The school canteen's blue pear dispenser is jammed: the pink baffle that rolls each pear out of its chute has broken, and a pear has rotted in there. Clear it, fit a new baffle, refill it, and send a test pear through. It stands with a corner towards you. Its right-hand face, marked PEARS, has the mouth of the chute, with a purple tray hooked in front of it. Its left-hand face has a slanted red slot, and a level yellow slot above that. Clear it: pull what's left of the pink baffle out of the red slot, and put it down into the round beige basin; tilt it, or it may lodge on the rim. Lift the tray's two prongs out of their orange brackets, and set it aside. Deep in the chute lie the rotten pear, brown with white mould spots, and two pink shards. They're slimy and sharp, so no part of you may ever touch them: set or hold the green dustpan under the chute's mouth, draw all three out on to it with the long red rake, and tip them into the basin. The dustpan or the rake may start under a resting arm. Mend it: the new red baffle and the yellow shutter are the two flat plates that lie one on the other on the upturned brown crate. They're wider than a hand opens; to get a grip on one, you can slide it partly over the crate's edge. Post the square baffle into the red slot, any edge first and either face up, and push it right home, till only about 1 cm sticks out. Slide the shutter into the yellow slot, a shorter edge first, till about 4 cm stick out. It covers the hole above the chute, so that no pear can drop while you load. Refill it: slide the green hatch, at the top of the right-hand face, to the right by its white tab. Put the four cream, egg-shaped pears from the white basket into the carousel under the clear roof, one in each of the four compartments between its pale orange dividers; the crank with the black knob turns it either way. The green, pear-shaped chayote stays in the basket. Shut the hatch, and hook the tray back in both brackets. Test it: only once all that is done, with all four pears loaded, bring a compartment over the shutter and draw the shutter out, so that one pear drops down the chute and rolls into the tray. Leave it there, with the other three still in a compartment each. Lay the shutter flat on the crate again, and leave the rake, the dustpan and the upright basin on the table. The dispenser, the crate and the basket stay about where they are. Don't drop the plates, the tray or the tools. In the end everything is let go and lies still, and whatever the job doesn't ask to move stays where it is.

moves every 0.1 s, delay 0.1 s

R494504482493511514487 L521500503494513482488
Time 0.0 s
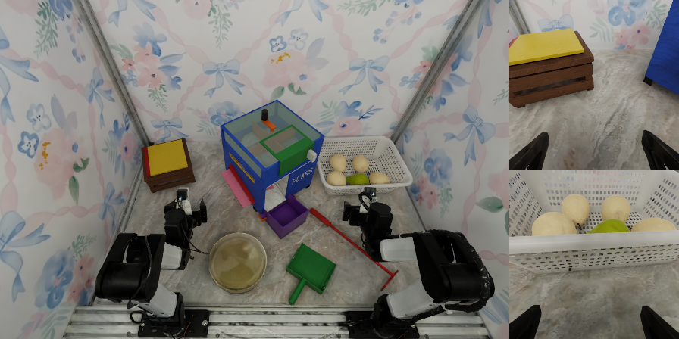C551 R596707374510543590599493492091 L439701371493529595600505506092

R488509465485523528487 L542500506488526464488
R477498459483526533480 L547491511487531455482
R472490461483526533487 L547482515488531452488
R469487467479525529479 L544482512487530453482
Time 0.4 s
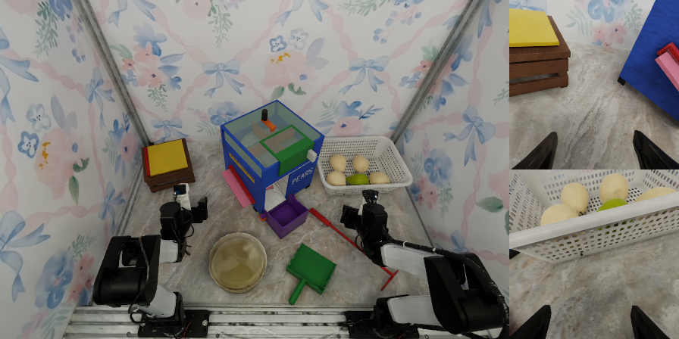C551 R588704365510555583596518477066 L448699375524534591595472486069

R466487468476524526485 L541485511485530454488
R461489466471523523477 L538485510485530455487
R458490463467522520485 L536480511486529455493
R452492463463522518487 L533477512488528457500
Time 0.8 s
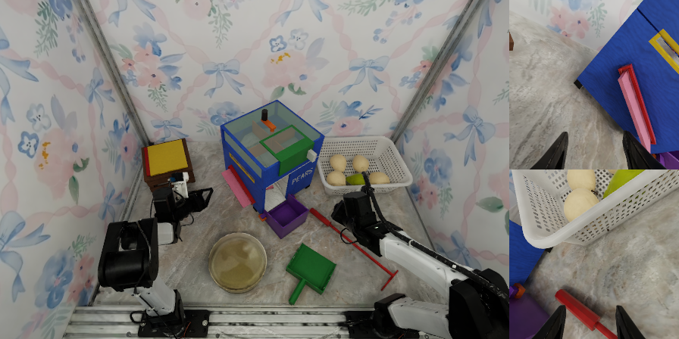C551 R571695360504573569583536458037 L457697381559528576568432473051

R448495463459521516494 L530474514491526459500
R444500462456520514500 L524481515494522468500
R443502462454519513500 L520489514496519475500
R445505473458517509500 L514490508500514485500
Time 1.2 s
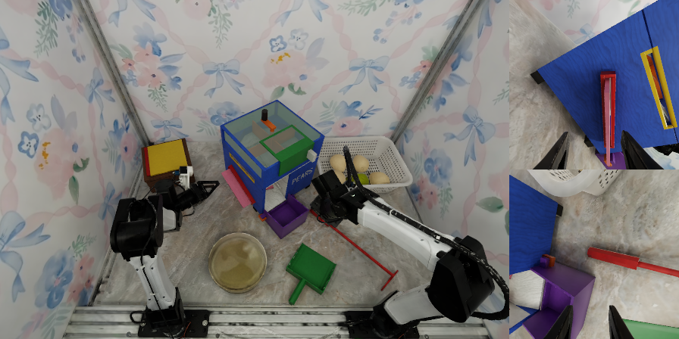C551 R552691357498590543571531437032 L464696386578513562536411473051

R448507484463514506500 L509488503503509492500
R469506486474510502500 L506486499504506496500
R489504483483506499500 L504487500505504498500
R505499479489504498500 L503490501504503499500
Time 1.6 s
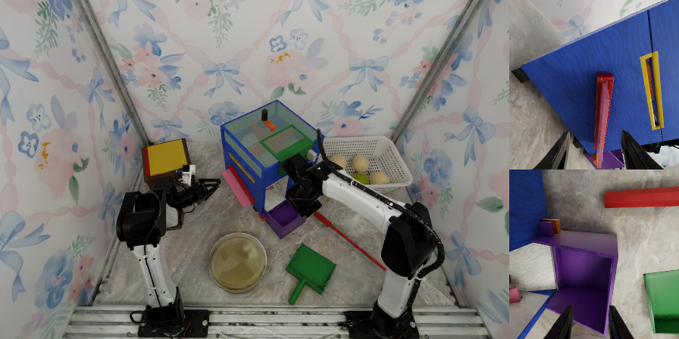C551 R535694357493599513560515422032 L466695387583506556525407473051

R506496484493502498500 L503492502504502500500
R503495490496501498500 L502494502503502500500
R503494493498500498500 L502497501
R502495495
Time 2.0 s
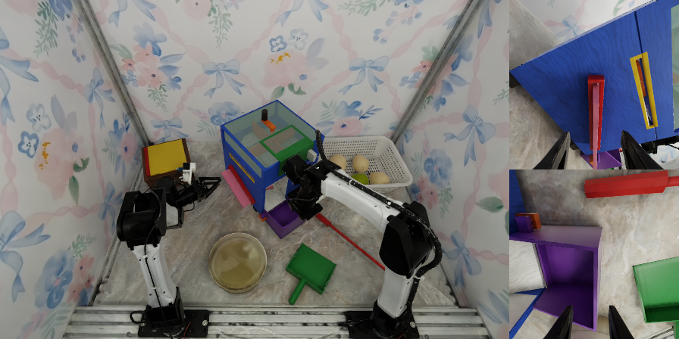C551 R536694354494599509559510420032 L466693387584504554524408469051

R501497497
R501498498 L500503500
R500497500 L499503500
R500497501 L500502500
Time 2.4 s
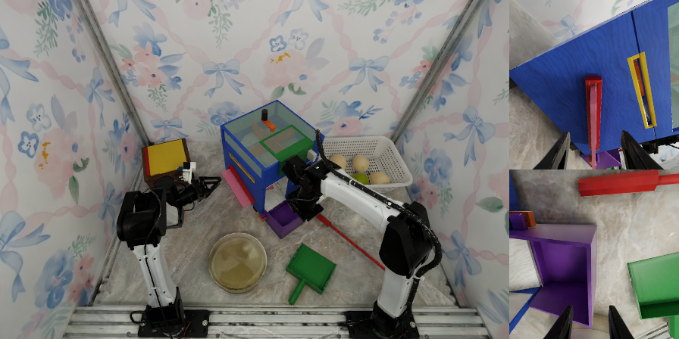C551 R536694352495600507559508420032 L467693387584503554524408468051

R500498502
R500499502
R501499501
R501499501
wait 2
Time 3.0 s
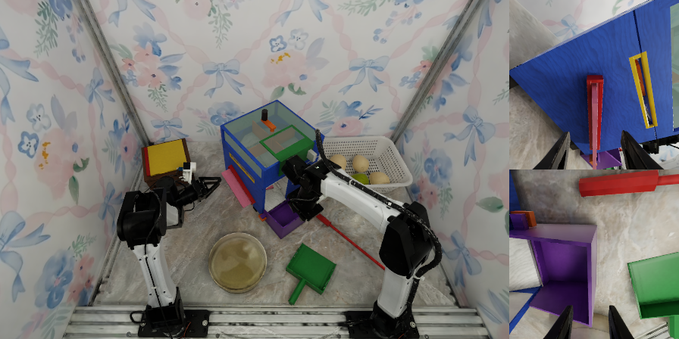C551 R536693352496600507560508420032 L467693387584503554524408469051

R496512503502501502500 L506499507500498500500
R491525506502501503500 L512497514
R493536503500501501500 L518497518
R496540501 L519498519
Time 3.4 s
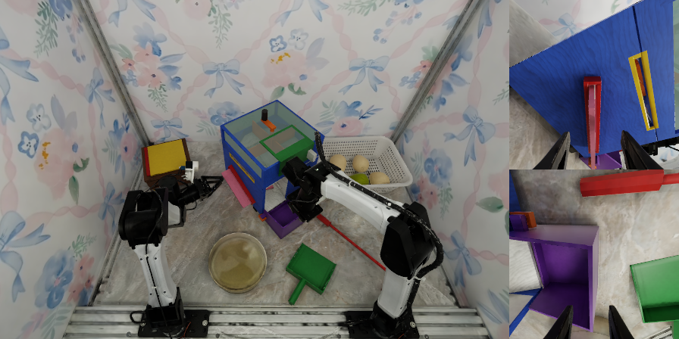C551 R536696353495599509559510420032 L470692389585503553523409467051

R497532500 L517502516498498499500
R499524500 L515504513498499499500
R498516501 L508504510497498500500
R499515500497500499500 L502503507498498500500
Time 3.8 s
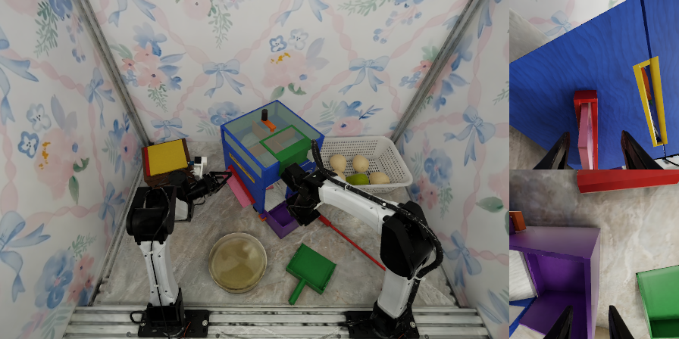C551 R535701353493599510559512420032 L477692393586502551523409466051

R500515498496500498500 L498501505498497500500
R501515497496500498500 L497501504
R501514497496500498500 L497501504
R501509497497500499500 L498501503
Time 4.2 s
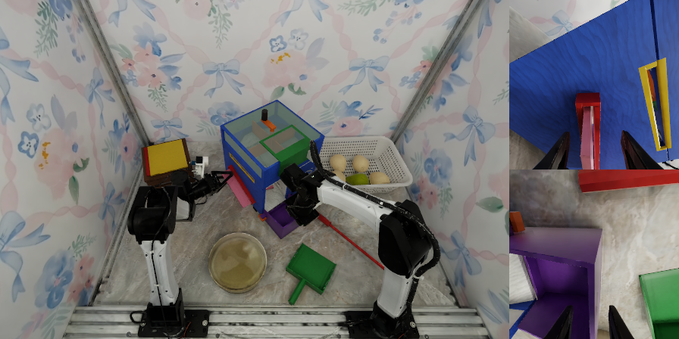C551 R535704353494599509559511420032 L477692393585503552523409467051

R500505498498500499468 L498500502499499500460
R500502498499500500468 L499500502499499500460
R500501498499500500487 L499499501500500500468
R497501502 L499499501500500500489
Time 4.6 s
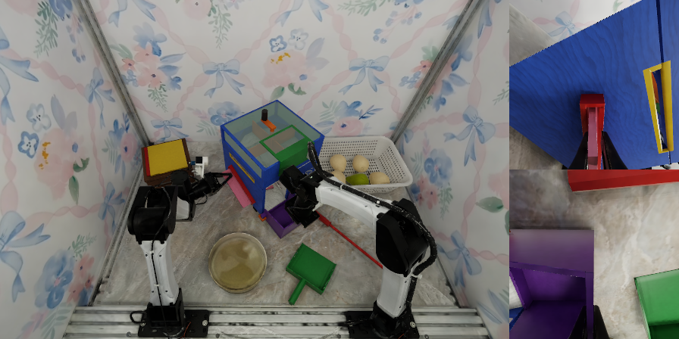C551 R536705352496600507559508420004 L477693394584504553524408469009

R498501502 L499497500501500500495
R498501501 L500497500502500500495
R498501501 L501496500502501500495
R499494500 L494497492
R500487498499501500497 L486497484502503500495
R500480498 L480497478502504500495
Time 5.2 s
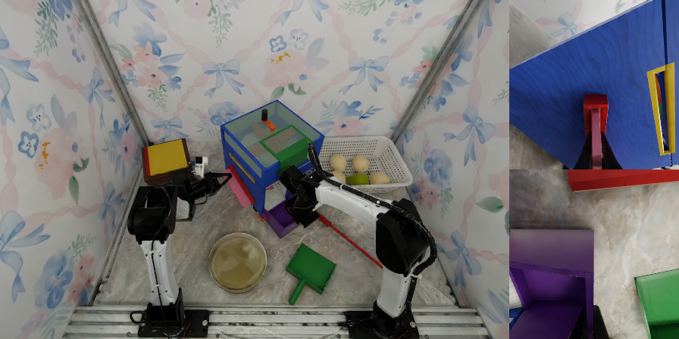C551 R536705352496600507559508420004 L476693394584504554524408469006

R500473499 L476497474502503500495
R508466489500499501497 L475497473
R516462478 L476497474
R528460470499499501497 L474501477499500501495
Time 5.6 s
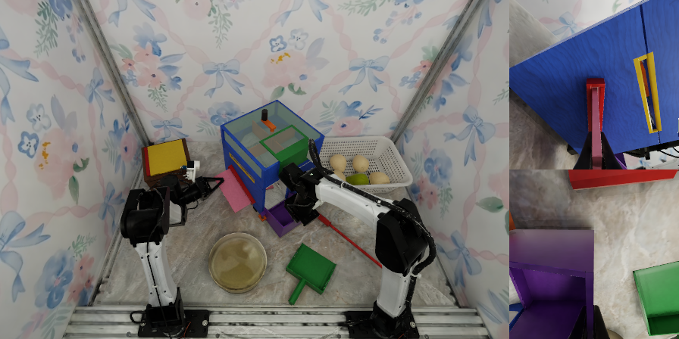C551 R535702352496600505558507419004 L469693389585503553523408468006

R537456467499500502497 L473505479497498501495
R553457471498504501497 L483493472494496502495
R567462474497508499497 L495477463493497503495
R581471481497514496497 L508463453494498504495
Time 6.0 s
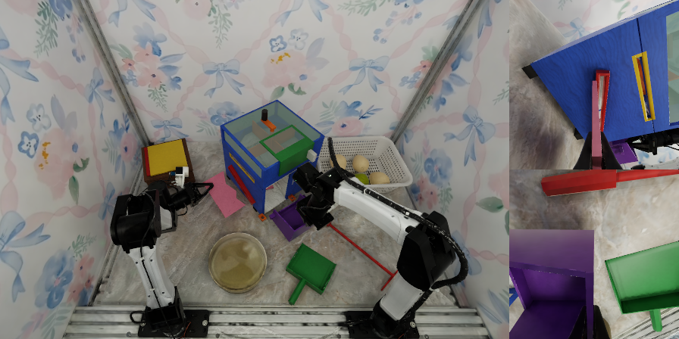C551 R545693344493600504555507417004 L460694383582506556525407474006

R586477484496518494497 L513460451495497506495
R586484491496520492497 L517476447491497507495
R584487496497520491497 L521490445487498507495
R582491502498519491497 L522502442485500509495
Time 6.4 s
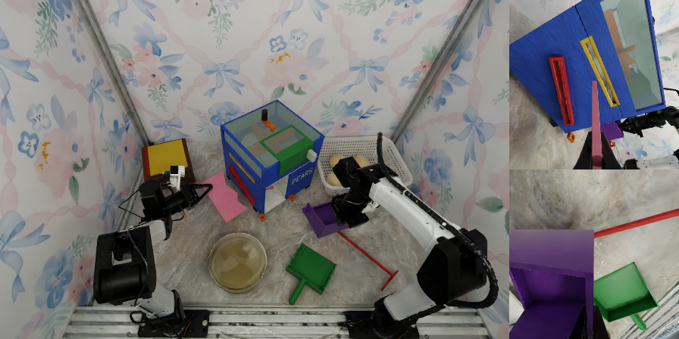C551 R571689343497600501533502406004 L464676368580510559532409472006

R581492505499517491497 L521509440484501510495
R579495509501514493497 L520516438485503512495
R576499514501512495497 L520521436486504513495
R574506519503509498497 L518524439489507515495
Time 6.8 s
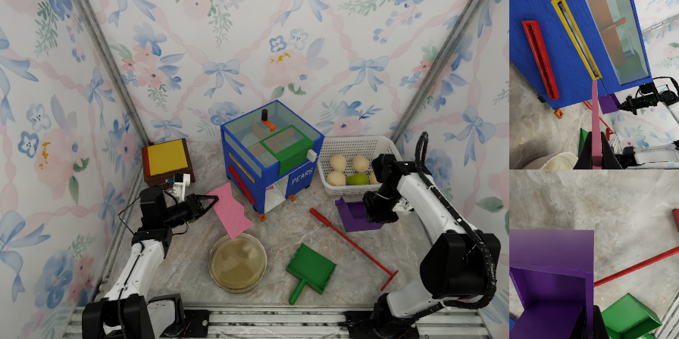C551 R596690346502600498508498400004 L471670352580521557541412475006

R573510524505507499497 L516525442492509516495
R567515521505505500497 L511528454493511516495
R559517518504504501497 L508527464494511516495
R537508514504501500497 L505523477494510513495
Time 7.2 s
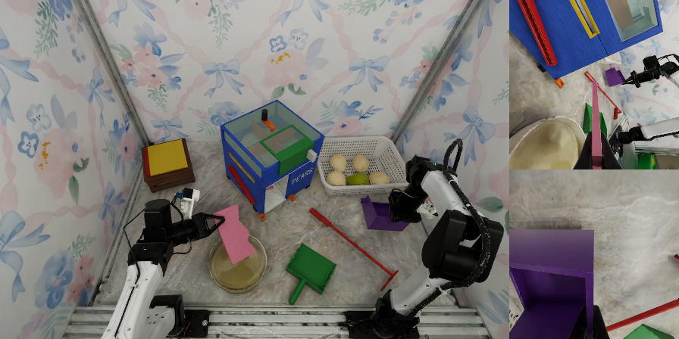C551 R619698351501600497493497400004 L476674336580535549551418475006

R519496510504498499497 L504519484494510511495
R506486507505496498497 L502514490495507507495
R502483506504496499497 L501507492498505504495
R502483504504497499497 L501504493499503502495
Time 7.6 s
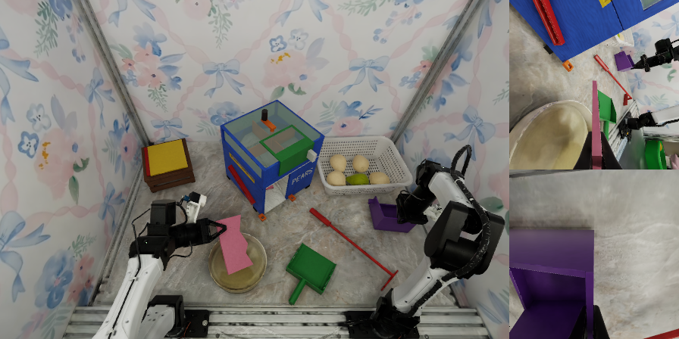C551 R626703353499600498490498400004 L477679333579546540557422476006

R502484503503497498497 L501499494
R502486501502498498497 L501498495
R501489498 L502498495
R500491497 L502497496
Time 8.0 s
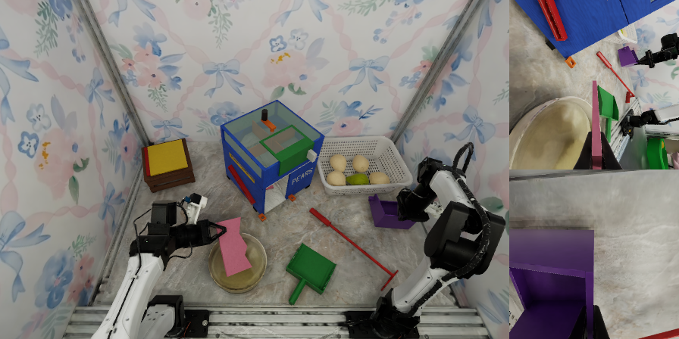C551 R626701355500600500493500400004 L477680332579547539558422476006

R500493498 L501497497
R501496499 L501498498
hold
hold
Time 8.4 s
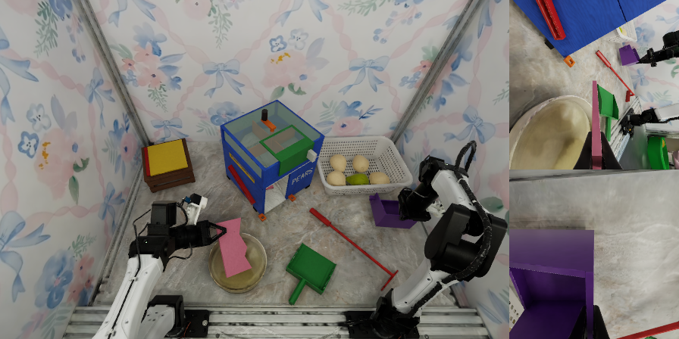C551 R626699354500600501493501400004 L477680332579547539558423475006

hold
hold
hold
hold
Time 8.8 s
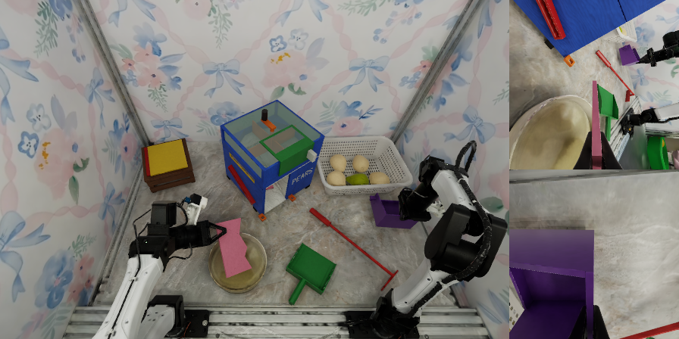C551 R626699354501600500493500400004 L477680331579547538558423475006

R502508501500500501497 L502513502502500499495
R504515502500499501497 L503527504504500498495
R503520500499499502497 L502541503502499498495
R501525497498499502497 L501548501499499498495
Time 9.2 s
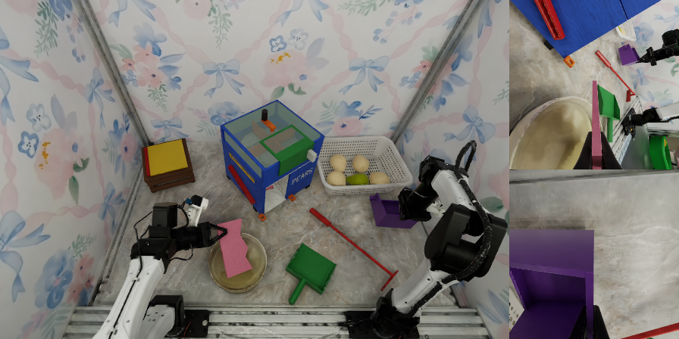C551 R627699354501600501494501400004 L478684331580546539557423473006

R499524495496500503497 L501539501499499499495
R499520495496500503497 L501532501499499499495
R500516496497500503497 L500519501
R500515496497500503497 L500512502
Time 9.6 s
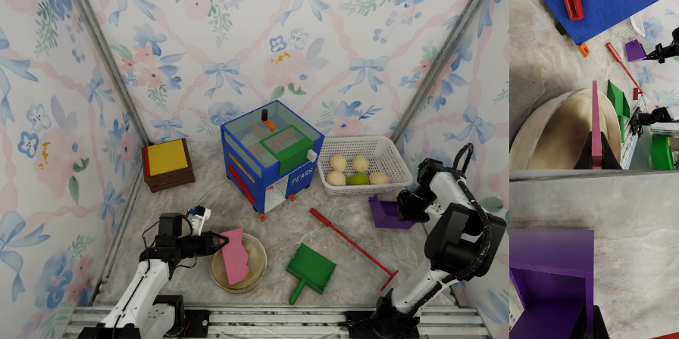C551 R627701354501600501495501400004 L478696331580546537557421476006

R499515496497500503529 L500507501
R499515495496501503529 L500507500
R499514495496501503520 L500508498
R498511494496501503500 L500509497
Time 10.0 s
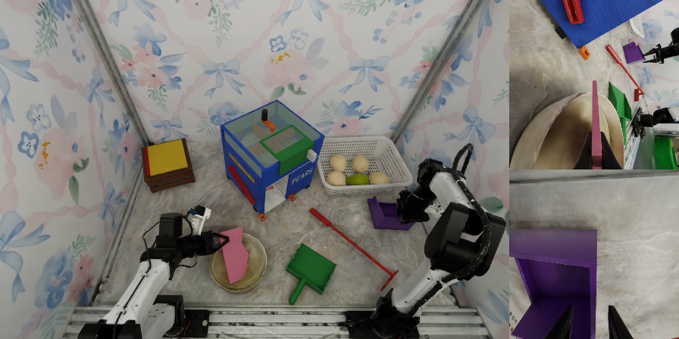C551 R627703355501600501495501400031 L478696332580545539557422474006

R498507495498500502500 L500508497
R498502498 L500505499
R499479499500495500500 L500502500499500500521
R499456500501491500500 L500501500500500501521
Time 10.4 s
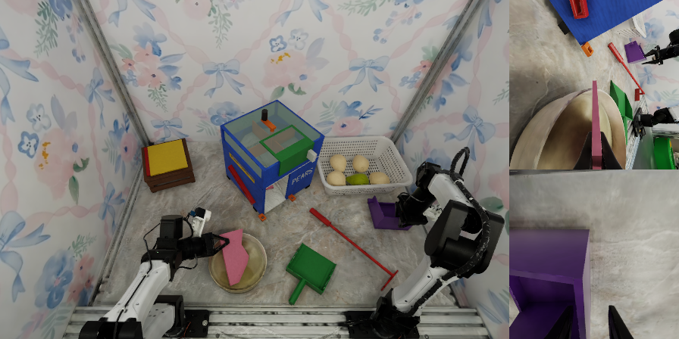C551 R627705353499600499495499400031 L478698331580546538556421476008

R490452503503479498500 L484498492496498503516
R481457504506469497500 L468496484492496506500
R466473498505459496500 L478491484486500513500
R457481499505453495500 L501488484482507518500
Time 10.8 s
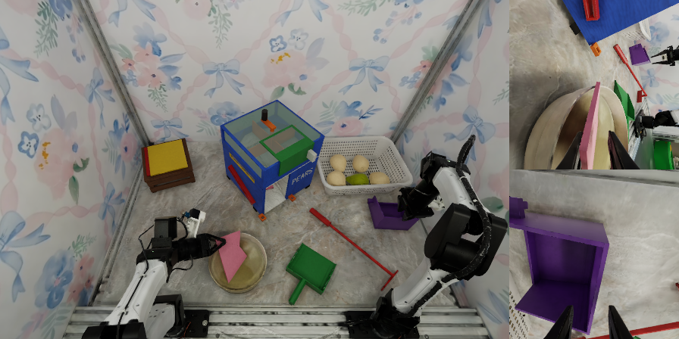C551 R625695355500600502514502401031 L472697330577550540560422482026

R453489500505450495500 L536490477478517525507
R455494503506449495500 L549496474477519532507
R457497507506448495506 L555500469481517538508
R457498510507448495506 L552503470486513542500
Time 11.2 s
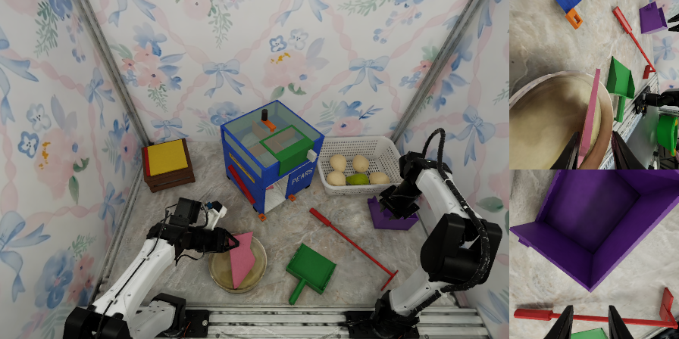C551 R609694354500600504559503419032 L487690324572569512569432475033

R455498512507447495505 L549508468494509544506
R454498512507447496500 L546511469500507544500
R455498513507447496500 L544516468507507543506
R455499513507447497500 L542518469511507542500
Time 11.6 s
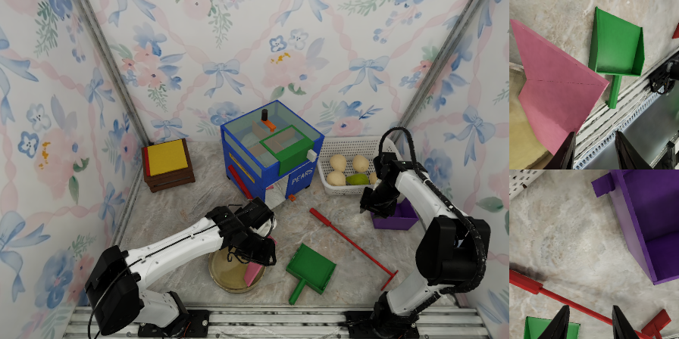C551 R594696356499600507592504461038 L513690311543590492581458459040

R455502514507447497500 L544525470512508537500
R453504514506447498500 L547530470512510533500
R453507515506447498505 L523523486510505524500
R451507516507447499505 L499512500508501517500
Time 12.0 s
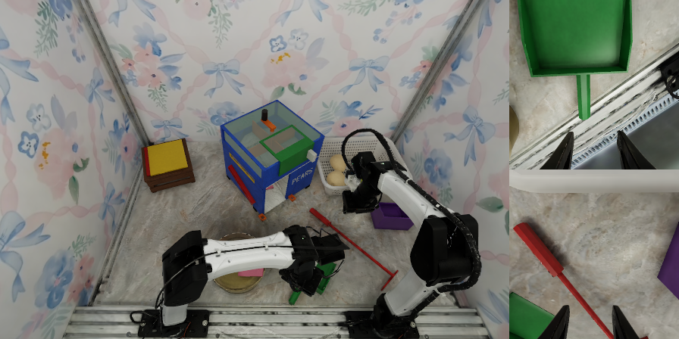C551 R581698359497600509599502513039 L537698296514599494580485442043

R450505516507452500500 L479500511507497512500
R449504515507458501500 L479494516507496509500
R463499513507472502500 L484493513506497506500
R478495511506484502500 L486493511505498506500
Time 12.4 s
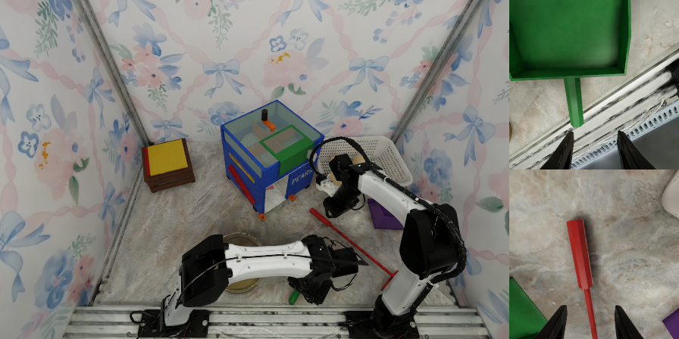C551 R565703360494599508581500559043 L537702295506600497581493442043

R489492510505493502500 L488494509504499505500
R492492509504496502500 L491494506503499503500
R494492509504498502500 L494497503
R494492508504499502500 L497498500
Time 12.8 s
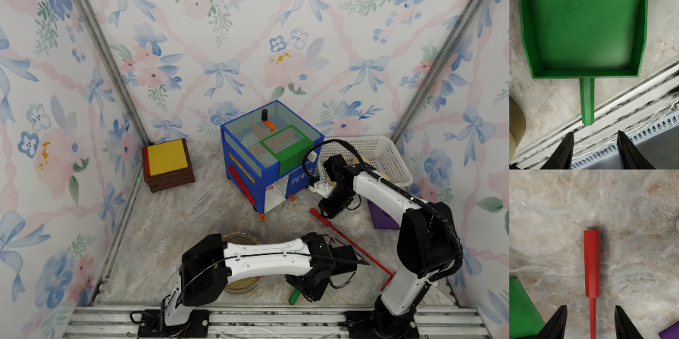C551 R564703361493599509577500563043 L535701297502600500582498443043

R495494507503499502500 L499498499
R496496504
R497497502
R498499500
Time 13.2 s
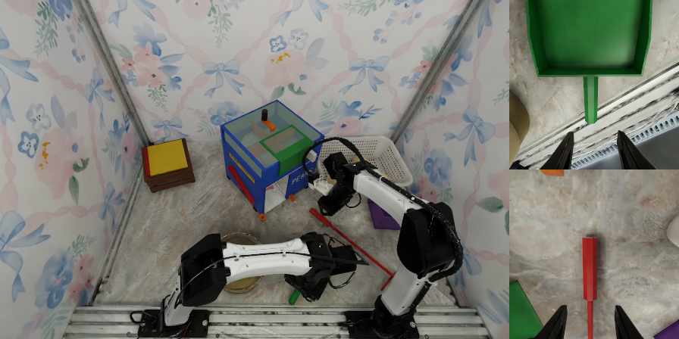C551 R563701363491599512577499564043 L534700297502600501582499443043

hold
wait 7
R500515501501500501500
R500530502
R500541501
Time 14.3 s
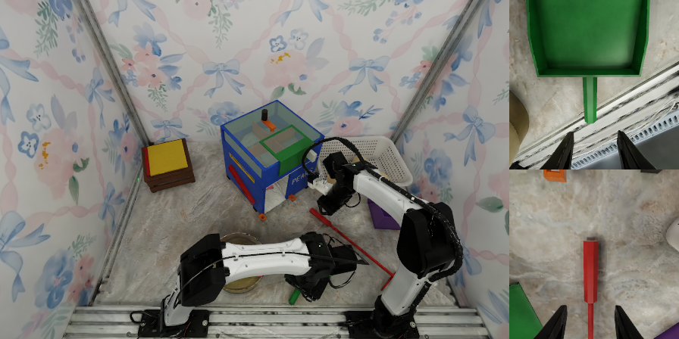C551 R563702363490599513577499564043 L534700297503600501582499443043

R500543501
R499539502500501500500
R499534501499501500500
R500522501
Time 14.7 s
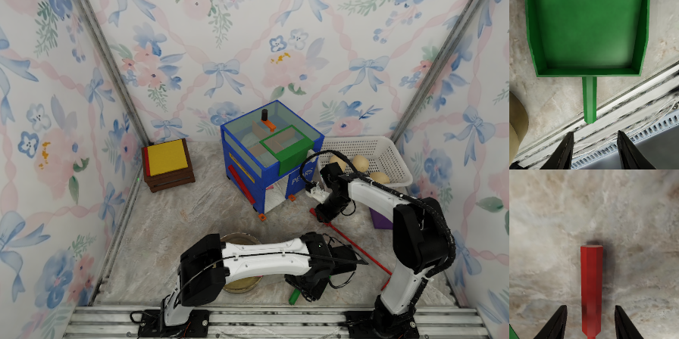C551 R563714363491599511576500564043 L534700297503600501582498443043

R500514500
R500507499
R501506497
R502506496
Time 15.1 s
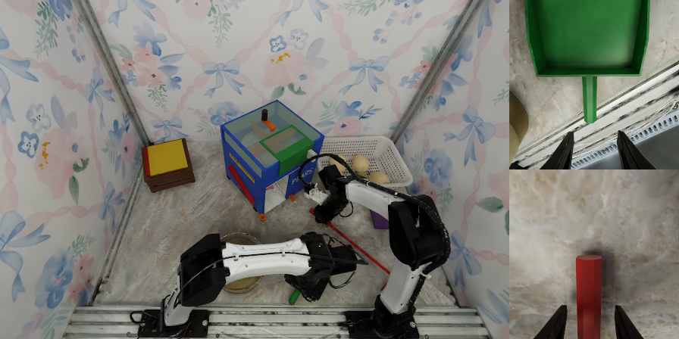C551 R562717364490599512576499564043 L534700297502600501582498443043

R502506495
R502506495498500500460
R501504496499500500460
R501503498499500500478
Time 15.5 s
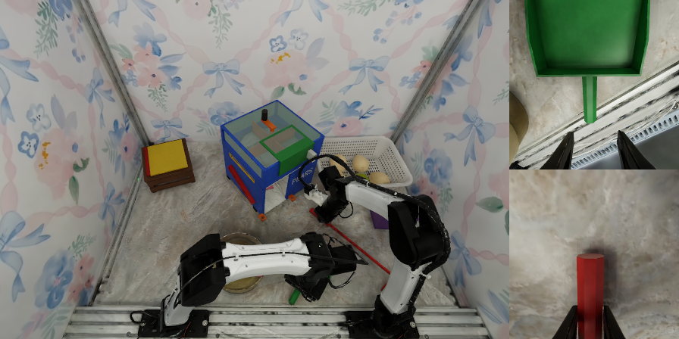C551 R562718363490599512576500564021 L534700297502600501582498443043

R501503498500500500481
R501502498500500500481
R501503498499500500481
R501489494498496500490
R501475488496491500490
R506468485495482500490
R512463485496474501490
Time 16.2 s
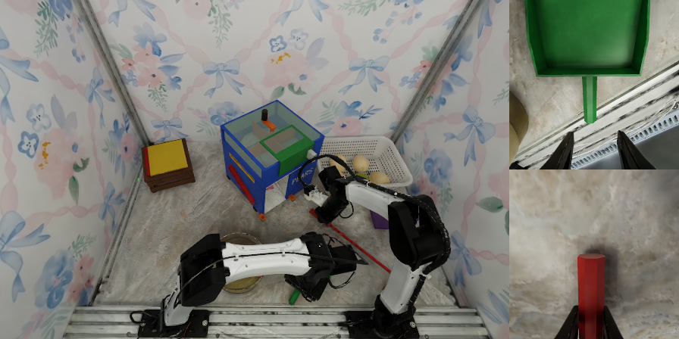C551 R563718361490599508574502567019 L534700297502600501582498443043

R520464487499466501490
R528468487502461500490
R529477484504457500490
R527485480505453500490
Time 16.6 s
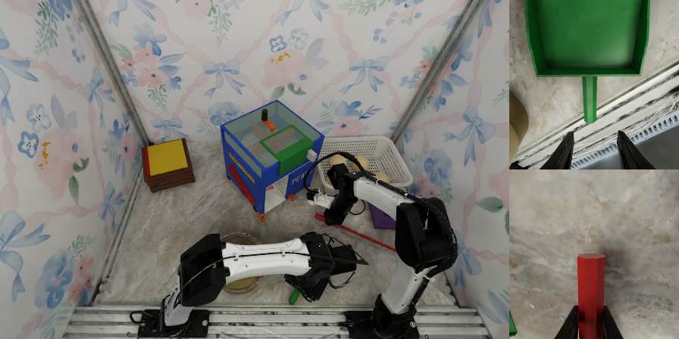C551 R568713357488599501552505585019 L534700297502600501582498443043

R523492472505451500490
R520495469506451501490
R519496464506459503490
R520496461506467504490
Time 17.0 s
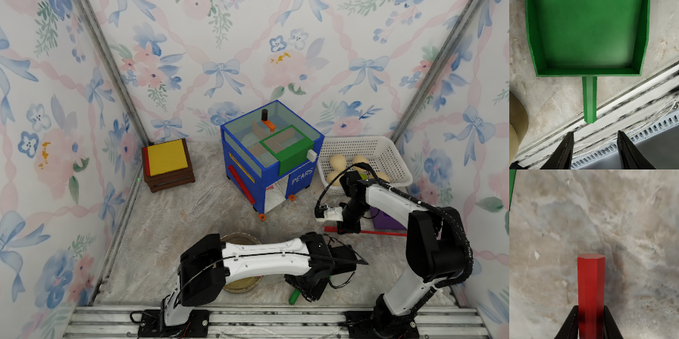C551 R576714347488599497512505599019 L534700297502600501582498443043

R514494475506478503490
R506491490505486502490
R500490503505492502490
R500490504504495502490
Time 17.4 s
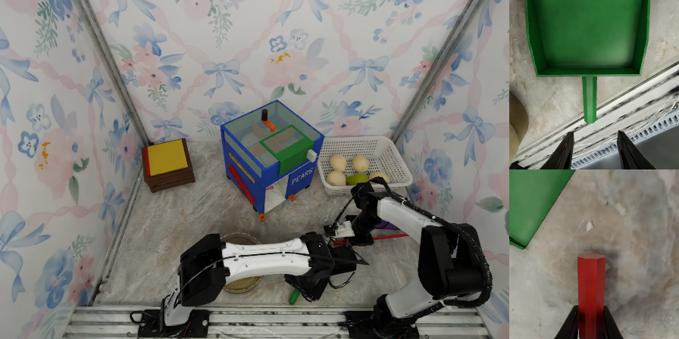C551 R581715339486599497490502600019 L534700297502600501582498443043

R500490503503497501490
R500490501502498501490
R500491501
R500492501
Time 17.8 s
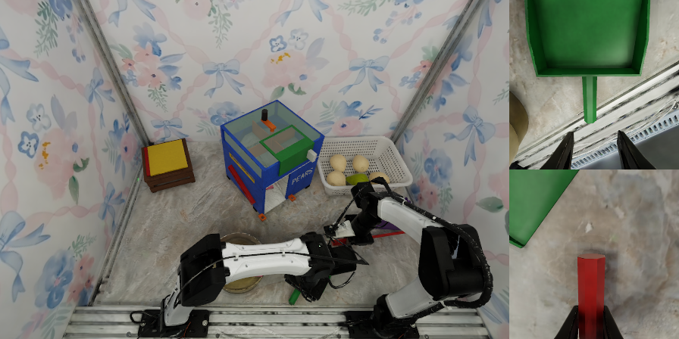C551 R580715339486599498488500599019 L534700297502600501582498443043

R501494501
R501496502
R501497502
R500499502
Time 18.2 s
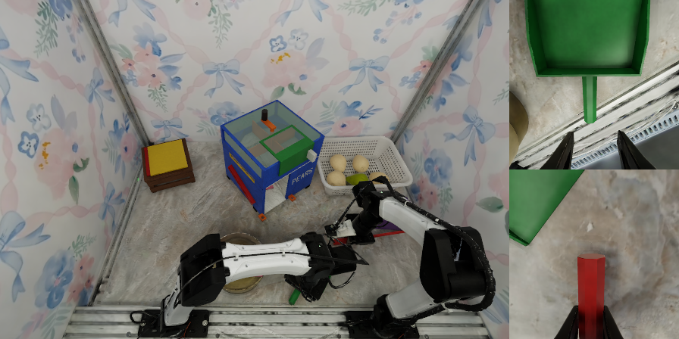C551 R580713339485599498487500599019 L534700297502600501582498443043

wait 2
R498509503501500500490
R496518504502499501490
R496524502
R497529496499499500490
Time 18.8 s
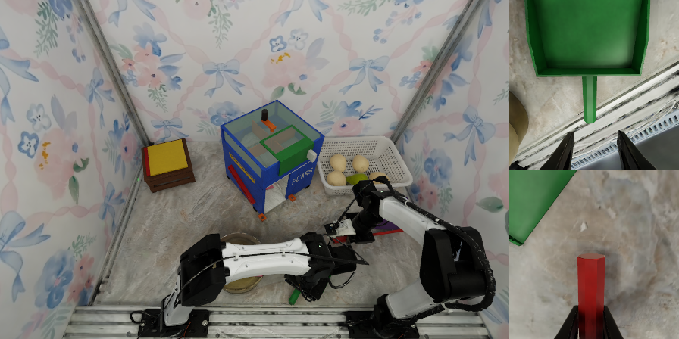C551 R580714341484599501487497599019 L534700297502600501582498443043

R498524495
R499517497
R498512498
R499511496
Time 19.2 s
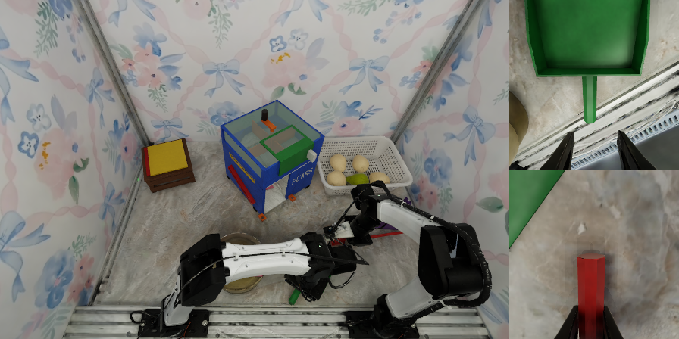C551 R580717341484599501487497599019 L534700297502600501582498443043

R499511495497500500525
R499511494497500500525
R499510494497500500521
R499507495
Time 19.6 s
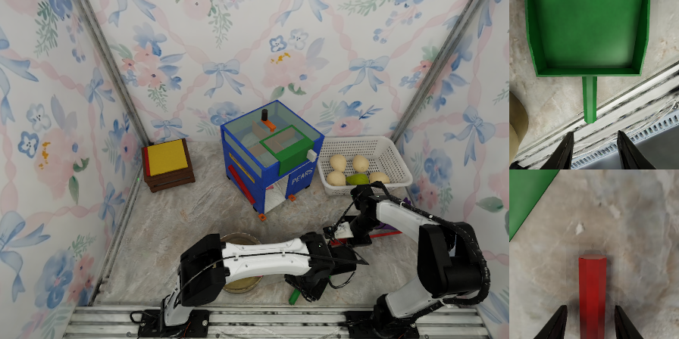C551 R580719340484599500487498599043 L534700297502600501582498443043

R499503498
R499501499
R503480498498508499500
R507459496496516498500
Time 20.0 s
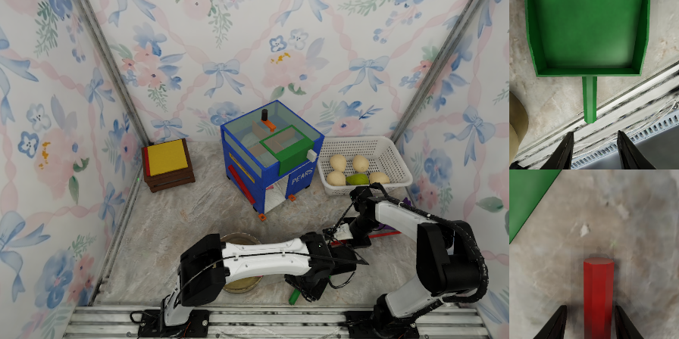C551 R580720339485599499488500599043 L534700297502600501582498443043

R507456498495531497500
R506460502496544495500
R505476497493554494500
R505487494491561493500
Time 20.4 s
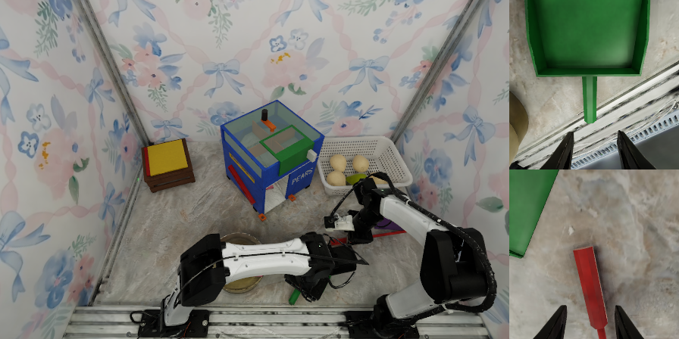C551 R580710340485599500515503599043 L534700297502600501582498443043

R503488497492565492500
R502488501495567491500
R502487503497568491500
R503488504498569490500
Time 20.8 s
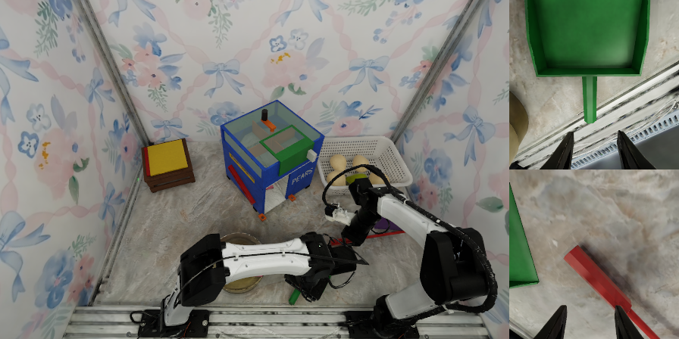C551 R579709338491600497567509574043 L534700297502600501582498443043

R503487504499570491500
R503486506501570490500
R503487505502570490500
R503488505503570490500
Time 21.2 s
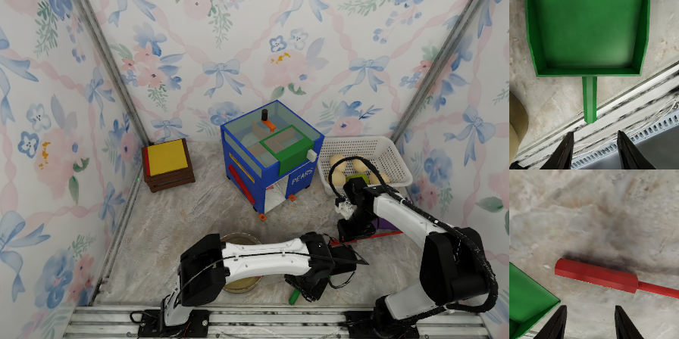C551 R578708338497600496598504519043 L534700297502600501582498443043

R504488505504570491500
R504488506506570491500
R504487507507569490500
R503486507508569490500
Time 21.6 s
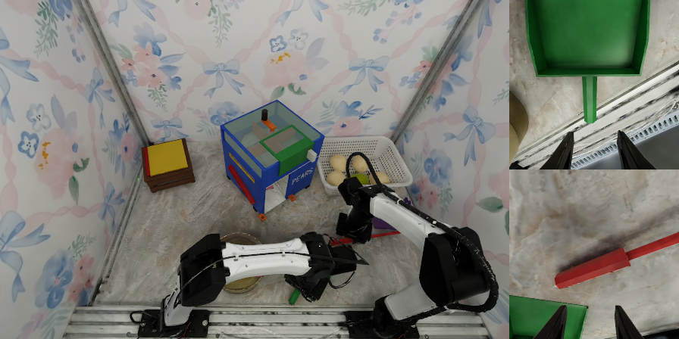C551 R577707337502600496590497456043 L534700297502600501582498443043

R504486508509569490500
R505487507510570491500
R504487506509560491500
R503487506509550492500
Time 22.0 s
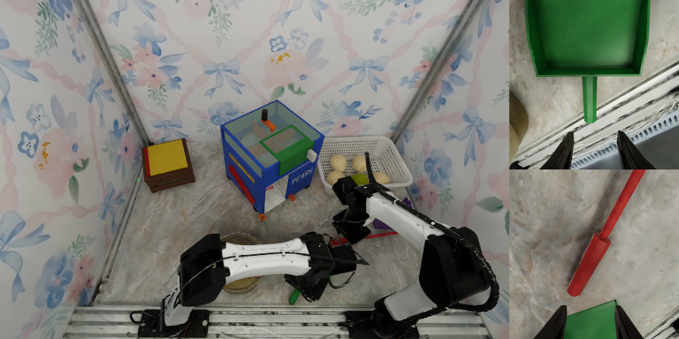C551 R575705338508600498540495408043 L534700297502600501582498443043

R504488506507533493500
R507491506506520494500
R509493505504511494500
R508493505503506495500
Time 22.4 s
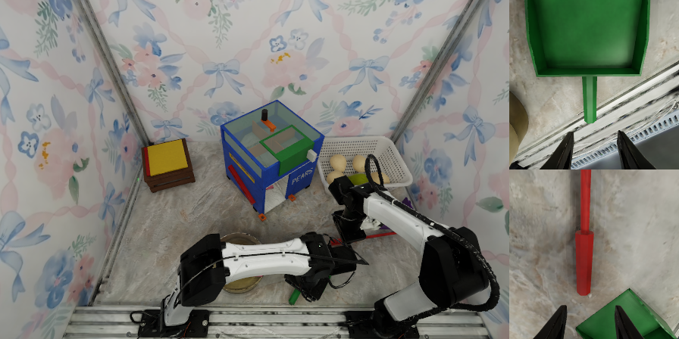C551 R574704338509600499516498401043 L534700297502600501582498443043

R508493505503504495500
R508493505503502495500
R507494505503501496500
R505495503502500497500
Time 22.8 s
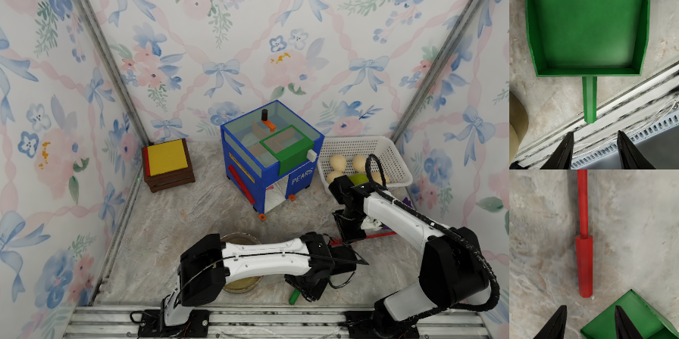C551 R575703339512599500512499401043 L534700297502600501582498443043

R503497502
R501498501
hold
hold
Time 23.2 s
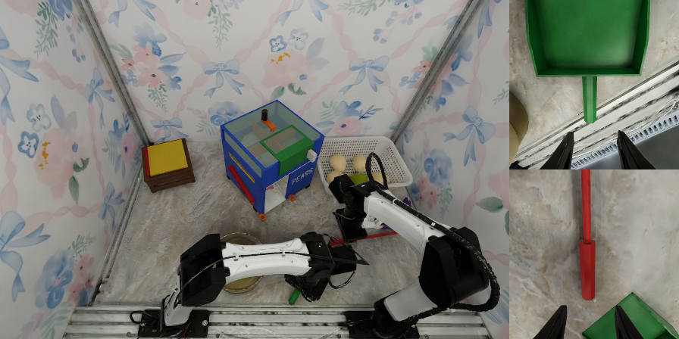C551 R576702339514599501512500401043 L534700297502600501582498443043

hold
R496514506502500501500 L502515503500500499500
R493529512503500502500 L504531504500501498500
R495540512 L504540504
R497546507 L507540505500501498500
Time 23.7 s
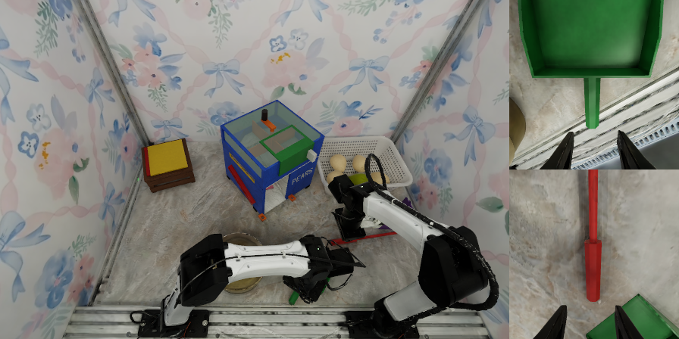C551 R576705341514599503512502401043 L533705297501600500582500443043

R500542502499500500500 L508535505
R502536500499501500500 L507532504500501498500
R502525500 L505521503
R502517500 L507512503
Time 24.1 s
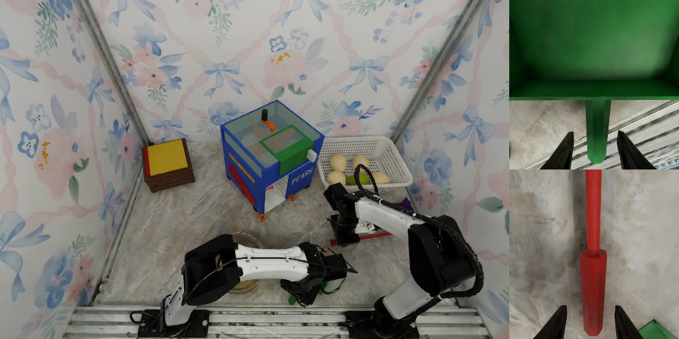C551 R576717341515599501512499401043 L532716297500600500582500443043

R501510500 L506505503
R501509498 L505504503
R502509496 L503504502
R502509496 L502504502
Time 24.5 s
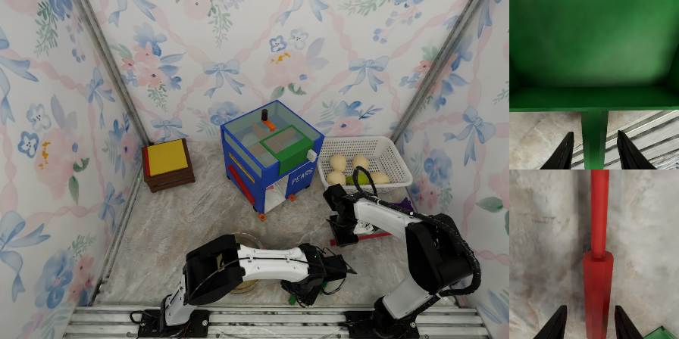C551 R575717342514599503512501401043 L533717297502600500582499443043

R502507496498500500460 L501504502499500500460
R501505498499500500460 L501503501499500501460
R501502499500500501478 L500502500499500501479
R501502499500500501481 L501502500499500501482
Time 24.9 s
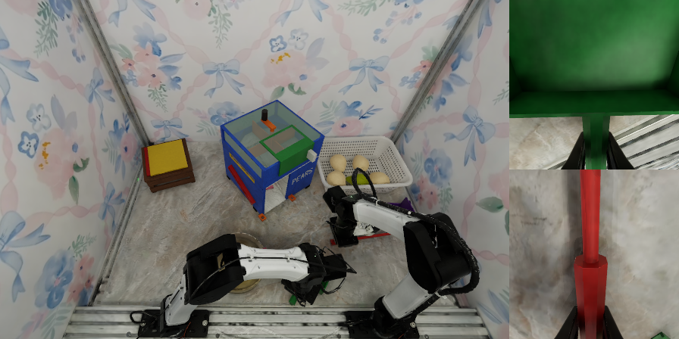C551 R576719341515599502512500401019 L533717298502600500582499443020

R501502499500500501481 L501502500499500501481
R501502499500500501481 L500502500500500500481
R505488497499501498490
R509474495499502495490
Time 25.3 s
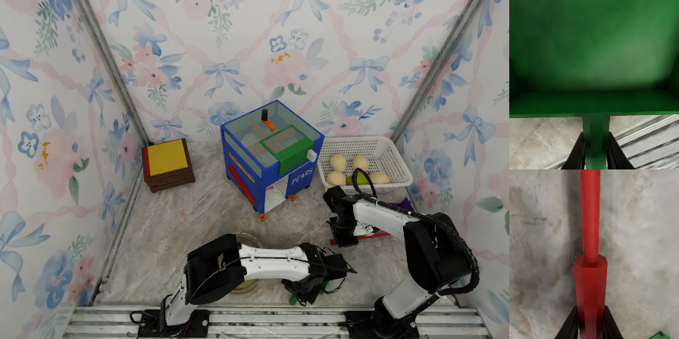C551 R576719341514599502512500401019 L534717298502600501582499443020

R509468494498500490490
R506463496499497487490 L499501499
R505463497499492485490 L498501499
R504466493498487483490 L498502499
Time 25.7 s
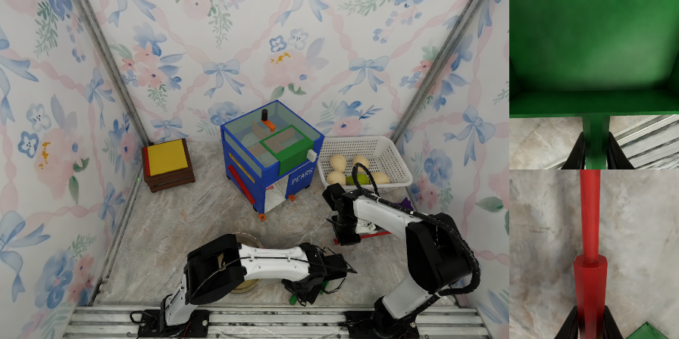C551 R577713340523597499514496401019 L534717298502600501582499443020

R506467491496479484490 L498501499
R508467490495473485490 L499501499
R511465488495464490490 L498501499
R512462487496458494490 L499501499
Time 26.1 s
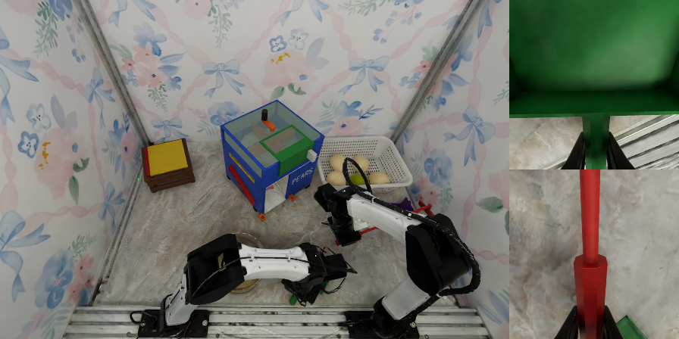C551 R577708337533594500530489405019 L534717298502600501582499443020

R515463485498454499490 L499501499
R518469481498451500490 L499501499
R518476481498451501490 L499501499
R517480485499452502490 L498501499
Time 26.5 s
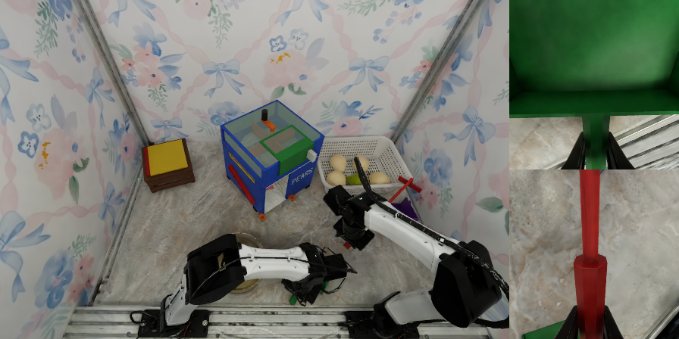C551 R580699333529595512566490426019 L534717298502600501582499443020

R513483489500454504490 L497487500499494502490
R510485492501454505490 L495472500499489503490
R508485495502455505490 L506468509499477503490
R506485497503456506490 L515466518499467503490
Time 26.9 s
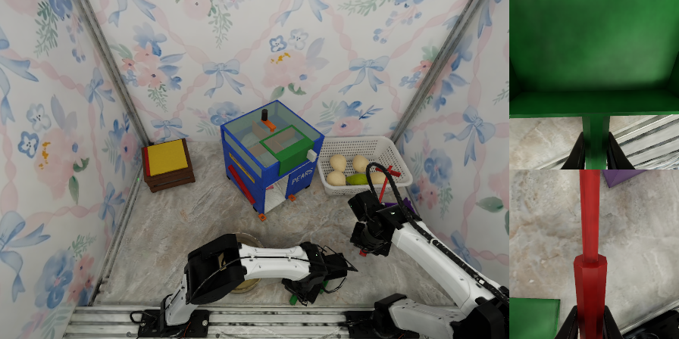C551 R587695327519596520590491457019 L533716298500600499584500446020

R506485500504457505490 L528469529501458501490
R505484501504457505490 L530473535502453500490
R506484501503457503490 L526475537501449501490
R506482501503457503490 L523476538501447501490
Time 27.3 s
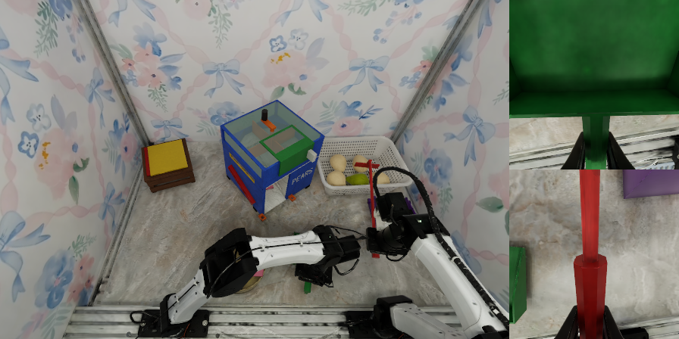C551 R593693325507597523599496489019 L543711308499600498598500481020

R508478503502457502490 L517477538501446502490
R509473506503457502490 L512479537501446502490
R512470508501456501490 L507482537501452501490
R514469507498455500490 L505484537501458500490
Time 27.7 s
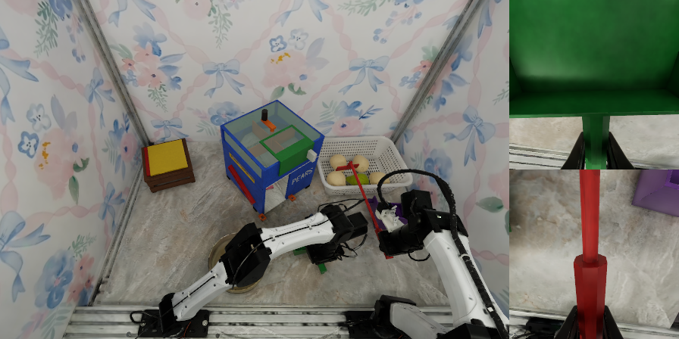C551 R601689324498598519597498526019 L553710324501600499593499537020

R517464515497461500490 L499485523501472500490
R518459523497466501490 L494484508501483501490
R510467518500476502490 L488483495500492503490
R500478508502484503490 L494480493501496501490
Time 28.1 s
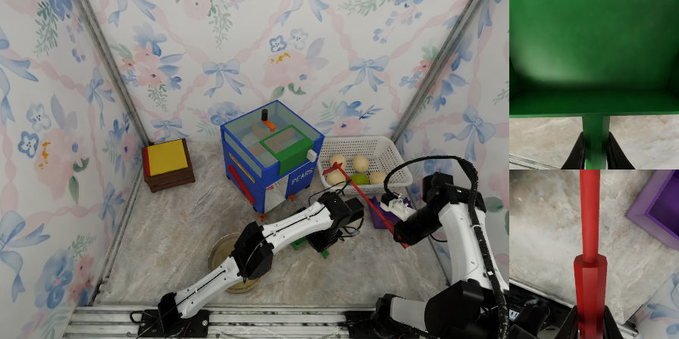C551 R609681330495599511586499551019 L554711332501600499582500557020

R491488498502490503490 L497479494
R490489497502494504490 L498479494
R491489501504496503490 L499480496
R492488503505497503490 L501481499502499498490
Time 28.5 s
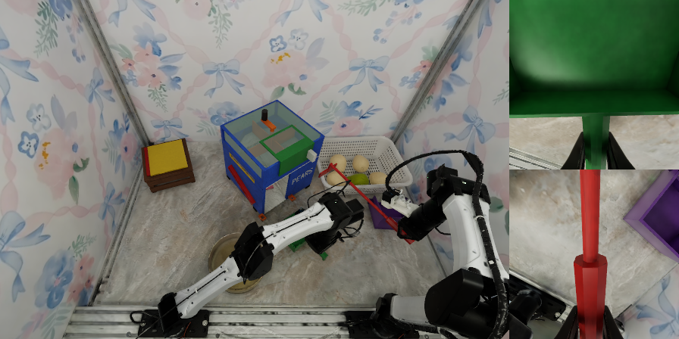C551 R609680330494599508581500558019 L553711330499600497581503559020

R493489504505498503490 L501483502503500497490
R495491503504499502490 L501486504502500497490
R497495502 L497497502
R498498500 L499502502
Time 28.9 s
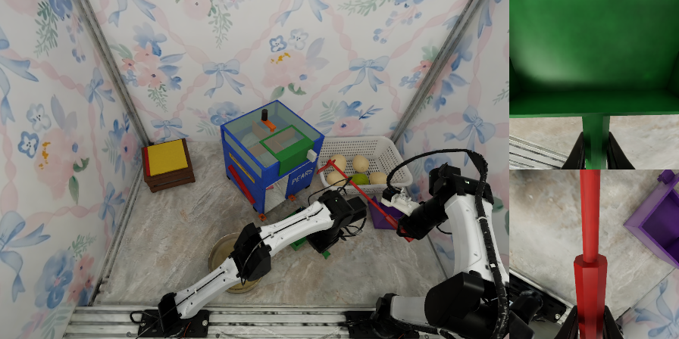C551 R608677331491599511580500560019 L553706329501600499581499559020

L500503502
L501502501
L502500502
L502500502
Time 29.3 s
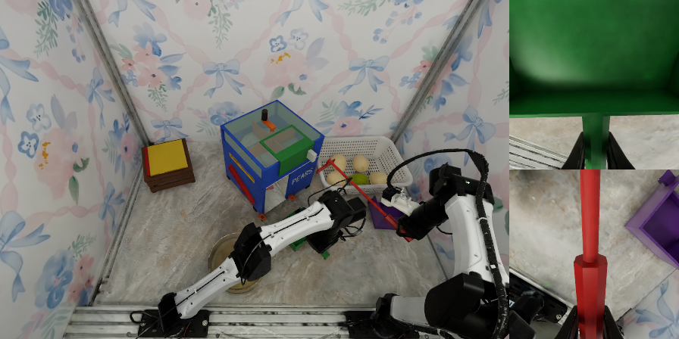C551 R608677331491599512580501560019 L553706329500600499581500559020

hold
hold
hold
hold
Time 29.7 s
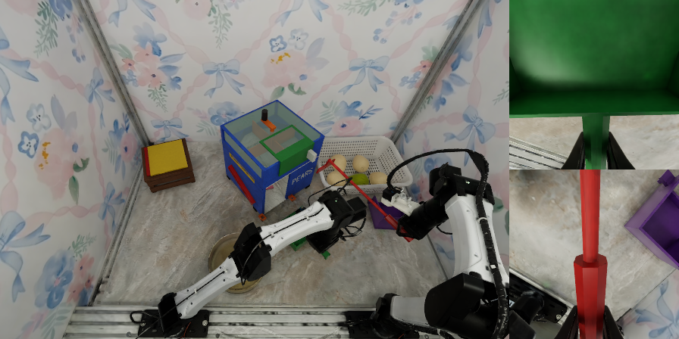C551 R608677331491599512580500560019 L553706329501600499581500559020

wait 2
L498510507501501499490
L497521513503502498490
L492525518502501498490
L494520524503501496490
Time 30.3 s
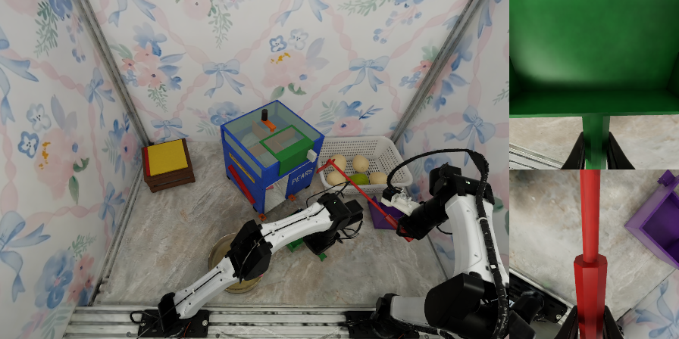C551 R608677331491599512580500560019 L549713330497600498582503558020

L495512527503501495490
L493506526503501496490
L491500525503501497490
L488499525502500497490
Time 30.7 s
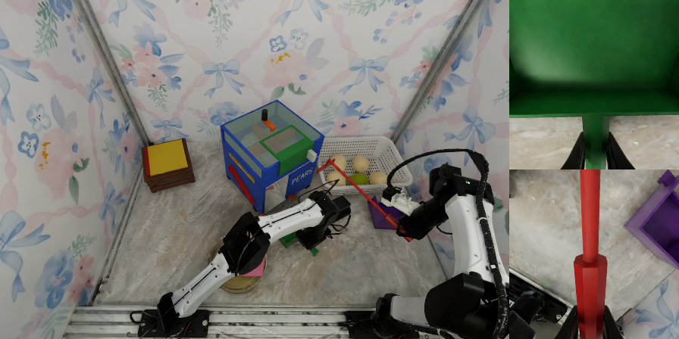C551 R608677331491599512580500560019 L546717337500600500582501558020

L487499523
L488499522
L491500518
L492501514500500499490
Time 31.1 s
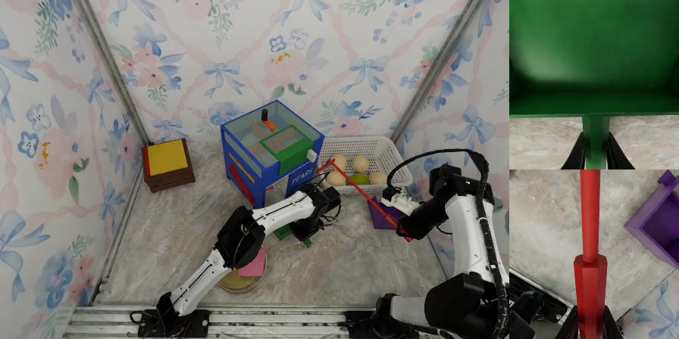C551 R608677331491599512580500560019 L541717345501600501581499559020

L495501508
L498500504
hold
hold
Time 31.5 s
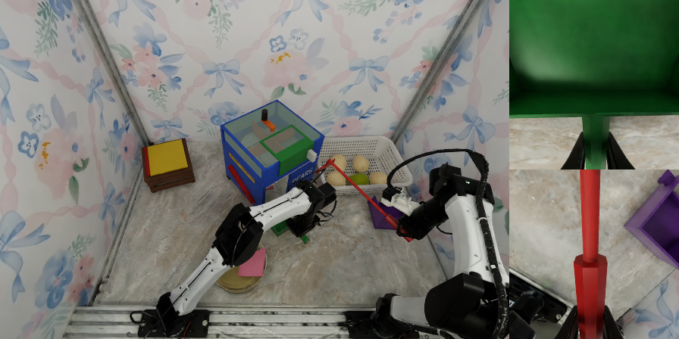C551 R608677331491599512580500560019 L540717347501600501581498559020

hold
hold
L501500499499500500523
L501500499499500500523
L501500499499500500519
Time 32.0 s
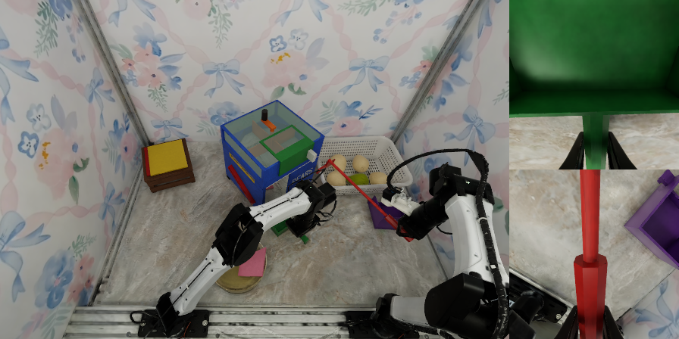C551 R608677331491599512580500560019 L540717347501600501581498559031

hold
hold
L500502498
L497481497499499500500
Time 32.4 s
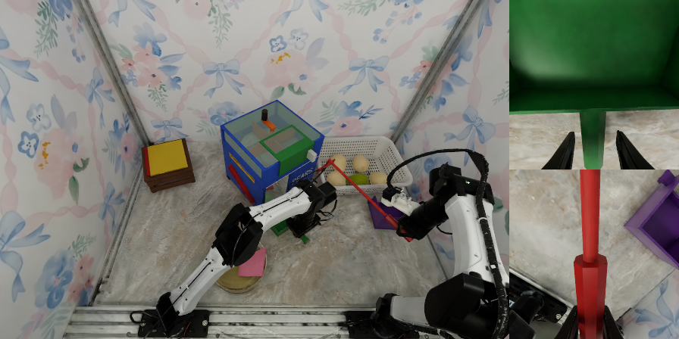C551 R608677331491599512580500560019 L540716347502600501581498559041

L495460495
R481511487500507500490 L486453483
R461521474500514500490 L477456470499500502500
R444531461500515501490 L455463457498500505500
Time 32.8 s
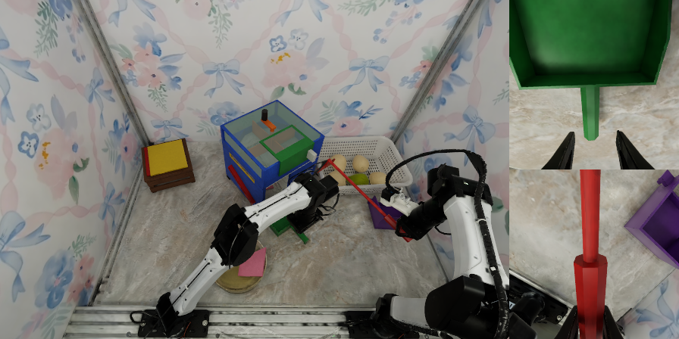C551 R602679328492599513581499558019 L538704345504600502581496559041

R442533457499515502490 L444465454498499505500
R447533464499513502490 L438467461499501503500
R450533470499513501490 L438465472501502500500
R453532471499504500490 L435468482503500497500
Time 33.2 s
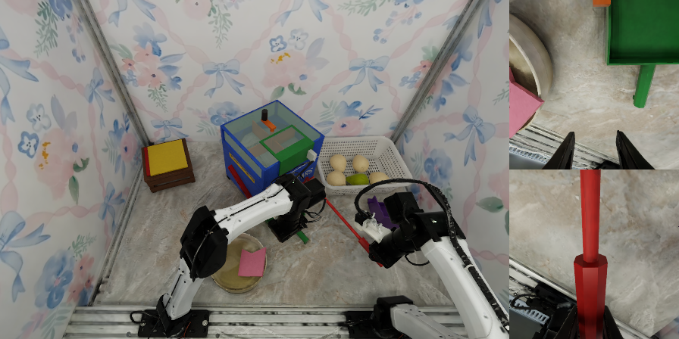C551 R582688312491599512581500558019 L519690331501600500582499557041

R455530471499497500490 L429472488504498495500
R473521483 L451485494503499497500
R489513497500505500490 L478496498
R499508506501509499490 L499507501
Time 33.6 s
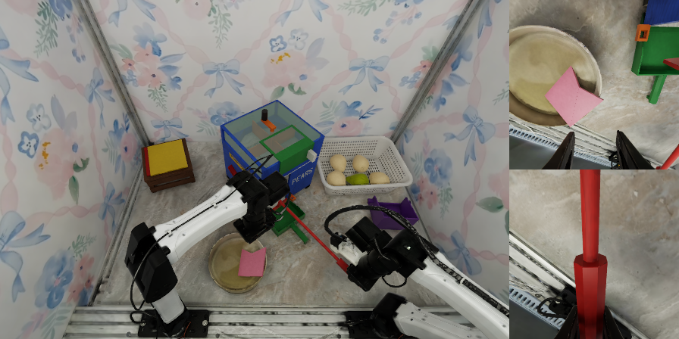C551 R570693303489599509575502566019 L501679328507600505579491561041

R501507506501506499490 L503515500498502503500
R502507505501504498490 L503515500498501503500
R502507504501502498490 L503515500498501503500
R502506503 L503513500498501503500
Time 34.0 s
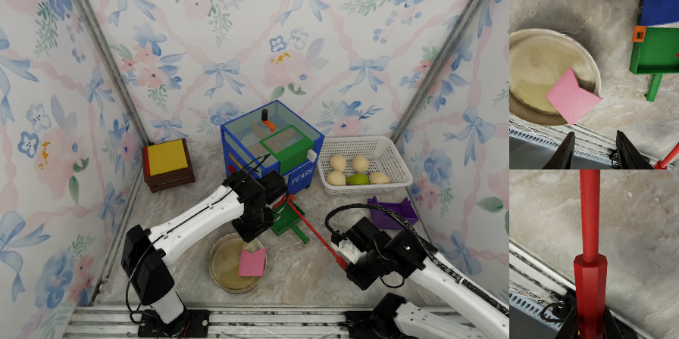C551 R570694304489599511579502561019 L501679328507600505580491559041

R501504502 L502508500
R501502502 L501502501
hold
hold
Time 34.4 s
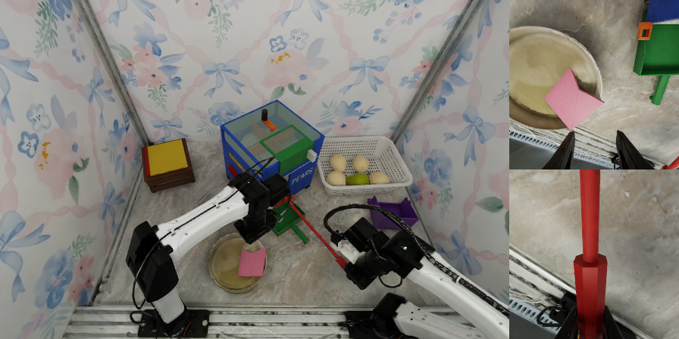C551 R570695305491599512579500561019 L501682328505600504580493559041

hold
hold
R490500512500500500490
R479499524501501501490
R469497538
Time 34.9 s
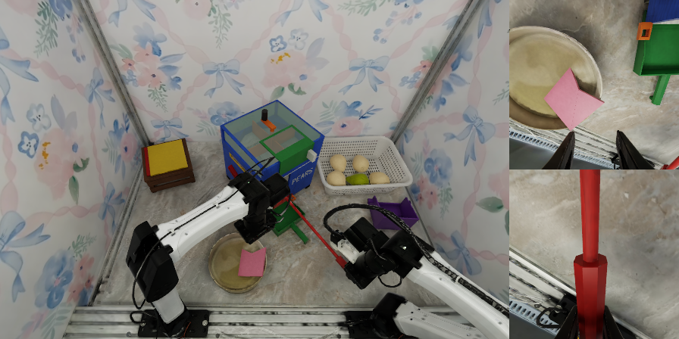C551 R570696306491599511580500561019 L501682328505600504580493559041

R461493549503501502490
R456490556505501504490
R455489558505500504490
R456490559505500504490
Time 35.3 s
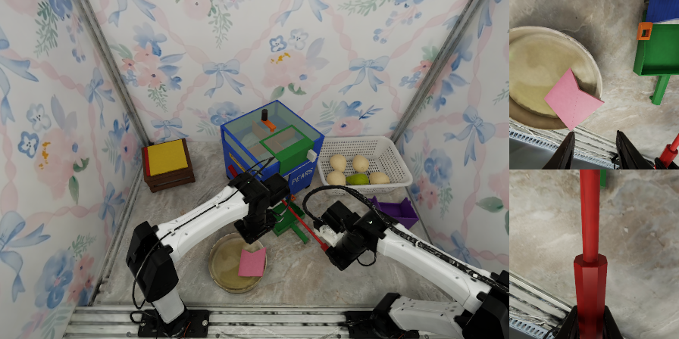C551 R560697319494600508580500560019 L501682328505600504580493559041

R457492558503500503490
R460492554503500503490
R462492550503500502490
R468493541503500502490
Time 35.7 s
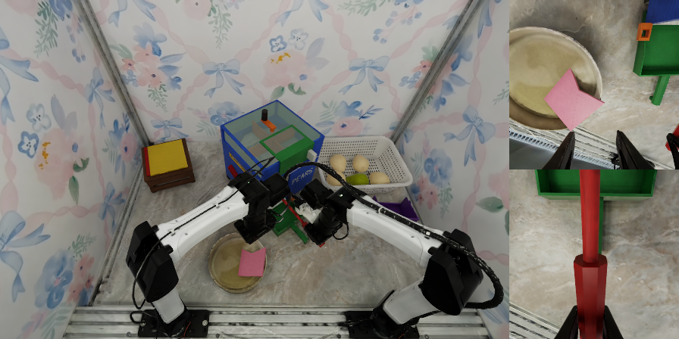C551 R547697336493599509580500559019 L501682328505600504580493559041

R473494534
R484495520
R491494511
R495501505499499500490
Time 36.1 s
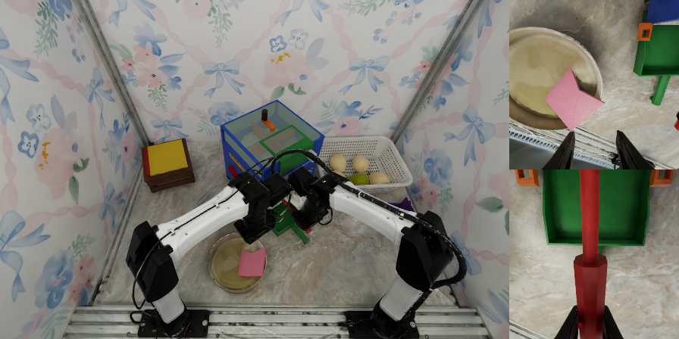C551 R539697346492599511580500559019 L501682328505600504581494559041

R495508506
R495515506498499499490
R495519506
R497520503498499499490
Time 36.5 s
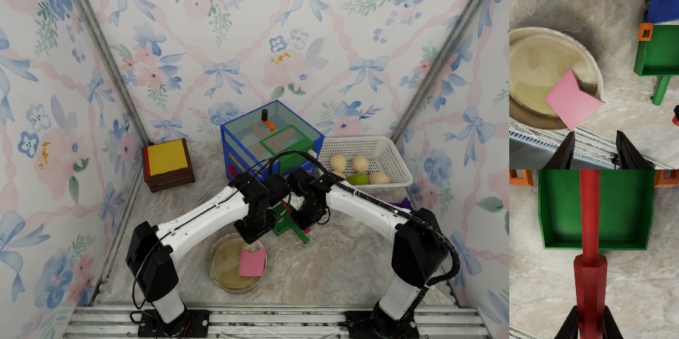C551 R539700347493599510580500559019 L501682328505600504581494559041

R500523499497499498490
R501517497497500498490
R502514495496500498490
R502511495496499497490
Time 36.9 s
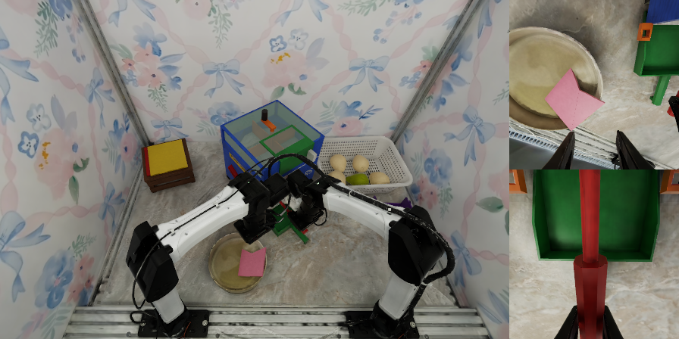C551 R538703348493599511580500559019 L501682328505600504581494559041

R503510495496500497490
R503510495496500497490
R503509495496499498490
R510507485496500497490
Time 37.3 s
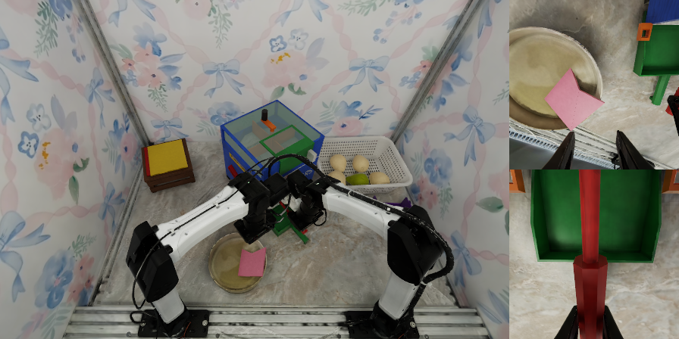C551 R537704348493599510580500559020 L501682328505600504581494559041

R518504474496500497490
R524500466496500497490
R531493457494500496490
R532489456494500496490
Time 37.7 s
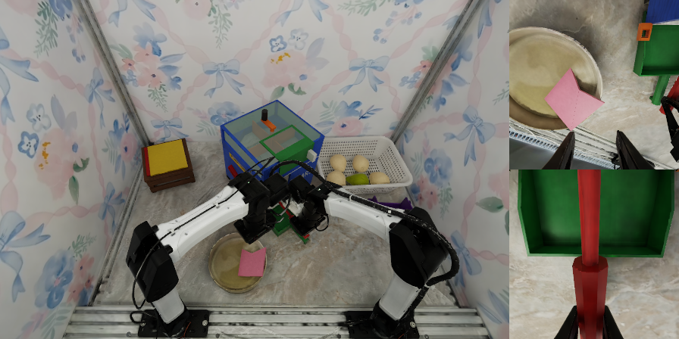C551 R540707345493599510580500559020 L501682328505600504581493559041

R532489456495500497490
R531489457496500497490
R530489458496500498490
R527489463497500499490
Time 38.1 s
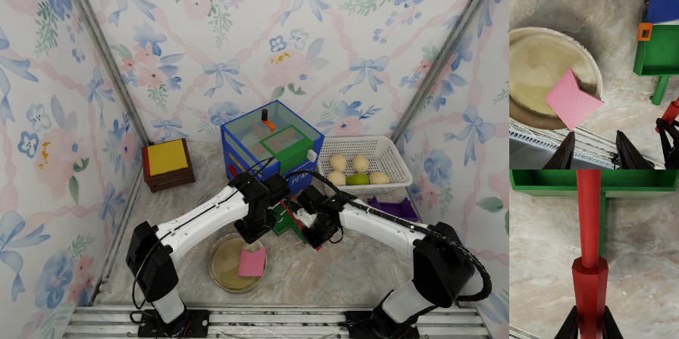C551 R549706334495600507580500559020 L501682328505600504581493559041

R524491465
R522496468499500500490
R521502469
R520506470501500501490
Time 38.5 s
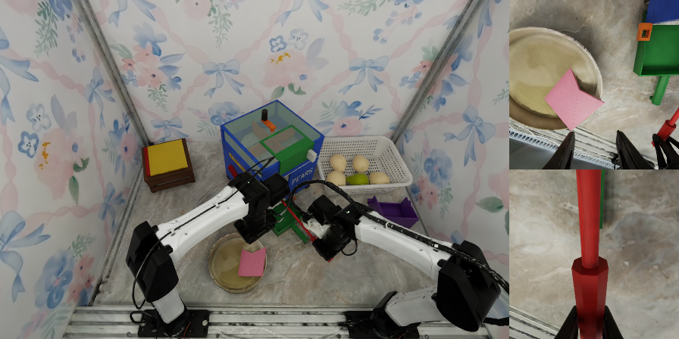C551 R556705325496600507580500559020 L501682328505600504581493559041

R521509469
R518509471
R516508474
R513505477502500502490
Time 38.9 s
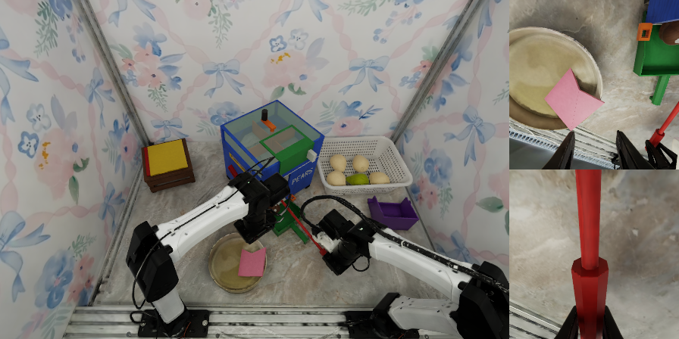C551 R563710315496600506580500559019 L501682328505600504581493559041

R513504479503500503490
R508500486503500503490
R503498492
R500477496503500503490
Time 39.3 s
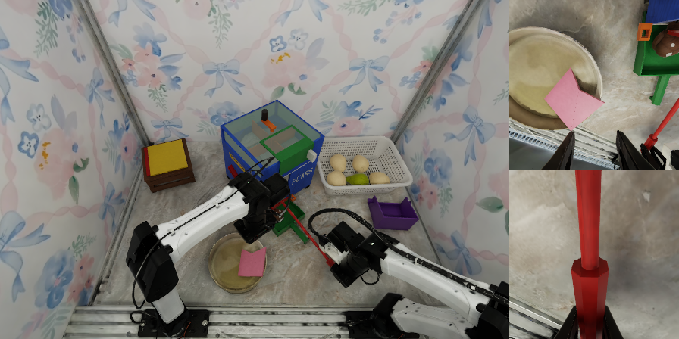C551 R567712309495600507580500559019 L501682328505600504581493559041

R501459495505500504490
R499460498505500504490
R497469500505500504490
R499485500503500502490
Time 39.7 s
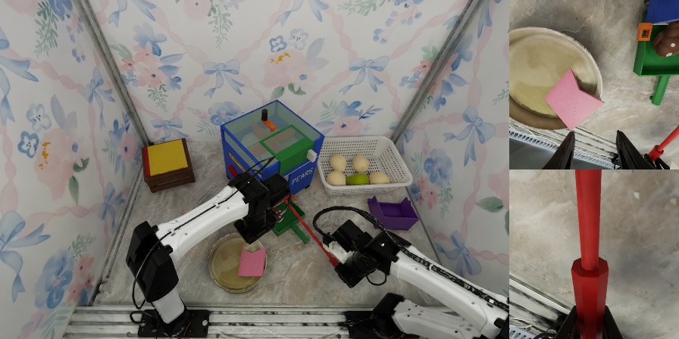C551 R568704308493599510580500560019 L501682328505600504581493559041

R499491499
R497491502503500502490
R496491503504500503490
R496491504504500503490
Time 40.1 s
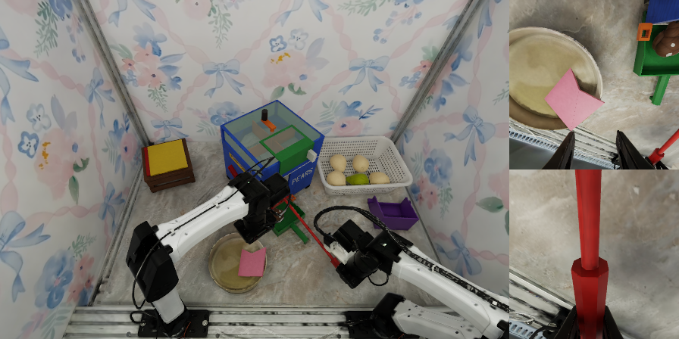C551 R569704307494600508580500560019 L501682328505600504581493559041

R496491504503500503490
R497494504
R498498502
hold
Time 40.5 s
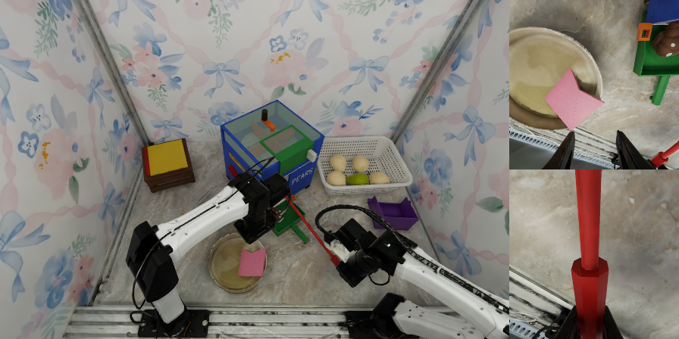C551 R568702308492599511580500560019 L501682328505600504581493559041

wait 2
R491498515498500499490
R482495531496499498490
R472494544496500498490
R468497550496499499490
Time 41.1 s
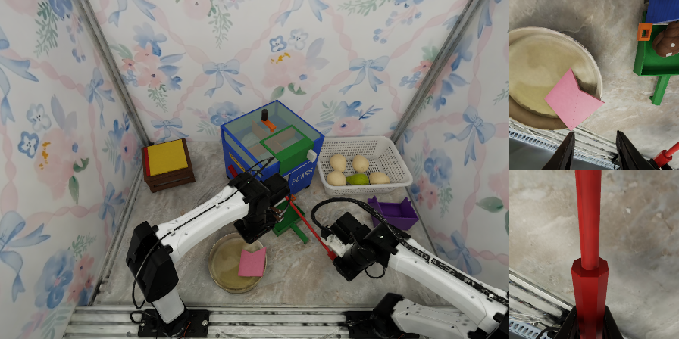C551 R565701313495600508581500559019 L501682328505600504581493559041

R465499549498499500490
R464498549498499500490
R462500549
R463502549497499499490
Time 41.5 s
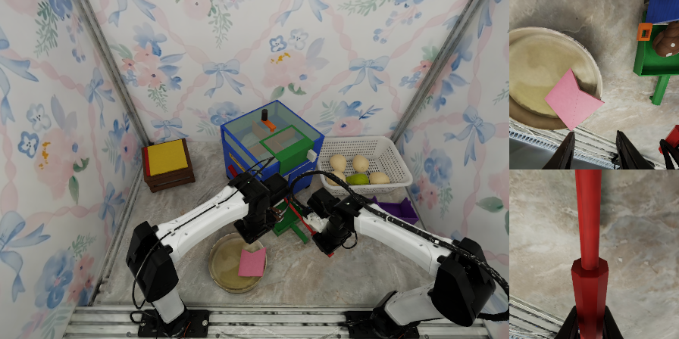C551 R553700330498600504581499559019 L501682328505600504581493559041

R468503542
R473505535
R485510520
R492514511497499499490
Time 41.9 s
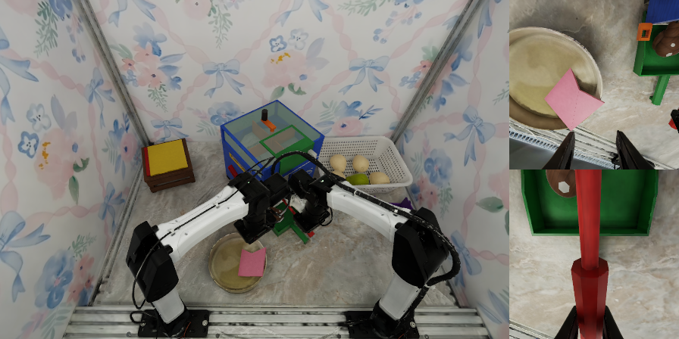C551 R542701345497600505581499559020 L501682328505600504581493559041

R498519502496499498490
R501520499496499498490
R501516499497499499490
R501512499
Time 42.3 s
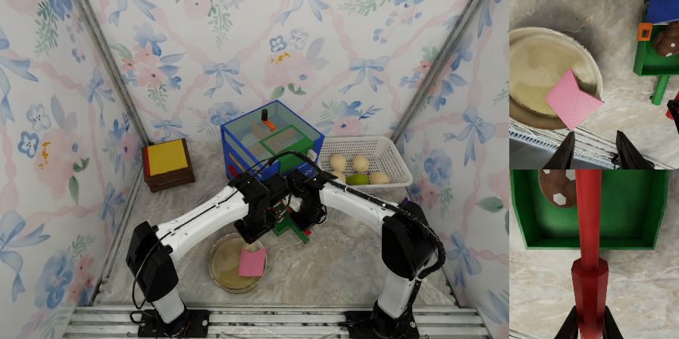C551 R540704347499600502581499559020 L501682328505600504581493559041

R505511494497499499490
R508512489496499498490
R512512484495499498490
R514510481495499498490
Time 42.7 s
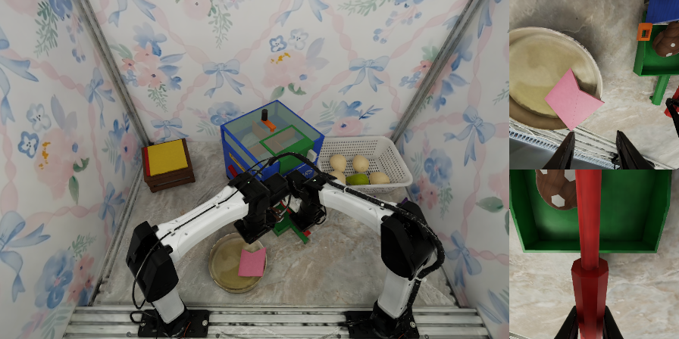C551 R540706347499600503581499559020 L501682328505600504581493559041

R518506476495499498490
R522503470494499497490
R525502467493499497490
R525501466493499496490
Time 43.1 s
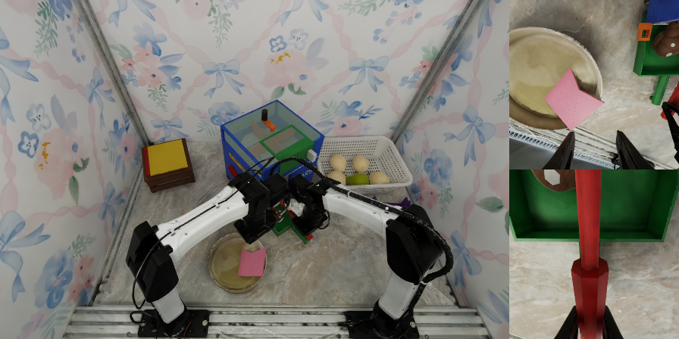C551 R543707343499600503581499559020 L501682328505600504581493559041

R526502465493499496490
R526502464493499496490
R527502463493499496490
R527502463493499496490
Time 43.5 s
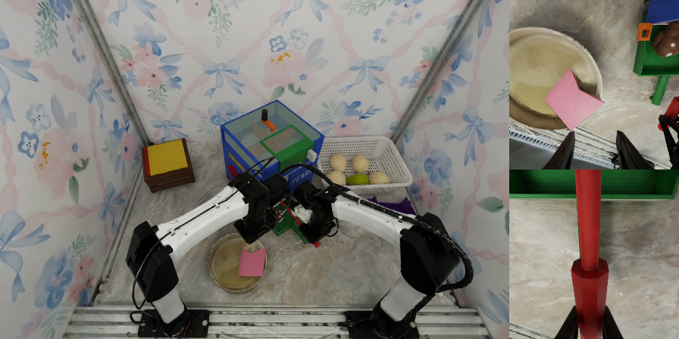C551 R548706336500600502581499559020 L501682328505600504581493559041

R527503464493500496490
R525502466494500497490
R525505466494500497490
R525507466493500497490
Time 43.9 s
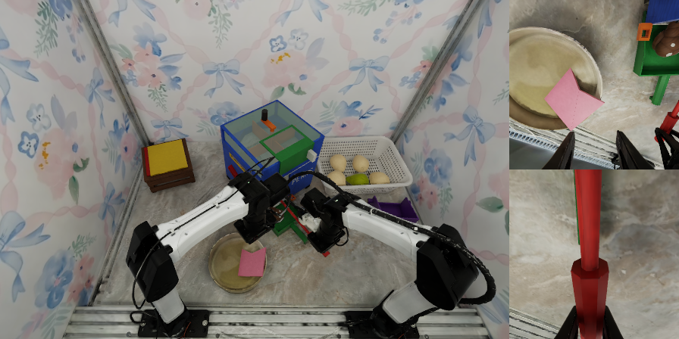C551 R554706329501600499581499559020 L501682328505600504581493559041

R525509465493500496490
R525511465492500496490
R527512463492500495490
R528513462491499495490
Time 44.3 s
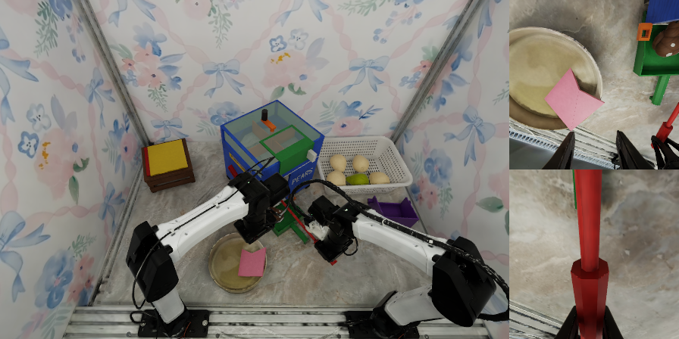C551 R560707321501600499581500559020 L501682328505600504581493559041

R528511461491500494490
R528508461491500494490
R523494468496500498490
R519482475502500503490
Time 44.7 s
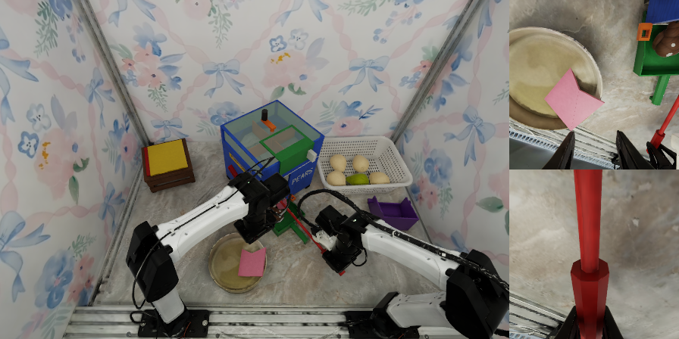C551 R565708315503600497580500559020 L501682328505600504581493559041

R513483483503500503490
R509493487
R508504488495500498490
R507508490494500497490
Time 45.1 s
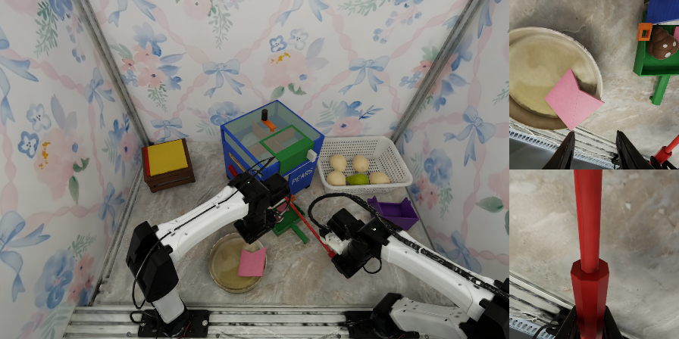C551 R567702312498600503581500559020 L501682328505600504581493559041

R506507491495500498490
R505507492496500498490
R504506493496499498490
R503504495
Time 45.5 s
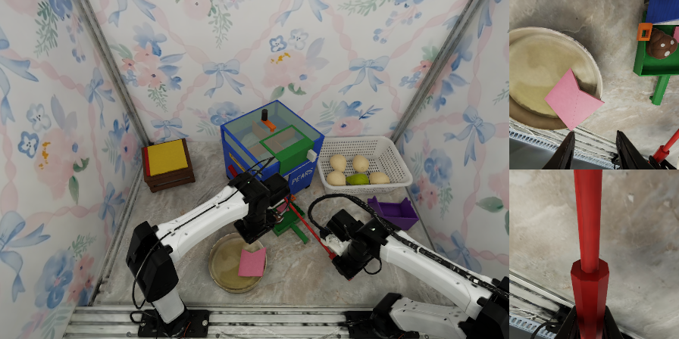C551 R568703310500600501581500559020 L501682328505600504581493559041

R501501497
hold
hold
hold
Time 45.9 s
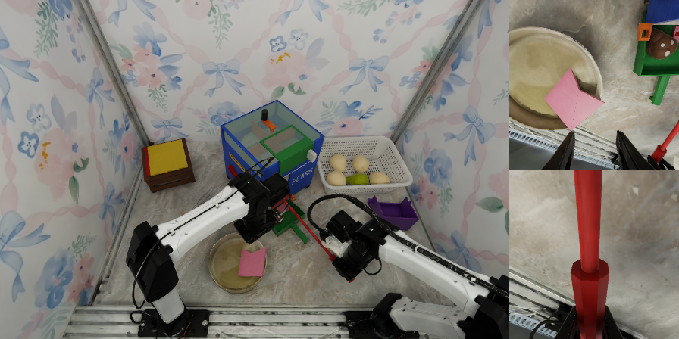C551 R568704309500600499580501560020 L501682328505600504581493559041

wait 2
R489497515502500501490
R478495530504500501490
R467494545504500501490
R460493555505500503490
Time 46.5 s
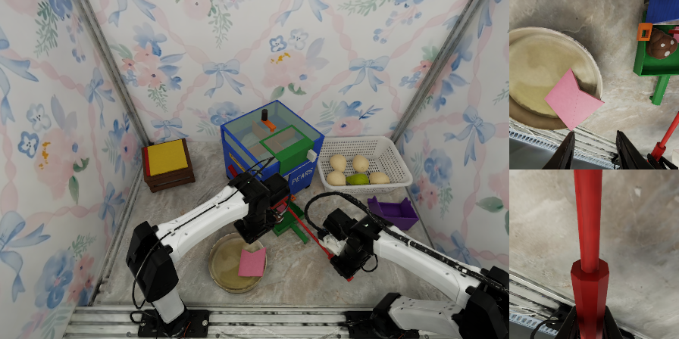C551 R566704312503600495580501560020 L501682328505600504581493559041

R457495558506500503490
R458497557505500503490
R458497557505500502490
R459497558505500502490
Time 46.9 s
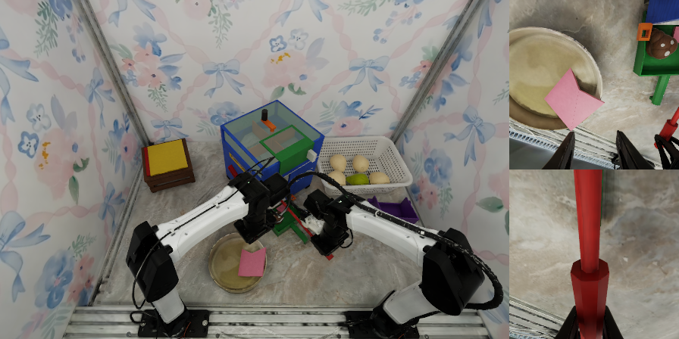C551 R554704328502600497580500560020 L501682328505600504581493559041

R462498552505500502490
R467499546504500502490
R475502536503500501490
R480503530
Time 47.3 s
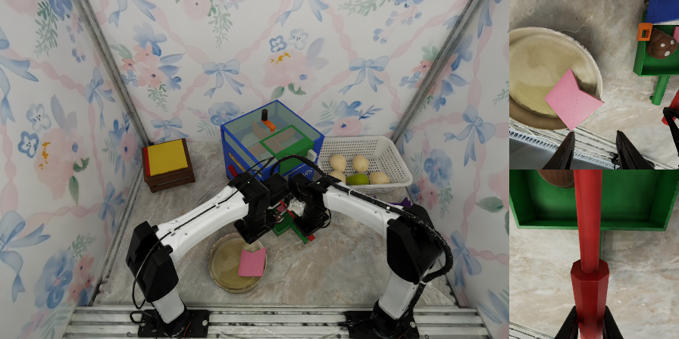C551 R542705344500600499580500560020 L501682328505600504581493559041

R488507518500500499490
R493510512498500498490
R497508506
R497504504
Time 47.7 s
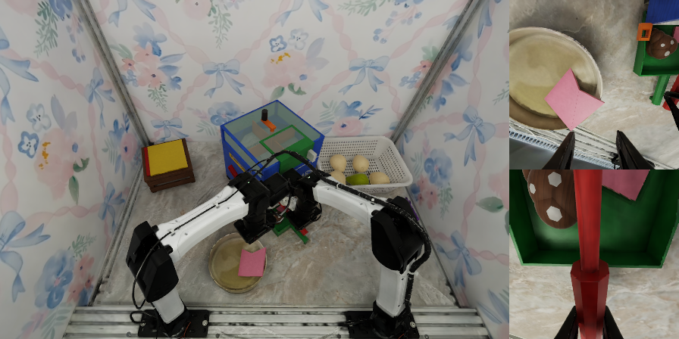C551 R538708349500600499580500560020 L501682328505600504581493559041

R500503501
R500503501
R500503500
R500503501
R501502500
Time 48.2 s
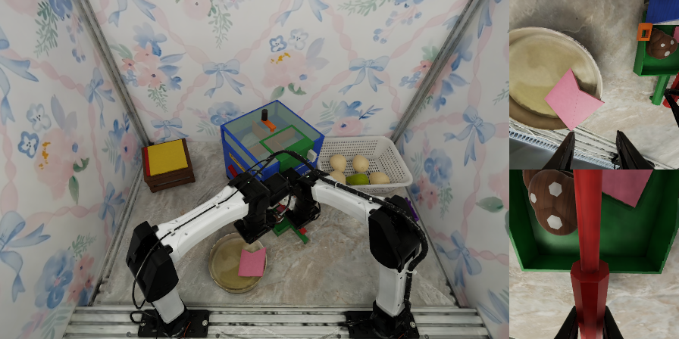C551 R538708350500600499580500560020 L501682328505600504581493559041

R502502499
R502502498
R503501497
R503501497
R503501497
R502501497
R505501494
R508502490498501498490
R511502487497501497490
R514502483496501497490
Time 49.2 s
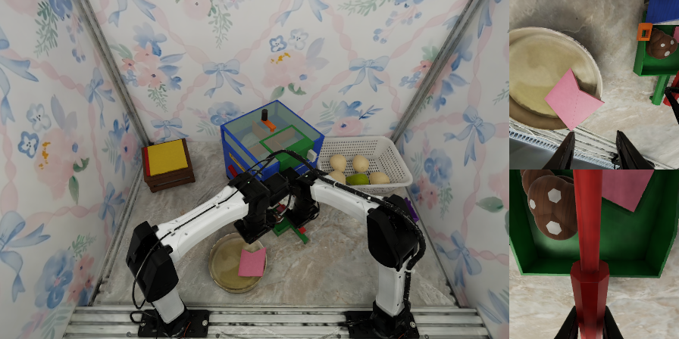C551 R537709351501600499580500560020 L501682328505600504581493559041

R518499478496501497490
R520497473496501497490
R521494472496501497490
R520493474497501498490
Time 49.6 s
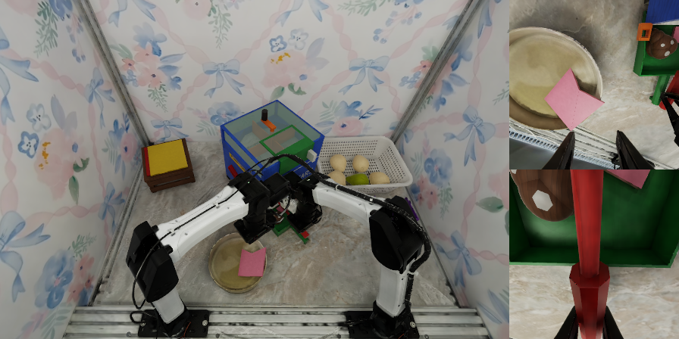C551 R541710347502600497580500560020 L501682328505600504581493559041

R520493474497501498490
R520493474498501498490
R520493473
R521493473498501499490
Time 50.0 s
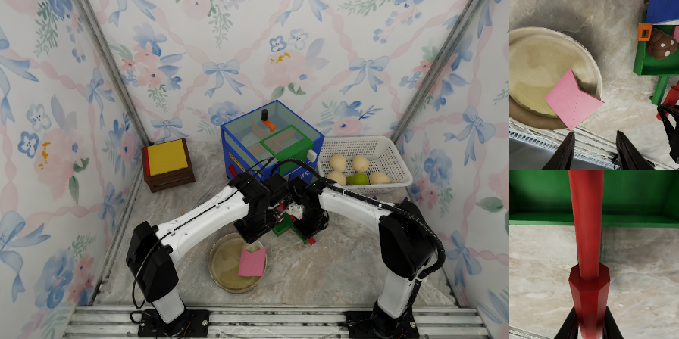C551 R545710340504600494580500560020 L501682328505600504581493559041

R521493472
R521492472
R521493472499501499490
R520492473
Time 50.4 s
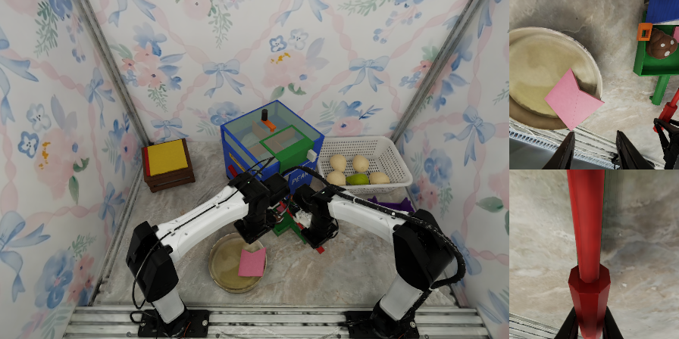C551 R552709332506599492580500560020 L501682328505600504581493559041

R519494475
R519495475
R519497475500501500490
R518499476
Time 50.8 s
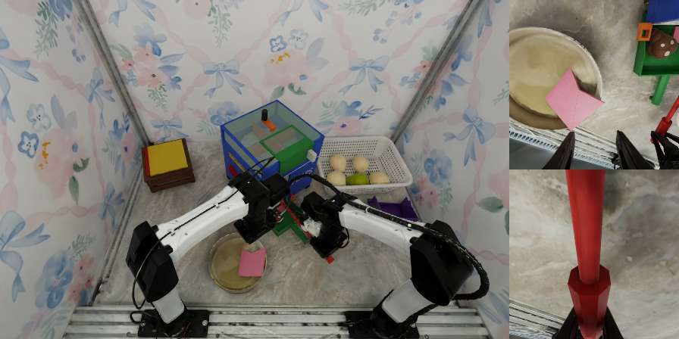C551 R558708323508599490580500560020 L501682328505600504581493559041

R518502476500501500490
R518503476
R516502478501501501490
R515501480
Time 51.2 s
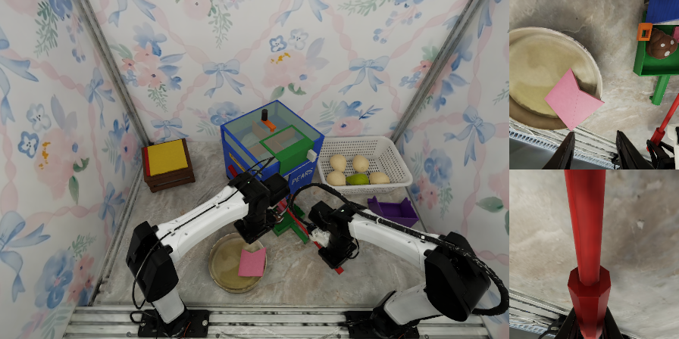C551 R565709315510599487580500560020 L501682328505600504581493559041

R514500481502501501490
R513499482502501501490
R507486490507501506490
R503473495513501510490
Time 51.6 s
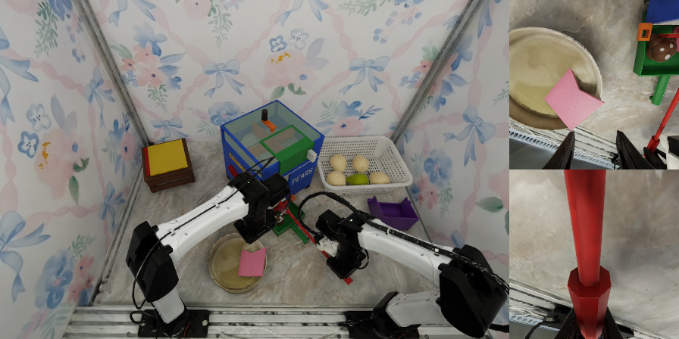C551 R569709309511598485580500560020 L501682328505600504581493559041

R500476500512501509490
R498485503509501507490
R496495504505501504490
R494498507505501504490
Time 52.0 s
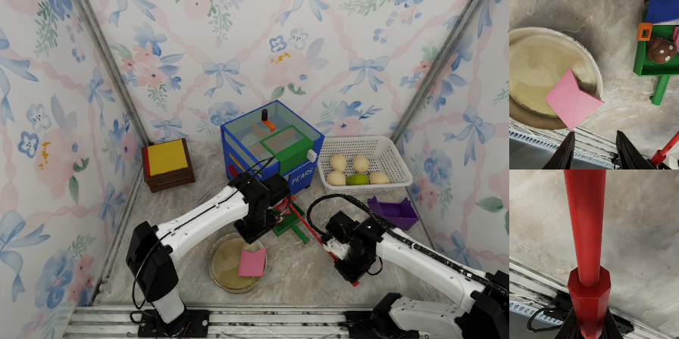C551 R571704306507599491580500560020 L501682328505600504581493559041

R493498508506501504490
R493498509506501504490
R493498509506501504490
R494498508505501504490
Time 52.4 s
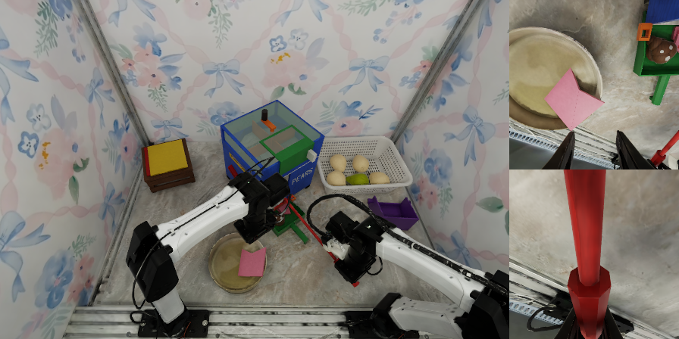C551 R571704306506599492580500560020 L501682328505600504581493559041

R496498506504501503490
R498499503
hold
hold
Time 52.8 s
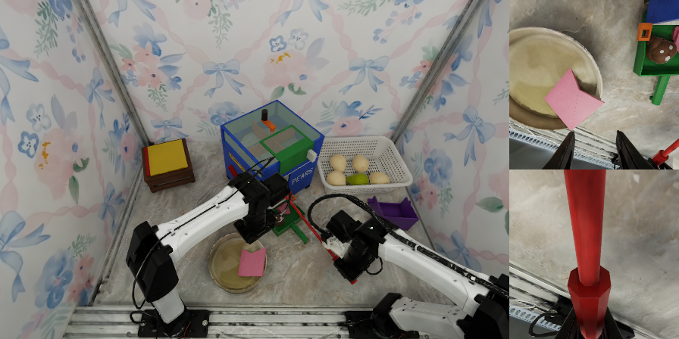C551 R570703308503600496580500560020 L501682328505600504581493559041

hold
hold
R506495483497509500490
R512489468494519501490
R511489455491528503490
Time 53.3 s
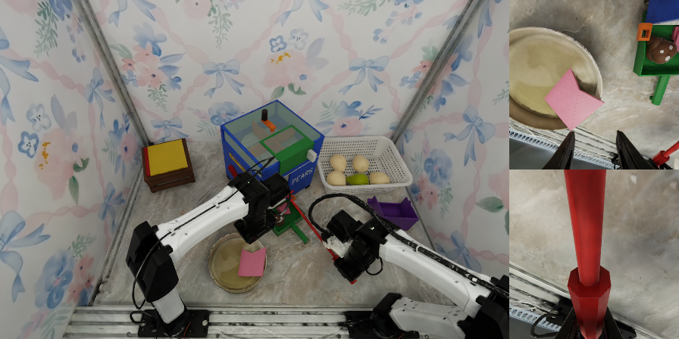C551 R570702308502600497583500556020 L501682328505600504581493559041

R508493448488533503490
R501503455487538503490
R495509465486543503490
R489514482489546503490
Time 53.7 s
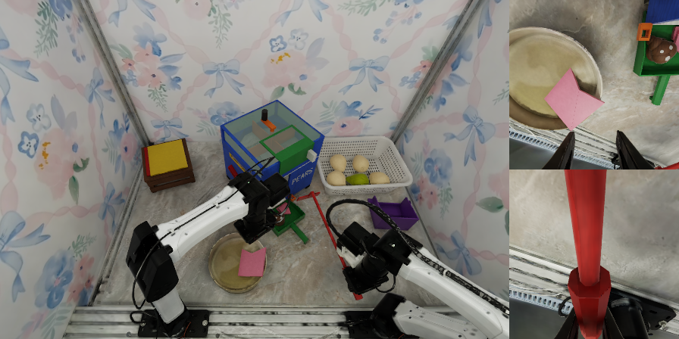C551 R571700296494600492595508529019 L501682328505600504581493559041

R483515495491547502490
R476519510494544499490
R470522521496540497490
R466525530497531495490 L508503502504522499500
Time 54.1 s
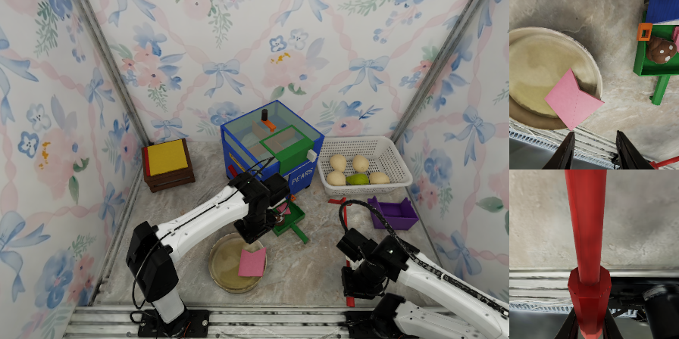C551 R567704294489599488598509485019 L501682328505600504581493559041

R464527535498524494490 L515505504507544498500
R473528527501515497490 L520508505508555497500
R481526519503509500490 L521511504508558498500
R492523509504504501490 L521513503507557498500
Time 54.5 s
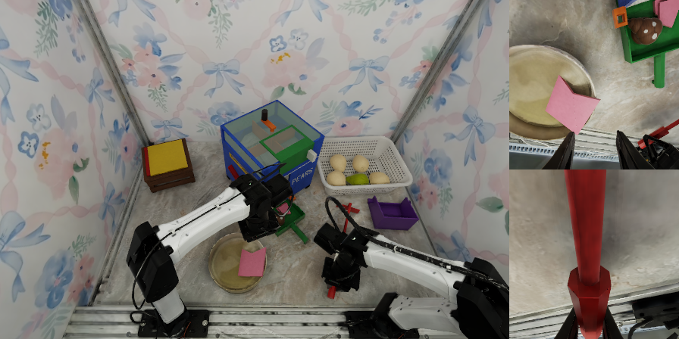C551 R558714302492599485592502462020 L505683329509599507597489521041

R501524501501502498490 L522514502506556499500
R504518498499500497490 L523516502505556500500
R503510499 L523517503505556500500
R502506498 L523515503505556499500
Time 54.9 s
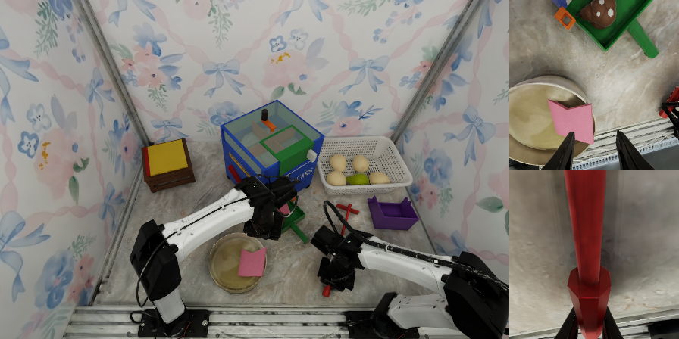C551 R558719303492599487592502460020 L509685330513599507596489475041

R503505496 L524511505505556498500
R504505495498499498522 L524509506505556497500
R504505495498499498522 L525508507505556496500
R509484495497494497519 L525509507504556496500
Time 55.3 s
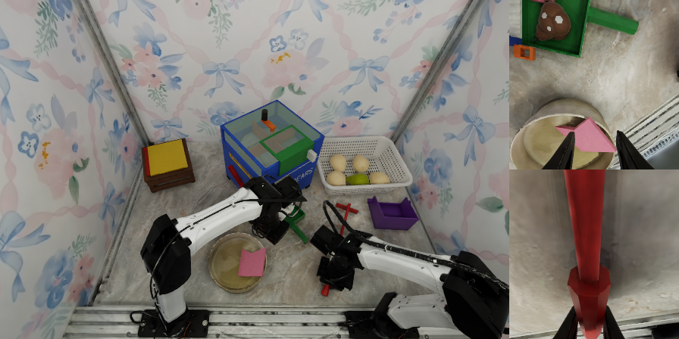C551 R558719303492599488592502460040 L514689331514599503566493426041

R513462496497490496500 L524509508504556497500
R530455498498487497500 L523509509503556497500
R545458500500485499500 L521510507503556498500
R568472495499487498500 L519511506502556498500
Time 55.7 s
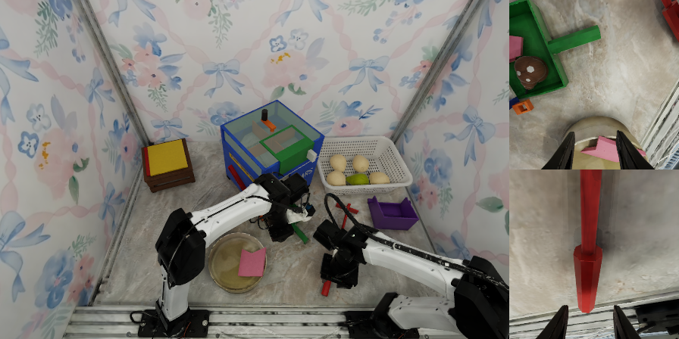C551 R561711304493599487594502466040 L520691334516599499526495404041

R578480492498487497500 L518512507502556498500
R580485491497488497500 L517513507501555499500
R577488488497486497500 L517513508501555499500
R572488488496494497500 L517515508500555500500
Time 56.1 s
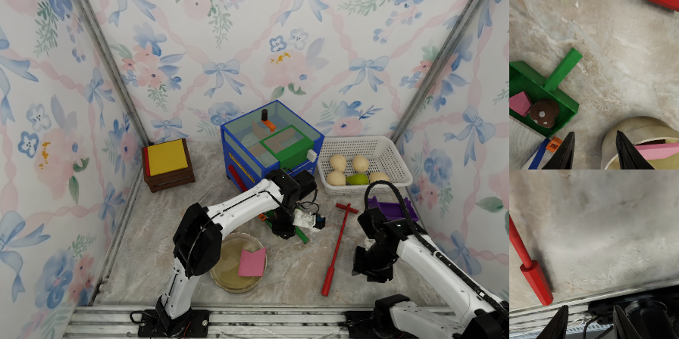C551 R584704306492599489593503463040 L526694338515599496474500403041

R567486491497502499500 L517516507500555501500
R544487495 L522517507500548501500
R522490498499494499500 L526518507500541500500
R505494498499490500500 L517515503499527501500
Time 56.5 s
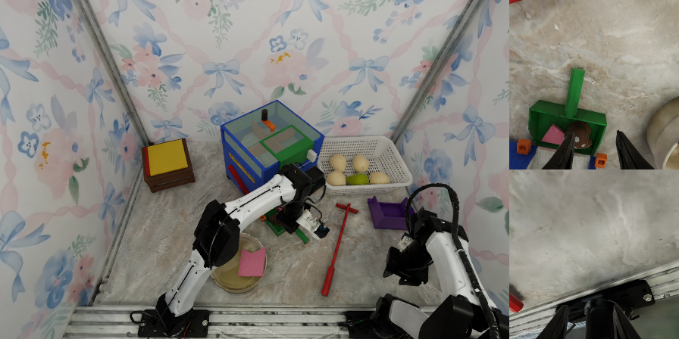C551 R603702304493599487589501454040 L534697344512599494432503427041

R501494498499494500500 L507511497497517501500
R501494499500496500500 L498508493496509502500
R501494499 L499504494497505501500
R501495500 L501505496497502501500
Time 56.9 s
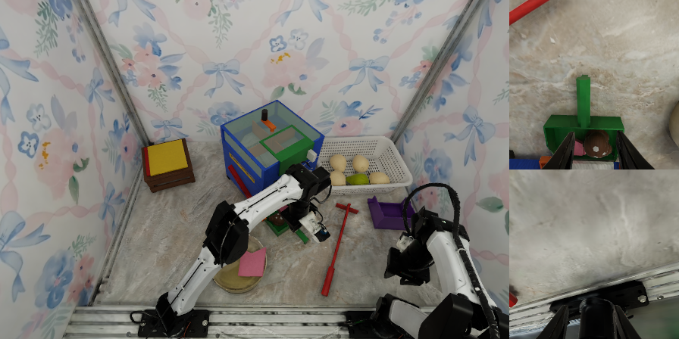C551 R604701304493599486591501460040 L536699345510599492420503440041

R501497500 L501505496497501500500
L501505497
L501506496
L501506497
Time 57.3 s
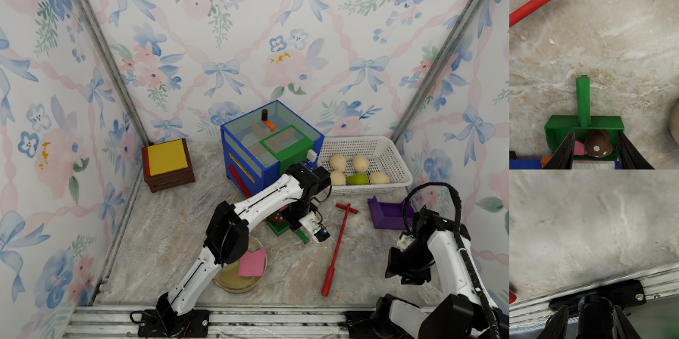C551 R604701304493599486592501461040 L537699345510599492419503441041

L500505497
L500503498
hold
hold
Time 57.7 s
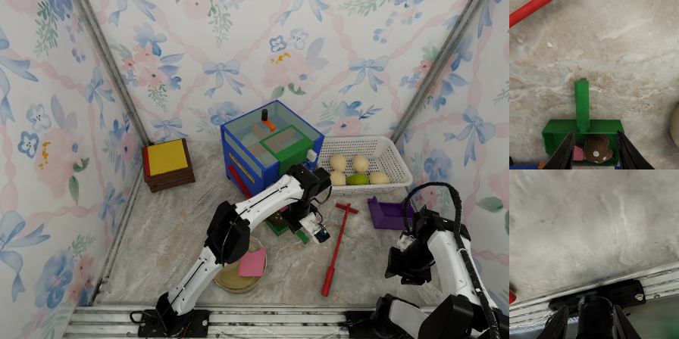C551 R604701304493599486592501461040 L537700344510599490419502441041

hold
hold
hold
hold
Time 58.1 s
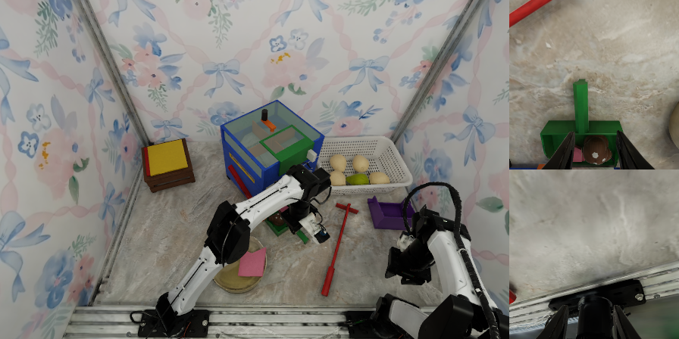C551 R604701304493599486592501461040 L537701344510599489419501441041

hold
L508513508
L516528516502500499500
L518537517
L516539513
L510531507502500498500
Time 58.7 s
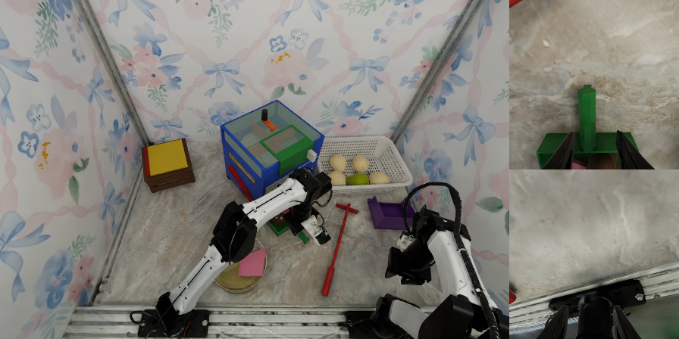C551 R604701304493599486592501461040 L540710346508599488419499441041

L506526503501500499500
L505517503
L506508504
L505503503
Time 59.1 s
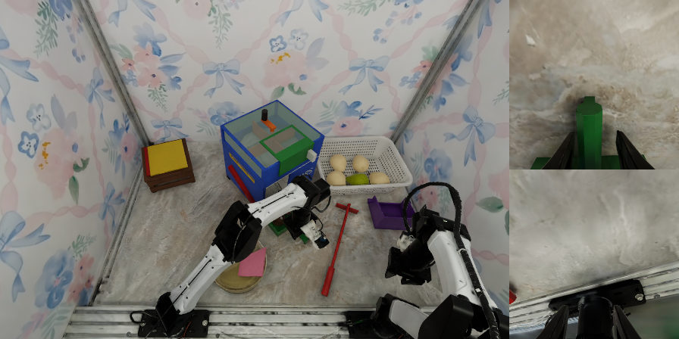C551 R604701304493599486592501461040 L540718346508599488419499441041

L503502502
L502502501
L502502501
L502501501501500499460
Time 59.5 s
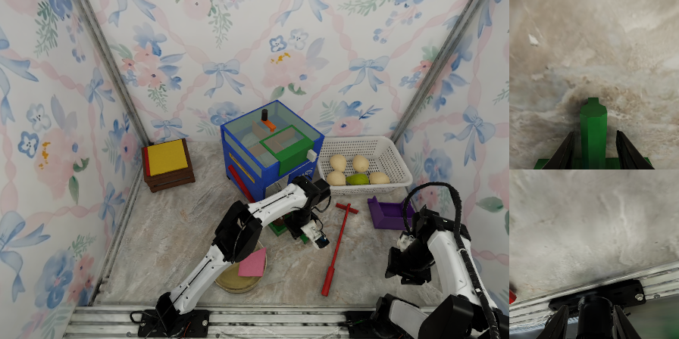C551 R604701304493599486592501461040 L541718346508599488419500441041

L502500501501500499460
L501499501501500500481
L501499500501500500481
L501499500501500500481
L505498494501499500490
L510496488501497500490
L515496480
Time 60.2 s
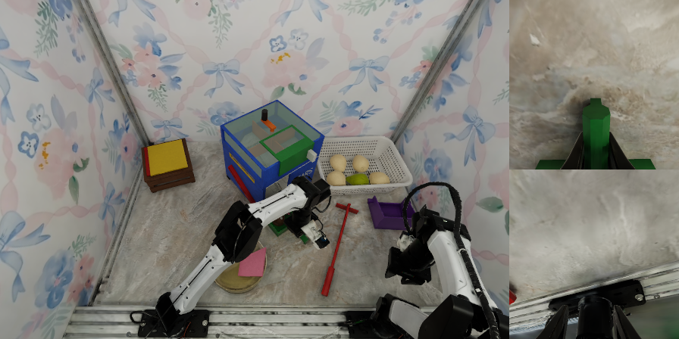C551 R604701304493599486592501461040 L541718346509599488420500441020

L518496473500498501490
L517492469500499502490
L515489470500499503490
L511479478502499502490
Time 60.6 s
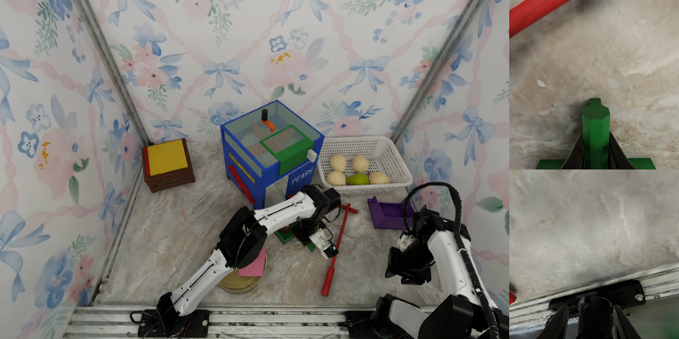C551 R604701304493599486592501461040 L547718337508599489419500441020

L510469486503499501490
L498460491504498501490
L486456493504498502490
L471454491503495504490
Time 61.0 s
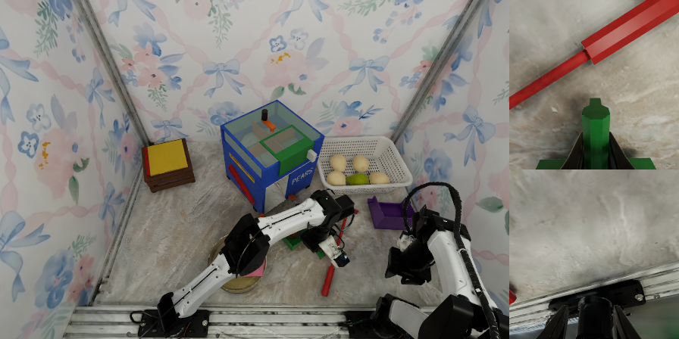C551 R604701304493599486592501461040 L551713331507599489418500442020

L465443490504492504490
L472434486507487501490
L481433481508483499490
L482446471507478500490
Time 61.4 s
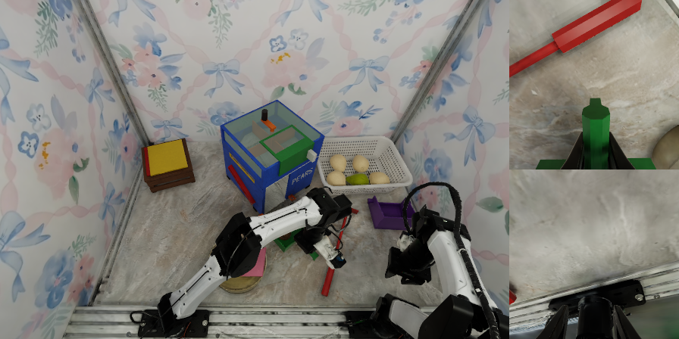C551 R604701304493599486592501461040 L544701326503600492424497435020

L479459463505474501490
L474473459503472500490
L475479460503471497490
L479485461504476493490
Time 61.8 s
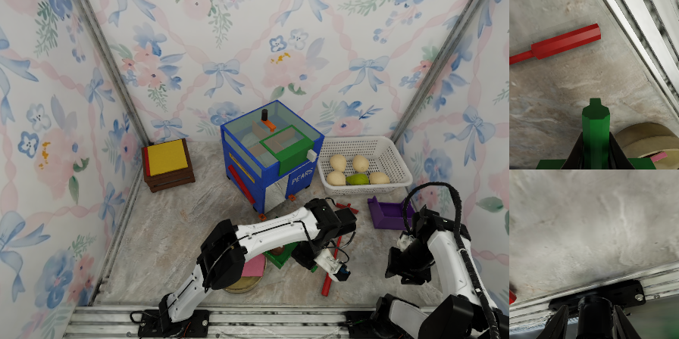C551 R604701304493599486592501461040 L537696312499600493437494423020

L485488463504482490490
L486494467504490490490
L485498472503495490490
L492495486503497491490
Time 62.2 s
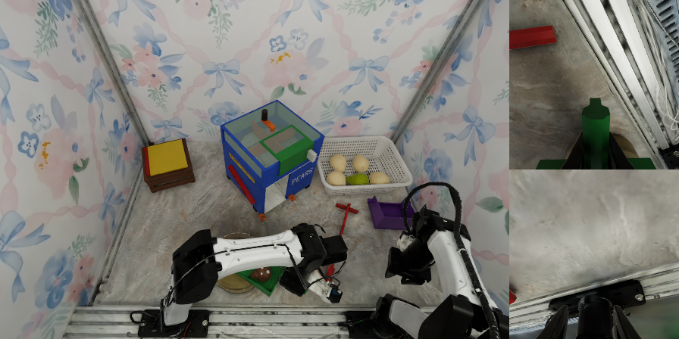C551 R604701304493599486592501461040 L528698297501600493447495415020

L500489497503497492490
L509484505503497492490
L508485506502498493490
L504485506502498495490
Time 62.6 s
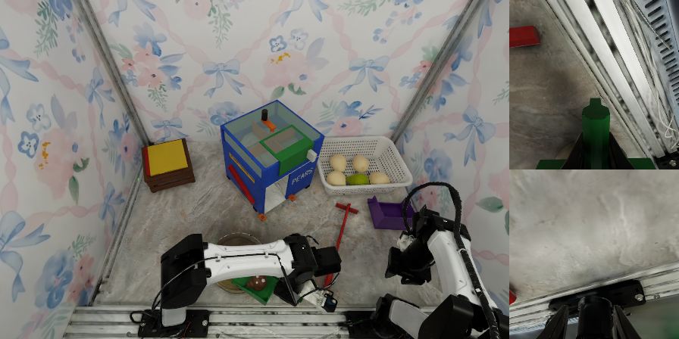C551 R604701304493599486592501461040 L526700294504600494448497415020

L503485505502498495490
L503485504502499496490
L503487504502499496490
L502492503
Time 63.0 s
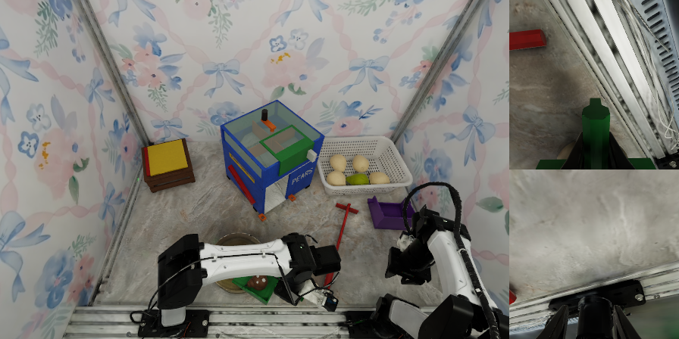C551 R604701304493599486592501461040 L527697294508600495448500414020

L500497503
L500499502
hold
hold
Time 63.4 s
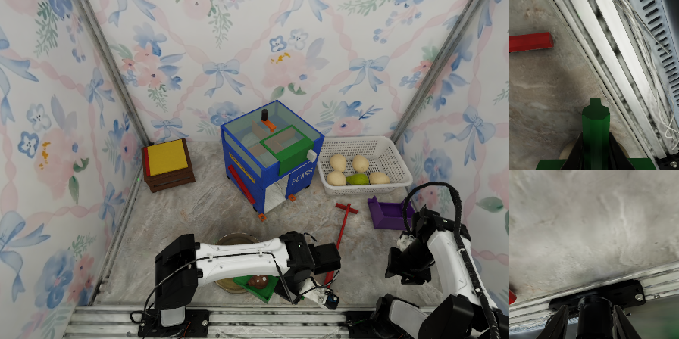C551 R604701304493599486592501461040 L527696294509599496449501414020

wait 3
L510494489495500495490
L520486478491499490490
L526480470489500485490
L529476466489501483490
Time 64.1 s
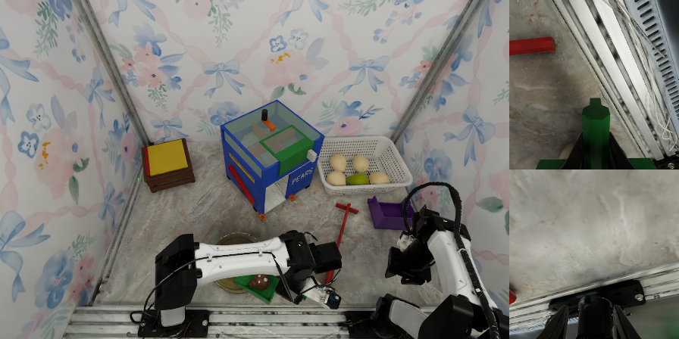C551 R604701304493599486592501461040 L530694292513599492451500413020

L527474468489503481490
L525474472488503481490
L520475479488503481490
L515477483488503481490
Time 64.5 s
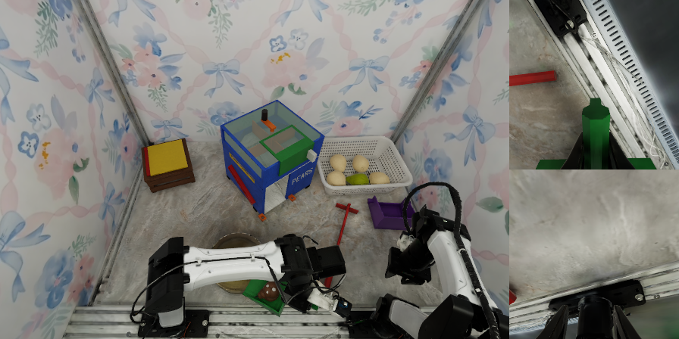C551 R604701304493599486592501461040 L535688285526595485449500414020

L508480488488503482490
L503483492488503483490
L502483496489503482490
L502483496489504482490
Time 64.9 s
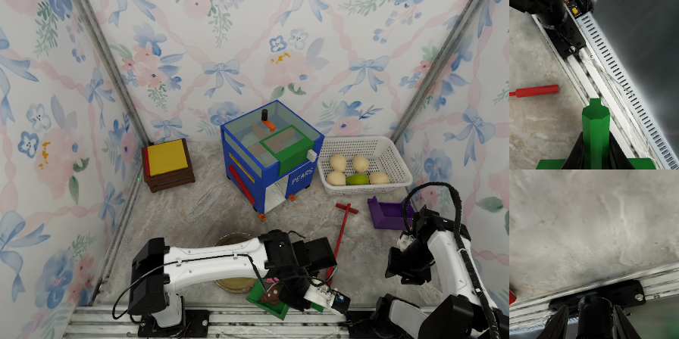C551 R604701304493599486592501461040 L535682284539589477450500414020

L502481495489505480490
L502479495489506479490
L500479495488506478490
L500477495488507477490
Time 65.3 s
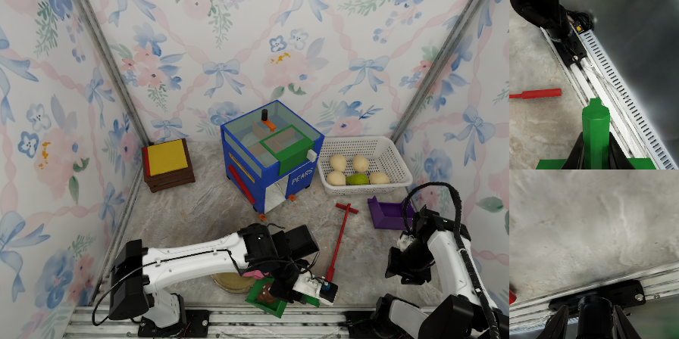C551 R604701304493599486592501461040 L532677285551581470451499413020

L498476496488507476490
L496474496487508475490
L493473497487509473490
L491472498486509472490
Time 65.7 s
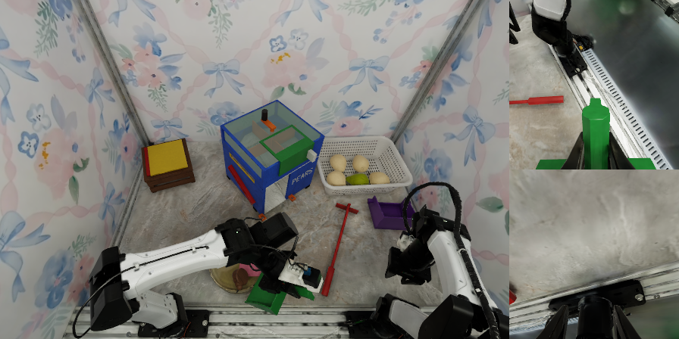C551 R604701304493599486592501461040 L527672288564567463452498413020

L488477504489506474490
L486482510491503476490
L493487505494504481490
L500489498497506485490
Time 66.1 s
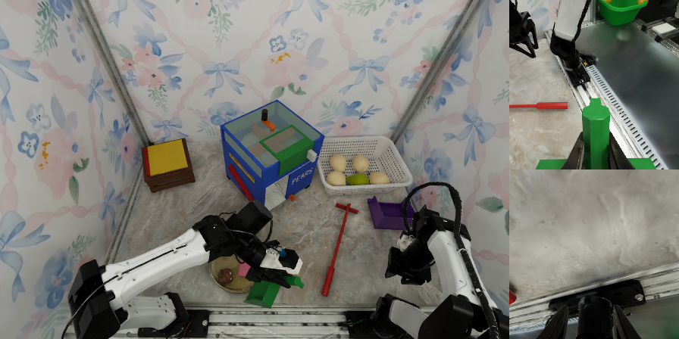C551 R604701304493599486592501461040 L521668293576551460455497411020

L505492493498508489490
L505494492499507491490
L504496492499507492490
L505497493499506493490
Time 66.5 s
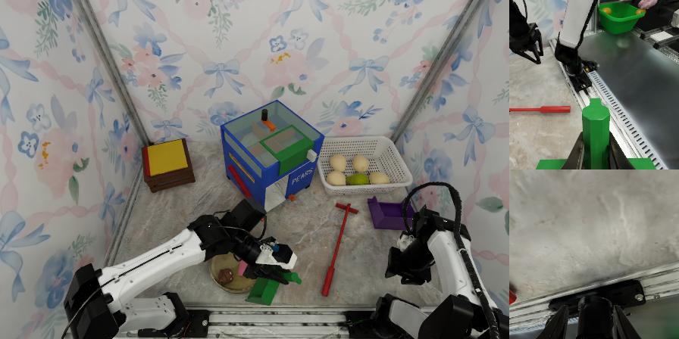C551 R604701304493599486592501461040 L521666293578546458454498411020

L504497494499505494490
L503497496500504495490
L503499497500503497490
L502501499
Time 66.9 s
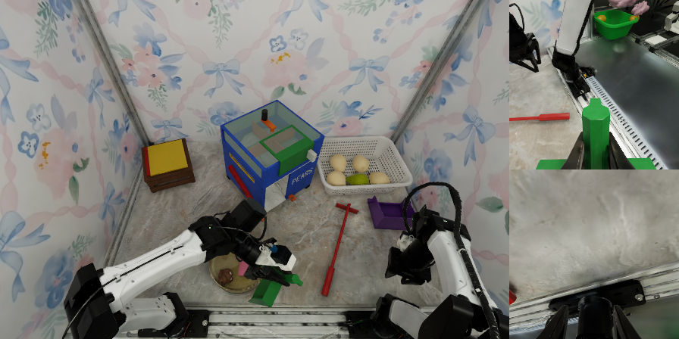C551 R604701304493599486592501461040 L522665292579541455450501413020

L501502500
L500503500
L499502500
hold
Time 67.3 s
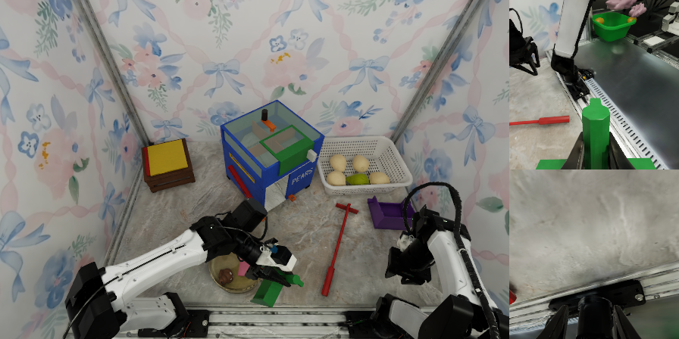C551 R604701304493599486592501461040 L522665292579541454449501414020

hold
L507503496506497515490
L515505492513496528490
L508498505514492530490
L493494525513487526490
L468503549509479524490
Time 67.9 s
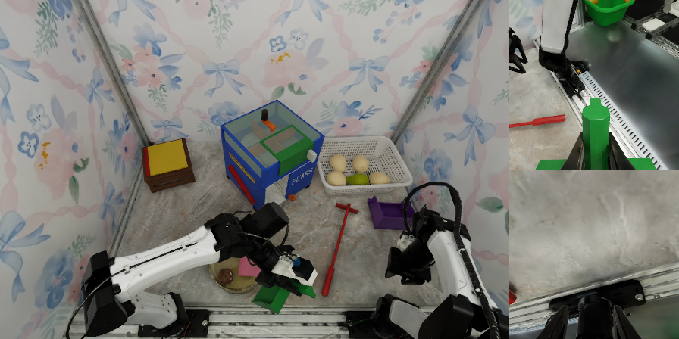C551 R604701304493599486592501461040 L528663288570557456446501416020

L456509558507477525490
L446519561505477525490
L442525559504478526490
L438532555502479526490
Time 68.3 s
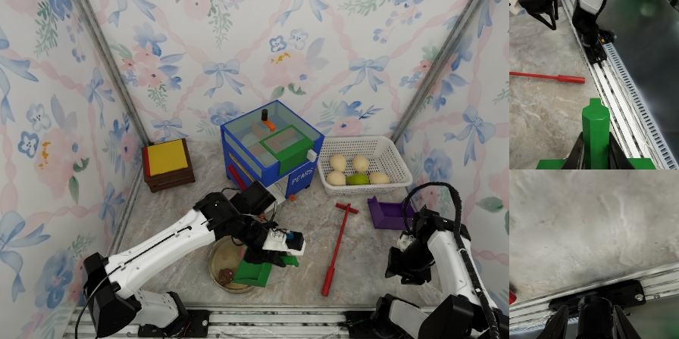C551 R604701304493599486592501461040 L514666308563574478471496404020

L437534553501479526490
L437536551501479526490
L436539549501478527490
L436544546500478527490
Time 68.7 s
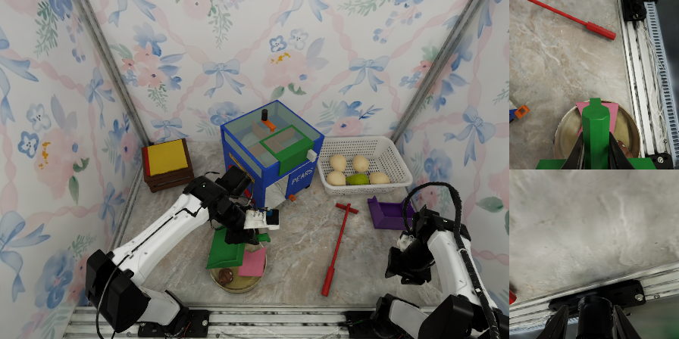C551 R604701304493599486592501461040 L500674324552585490493493400020

L435548544499477528490
L437551543500475527490
L439551545501474526490
L443552543502474523490
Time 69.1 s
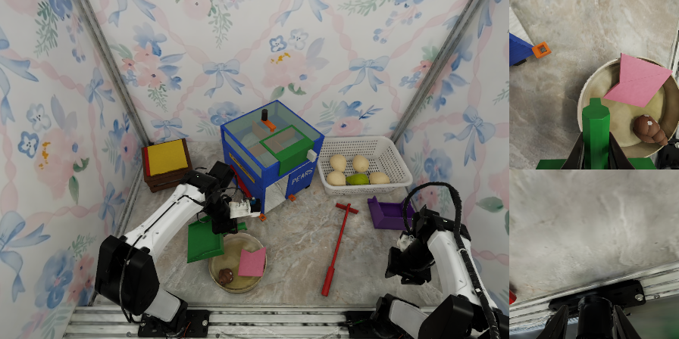C551 R604701304493599486592501461040 L483689338533594499518492402020

L446553543503474521490
L455551535503478517490
L463547529503482514490
L471548521503489513490
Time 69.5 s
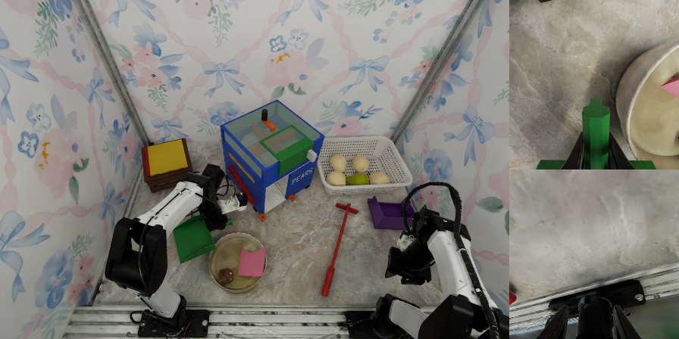C551 R604701304493599486592501461040 L471702347521598503541493409020

L473557518503493514490
L474554514503497515490
L476544511503498514490
L478536510504499513490
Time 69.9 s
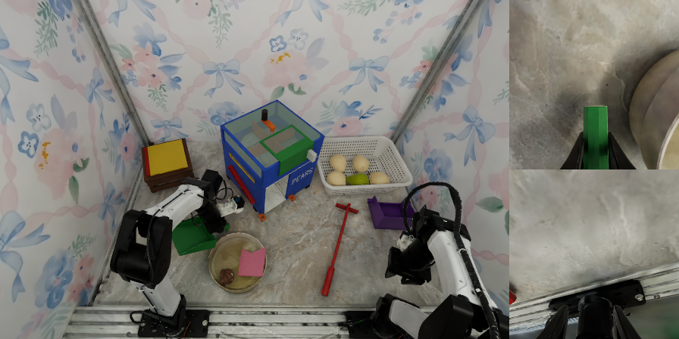C551 R604701304493599486592501461040 L469711348520598501548491413021

L478536510504499513490
L479535511504500513490
L479534512505500513490
L479534512504500513490
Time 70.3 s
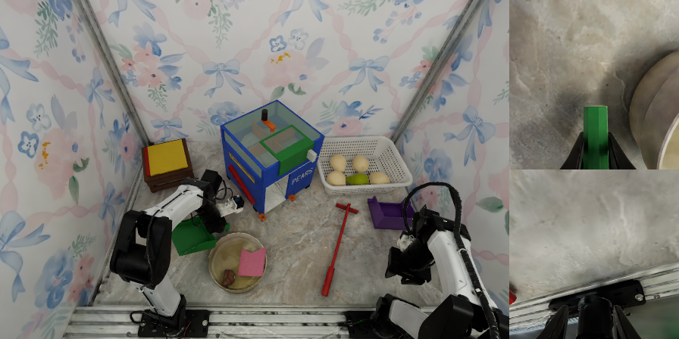C551 R604701304493599486592501461040 L469711348521598502548491413021

L479535512504500513490
L479535512504500513490
L479536510504500514490
L479536511504500514490
L479535511504500514490
L478535512504500514490
L478535511504500514490
L479535511504500514490
L479535511504500514490
L478535511504500514490
L500500500500500500490
hold
L499502500
L497503501
L496491507502502500490
L496478513504505499490
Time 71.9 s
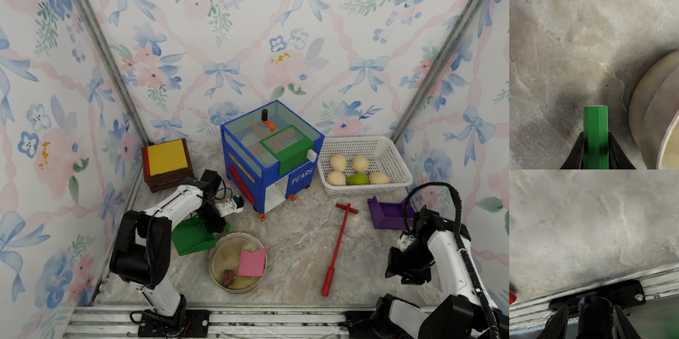C551 R604701304493599486592501461040 L469711348522598502547491412021

L488471519514506495490
L478467522523505491490
L464480509529503490490
L458492498532503489490
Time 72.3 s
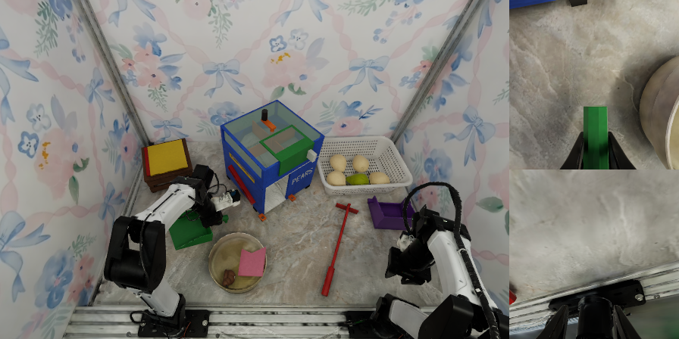C551 R604701304493599486592501461040 L466705354530594515544500410021

L456512483527499492490
L456524476522495494490
L472516487515497497490
L487502500511500499490
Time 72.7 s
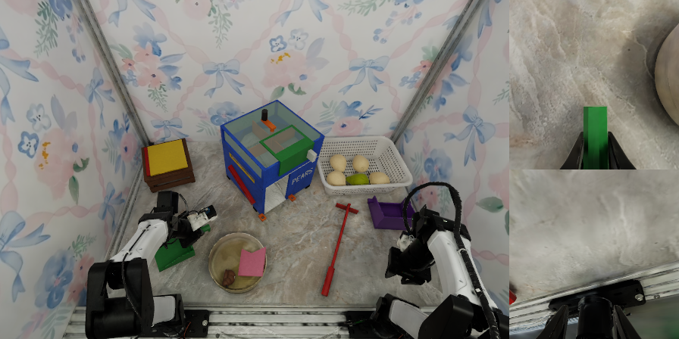C551 R604701304493599486592501461040 L451711344537586536551514415021

L498490513510503500490
L499491511507502501490
L498494506504500501490
L497495504
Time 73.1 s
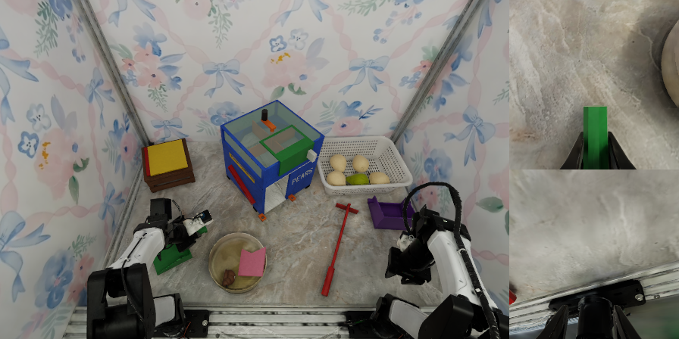C551 R604701304493599486592501461040 L450711345538583541550519415021

L497496503
L498496502
L498497502
L498498502
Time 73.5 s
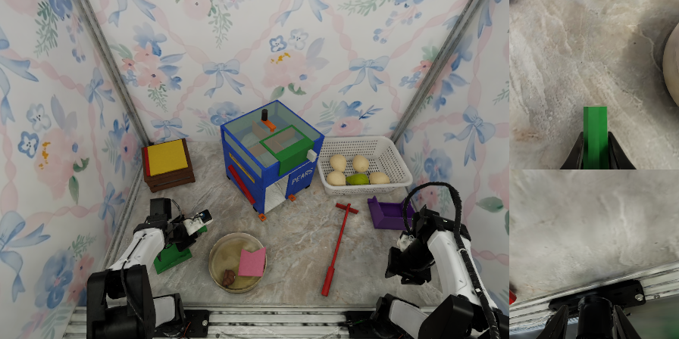C551 R604701304493599486592501461040 L450711345538582543549521416021

L498499501
L499499501
hold
L499499501
L499499501
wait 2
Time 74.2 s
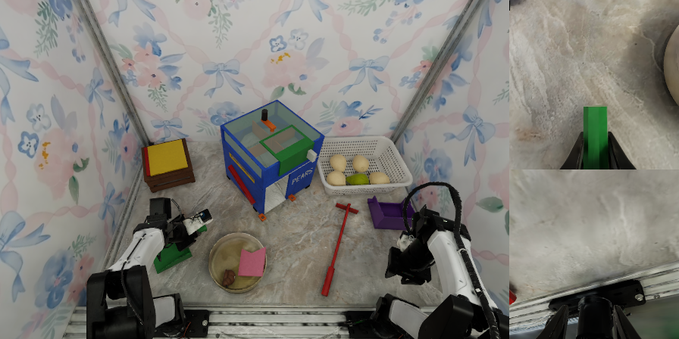C551 R604701304493599486592501461040 L450710346538582543549522416021

hold
hold
hold
L500509502502502498490
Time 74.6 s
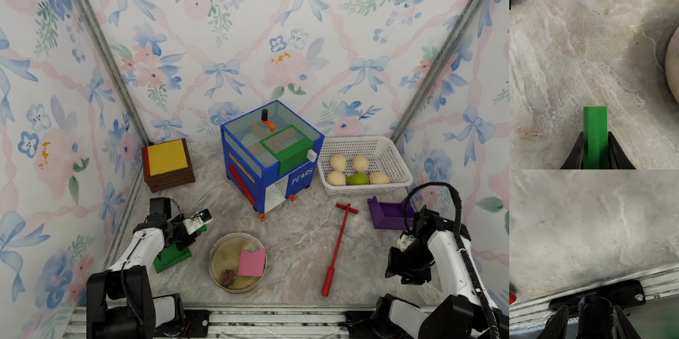C551 R604701304493599486592501461040 L449710346537582543549522416021

L501519504505504495490
L502526501503504495490
L504532494500504495490
L506522494499503496490
L505511497501503496490
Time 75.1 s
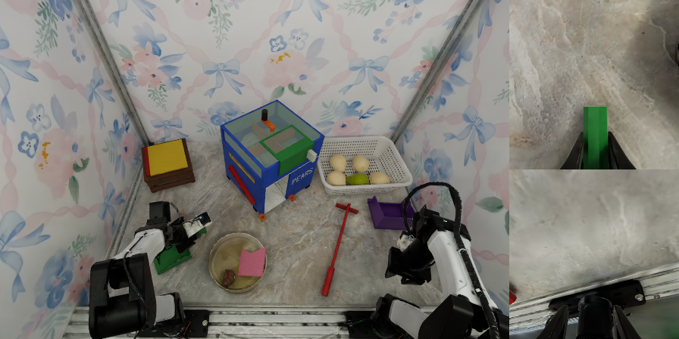C551 R604701304493599486592501461040 L449716346539581544549522416021

L504506498501502497490
L504506496500502497490
L505507494499502497514
L505508493499502497513
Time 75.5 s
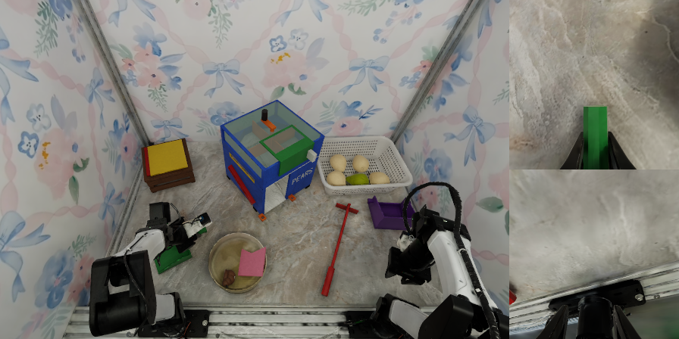C551 R604701304493599486592501461040 L449717347540580545548524416021

L504508494498501497512
L503508493497501498500
L502506494497500499500
L501504495
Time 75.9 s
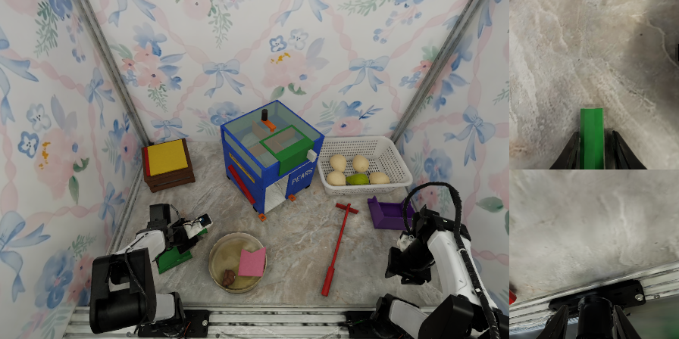C551 R604701304493599486592501461040 L450718347543578545548523415033

L493487487496496498500
L486470479493493496500
L481461489493483491500
L482457506494477487500
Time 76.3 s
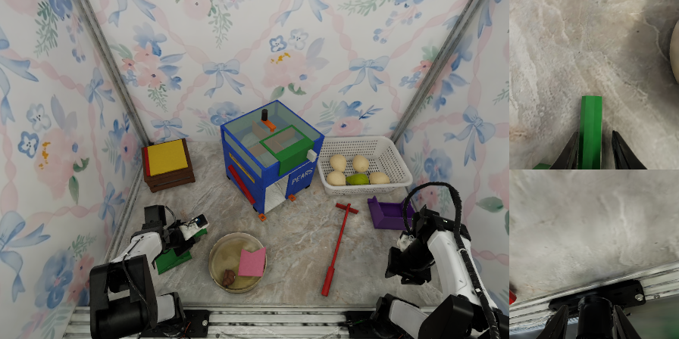C551 R604701304493599486592501461040 L446714344542579546553520418033

L486467519493470483510
L487475526492465480509
L486480531492462478510
L482481536494459478506
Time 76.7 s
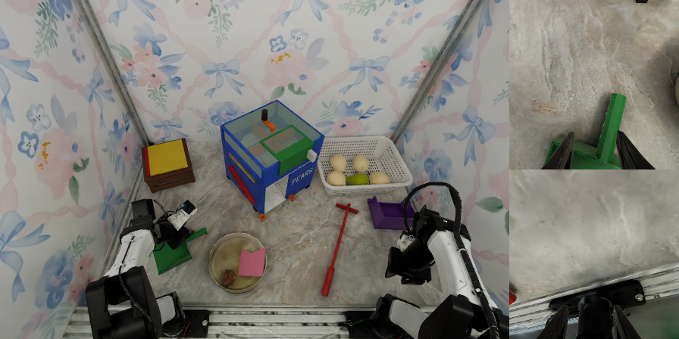C551 R604701304493599486592501461040 L442706348539576552575506434043

L478481540496458479509
L475480542497457480506
L473481544498456481508
L472481544498455481505
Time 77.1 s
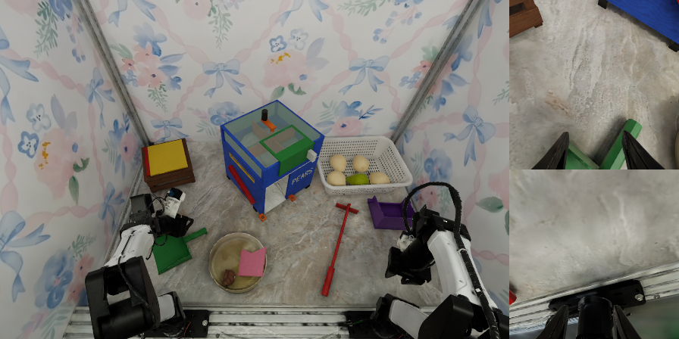C551 R604701304493599486592501461040 L437704357533573560594480472055

L472481544498455481508
L472481544498454481506
L472480544498454481509
L473480543498453481506
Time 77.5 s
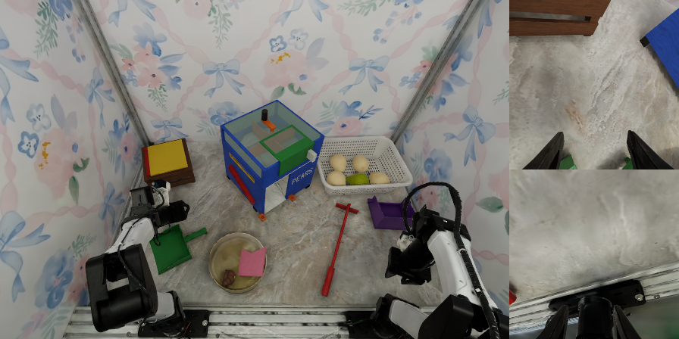C551 R604701304493599486592501461040 L432703365523572565593463508064

L473480542498452481509
L473480541498451481506
L474481540498450481509
L475482538498450481506
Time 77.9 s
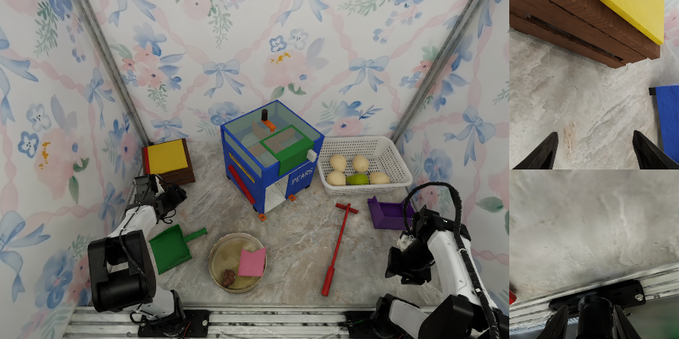C551 R604701304493599486592501461040 L427701375509574567572448547075

L477484535497450480508
L477486531496450479506
L478489529496449479509
L480491526495449479506
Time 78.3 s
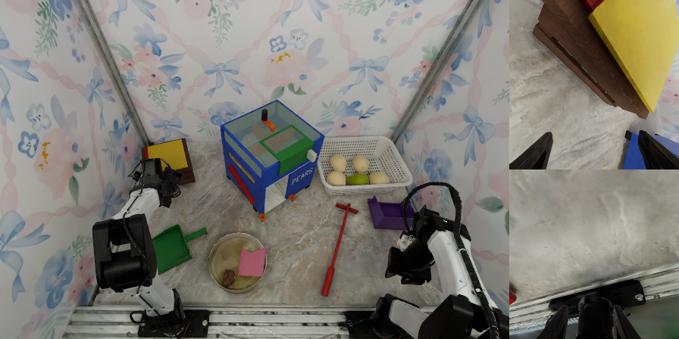C551 R604701304493599486592501461040 L422697387496576565533440572086

L483493527495453482500
L484494527496458484500
L485497525497467489500
L486500521497475493500
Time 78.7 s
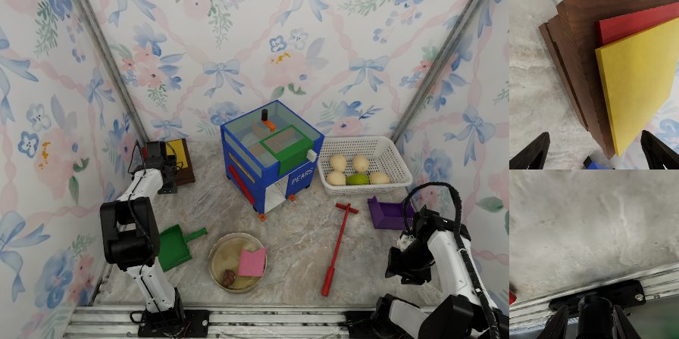C551 R604701304493599486592501461040 L419696399487581558486441579090

L486502520498483497500
L487501521499489500500
L489504515500493502500
L491506508500495503500
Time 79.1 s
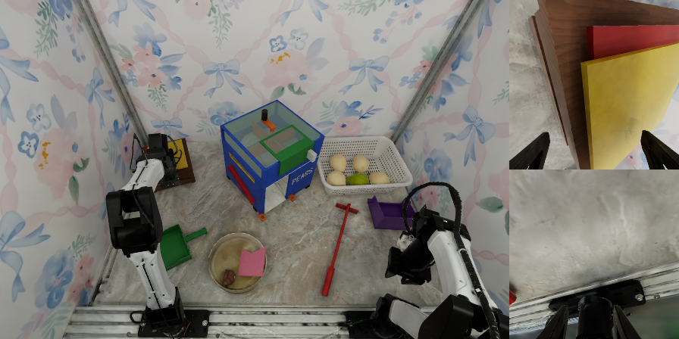C551 R604701304493599486592501461040 L417698404485582555476443579090

L493508503501495504500
L494509503501496504500
L494514500500496504500
L494516499499496504500
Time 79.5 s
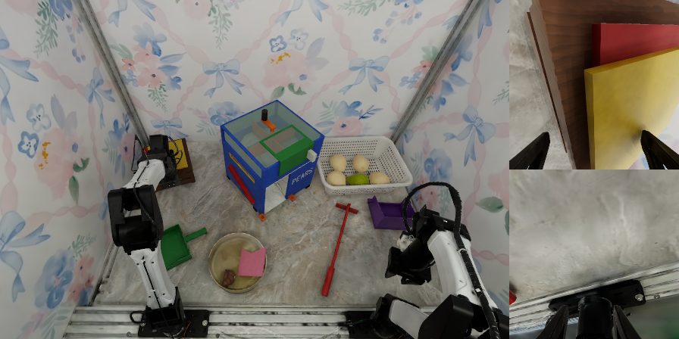C551 R604701304493599486592501461040 L417701405485582555475443578090

L495514499499496503500
L495513497498496503500
L495512495496496503500
L496512494496496503500
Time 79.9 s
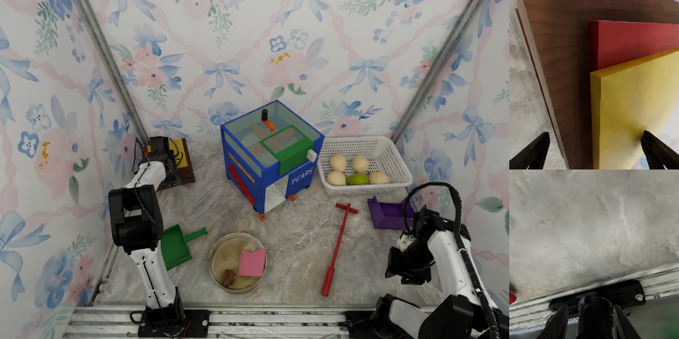C551 R604701304493599486592501461040 L416701406484580558475440576090

L496512494495496503500
L495512494495496503500
L495512493495496502500
L495512494495497502500
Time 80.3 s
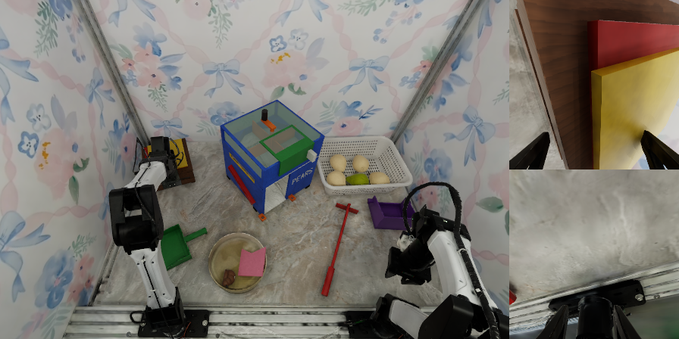C551 R604701304493599486592501461040 L416701407483580558475440576090

L497511494495498501500
L497511494496499500500
L498509494496499500500
L499509494496500499500
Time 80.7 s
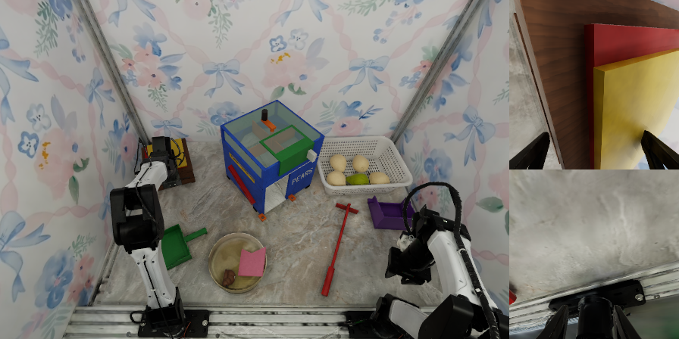C551 R604701304493599486592501461040 L416701407480579558475439575090

L499509494496500499500
L500509494496500499500
L500509494496500499500
L500509494496500499500
L500509494496500499500
L500509494496500499500
L500509494496500499500
L500509494496500499500
L502508489496500499500
L504508484497500499500
L505509478497500499500
L507509473496500499500
L509508468494500498500
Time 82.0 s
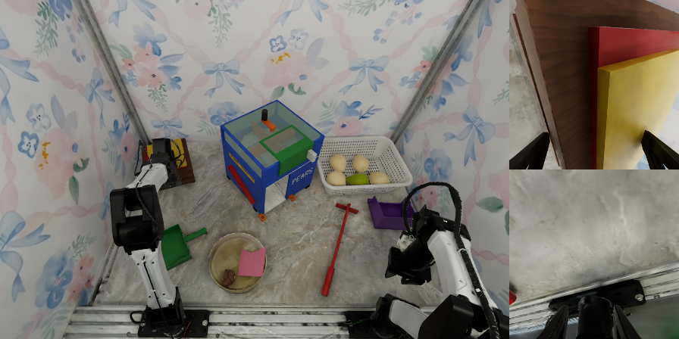C551 R604701304493599486592501461040 L415702406479578560475437573091

L511508466493500498500
L513508466492501498500
L514509465492502497500
L513509471492502497500
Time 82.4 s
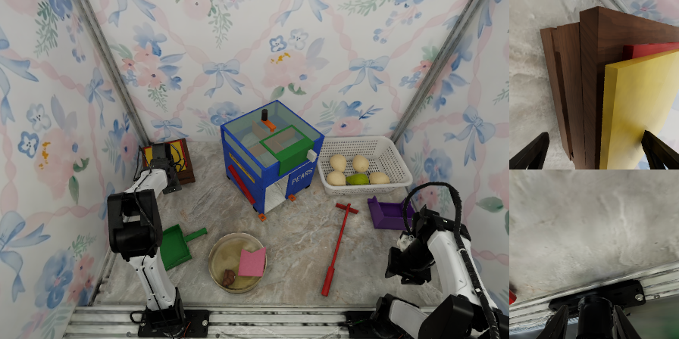C551 R604701304493599486592501461040 L416702401477577559474436573091

L512509476493503497500
L511508481493503497500
L511508482493503497500
L512504480492503497500
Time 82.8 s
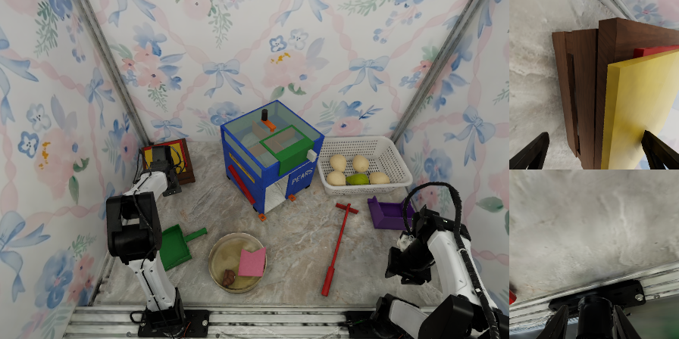C551 R604701304493599486592501461040 L416702399477577559473436572091

L512501479491503497500
L511496479491503497500
L510491482492503497500
L509480487494503497500
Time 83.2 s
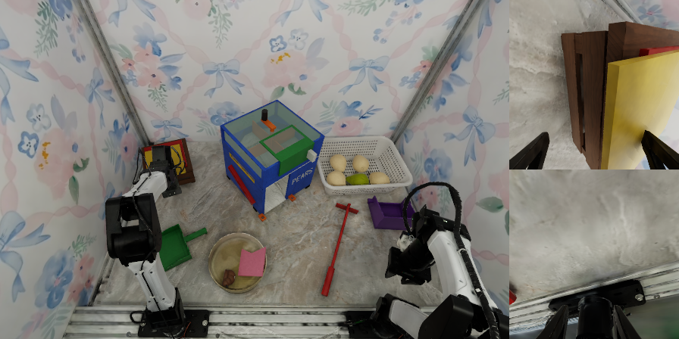C551 R604701304493599486592501461040 L417701397477579556473439574091

L509470493497503498500
L508471496500503498500
L508473500503503498500
L507474504505503499500
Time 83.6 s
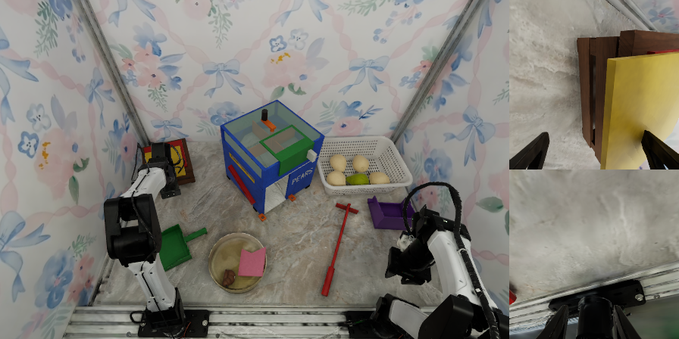C551 R604701304493599486592501461040 L417701393478584549472446579091

L507474506506503499500
L506474507507503499500
L506474508507503499500
L506475509508503499500
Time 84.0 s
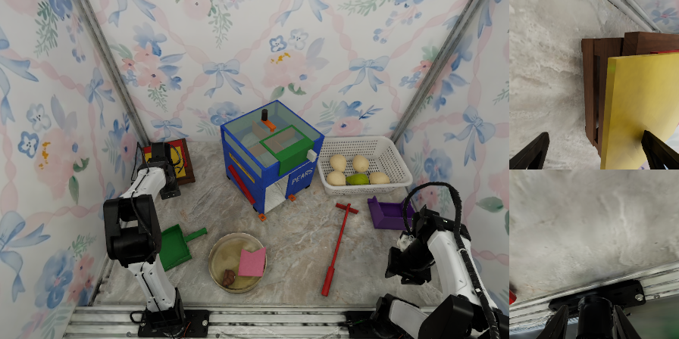C551 R604701304493599486592501461040 L418700391479586547472449581091

L504476511508502500500
L501477514509502501500
L498480514509501501500
L497485512507500502500
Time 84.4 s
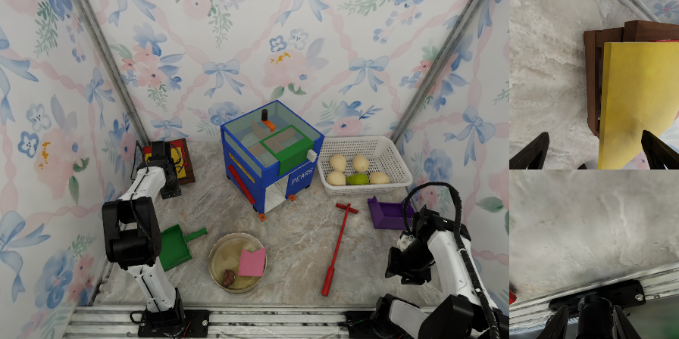C551 R604701304493599486592501461040 L420697391482585549472448581091

L497491509505500501500
L497496506503500501500
L497498504
L499500502
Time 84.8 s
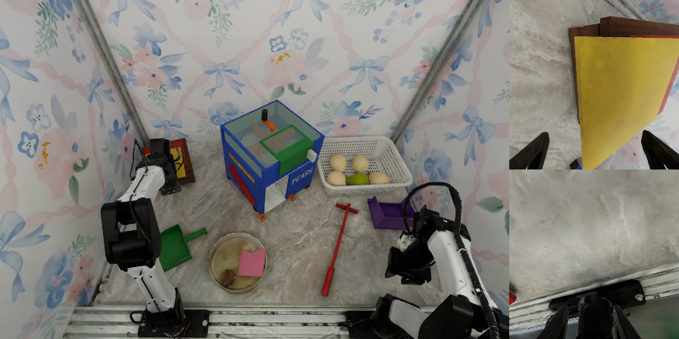C551 R604701304493599486592501461040 L419694394481583553473444578091

hold
hold
L499502499
L499502499
L499502499
L500502499
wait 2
L499502499
L494494504511497505500
L490486508522495510500
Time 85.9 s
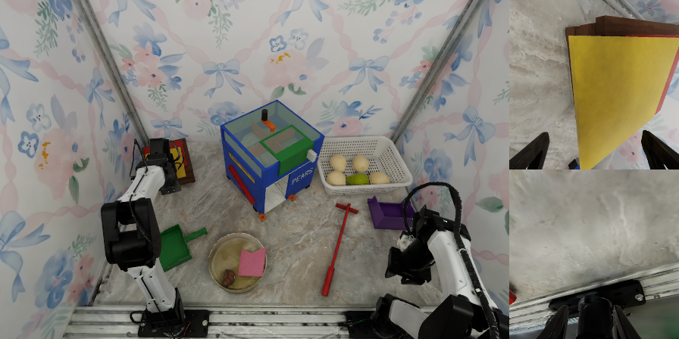C551 R604701304493599486592501461040 L419694394481582554474442577091

L489485502527493513500
L489480500530493514500
L491477501531493513500
L491477499531493513500
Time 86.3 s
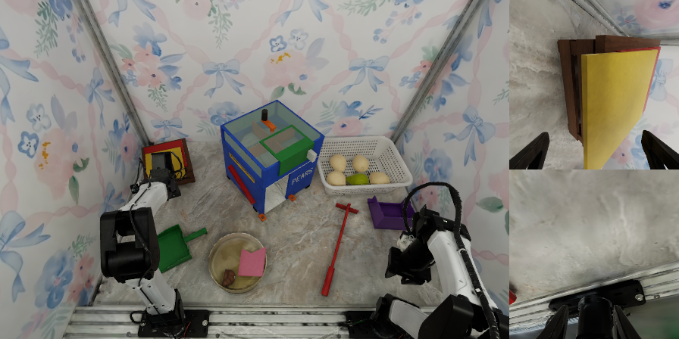C551 R604701304493599486592501461040 L417694392470568567477426564091

L492478498530494513500
L493478495530494513500
L493476494530494512500
L493475493530494512500
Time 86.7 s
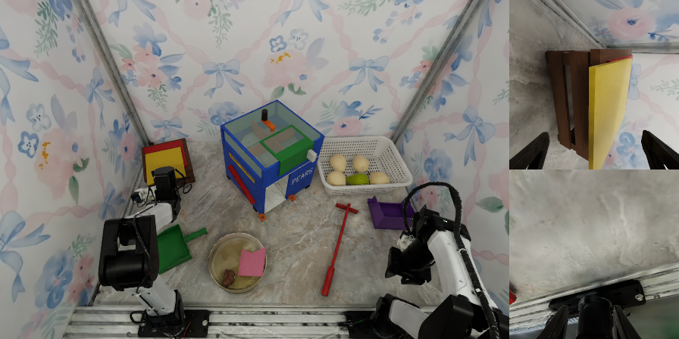C551 R604701304493599486592501461040 L415695389460547579484412544091

L494474493529494511500
L495478492528495511500
L497498490520496509500
L498513487513497507500
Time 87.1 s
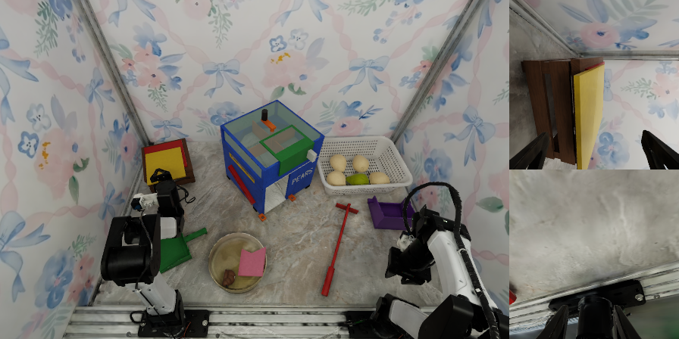C551 R604701304493599486592501461040 L414691386452523585492403521091

L499509490509498505500
L500500493507499503500
L501491497507499502500
L502494497504500501500
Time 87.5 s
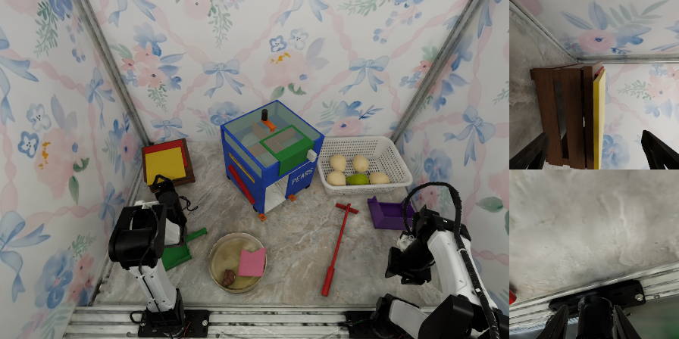C551 R604701304493599486592501461040 L413695384449515585496401515091

L502500497
L502503496
L502504497
L502504498
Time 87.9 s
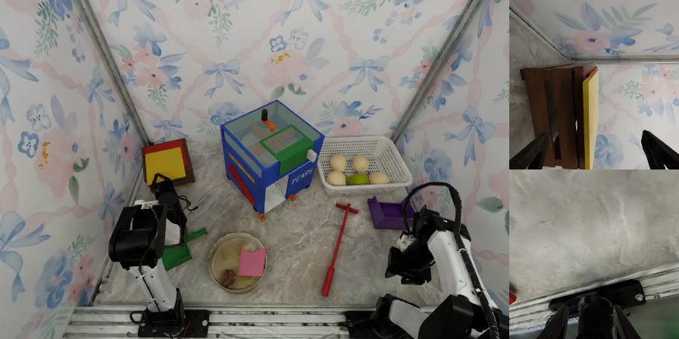C551 R604701304493599486592501461040 L413693384449512585496401512091

L501503499
L500504499
L500504499
L500503500
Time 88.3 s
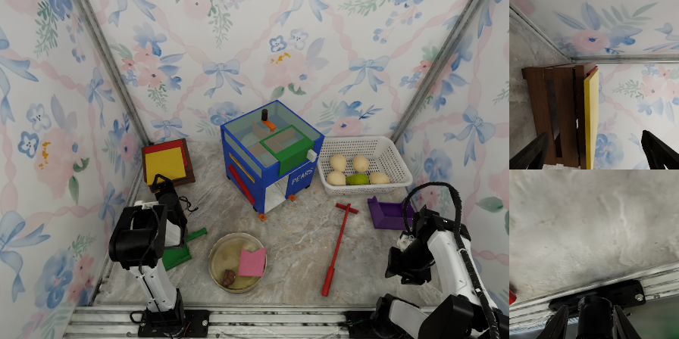C551 R604701304493599486592501461040 L414693384449512585497401511091

hold
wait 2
L499500509502501501500
L498500517504502501500
L496498522505502501500
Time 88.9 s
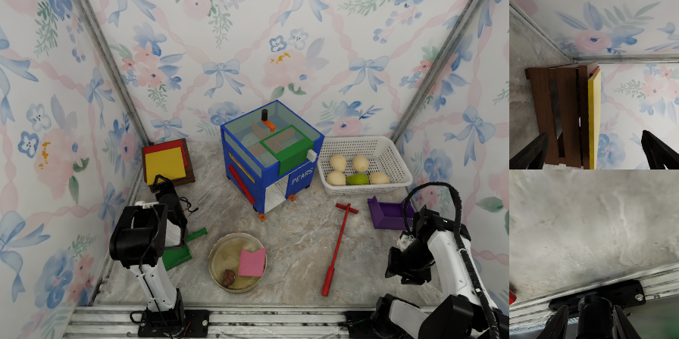C551 R604701304493599486592501461040 L414695384449512585497401513091

L495491525507502502500
L493487523508501502500
L492488521507500501500
L495491514505500501500
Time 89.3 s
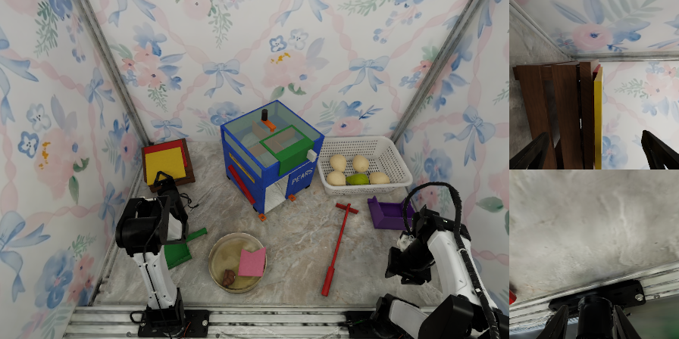C551 R604701304493599486592501461040 L412696390450509586498401510091

L497491509504501501500
L498492505504501501500
L498492505503501500500
L497493504
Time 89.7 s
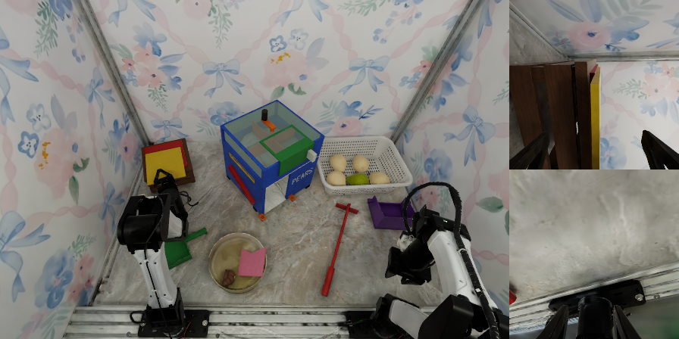C551 R604701304493599486592501461040 L412696392450508586499400508091

L497493504
L498494504502500500460
L500495503502500500460
L500497502501500500460
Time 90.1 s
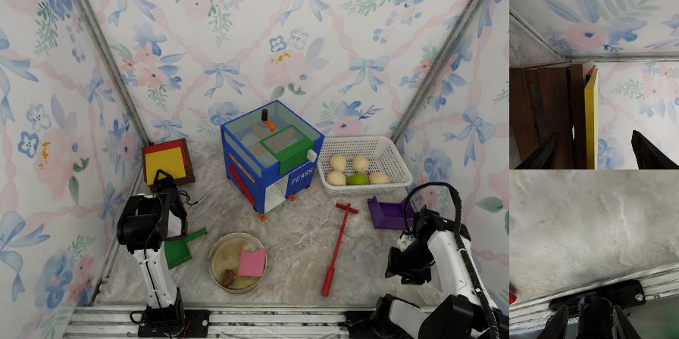C551 R604701304493599486592501461040 L411695393450506586499400507062

L500499500501500500460
L501500500500500500460
L500500500500500500478
L500500500500500500495
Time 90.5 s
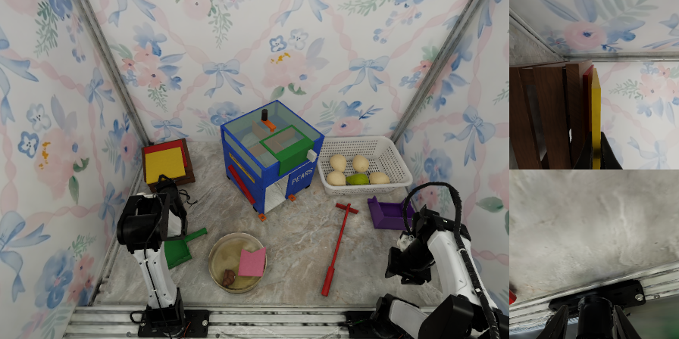C551 R604701304493599486592501461040 L411694393450506586499400506006

L500501500500500500495
L500500500500500500495
L508490498499505501495
L516480497498510501495
L524471489499519503495
L529463481502526504495
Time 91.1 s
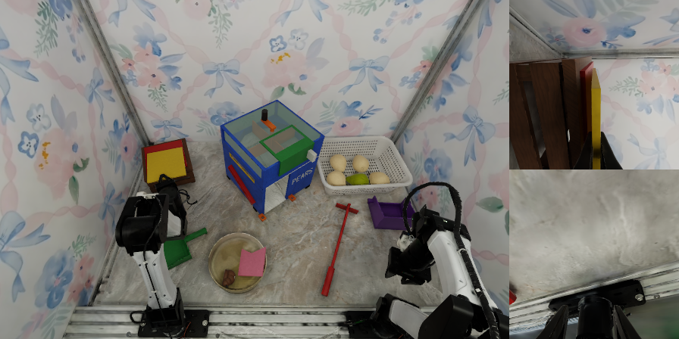C551 R604701304493599486592501461040 L413693393454507589499400508006

L536461468505533505495
L542462459507537505495
L554471449507542504495
L564478444507545502495
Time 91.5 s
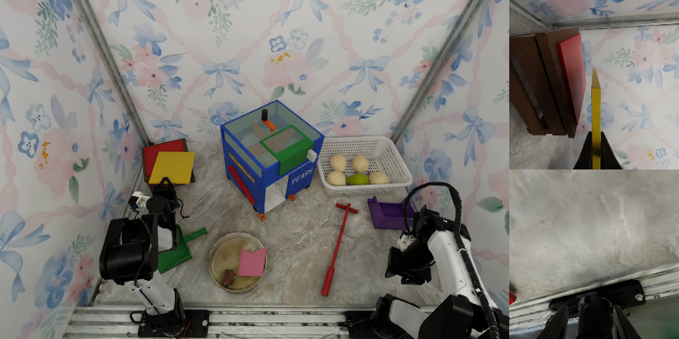C551 R604701304493599486592501461040 L422684380485505599504400506006

L567484444505546501495
L567485445504546500495
L561481459504545499495
L556481470503543498495
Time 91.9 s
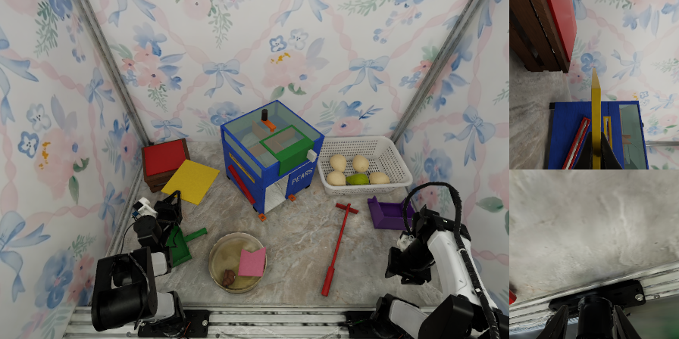C551 R604701304493599486592501461040 L437681366521503598505400502006

L548485494500538497495
L541484513498533496495
L526484516500522497495
L517488507501513498495
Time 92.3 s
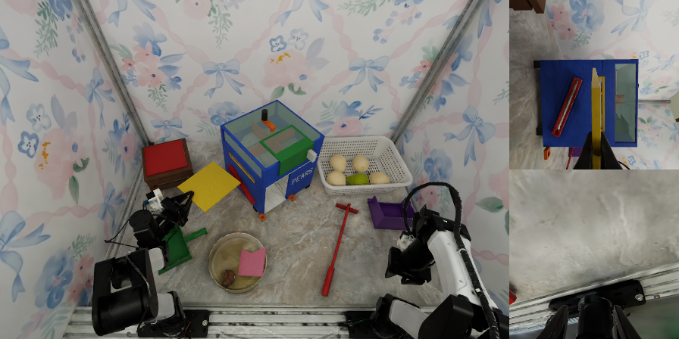C551 R604701304493599486592501461040 L449678366553502585502400501006

L509493497501506499495
L506494496501504499495
L505494497
L504493498
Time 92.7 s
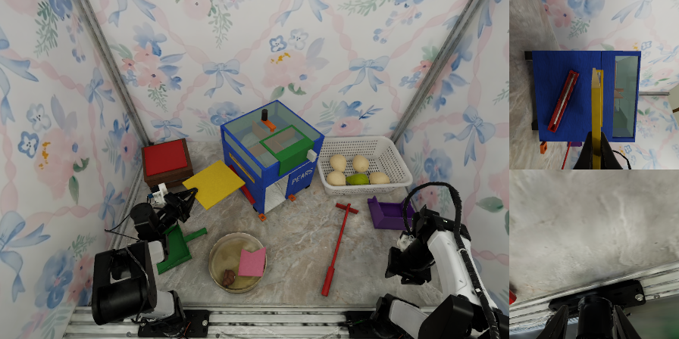C551 R604701304493599486592501461040 L451677366559502581501400502006

L503493499
L502493499
L501493500
L500494500
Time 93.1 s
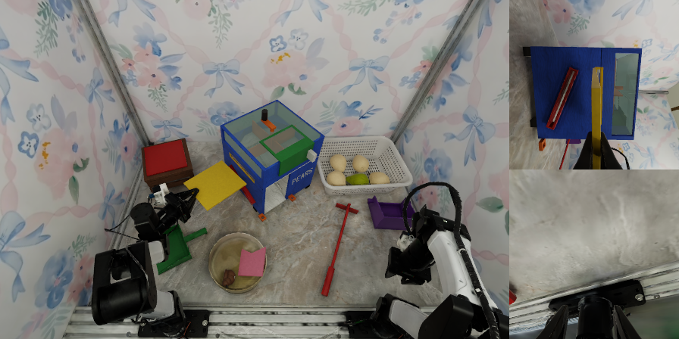C551 R604701304493599486592501461040 L452677366560502580500400502006

L500496500
L499497501
L499498501
L499498501
hold
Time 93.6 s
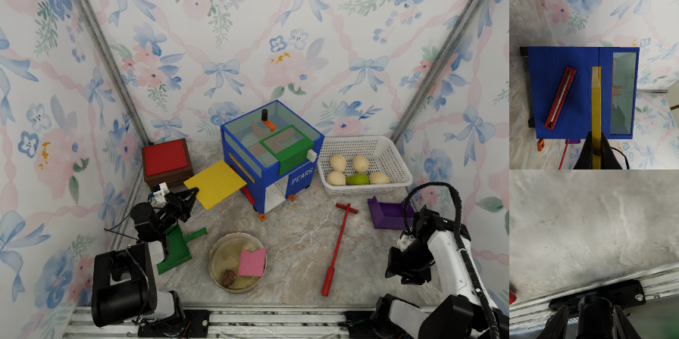C551 R604701304493599486592501461040 L452676366560501580500400502006

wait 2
L503497505502499501495
L506496510502498501495
L510497511
L510500511501499500495
L504504508
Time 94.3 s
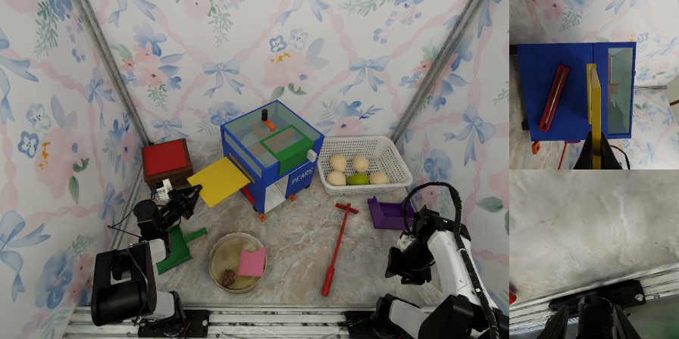C551 R604701304493599486592501461040 L456673368562499578501400498006

L499506507498497500495
L496506505498497500495
L497505504498497500495
L498505503
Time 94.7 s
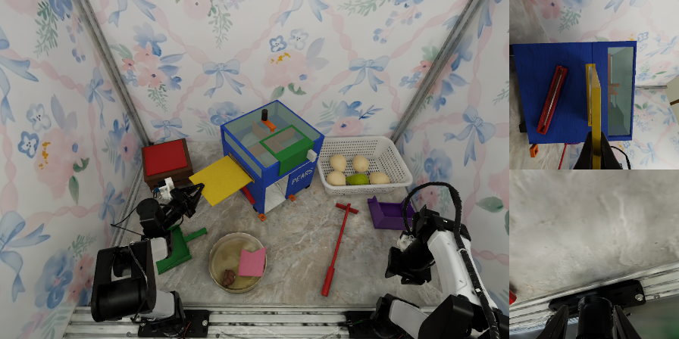C551 R604701304493599486592501461040 L457673368562499579501400498006

L498506503
L498506502
L498506502
L499505501
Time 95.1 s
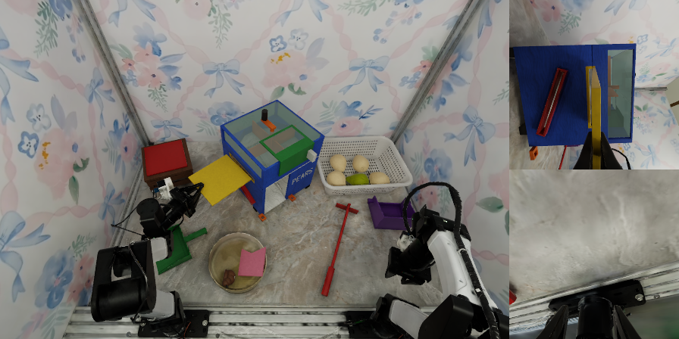C551 R604701304493599486592501461040 L456673369560499580501400498006

L500505501
L500503500
hold
hold
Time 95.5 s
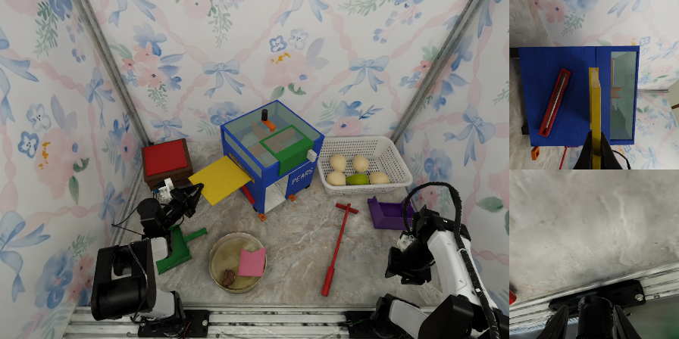C551 R604701304493599486592501461040 L456675369560501580501400500006

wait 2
L501500501
L502500503500499500495
L504500503
L505499504
L502498503
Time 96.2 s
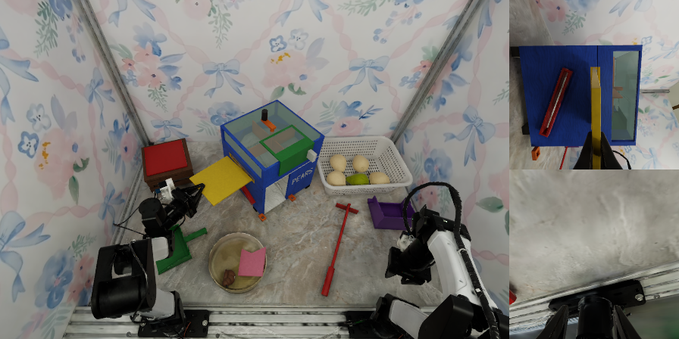C551 R604701304493599486592501461040 L457675370560501580501400500006

L501499502
L502500500
L504500498
L506500496
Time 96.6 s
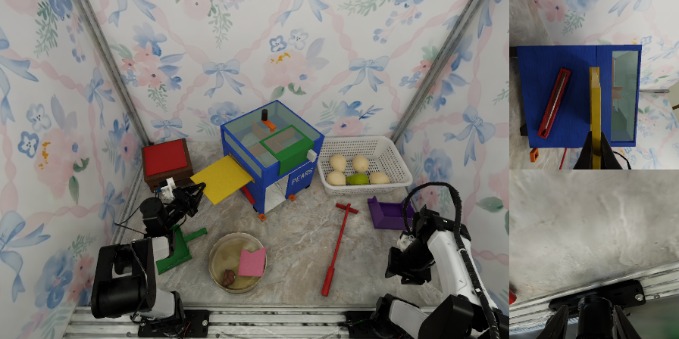C551 R604701304493599486592501461040 L458675370560501580501400500006

L508500494
L507500496500501500495
L506500498
L504500500
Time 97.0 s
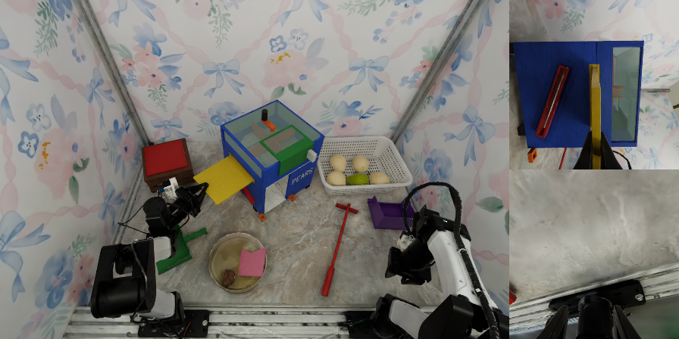C551 R604701304493599486592501461040 L460675370560501580501400500006

L505500502500501500495
L504500502
L503500502
hold
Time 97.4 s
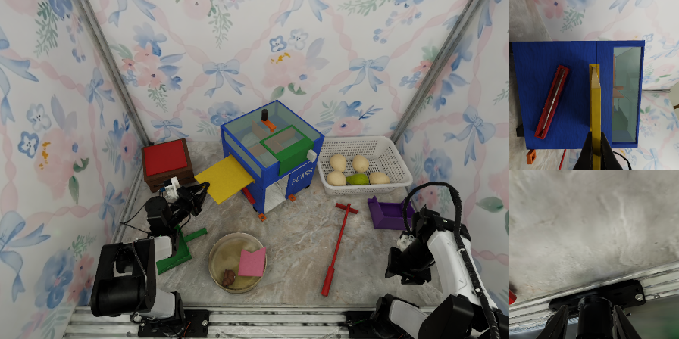C551 R604701304493599486592501461040 L461675371560501580501400500006

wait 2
L504500507501503500495
L507500513501504500495
L510501521501504500495
L511501523
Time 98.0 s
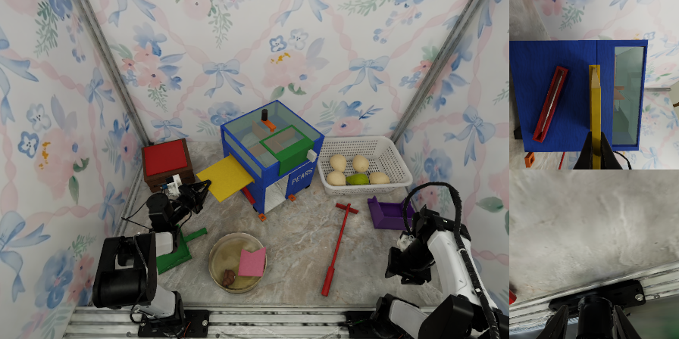C551 R604701304493599486592501461040 L462675374562501578501400500006

L518500524
L522500525
L526500524500498500495
L527500524
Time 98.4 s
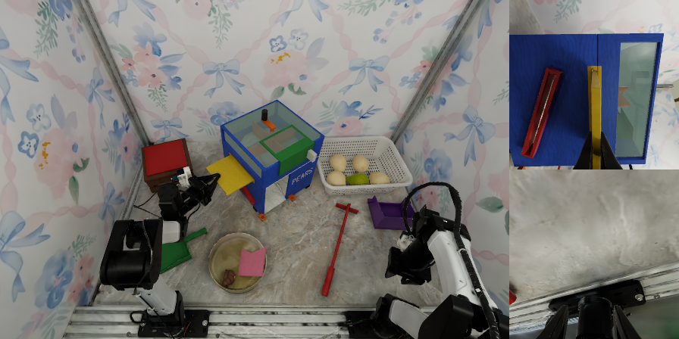C551 R604701304493599486592501461040 L471675382566500575501400499006

L522501521500498500495
L519501518
L515500514500499500495
L514500511
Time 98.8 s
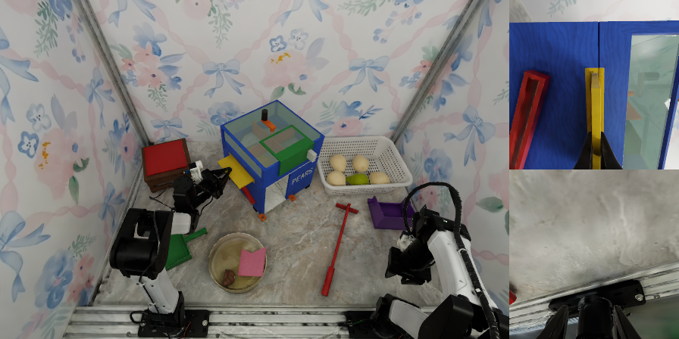C551 R604701304493599486592501461040 L479675387566500575501400499006

L508500507
L503501504
L499501502
hold
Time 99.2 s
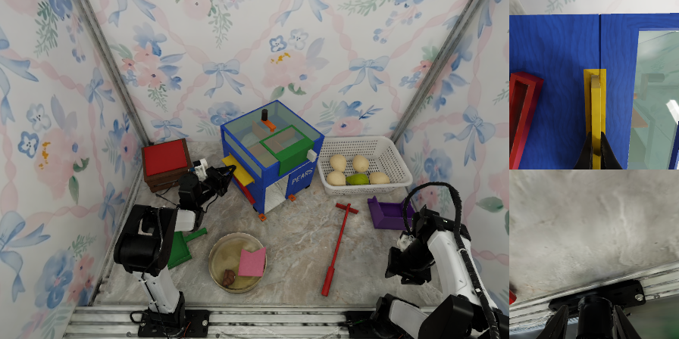C551 R604701304493599486592501461040 L482675389566500575501400499006

L500501501500500500523
L500501501500500500523
L500501501500500500517
L500503500
L500505500
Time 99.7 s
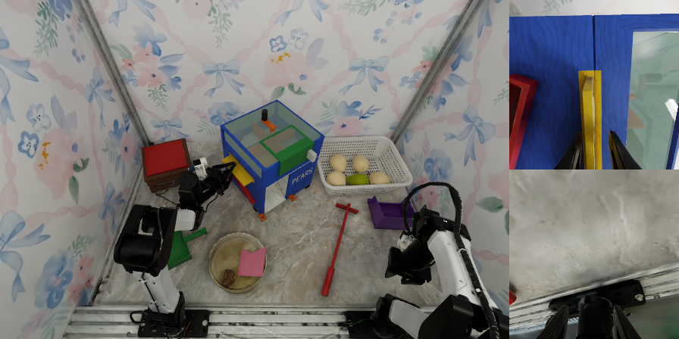C551 R604701304493599486592501461040 L482674390566499575501400498028

L500504500
L491507485498503502500
L482511471498506504500
L467514476496504509500
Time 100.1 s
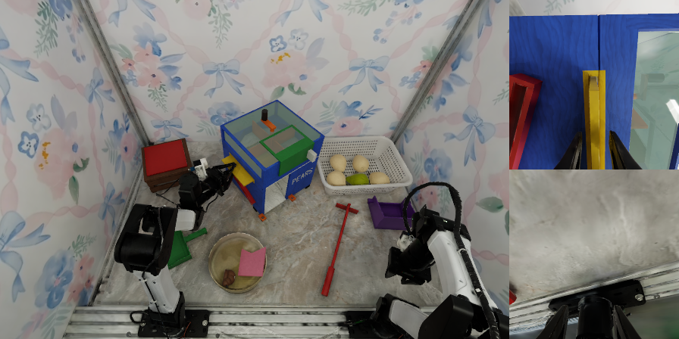C551 R604701304493599486592501461040 L481676389566501575502400499028

L455509490496502512500
L445507514496498517511
L440508530494497519511
L439508541493496522514
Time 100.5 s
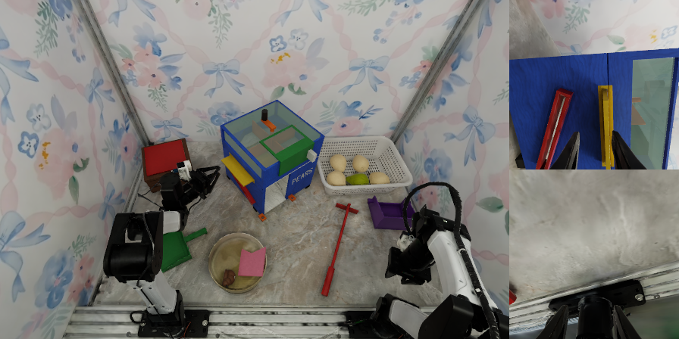C551 R604701304493599486592501461040 L465677390563509577514401501035

L440516545490495523508
L443530545485493524513
L445536543482492525509
L443535540481490527514
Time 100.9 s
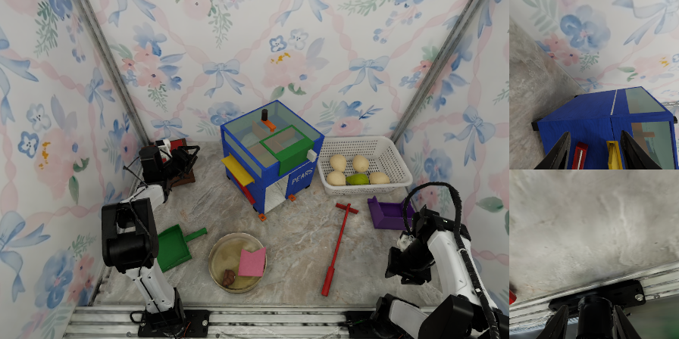C551 R604701304493599486592501461040 L445674408552523582536407503052

L440532536480489529510
L437530528478487532515
L435530521477487533510
L432531510474486535515
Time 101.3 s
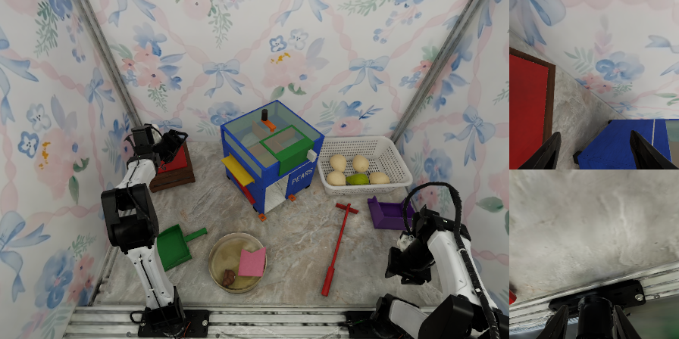C551 R604701304493599486592501461040 L427676425532544584560422518071

L429531502473486536510
L428531495473486537514
L429530491473487536509
L440530492477489531505
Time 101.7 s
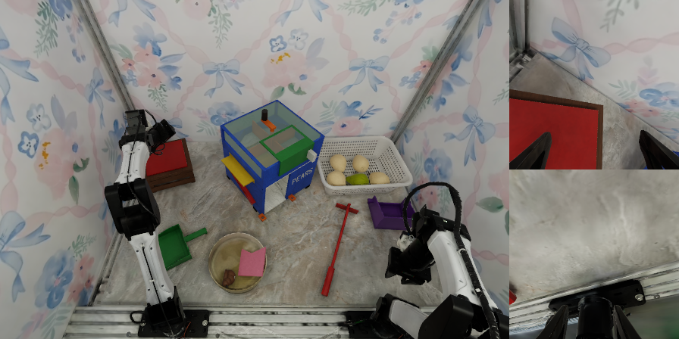C551 R604701304493599486592501461040 L405678433498564577581456539091

L449530495481490525500
L467537490485493516500
L480540488488496509500
L489539485490497504500
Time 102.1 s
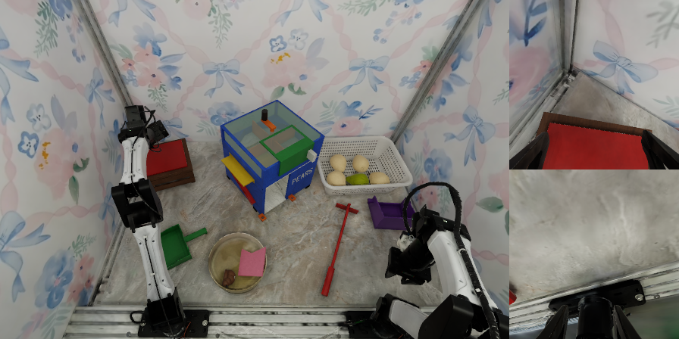C551 R604701304493599486592501461040 L395684435481569570585476547091

L492528488493498502500
L492511493498498501500
L494504493
L495504492498498499500
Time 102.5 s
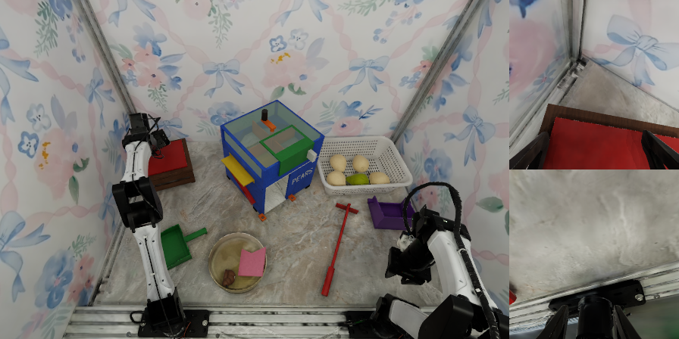C551 R604701304493599486592501461040 L393693433478572566585481549091

L496504490497498499500
L496504490497498499500
L496504490497498499500
L496504490496498499500
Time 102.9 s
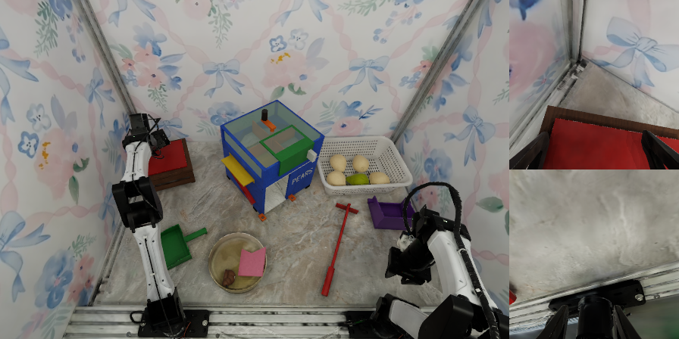C551 R604701304493599486592501461040 L393693434478571567585481549091

L496504490496498499500
L497503492496499499500
L499498496
L500498497
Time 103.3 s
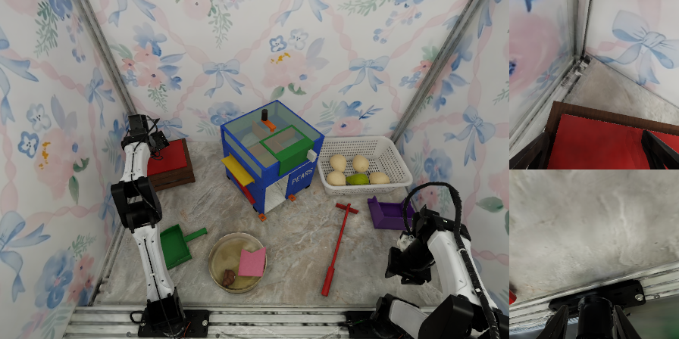C551 R604701304493599486592501461040 L392694432478573565585482550091

L500499497
L500498498
L500498499
hold
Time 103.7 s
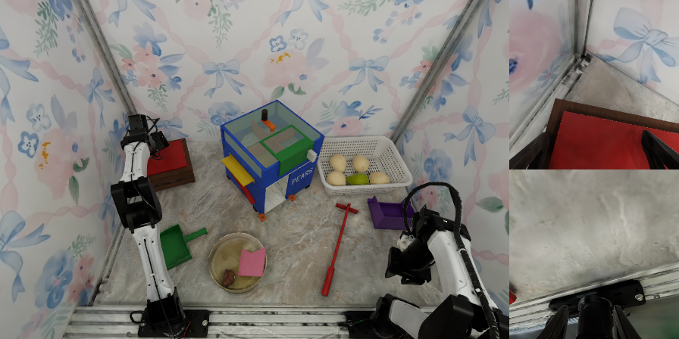C551 R604701304493599486592501461040 L392694431478574563585483550091

L500498501
L500498502
L500498503
L500498503
L505499501501499500500
L511500500500498499500
L517501498498498499500
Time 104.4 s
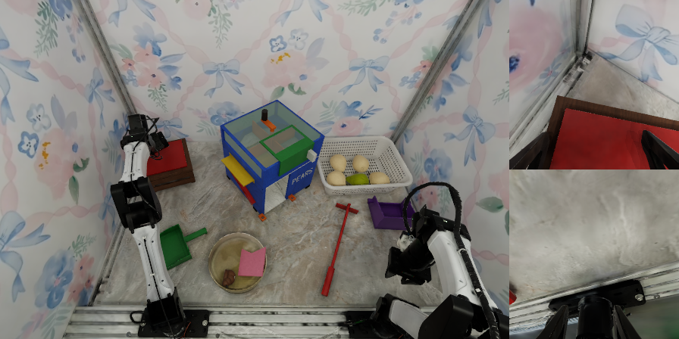C551 R604701304493599486592501461040 L392694430478575562584483551091

L521502496497499498500
L526502495496500498500
L529502495496501497500
L530502495496501497500
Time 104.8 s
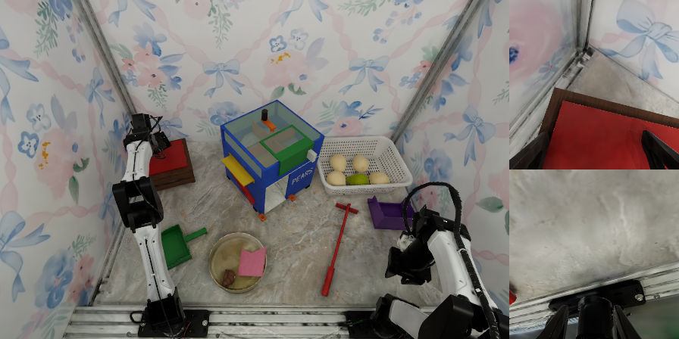C551 R604701304493599486592501461040 L395694429476576560583484554091

L532502495496501497500
L533502495496502497500
L534501494496502497500
L534499495497503497500
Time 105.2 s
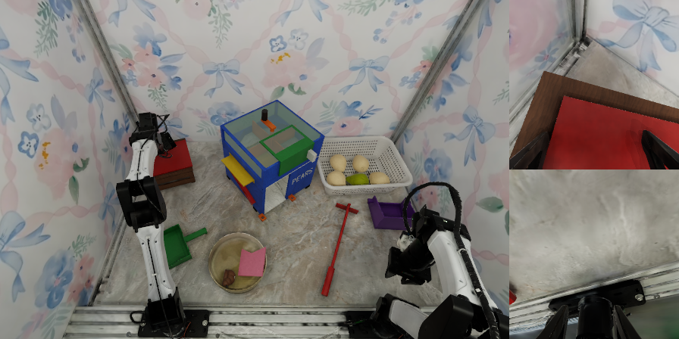C551 R604701304493599486592501461040 L400695428475579556582486556091

L534498496497504497500
L527498498498503497500
L521499500499503497500
L516497502501503497500
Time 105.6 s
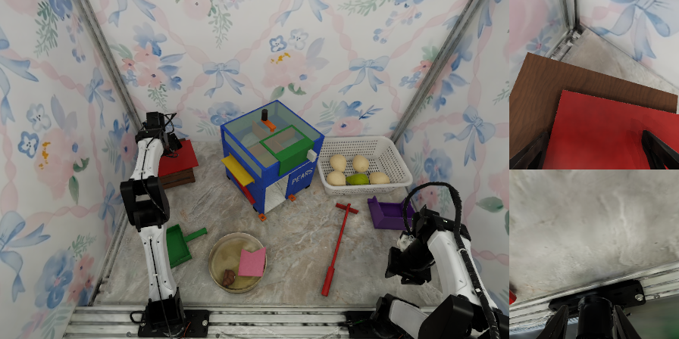C551 R604701304493599486592501461040 L406695426476581553582488555092

L514497502501503497500
L514497502501503497500
L514497502501503497500
L514497502501503497500
L512497503501503498500
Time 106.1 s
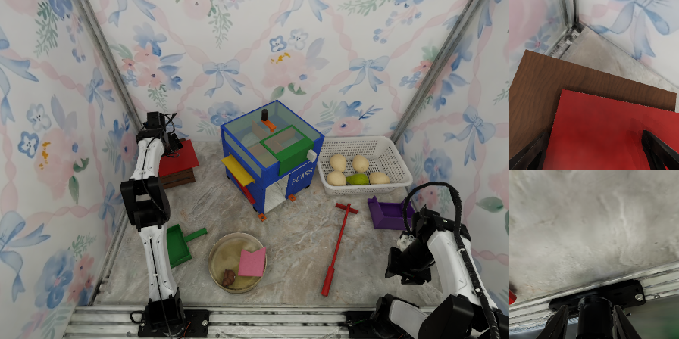C551 R604701304493599486592501461040 L407695426477582553582487555092

L508498503
L503498502
L498498502
L497498501
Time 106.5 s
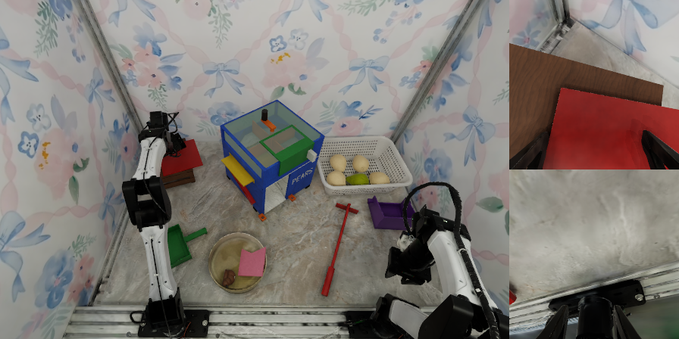C551 R604701304493599486592501461040 L410695426480582554583485553092

L497498501
L497498501
L497498501
L497498501
L497498501
L497498501
L498499501
L498499501
L501499500500497500500
L504499498500495500500
L508499498499495499500
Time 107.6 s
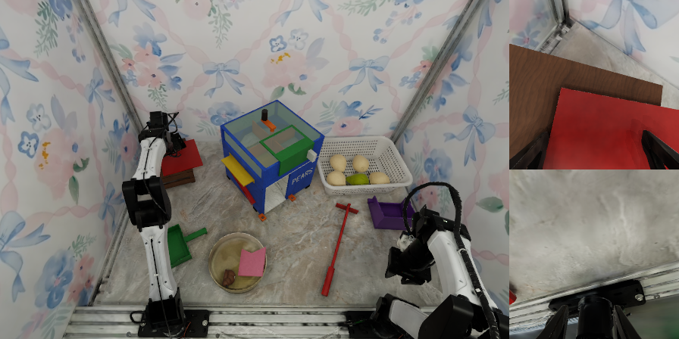C551 R604701304493599486592501461040 L410694426480582554583485553092

L512498498499496500500
L511499498499497500500
L509499498
L499500491496498499500
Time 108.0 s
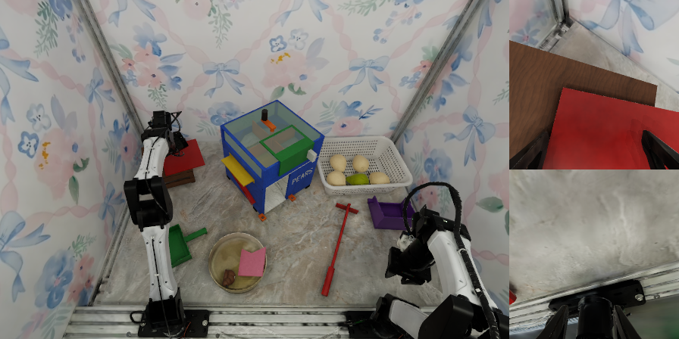C551 R604701304493599486592501461040 L413694427479582554582484555092

L490501485494498499500
L489485491498498499500
L491467500504497499500
L493456508512495498500
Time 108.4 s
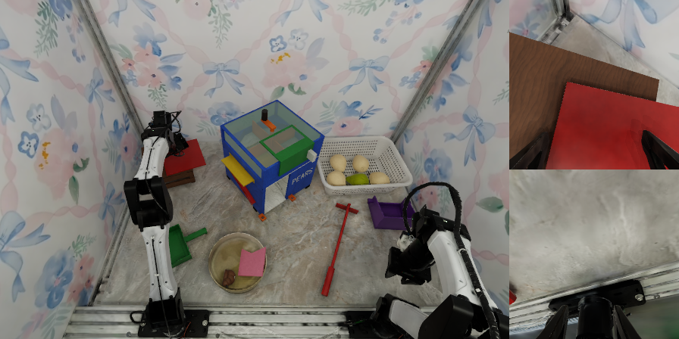C551 R604701304493599486592501461040 L413693426480583553581484556092

L497457512517493497500
L503472506519491494500
L507480504521489492500
L510482503526488489500
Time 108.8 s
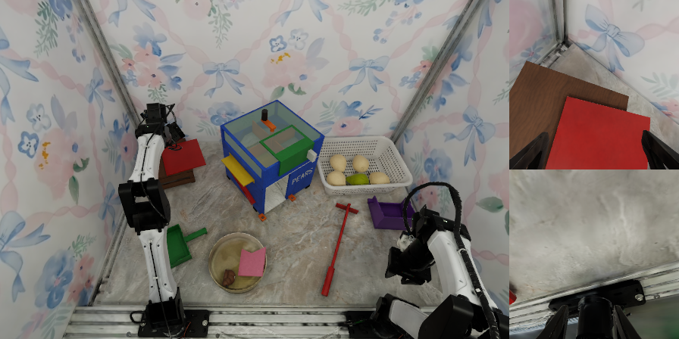C551 R604701304493599486592501461040 L412681427479574563578473557092

L512476507531487488500
L517471504535486486500
L520466501538486485500
L523465492539484482500
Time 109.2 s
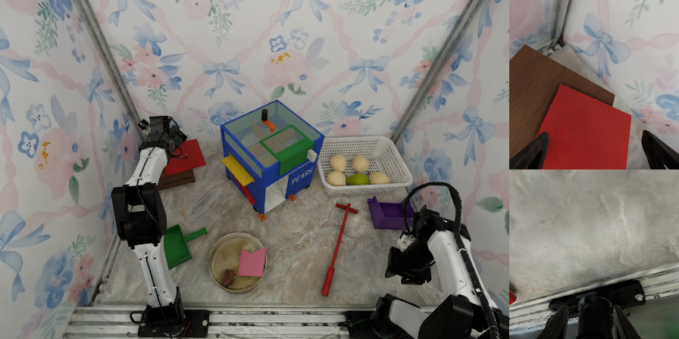C551 R604701304493599486592501461040 L417679423479561576567452557092

L524464485540483480500
L531469474540484476500
L537474466539485473500
L542485463537489470496
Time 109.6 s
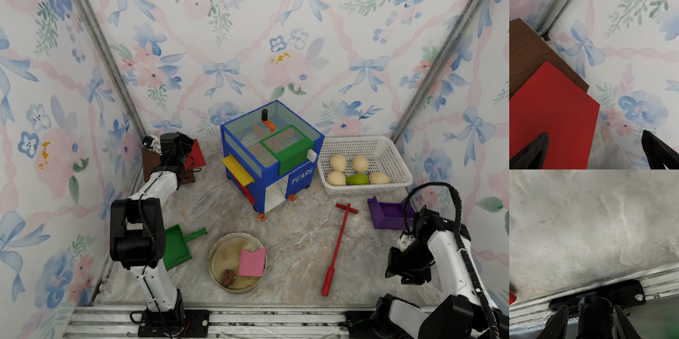C551 R604701304493599486592501461040 L429675413479539590548425544092

L544493464535491467500
L537506476531495466500
L529516486527497465500
L511538504519496470500
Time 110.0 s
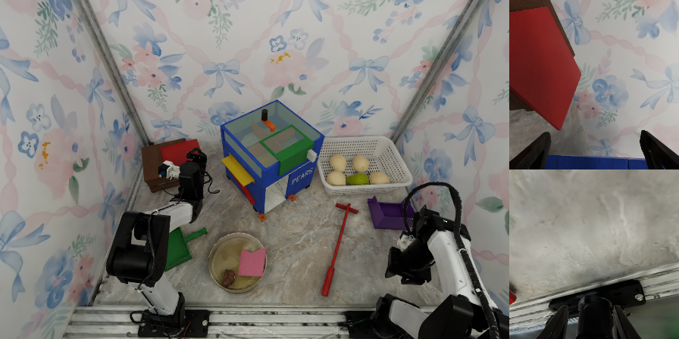C551 R604701304493599486592501461040 L446678401484519597522405522088

L497565515510495475500
L492555514504496484500
L492531507503496490500
L495500504505497494500
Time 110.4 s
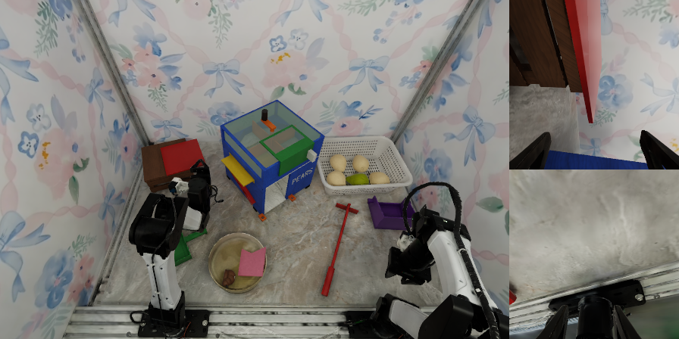C551 R604701304493599486592501461040 L448695403484516598501401516088

L497495504505498496500
L497501503502499498500
L497503503
L497505502
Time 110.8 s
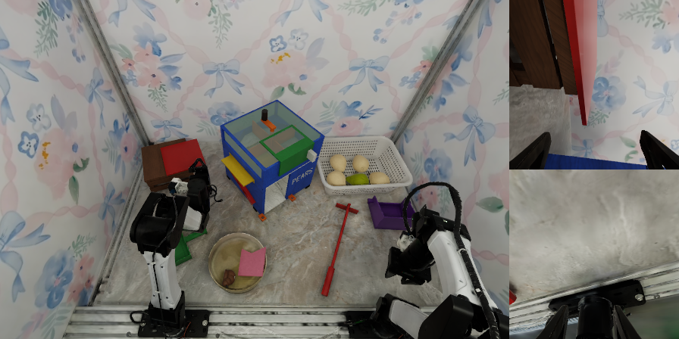C551 R604701304493599486592501461040 L447693403484511598497401511088

L498507502
L499508502
L499508502
L499504501
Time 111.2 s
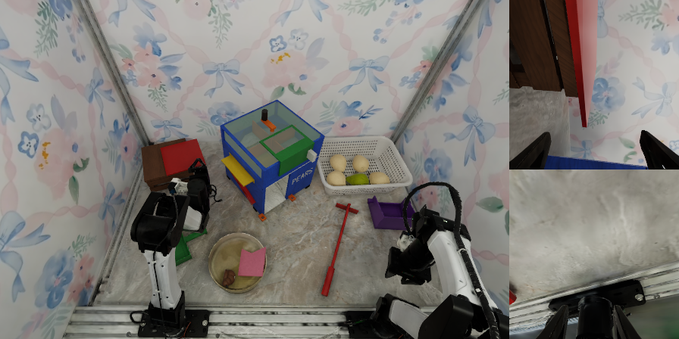C551 R604701304493599486592501461040 L447694404484511598496401511088

hold
hold
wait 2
L498501508501500501500
L496501516502501501500
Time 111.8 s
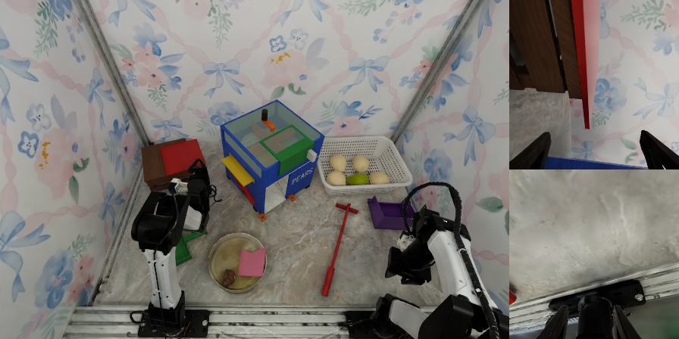C551 R604701304493599486592501461040 L447694404483511598496401511088

L493502521503501502500
L493502520503501502500
L494500518503501502500
L496498516503501502500
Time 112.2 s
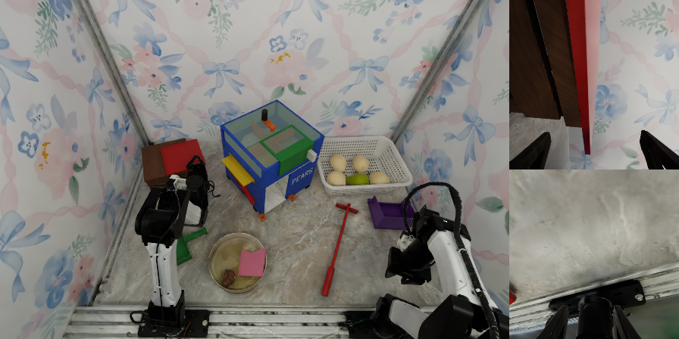C551 R604701304493599486592501461040 L443695410482509598496400509088

L499497510502501502500
L501498505
L502500501
L502500501
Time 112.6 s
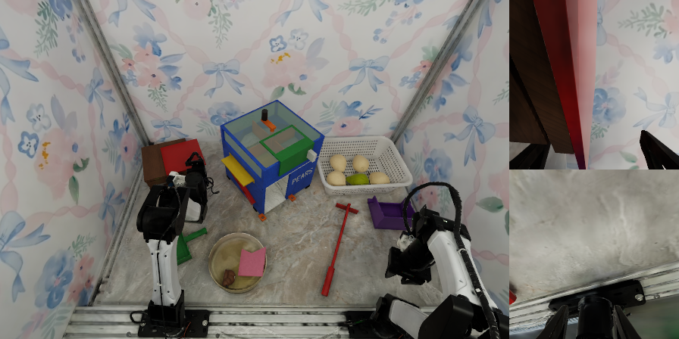C551 R604701304493599486592501461040 L442695414481507598496400507088

L502500500
L502500500
L502501500500501501460
L501501500500501501460
L501501500500501501460
L501500500500501500460
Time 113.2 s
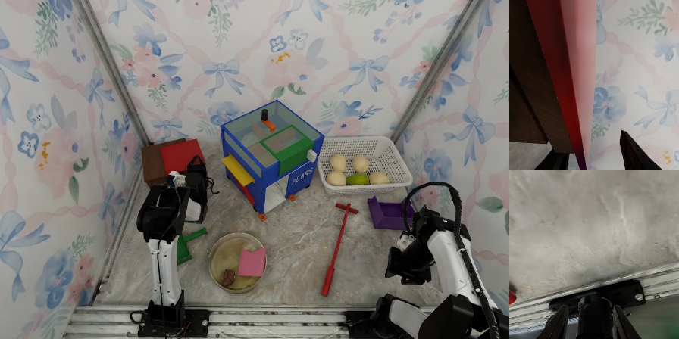C551 R604701304493599486592501461040 L443695414482507598498400507044

L500499500500500500461
L499499500500500500481
L499499500500499500495
L499499500500500500495
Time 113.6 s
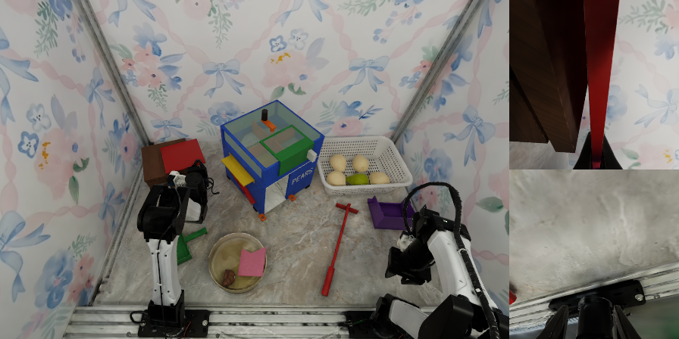C551 R604701304493599486592501461040 L443695414483507598498400507006

L499499500500500500495
L509485496502505502495
L519472491503511504495
L525469473504521509495
L530467456505529514495
L525473437505535518495
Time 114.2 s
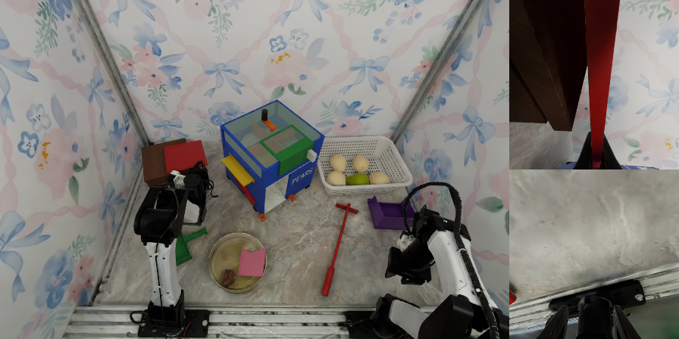C551 R604701304493599486592501461040 L446695409493509599503401510006

L520478427507537520495
L521482420508539519495
L525485417508540518495
L530487417509542516495
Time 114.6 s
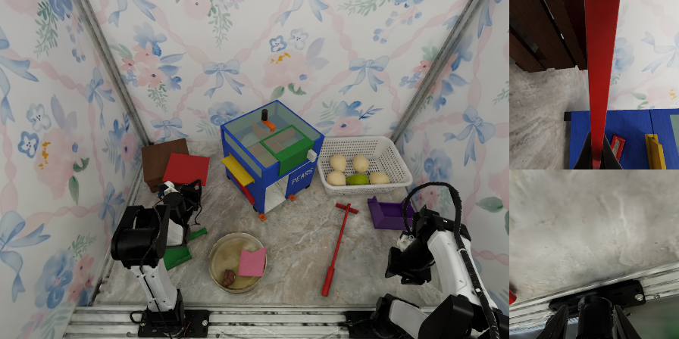C551 R604701304493599486592501461040 L447696386522516596520403512006

L532488418510543515495
L531493426512542513495
L531499432512542511495
L532508446512541508495
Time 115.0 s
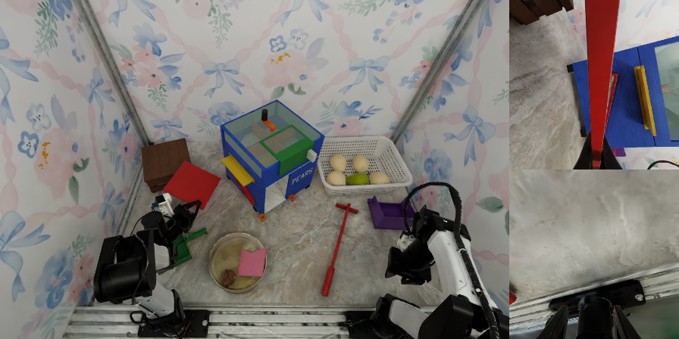C551 R604701304493599486592501461040 L451695363552516584533406498006

L532513455512540505495
L531516472510536502495
L527517484507531500495
L518505494508522500495
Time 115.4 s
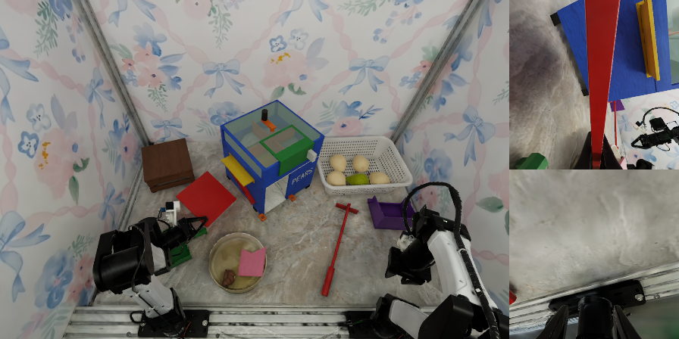C551 R604701304493599486592501461040 L458702353576515563532407484006

L513496494508514500495
L509498491505508500495
L508498491502506499495
L508499492502506499495
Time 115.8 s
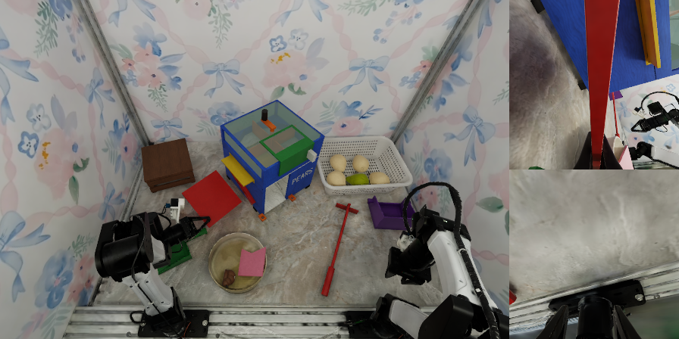C551 R604701304493599486592501461040 L460703353582513556531408475006

L507499493501505499495
L506499494500504499495
L504499495500503499495
L502499497
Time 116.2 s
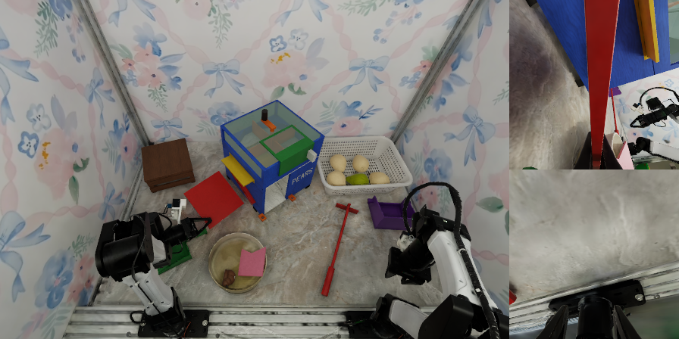C551 R604701304493599486592501461040 L461703352584512553530408473006

L501498498
hold
hold
hold
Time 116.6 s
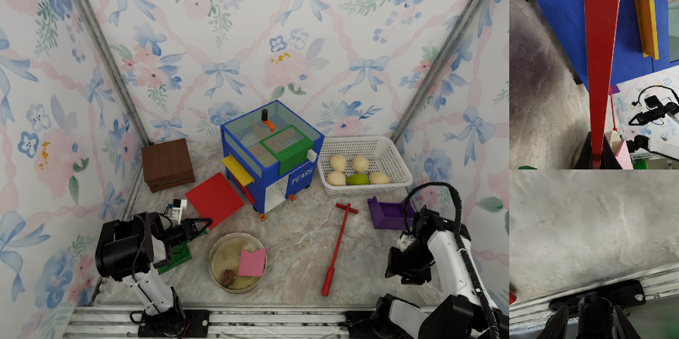C551 R604701304493599486592501461040 L462703351585511552529408473006

L504498505
L509496509500499501495
L512497510501499501495
L511499511501499501495
L504500511501497501495
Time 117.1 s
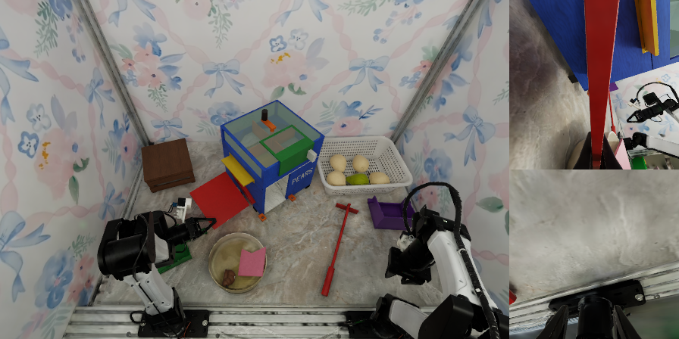C551 R604701304493599486592501461040 L466702352587511548527408471006

L499501510500496501495
L496499510501495501495
L495499509501496501495
L496500509501496501495
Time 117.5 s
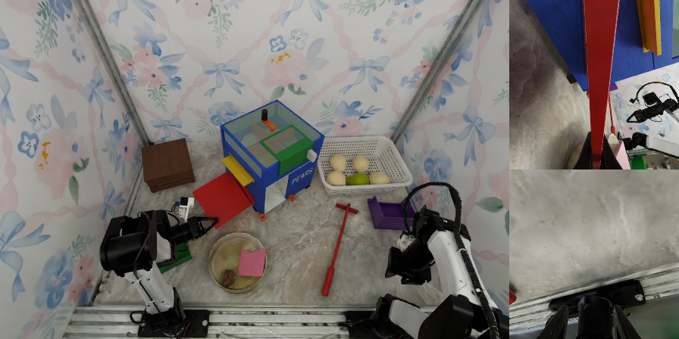C551 R604701304493599486592501461040 L467702352587511548527408471006

L496501508501496501495
L496500507501496501495
L497499506
L498499504
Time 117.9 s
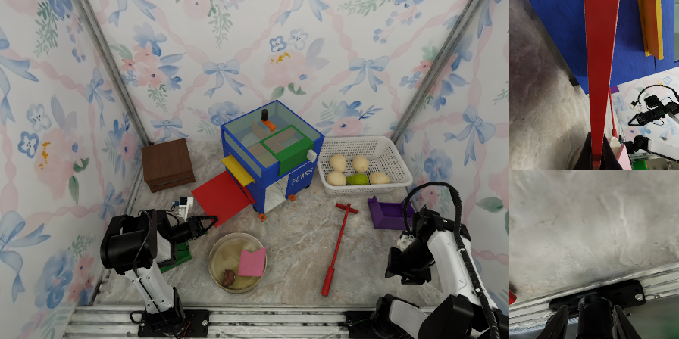C551 R604701304493599486592501461040 L466702354585511551529408472006

L499499502
hold
hold
hold
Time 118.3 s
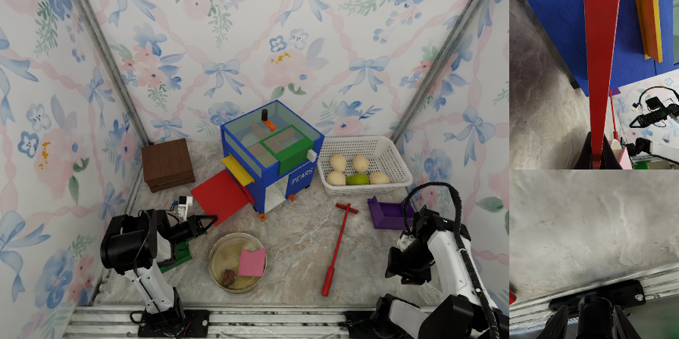C551 R604701304493599486592501461040 L466702354585511552529409472006

L501500502
L502500504
L504500504
L505500504
L504500502
L502499502
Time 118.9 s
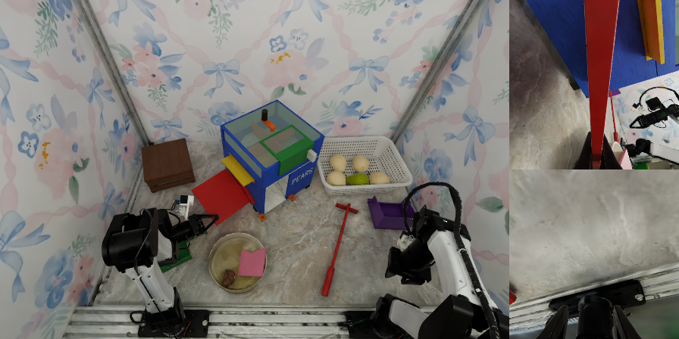C551 R604701304493599486592501461040 L467702355585511551529409472006

L503500500
L505500499
L507503496
L508506493499500500495
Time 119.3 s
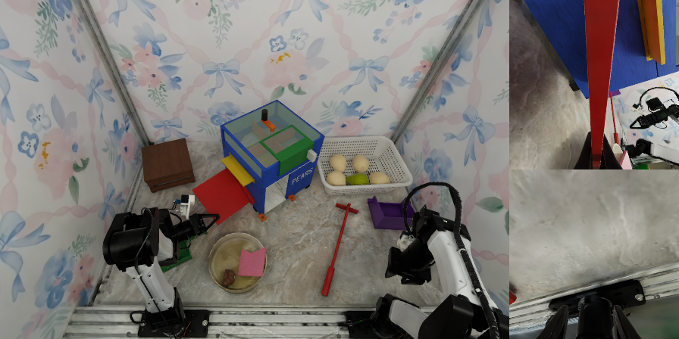C551 R604701304493599486592501461040 L468702356585511551529409471006

L507505495
L506503498498501501495
L506501501
L506500502499502501495
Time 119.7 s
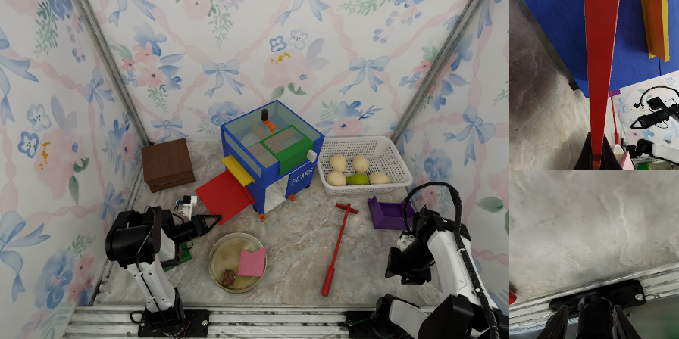C551 R604701304493599486592501461040 L470703355585511551529409471006

L505501501
L504501500
L503501498
L503501498
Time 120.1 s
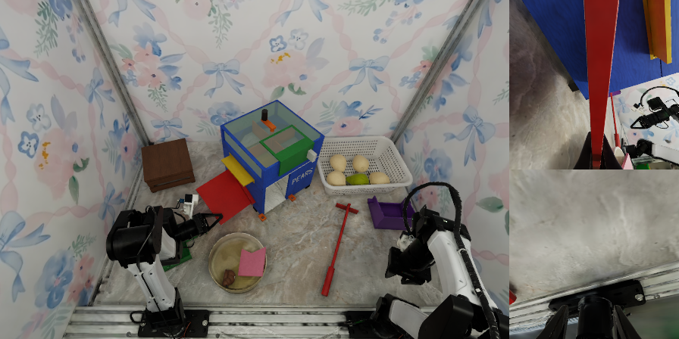C551 R604701304493599486592501461040 L470703356586512551529409471006

L503501498
L502501498
L502501498
L502501498
L502502498
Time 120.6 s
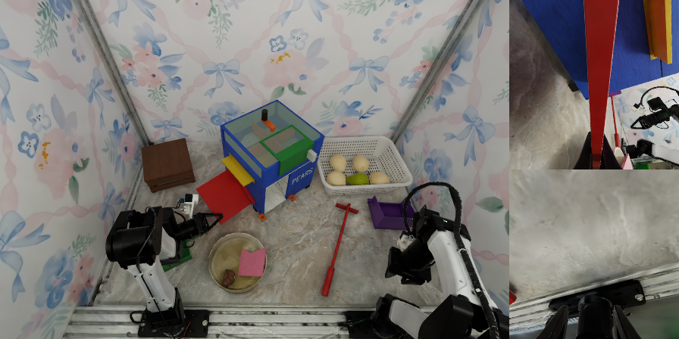C551 R604701304493599486592501461040 L470702356585512550530409472006

L502502498
L502502498
L502502498
L501502498
L504501505500503499495
L507501513499505498495
L511502522500505498495
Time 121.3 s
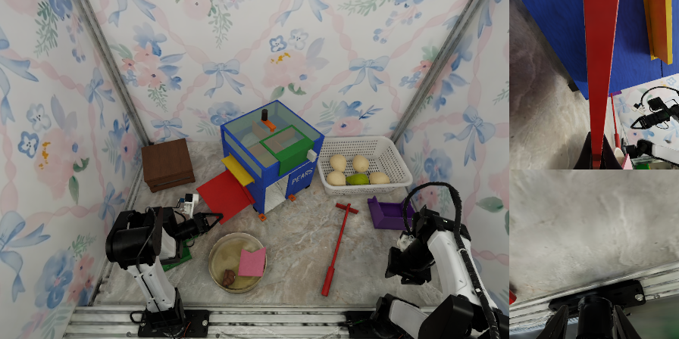C551 R604701304493599486592501461040 L471702358586512549529409471006

L512502527500504498495
L500500500500500500495
L500500500
L496501494
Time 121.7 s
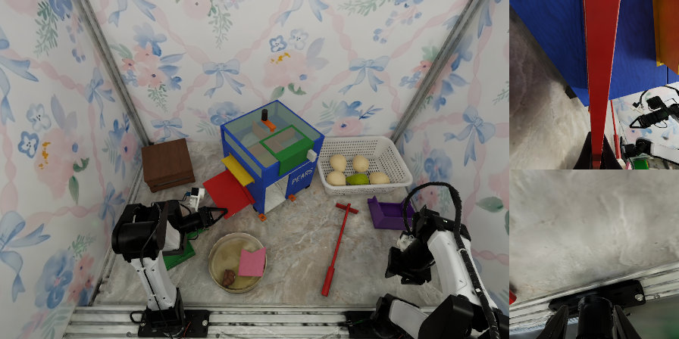C551 R604701304493599486592501461040 L474702361588512546528409471006

L496500496
L496500496
L496500496
L496500496500499500518
L496500496500499500518
L496499497500500499515
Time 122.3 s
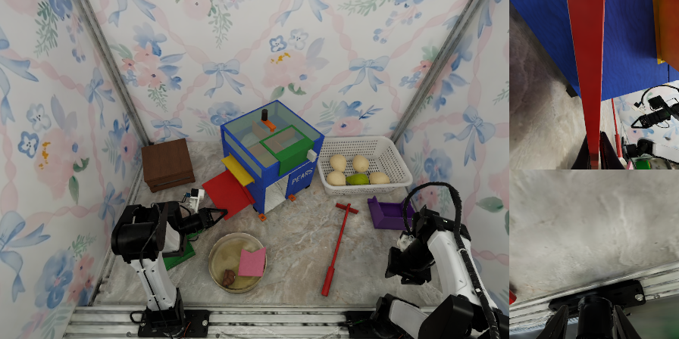C551 R604701304493599486592501461040 L474703360588513546529409470015

L496497501
L497497502
L497497502
L495495506499499498500
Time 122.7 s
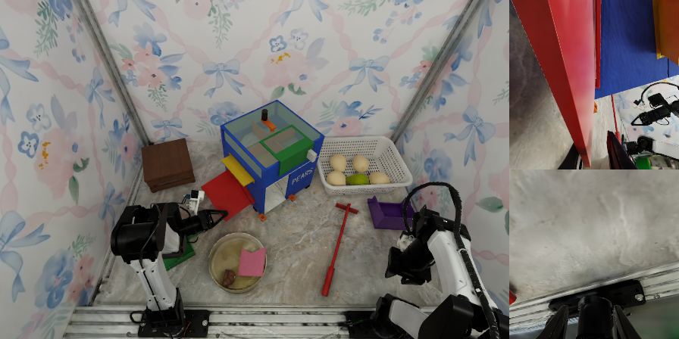C551 R604701304493599486592501461040 L474703359588512546528409470023

L492493509499499496500
L490491513500500496500
L489491517502500496500
L488496519502500497500
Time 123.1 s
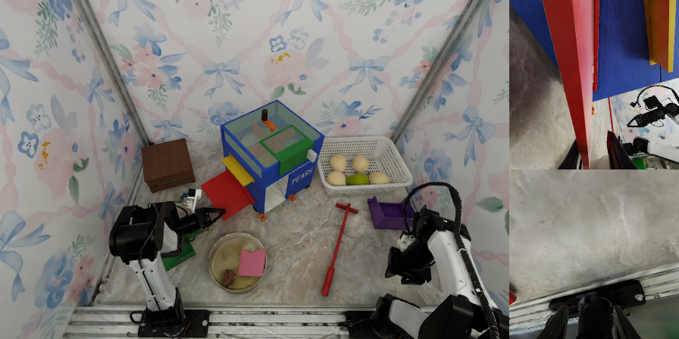C551 R604701304493599486592501461040 L472701361588510546526408470023

L487500519502499497500
L491501514
L495501509
L498501505
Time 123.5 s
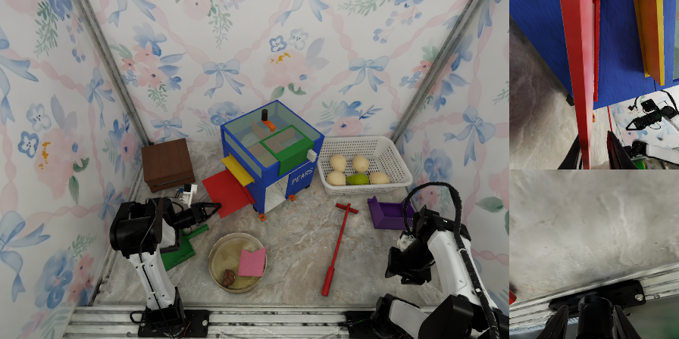C551 R604701304493599486592501461040 L468700365588506547524408468023

L499502505
L499503505499499500477
L499504505499499500477
L499503505499499500492
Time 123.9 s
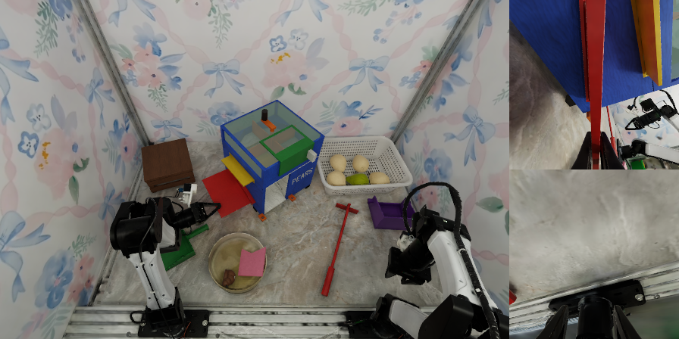C551 R604701304493599486592501461040 L468700365588506547523408468007

L499499504501500500495
L500499503501500500495
L500499503501500500495
L500498503
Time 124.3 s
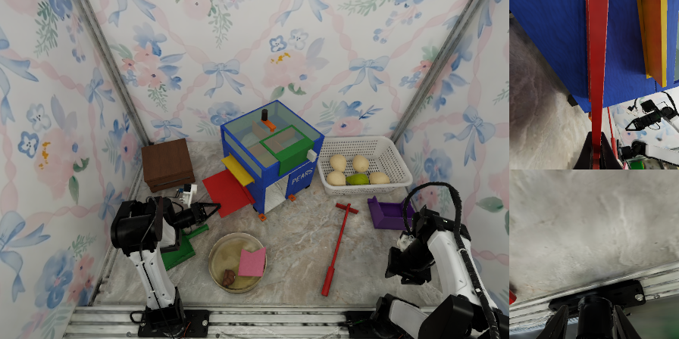C551 R604701304493599486592501461040 L468701366588506547523408469006

L500498502
L500498502
L499498502
L499498502
L499498502
L500499502
L500498502
L500498502
L499498502
L499499502
L499498502
L499498502
L504499506501498501506
L508500511500497502500
L513500514500497502500
L519500517500496502500
L523500520500496501500
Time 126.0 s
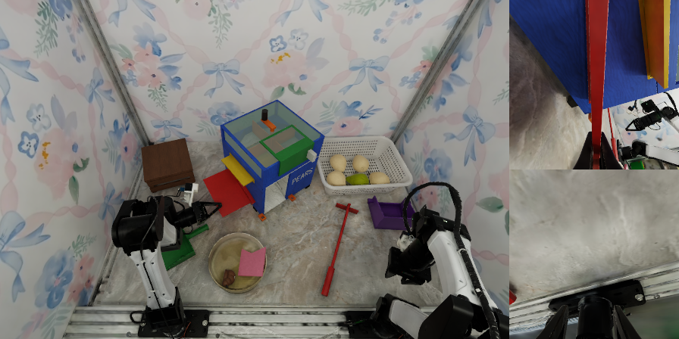C551 R604701304493599486592501461040 L470701367588507546523408469006

L522501518500496501500
L522501518501496501500
L524501517501497500500
L523501517501497500500
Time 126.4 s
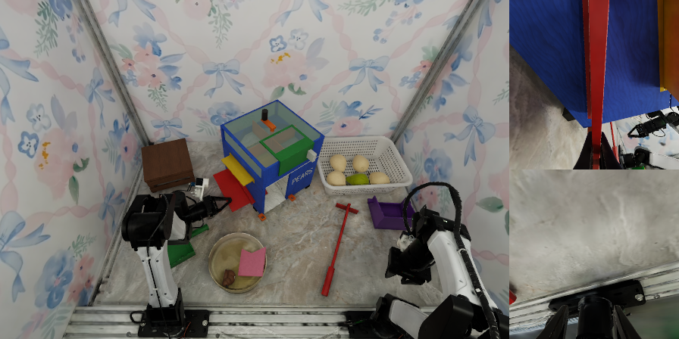C551 R604701304493599486592501461040 L480701374589508546524408470006

L520501515
L516500512502498500500
L515500510
L509499506
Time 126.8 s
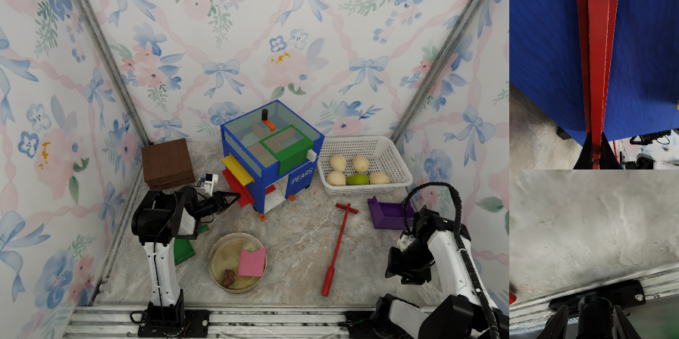C551 R604701304493599486592501461040 L486701378589507546523408469006

L503499502
hold
hold
L499499499502499501515
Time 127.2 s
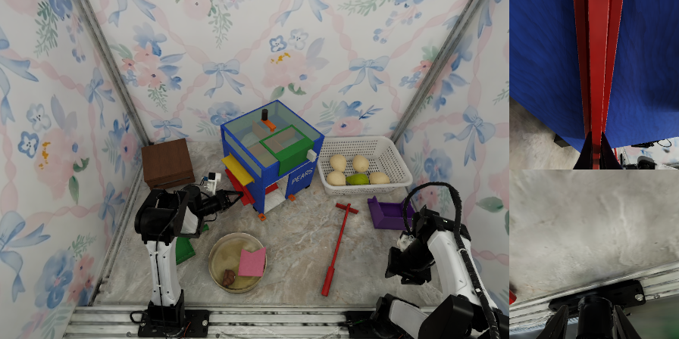C551 R604701304493599486592501461040 L488701379589507546523408469006

L499499499502499501515
L499500498501499501510
L499504496
L500505496
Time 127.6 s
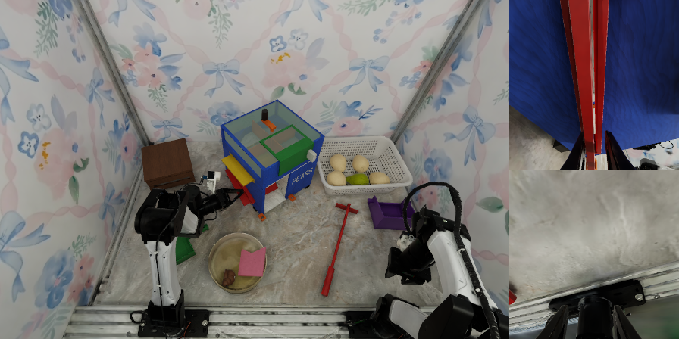C551 R604701304493599486592501461040 L488700380588506547524409467020

L500505495
L491503494
L482500494
L484498496
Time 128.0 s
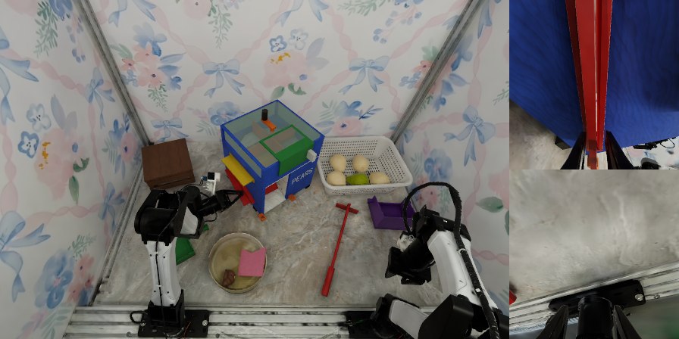C551 R604701304493599486592501461040 L487701379588507548525409467020

L490498497
L499501495498503500500
L502503494498503500500
L502503495498503500495
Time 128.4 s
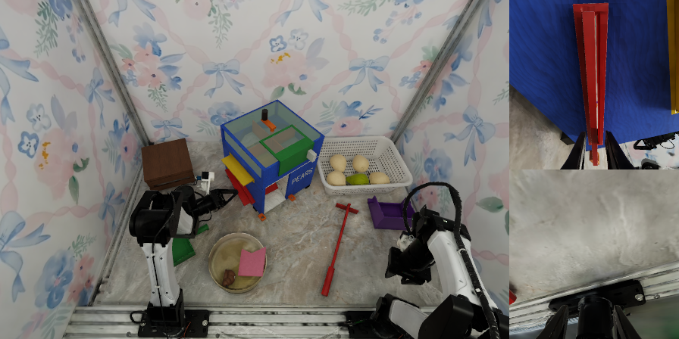C551 R604701304493599486592501461040 L483700379587507549526409467020

L502502495498503499495
L501501497498502499492
L501501498498501500493
L501501499498501500494
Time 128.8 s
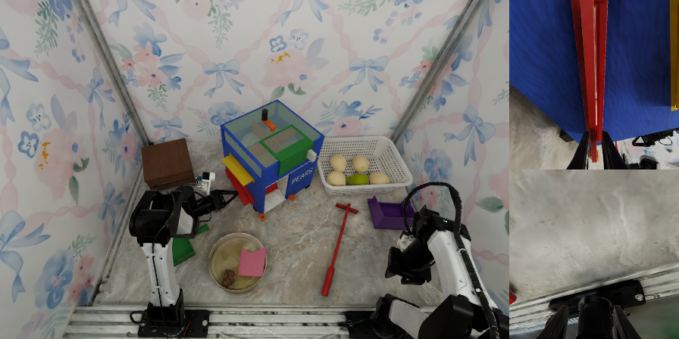C551 R604701304493599486592501461040 L483700378588507547525409467011

L500501499499500500495
L500499500500500500495
hold
hold
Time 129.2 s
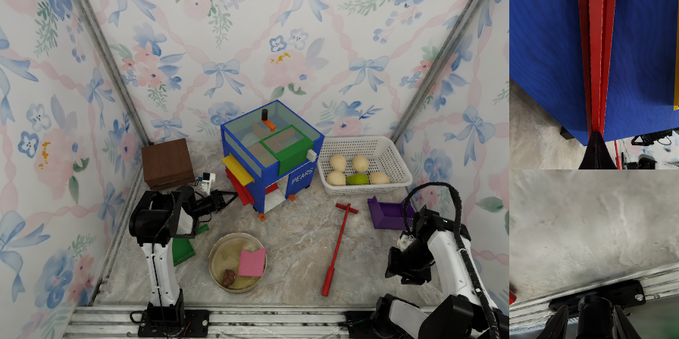C551 R604701304493599486592501461040 L483701378588508547525408469000

hold
L500499501500500500506
L503500504
L506500508500499500500
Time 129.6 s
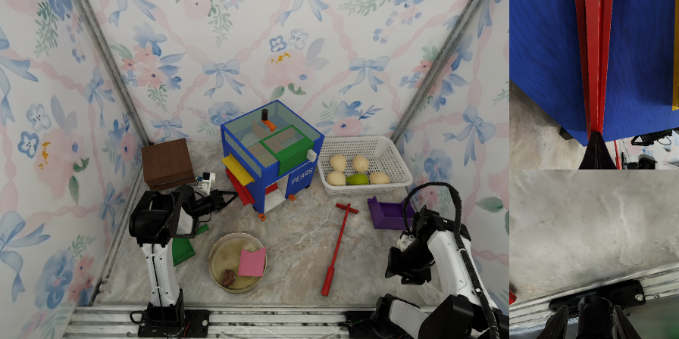C551 R604701304493599486592501461040 L483700378588508547525408468000

L510500511
L512499513
L513501514
L513503513
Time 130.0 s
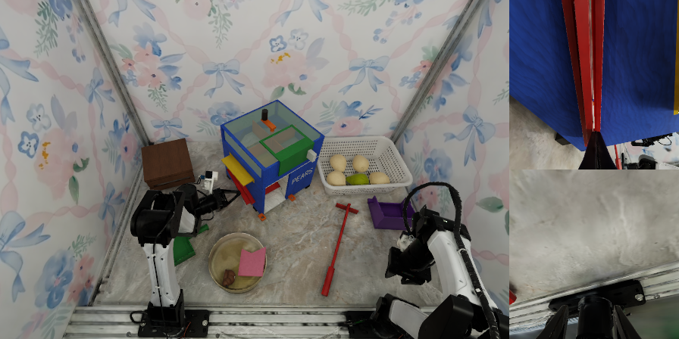C551 R604701304493599486592501461040 L486699379588507546525409467000

L508505511
L504508508497498500500
L500510507497498500500
L500510507497499500500
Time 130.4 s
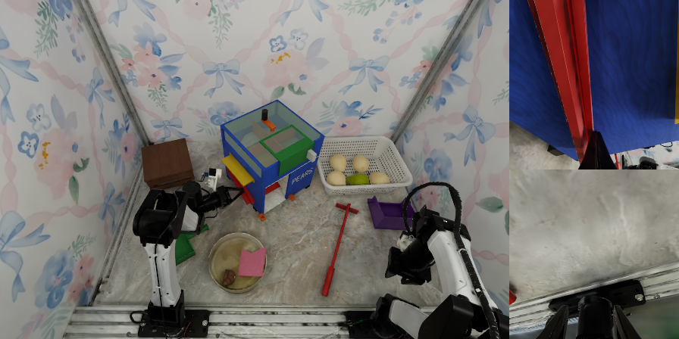C551 R604701304493599486592501461040 L489698381589506546524409465000

L500509507
L500510507497498500500
L500510505497498500500
L500508505
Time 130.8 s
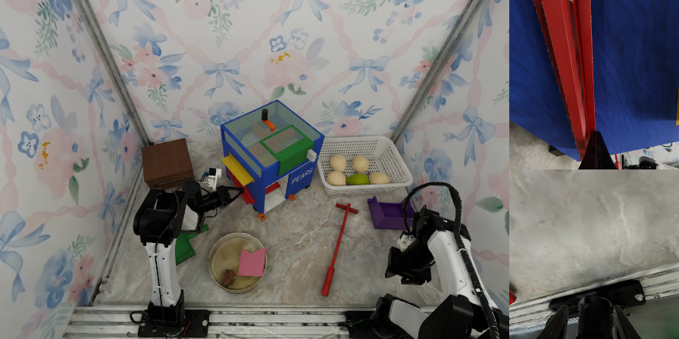C551 R604701304493599486592501461040 L488698381589506545524409466000

L501506504
L501506504
L501506504
L501506504
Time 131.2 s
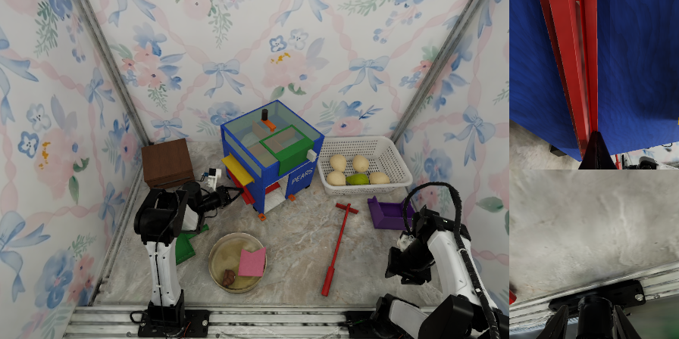C551 R604701304493599486592501461040 L488698381589506545524409466000

L501506504
L501506504
L501506504
L501506504
L501506504
L501506504
L498501499498499500490
L495495494499500500500
L491497488499499500514
L487499482500499500505
L488508478498499500521
L489518478497499501517
L493513485497499501513
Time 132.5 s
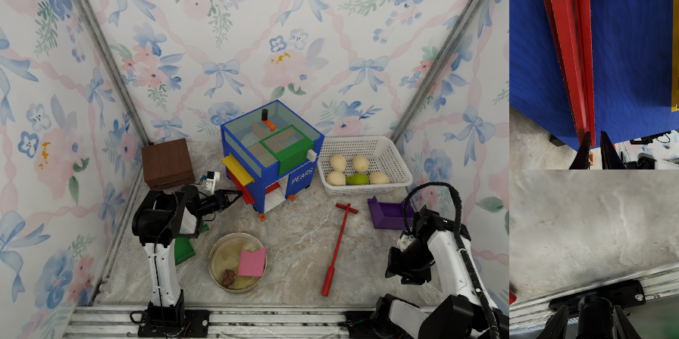C551 R604701304493599486592501461040 L487698377589505545523410464017

L493518489493498501500
L494512494495498501500
L495505495
L496503495
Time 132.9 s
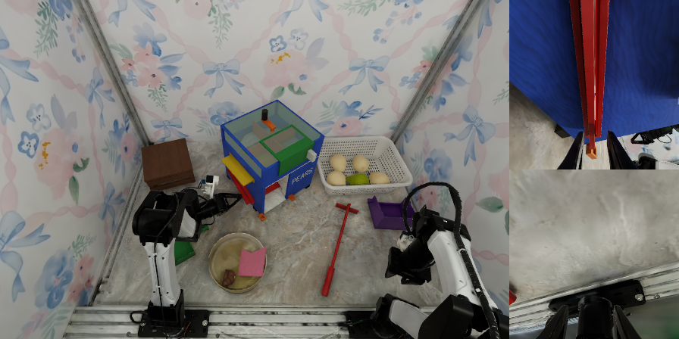C551 R604701304493599486592501461040 L486701376588507546524408468024

L496503494
L497501495
L498499497
L500497498
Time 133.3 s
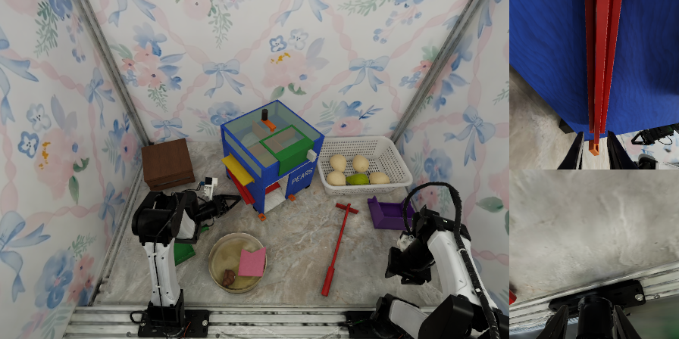C551 R604701304493599486592501461040 L485703375588509547525408471024

L501496499
L501496499
L501496499
L501496499
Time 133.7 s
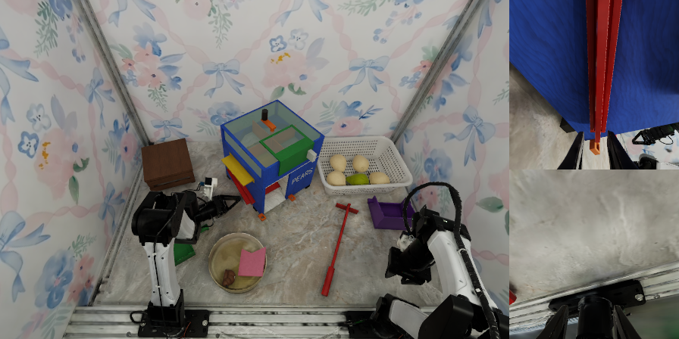C551 R604701304493599486592501461040 L485703374588509547525408470024

L501496499
L500496500
L500496500
L500497500
L500497500
L500498501
hold
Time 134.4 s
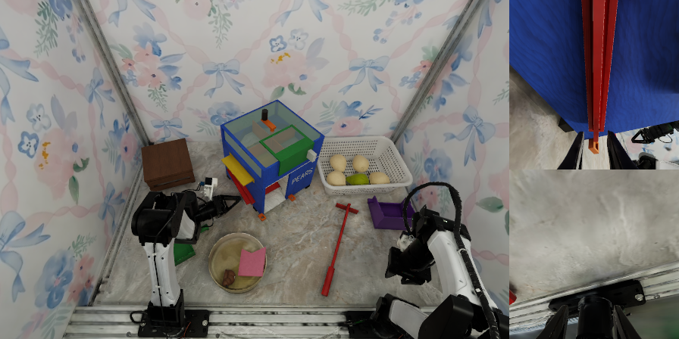C551 R604701304493599486592501461040 L485703374588508547525408469024

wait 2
L504500502500503501500
L509501504499506501500
L512499509499506501500
L514498512499506501500
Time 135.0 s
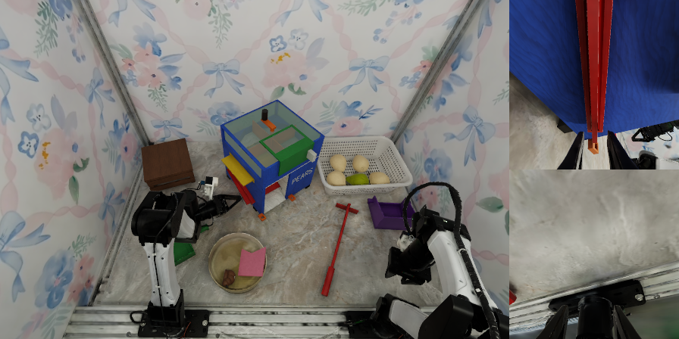C551 R604701304493599486592501461040 L486702375589508545525409467024

L511501508498505501500
L508505503497503501500
L504508500496502501500
L504507500496501501500
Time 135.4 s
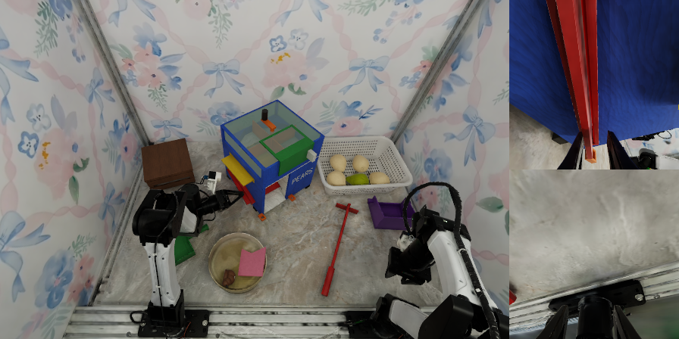C551 R604701304493599486592501461040 L488700378590507542524410465024

L504507500497501500500
L504506500497501500500
L503505501498501500477
L502505501498501500477
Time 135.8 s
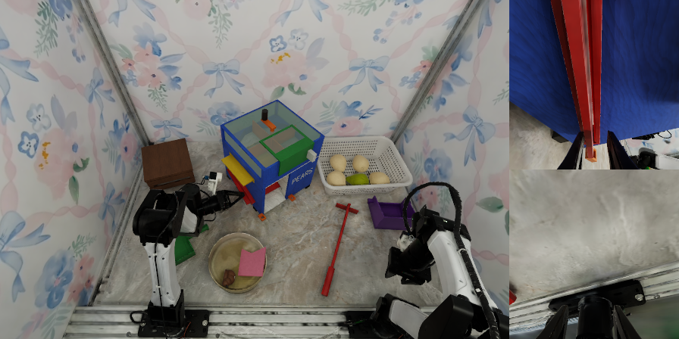C551 R604701304493599486592501461040 L488701377590509542524409466017

L501502501499501500491
L502499499
L502499499
hold
L503498503501499499496
L505497506502496498496
L508498505502496498496
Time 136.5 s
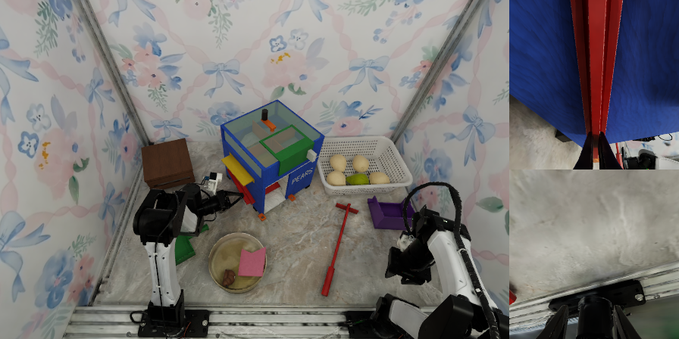C551 R604701304493599486592501461040 L488702378590509542524408468006

L510498505502496498496
L509498504502496499496
L507497504501497499495
L506497503501497499495
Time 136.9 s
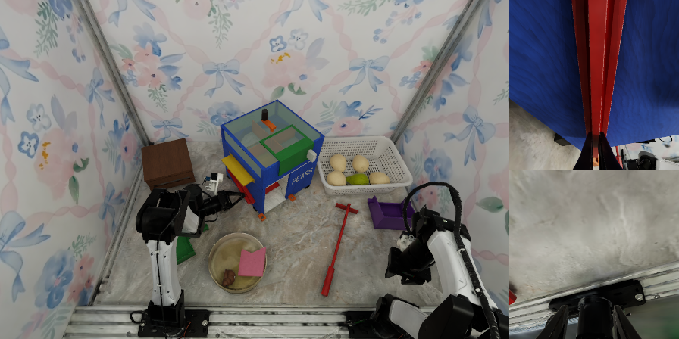C551 R604701304493599486592501461040 L489702378590508543523408468006

L506497503501497500495
L506497503501497500495
L505497503501497500495
L505497503501497500495
L506497503
L505497503501497500495
L505497503501497500495
L505497503
L505497503501497500495
L505497503501497500495
L504497502501497500514
L503497501501498500509
L503497498502500500520
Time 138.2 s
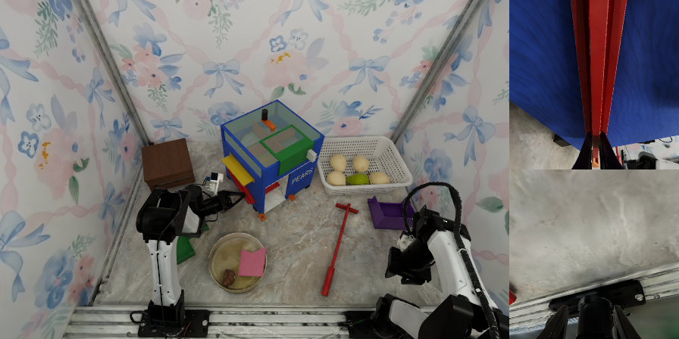C551 R604701304493599486592501461040 L490702378590508543523408467012

L498498495502501500512
L482501490501499502508
L465504487500496503500
L457491486503493507500
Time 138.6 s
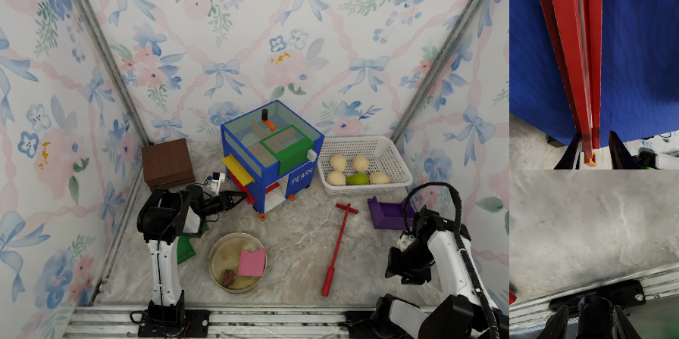C551 R604701304493599486592501461040 L490701376591507540522409464028

L454474490508491509500
R486488524511495502500 L464449496516489513500
R471476548523490503500 L471439499520489516500
R461464568533484503500 L478438505519486519505
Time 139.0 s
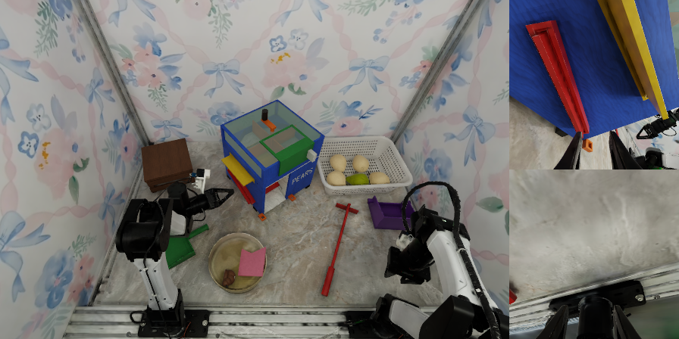C551 R602700306494599489593502464040 L479688375587507548532418454028

R457458576538482504500 L479441514518483520505
R456457576537482506500 L486442526517481522505
R455456576537481506500 L491444532515481523500
R454453578538480506500 L501450537512482524500
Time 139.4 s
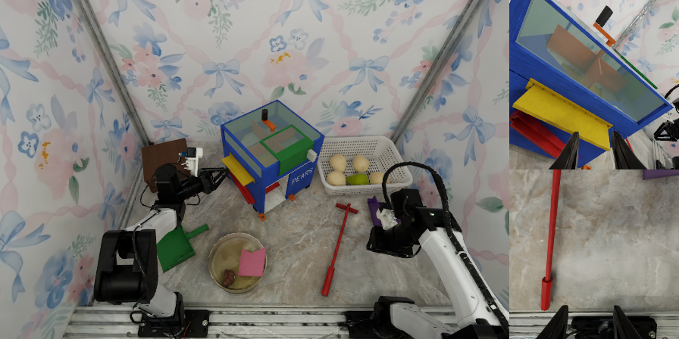C551 R589689325490598519599512489040 L476661379580506559551441437034

R452450580539479506500 L506454540511483525500
R451448580540479507500 L512462543509485526500
R450444580542478507500 L516470547508487528500
R449441579543477507500 L524485553506491527506
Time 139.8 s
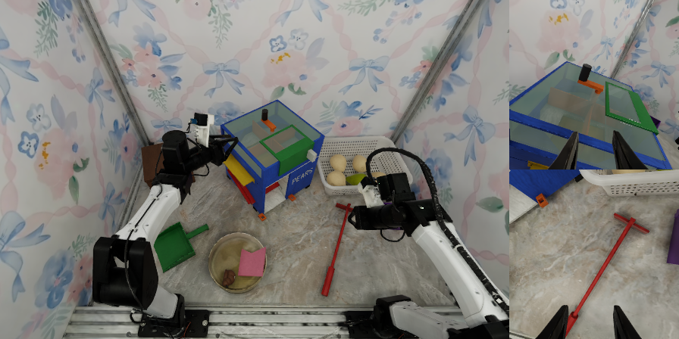C551 R576678344479587545598517515040 L484636390573506568566469431034

R448437578544476507500 L529495555505494527506
R447435576544475507500 L526511546502497524505
R447434574544475506500 L520522537500499522500
R451440569539478506500 L510531526498499518500
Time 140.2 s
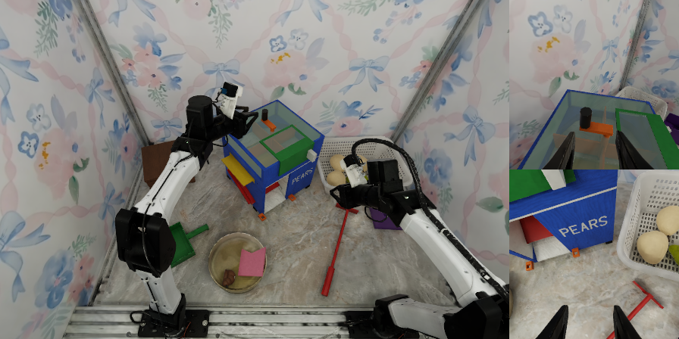C551 R561667367460565565590512543040 L500626407572514568569495428042

R456446564535482505500 L506532522497499514500
R469456544527487504500 L499527515496498510500
R480463526520491504500 L495520510496497507500
R487468513515494503500 L491513506497496504500
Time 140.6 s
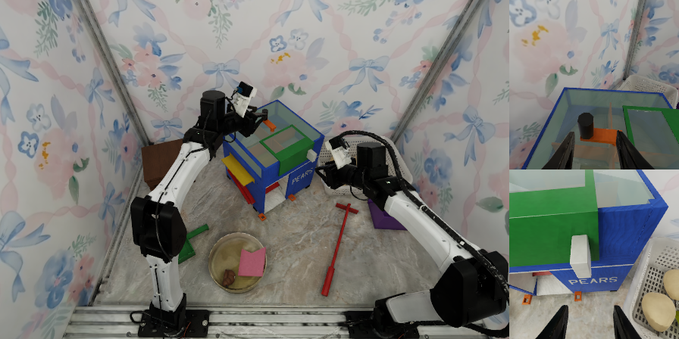C551 R553662380451552570583505555040 L504632411572521566568501426042

R490471509513496503500 L489509505498496503500
R492474508511497503500 L490508505498496502500
R492476507510497503500 L490508505498496502500
R493479506509498502500 L491508505498497502500
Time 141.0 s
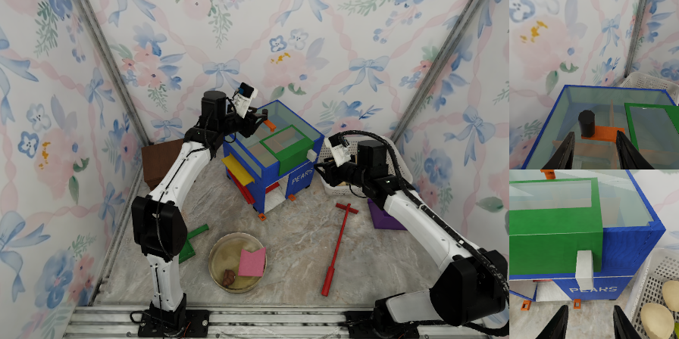C551 R551659382449548571582503557040 L504633411571522567568502427042

R495484505507498502500 L493507503498497501500
R497491503504499501500 L495505503
R500497502 L495504502
L497504501
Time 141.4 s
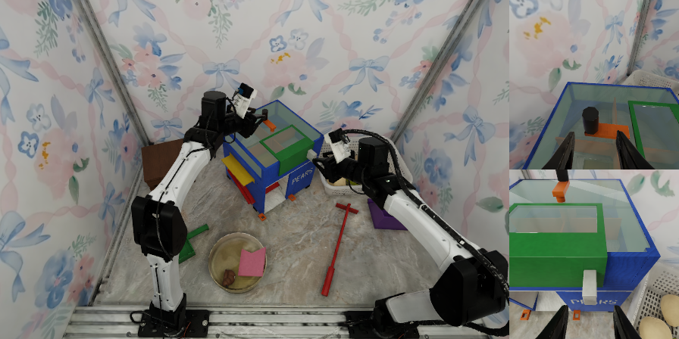C551 R550654383446541573581500559040 L502633412570524568569502428042

R501502500 L498503500
R501503500 L500503500
R501503500 L501502499
R501503500
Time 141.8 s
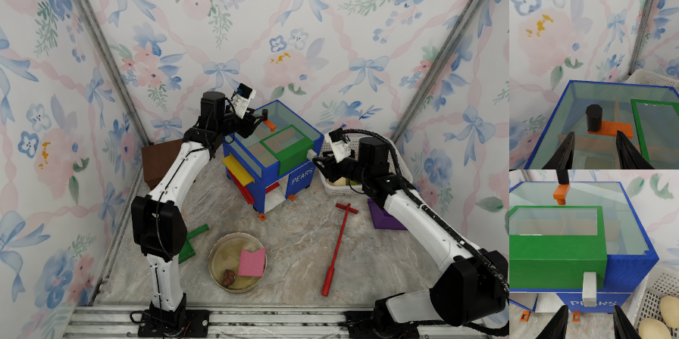C551 R549653383446541574581500559040 L502634412569524568570502429042

R501502500
R501503500
R501503500 L501497499
R501503500 L500497499
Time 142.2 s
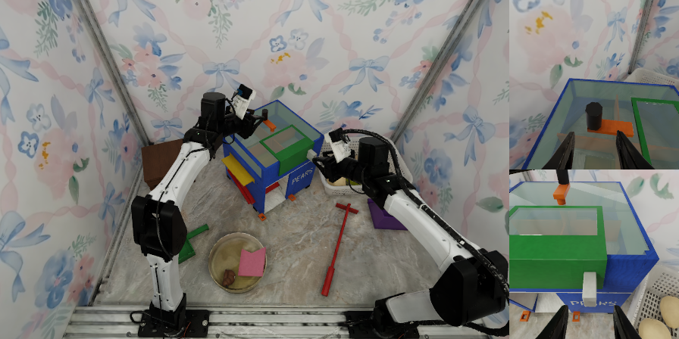C551 R549653383446541574581500559040 L502635412569525568570502429042

R501502500 L501497499
R501503500 L501497500
R501502500 L500497500
R496505508 L508501507
R490508516500502500500 L515505515499499500500
R485513520500501500500 L522506522
R481513520501500500500 L526510525500500500500
R487503514 L520511516
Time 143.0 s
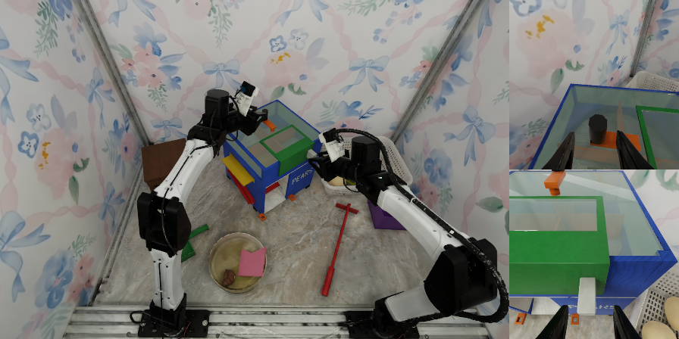C551 R547659387447544572580501559040 L505635417569524569570502429042

R493493510503501502500 L510508509
R497487505504501502478 L503502504
R497486504504501502478 L501496503
R498490503503501502488 L501497503
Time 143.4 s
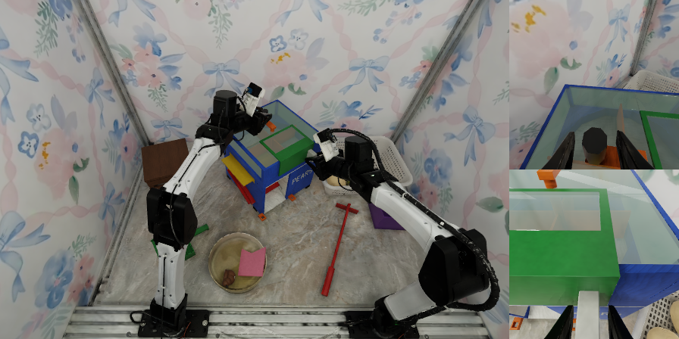C551 R545661389446545572580500560025 L509638419569525568570501429042

R498492502503501502500 L501498502
R498493502 L501501502
R498494501 L501504502
R511497508501497500500 L501505502
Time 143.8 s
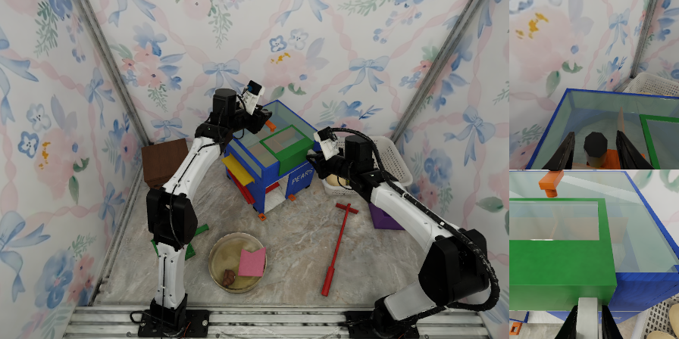C551 R544659390446542573581500559019 L509636419569524569570502429042

R523499516500495500500 L501504501
R535500525500495500500
R543501531501497499500
R544501532501497499500 L501498499
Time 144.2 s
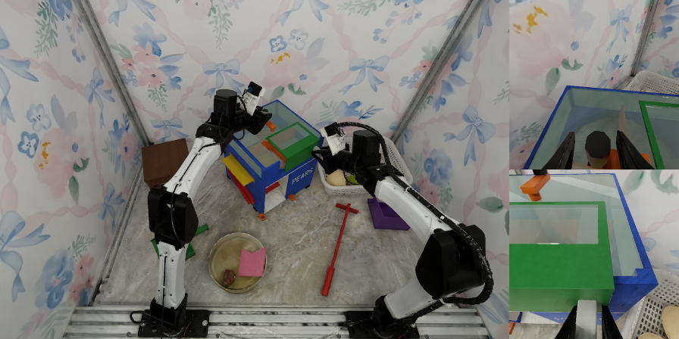C551 R553658397445542572580502560019 L509638420568525568570501429042

R542501531501497498500 L501498499
R537501528501498499500
R532501524
R525501519501498499500
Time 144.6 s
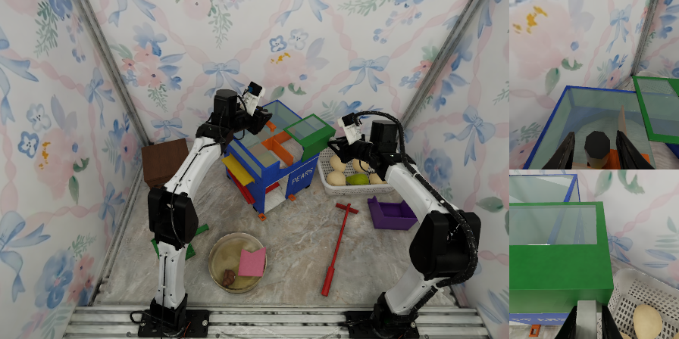C551 R567658407447542574581501558019 L509638420569525568570501429042

R522501516
R513501510
R506501505
R502501502
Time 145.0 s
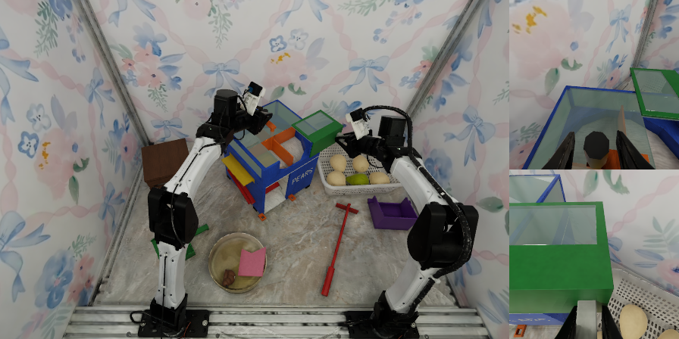C551 R572658411447542573581501558019 L509638420569525568570501429042

R502501502
R502501502
R502501502
R501501502501499500522
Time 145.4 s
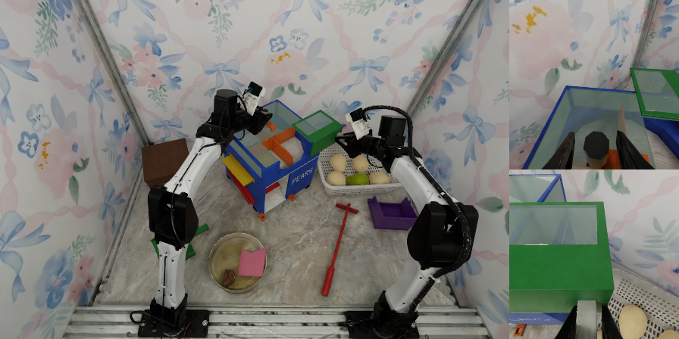C551 R572658411446542573581501559019 L509638420569525568570501429042

R501501502501500500522
R501501501501500500512
hold
hold
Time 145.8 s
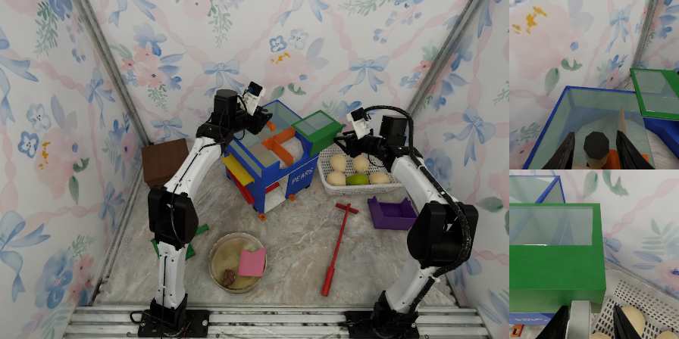C551 R573658412446542573581500559040 L509638420569525568570501429042

R499502500
R509498486498500499500
R518493472497501499500
R533499468492508498505
R544505467486515497505
R548524482478522496516
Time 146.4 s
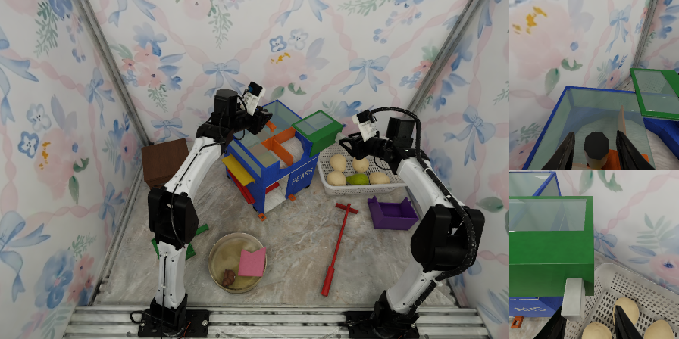C551 R578657408448543574582501557044 L509638420569525568570501429042

R554547497470528494514
R553563509465532494522
R551573515463534494515
R553577513463538494520
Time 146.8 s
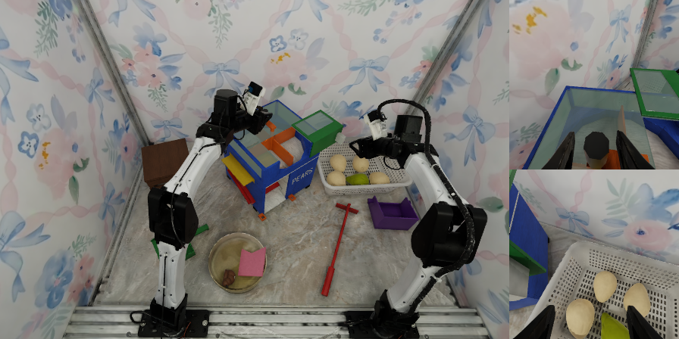C551 R593665412469560574593504536069 L509638420569525568570501429042

R555572510464540493512
R549563514471536493512
R542558517477531494506
R528542504482522496500
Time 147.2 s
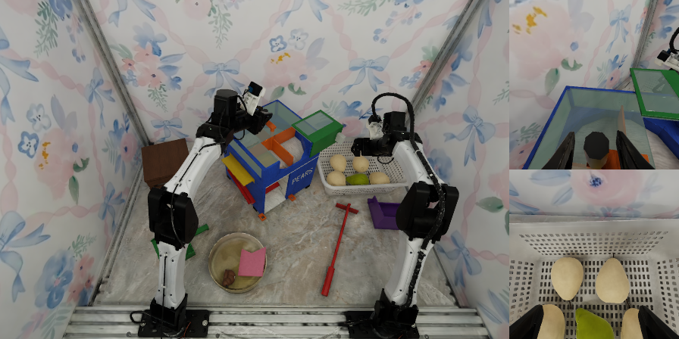C551 R607685423496579561600504502088 L509638420569525568570501429042

R517527491486514497500
R508511482489509498500
R505500484493506499500
R505499487495504499500
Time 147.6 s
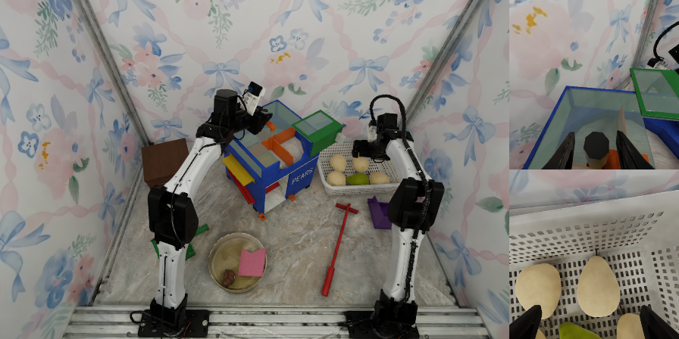C551 R611694426504584554599501490090 L509638420569525568570501429042

R504500487495503499500
R502500488495502499500
R501499491497502499500
R501496494
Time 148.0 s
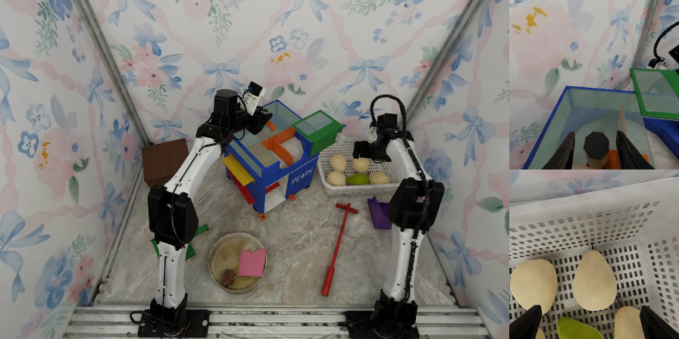C551 R612695423506586550599500487090 L509638420569525568570501429042

R500495498
R500494498
R499494499
R500495499
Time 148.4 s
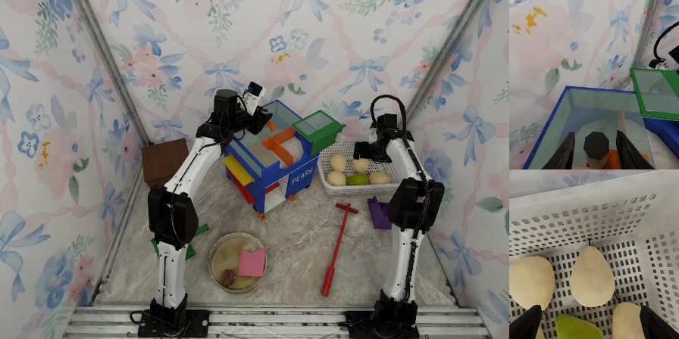C551 R613695422507587549599499486090 L509638420569525568570501429042

R499497500
hold
R500503501
R500503501
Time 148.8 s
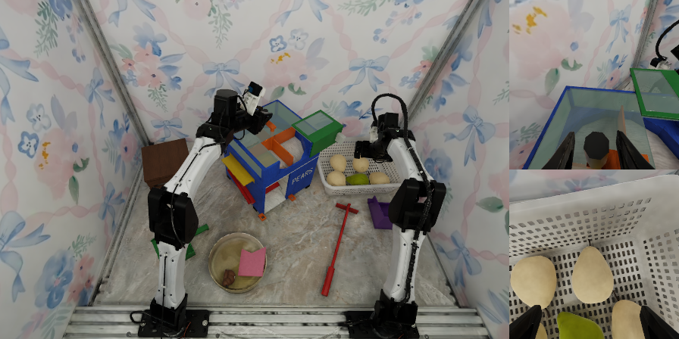C551 R612694422507586550599499486090 L509638420569525568570501429042

R500502501
R500501501
R500501502
hold
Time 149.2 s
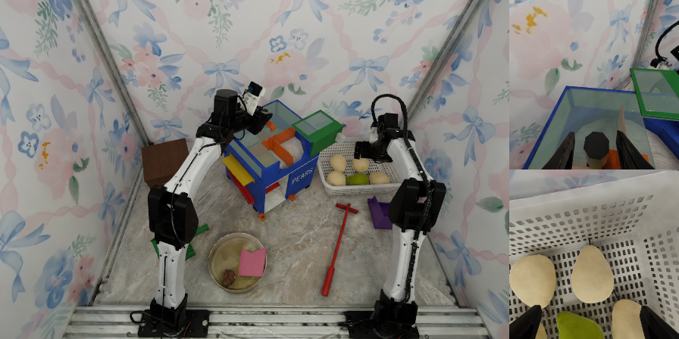C551 R612694422507587550599499486090 L509638420569525568570501429042

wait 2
R500516505502490500500 L501501500
R499531509503481500500 L502502500499501500500
R500543508502480500493 L501502500499501500472
R504541508501484500493 L501502500499501500472
R504538512502489500500 L501505500498501500485
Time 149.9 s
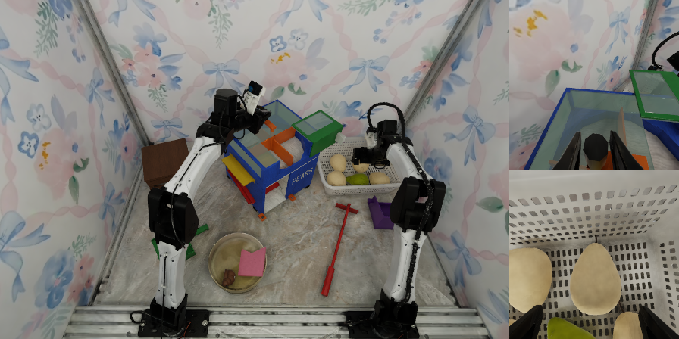C551 R612702422501586551600500498085 L509637420569524569570502429025

R500541514500492500500 L501506500498501500494
R497546513498494501500 L496505495498501500494
R496547511496496501500 L492504490499501500494
R496533508497497501500 L490505485499501500504
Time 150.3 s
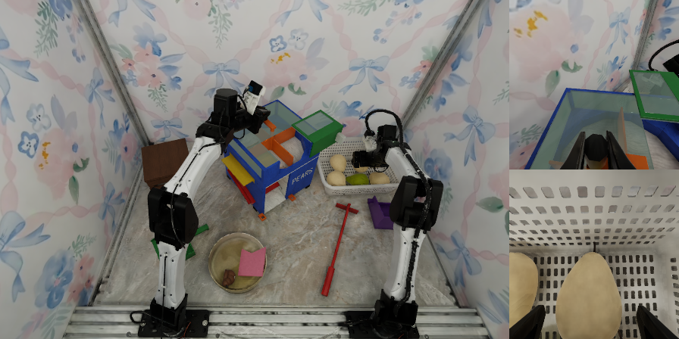C551 R614710426499585552600499504083 L509637420569524569570502429021

R497518507 L490505480
R499507506 L492506479498502501500
R499505506 L494507480497502501500
R499507505 L497506485497502501500
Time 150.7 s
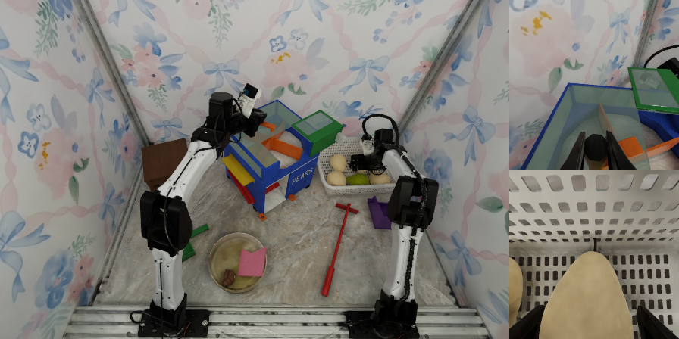C551 R614714427498586551600499505083 L506637416568524570571502430021

R498508504 L498506489498502501500
R498510502499499501460 L499506492498502501500
R498512499498499501460 L499506492498502501500
R499509498498499501460 L499506493498502501500
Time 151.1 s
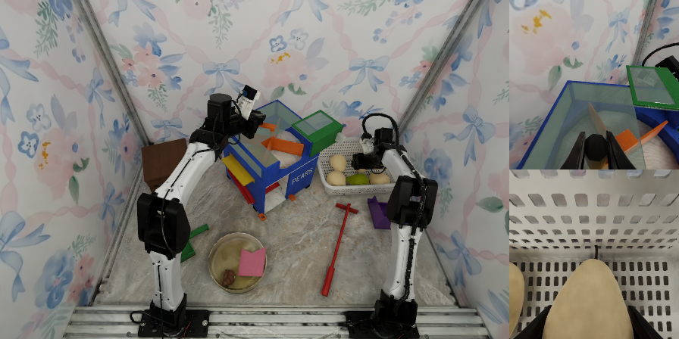C551 R614714428498585552600499506058 L505637414568524570571501430021

R499507498498500501460 L499506493498502501500
R499506498498500501460 L500506494
R499506498498500501460 L501506496
R499493490497500501490 L501506497
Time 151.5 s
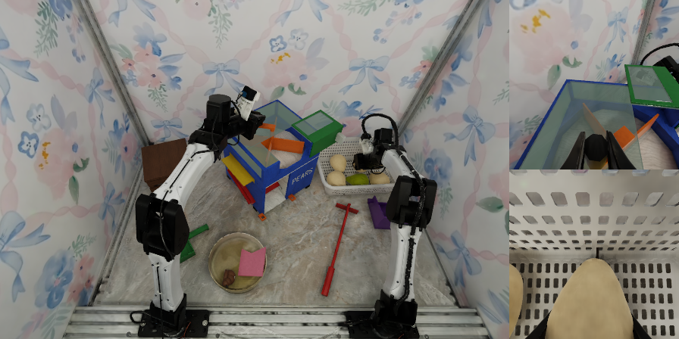C551 R613715429497585552600499506052 L505637413568524569571501430021

R499480482495500501490 L501506499
R498462479496500501490 L501506499
R498444477497499501490 L501505500
R494425474502498501490 L501505500
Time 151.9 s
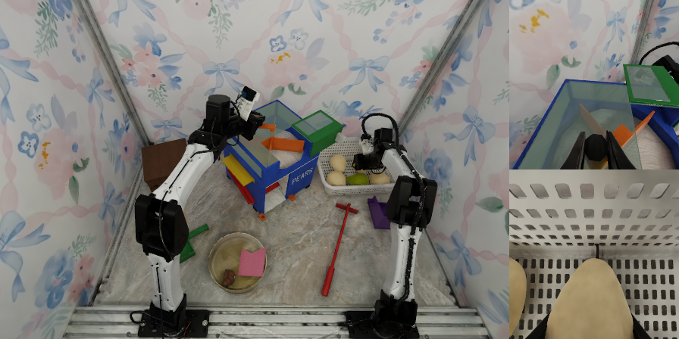C551 R613714425495588548600501507052 L505637412569524569570501429021

R491409476509497501490 L501505500
R478406466513495501490 L501505500
R467413457514492502490 L501505500
R456428452514489503490 L500505500
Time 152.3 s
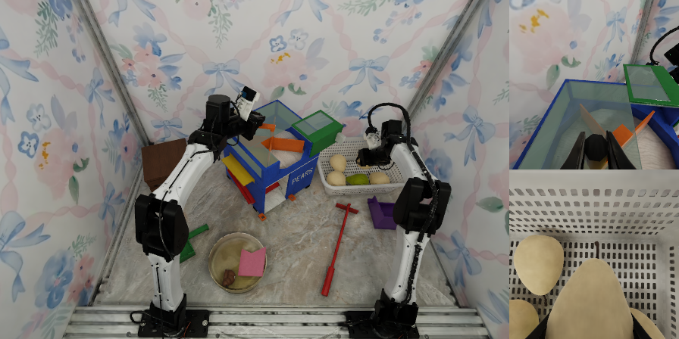C551 R610697417493586550599503510052 L505637412569524569570501429021

R447437456515487503490 L501505500
R441443460517485504490 L501505500
R440444461518484504490 L500505500
R441443462520483505490 L500505500
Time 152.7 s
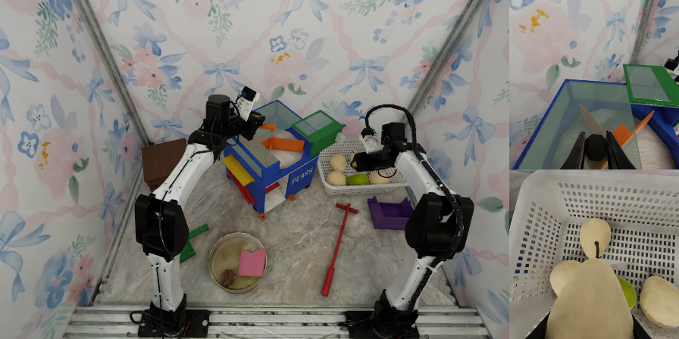C551 R594683401482581555597506522052 L505637412569524568570501429021

R442442463521483505490 L500505500
R441443464521484505490 L500504500
R441444465520484505490 L501504500
R442446467519487505490 L500504500499500500521
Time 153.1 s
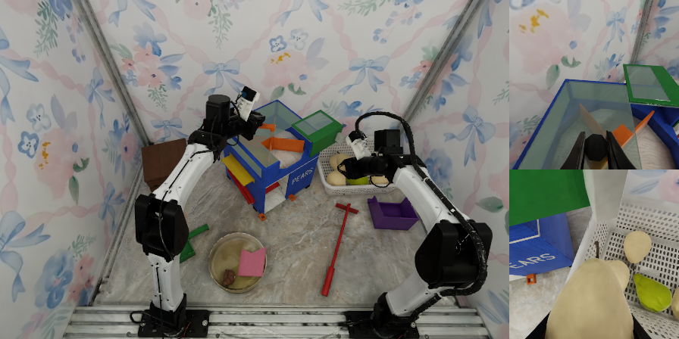C551 R575672389468572561591506540052 L505637412569524568570501429021

R444447469518489505490 L500504500499500500521
R443449474516492505490 L500500502500500500514
R443451478515495504490 L499485506505498498500
R444457484513497504490 L499480508507498498500
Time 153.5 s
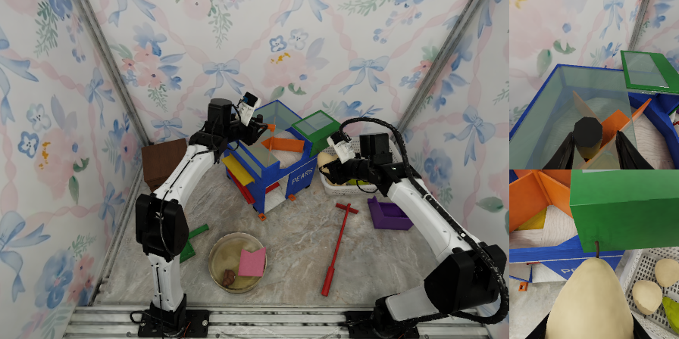C551 R555660380455563563583504556052 L505643410570531565569497427041

R445458488511497504490 L499480508508498498500
R467460496511500504490 L499482507507498498500
R487467503510503504490 L499489506505498498500
R502479505507506503490 L499495505503498499500
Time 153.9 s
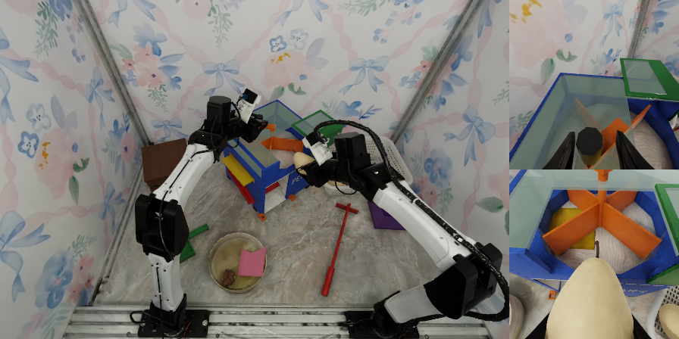C551 R536654374448559562577501564052 L505639411570527566569500428041

R506482505505506503490 L499498504
R505482504505504503490 L499500502
R504482503506504503490 L499502501
R503482502506503503490
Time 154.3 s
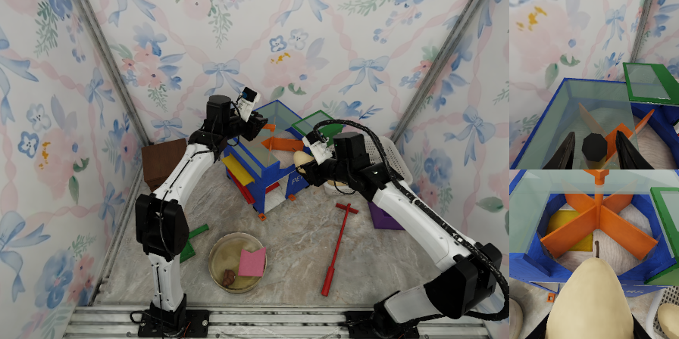C551 R537654375450559564579501561052 L505638412569525568570501429041

R503483501505502503490
R502486499504501502490
R502489498503500501490
R501493498
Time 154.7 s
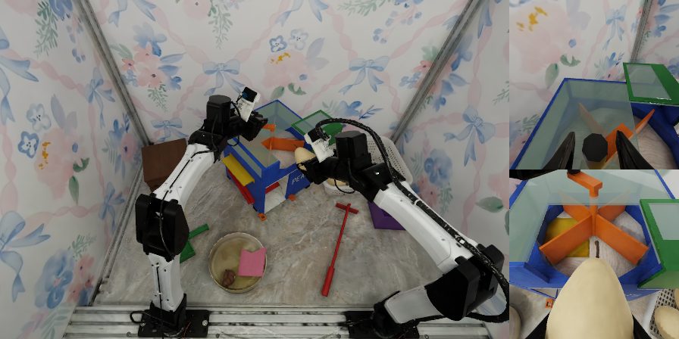C551 R537651376450555567580500559052 L505638412569525568570502429041

R500497499
hold
L500502499
hold
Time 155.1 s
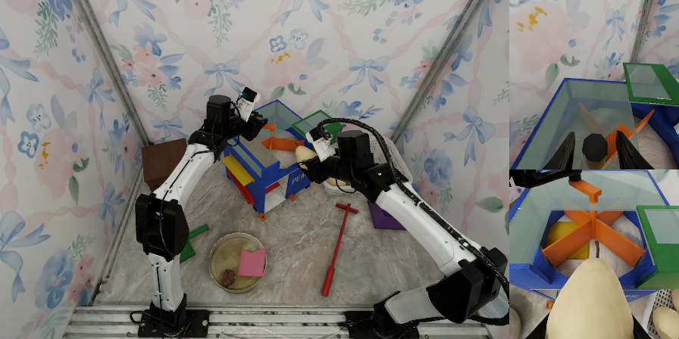C551 R537649376450554568580500559052 L505638412569525568570502429041

hold
R500503500
R500503500
R500503500
R491504514
R481504528499501500490
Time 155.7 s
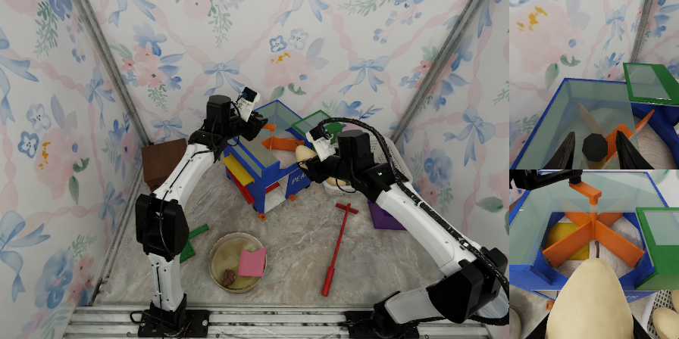C551 R537648376450553568580500559052 L505638412569525568570501429041

R472506541
R469512545499501500490
R469517539
R471517533501500501490
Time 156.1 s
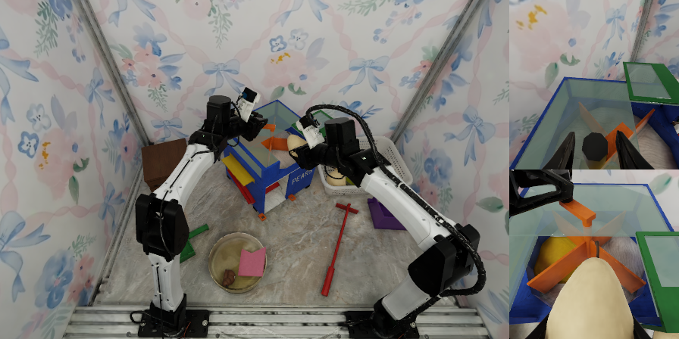C551 R531649388451553569581499559052 L505638412569525568570501429041

R478521524
R483526518
R489532510
R492540505499500501490
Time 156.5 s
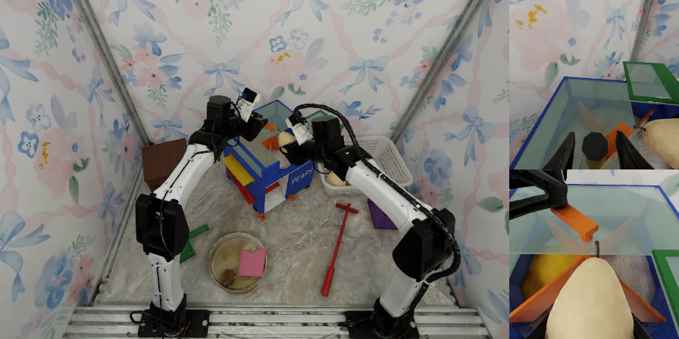C551 R525653395450551569581499559052 L505638412569525568570501429041

R494544501496500500490
R494538500496500499490
R494526501
R494521501
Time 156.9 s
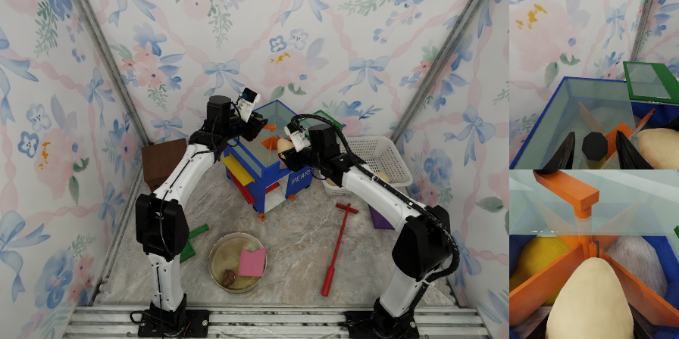C551 R525661396450552569581499559052 L505638412569525568570501429041

R495520500497500500524
R495521499497500500524
R495522498496500499521
R496523498496500499500
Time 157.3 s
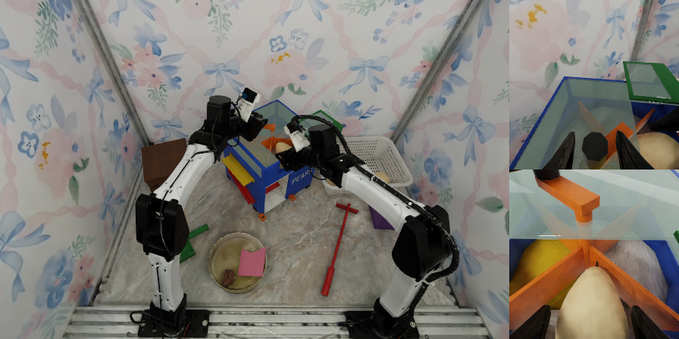C551 R524661396449551570581499559074 L505638412569525568570501429041

R497519499496500499500
R498513499
R499507499
R509499485497500499500
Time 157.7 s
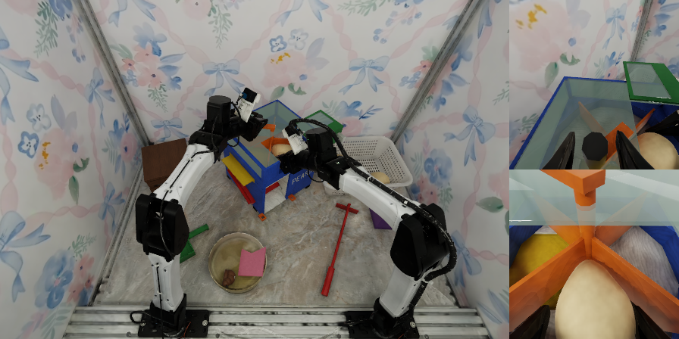C551 R524664396450552569581500559074 L505638412569525568570501429041

R517490472496499498500
R526479461496499498500
R532467455496500498500
R533460461499500501500 L500501500
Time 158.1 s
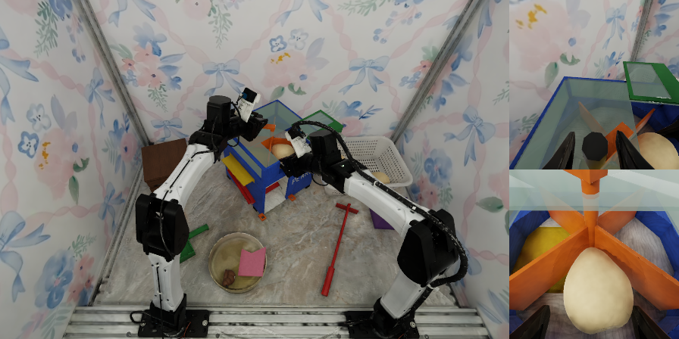C551 R527663390450554568581500559074 L505638412569525568570501429041

R533457469502500504500 L500502500499500500500
R547479485501505506500
R559501497499509506500
R568518510497512506500
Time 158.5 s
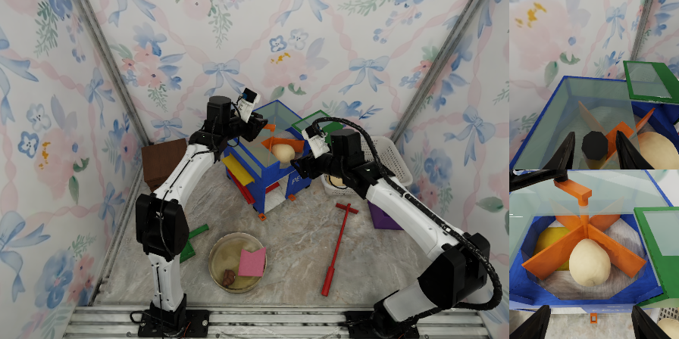C551 R538654383451553570583502556074 L505639412569526568570501429041

R569520520498513507500
R566516525499512506500
R564515529499512506500
R563522533497512503500
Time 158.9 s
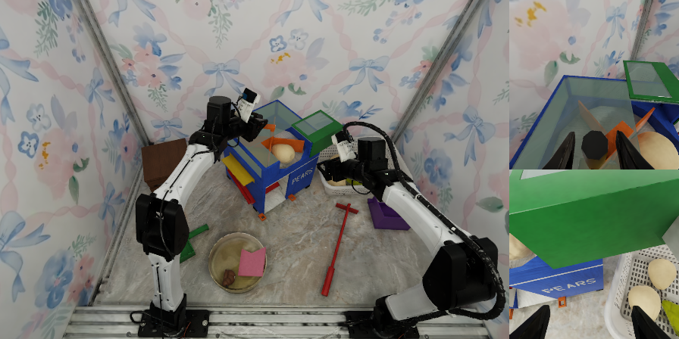C551 R563666389463557574592509539074 L505639412569526568570500429041

R564531534493514500500
R562535536490516497500
R560530540490517494500
R548527546489518491505
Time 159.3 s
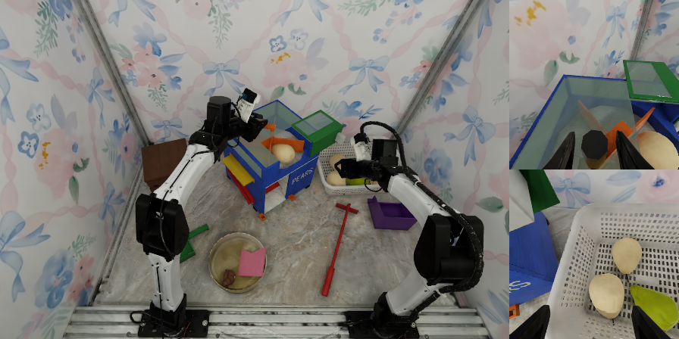C551 R583681400476566571597513521074 L505639412569526568570500429041

R537530548486519489505
R515526552488514489500
R496522554490510490500
R490510533494505493500
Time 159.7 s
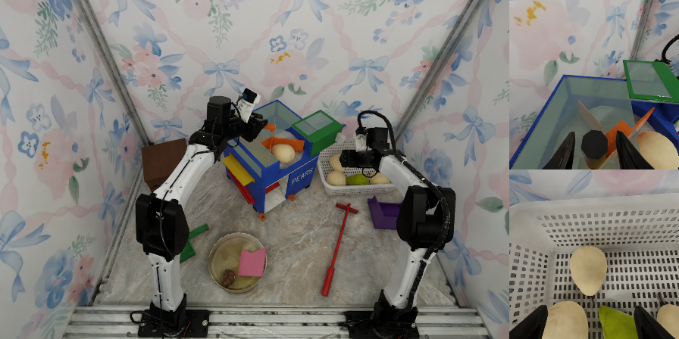C551 R593693419494575565600505504079 L505639412569526568570500429041

R495500513496503496500
R505493495497503497500
R509487497499503498500
R509485500
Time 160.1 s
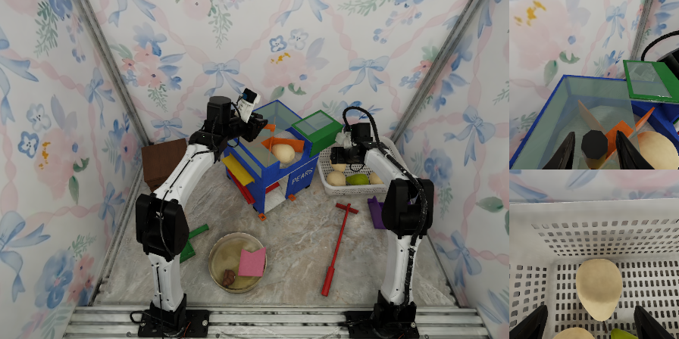C551 R588699424498579561600501503079 L505639412569526568570500429041

R507484501
R506486502
R505491500
R503494499
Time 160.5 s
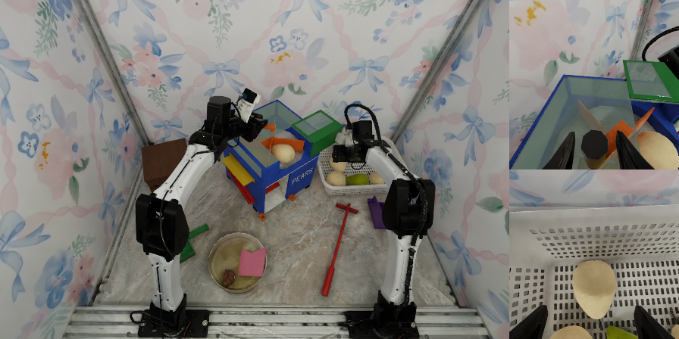C551 R590696425500579561600500501079 L505639412569526568570500429041

R501495499
R499495500
R499494501
R499494501
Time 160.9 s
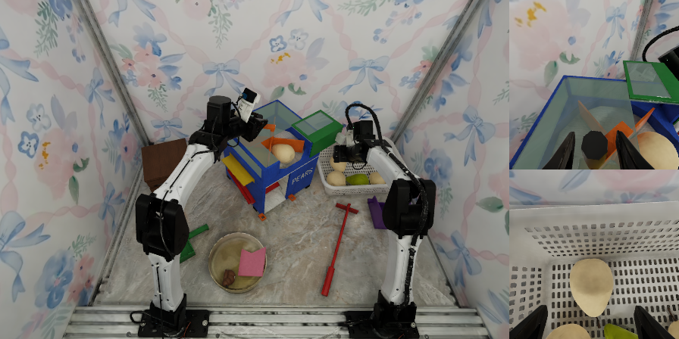C551 R590696424500579561600500501079 L505639412569526568570500429041

R499494501
R499495501
R499495501
R499495501
R499495501
R499496501
R499498501
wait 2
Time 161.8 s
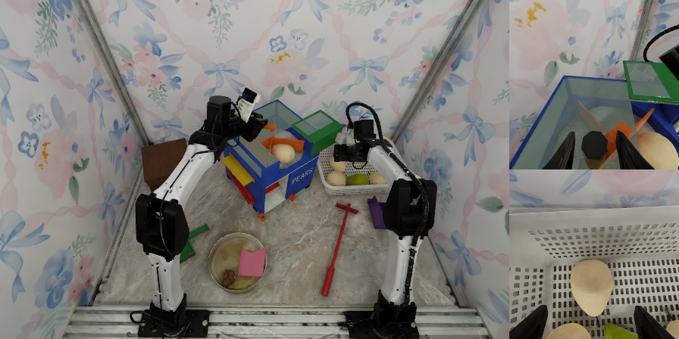C551 R590695424500579561600500501079 L505639412569526568570500429041

hold
R499515506501499500500
R499531511502499500500
R499544512501499500505 L500500501500500500473
R499560508497499500505 L500500501500500500473
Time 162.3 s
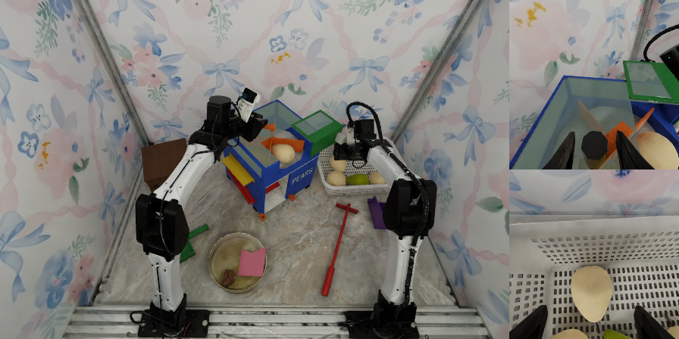C551 R590694426500576565600500500080 L505638412569526568570500429035

R499568508494499500500 L500500501500500500485
R499569509493499500500 L501501500500501500494
R499562510493499500500 L501500493500500500494
R499552512495499500500 L500500486500499500494
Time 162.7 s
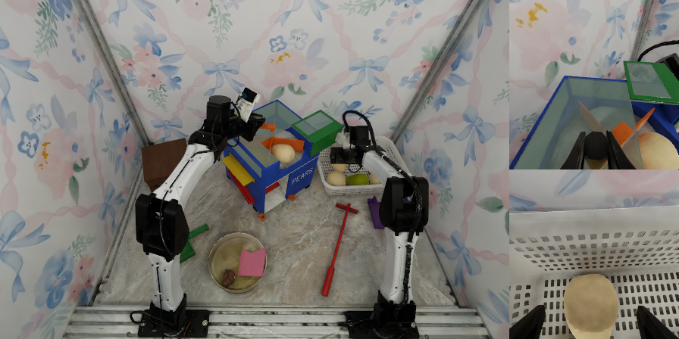C551 R590707430500577564600500500084 L505638412569526568570501429021

R499536510497499500500 L502500480500499500504
R499526506 L505501474
R499523501497499500500 L510501472
R499524500497499500500 L516501472
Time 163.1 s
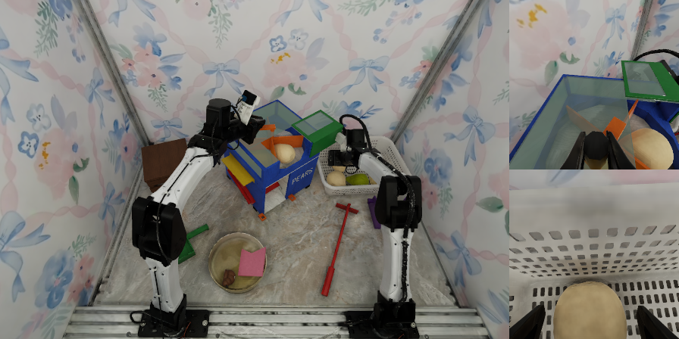C551 R590710432500577564600500500084 L505638409568525569571501430021

R499525499496499500500 L520501475
R499526499496499500500 L525501476
R499525498496499500460 L529501477499504500500
R499519497496499500460 L533501476499507500500
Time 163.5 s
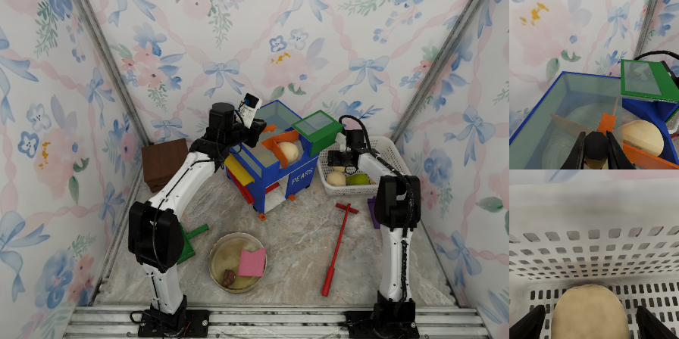C551 R590713433500577564600500501075 L506638406564526573575501434021

R499496490497500500460 L533501476500509499500
R500479483496500500460 L533501476500510499500
R497459478497499501460 L533501476500511499500
R495440474499497502460 L533501476500511499500
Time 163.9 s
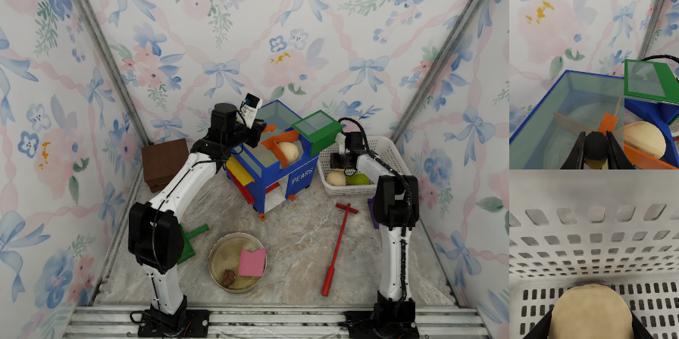C551 R590715431499579561600500501055 L505638406561527575578501437021

R493425467503494505490 L533501476500512499500
R493418460507492507490 L533501476500512499500
R492426445508490509490 L533500476500512499500
R493435436508488509490 L533501476500512499500
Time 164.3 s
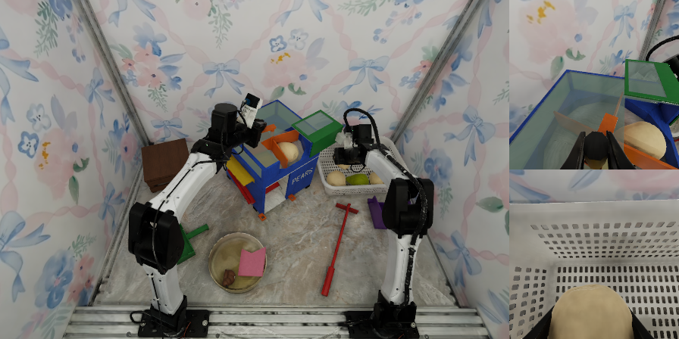C551 R588697423492577563600504507055 L505638406560527575578501437021

R486444434510486509490 L533501476500512499500
R478445438512484508490 L533501476500512499500
R467447443514481506490 L533500476500512499500
R460447447515480504490 L533501476500512499500
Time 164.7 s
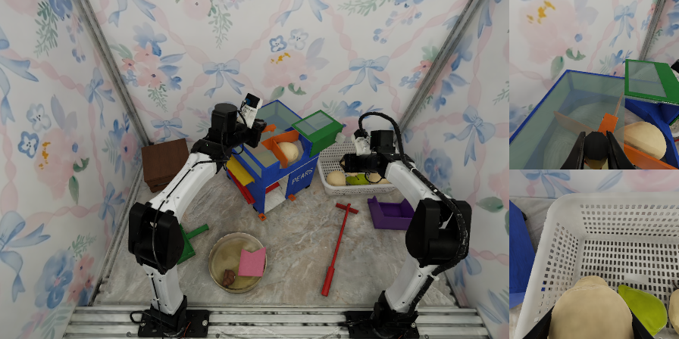C551 R586683403479572566598512519055 L505638406560527575578501437021

R452449451515479502490 L533500476500512499500
R444452453514479500490 L533501476500513499500
R441454457512480499490 L533500476500513499521
R443456460511483498490 L533501476500513499521
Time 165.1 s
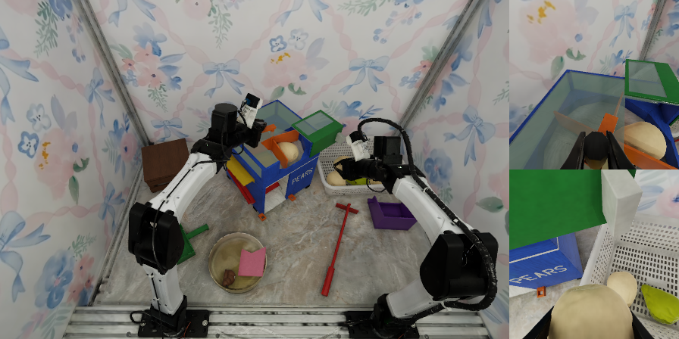C551 R571668389464562569592509539055 L506638406560527575578501437024

R442459465509487498490 L522498468500513499514
R442460469507491497490 L499496467500509499500
R441462477506493498490 L473492472
R442462483506495499490 L459484475501497500500
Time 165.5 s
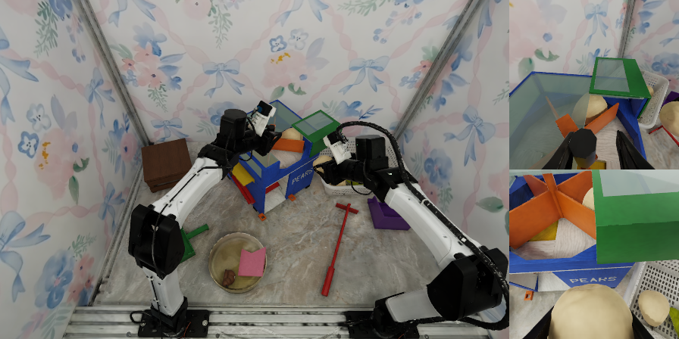C551 R550657379452557567582503556055 L515640397571527565568499427042

R466476491504499500490 L466483484502496500500
R488492496 L473488494502495501500
R503501498498504500490 L477498506501493502500
R507499499499505500490 L478506510499493503500
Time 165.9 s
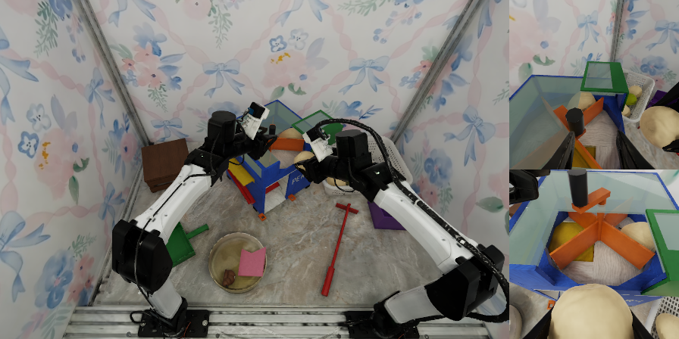C551 R536650376448554566578499562055 L511634389574524563565499424042

R506498499499504501490 L478507511499492503500
R505498499499503501490 L478506511499492503500
R504498498 L481505510500493502500
R504497498 L488502506500495501500
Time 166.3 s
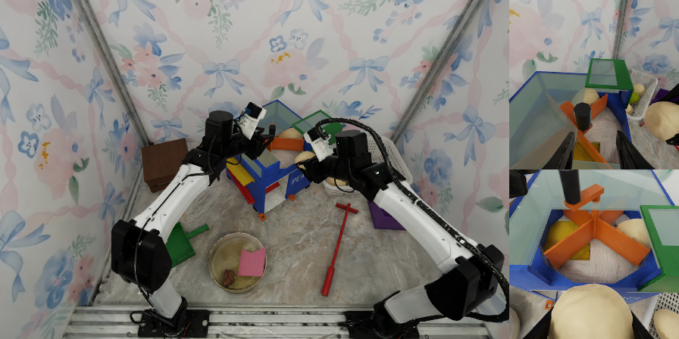C551 R537650376450554567580500560055 L508635390572525564567499426042

R503497498 L494499502501497501500
R502496498 L498495500
R501495498 L499495499
R501495498 L500495499
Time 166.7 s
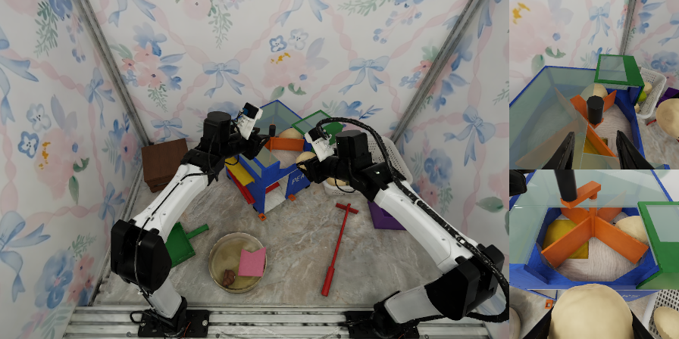C551 R537651376450555567581500559055 L506636392569527567570500428042

R501496498 L500496499
R500497499 L501498499
hold
hold
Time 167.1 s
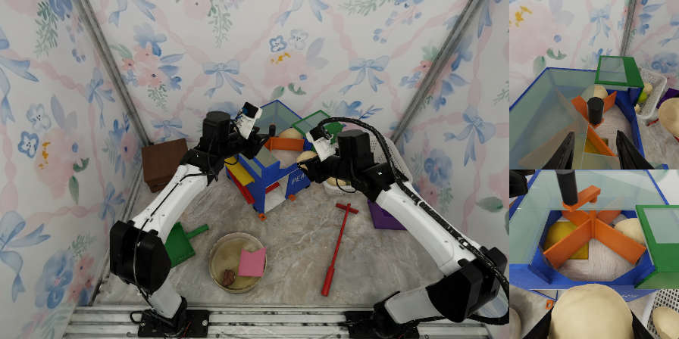C551 R538649376450554568581500559055 L506636392569526567570500428042

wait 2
R490502515
R480503529500501500490
R471504543
R467507549
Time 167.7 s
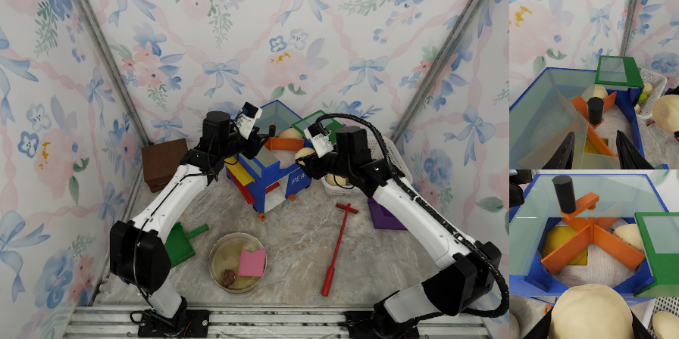C551 R535649380450554568581500559055 L506636392569526567570500428042

R465507546501500500490
R466504543503500501490
R472510534503500502490
R476517527503500502490
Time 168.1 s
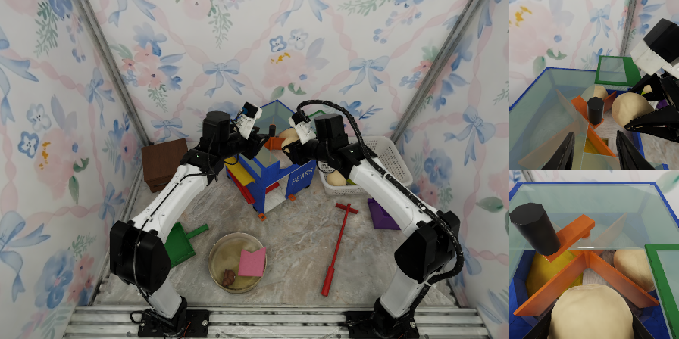C551 R525651396450554568581500559055 L506636392569526567570500428042

R483527517
R487532512501500501490
R490534506500499500490
R492534504499499499490
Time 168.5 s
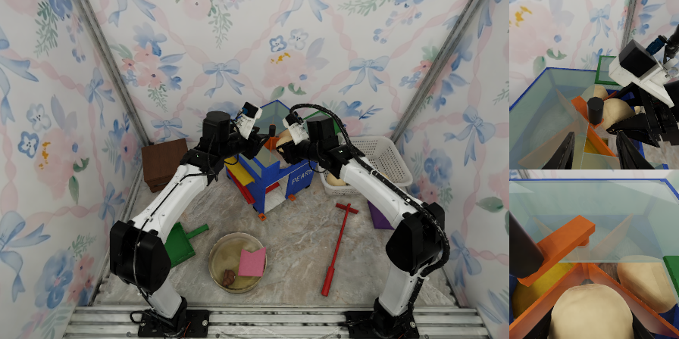C551 R523658399450553568581500559055 L506636392569526567570500428042

R492524504
R492517504
R492512504500500500518
R493513504500500500518
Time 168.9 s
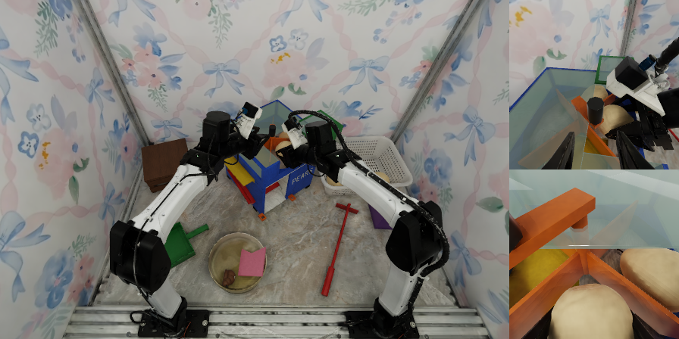C551 R523661399450553569581500559056 L506636392569526567570500428042

R493514503499500499516
R494515503
R495515502
R496512501
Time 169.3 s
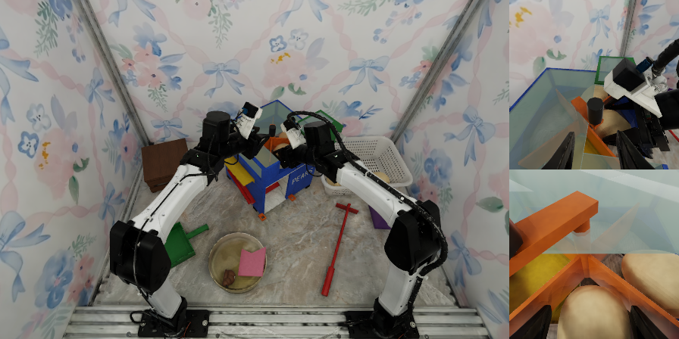C551 R522663400450553569581500559071 L506635392569526567570500428042

R506498488498499499500
R516484476498499499500
R524471466
R531461459
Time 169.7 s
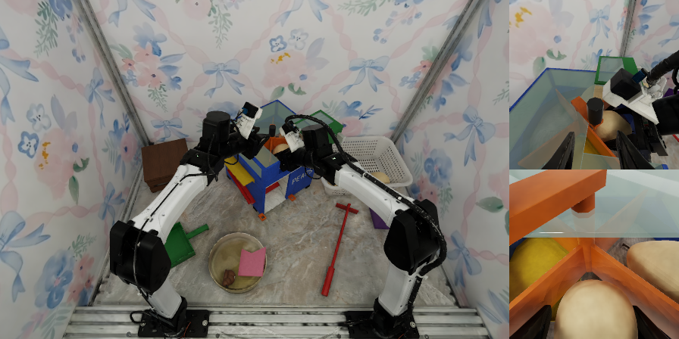C551 R523665397451555567581500559071 L506635392569526567570500428042

R532454460500501502500 L508502510500499500500
R532455463501503503500 L517505519500498499500
R532475467498504502500 L525508527
R530493469494504501500 L531514532499499500500
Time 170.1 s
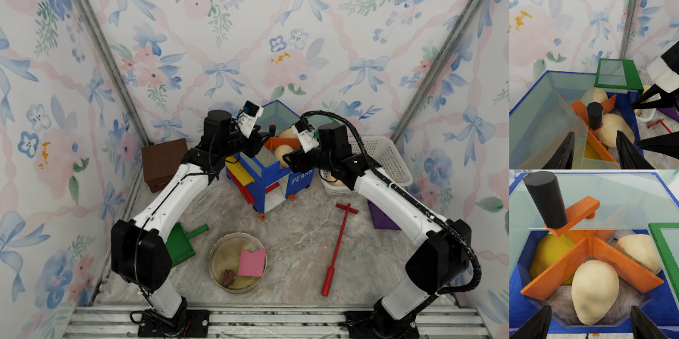C551 R531651386451552570582501557071 L509634394570524567569501428042

R544511479490507499500 L522517526
R558520487487510498500 L510513518498498501500
R571523498486513498500 L502507511499497500500
R574522504485514497500 L501503508
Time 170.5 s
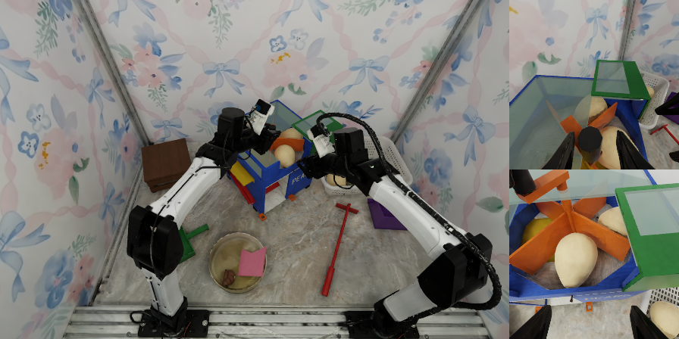C551 R544656383458560569587504550071 L515638398570525566568501427042

R572522508485513497495 L501503508
R569525510484513496495 L501504508
R567527514483512495495 L501504507
R566527515483512495500 L501505505
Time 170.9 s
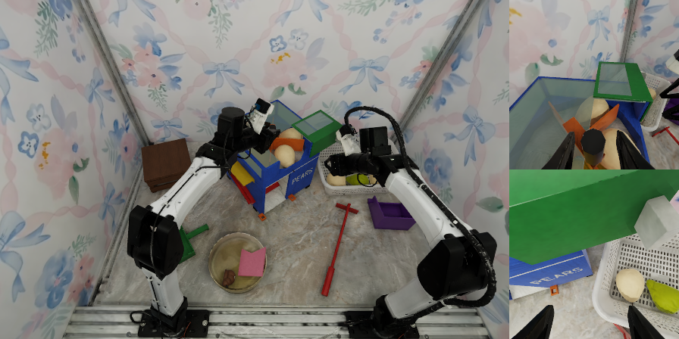C551 R569665389474571566595507531067 L514637399570525568569501428042

R567525514483513495500 L501505503
R568525513483515495500 L501503501
R567526512482517494500
R567528510482518494500
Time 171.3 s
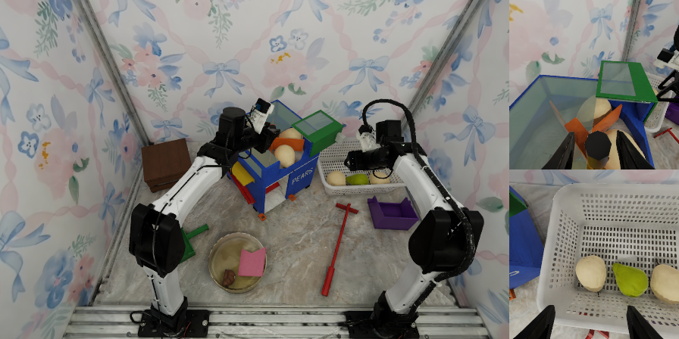C551 R590675397488582556599506512065 L514638400569525568570501429042

R566531508482520495500
R567533506482522497500
R564532510485522498500
R562532514488520499500
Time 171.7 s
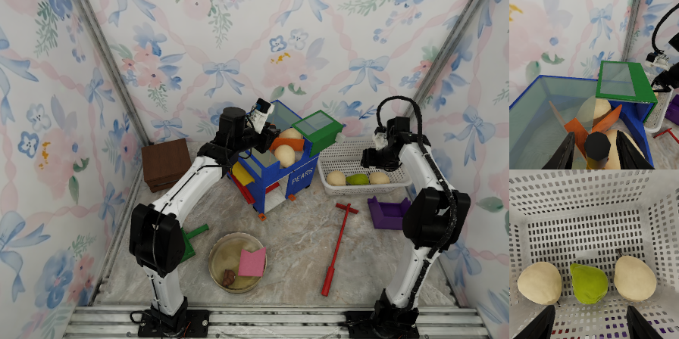C551 R611687405502590544600502491065 L515638400569525568570501429042

R541520506491514500500
R521508496493508500500
R506497489495503501500
R500489491
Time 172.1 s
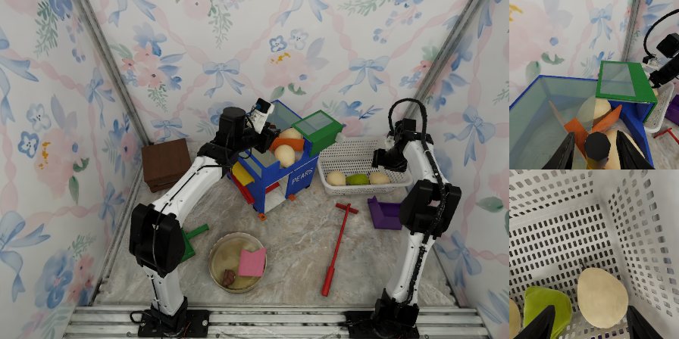C551 R625696409509593536597500476065 L515638400569525568570501429042

R500489493
R500490493
R500492494
R500494495
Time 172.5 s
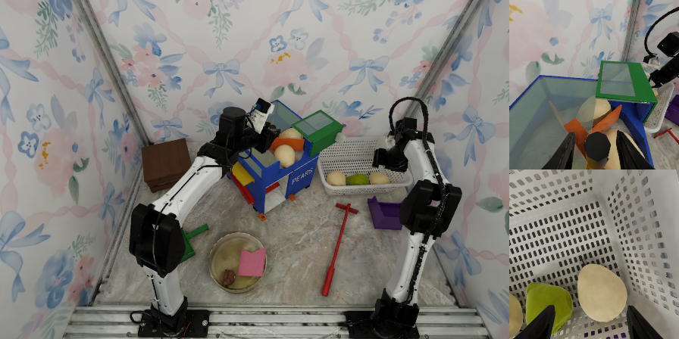C551 R624695408509593535597500476065 L515638400569525568570501429042

R500495497
R501495499
R501495500
R500495501
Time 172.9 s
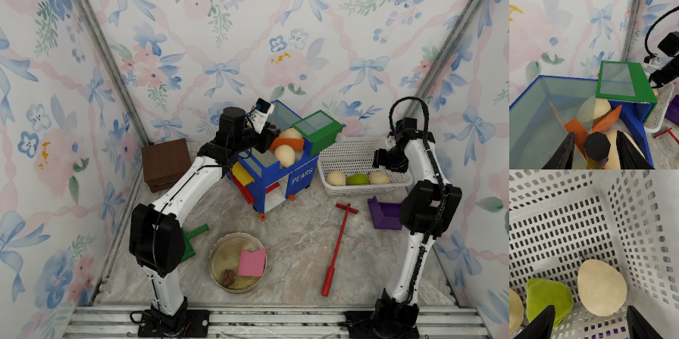C551 R624695407508594534597500476065 L515638400569525568570501429042

R500496501
R500496501
R501496501
R500496501
R500496501
R500496501
R501497501
R500498501
hold
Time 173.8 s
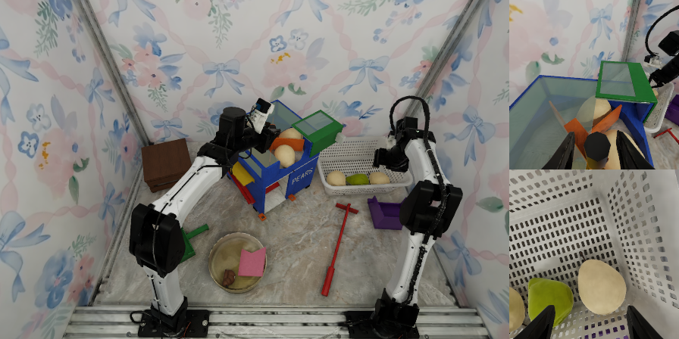C551 R624694407509594534597500476065 L515638400569525568570501429042

hold
hold
R474501499499485501506
R448501496499469503506
R429502493497460505510
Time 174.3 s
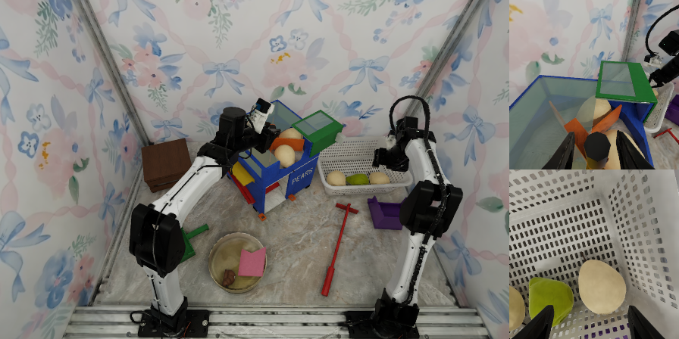C551 R623693407507593535598500481069 L515638400569525568570501429042

R418504491496456506507
R420507491495458506511
R426510488494462506507
R440509489494469505505
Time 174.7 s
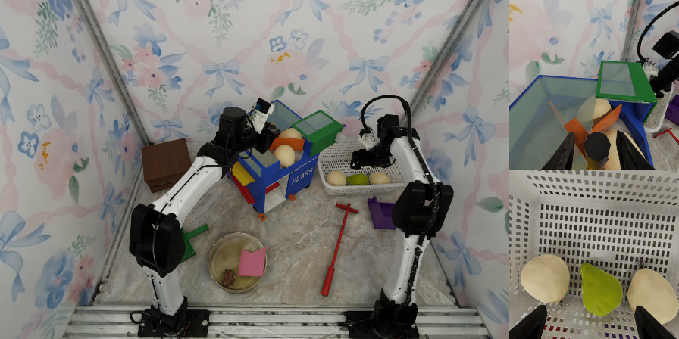C551 R600691406490593534598503521082 L515638400569525568570501429042

R450509493495475504500
R469513494494484503500
R483522494492491503500
R492528492491495502500
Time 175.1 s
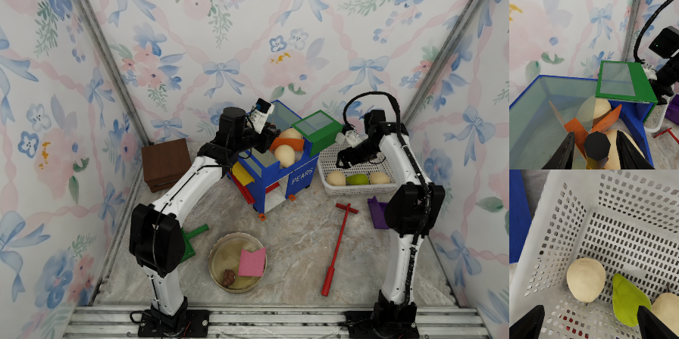C551 R586686406480592534590504543085 L515638400569525568570500429042

R495529493491497502500
R495527494491498502500
R496527494491498502500
R496524494492498502500
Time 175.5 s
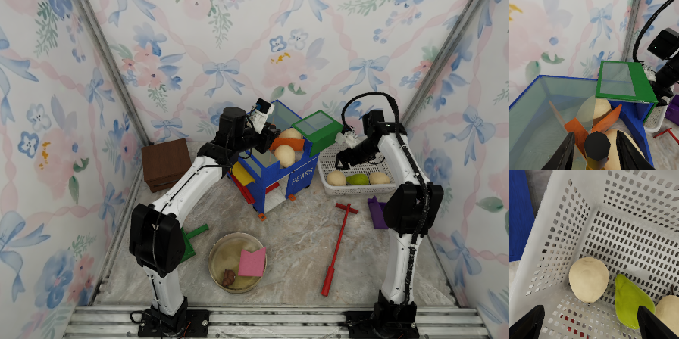C551 R585690405479593530589506544085 L515638400569525568570500429042

R497515496495499501500
R498503498
R499498499
R499498499
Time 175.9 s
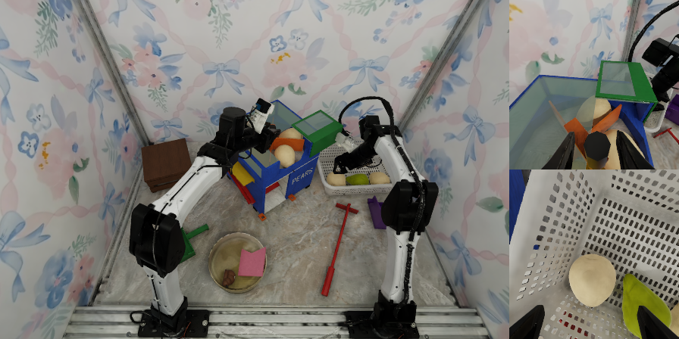C551 R584694404478594525589509545085 L515638400569525568570500429042

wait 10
R517498502501511498500
R533498505501521497500
R554496507502531495491
R570490509504537494491
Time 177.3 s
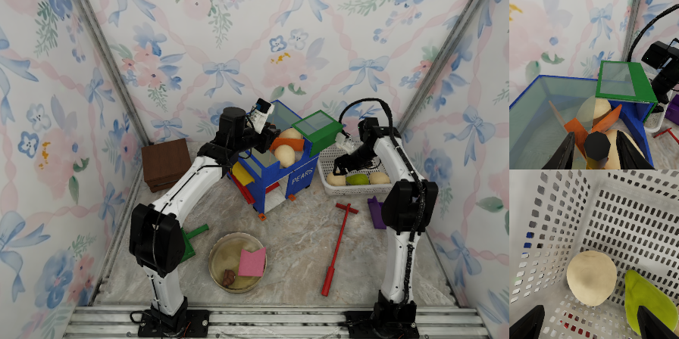C551 R587696404480595524592510537083 L515638400569525568570500429042

R581488508505541493490
R583487507505542493495
R577488508506537493500
R572489510506533494500
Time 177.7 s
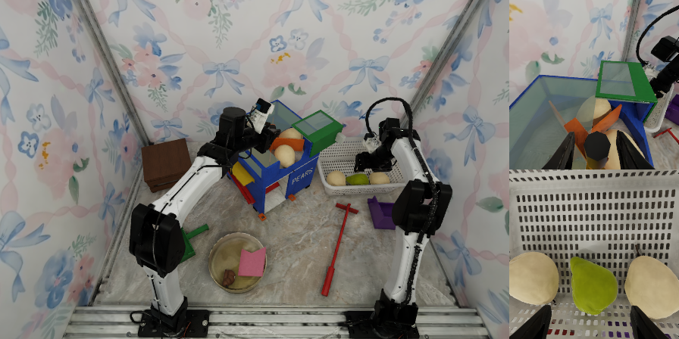C551 R609696405496596529600504501072 L515638400569525568570500429042

R550489511506522495500
R531493511505514496500
R515504507501507497500
R507507506500504498500
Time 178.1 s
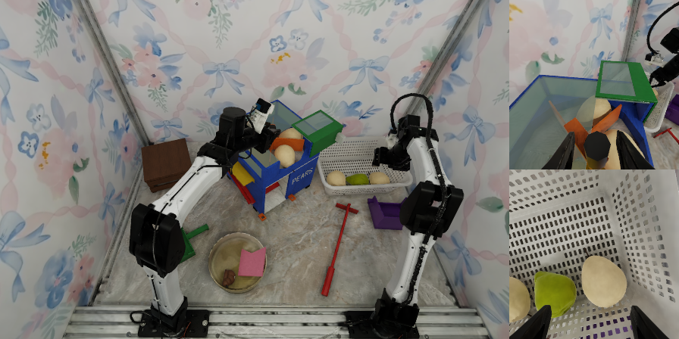C551 R623691406506594534598501479072 L515638400569525568570500429042

R506508506500503498500
R506507506
R505506506
R504502505
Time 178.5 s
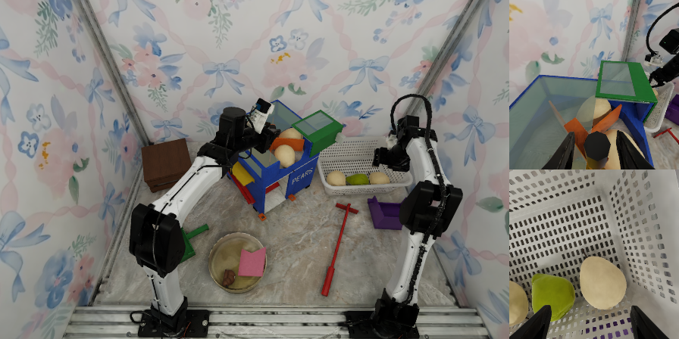C551 R624693406507594533597501477072 L515638400569525568570500429042

R503499504
R501497502
R500498501
hold
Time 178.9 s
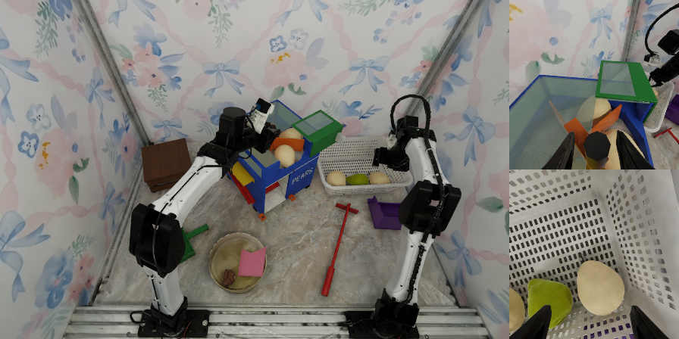C551 R625693407508594533597500476072 L515638400569525568570500429042

hold
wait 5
R474500497499484502500
R448500496499469504500
R429498493499460505507
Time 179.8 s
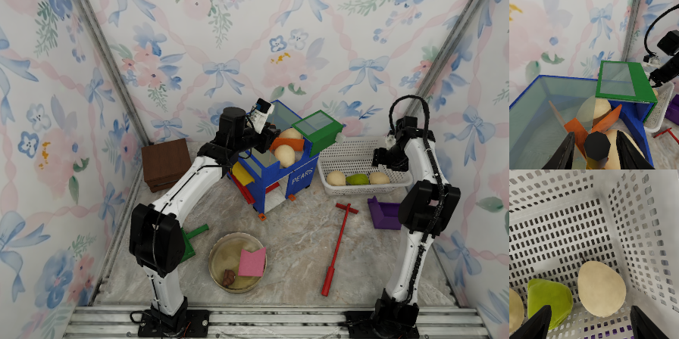C551 R622695407507594532598500481072 L515638400569525568570500429042

R422488494501457506507
R426481495503460506509
R432481493502462506505
R444484493501469505500
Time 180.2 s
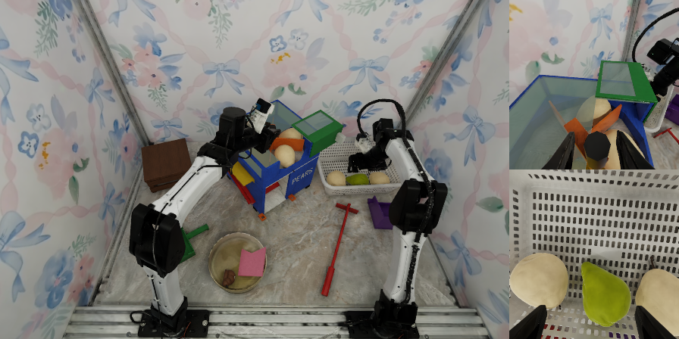C551 R599697406489595529598505520082 L515638400569525568570500429042

R452484495501475505500
R471489497501484504500
R485497496499491503500
R496503495497495502500
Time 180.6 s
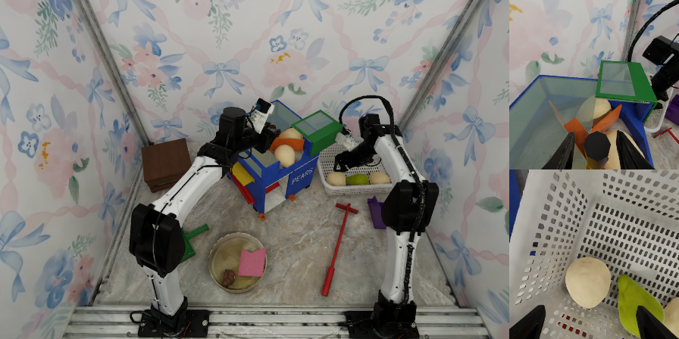C551 R585692406480594528590506542083 L515638400569525568570500429042

R499503496497497502500
R500503497498498502500
R500503498498498502500
R499504498498498502500
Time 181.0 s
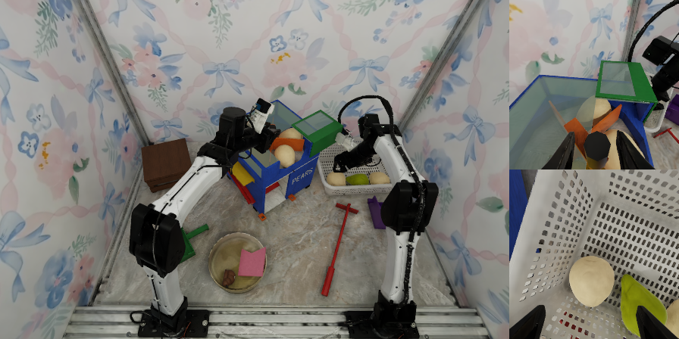C551 R584692405479594527589507544083 L515638400569525568570500429042

R499503498
hold
hold
R502498501
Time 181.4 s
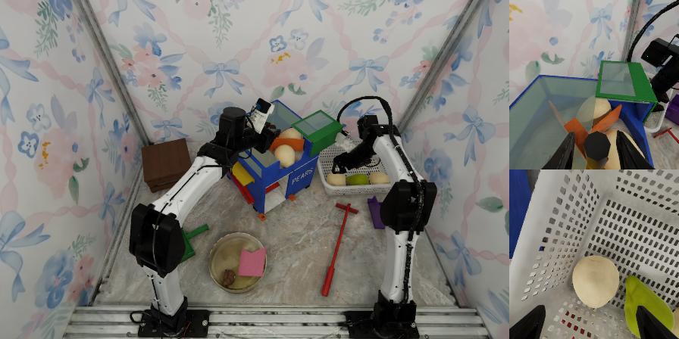C551 R583694405477594525588509546083 L515638400569525568570500429042

R502498501
R501499501
hold
hold
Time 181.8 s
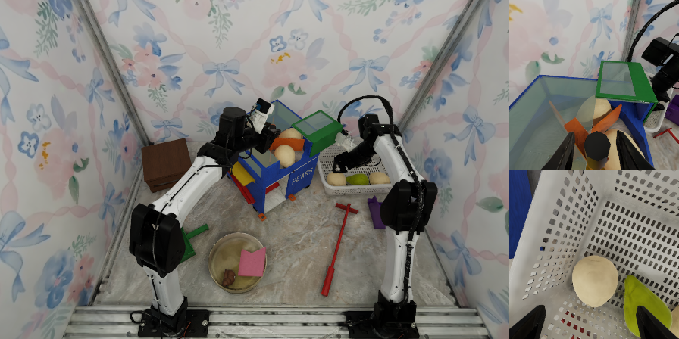C551 R584693405477594525588509546083 L515638400569525568570500429042

hold
R556501504501526497492 L501501500
R611500507503552494492 L502501500
R582499503502537495500 L501501500500500500472
R526489500504511497500 L501501500500500500472
R458482500504484500508 L501501500500500500485
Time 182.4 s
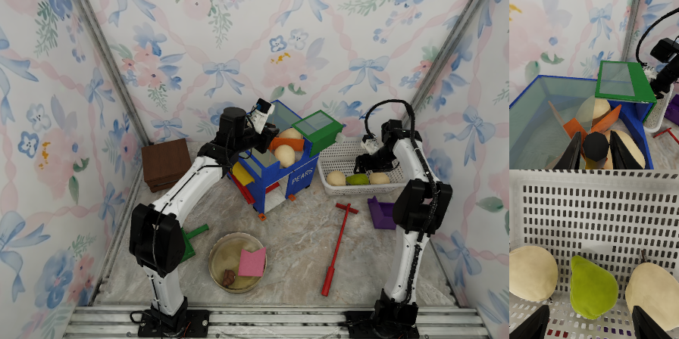C551 R609698405489596527599507514076 L515638400569525568570501429025

R420481499504470502508 L501501500500500500493
R427481499504471503506 L508502501499500500493
R449481500504478502500 L514502502499499500493
R474500501501487501500 L521502505
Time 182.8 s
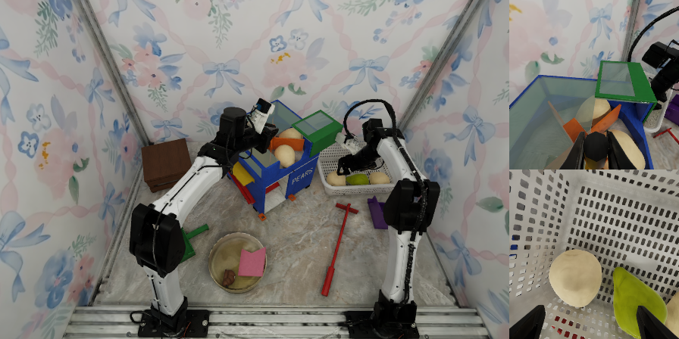C551 R588697405481595525592509537084 L515638400569525568570501429022

R488524501495494500500 L524502508
R493543500492497500500 L522502512499500500490
R494550503491498500500 L519502515
R492541504495499500500 L515502517
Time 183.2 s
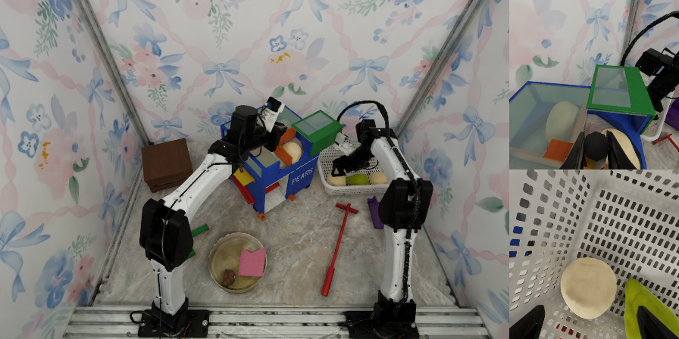C551 R585702406478596520590511543084 L523638402569526568570501429022

R491532505 L512502517
R489525504500498500500 L508501516
R489525503 L506501516
R491519502 L503501510
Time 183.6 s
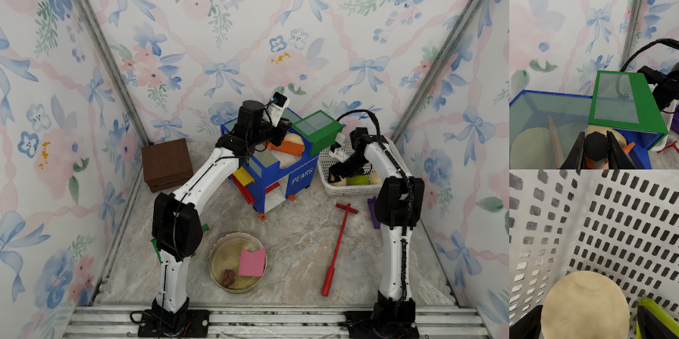C551 R584713407478596517589513543084 L526638409568526568571501429022

R493515500 L501501505
R494509500
R495507499
R496506497
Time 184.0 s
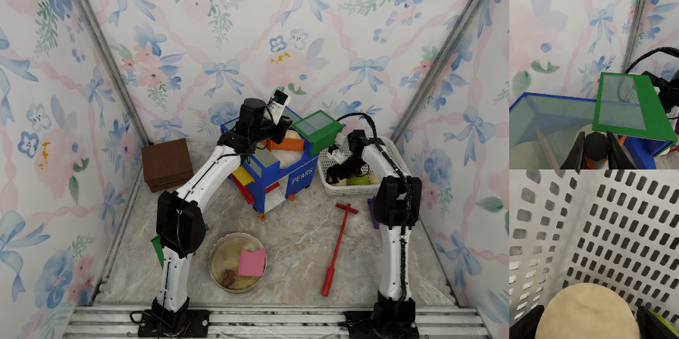C551 R583715407478596517589513544084 L527638410568526569571501429022

R497504497
R499502498498501499460
R501501499499501499460
R501500500499501499460
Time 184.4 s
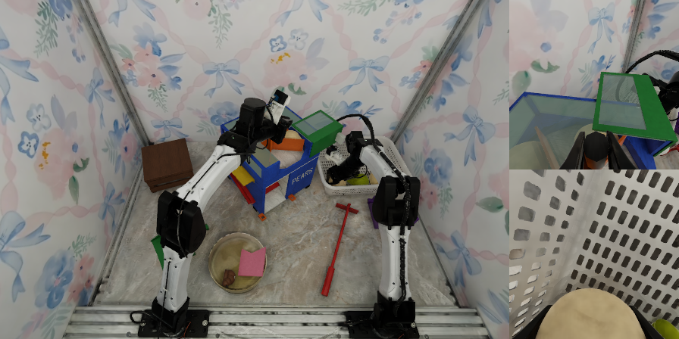C551 R582717406478596516589513544063 L527638410568526568571501429022

R502499500499500499460
R501499500499500499460
R501498500500500499460
R503482497
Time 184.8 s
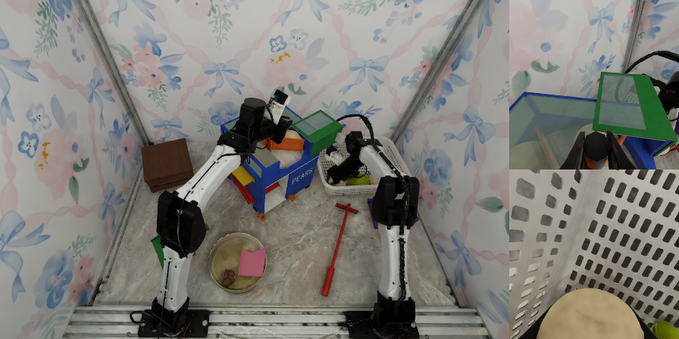C551 R582717406478596515589513544059 L527638410568526568571501429022

R504467495500500500490
R505448497504499501490
R505434500510499503490
R506431497513500506490
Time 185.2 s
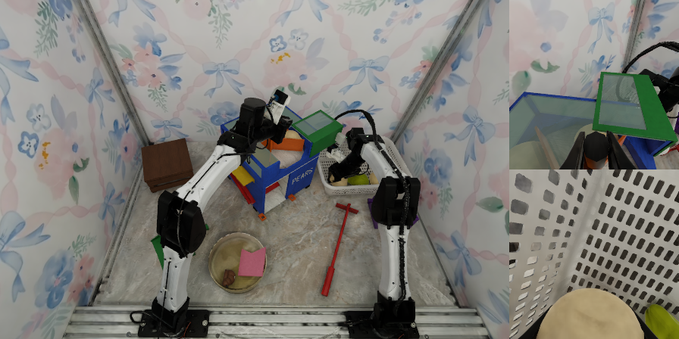C551 R582711406479597515589513544059 L527638410568526568571501429022

R506423495517499510490
R510425494519501516490
R513433495520503520490
R510438486521504521490
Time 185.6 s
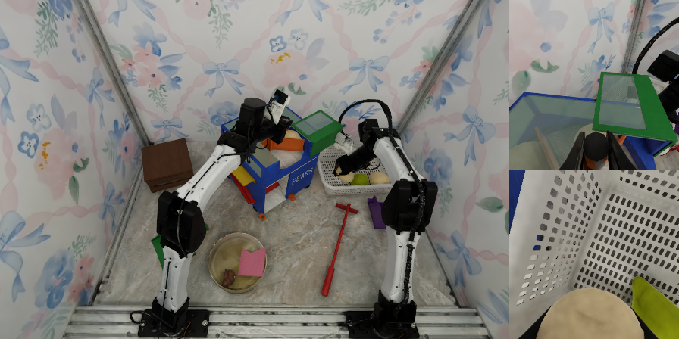C551 R584695403471593525589516543059 L527638410568526568571501429022

R505437477523505522490
R482432471525502518490
R465425473529499515490
R448425479530496510490
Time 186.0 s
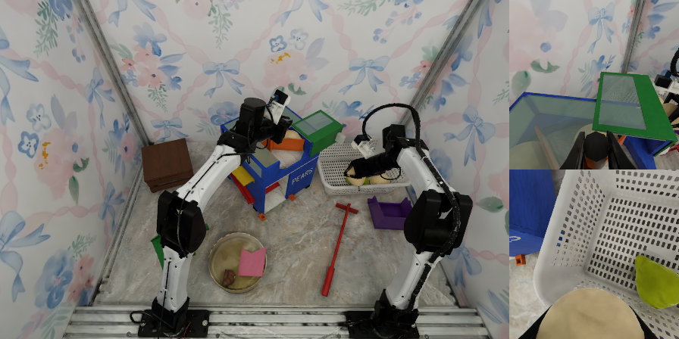C551 R586681391459582540588526539059 L527638410568526568571501429022

R439432480528494508490
R438438482526494504490 L501501500501500500521
R442442482525496502490 L501501500501500500521
R445442486526499499490 L490497490501501500515
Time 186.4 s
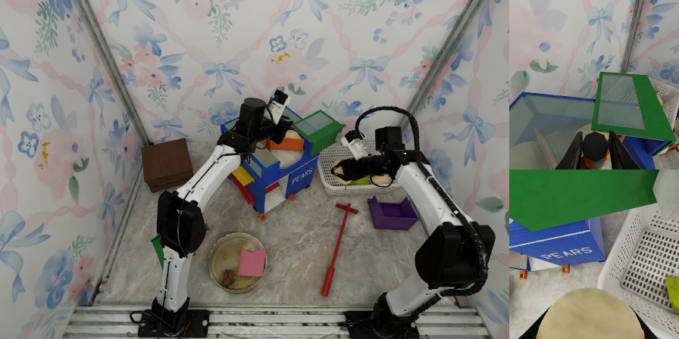C551 R567667383452571551584521551059 L527638410569526568570500429034

R447440489527502497490 L479492479
R442448490525500498490 L469487469
R438458490523498499490 L461477462
R461470497517500501490 L458472464503499500500
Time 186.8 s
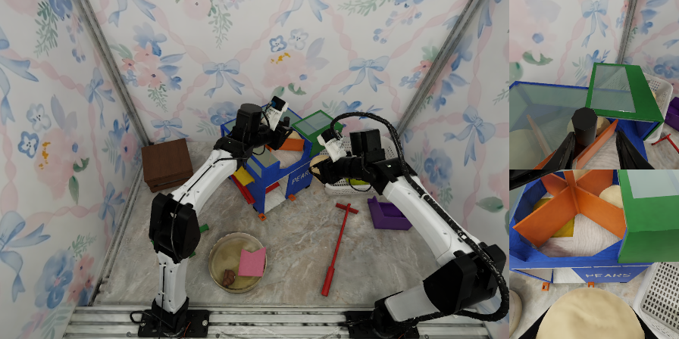C551 R545656376450563559580507560059 L524641404571528565568498427041

R485477504513503502490 L459470464504499500500
R505480509510505503490 L460470464505498501500
R508482509509505503490 L460475463504497501500
R506483507508503503490 L471482473503498502500
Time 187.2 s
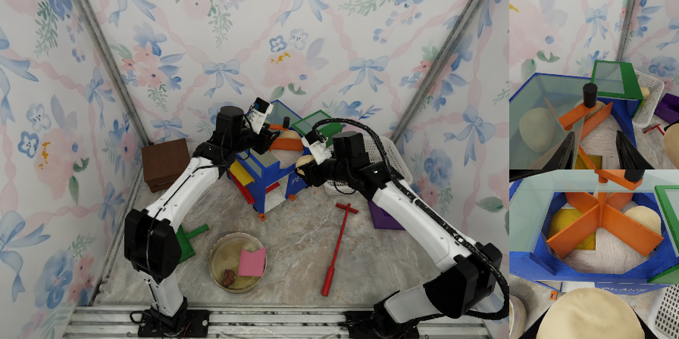C551 R536654374450560562579502562059 L513635394570527566569497428041

R505482506508502504490 L481488483503498502500
R504482504507502504490 L490494492502499503500
R502483502506501503490 L493500494501499503500
R500487500504500502490 L493499495502499503500
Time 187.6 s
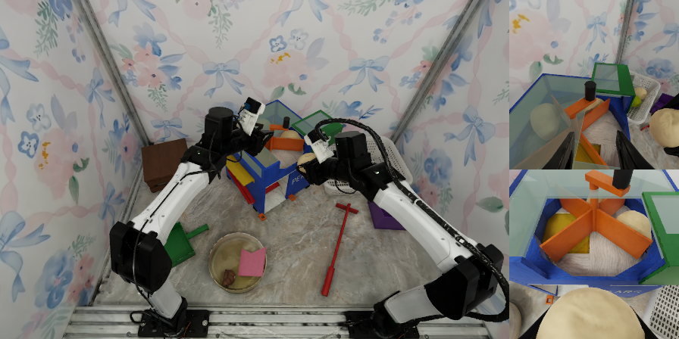C551 R538652375451557566580501560059 L508631390570525566569497428041

R499494500 L492498495502498503500
L493497496502498502500
L493494496502498502500
L495493498502498501500
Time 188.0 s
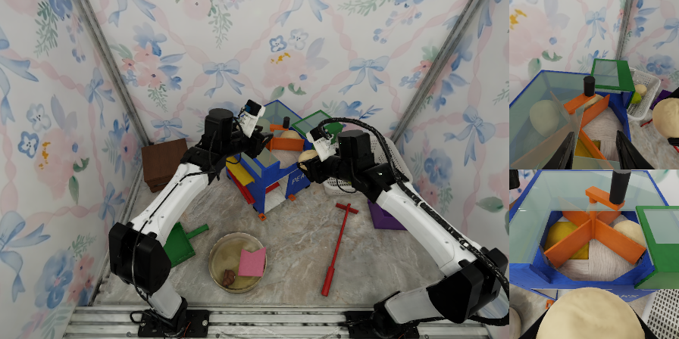C551 R538649376450554568580500559059 L508632389570527566569499427041

L496496500
hold
L500501502
hold
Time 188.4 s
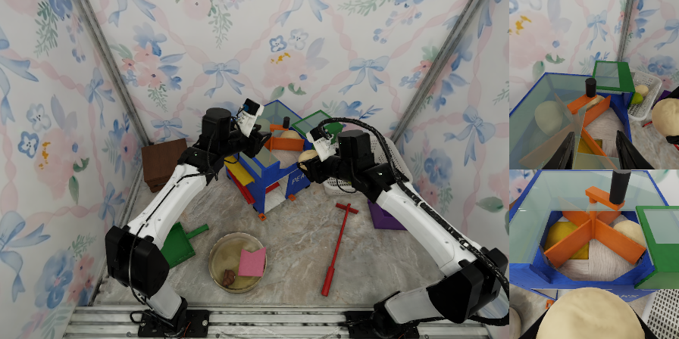C551 R538649376450554568580500559059 L507631389569526567570500428041

hold
hold
R489502517
R478504533499501500490
R469504548
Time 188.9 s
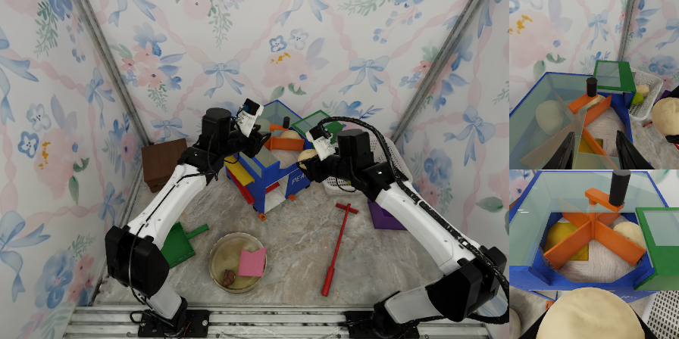C551 R537648378450554568580500559059 L506631389569526568570500429041

R465506551500501500490
R466507545502501501490
R469509538503500502490
R478518526503500502490
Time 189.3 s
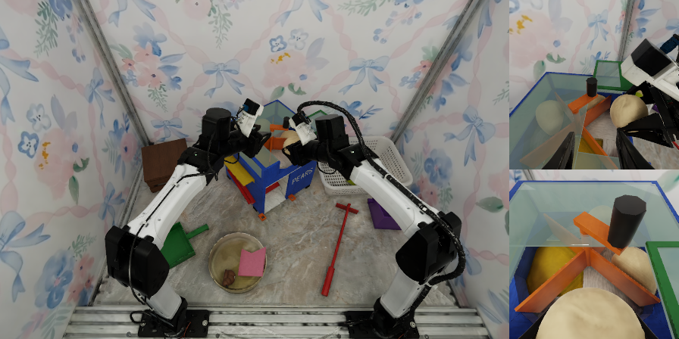C551 R525653395450555567581500559059 L506631389569526568570500429041

R485525518502500501490
R491527509
R494530503500501500490
R495524501
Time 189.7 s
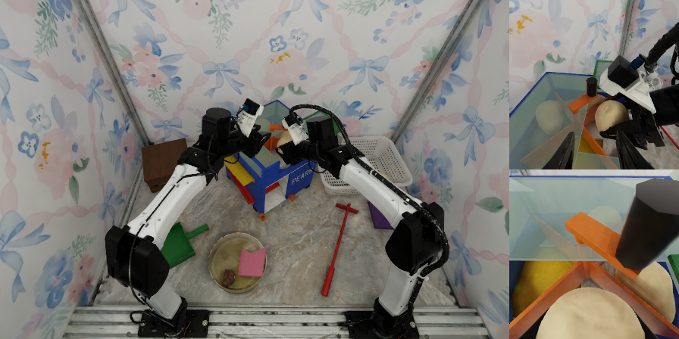C551 R523658399450554568580500559059 L506631389569526568570500429041

R495514501
R495505502501500501517
R496505502500500500517
R496507501500500500515
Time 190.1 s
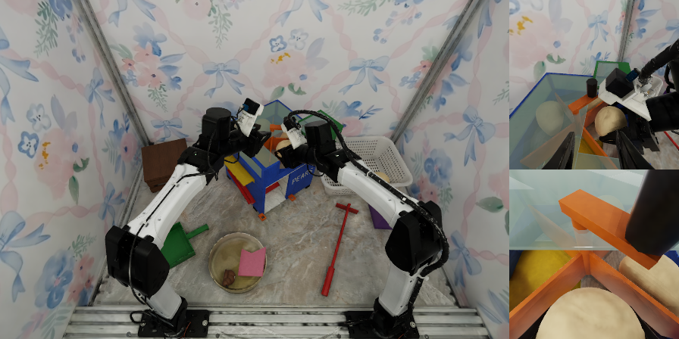C551 R523661399450554568580500559067 L507631389569526568570501429041

R498508501
R499509501
R499508500
R508497487497500499500
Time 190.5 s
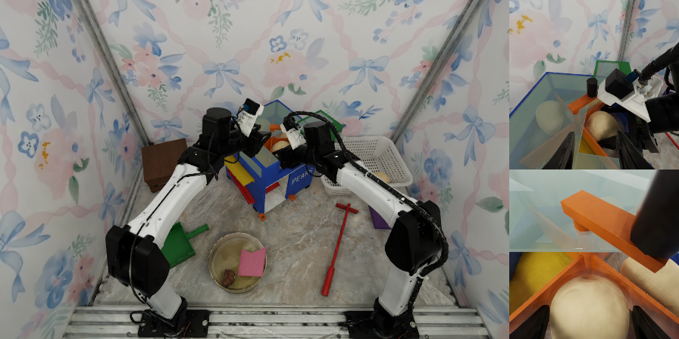C551 R522662399450553568581500559075 L507631389569526568570500429041

R517486473496499498500
R527471462497500499500
R534453456
R534450457 L509503511
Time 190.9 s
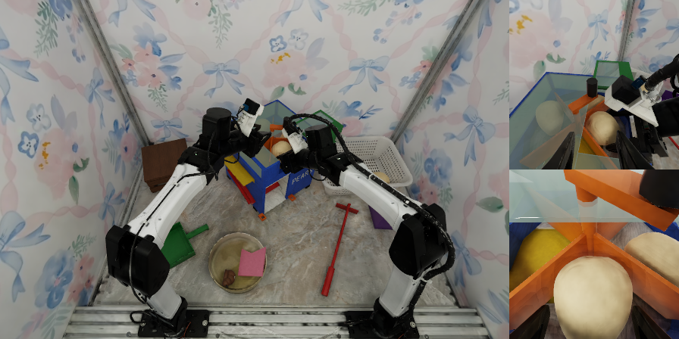C551 R525662393451557566581501559075 L507631389569526568570500429041

R532459460501501500500 L518507523501499499500
R539489467496501497500 L526511531
R546513472491502494500 L531515532
R563529487487504492506 L532512532500499500500
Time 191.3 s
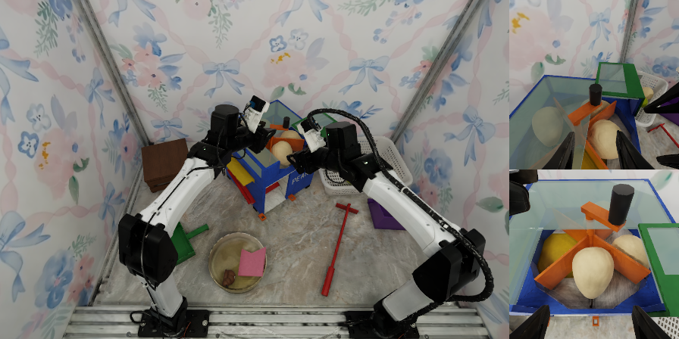C551 R534650383452554569582500557075 L512634396569527568570500429041

R573532498485506492506 L531506531
R578530506485506492506 L531502531
R576532508484506493500 L531505530502500498500
R573535510481505492500 L521506519
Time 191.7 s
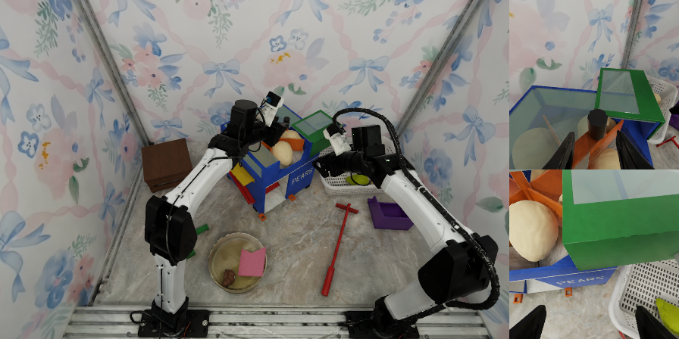C551 R559660386464567566588501547082 L523637407569526568570501429041

R571533511481505493500 L510508509
R572529510481506492500 L502504501
R572528506481507492500 L500498499
R572528504480509491506 L500498499
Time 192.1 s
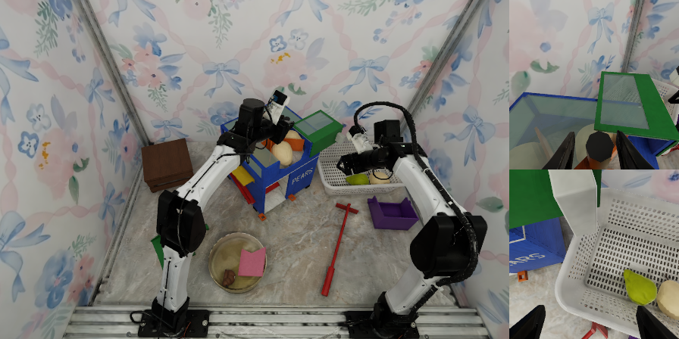C551 R584672394478580555594502535083 L526639411569526568570501429041

R574531502480511490506 L500498499
R575533499479514488505 L500498499
R575534497478516487500 L500498499
R570533503480515489500 L500498499
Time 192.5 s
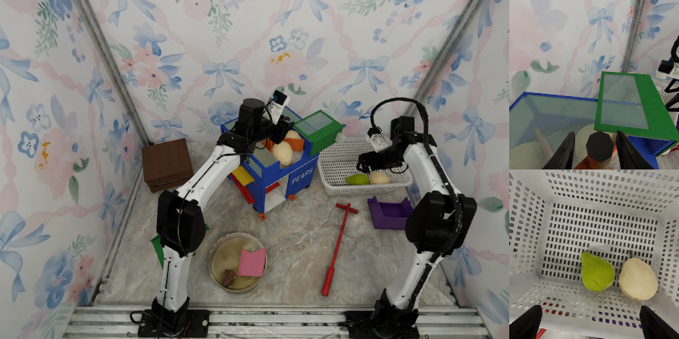C551 R607683399493590543598498521090 L526639411569526568570500429041

R565532509483514491500 L500498499
R543521502488509494500 L500498499
R522510491491505497500
R506499483493502499500
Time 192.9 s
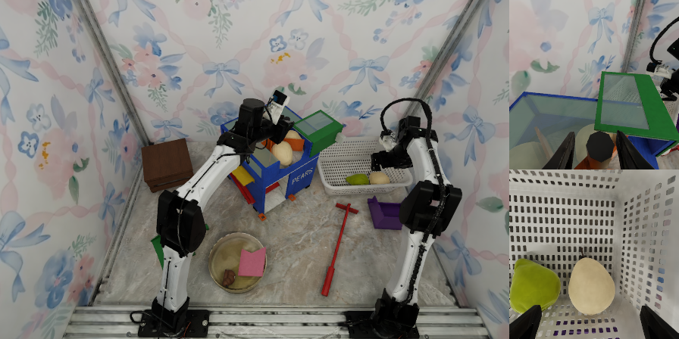C551 R626694406507595531599490508090 L526639411569526568570500429041

R500491487496501500500
R500490489497500501500
R499490490
R499491492
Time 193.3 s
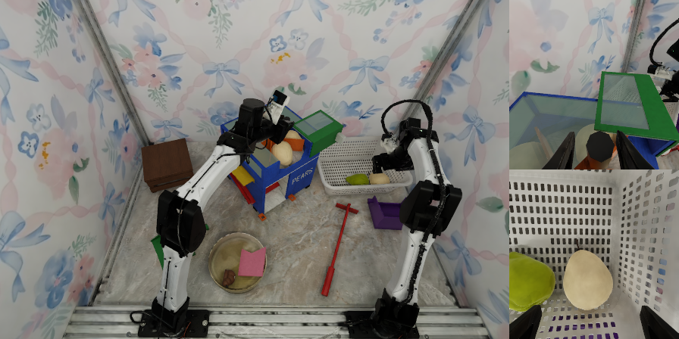C551 R627695404508596528599490507090 L526639411569526568570500429041

R500494493
R501495495
R501494498
R500494500
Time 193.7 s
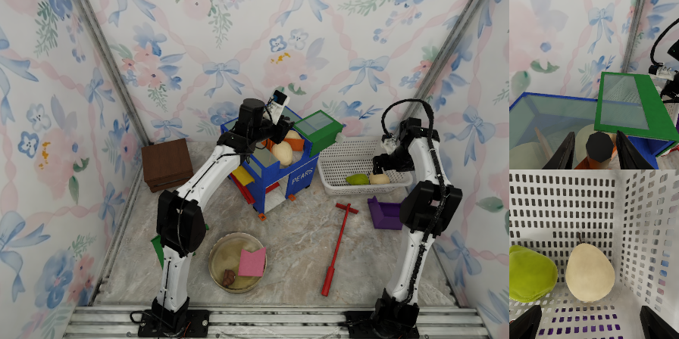C551 R627695402507597525599491508090 L526639411569525568570500429041

R500494502
R501494502
R501494502
R500495501
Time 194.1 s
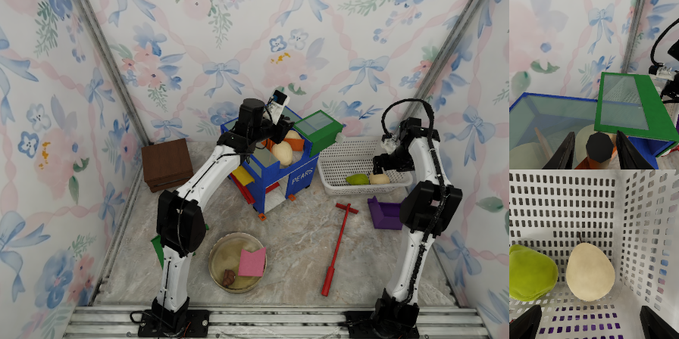C551 R627694402507596526599491508090 L526639411569525568570500429041

R500497501
hold
hold
hold
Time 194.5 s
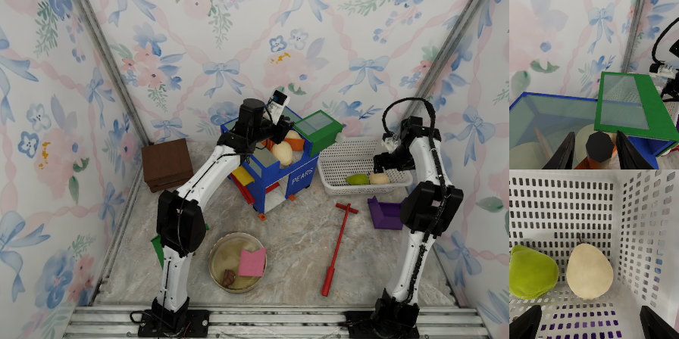C551 R627693402507596527599490508090 L526639411569525568570500429041

hold
hold
hold
hold
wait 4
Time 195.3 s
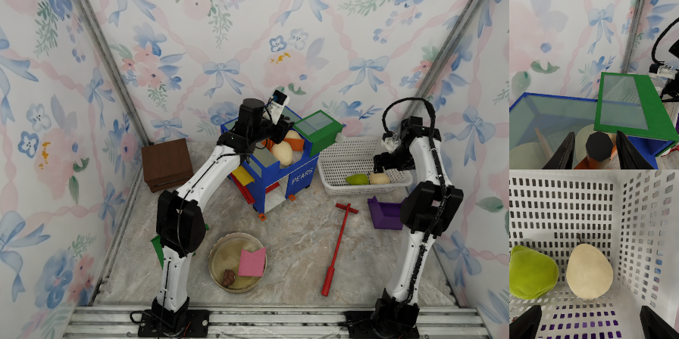C551 R627693402507596527599490508090 L526639411569525568570500429041

hold
R502519501495495495495 L501500499
R504536501489489490495 L502500498
R503548503488488489493 L502500498499500500473
R501559505486489491500 L501500499500500500473
R498558505488491494500 L500499500500500500485
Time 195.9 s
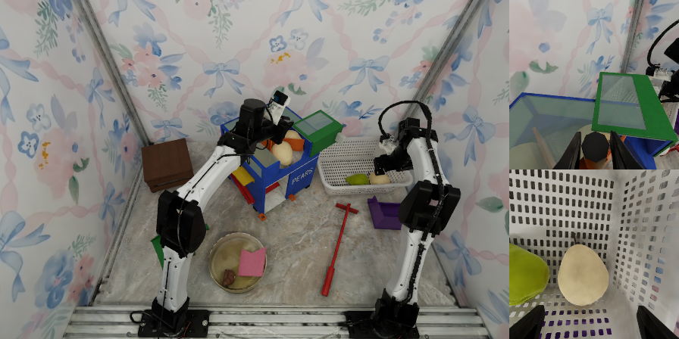C551 R628698403511596524598485515083 L527639410569525568570500429025

R499553503491494496500 L500499500500500500493
R502544501494497497500 L500501507499501501493
R503541499494498498500 L499502513499502501493
R501534497494499498500 L496501520
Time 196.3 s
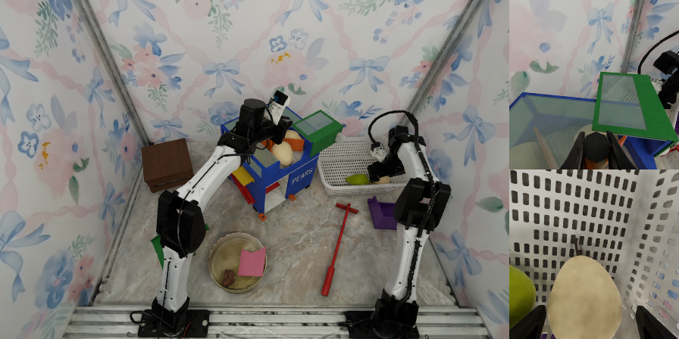C551 R628709405513597519596483522082 L527639410569526568570501429022

R501530496494500498500 L495500525
R500526494494500499500 L489499528
R500524493494500499500 L484498528
R499524493493500499500 L479498525502499498490
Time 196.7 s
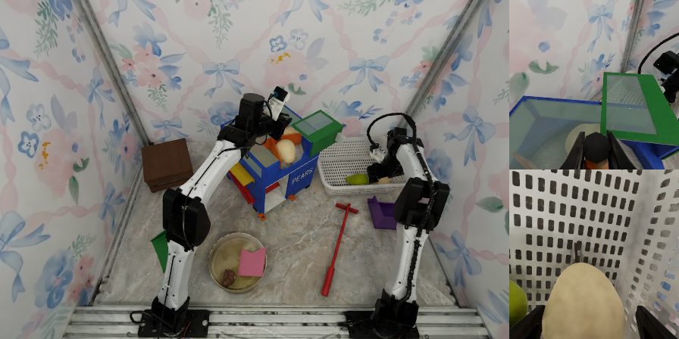C551 R628711406514597520596482522082 L526639415571528565567501426022

R499523492493500499500 L475498523502498498490
R499520493494500500460 L471498522502496498490
R498514494495500500460 L466499523501495498490
R496491494497500500460 L466499523501494498490
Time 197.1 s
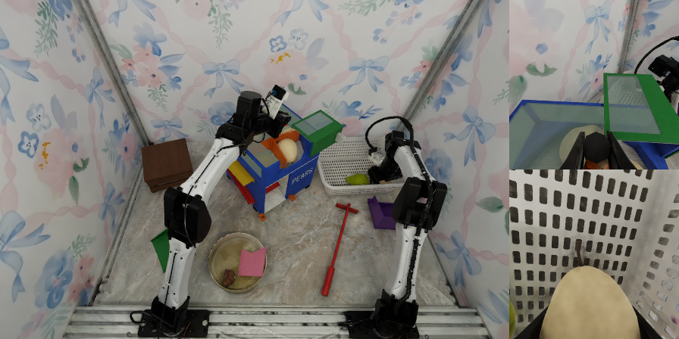C551 R629715405515598516596482523063 L526639415573527563565501424022

R494474492497500500460 L467499523501493499490
R493455496503499501460 L467499523501492499490
R492440502509499501460 L466499523500492499490
R484430503516497504490 L466499523500492499490
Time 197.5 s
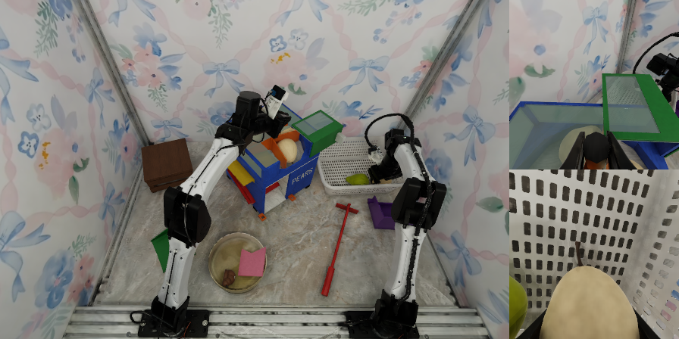C551 R628712404515598514595482524062 L526639415574526561564501423022

R476414506523496506490 L466499523500492499490
R458409501527492510490 L466499523500491499490
R445414497529490513490 L466499523500491499490
R434429490527488516490 L466499523500491499490
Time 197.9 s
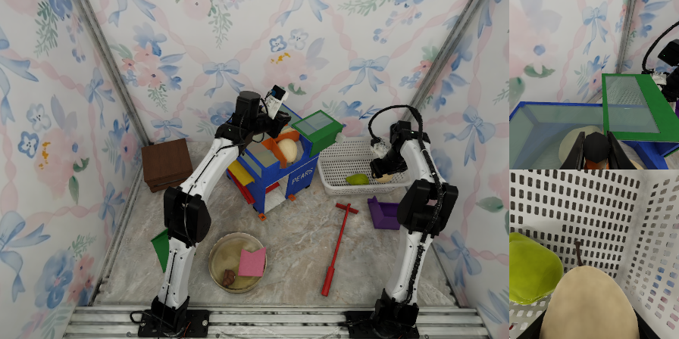C551 R619693400507595529595485526062 L526639415575526561563501423022

R429438489525487517490 L466499523500491499490
R429442488524488517490 L466499523500491499490
R429441487523489517490 L466499523500491499490
R429440484523490517490 L466499523500491499490
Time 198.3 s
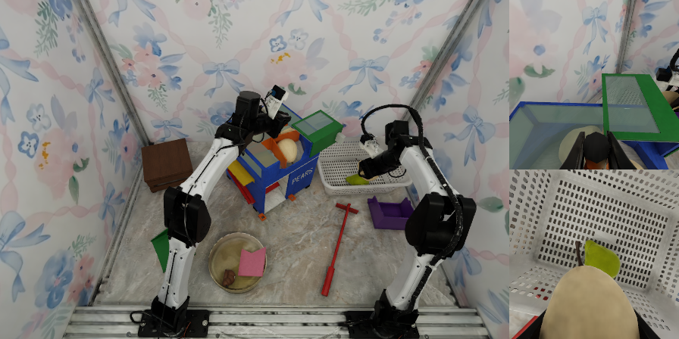C551 R597683392489590542593493537062 L526639415575526561563501423022

R430438482522490518490 L466499523500491499490
R431438481522491518490 L466499523500491499490
R432438480521492518490 L466499523500491499490
R433439481521493517490 L466499523500491499490
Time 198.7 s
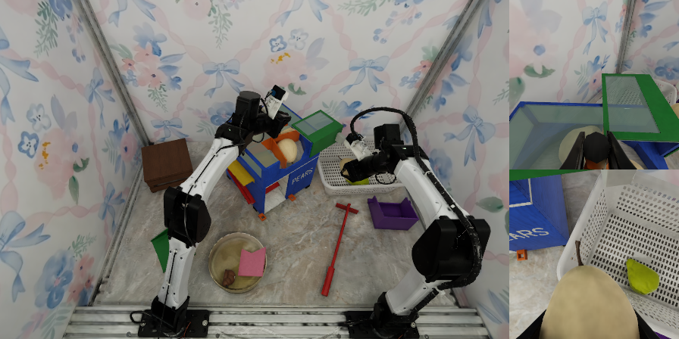C551 R579672385475582551589499546062 L526639415575526561563501423022

R434438483522494517490 L466499523500491499490
R434439486522495516490 L466499523500491499490
R434439488523496515490 L466499523500491499490
R436447492521496513490 L466499523500491499490
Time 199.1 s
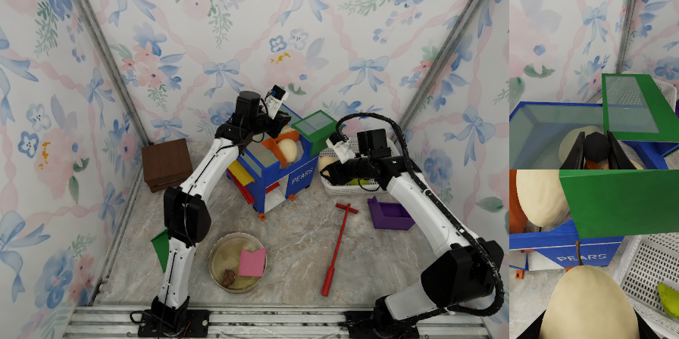C551 R556662378460571559584502555062 L526639415575526561563501423022

R439455494519495511490 L466499523500491499490
R463463500515498509490 L466499523500491499490
R484468504512501508490 L466499523500491499490
R499473507509503506490 L466499523500491499490
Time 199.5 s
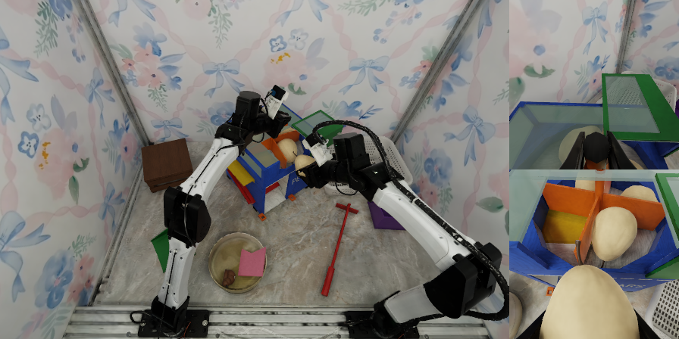C551 R537655374450561562578500562062 L526639415575526561563501423022

R503476506508504506490 L466499523500491499490
R502476504507503505490 L466499523500491499490
R501477504507502505490 L467499523500491499490
R501477502507501505490 L466499523500491499490
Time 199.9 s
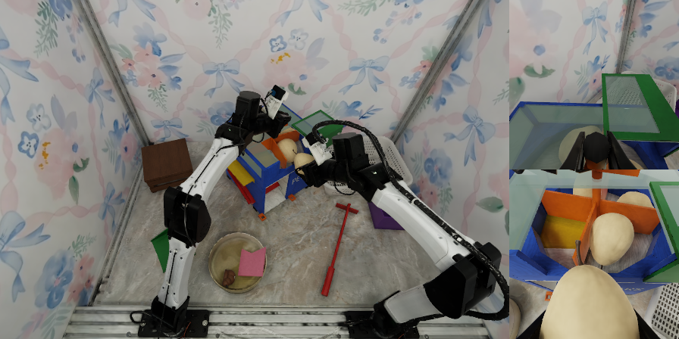C551 R537655375452560564580500560062 L526639415575526561563501423022

R501479501506501504490 L466499523500491499490
R502484500504500503490 L467499523500491499490
R501492500 L466499523500491499490
L466499523500491499490
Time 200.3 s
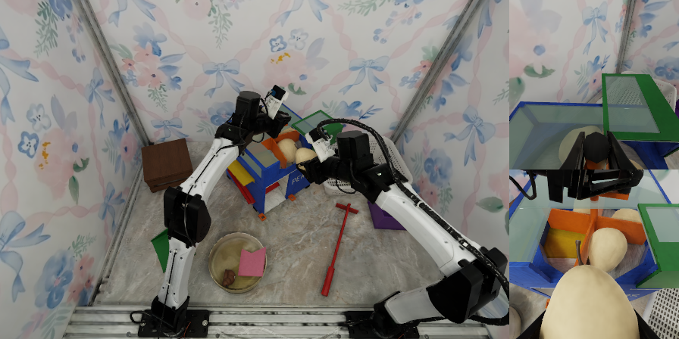C551 R538649375450554568580500559062 L526639415575526561563501423022

L466499523500491499490
L466499523500491499490
L466499523500491499490
L466499523500491499490
R500500500 L500500500500500500490
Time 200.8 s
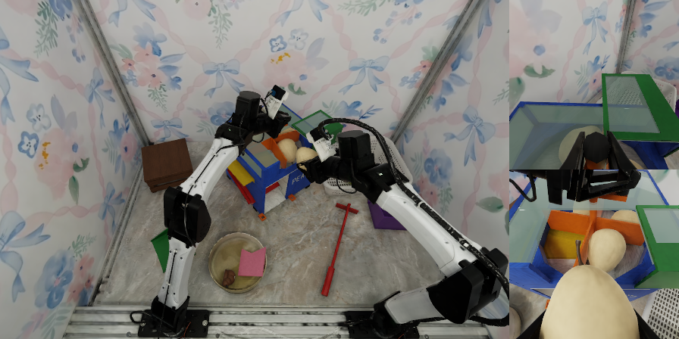C551 R538649375450554568580500560062 L526639415575526561563501423022

hold
L497500502
R501503500 L497500502
R501504500 L497500502500499500521
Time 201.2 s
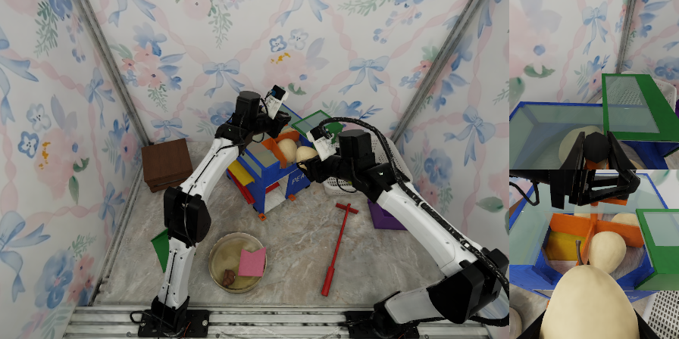C551 R538648376449553568580500560062 L526639415575526561563501423022

R501504500 L497500502500499500521
R500503500 L497500502500499500515
R500503500 L497500502
L497500502
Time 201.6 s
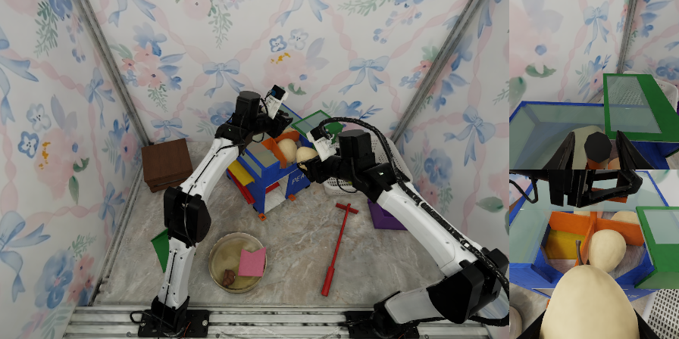C551 R538649375449554567580500560062 L526639416574526562564501423041

L497500502
L498500501
hold
hold
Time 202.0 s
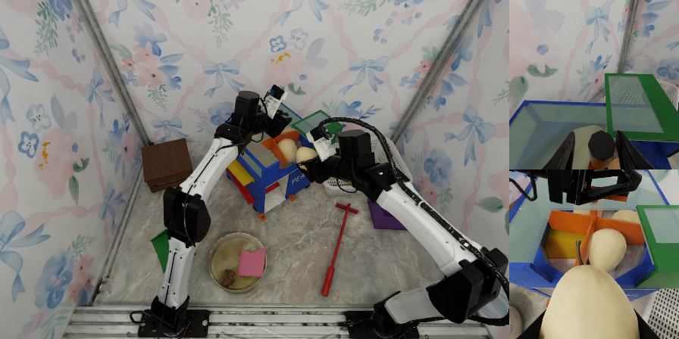C551 R538649375450554567580500560062 L525639416574526562564501423041

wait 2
L501500499500496499500
L502499497501491499500
L502497497501492499473
L503493498502495499473
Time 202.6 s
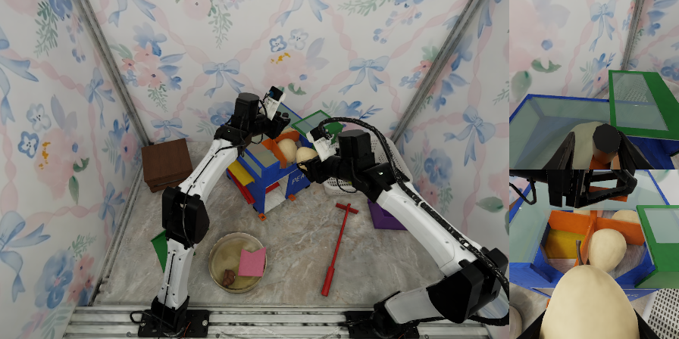C551 R538649375450554567580500560062 L524641416571528565568500426035

L503491501503498498485
L502492502503499498493
L502492502503499498493
L502492502503499498493
L502492502503499498490
L501492502503499498490
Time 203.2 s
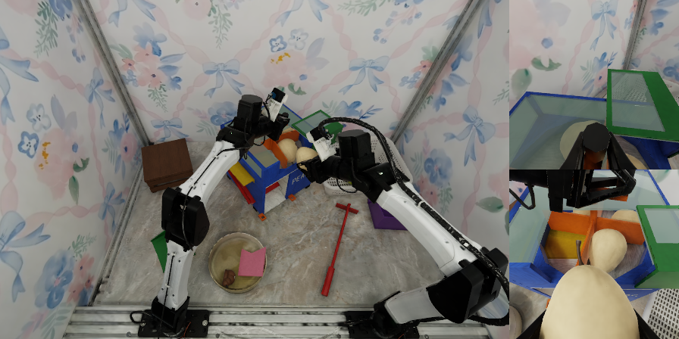C551 R538649375450554567580500560062 L525641415569528566569500428022

L501491499503499498490
L502491495503499498490
L503492491
L504493487
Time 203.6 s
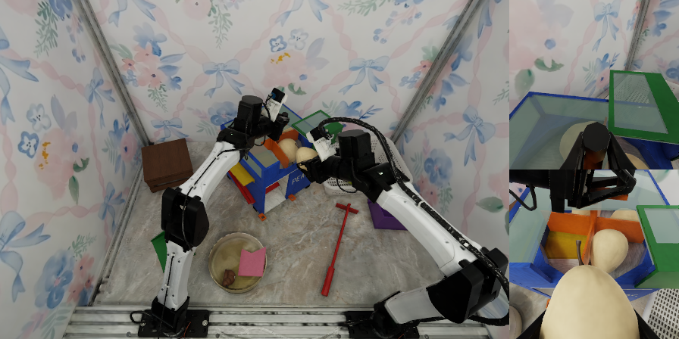C551 R538649375450554567580500560062 L525641415567527569572501430021

L503493488
L502493490
L501494496499504500490
L501495502498506500490
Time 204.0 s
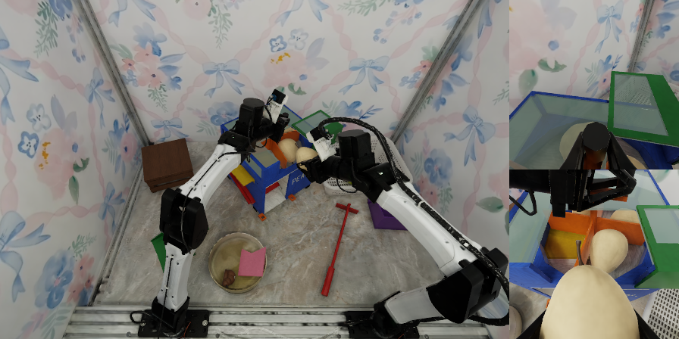C551 R538649375450554567580500560062 L525641415566525571573501432021

L497494507499506500490
L496493512500506500490
L491493515501505499490
L487492517501503499490
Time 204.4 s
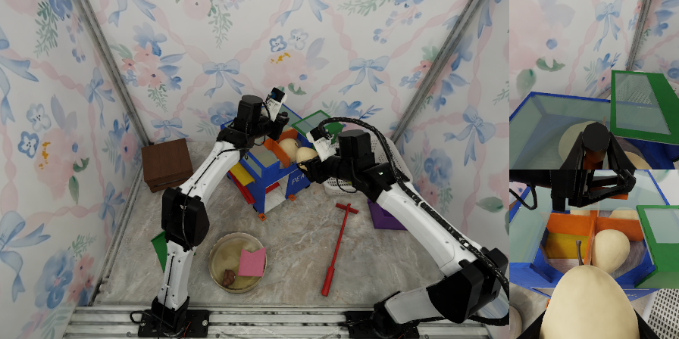C551 R538649375450554567580500560062 L524641416568528568571501429021

L484492515502502498490
L482492513502501498490
L480492511
L477493511
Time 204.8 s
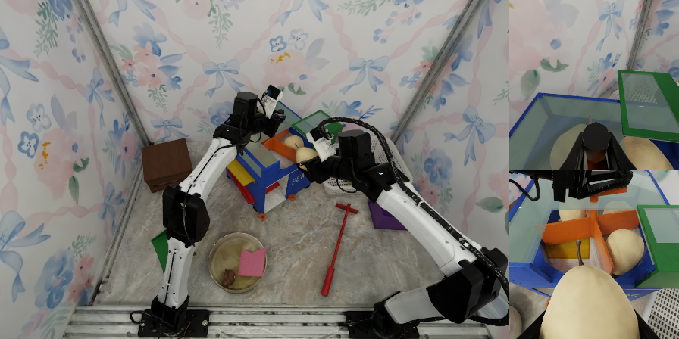C551 R538649375450554567580500560062 L522641419569528567570501428021

L478493511
L481493509
L487493505
L493493503
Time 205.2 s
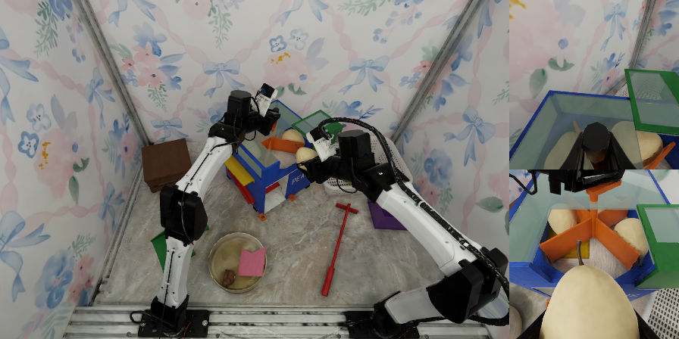C551 R538649375450554567580500560062 L518641421569527567570501428021

L494493503
L494493503
L494493503
L495493503
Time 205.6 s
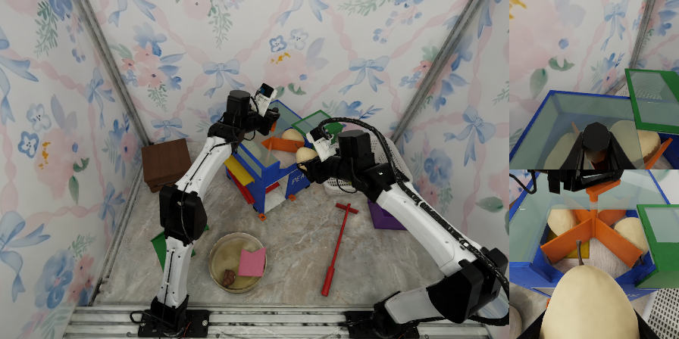C551 R538649375450554567580500560062 L517641421569527567569501428021

L496493503
L498493502
L499493502
L499493502
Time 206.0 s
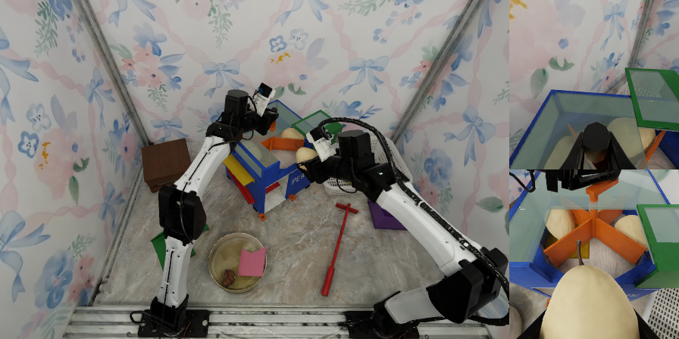C551 R538649375450554567580500560062 L516641421570527566568501427021

L500493501
L500493501
L500493501501498499504
L499493502
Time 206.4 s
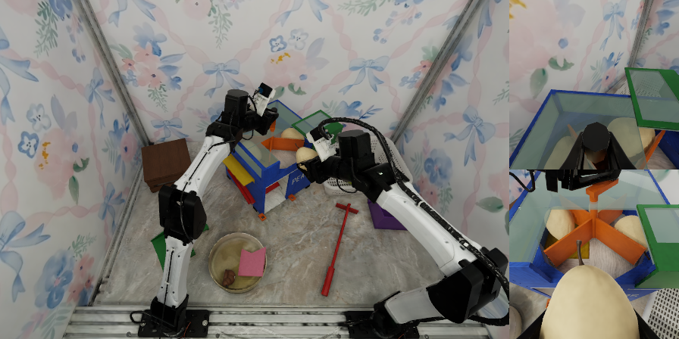C551 R538649375450554567580500560062 L516641421570527566568501427021

L499494501501498499490
L499494501
L499494502
L500494501
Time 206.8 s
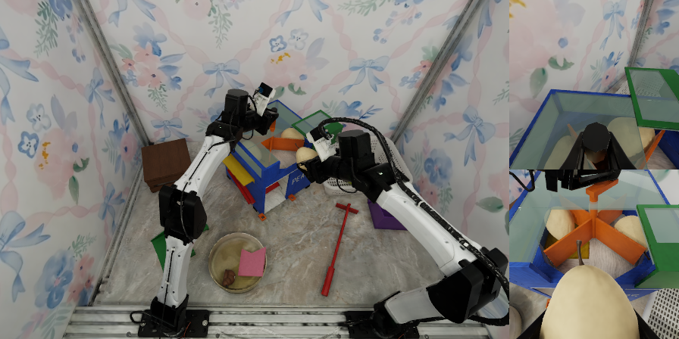C551 R538649375450554567580500560062 L516641421570528566568500427021

L500494501
R490501517 L499494501
R480502534500501500490 L499494501
R471500550501501501490 L499494501
R468493555504501502490 L499494502
R470492545506501503490 L500494501
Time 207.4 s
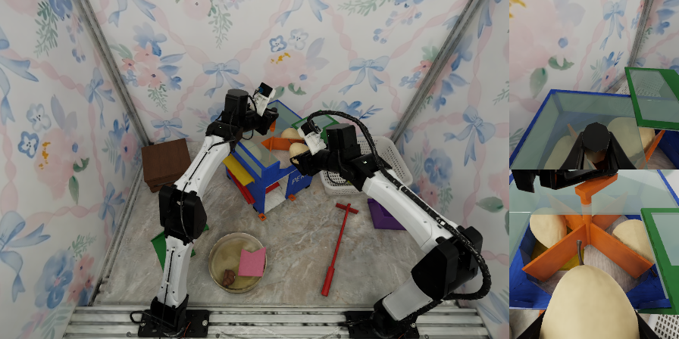C551 R532655389452557566581500559062 L516641421570528566568500427021

R472494536506500504490 L500494501
R480507522504500504490 L499494502
R486517513503500503490 L499494502
R493521506501501502490 L500494501
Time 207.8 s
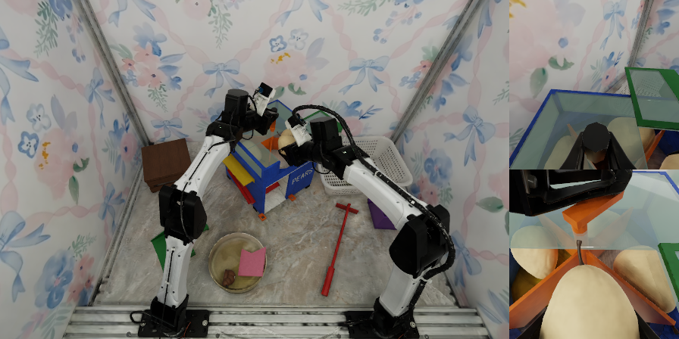C551 R525657397450554568580499560062 L516641421570528566568500427021

R496524502 L500494501
R496513501 L499494501
R496504502 L499494501
R496497502500500502516 L500494501
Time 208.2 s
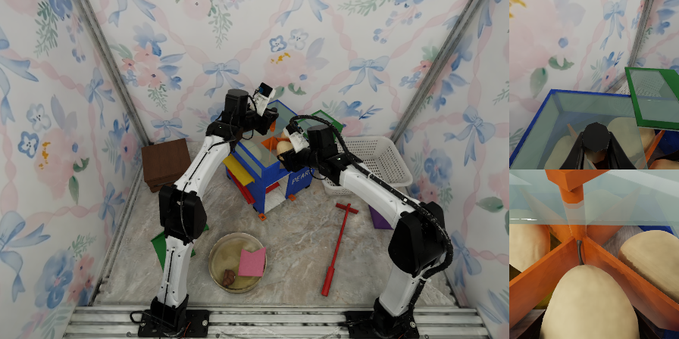C551 R525665398451555568580499559062 L516641421570528566568500427021

R496498500499500502516 L499494501
R497499500499500501514 L499494501
R502499503 L499494501
R501499503 L499494501
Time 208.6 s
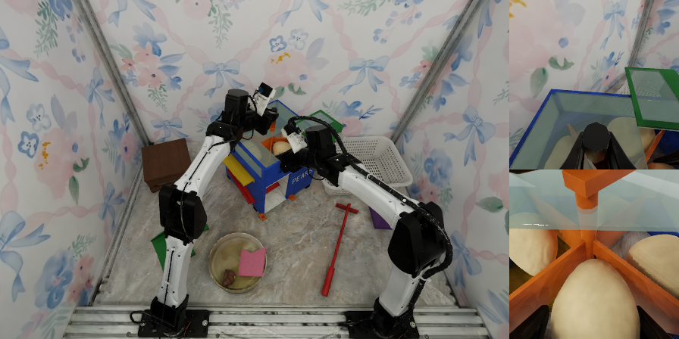C551 R523664397449554567580500561076 L516641421570528566568500427021

R501499502 L500494501
R510490490499501500500 L500494501501499498504
R518482476498500499500 L499494501501499498490
R526470465 L499494501501499498493
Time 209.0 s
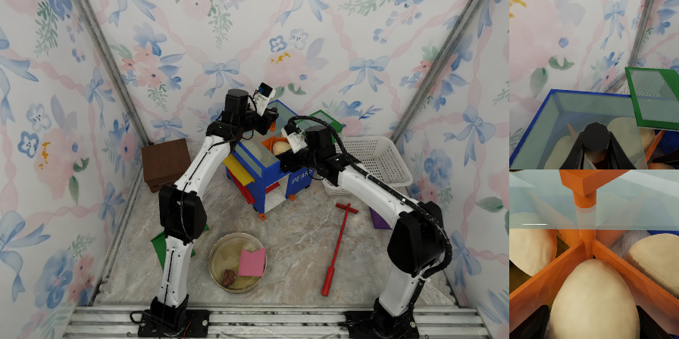C551 R523665397449554567580500560076 L516641421570528566568500427021

R533459457500500500500 L500494501501499498493
R531453458504497501500 L500494501501499498521
R527458461506495501500 L500494501501499498521
R531482473505492501484 L500500500501500501514
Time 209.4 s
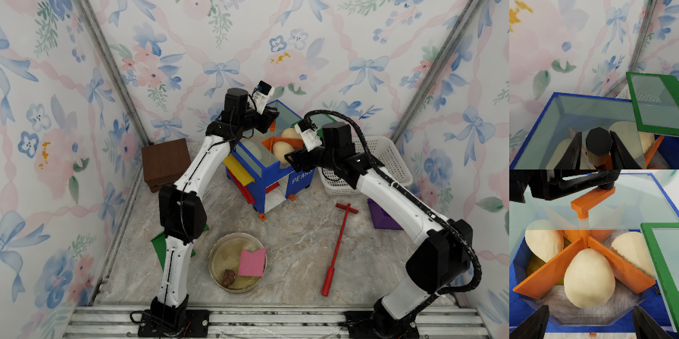C551 R533651388450551569581500559076 L515635423569522569571499429034

R538503484503490500484 L505528493494504507500
R553513501503491500477 L511545492489505510500
R559509513505491502485 L510548493488505510500
R562498519508493503487 L507542494489504509500
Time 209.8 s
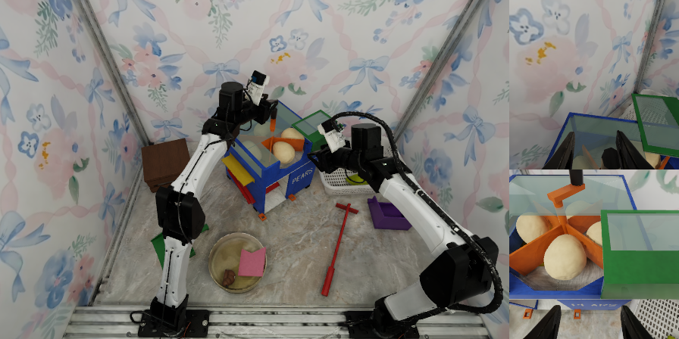C551 R550651388449550570581500559050 L513629424567514572573502432041

R562493524509494504494 L507535494490504507500
R551505532506495504500 L504527495492503505500
R541512539504496503500 L502522497493502503500
R517506526504494502500 L501519499494501502500
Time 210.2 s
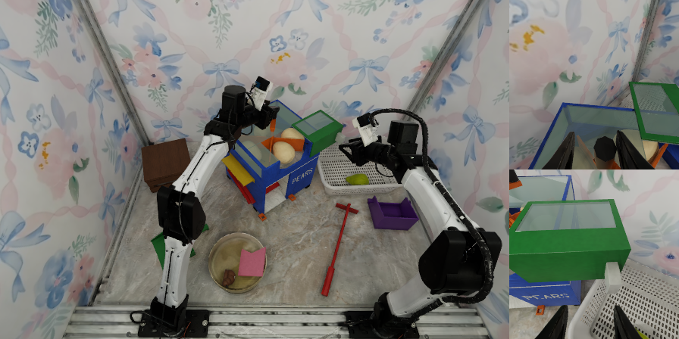C551 R576654399451545575584501554041 L515635423569521570571503429041

R499498510504493501500 L500508500497500501500
R489488497505492501500
R488482495506493500500
R489485495505494500500 L500498502
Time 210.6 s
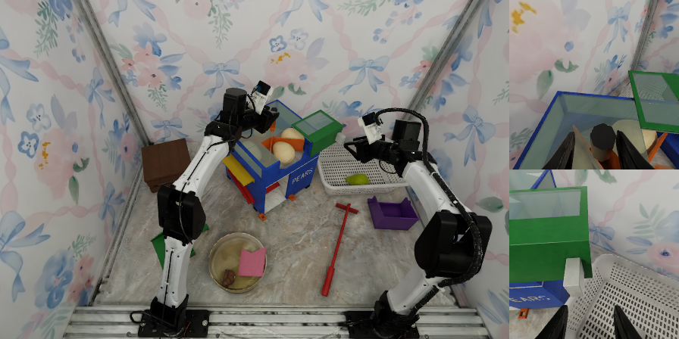C551 R580658405450545574584503555041 L515639422569526568570501429041

R490486495505495500500 L500497502
R492488495504496500500 L501497502
R493489496503497500500 L501497502
R495491496503498500500 L500497502
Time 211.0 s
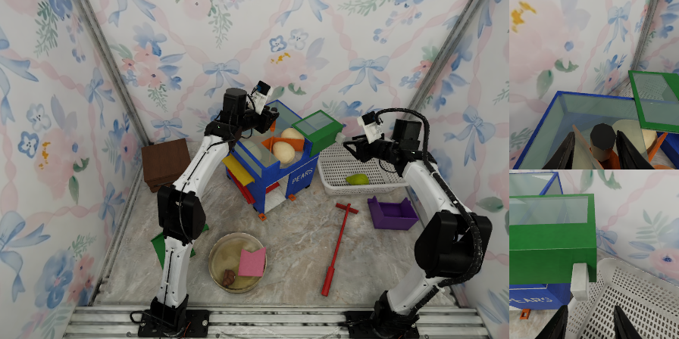C551 R579656404447543573581502558041 L515639422569526568570501429041

R497492497 L500497502
R499495498 L500498502
L500498502
R501504500 L500498501
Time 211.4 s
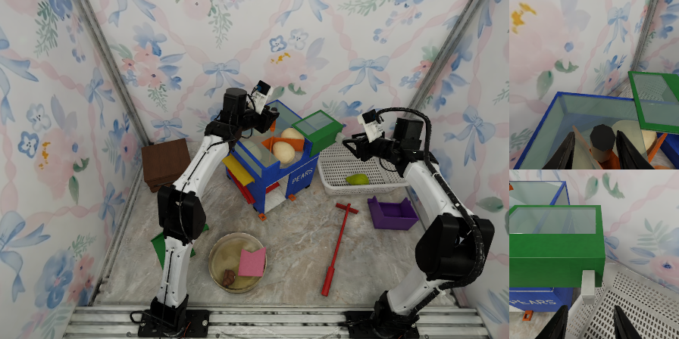C551 R578653404446541574581500559041 L515639422569526568570501429041

R501506500
R501505500
R501505500
R501505500
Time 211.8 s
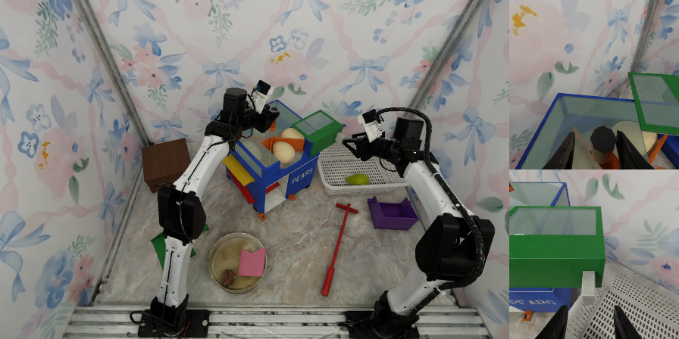C551 R578653404446541574581500559041 L515638422569525568570501429041

R501505500
R501505500
R501505500
R501505500
R501504500
R501502501
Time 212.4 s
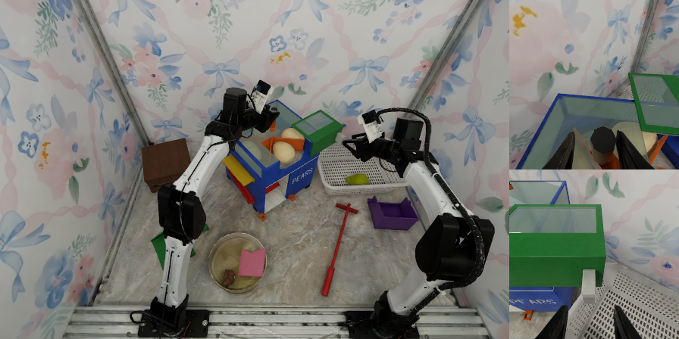C551 R578654403446541574581500559041 L515638422569525568570501429041

hold
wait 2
R496504509 L493495486497500497500
R490507517500502500500 L487489473495500494500
R484511522500501500500 L481480470493499489500
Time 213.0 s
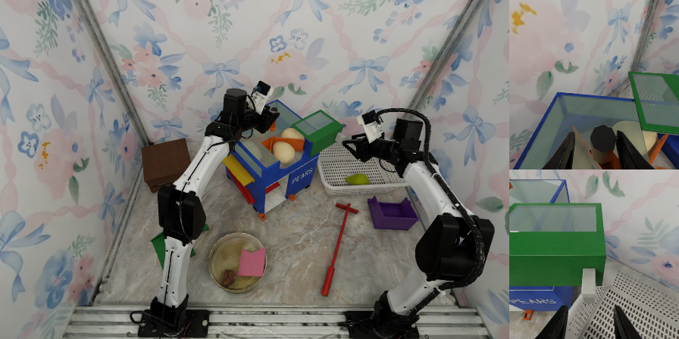C551 R577654404446541574581500559041 L515640422569526568570499429041

R480513525500500500500 L478464472494498485500
R487506520 L477457479494498479500
R495498514 L474459484492498474500
R501493509502501501478 L464464479489499469500
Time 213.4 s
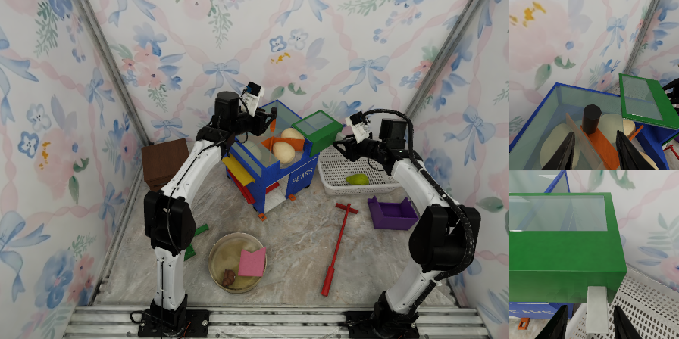C551 R572660408445543572580501560041 L510635414570523568571484432041

R501491507502501501478 L456465472487499464500
R491493499502503501488 L444475461485499462505
R481496490501504501500 L438480454485500460500
R469500479500504500500 L440492448484501460500
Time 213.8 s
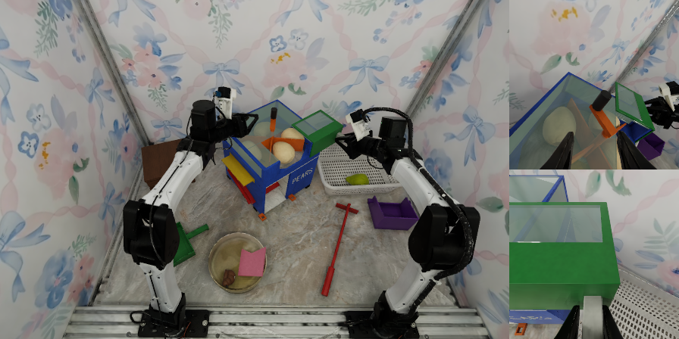C551 R571658410447541574581500559019 L494635408571513569565451442045

R462499470 L444502448484502461500
R458498466 L455517450482503462500
R459498467 L462528453481504462500
R462498469500500502500 L476542461477505463500
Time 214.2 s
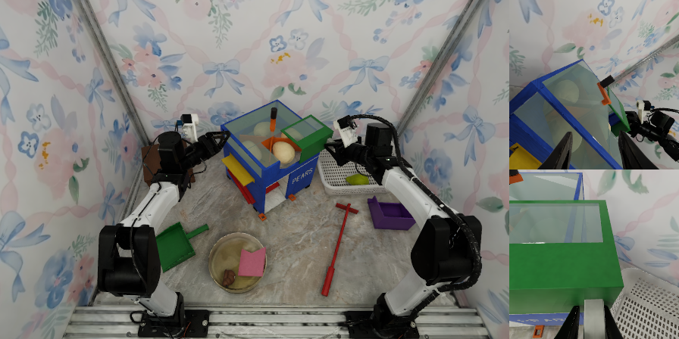C551 R560659402449542575582499557019 L475644393570502572543418461046

R463497470 L486550468475505464500
R469497474500499502500 L504559479473506470505
R473497478 L516570489472507475505
R478497481501499501500 L515549496481506484500
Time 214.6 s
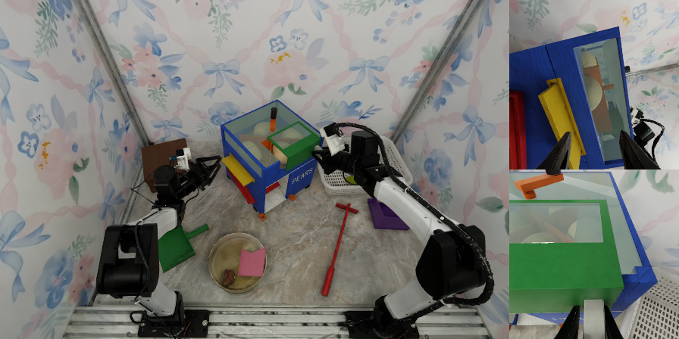C551 R548659393448543574582500558019 L471669385571501570509401492050

R479497482502498501500 L510522496490504490500
R485497486 L503495496500502495500
R491497491 L500487496504501498500
R496497494 L500492496
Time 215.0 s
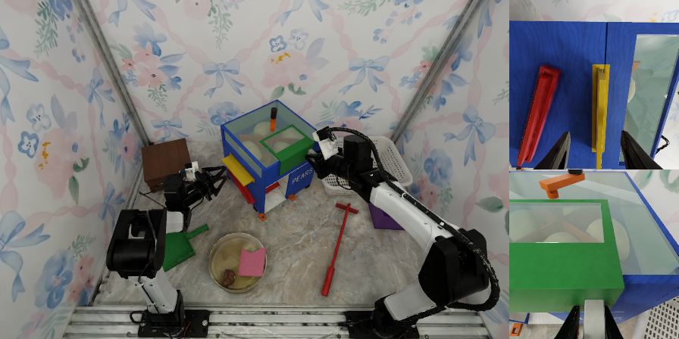C551 R544659390447543573581500559019 L474676385573502568501400502050

R496497495 L500495496
R496497495 L500496496
R496497495 L500497497
R497497495 L500498497
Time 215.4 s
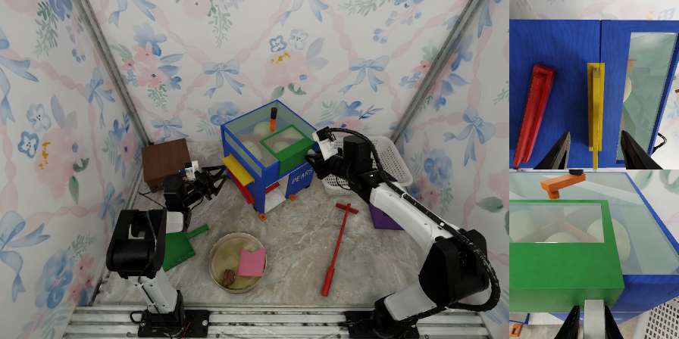C551 R543659390447542574581500558019 L474675384574501567501400501050

R497497495 L500498498
R497497495
R497497495
R497497495
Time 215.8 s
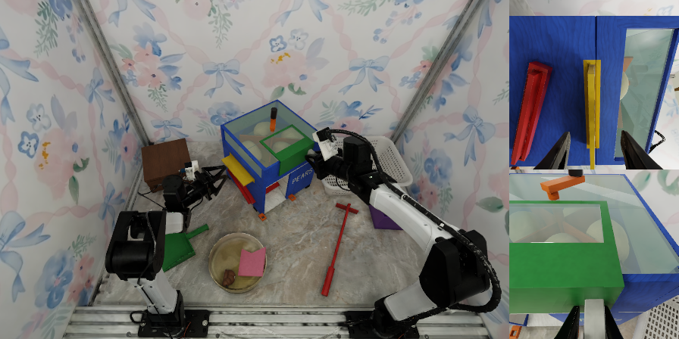C551 R543659390448541575582499558019 L474674383574500567500400500050

R497498495
R497498496
R496499496
R496499496
R497499496
R497499496
R497499497
R497499497
R497499497
R497499497
R497499497
R497499497
R497499497
R497499497
R497499497
R497499497
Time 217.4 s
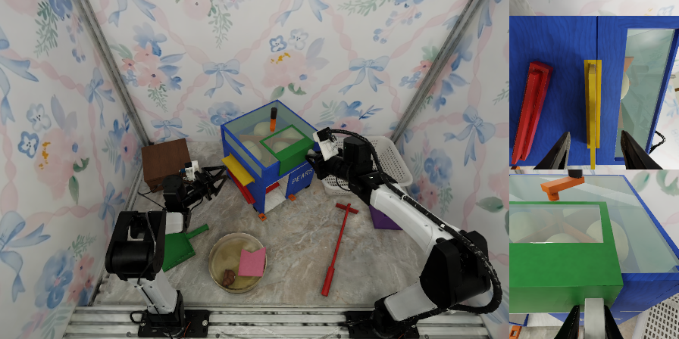C551 R544658389448541575582499557019 L474674383574501567501400500050

R497499497
R497499497
R497499497
R497499497499498501521
R497499497499498501521
R500500500500500500512
R503502505
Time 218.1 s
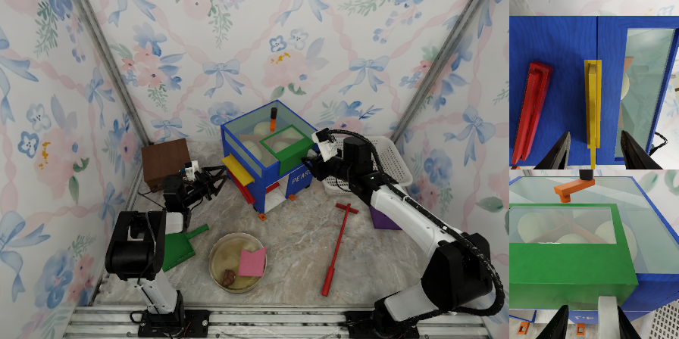C551 R542658387445541573580500560040 L474674383574501567501400500050

R503502505
R503502505
R516498493498503500500
R528493481496505501500
R543494475491513504500
R554498474487522506500
R558517481480531509500
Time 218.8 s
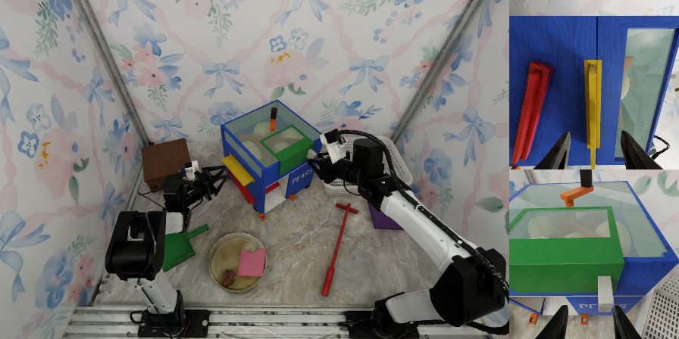C551 R548650379445539574582506557041 L474674383574501567501400500050

R564539487473539509500
R566553490468544510500
R568555490467546510500
R570550488468547510495
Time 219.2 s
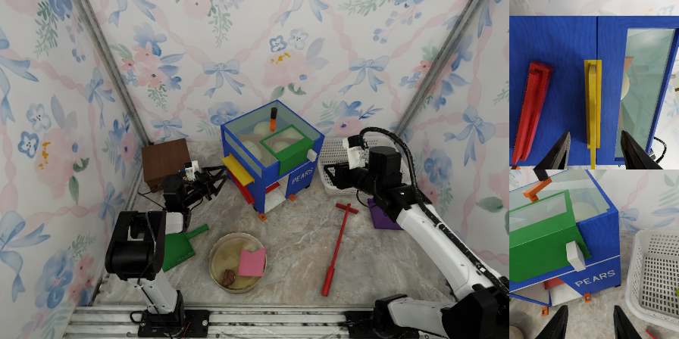C551 R560656374460550577591525532041 L474674383574501567501400500050

R570546485469548510495
R570544483469548510495
R569542481469548509500
R569539482470547509500
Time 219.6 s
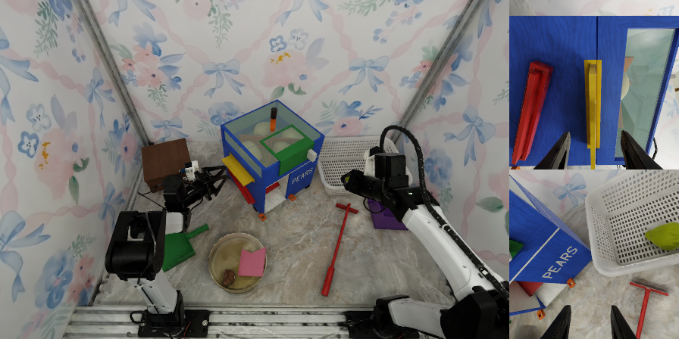C551 R575667369481568571590541485035 L474674383574501567501400500050

R567537483470547508500
R567539481469546508500
R565539478468545508500
R565538476468545507500
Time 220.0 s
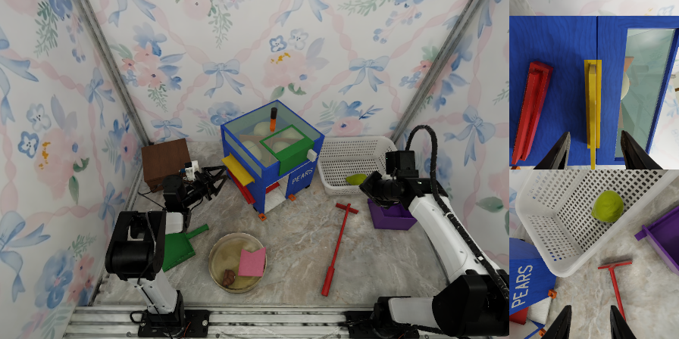C551 R592675366496584555569542441034 L474674383574501567501400500050

R564537473467544507500
R563536471467544507500
R562536469466543508500
R561535471467540507500
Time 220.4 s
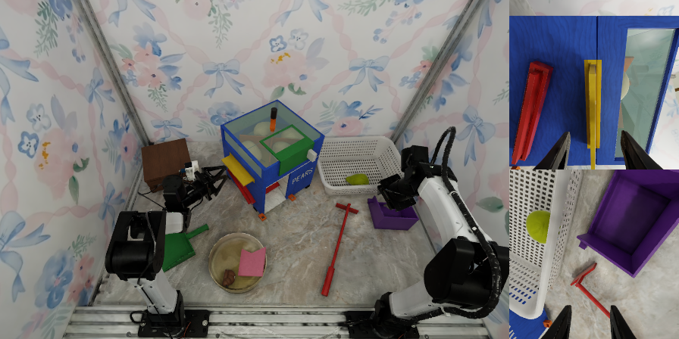C551 R609684363502595530533528410034 L474674383574501567501400500050

R560534473469536507500
R543525476476524504500
R525516478482514501500
R512509479487506499500
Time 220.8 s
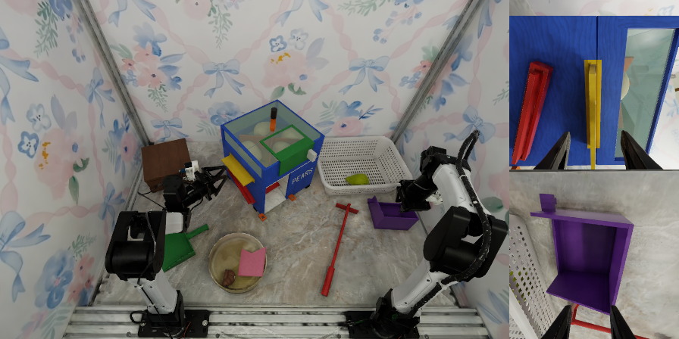C551 R624692361499599510500510401034 L474674383574501567501400500050

R508506483489503498500
R509507485490502497500
R510506485490502497500
R510507487491502496500
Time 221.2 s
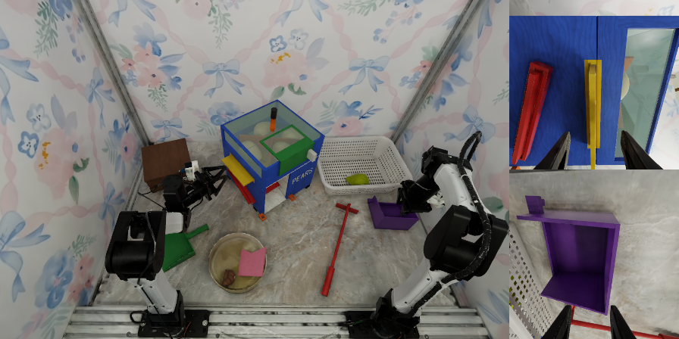C551 R624692359497600507497507400034 L474674383574501567501400500050

R509506490493501497500
R506504493496501497500
R504502496
R503500498
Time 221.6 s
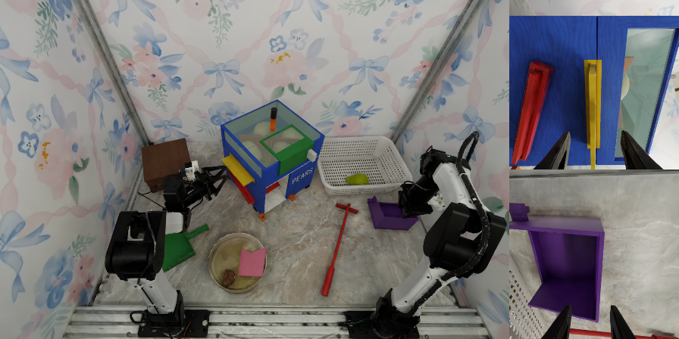C551 R625693356500600500497500400034 L474674383574501567501400500050

R502500499
hold
hold
hold
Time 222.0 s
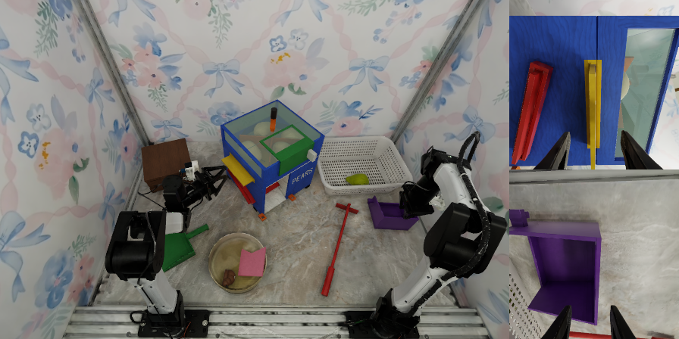C551 R626693356501600500496500400034 L474674383574501567501400500050

hold
R500511501
R502522501502501500500
R502528500
R502527502
R502522504503501500500
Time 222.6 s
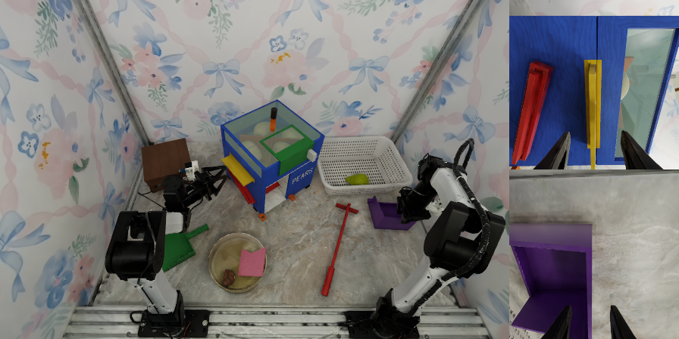C551 R626700354500600498495498400034 L474674383574501567501400500050

R501520504
R500514504
R500508504
R500504504
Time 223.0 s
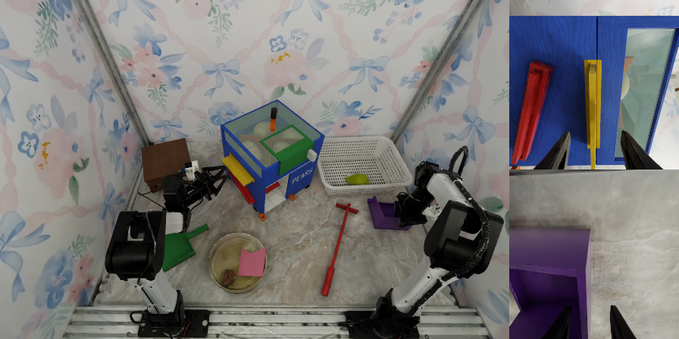C551 R626705354501600499495499400034 L474674383574501567501400500050

R499503503
R499503502
R498503501
R498503500499500501465
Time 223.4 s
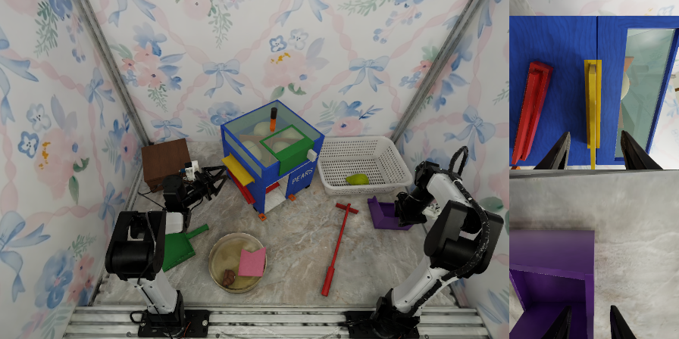C551 R627705355501600501495501400034 L474674383574501567501400500050

R498502500499500501465
R498502500499500501486
R499502500
R499502500
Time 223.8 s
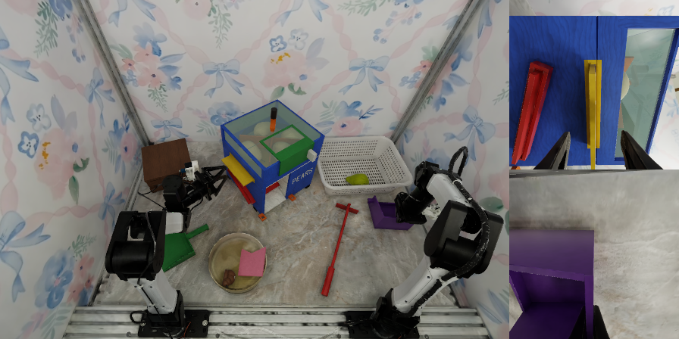C551 R627706355501600500495501400004 L474674383574501567501400500050

R499502500
R497487498
R496473496499502501497
R490462488501504501497
R486454482504505499497
R472449475508504497497
R459445470511502495497
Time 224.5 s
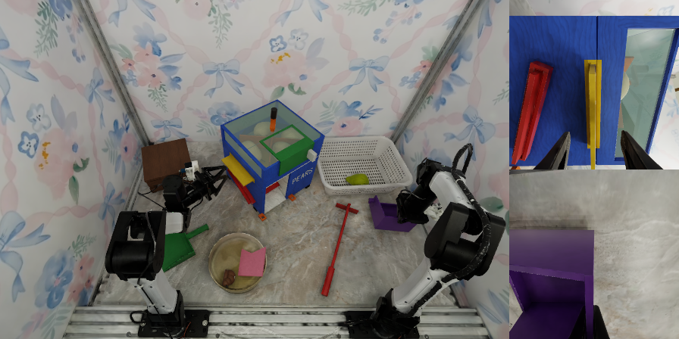C551 R624700351499600498490498400004 L474674383574501567501400500050

R442452471511497496497
R435462476509494496497
R430475484507490497497
R429483488505488497497
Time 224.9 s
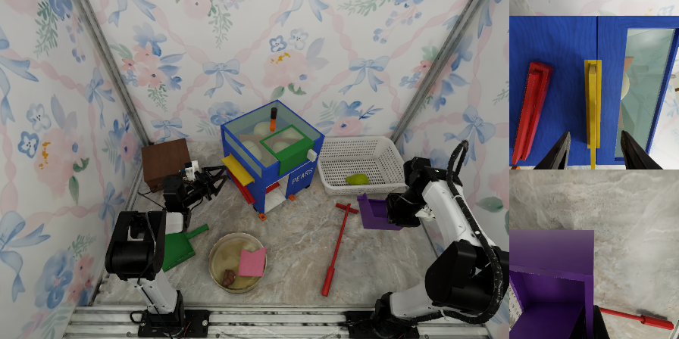C551 R605687344501600508498508400004 L474674383574501567501400500050

R428489492504485497497
R428491495505483498497
R427495498505482499497
R426499502505482500497
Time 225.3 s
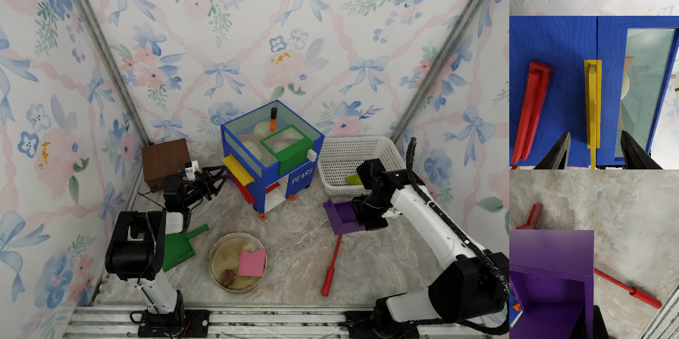C551 R575686339500600507524507403004 L474674383574501567501400500050

R427507508505483501497
R427510513507483502497
R437514517507488504497
R444516519508491505497
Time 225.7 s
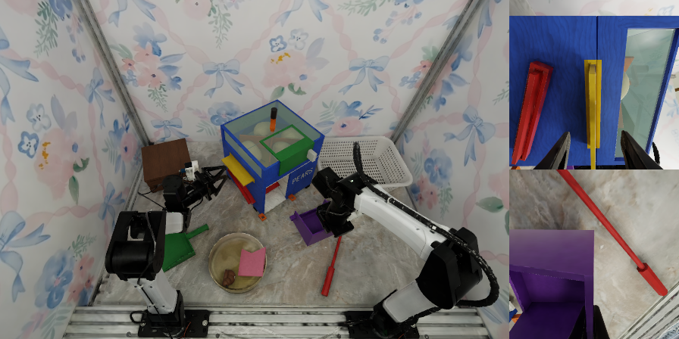C551 R555693338500600503543502410004 L474674383574501567501400500050

R459515519507495504497
R466513518506496504497
R477502516507498504497
R484493514507499505497
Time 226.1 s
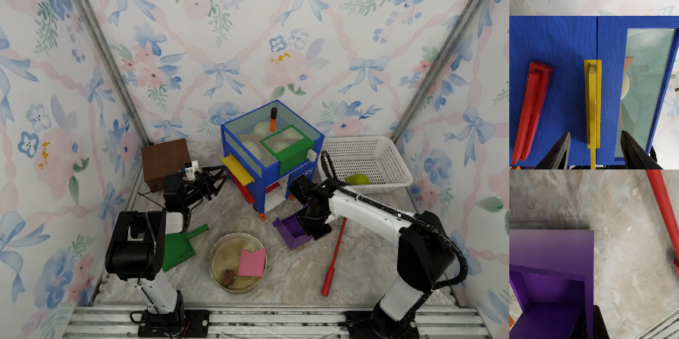C551 R544703340500600501549501413004 L474674383574501567501400500051

R489486512508500505497
R491485510507500504497
R492485509507499504497
R493485508506499503497
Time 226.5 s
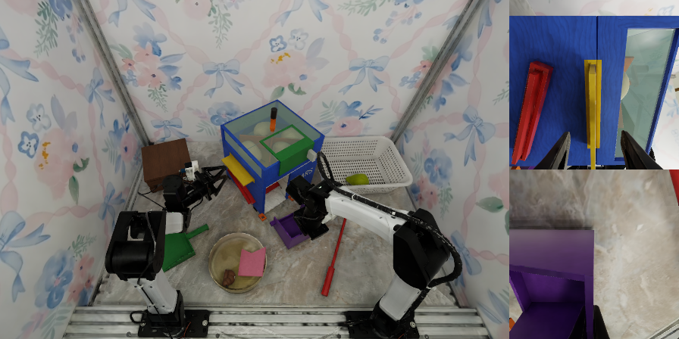C551 R542704341499600503549503413004 L474674383574501567501400500051

R494486508506499503497
R496487506505499502497
R499491503504500501497
R501494502
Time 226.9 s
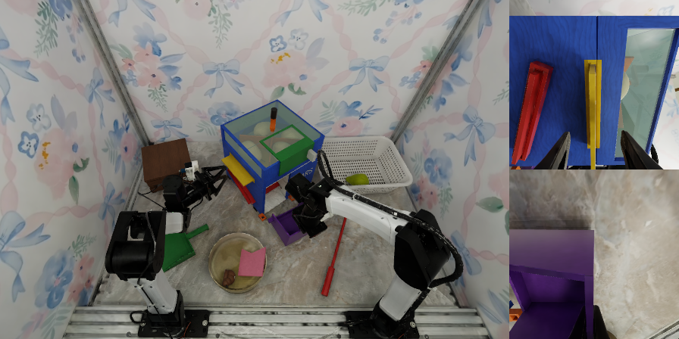C551 R540701342497600506549507413004 L474674383574501567501400500051

R502497501
hold
hold
hold
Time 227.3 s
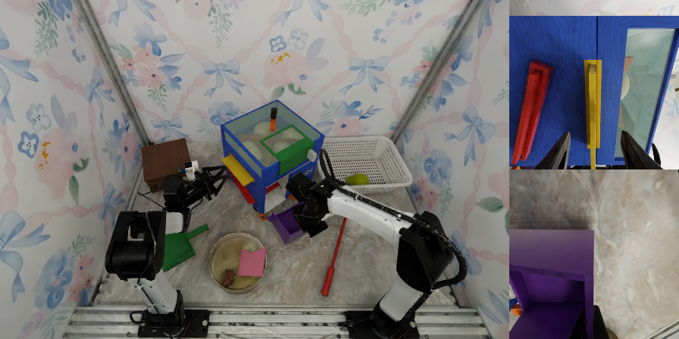C551 R540700343497600508549509413004 L474674383574501567501400500051

hold
R498503503499500500497
R496505506499499501497
R494506510
R493508511
R491510512497499500497
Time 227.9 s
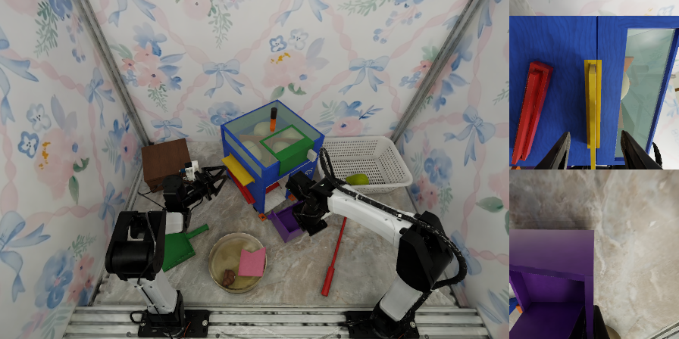C551 R539699344496599509549510413004 L474674383574501567501400500051

R491511512497499499497
R493510509497499499497
R497510504497499499497
R500509501497499499497
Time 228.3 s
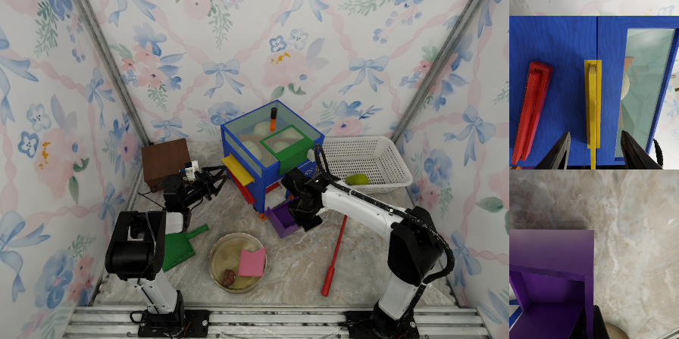C551 R536700348495599510549511413004 L474674383574501567501400500051

R501509500497499499497
R498509500496495499497
R496509501496491499497
R496508504497489499497
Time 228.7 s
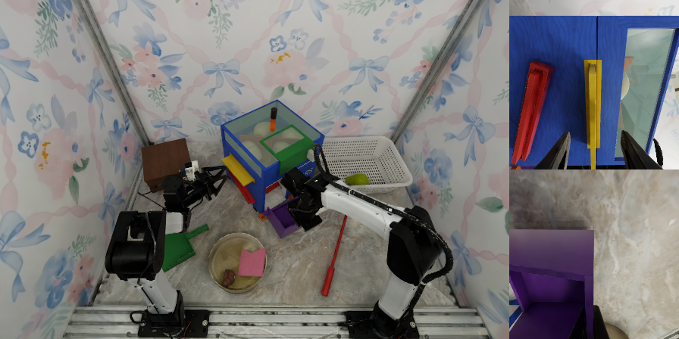C551 R536700348496599509551510414004 L474674383574501567501400500051

R498507506497490500497
R500505508498492500497
R500506508497493500497
R499506508497495500497
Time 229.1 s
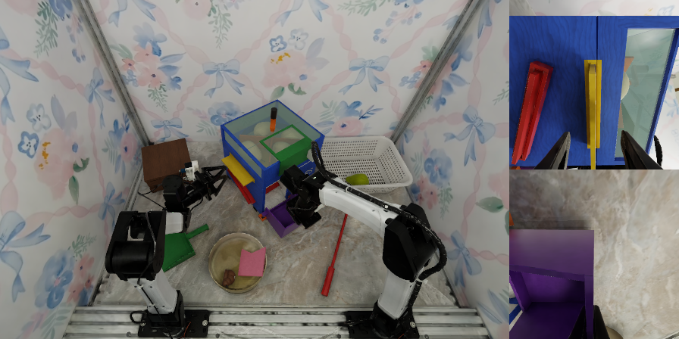C551 R536700351496600509558510419004 L474674383574501567501400500051

R499506508497497500497
R499507504497498500497
R499507501497498500497
R500510498497499500497
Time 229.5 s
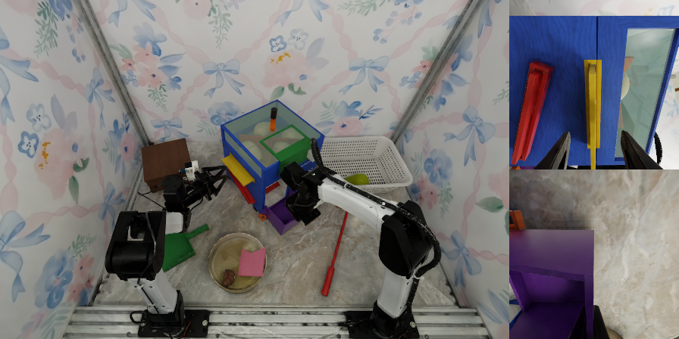C551 R536700353496600509559510420004 L474674383574501567501400500051

R501514497496499500497
R500517499495499498497
R499520501493499497497
R499519501493499498497
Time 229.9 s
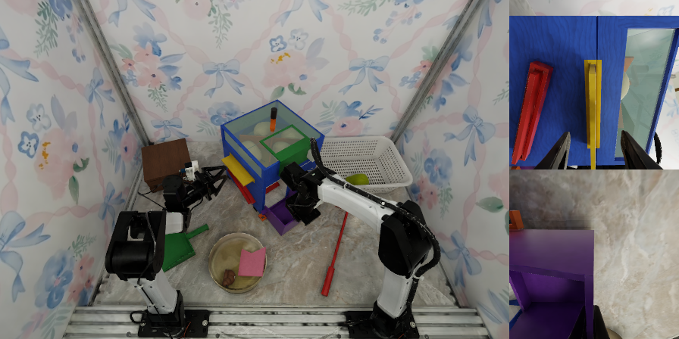C551 R536701353496600508560508420004 L474674383574501567501400500051

R499513500495499499497
R500506499
R499504500
R499504500
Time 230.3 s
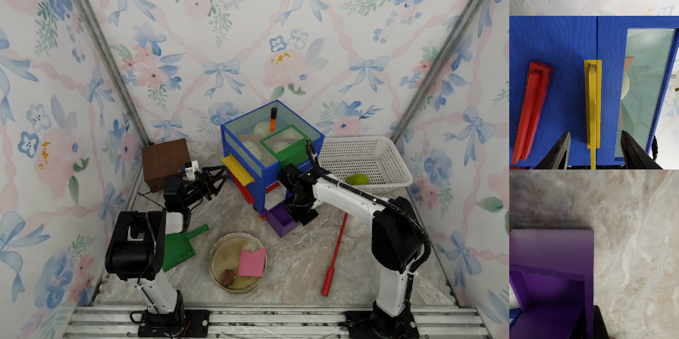C551 R535704353498600505560505420004 L474674383574501567501400500051

R499504500
R499504500
R500504500
R500504499
R499503500
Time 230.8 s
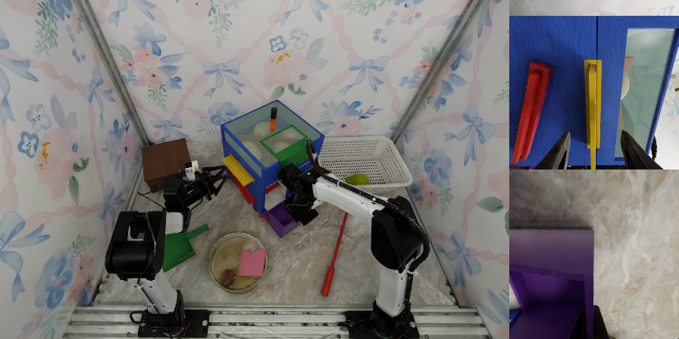C551 R535705353498600503560504420004 L474674383574501567501400500051

hold
hold
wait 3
R500500499500500500529 L505502507500499500500
R500500499500500500529 L510503514500497499500
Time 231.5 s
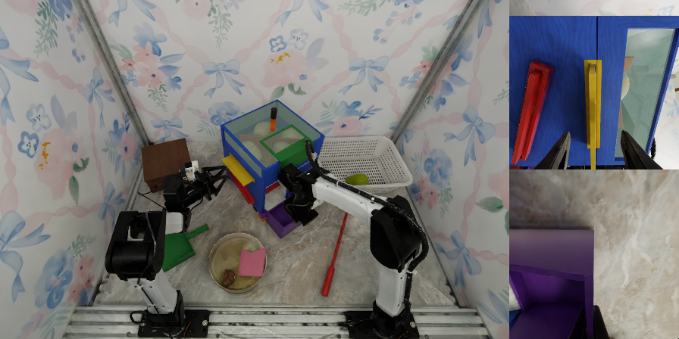C551 R535705353498600503560504420007 L474674383574501567501400500051

R502484497505499503520 L516503517500499499500
R504468493509497505500 L520500518
R518462494509496505500 L513496513
R531462496506495504500 L506495509
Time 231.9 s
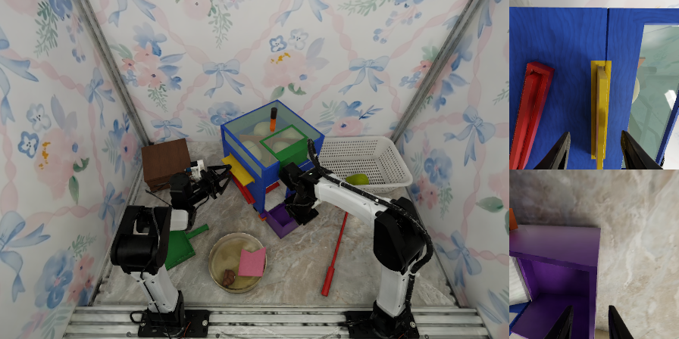C551 R535701353494600507561510421031 L479676386574501567501400501051

R549469500502496501500 L501497507
R562477501498497498500 L500498507
R568478501498500497500 L501498506
R566474502499503498500 L501498506
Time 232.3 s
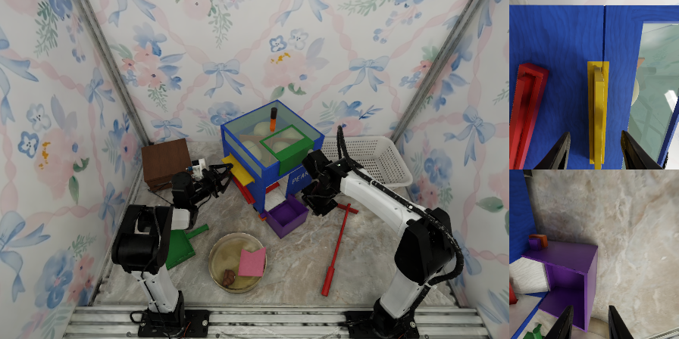C551 R549690357490599513560517422031 L480676387574501567501400501051

R544480498 L501498504500500500460
R521486495 L501498502500500500460
R504493492500496500500 L501499501500501500469
R499495492500497500500 L501500500500501500489
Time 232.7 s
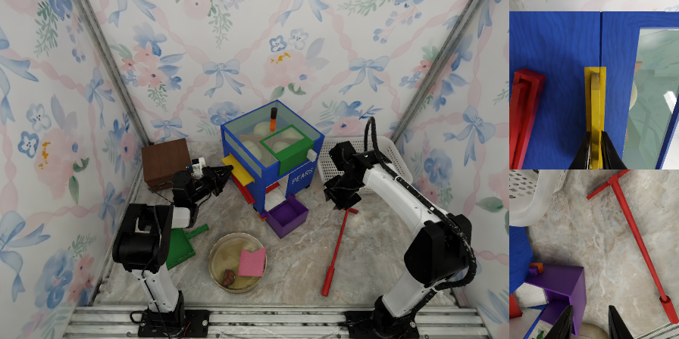C551 R563686359492599513557515419031 L480675388573500568500400500009

R499495494 L501501500500501500495
R499495494 L501500500500501500495
R499495495 L501500500500500500495
R500497496
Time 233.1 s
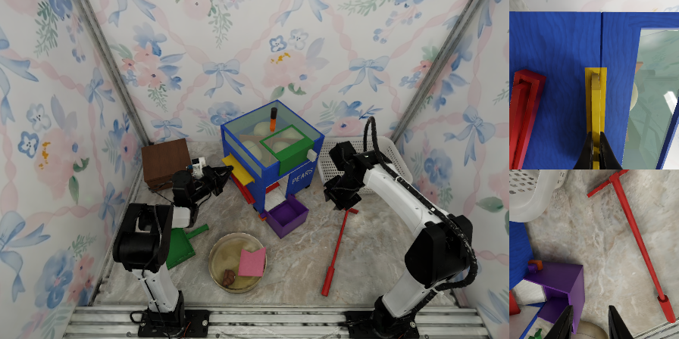C551 R563685358491599513558515420031 L480675389573500568500400500006

R501499497
R501501499
R501503499
R501503499 L492500489500503500495
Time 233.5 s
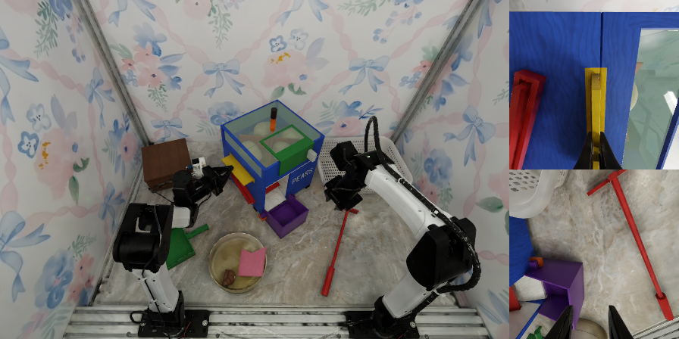C551 R563683357491599513558516420031 L480675389573500568500400500006

R500503499 L483500479500505500495
R500503499 L474501471500505500495
R501502500 L468501466500504500495
L468501465499504500495
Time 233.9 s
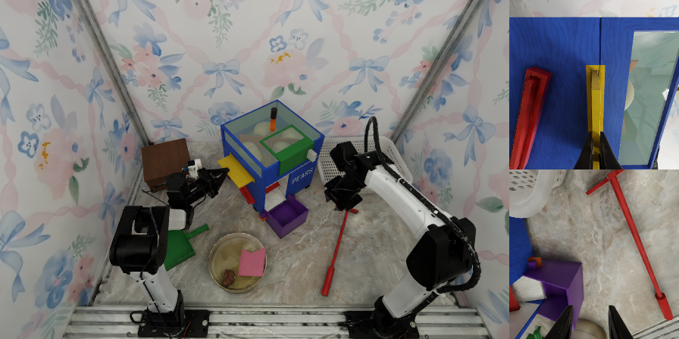C551 R563684357491599513558516420031 L475675385575500567500400500006

L469501466499503500495
L470500465499504500495
L470501465499504500495
L468502469498501500495
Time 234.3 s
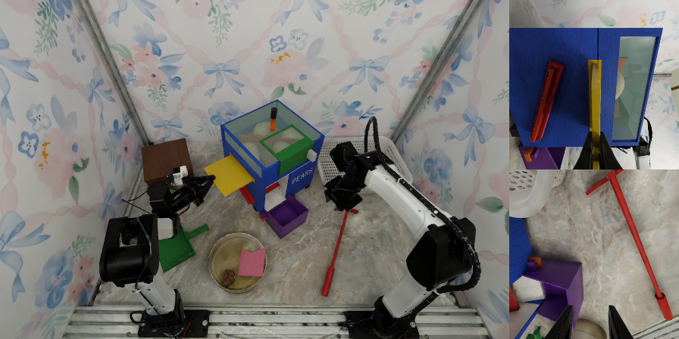C551 R563684357491599513558515420031 L463675377575500567500400500006

L466504472498498501495
L463504475496490501495
L460504477495483500495
L451500481496471501495
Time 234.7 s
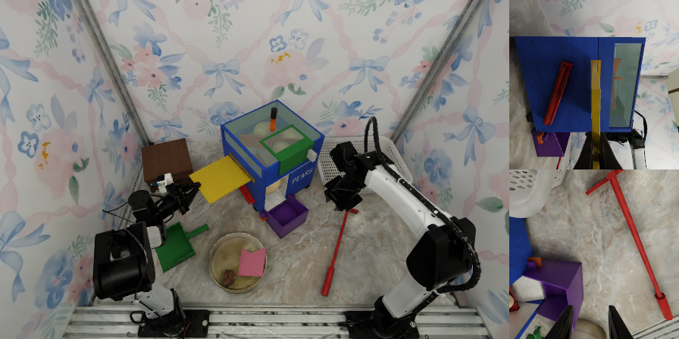C551 R563684357491599513558515420031 L452676370571502570500400502006

L445494485499462502495
L439497499500456502495
L435502512501453501495
L435512529499452499495
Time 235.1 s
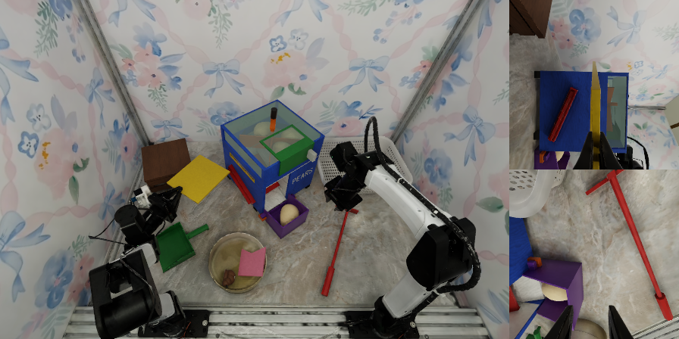C551 R563684357491599513558515420031 L437674367543504590500400504006

L435516537499452498495
L438513544501453499495
L437501548504454502495
L440489546508454506495
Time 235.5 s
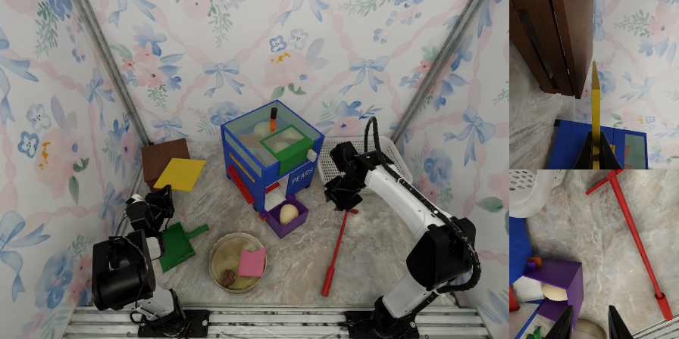C551 R563684357491599513558515420031 L421689381498517599493402517006

L445483541510455507495
L471489531508465507495
L493496523506474506495
L498493510505483504495
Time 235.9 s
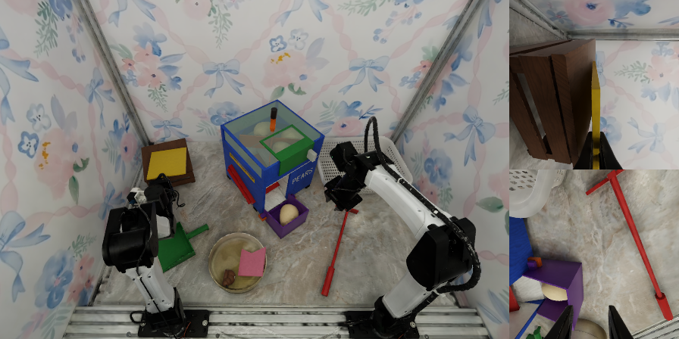C551 R563684357491599513558516420031 L413692394469515594495401514006

L494491502505489503495
L489489497504492502495
L487489496504494501495
L490489497504495501495
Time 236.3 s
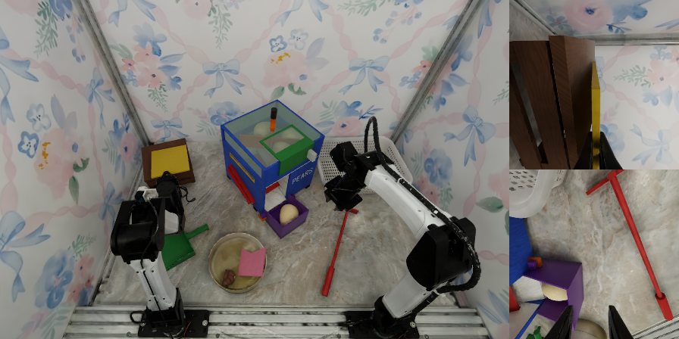C551 R563684357491599513558516420031 L415692396461514591496401513006

L492489498504497501495
L493490499504497501495
L495490499504498501495
L497491500504499501495
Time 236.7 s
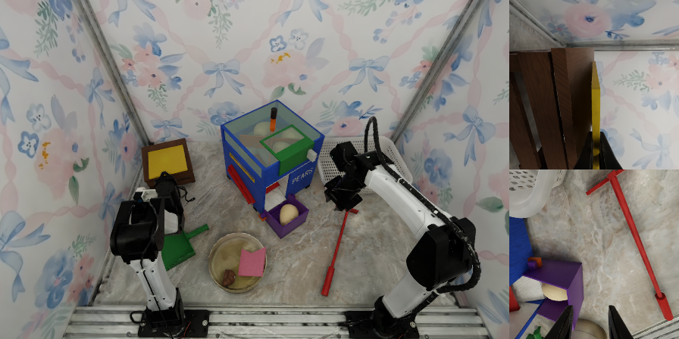C551 R563684357491599513558516420031 L413692395458513590496401512006

L500493500503500501495
L500495500
L501498500
hold
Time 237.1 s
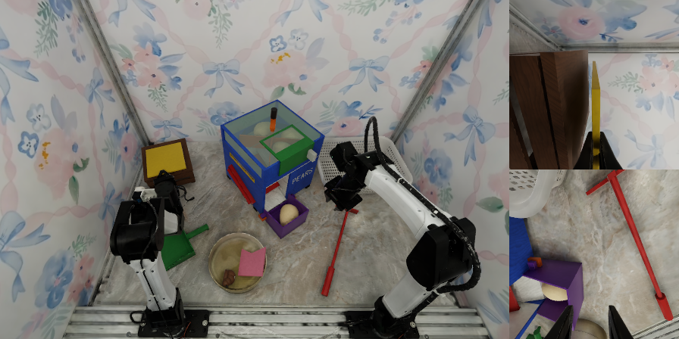C551 R563684357491599513558516420031 L413690395457510590497400509006

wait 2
L500504500
L500507501501500500495
L500514501
L500521500499500500495
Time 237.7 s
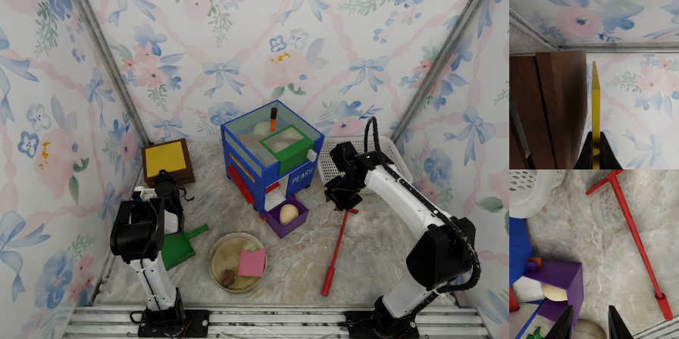C551 R563684357491599513558515420031 L413689396457508590497400508006

L500519500
L500511499
L500505499
L500504499
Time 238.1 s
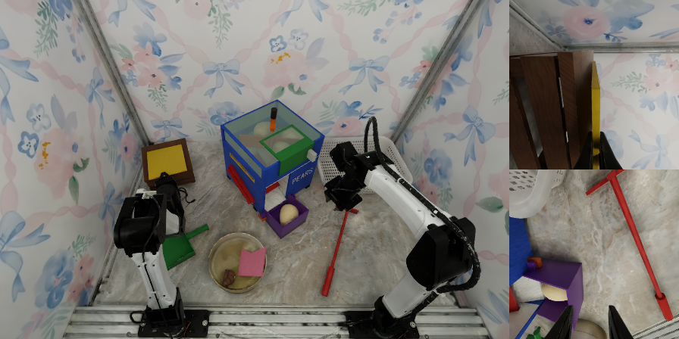C551 R563684357491599513558515420031 L413693396457509590498400509006

L500505498499500500540
L500506498498500500540
L500508498497500499540
L500511498496500499522
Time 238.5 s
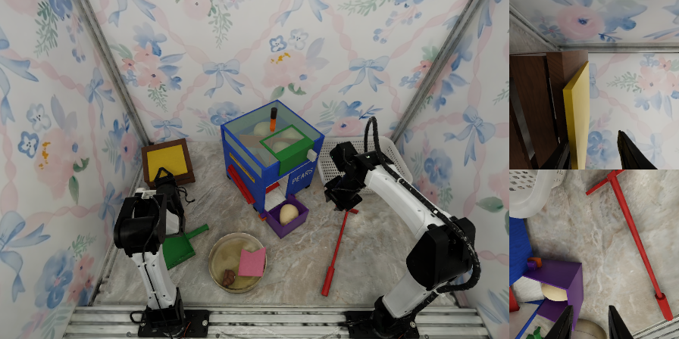C551 R563684357491599513558515420031 L413692396457506590498400506047

L500511498496500499515
L500511498496500499505
L500511498496500499500
L500511498496500499500
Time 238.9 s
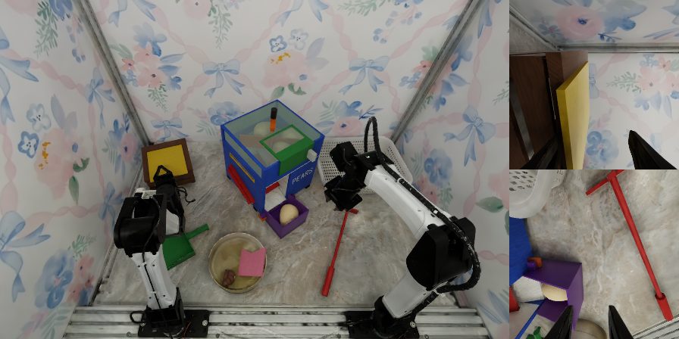C551 R563684357491599513558515420031 L413692396457506590498400505066

L500511499496500499500
L501510495
L502508492499500500500
L505504484
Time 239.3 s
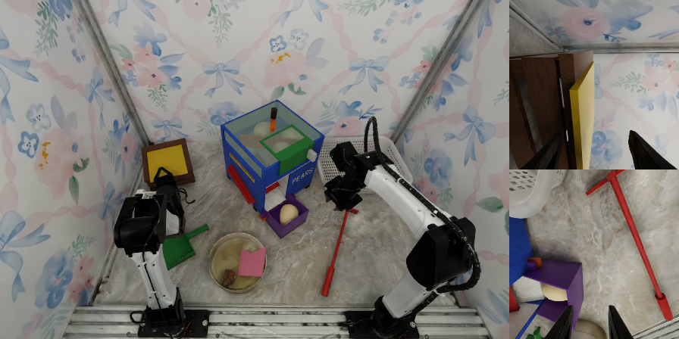C551 R563684357491599513558515420031 L413695394457510590497401510066

L507498479
L509495476502500500500
L510490476503500500500
L511474476505500501500
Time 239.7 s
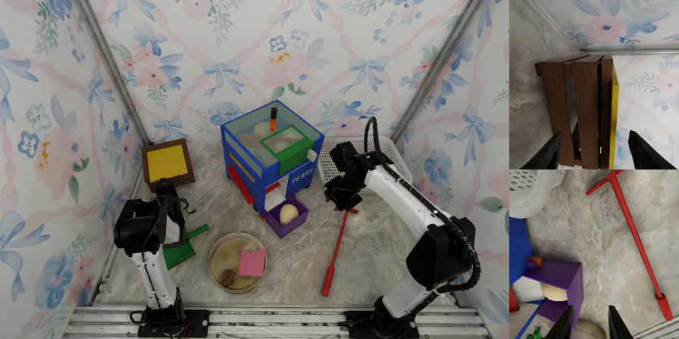C551 R563684357491599513558515420031 L414702387457517589497401517066

L510463475507500501500
L509454474509500501500
L509454474509500501500
L508469483505500500500
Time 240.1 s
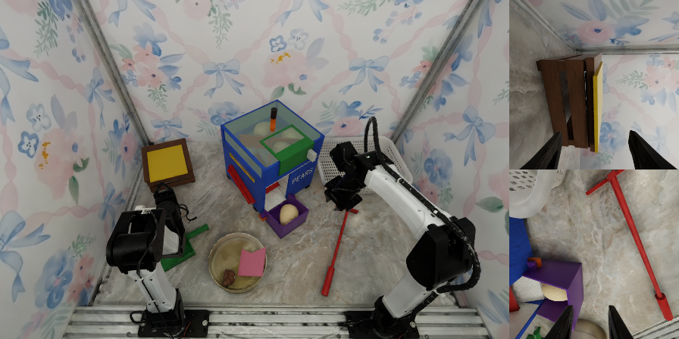C551 R563684357491599513558515420031 L416694378457513589497401513066

L506483492
L503495499
L502499500
L503496500
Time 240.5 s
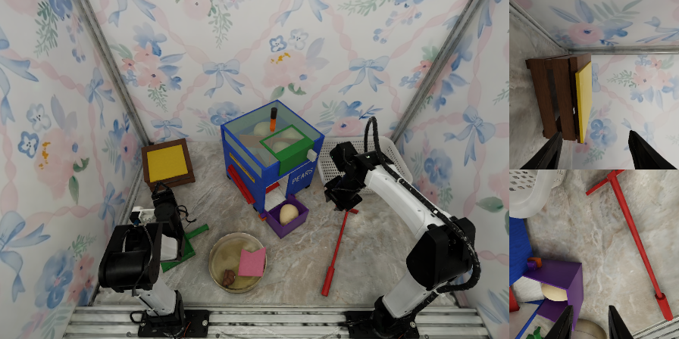C551 R563684357491599513558515420031 L418689375457511589498401511066

L503494500
L502493500
L501493500
L500494500
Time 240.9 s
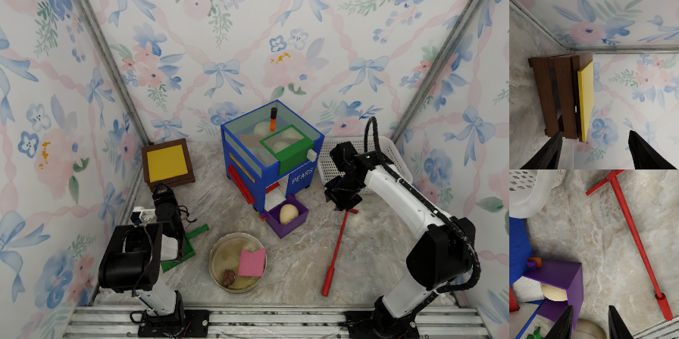C551 R563684357491599513558515420031 L418689375457511590497401511066

L500496500
L500498500
L500498501
hold
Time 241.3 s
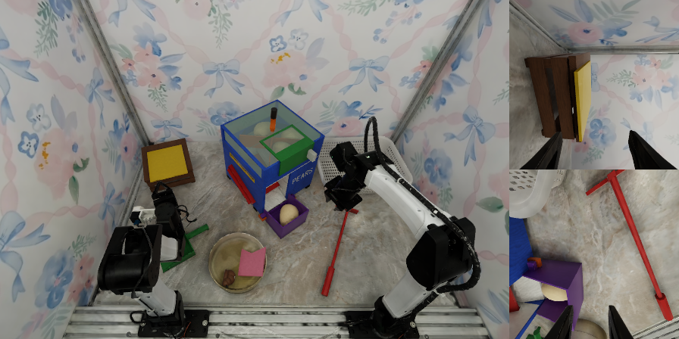C551 R563684357491599513558515420031 L418688375457510590497401510066

hold
hold
hold
hold
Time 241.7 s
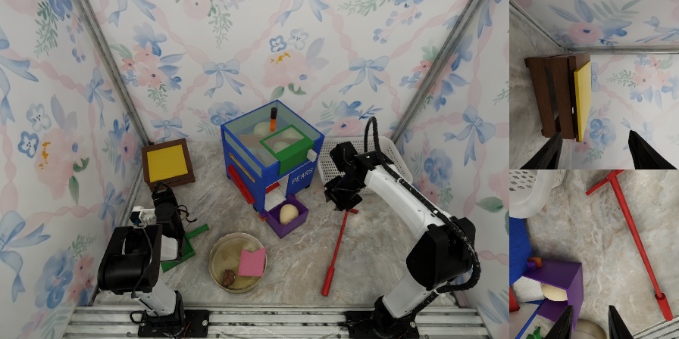C551 R563684357491599513558515420031 L418688375457510590497401510066

hold
hold
hold
hold
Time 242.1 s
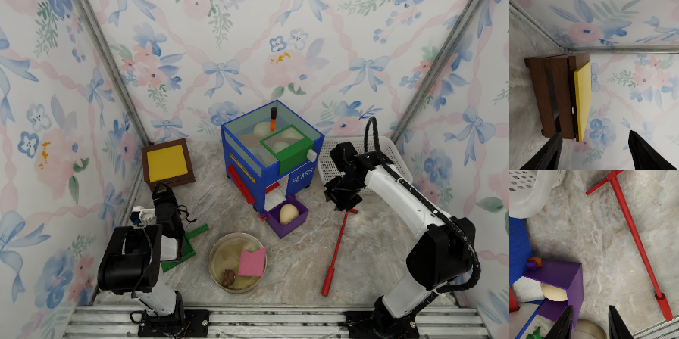C551 R563684357491599513558515420031 L418688375457510590497401510066

hold
hold
hold
hold
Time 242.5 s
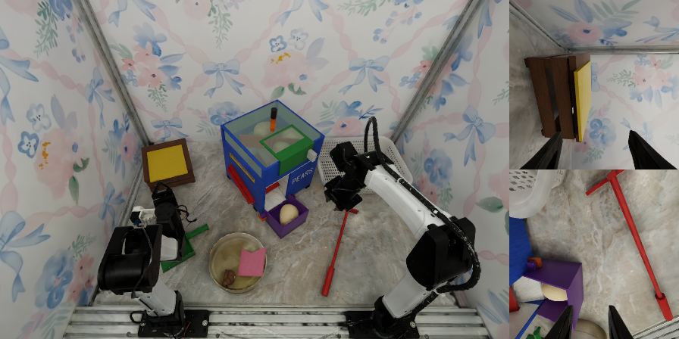C551 R563684357491599513558515420031 L418688375457510590497401510066

done
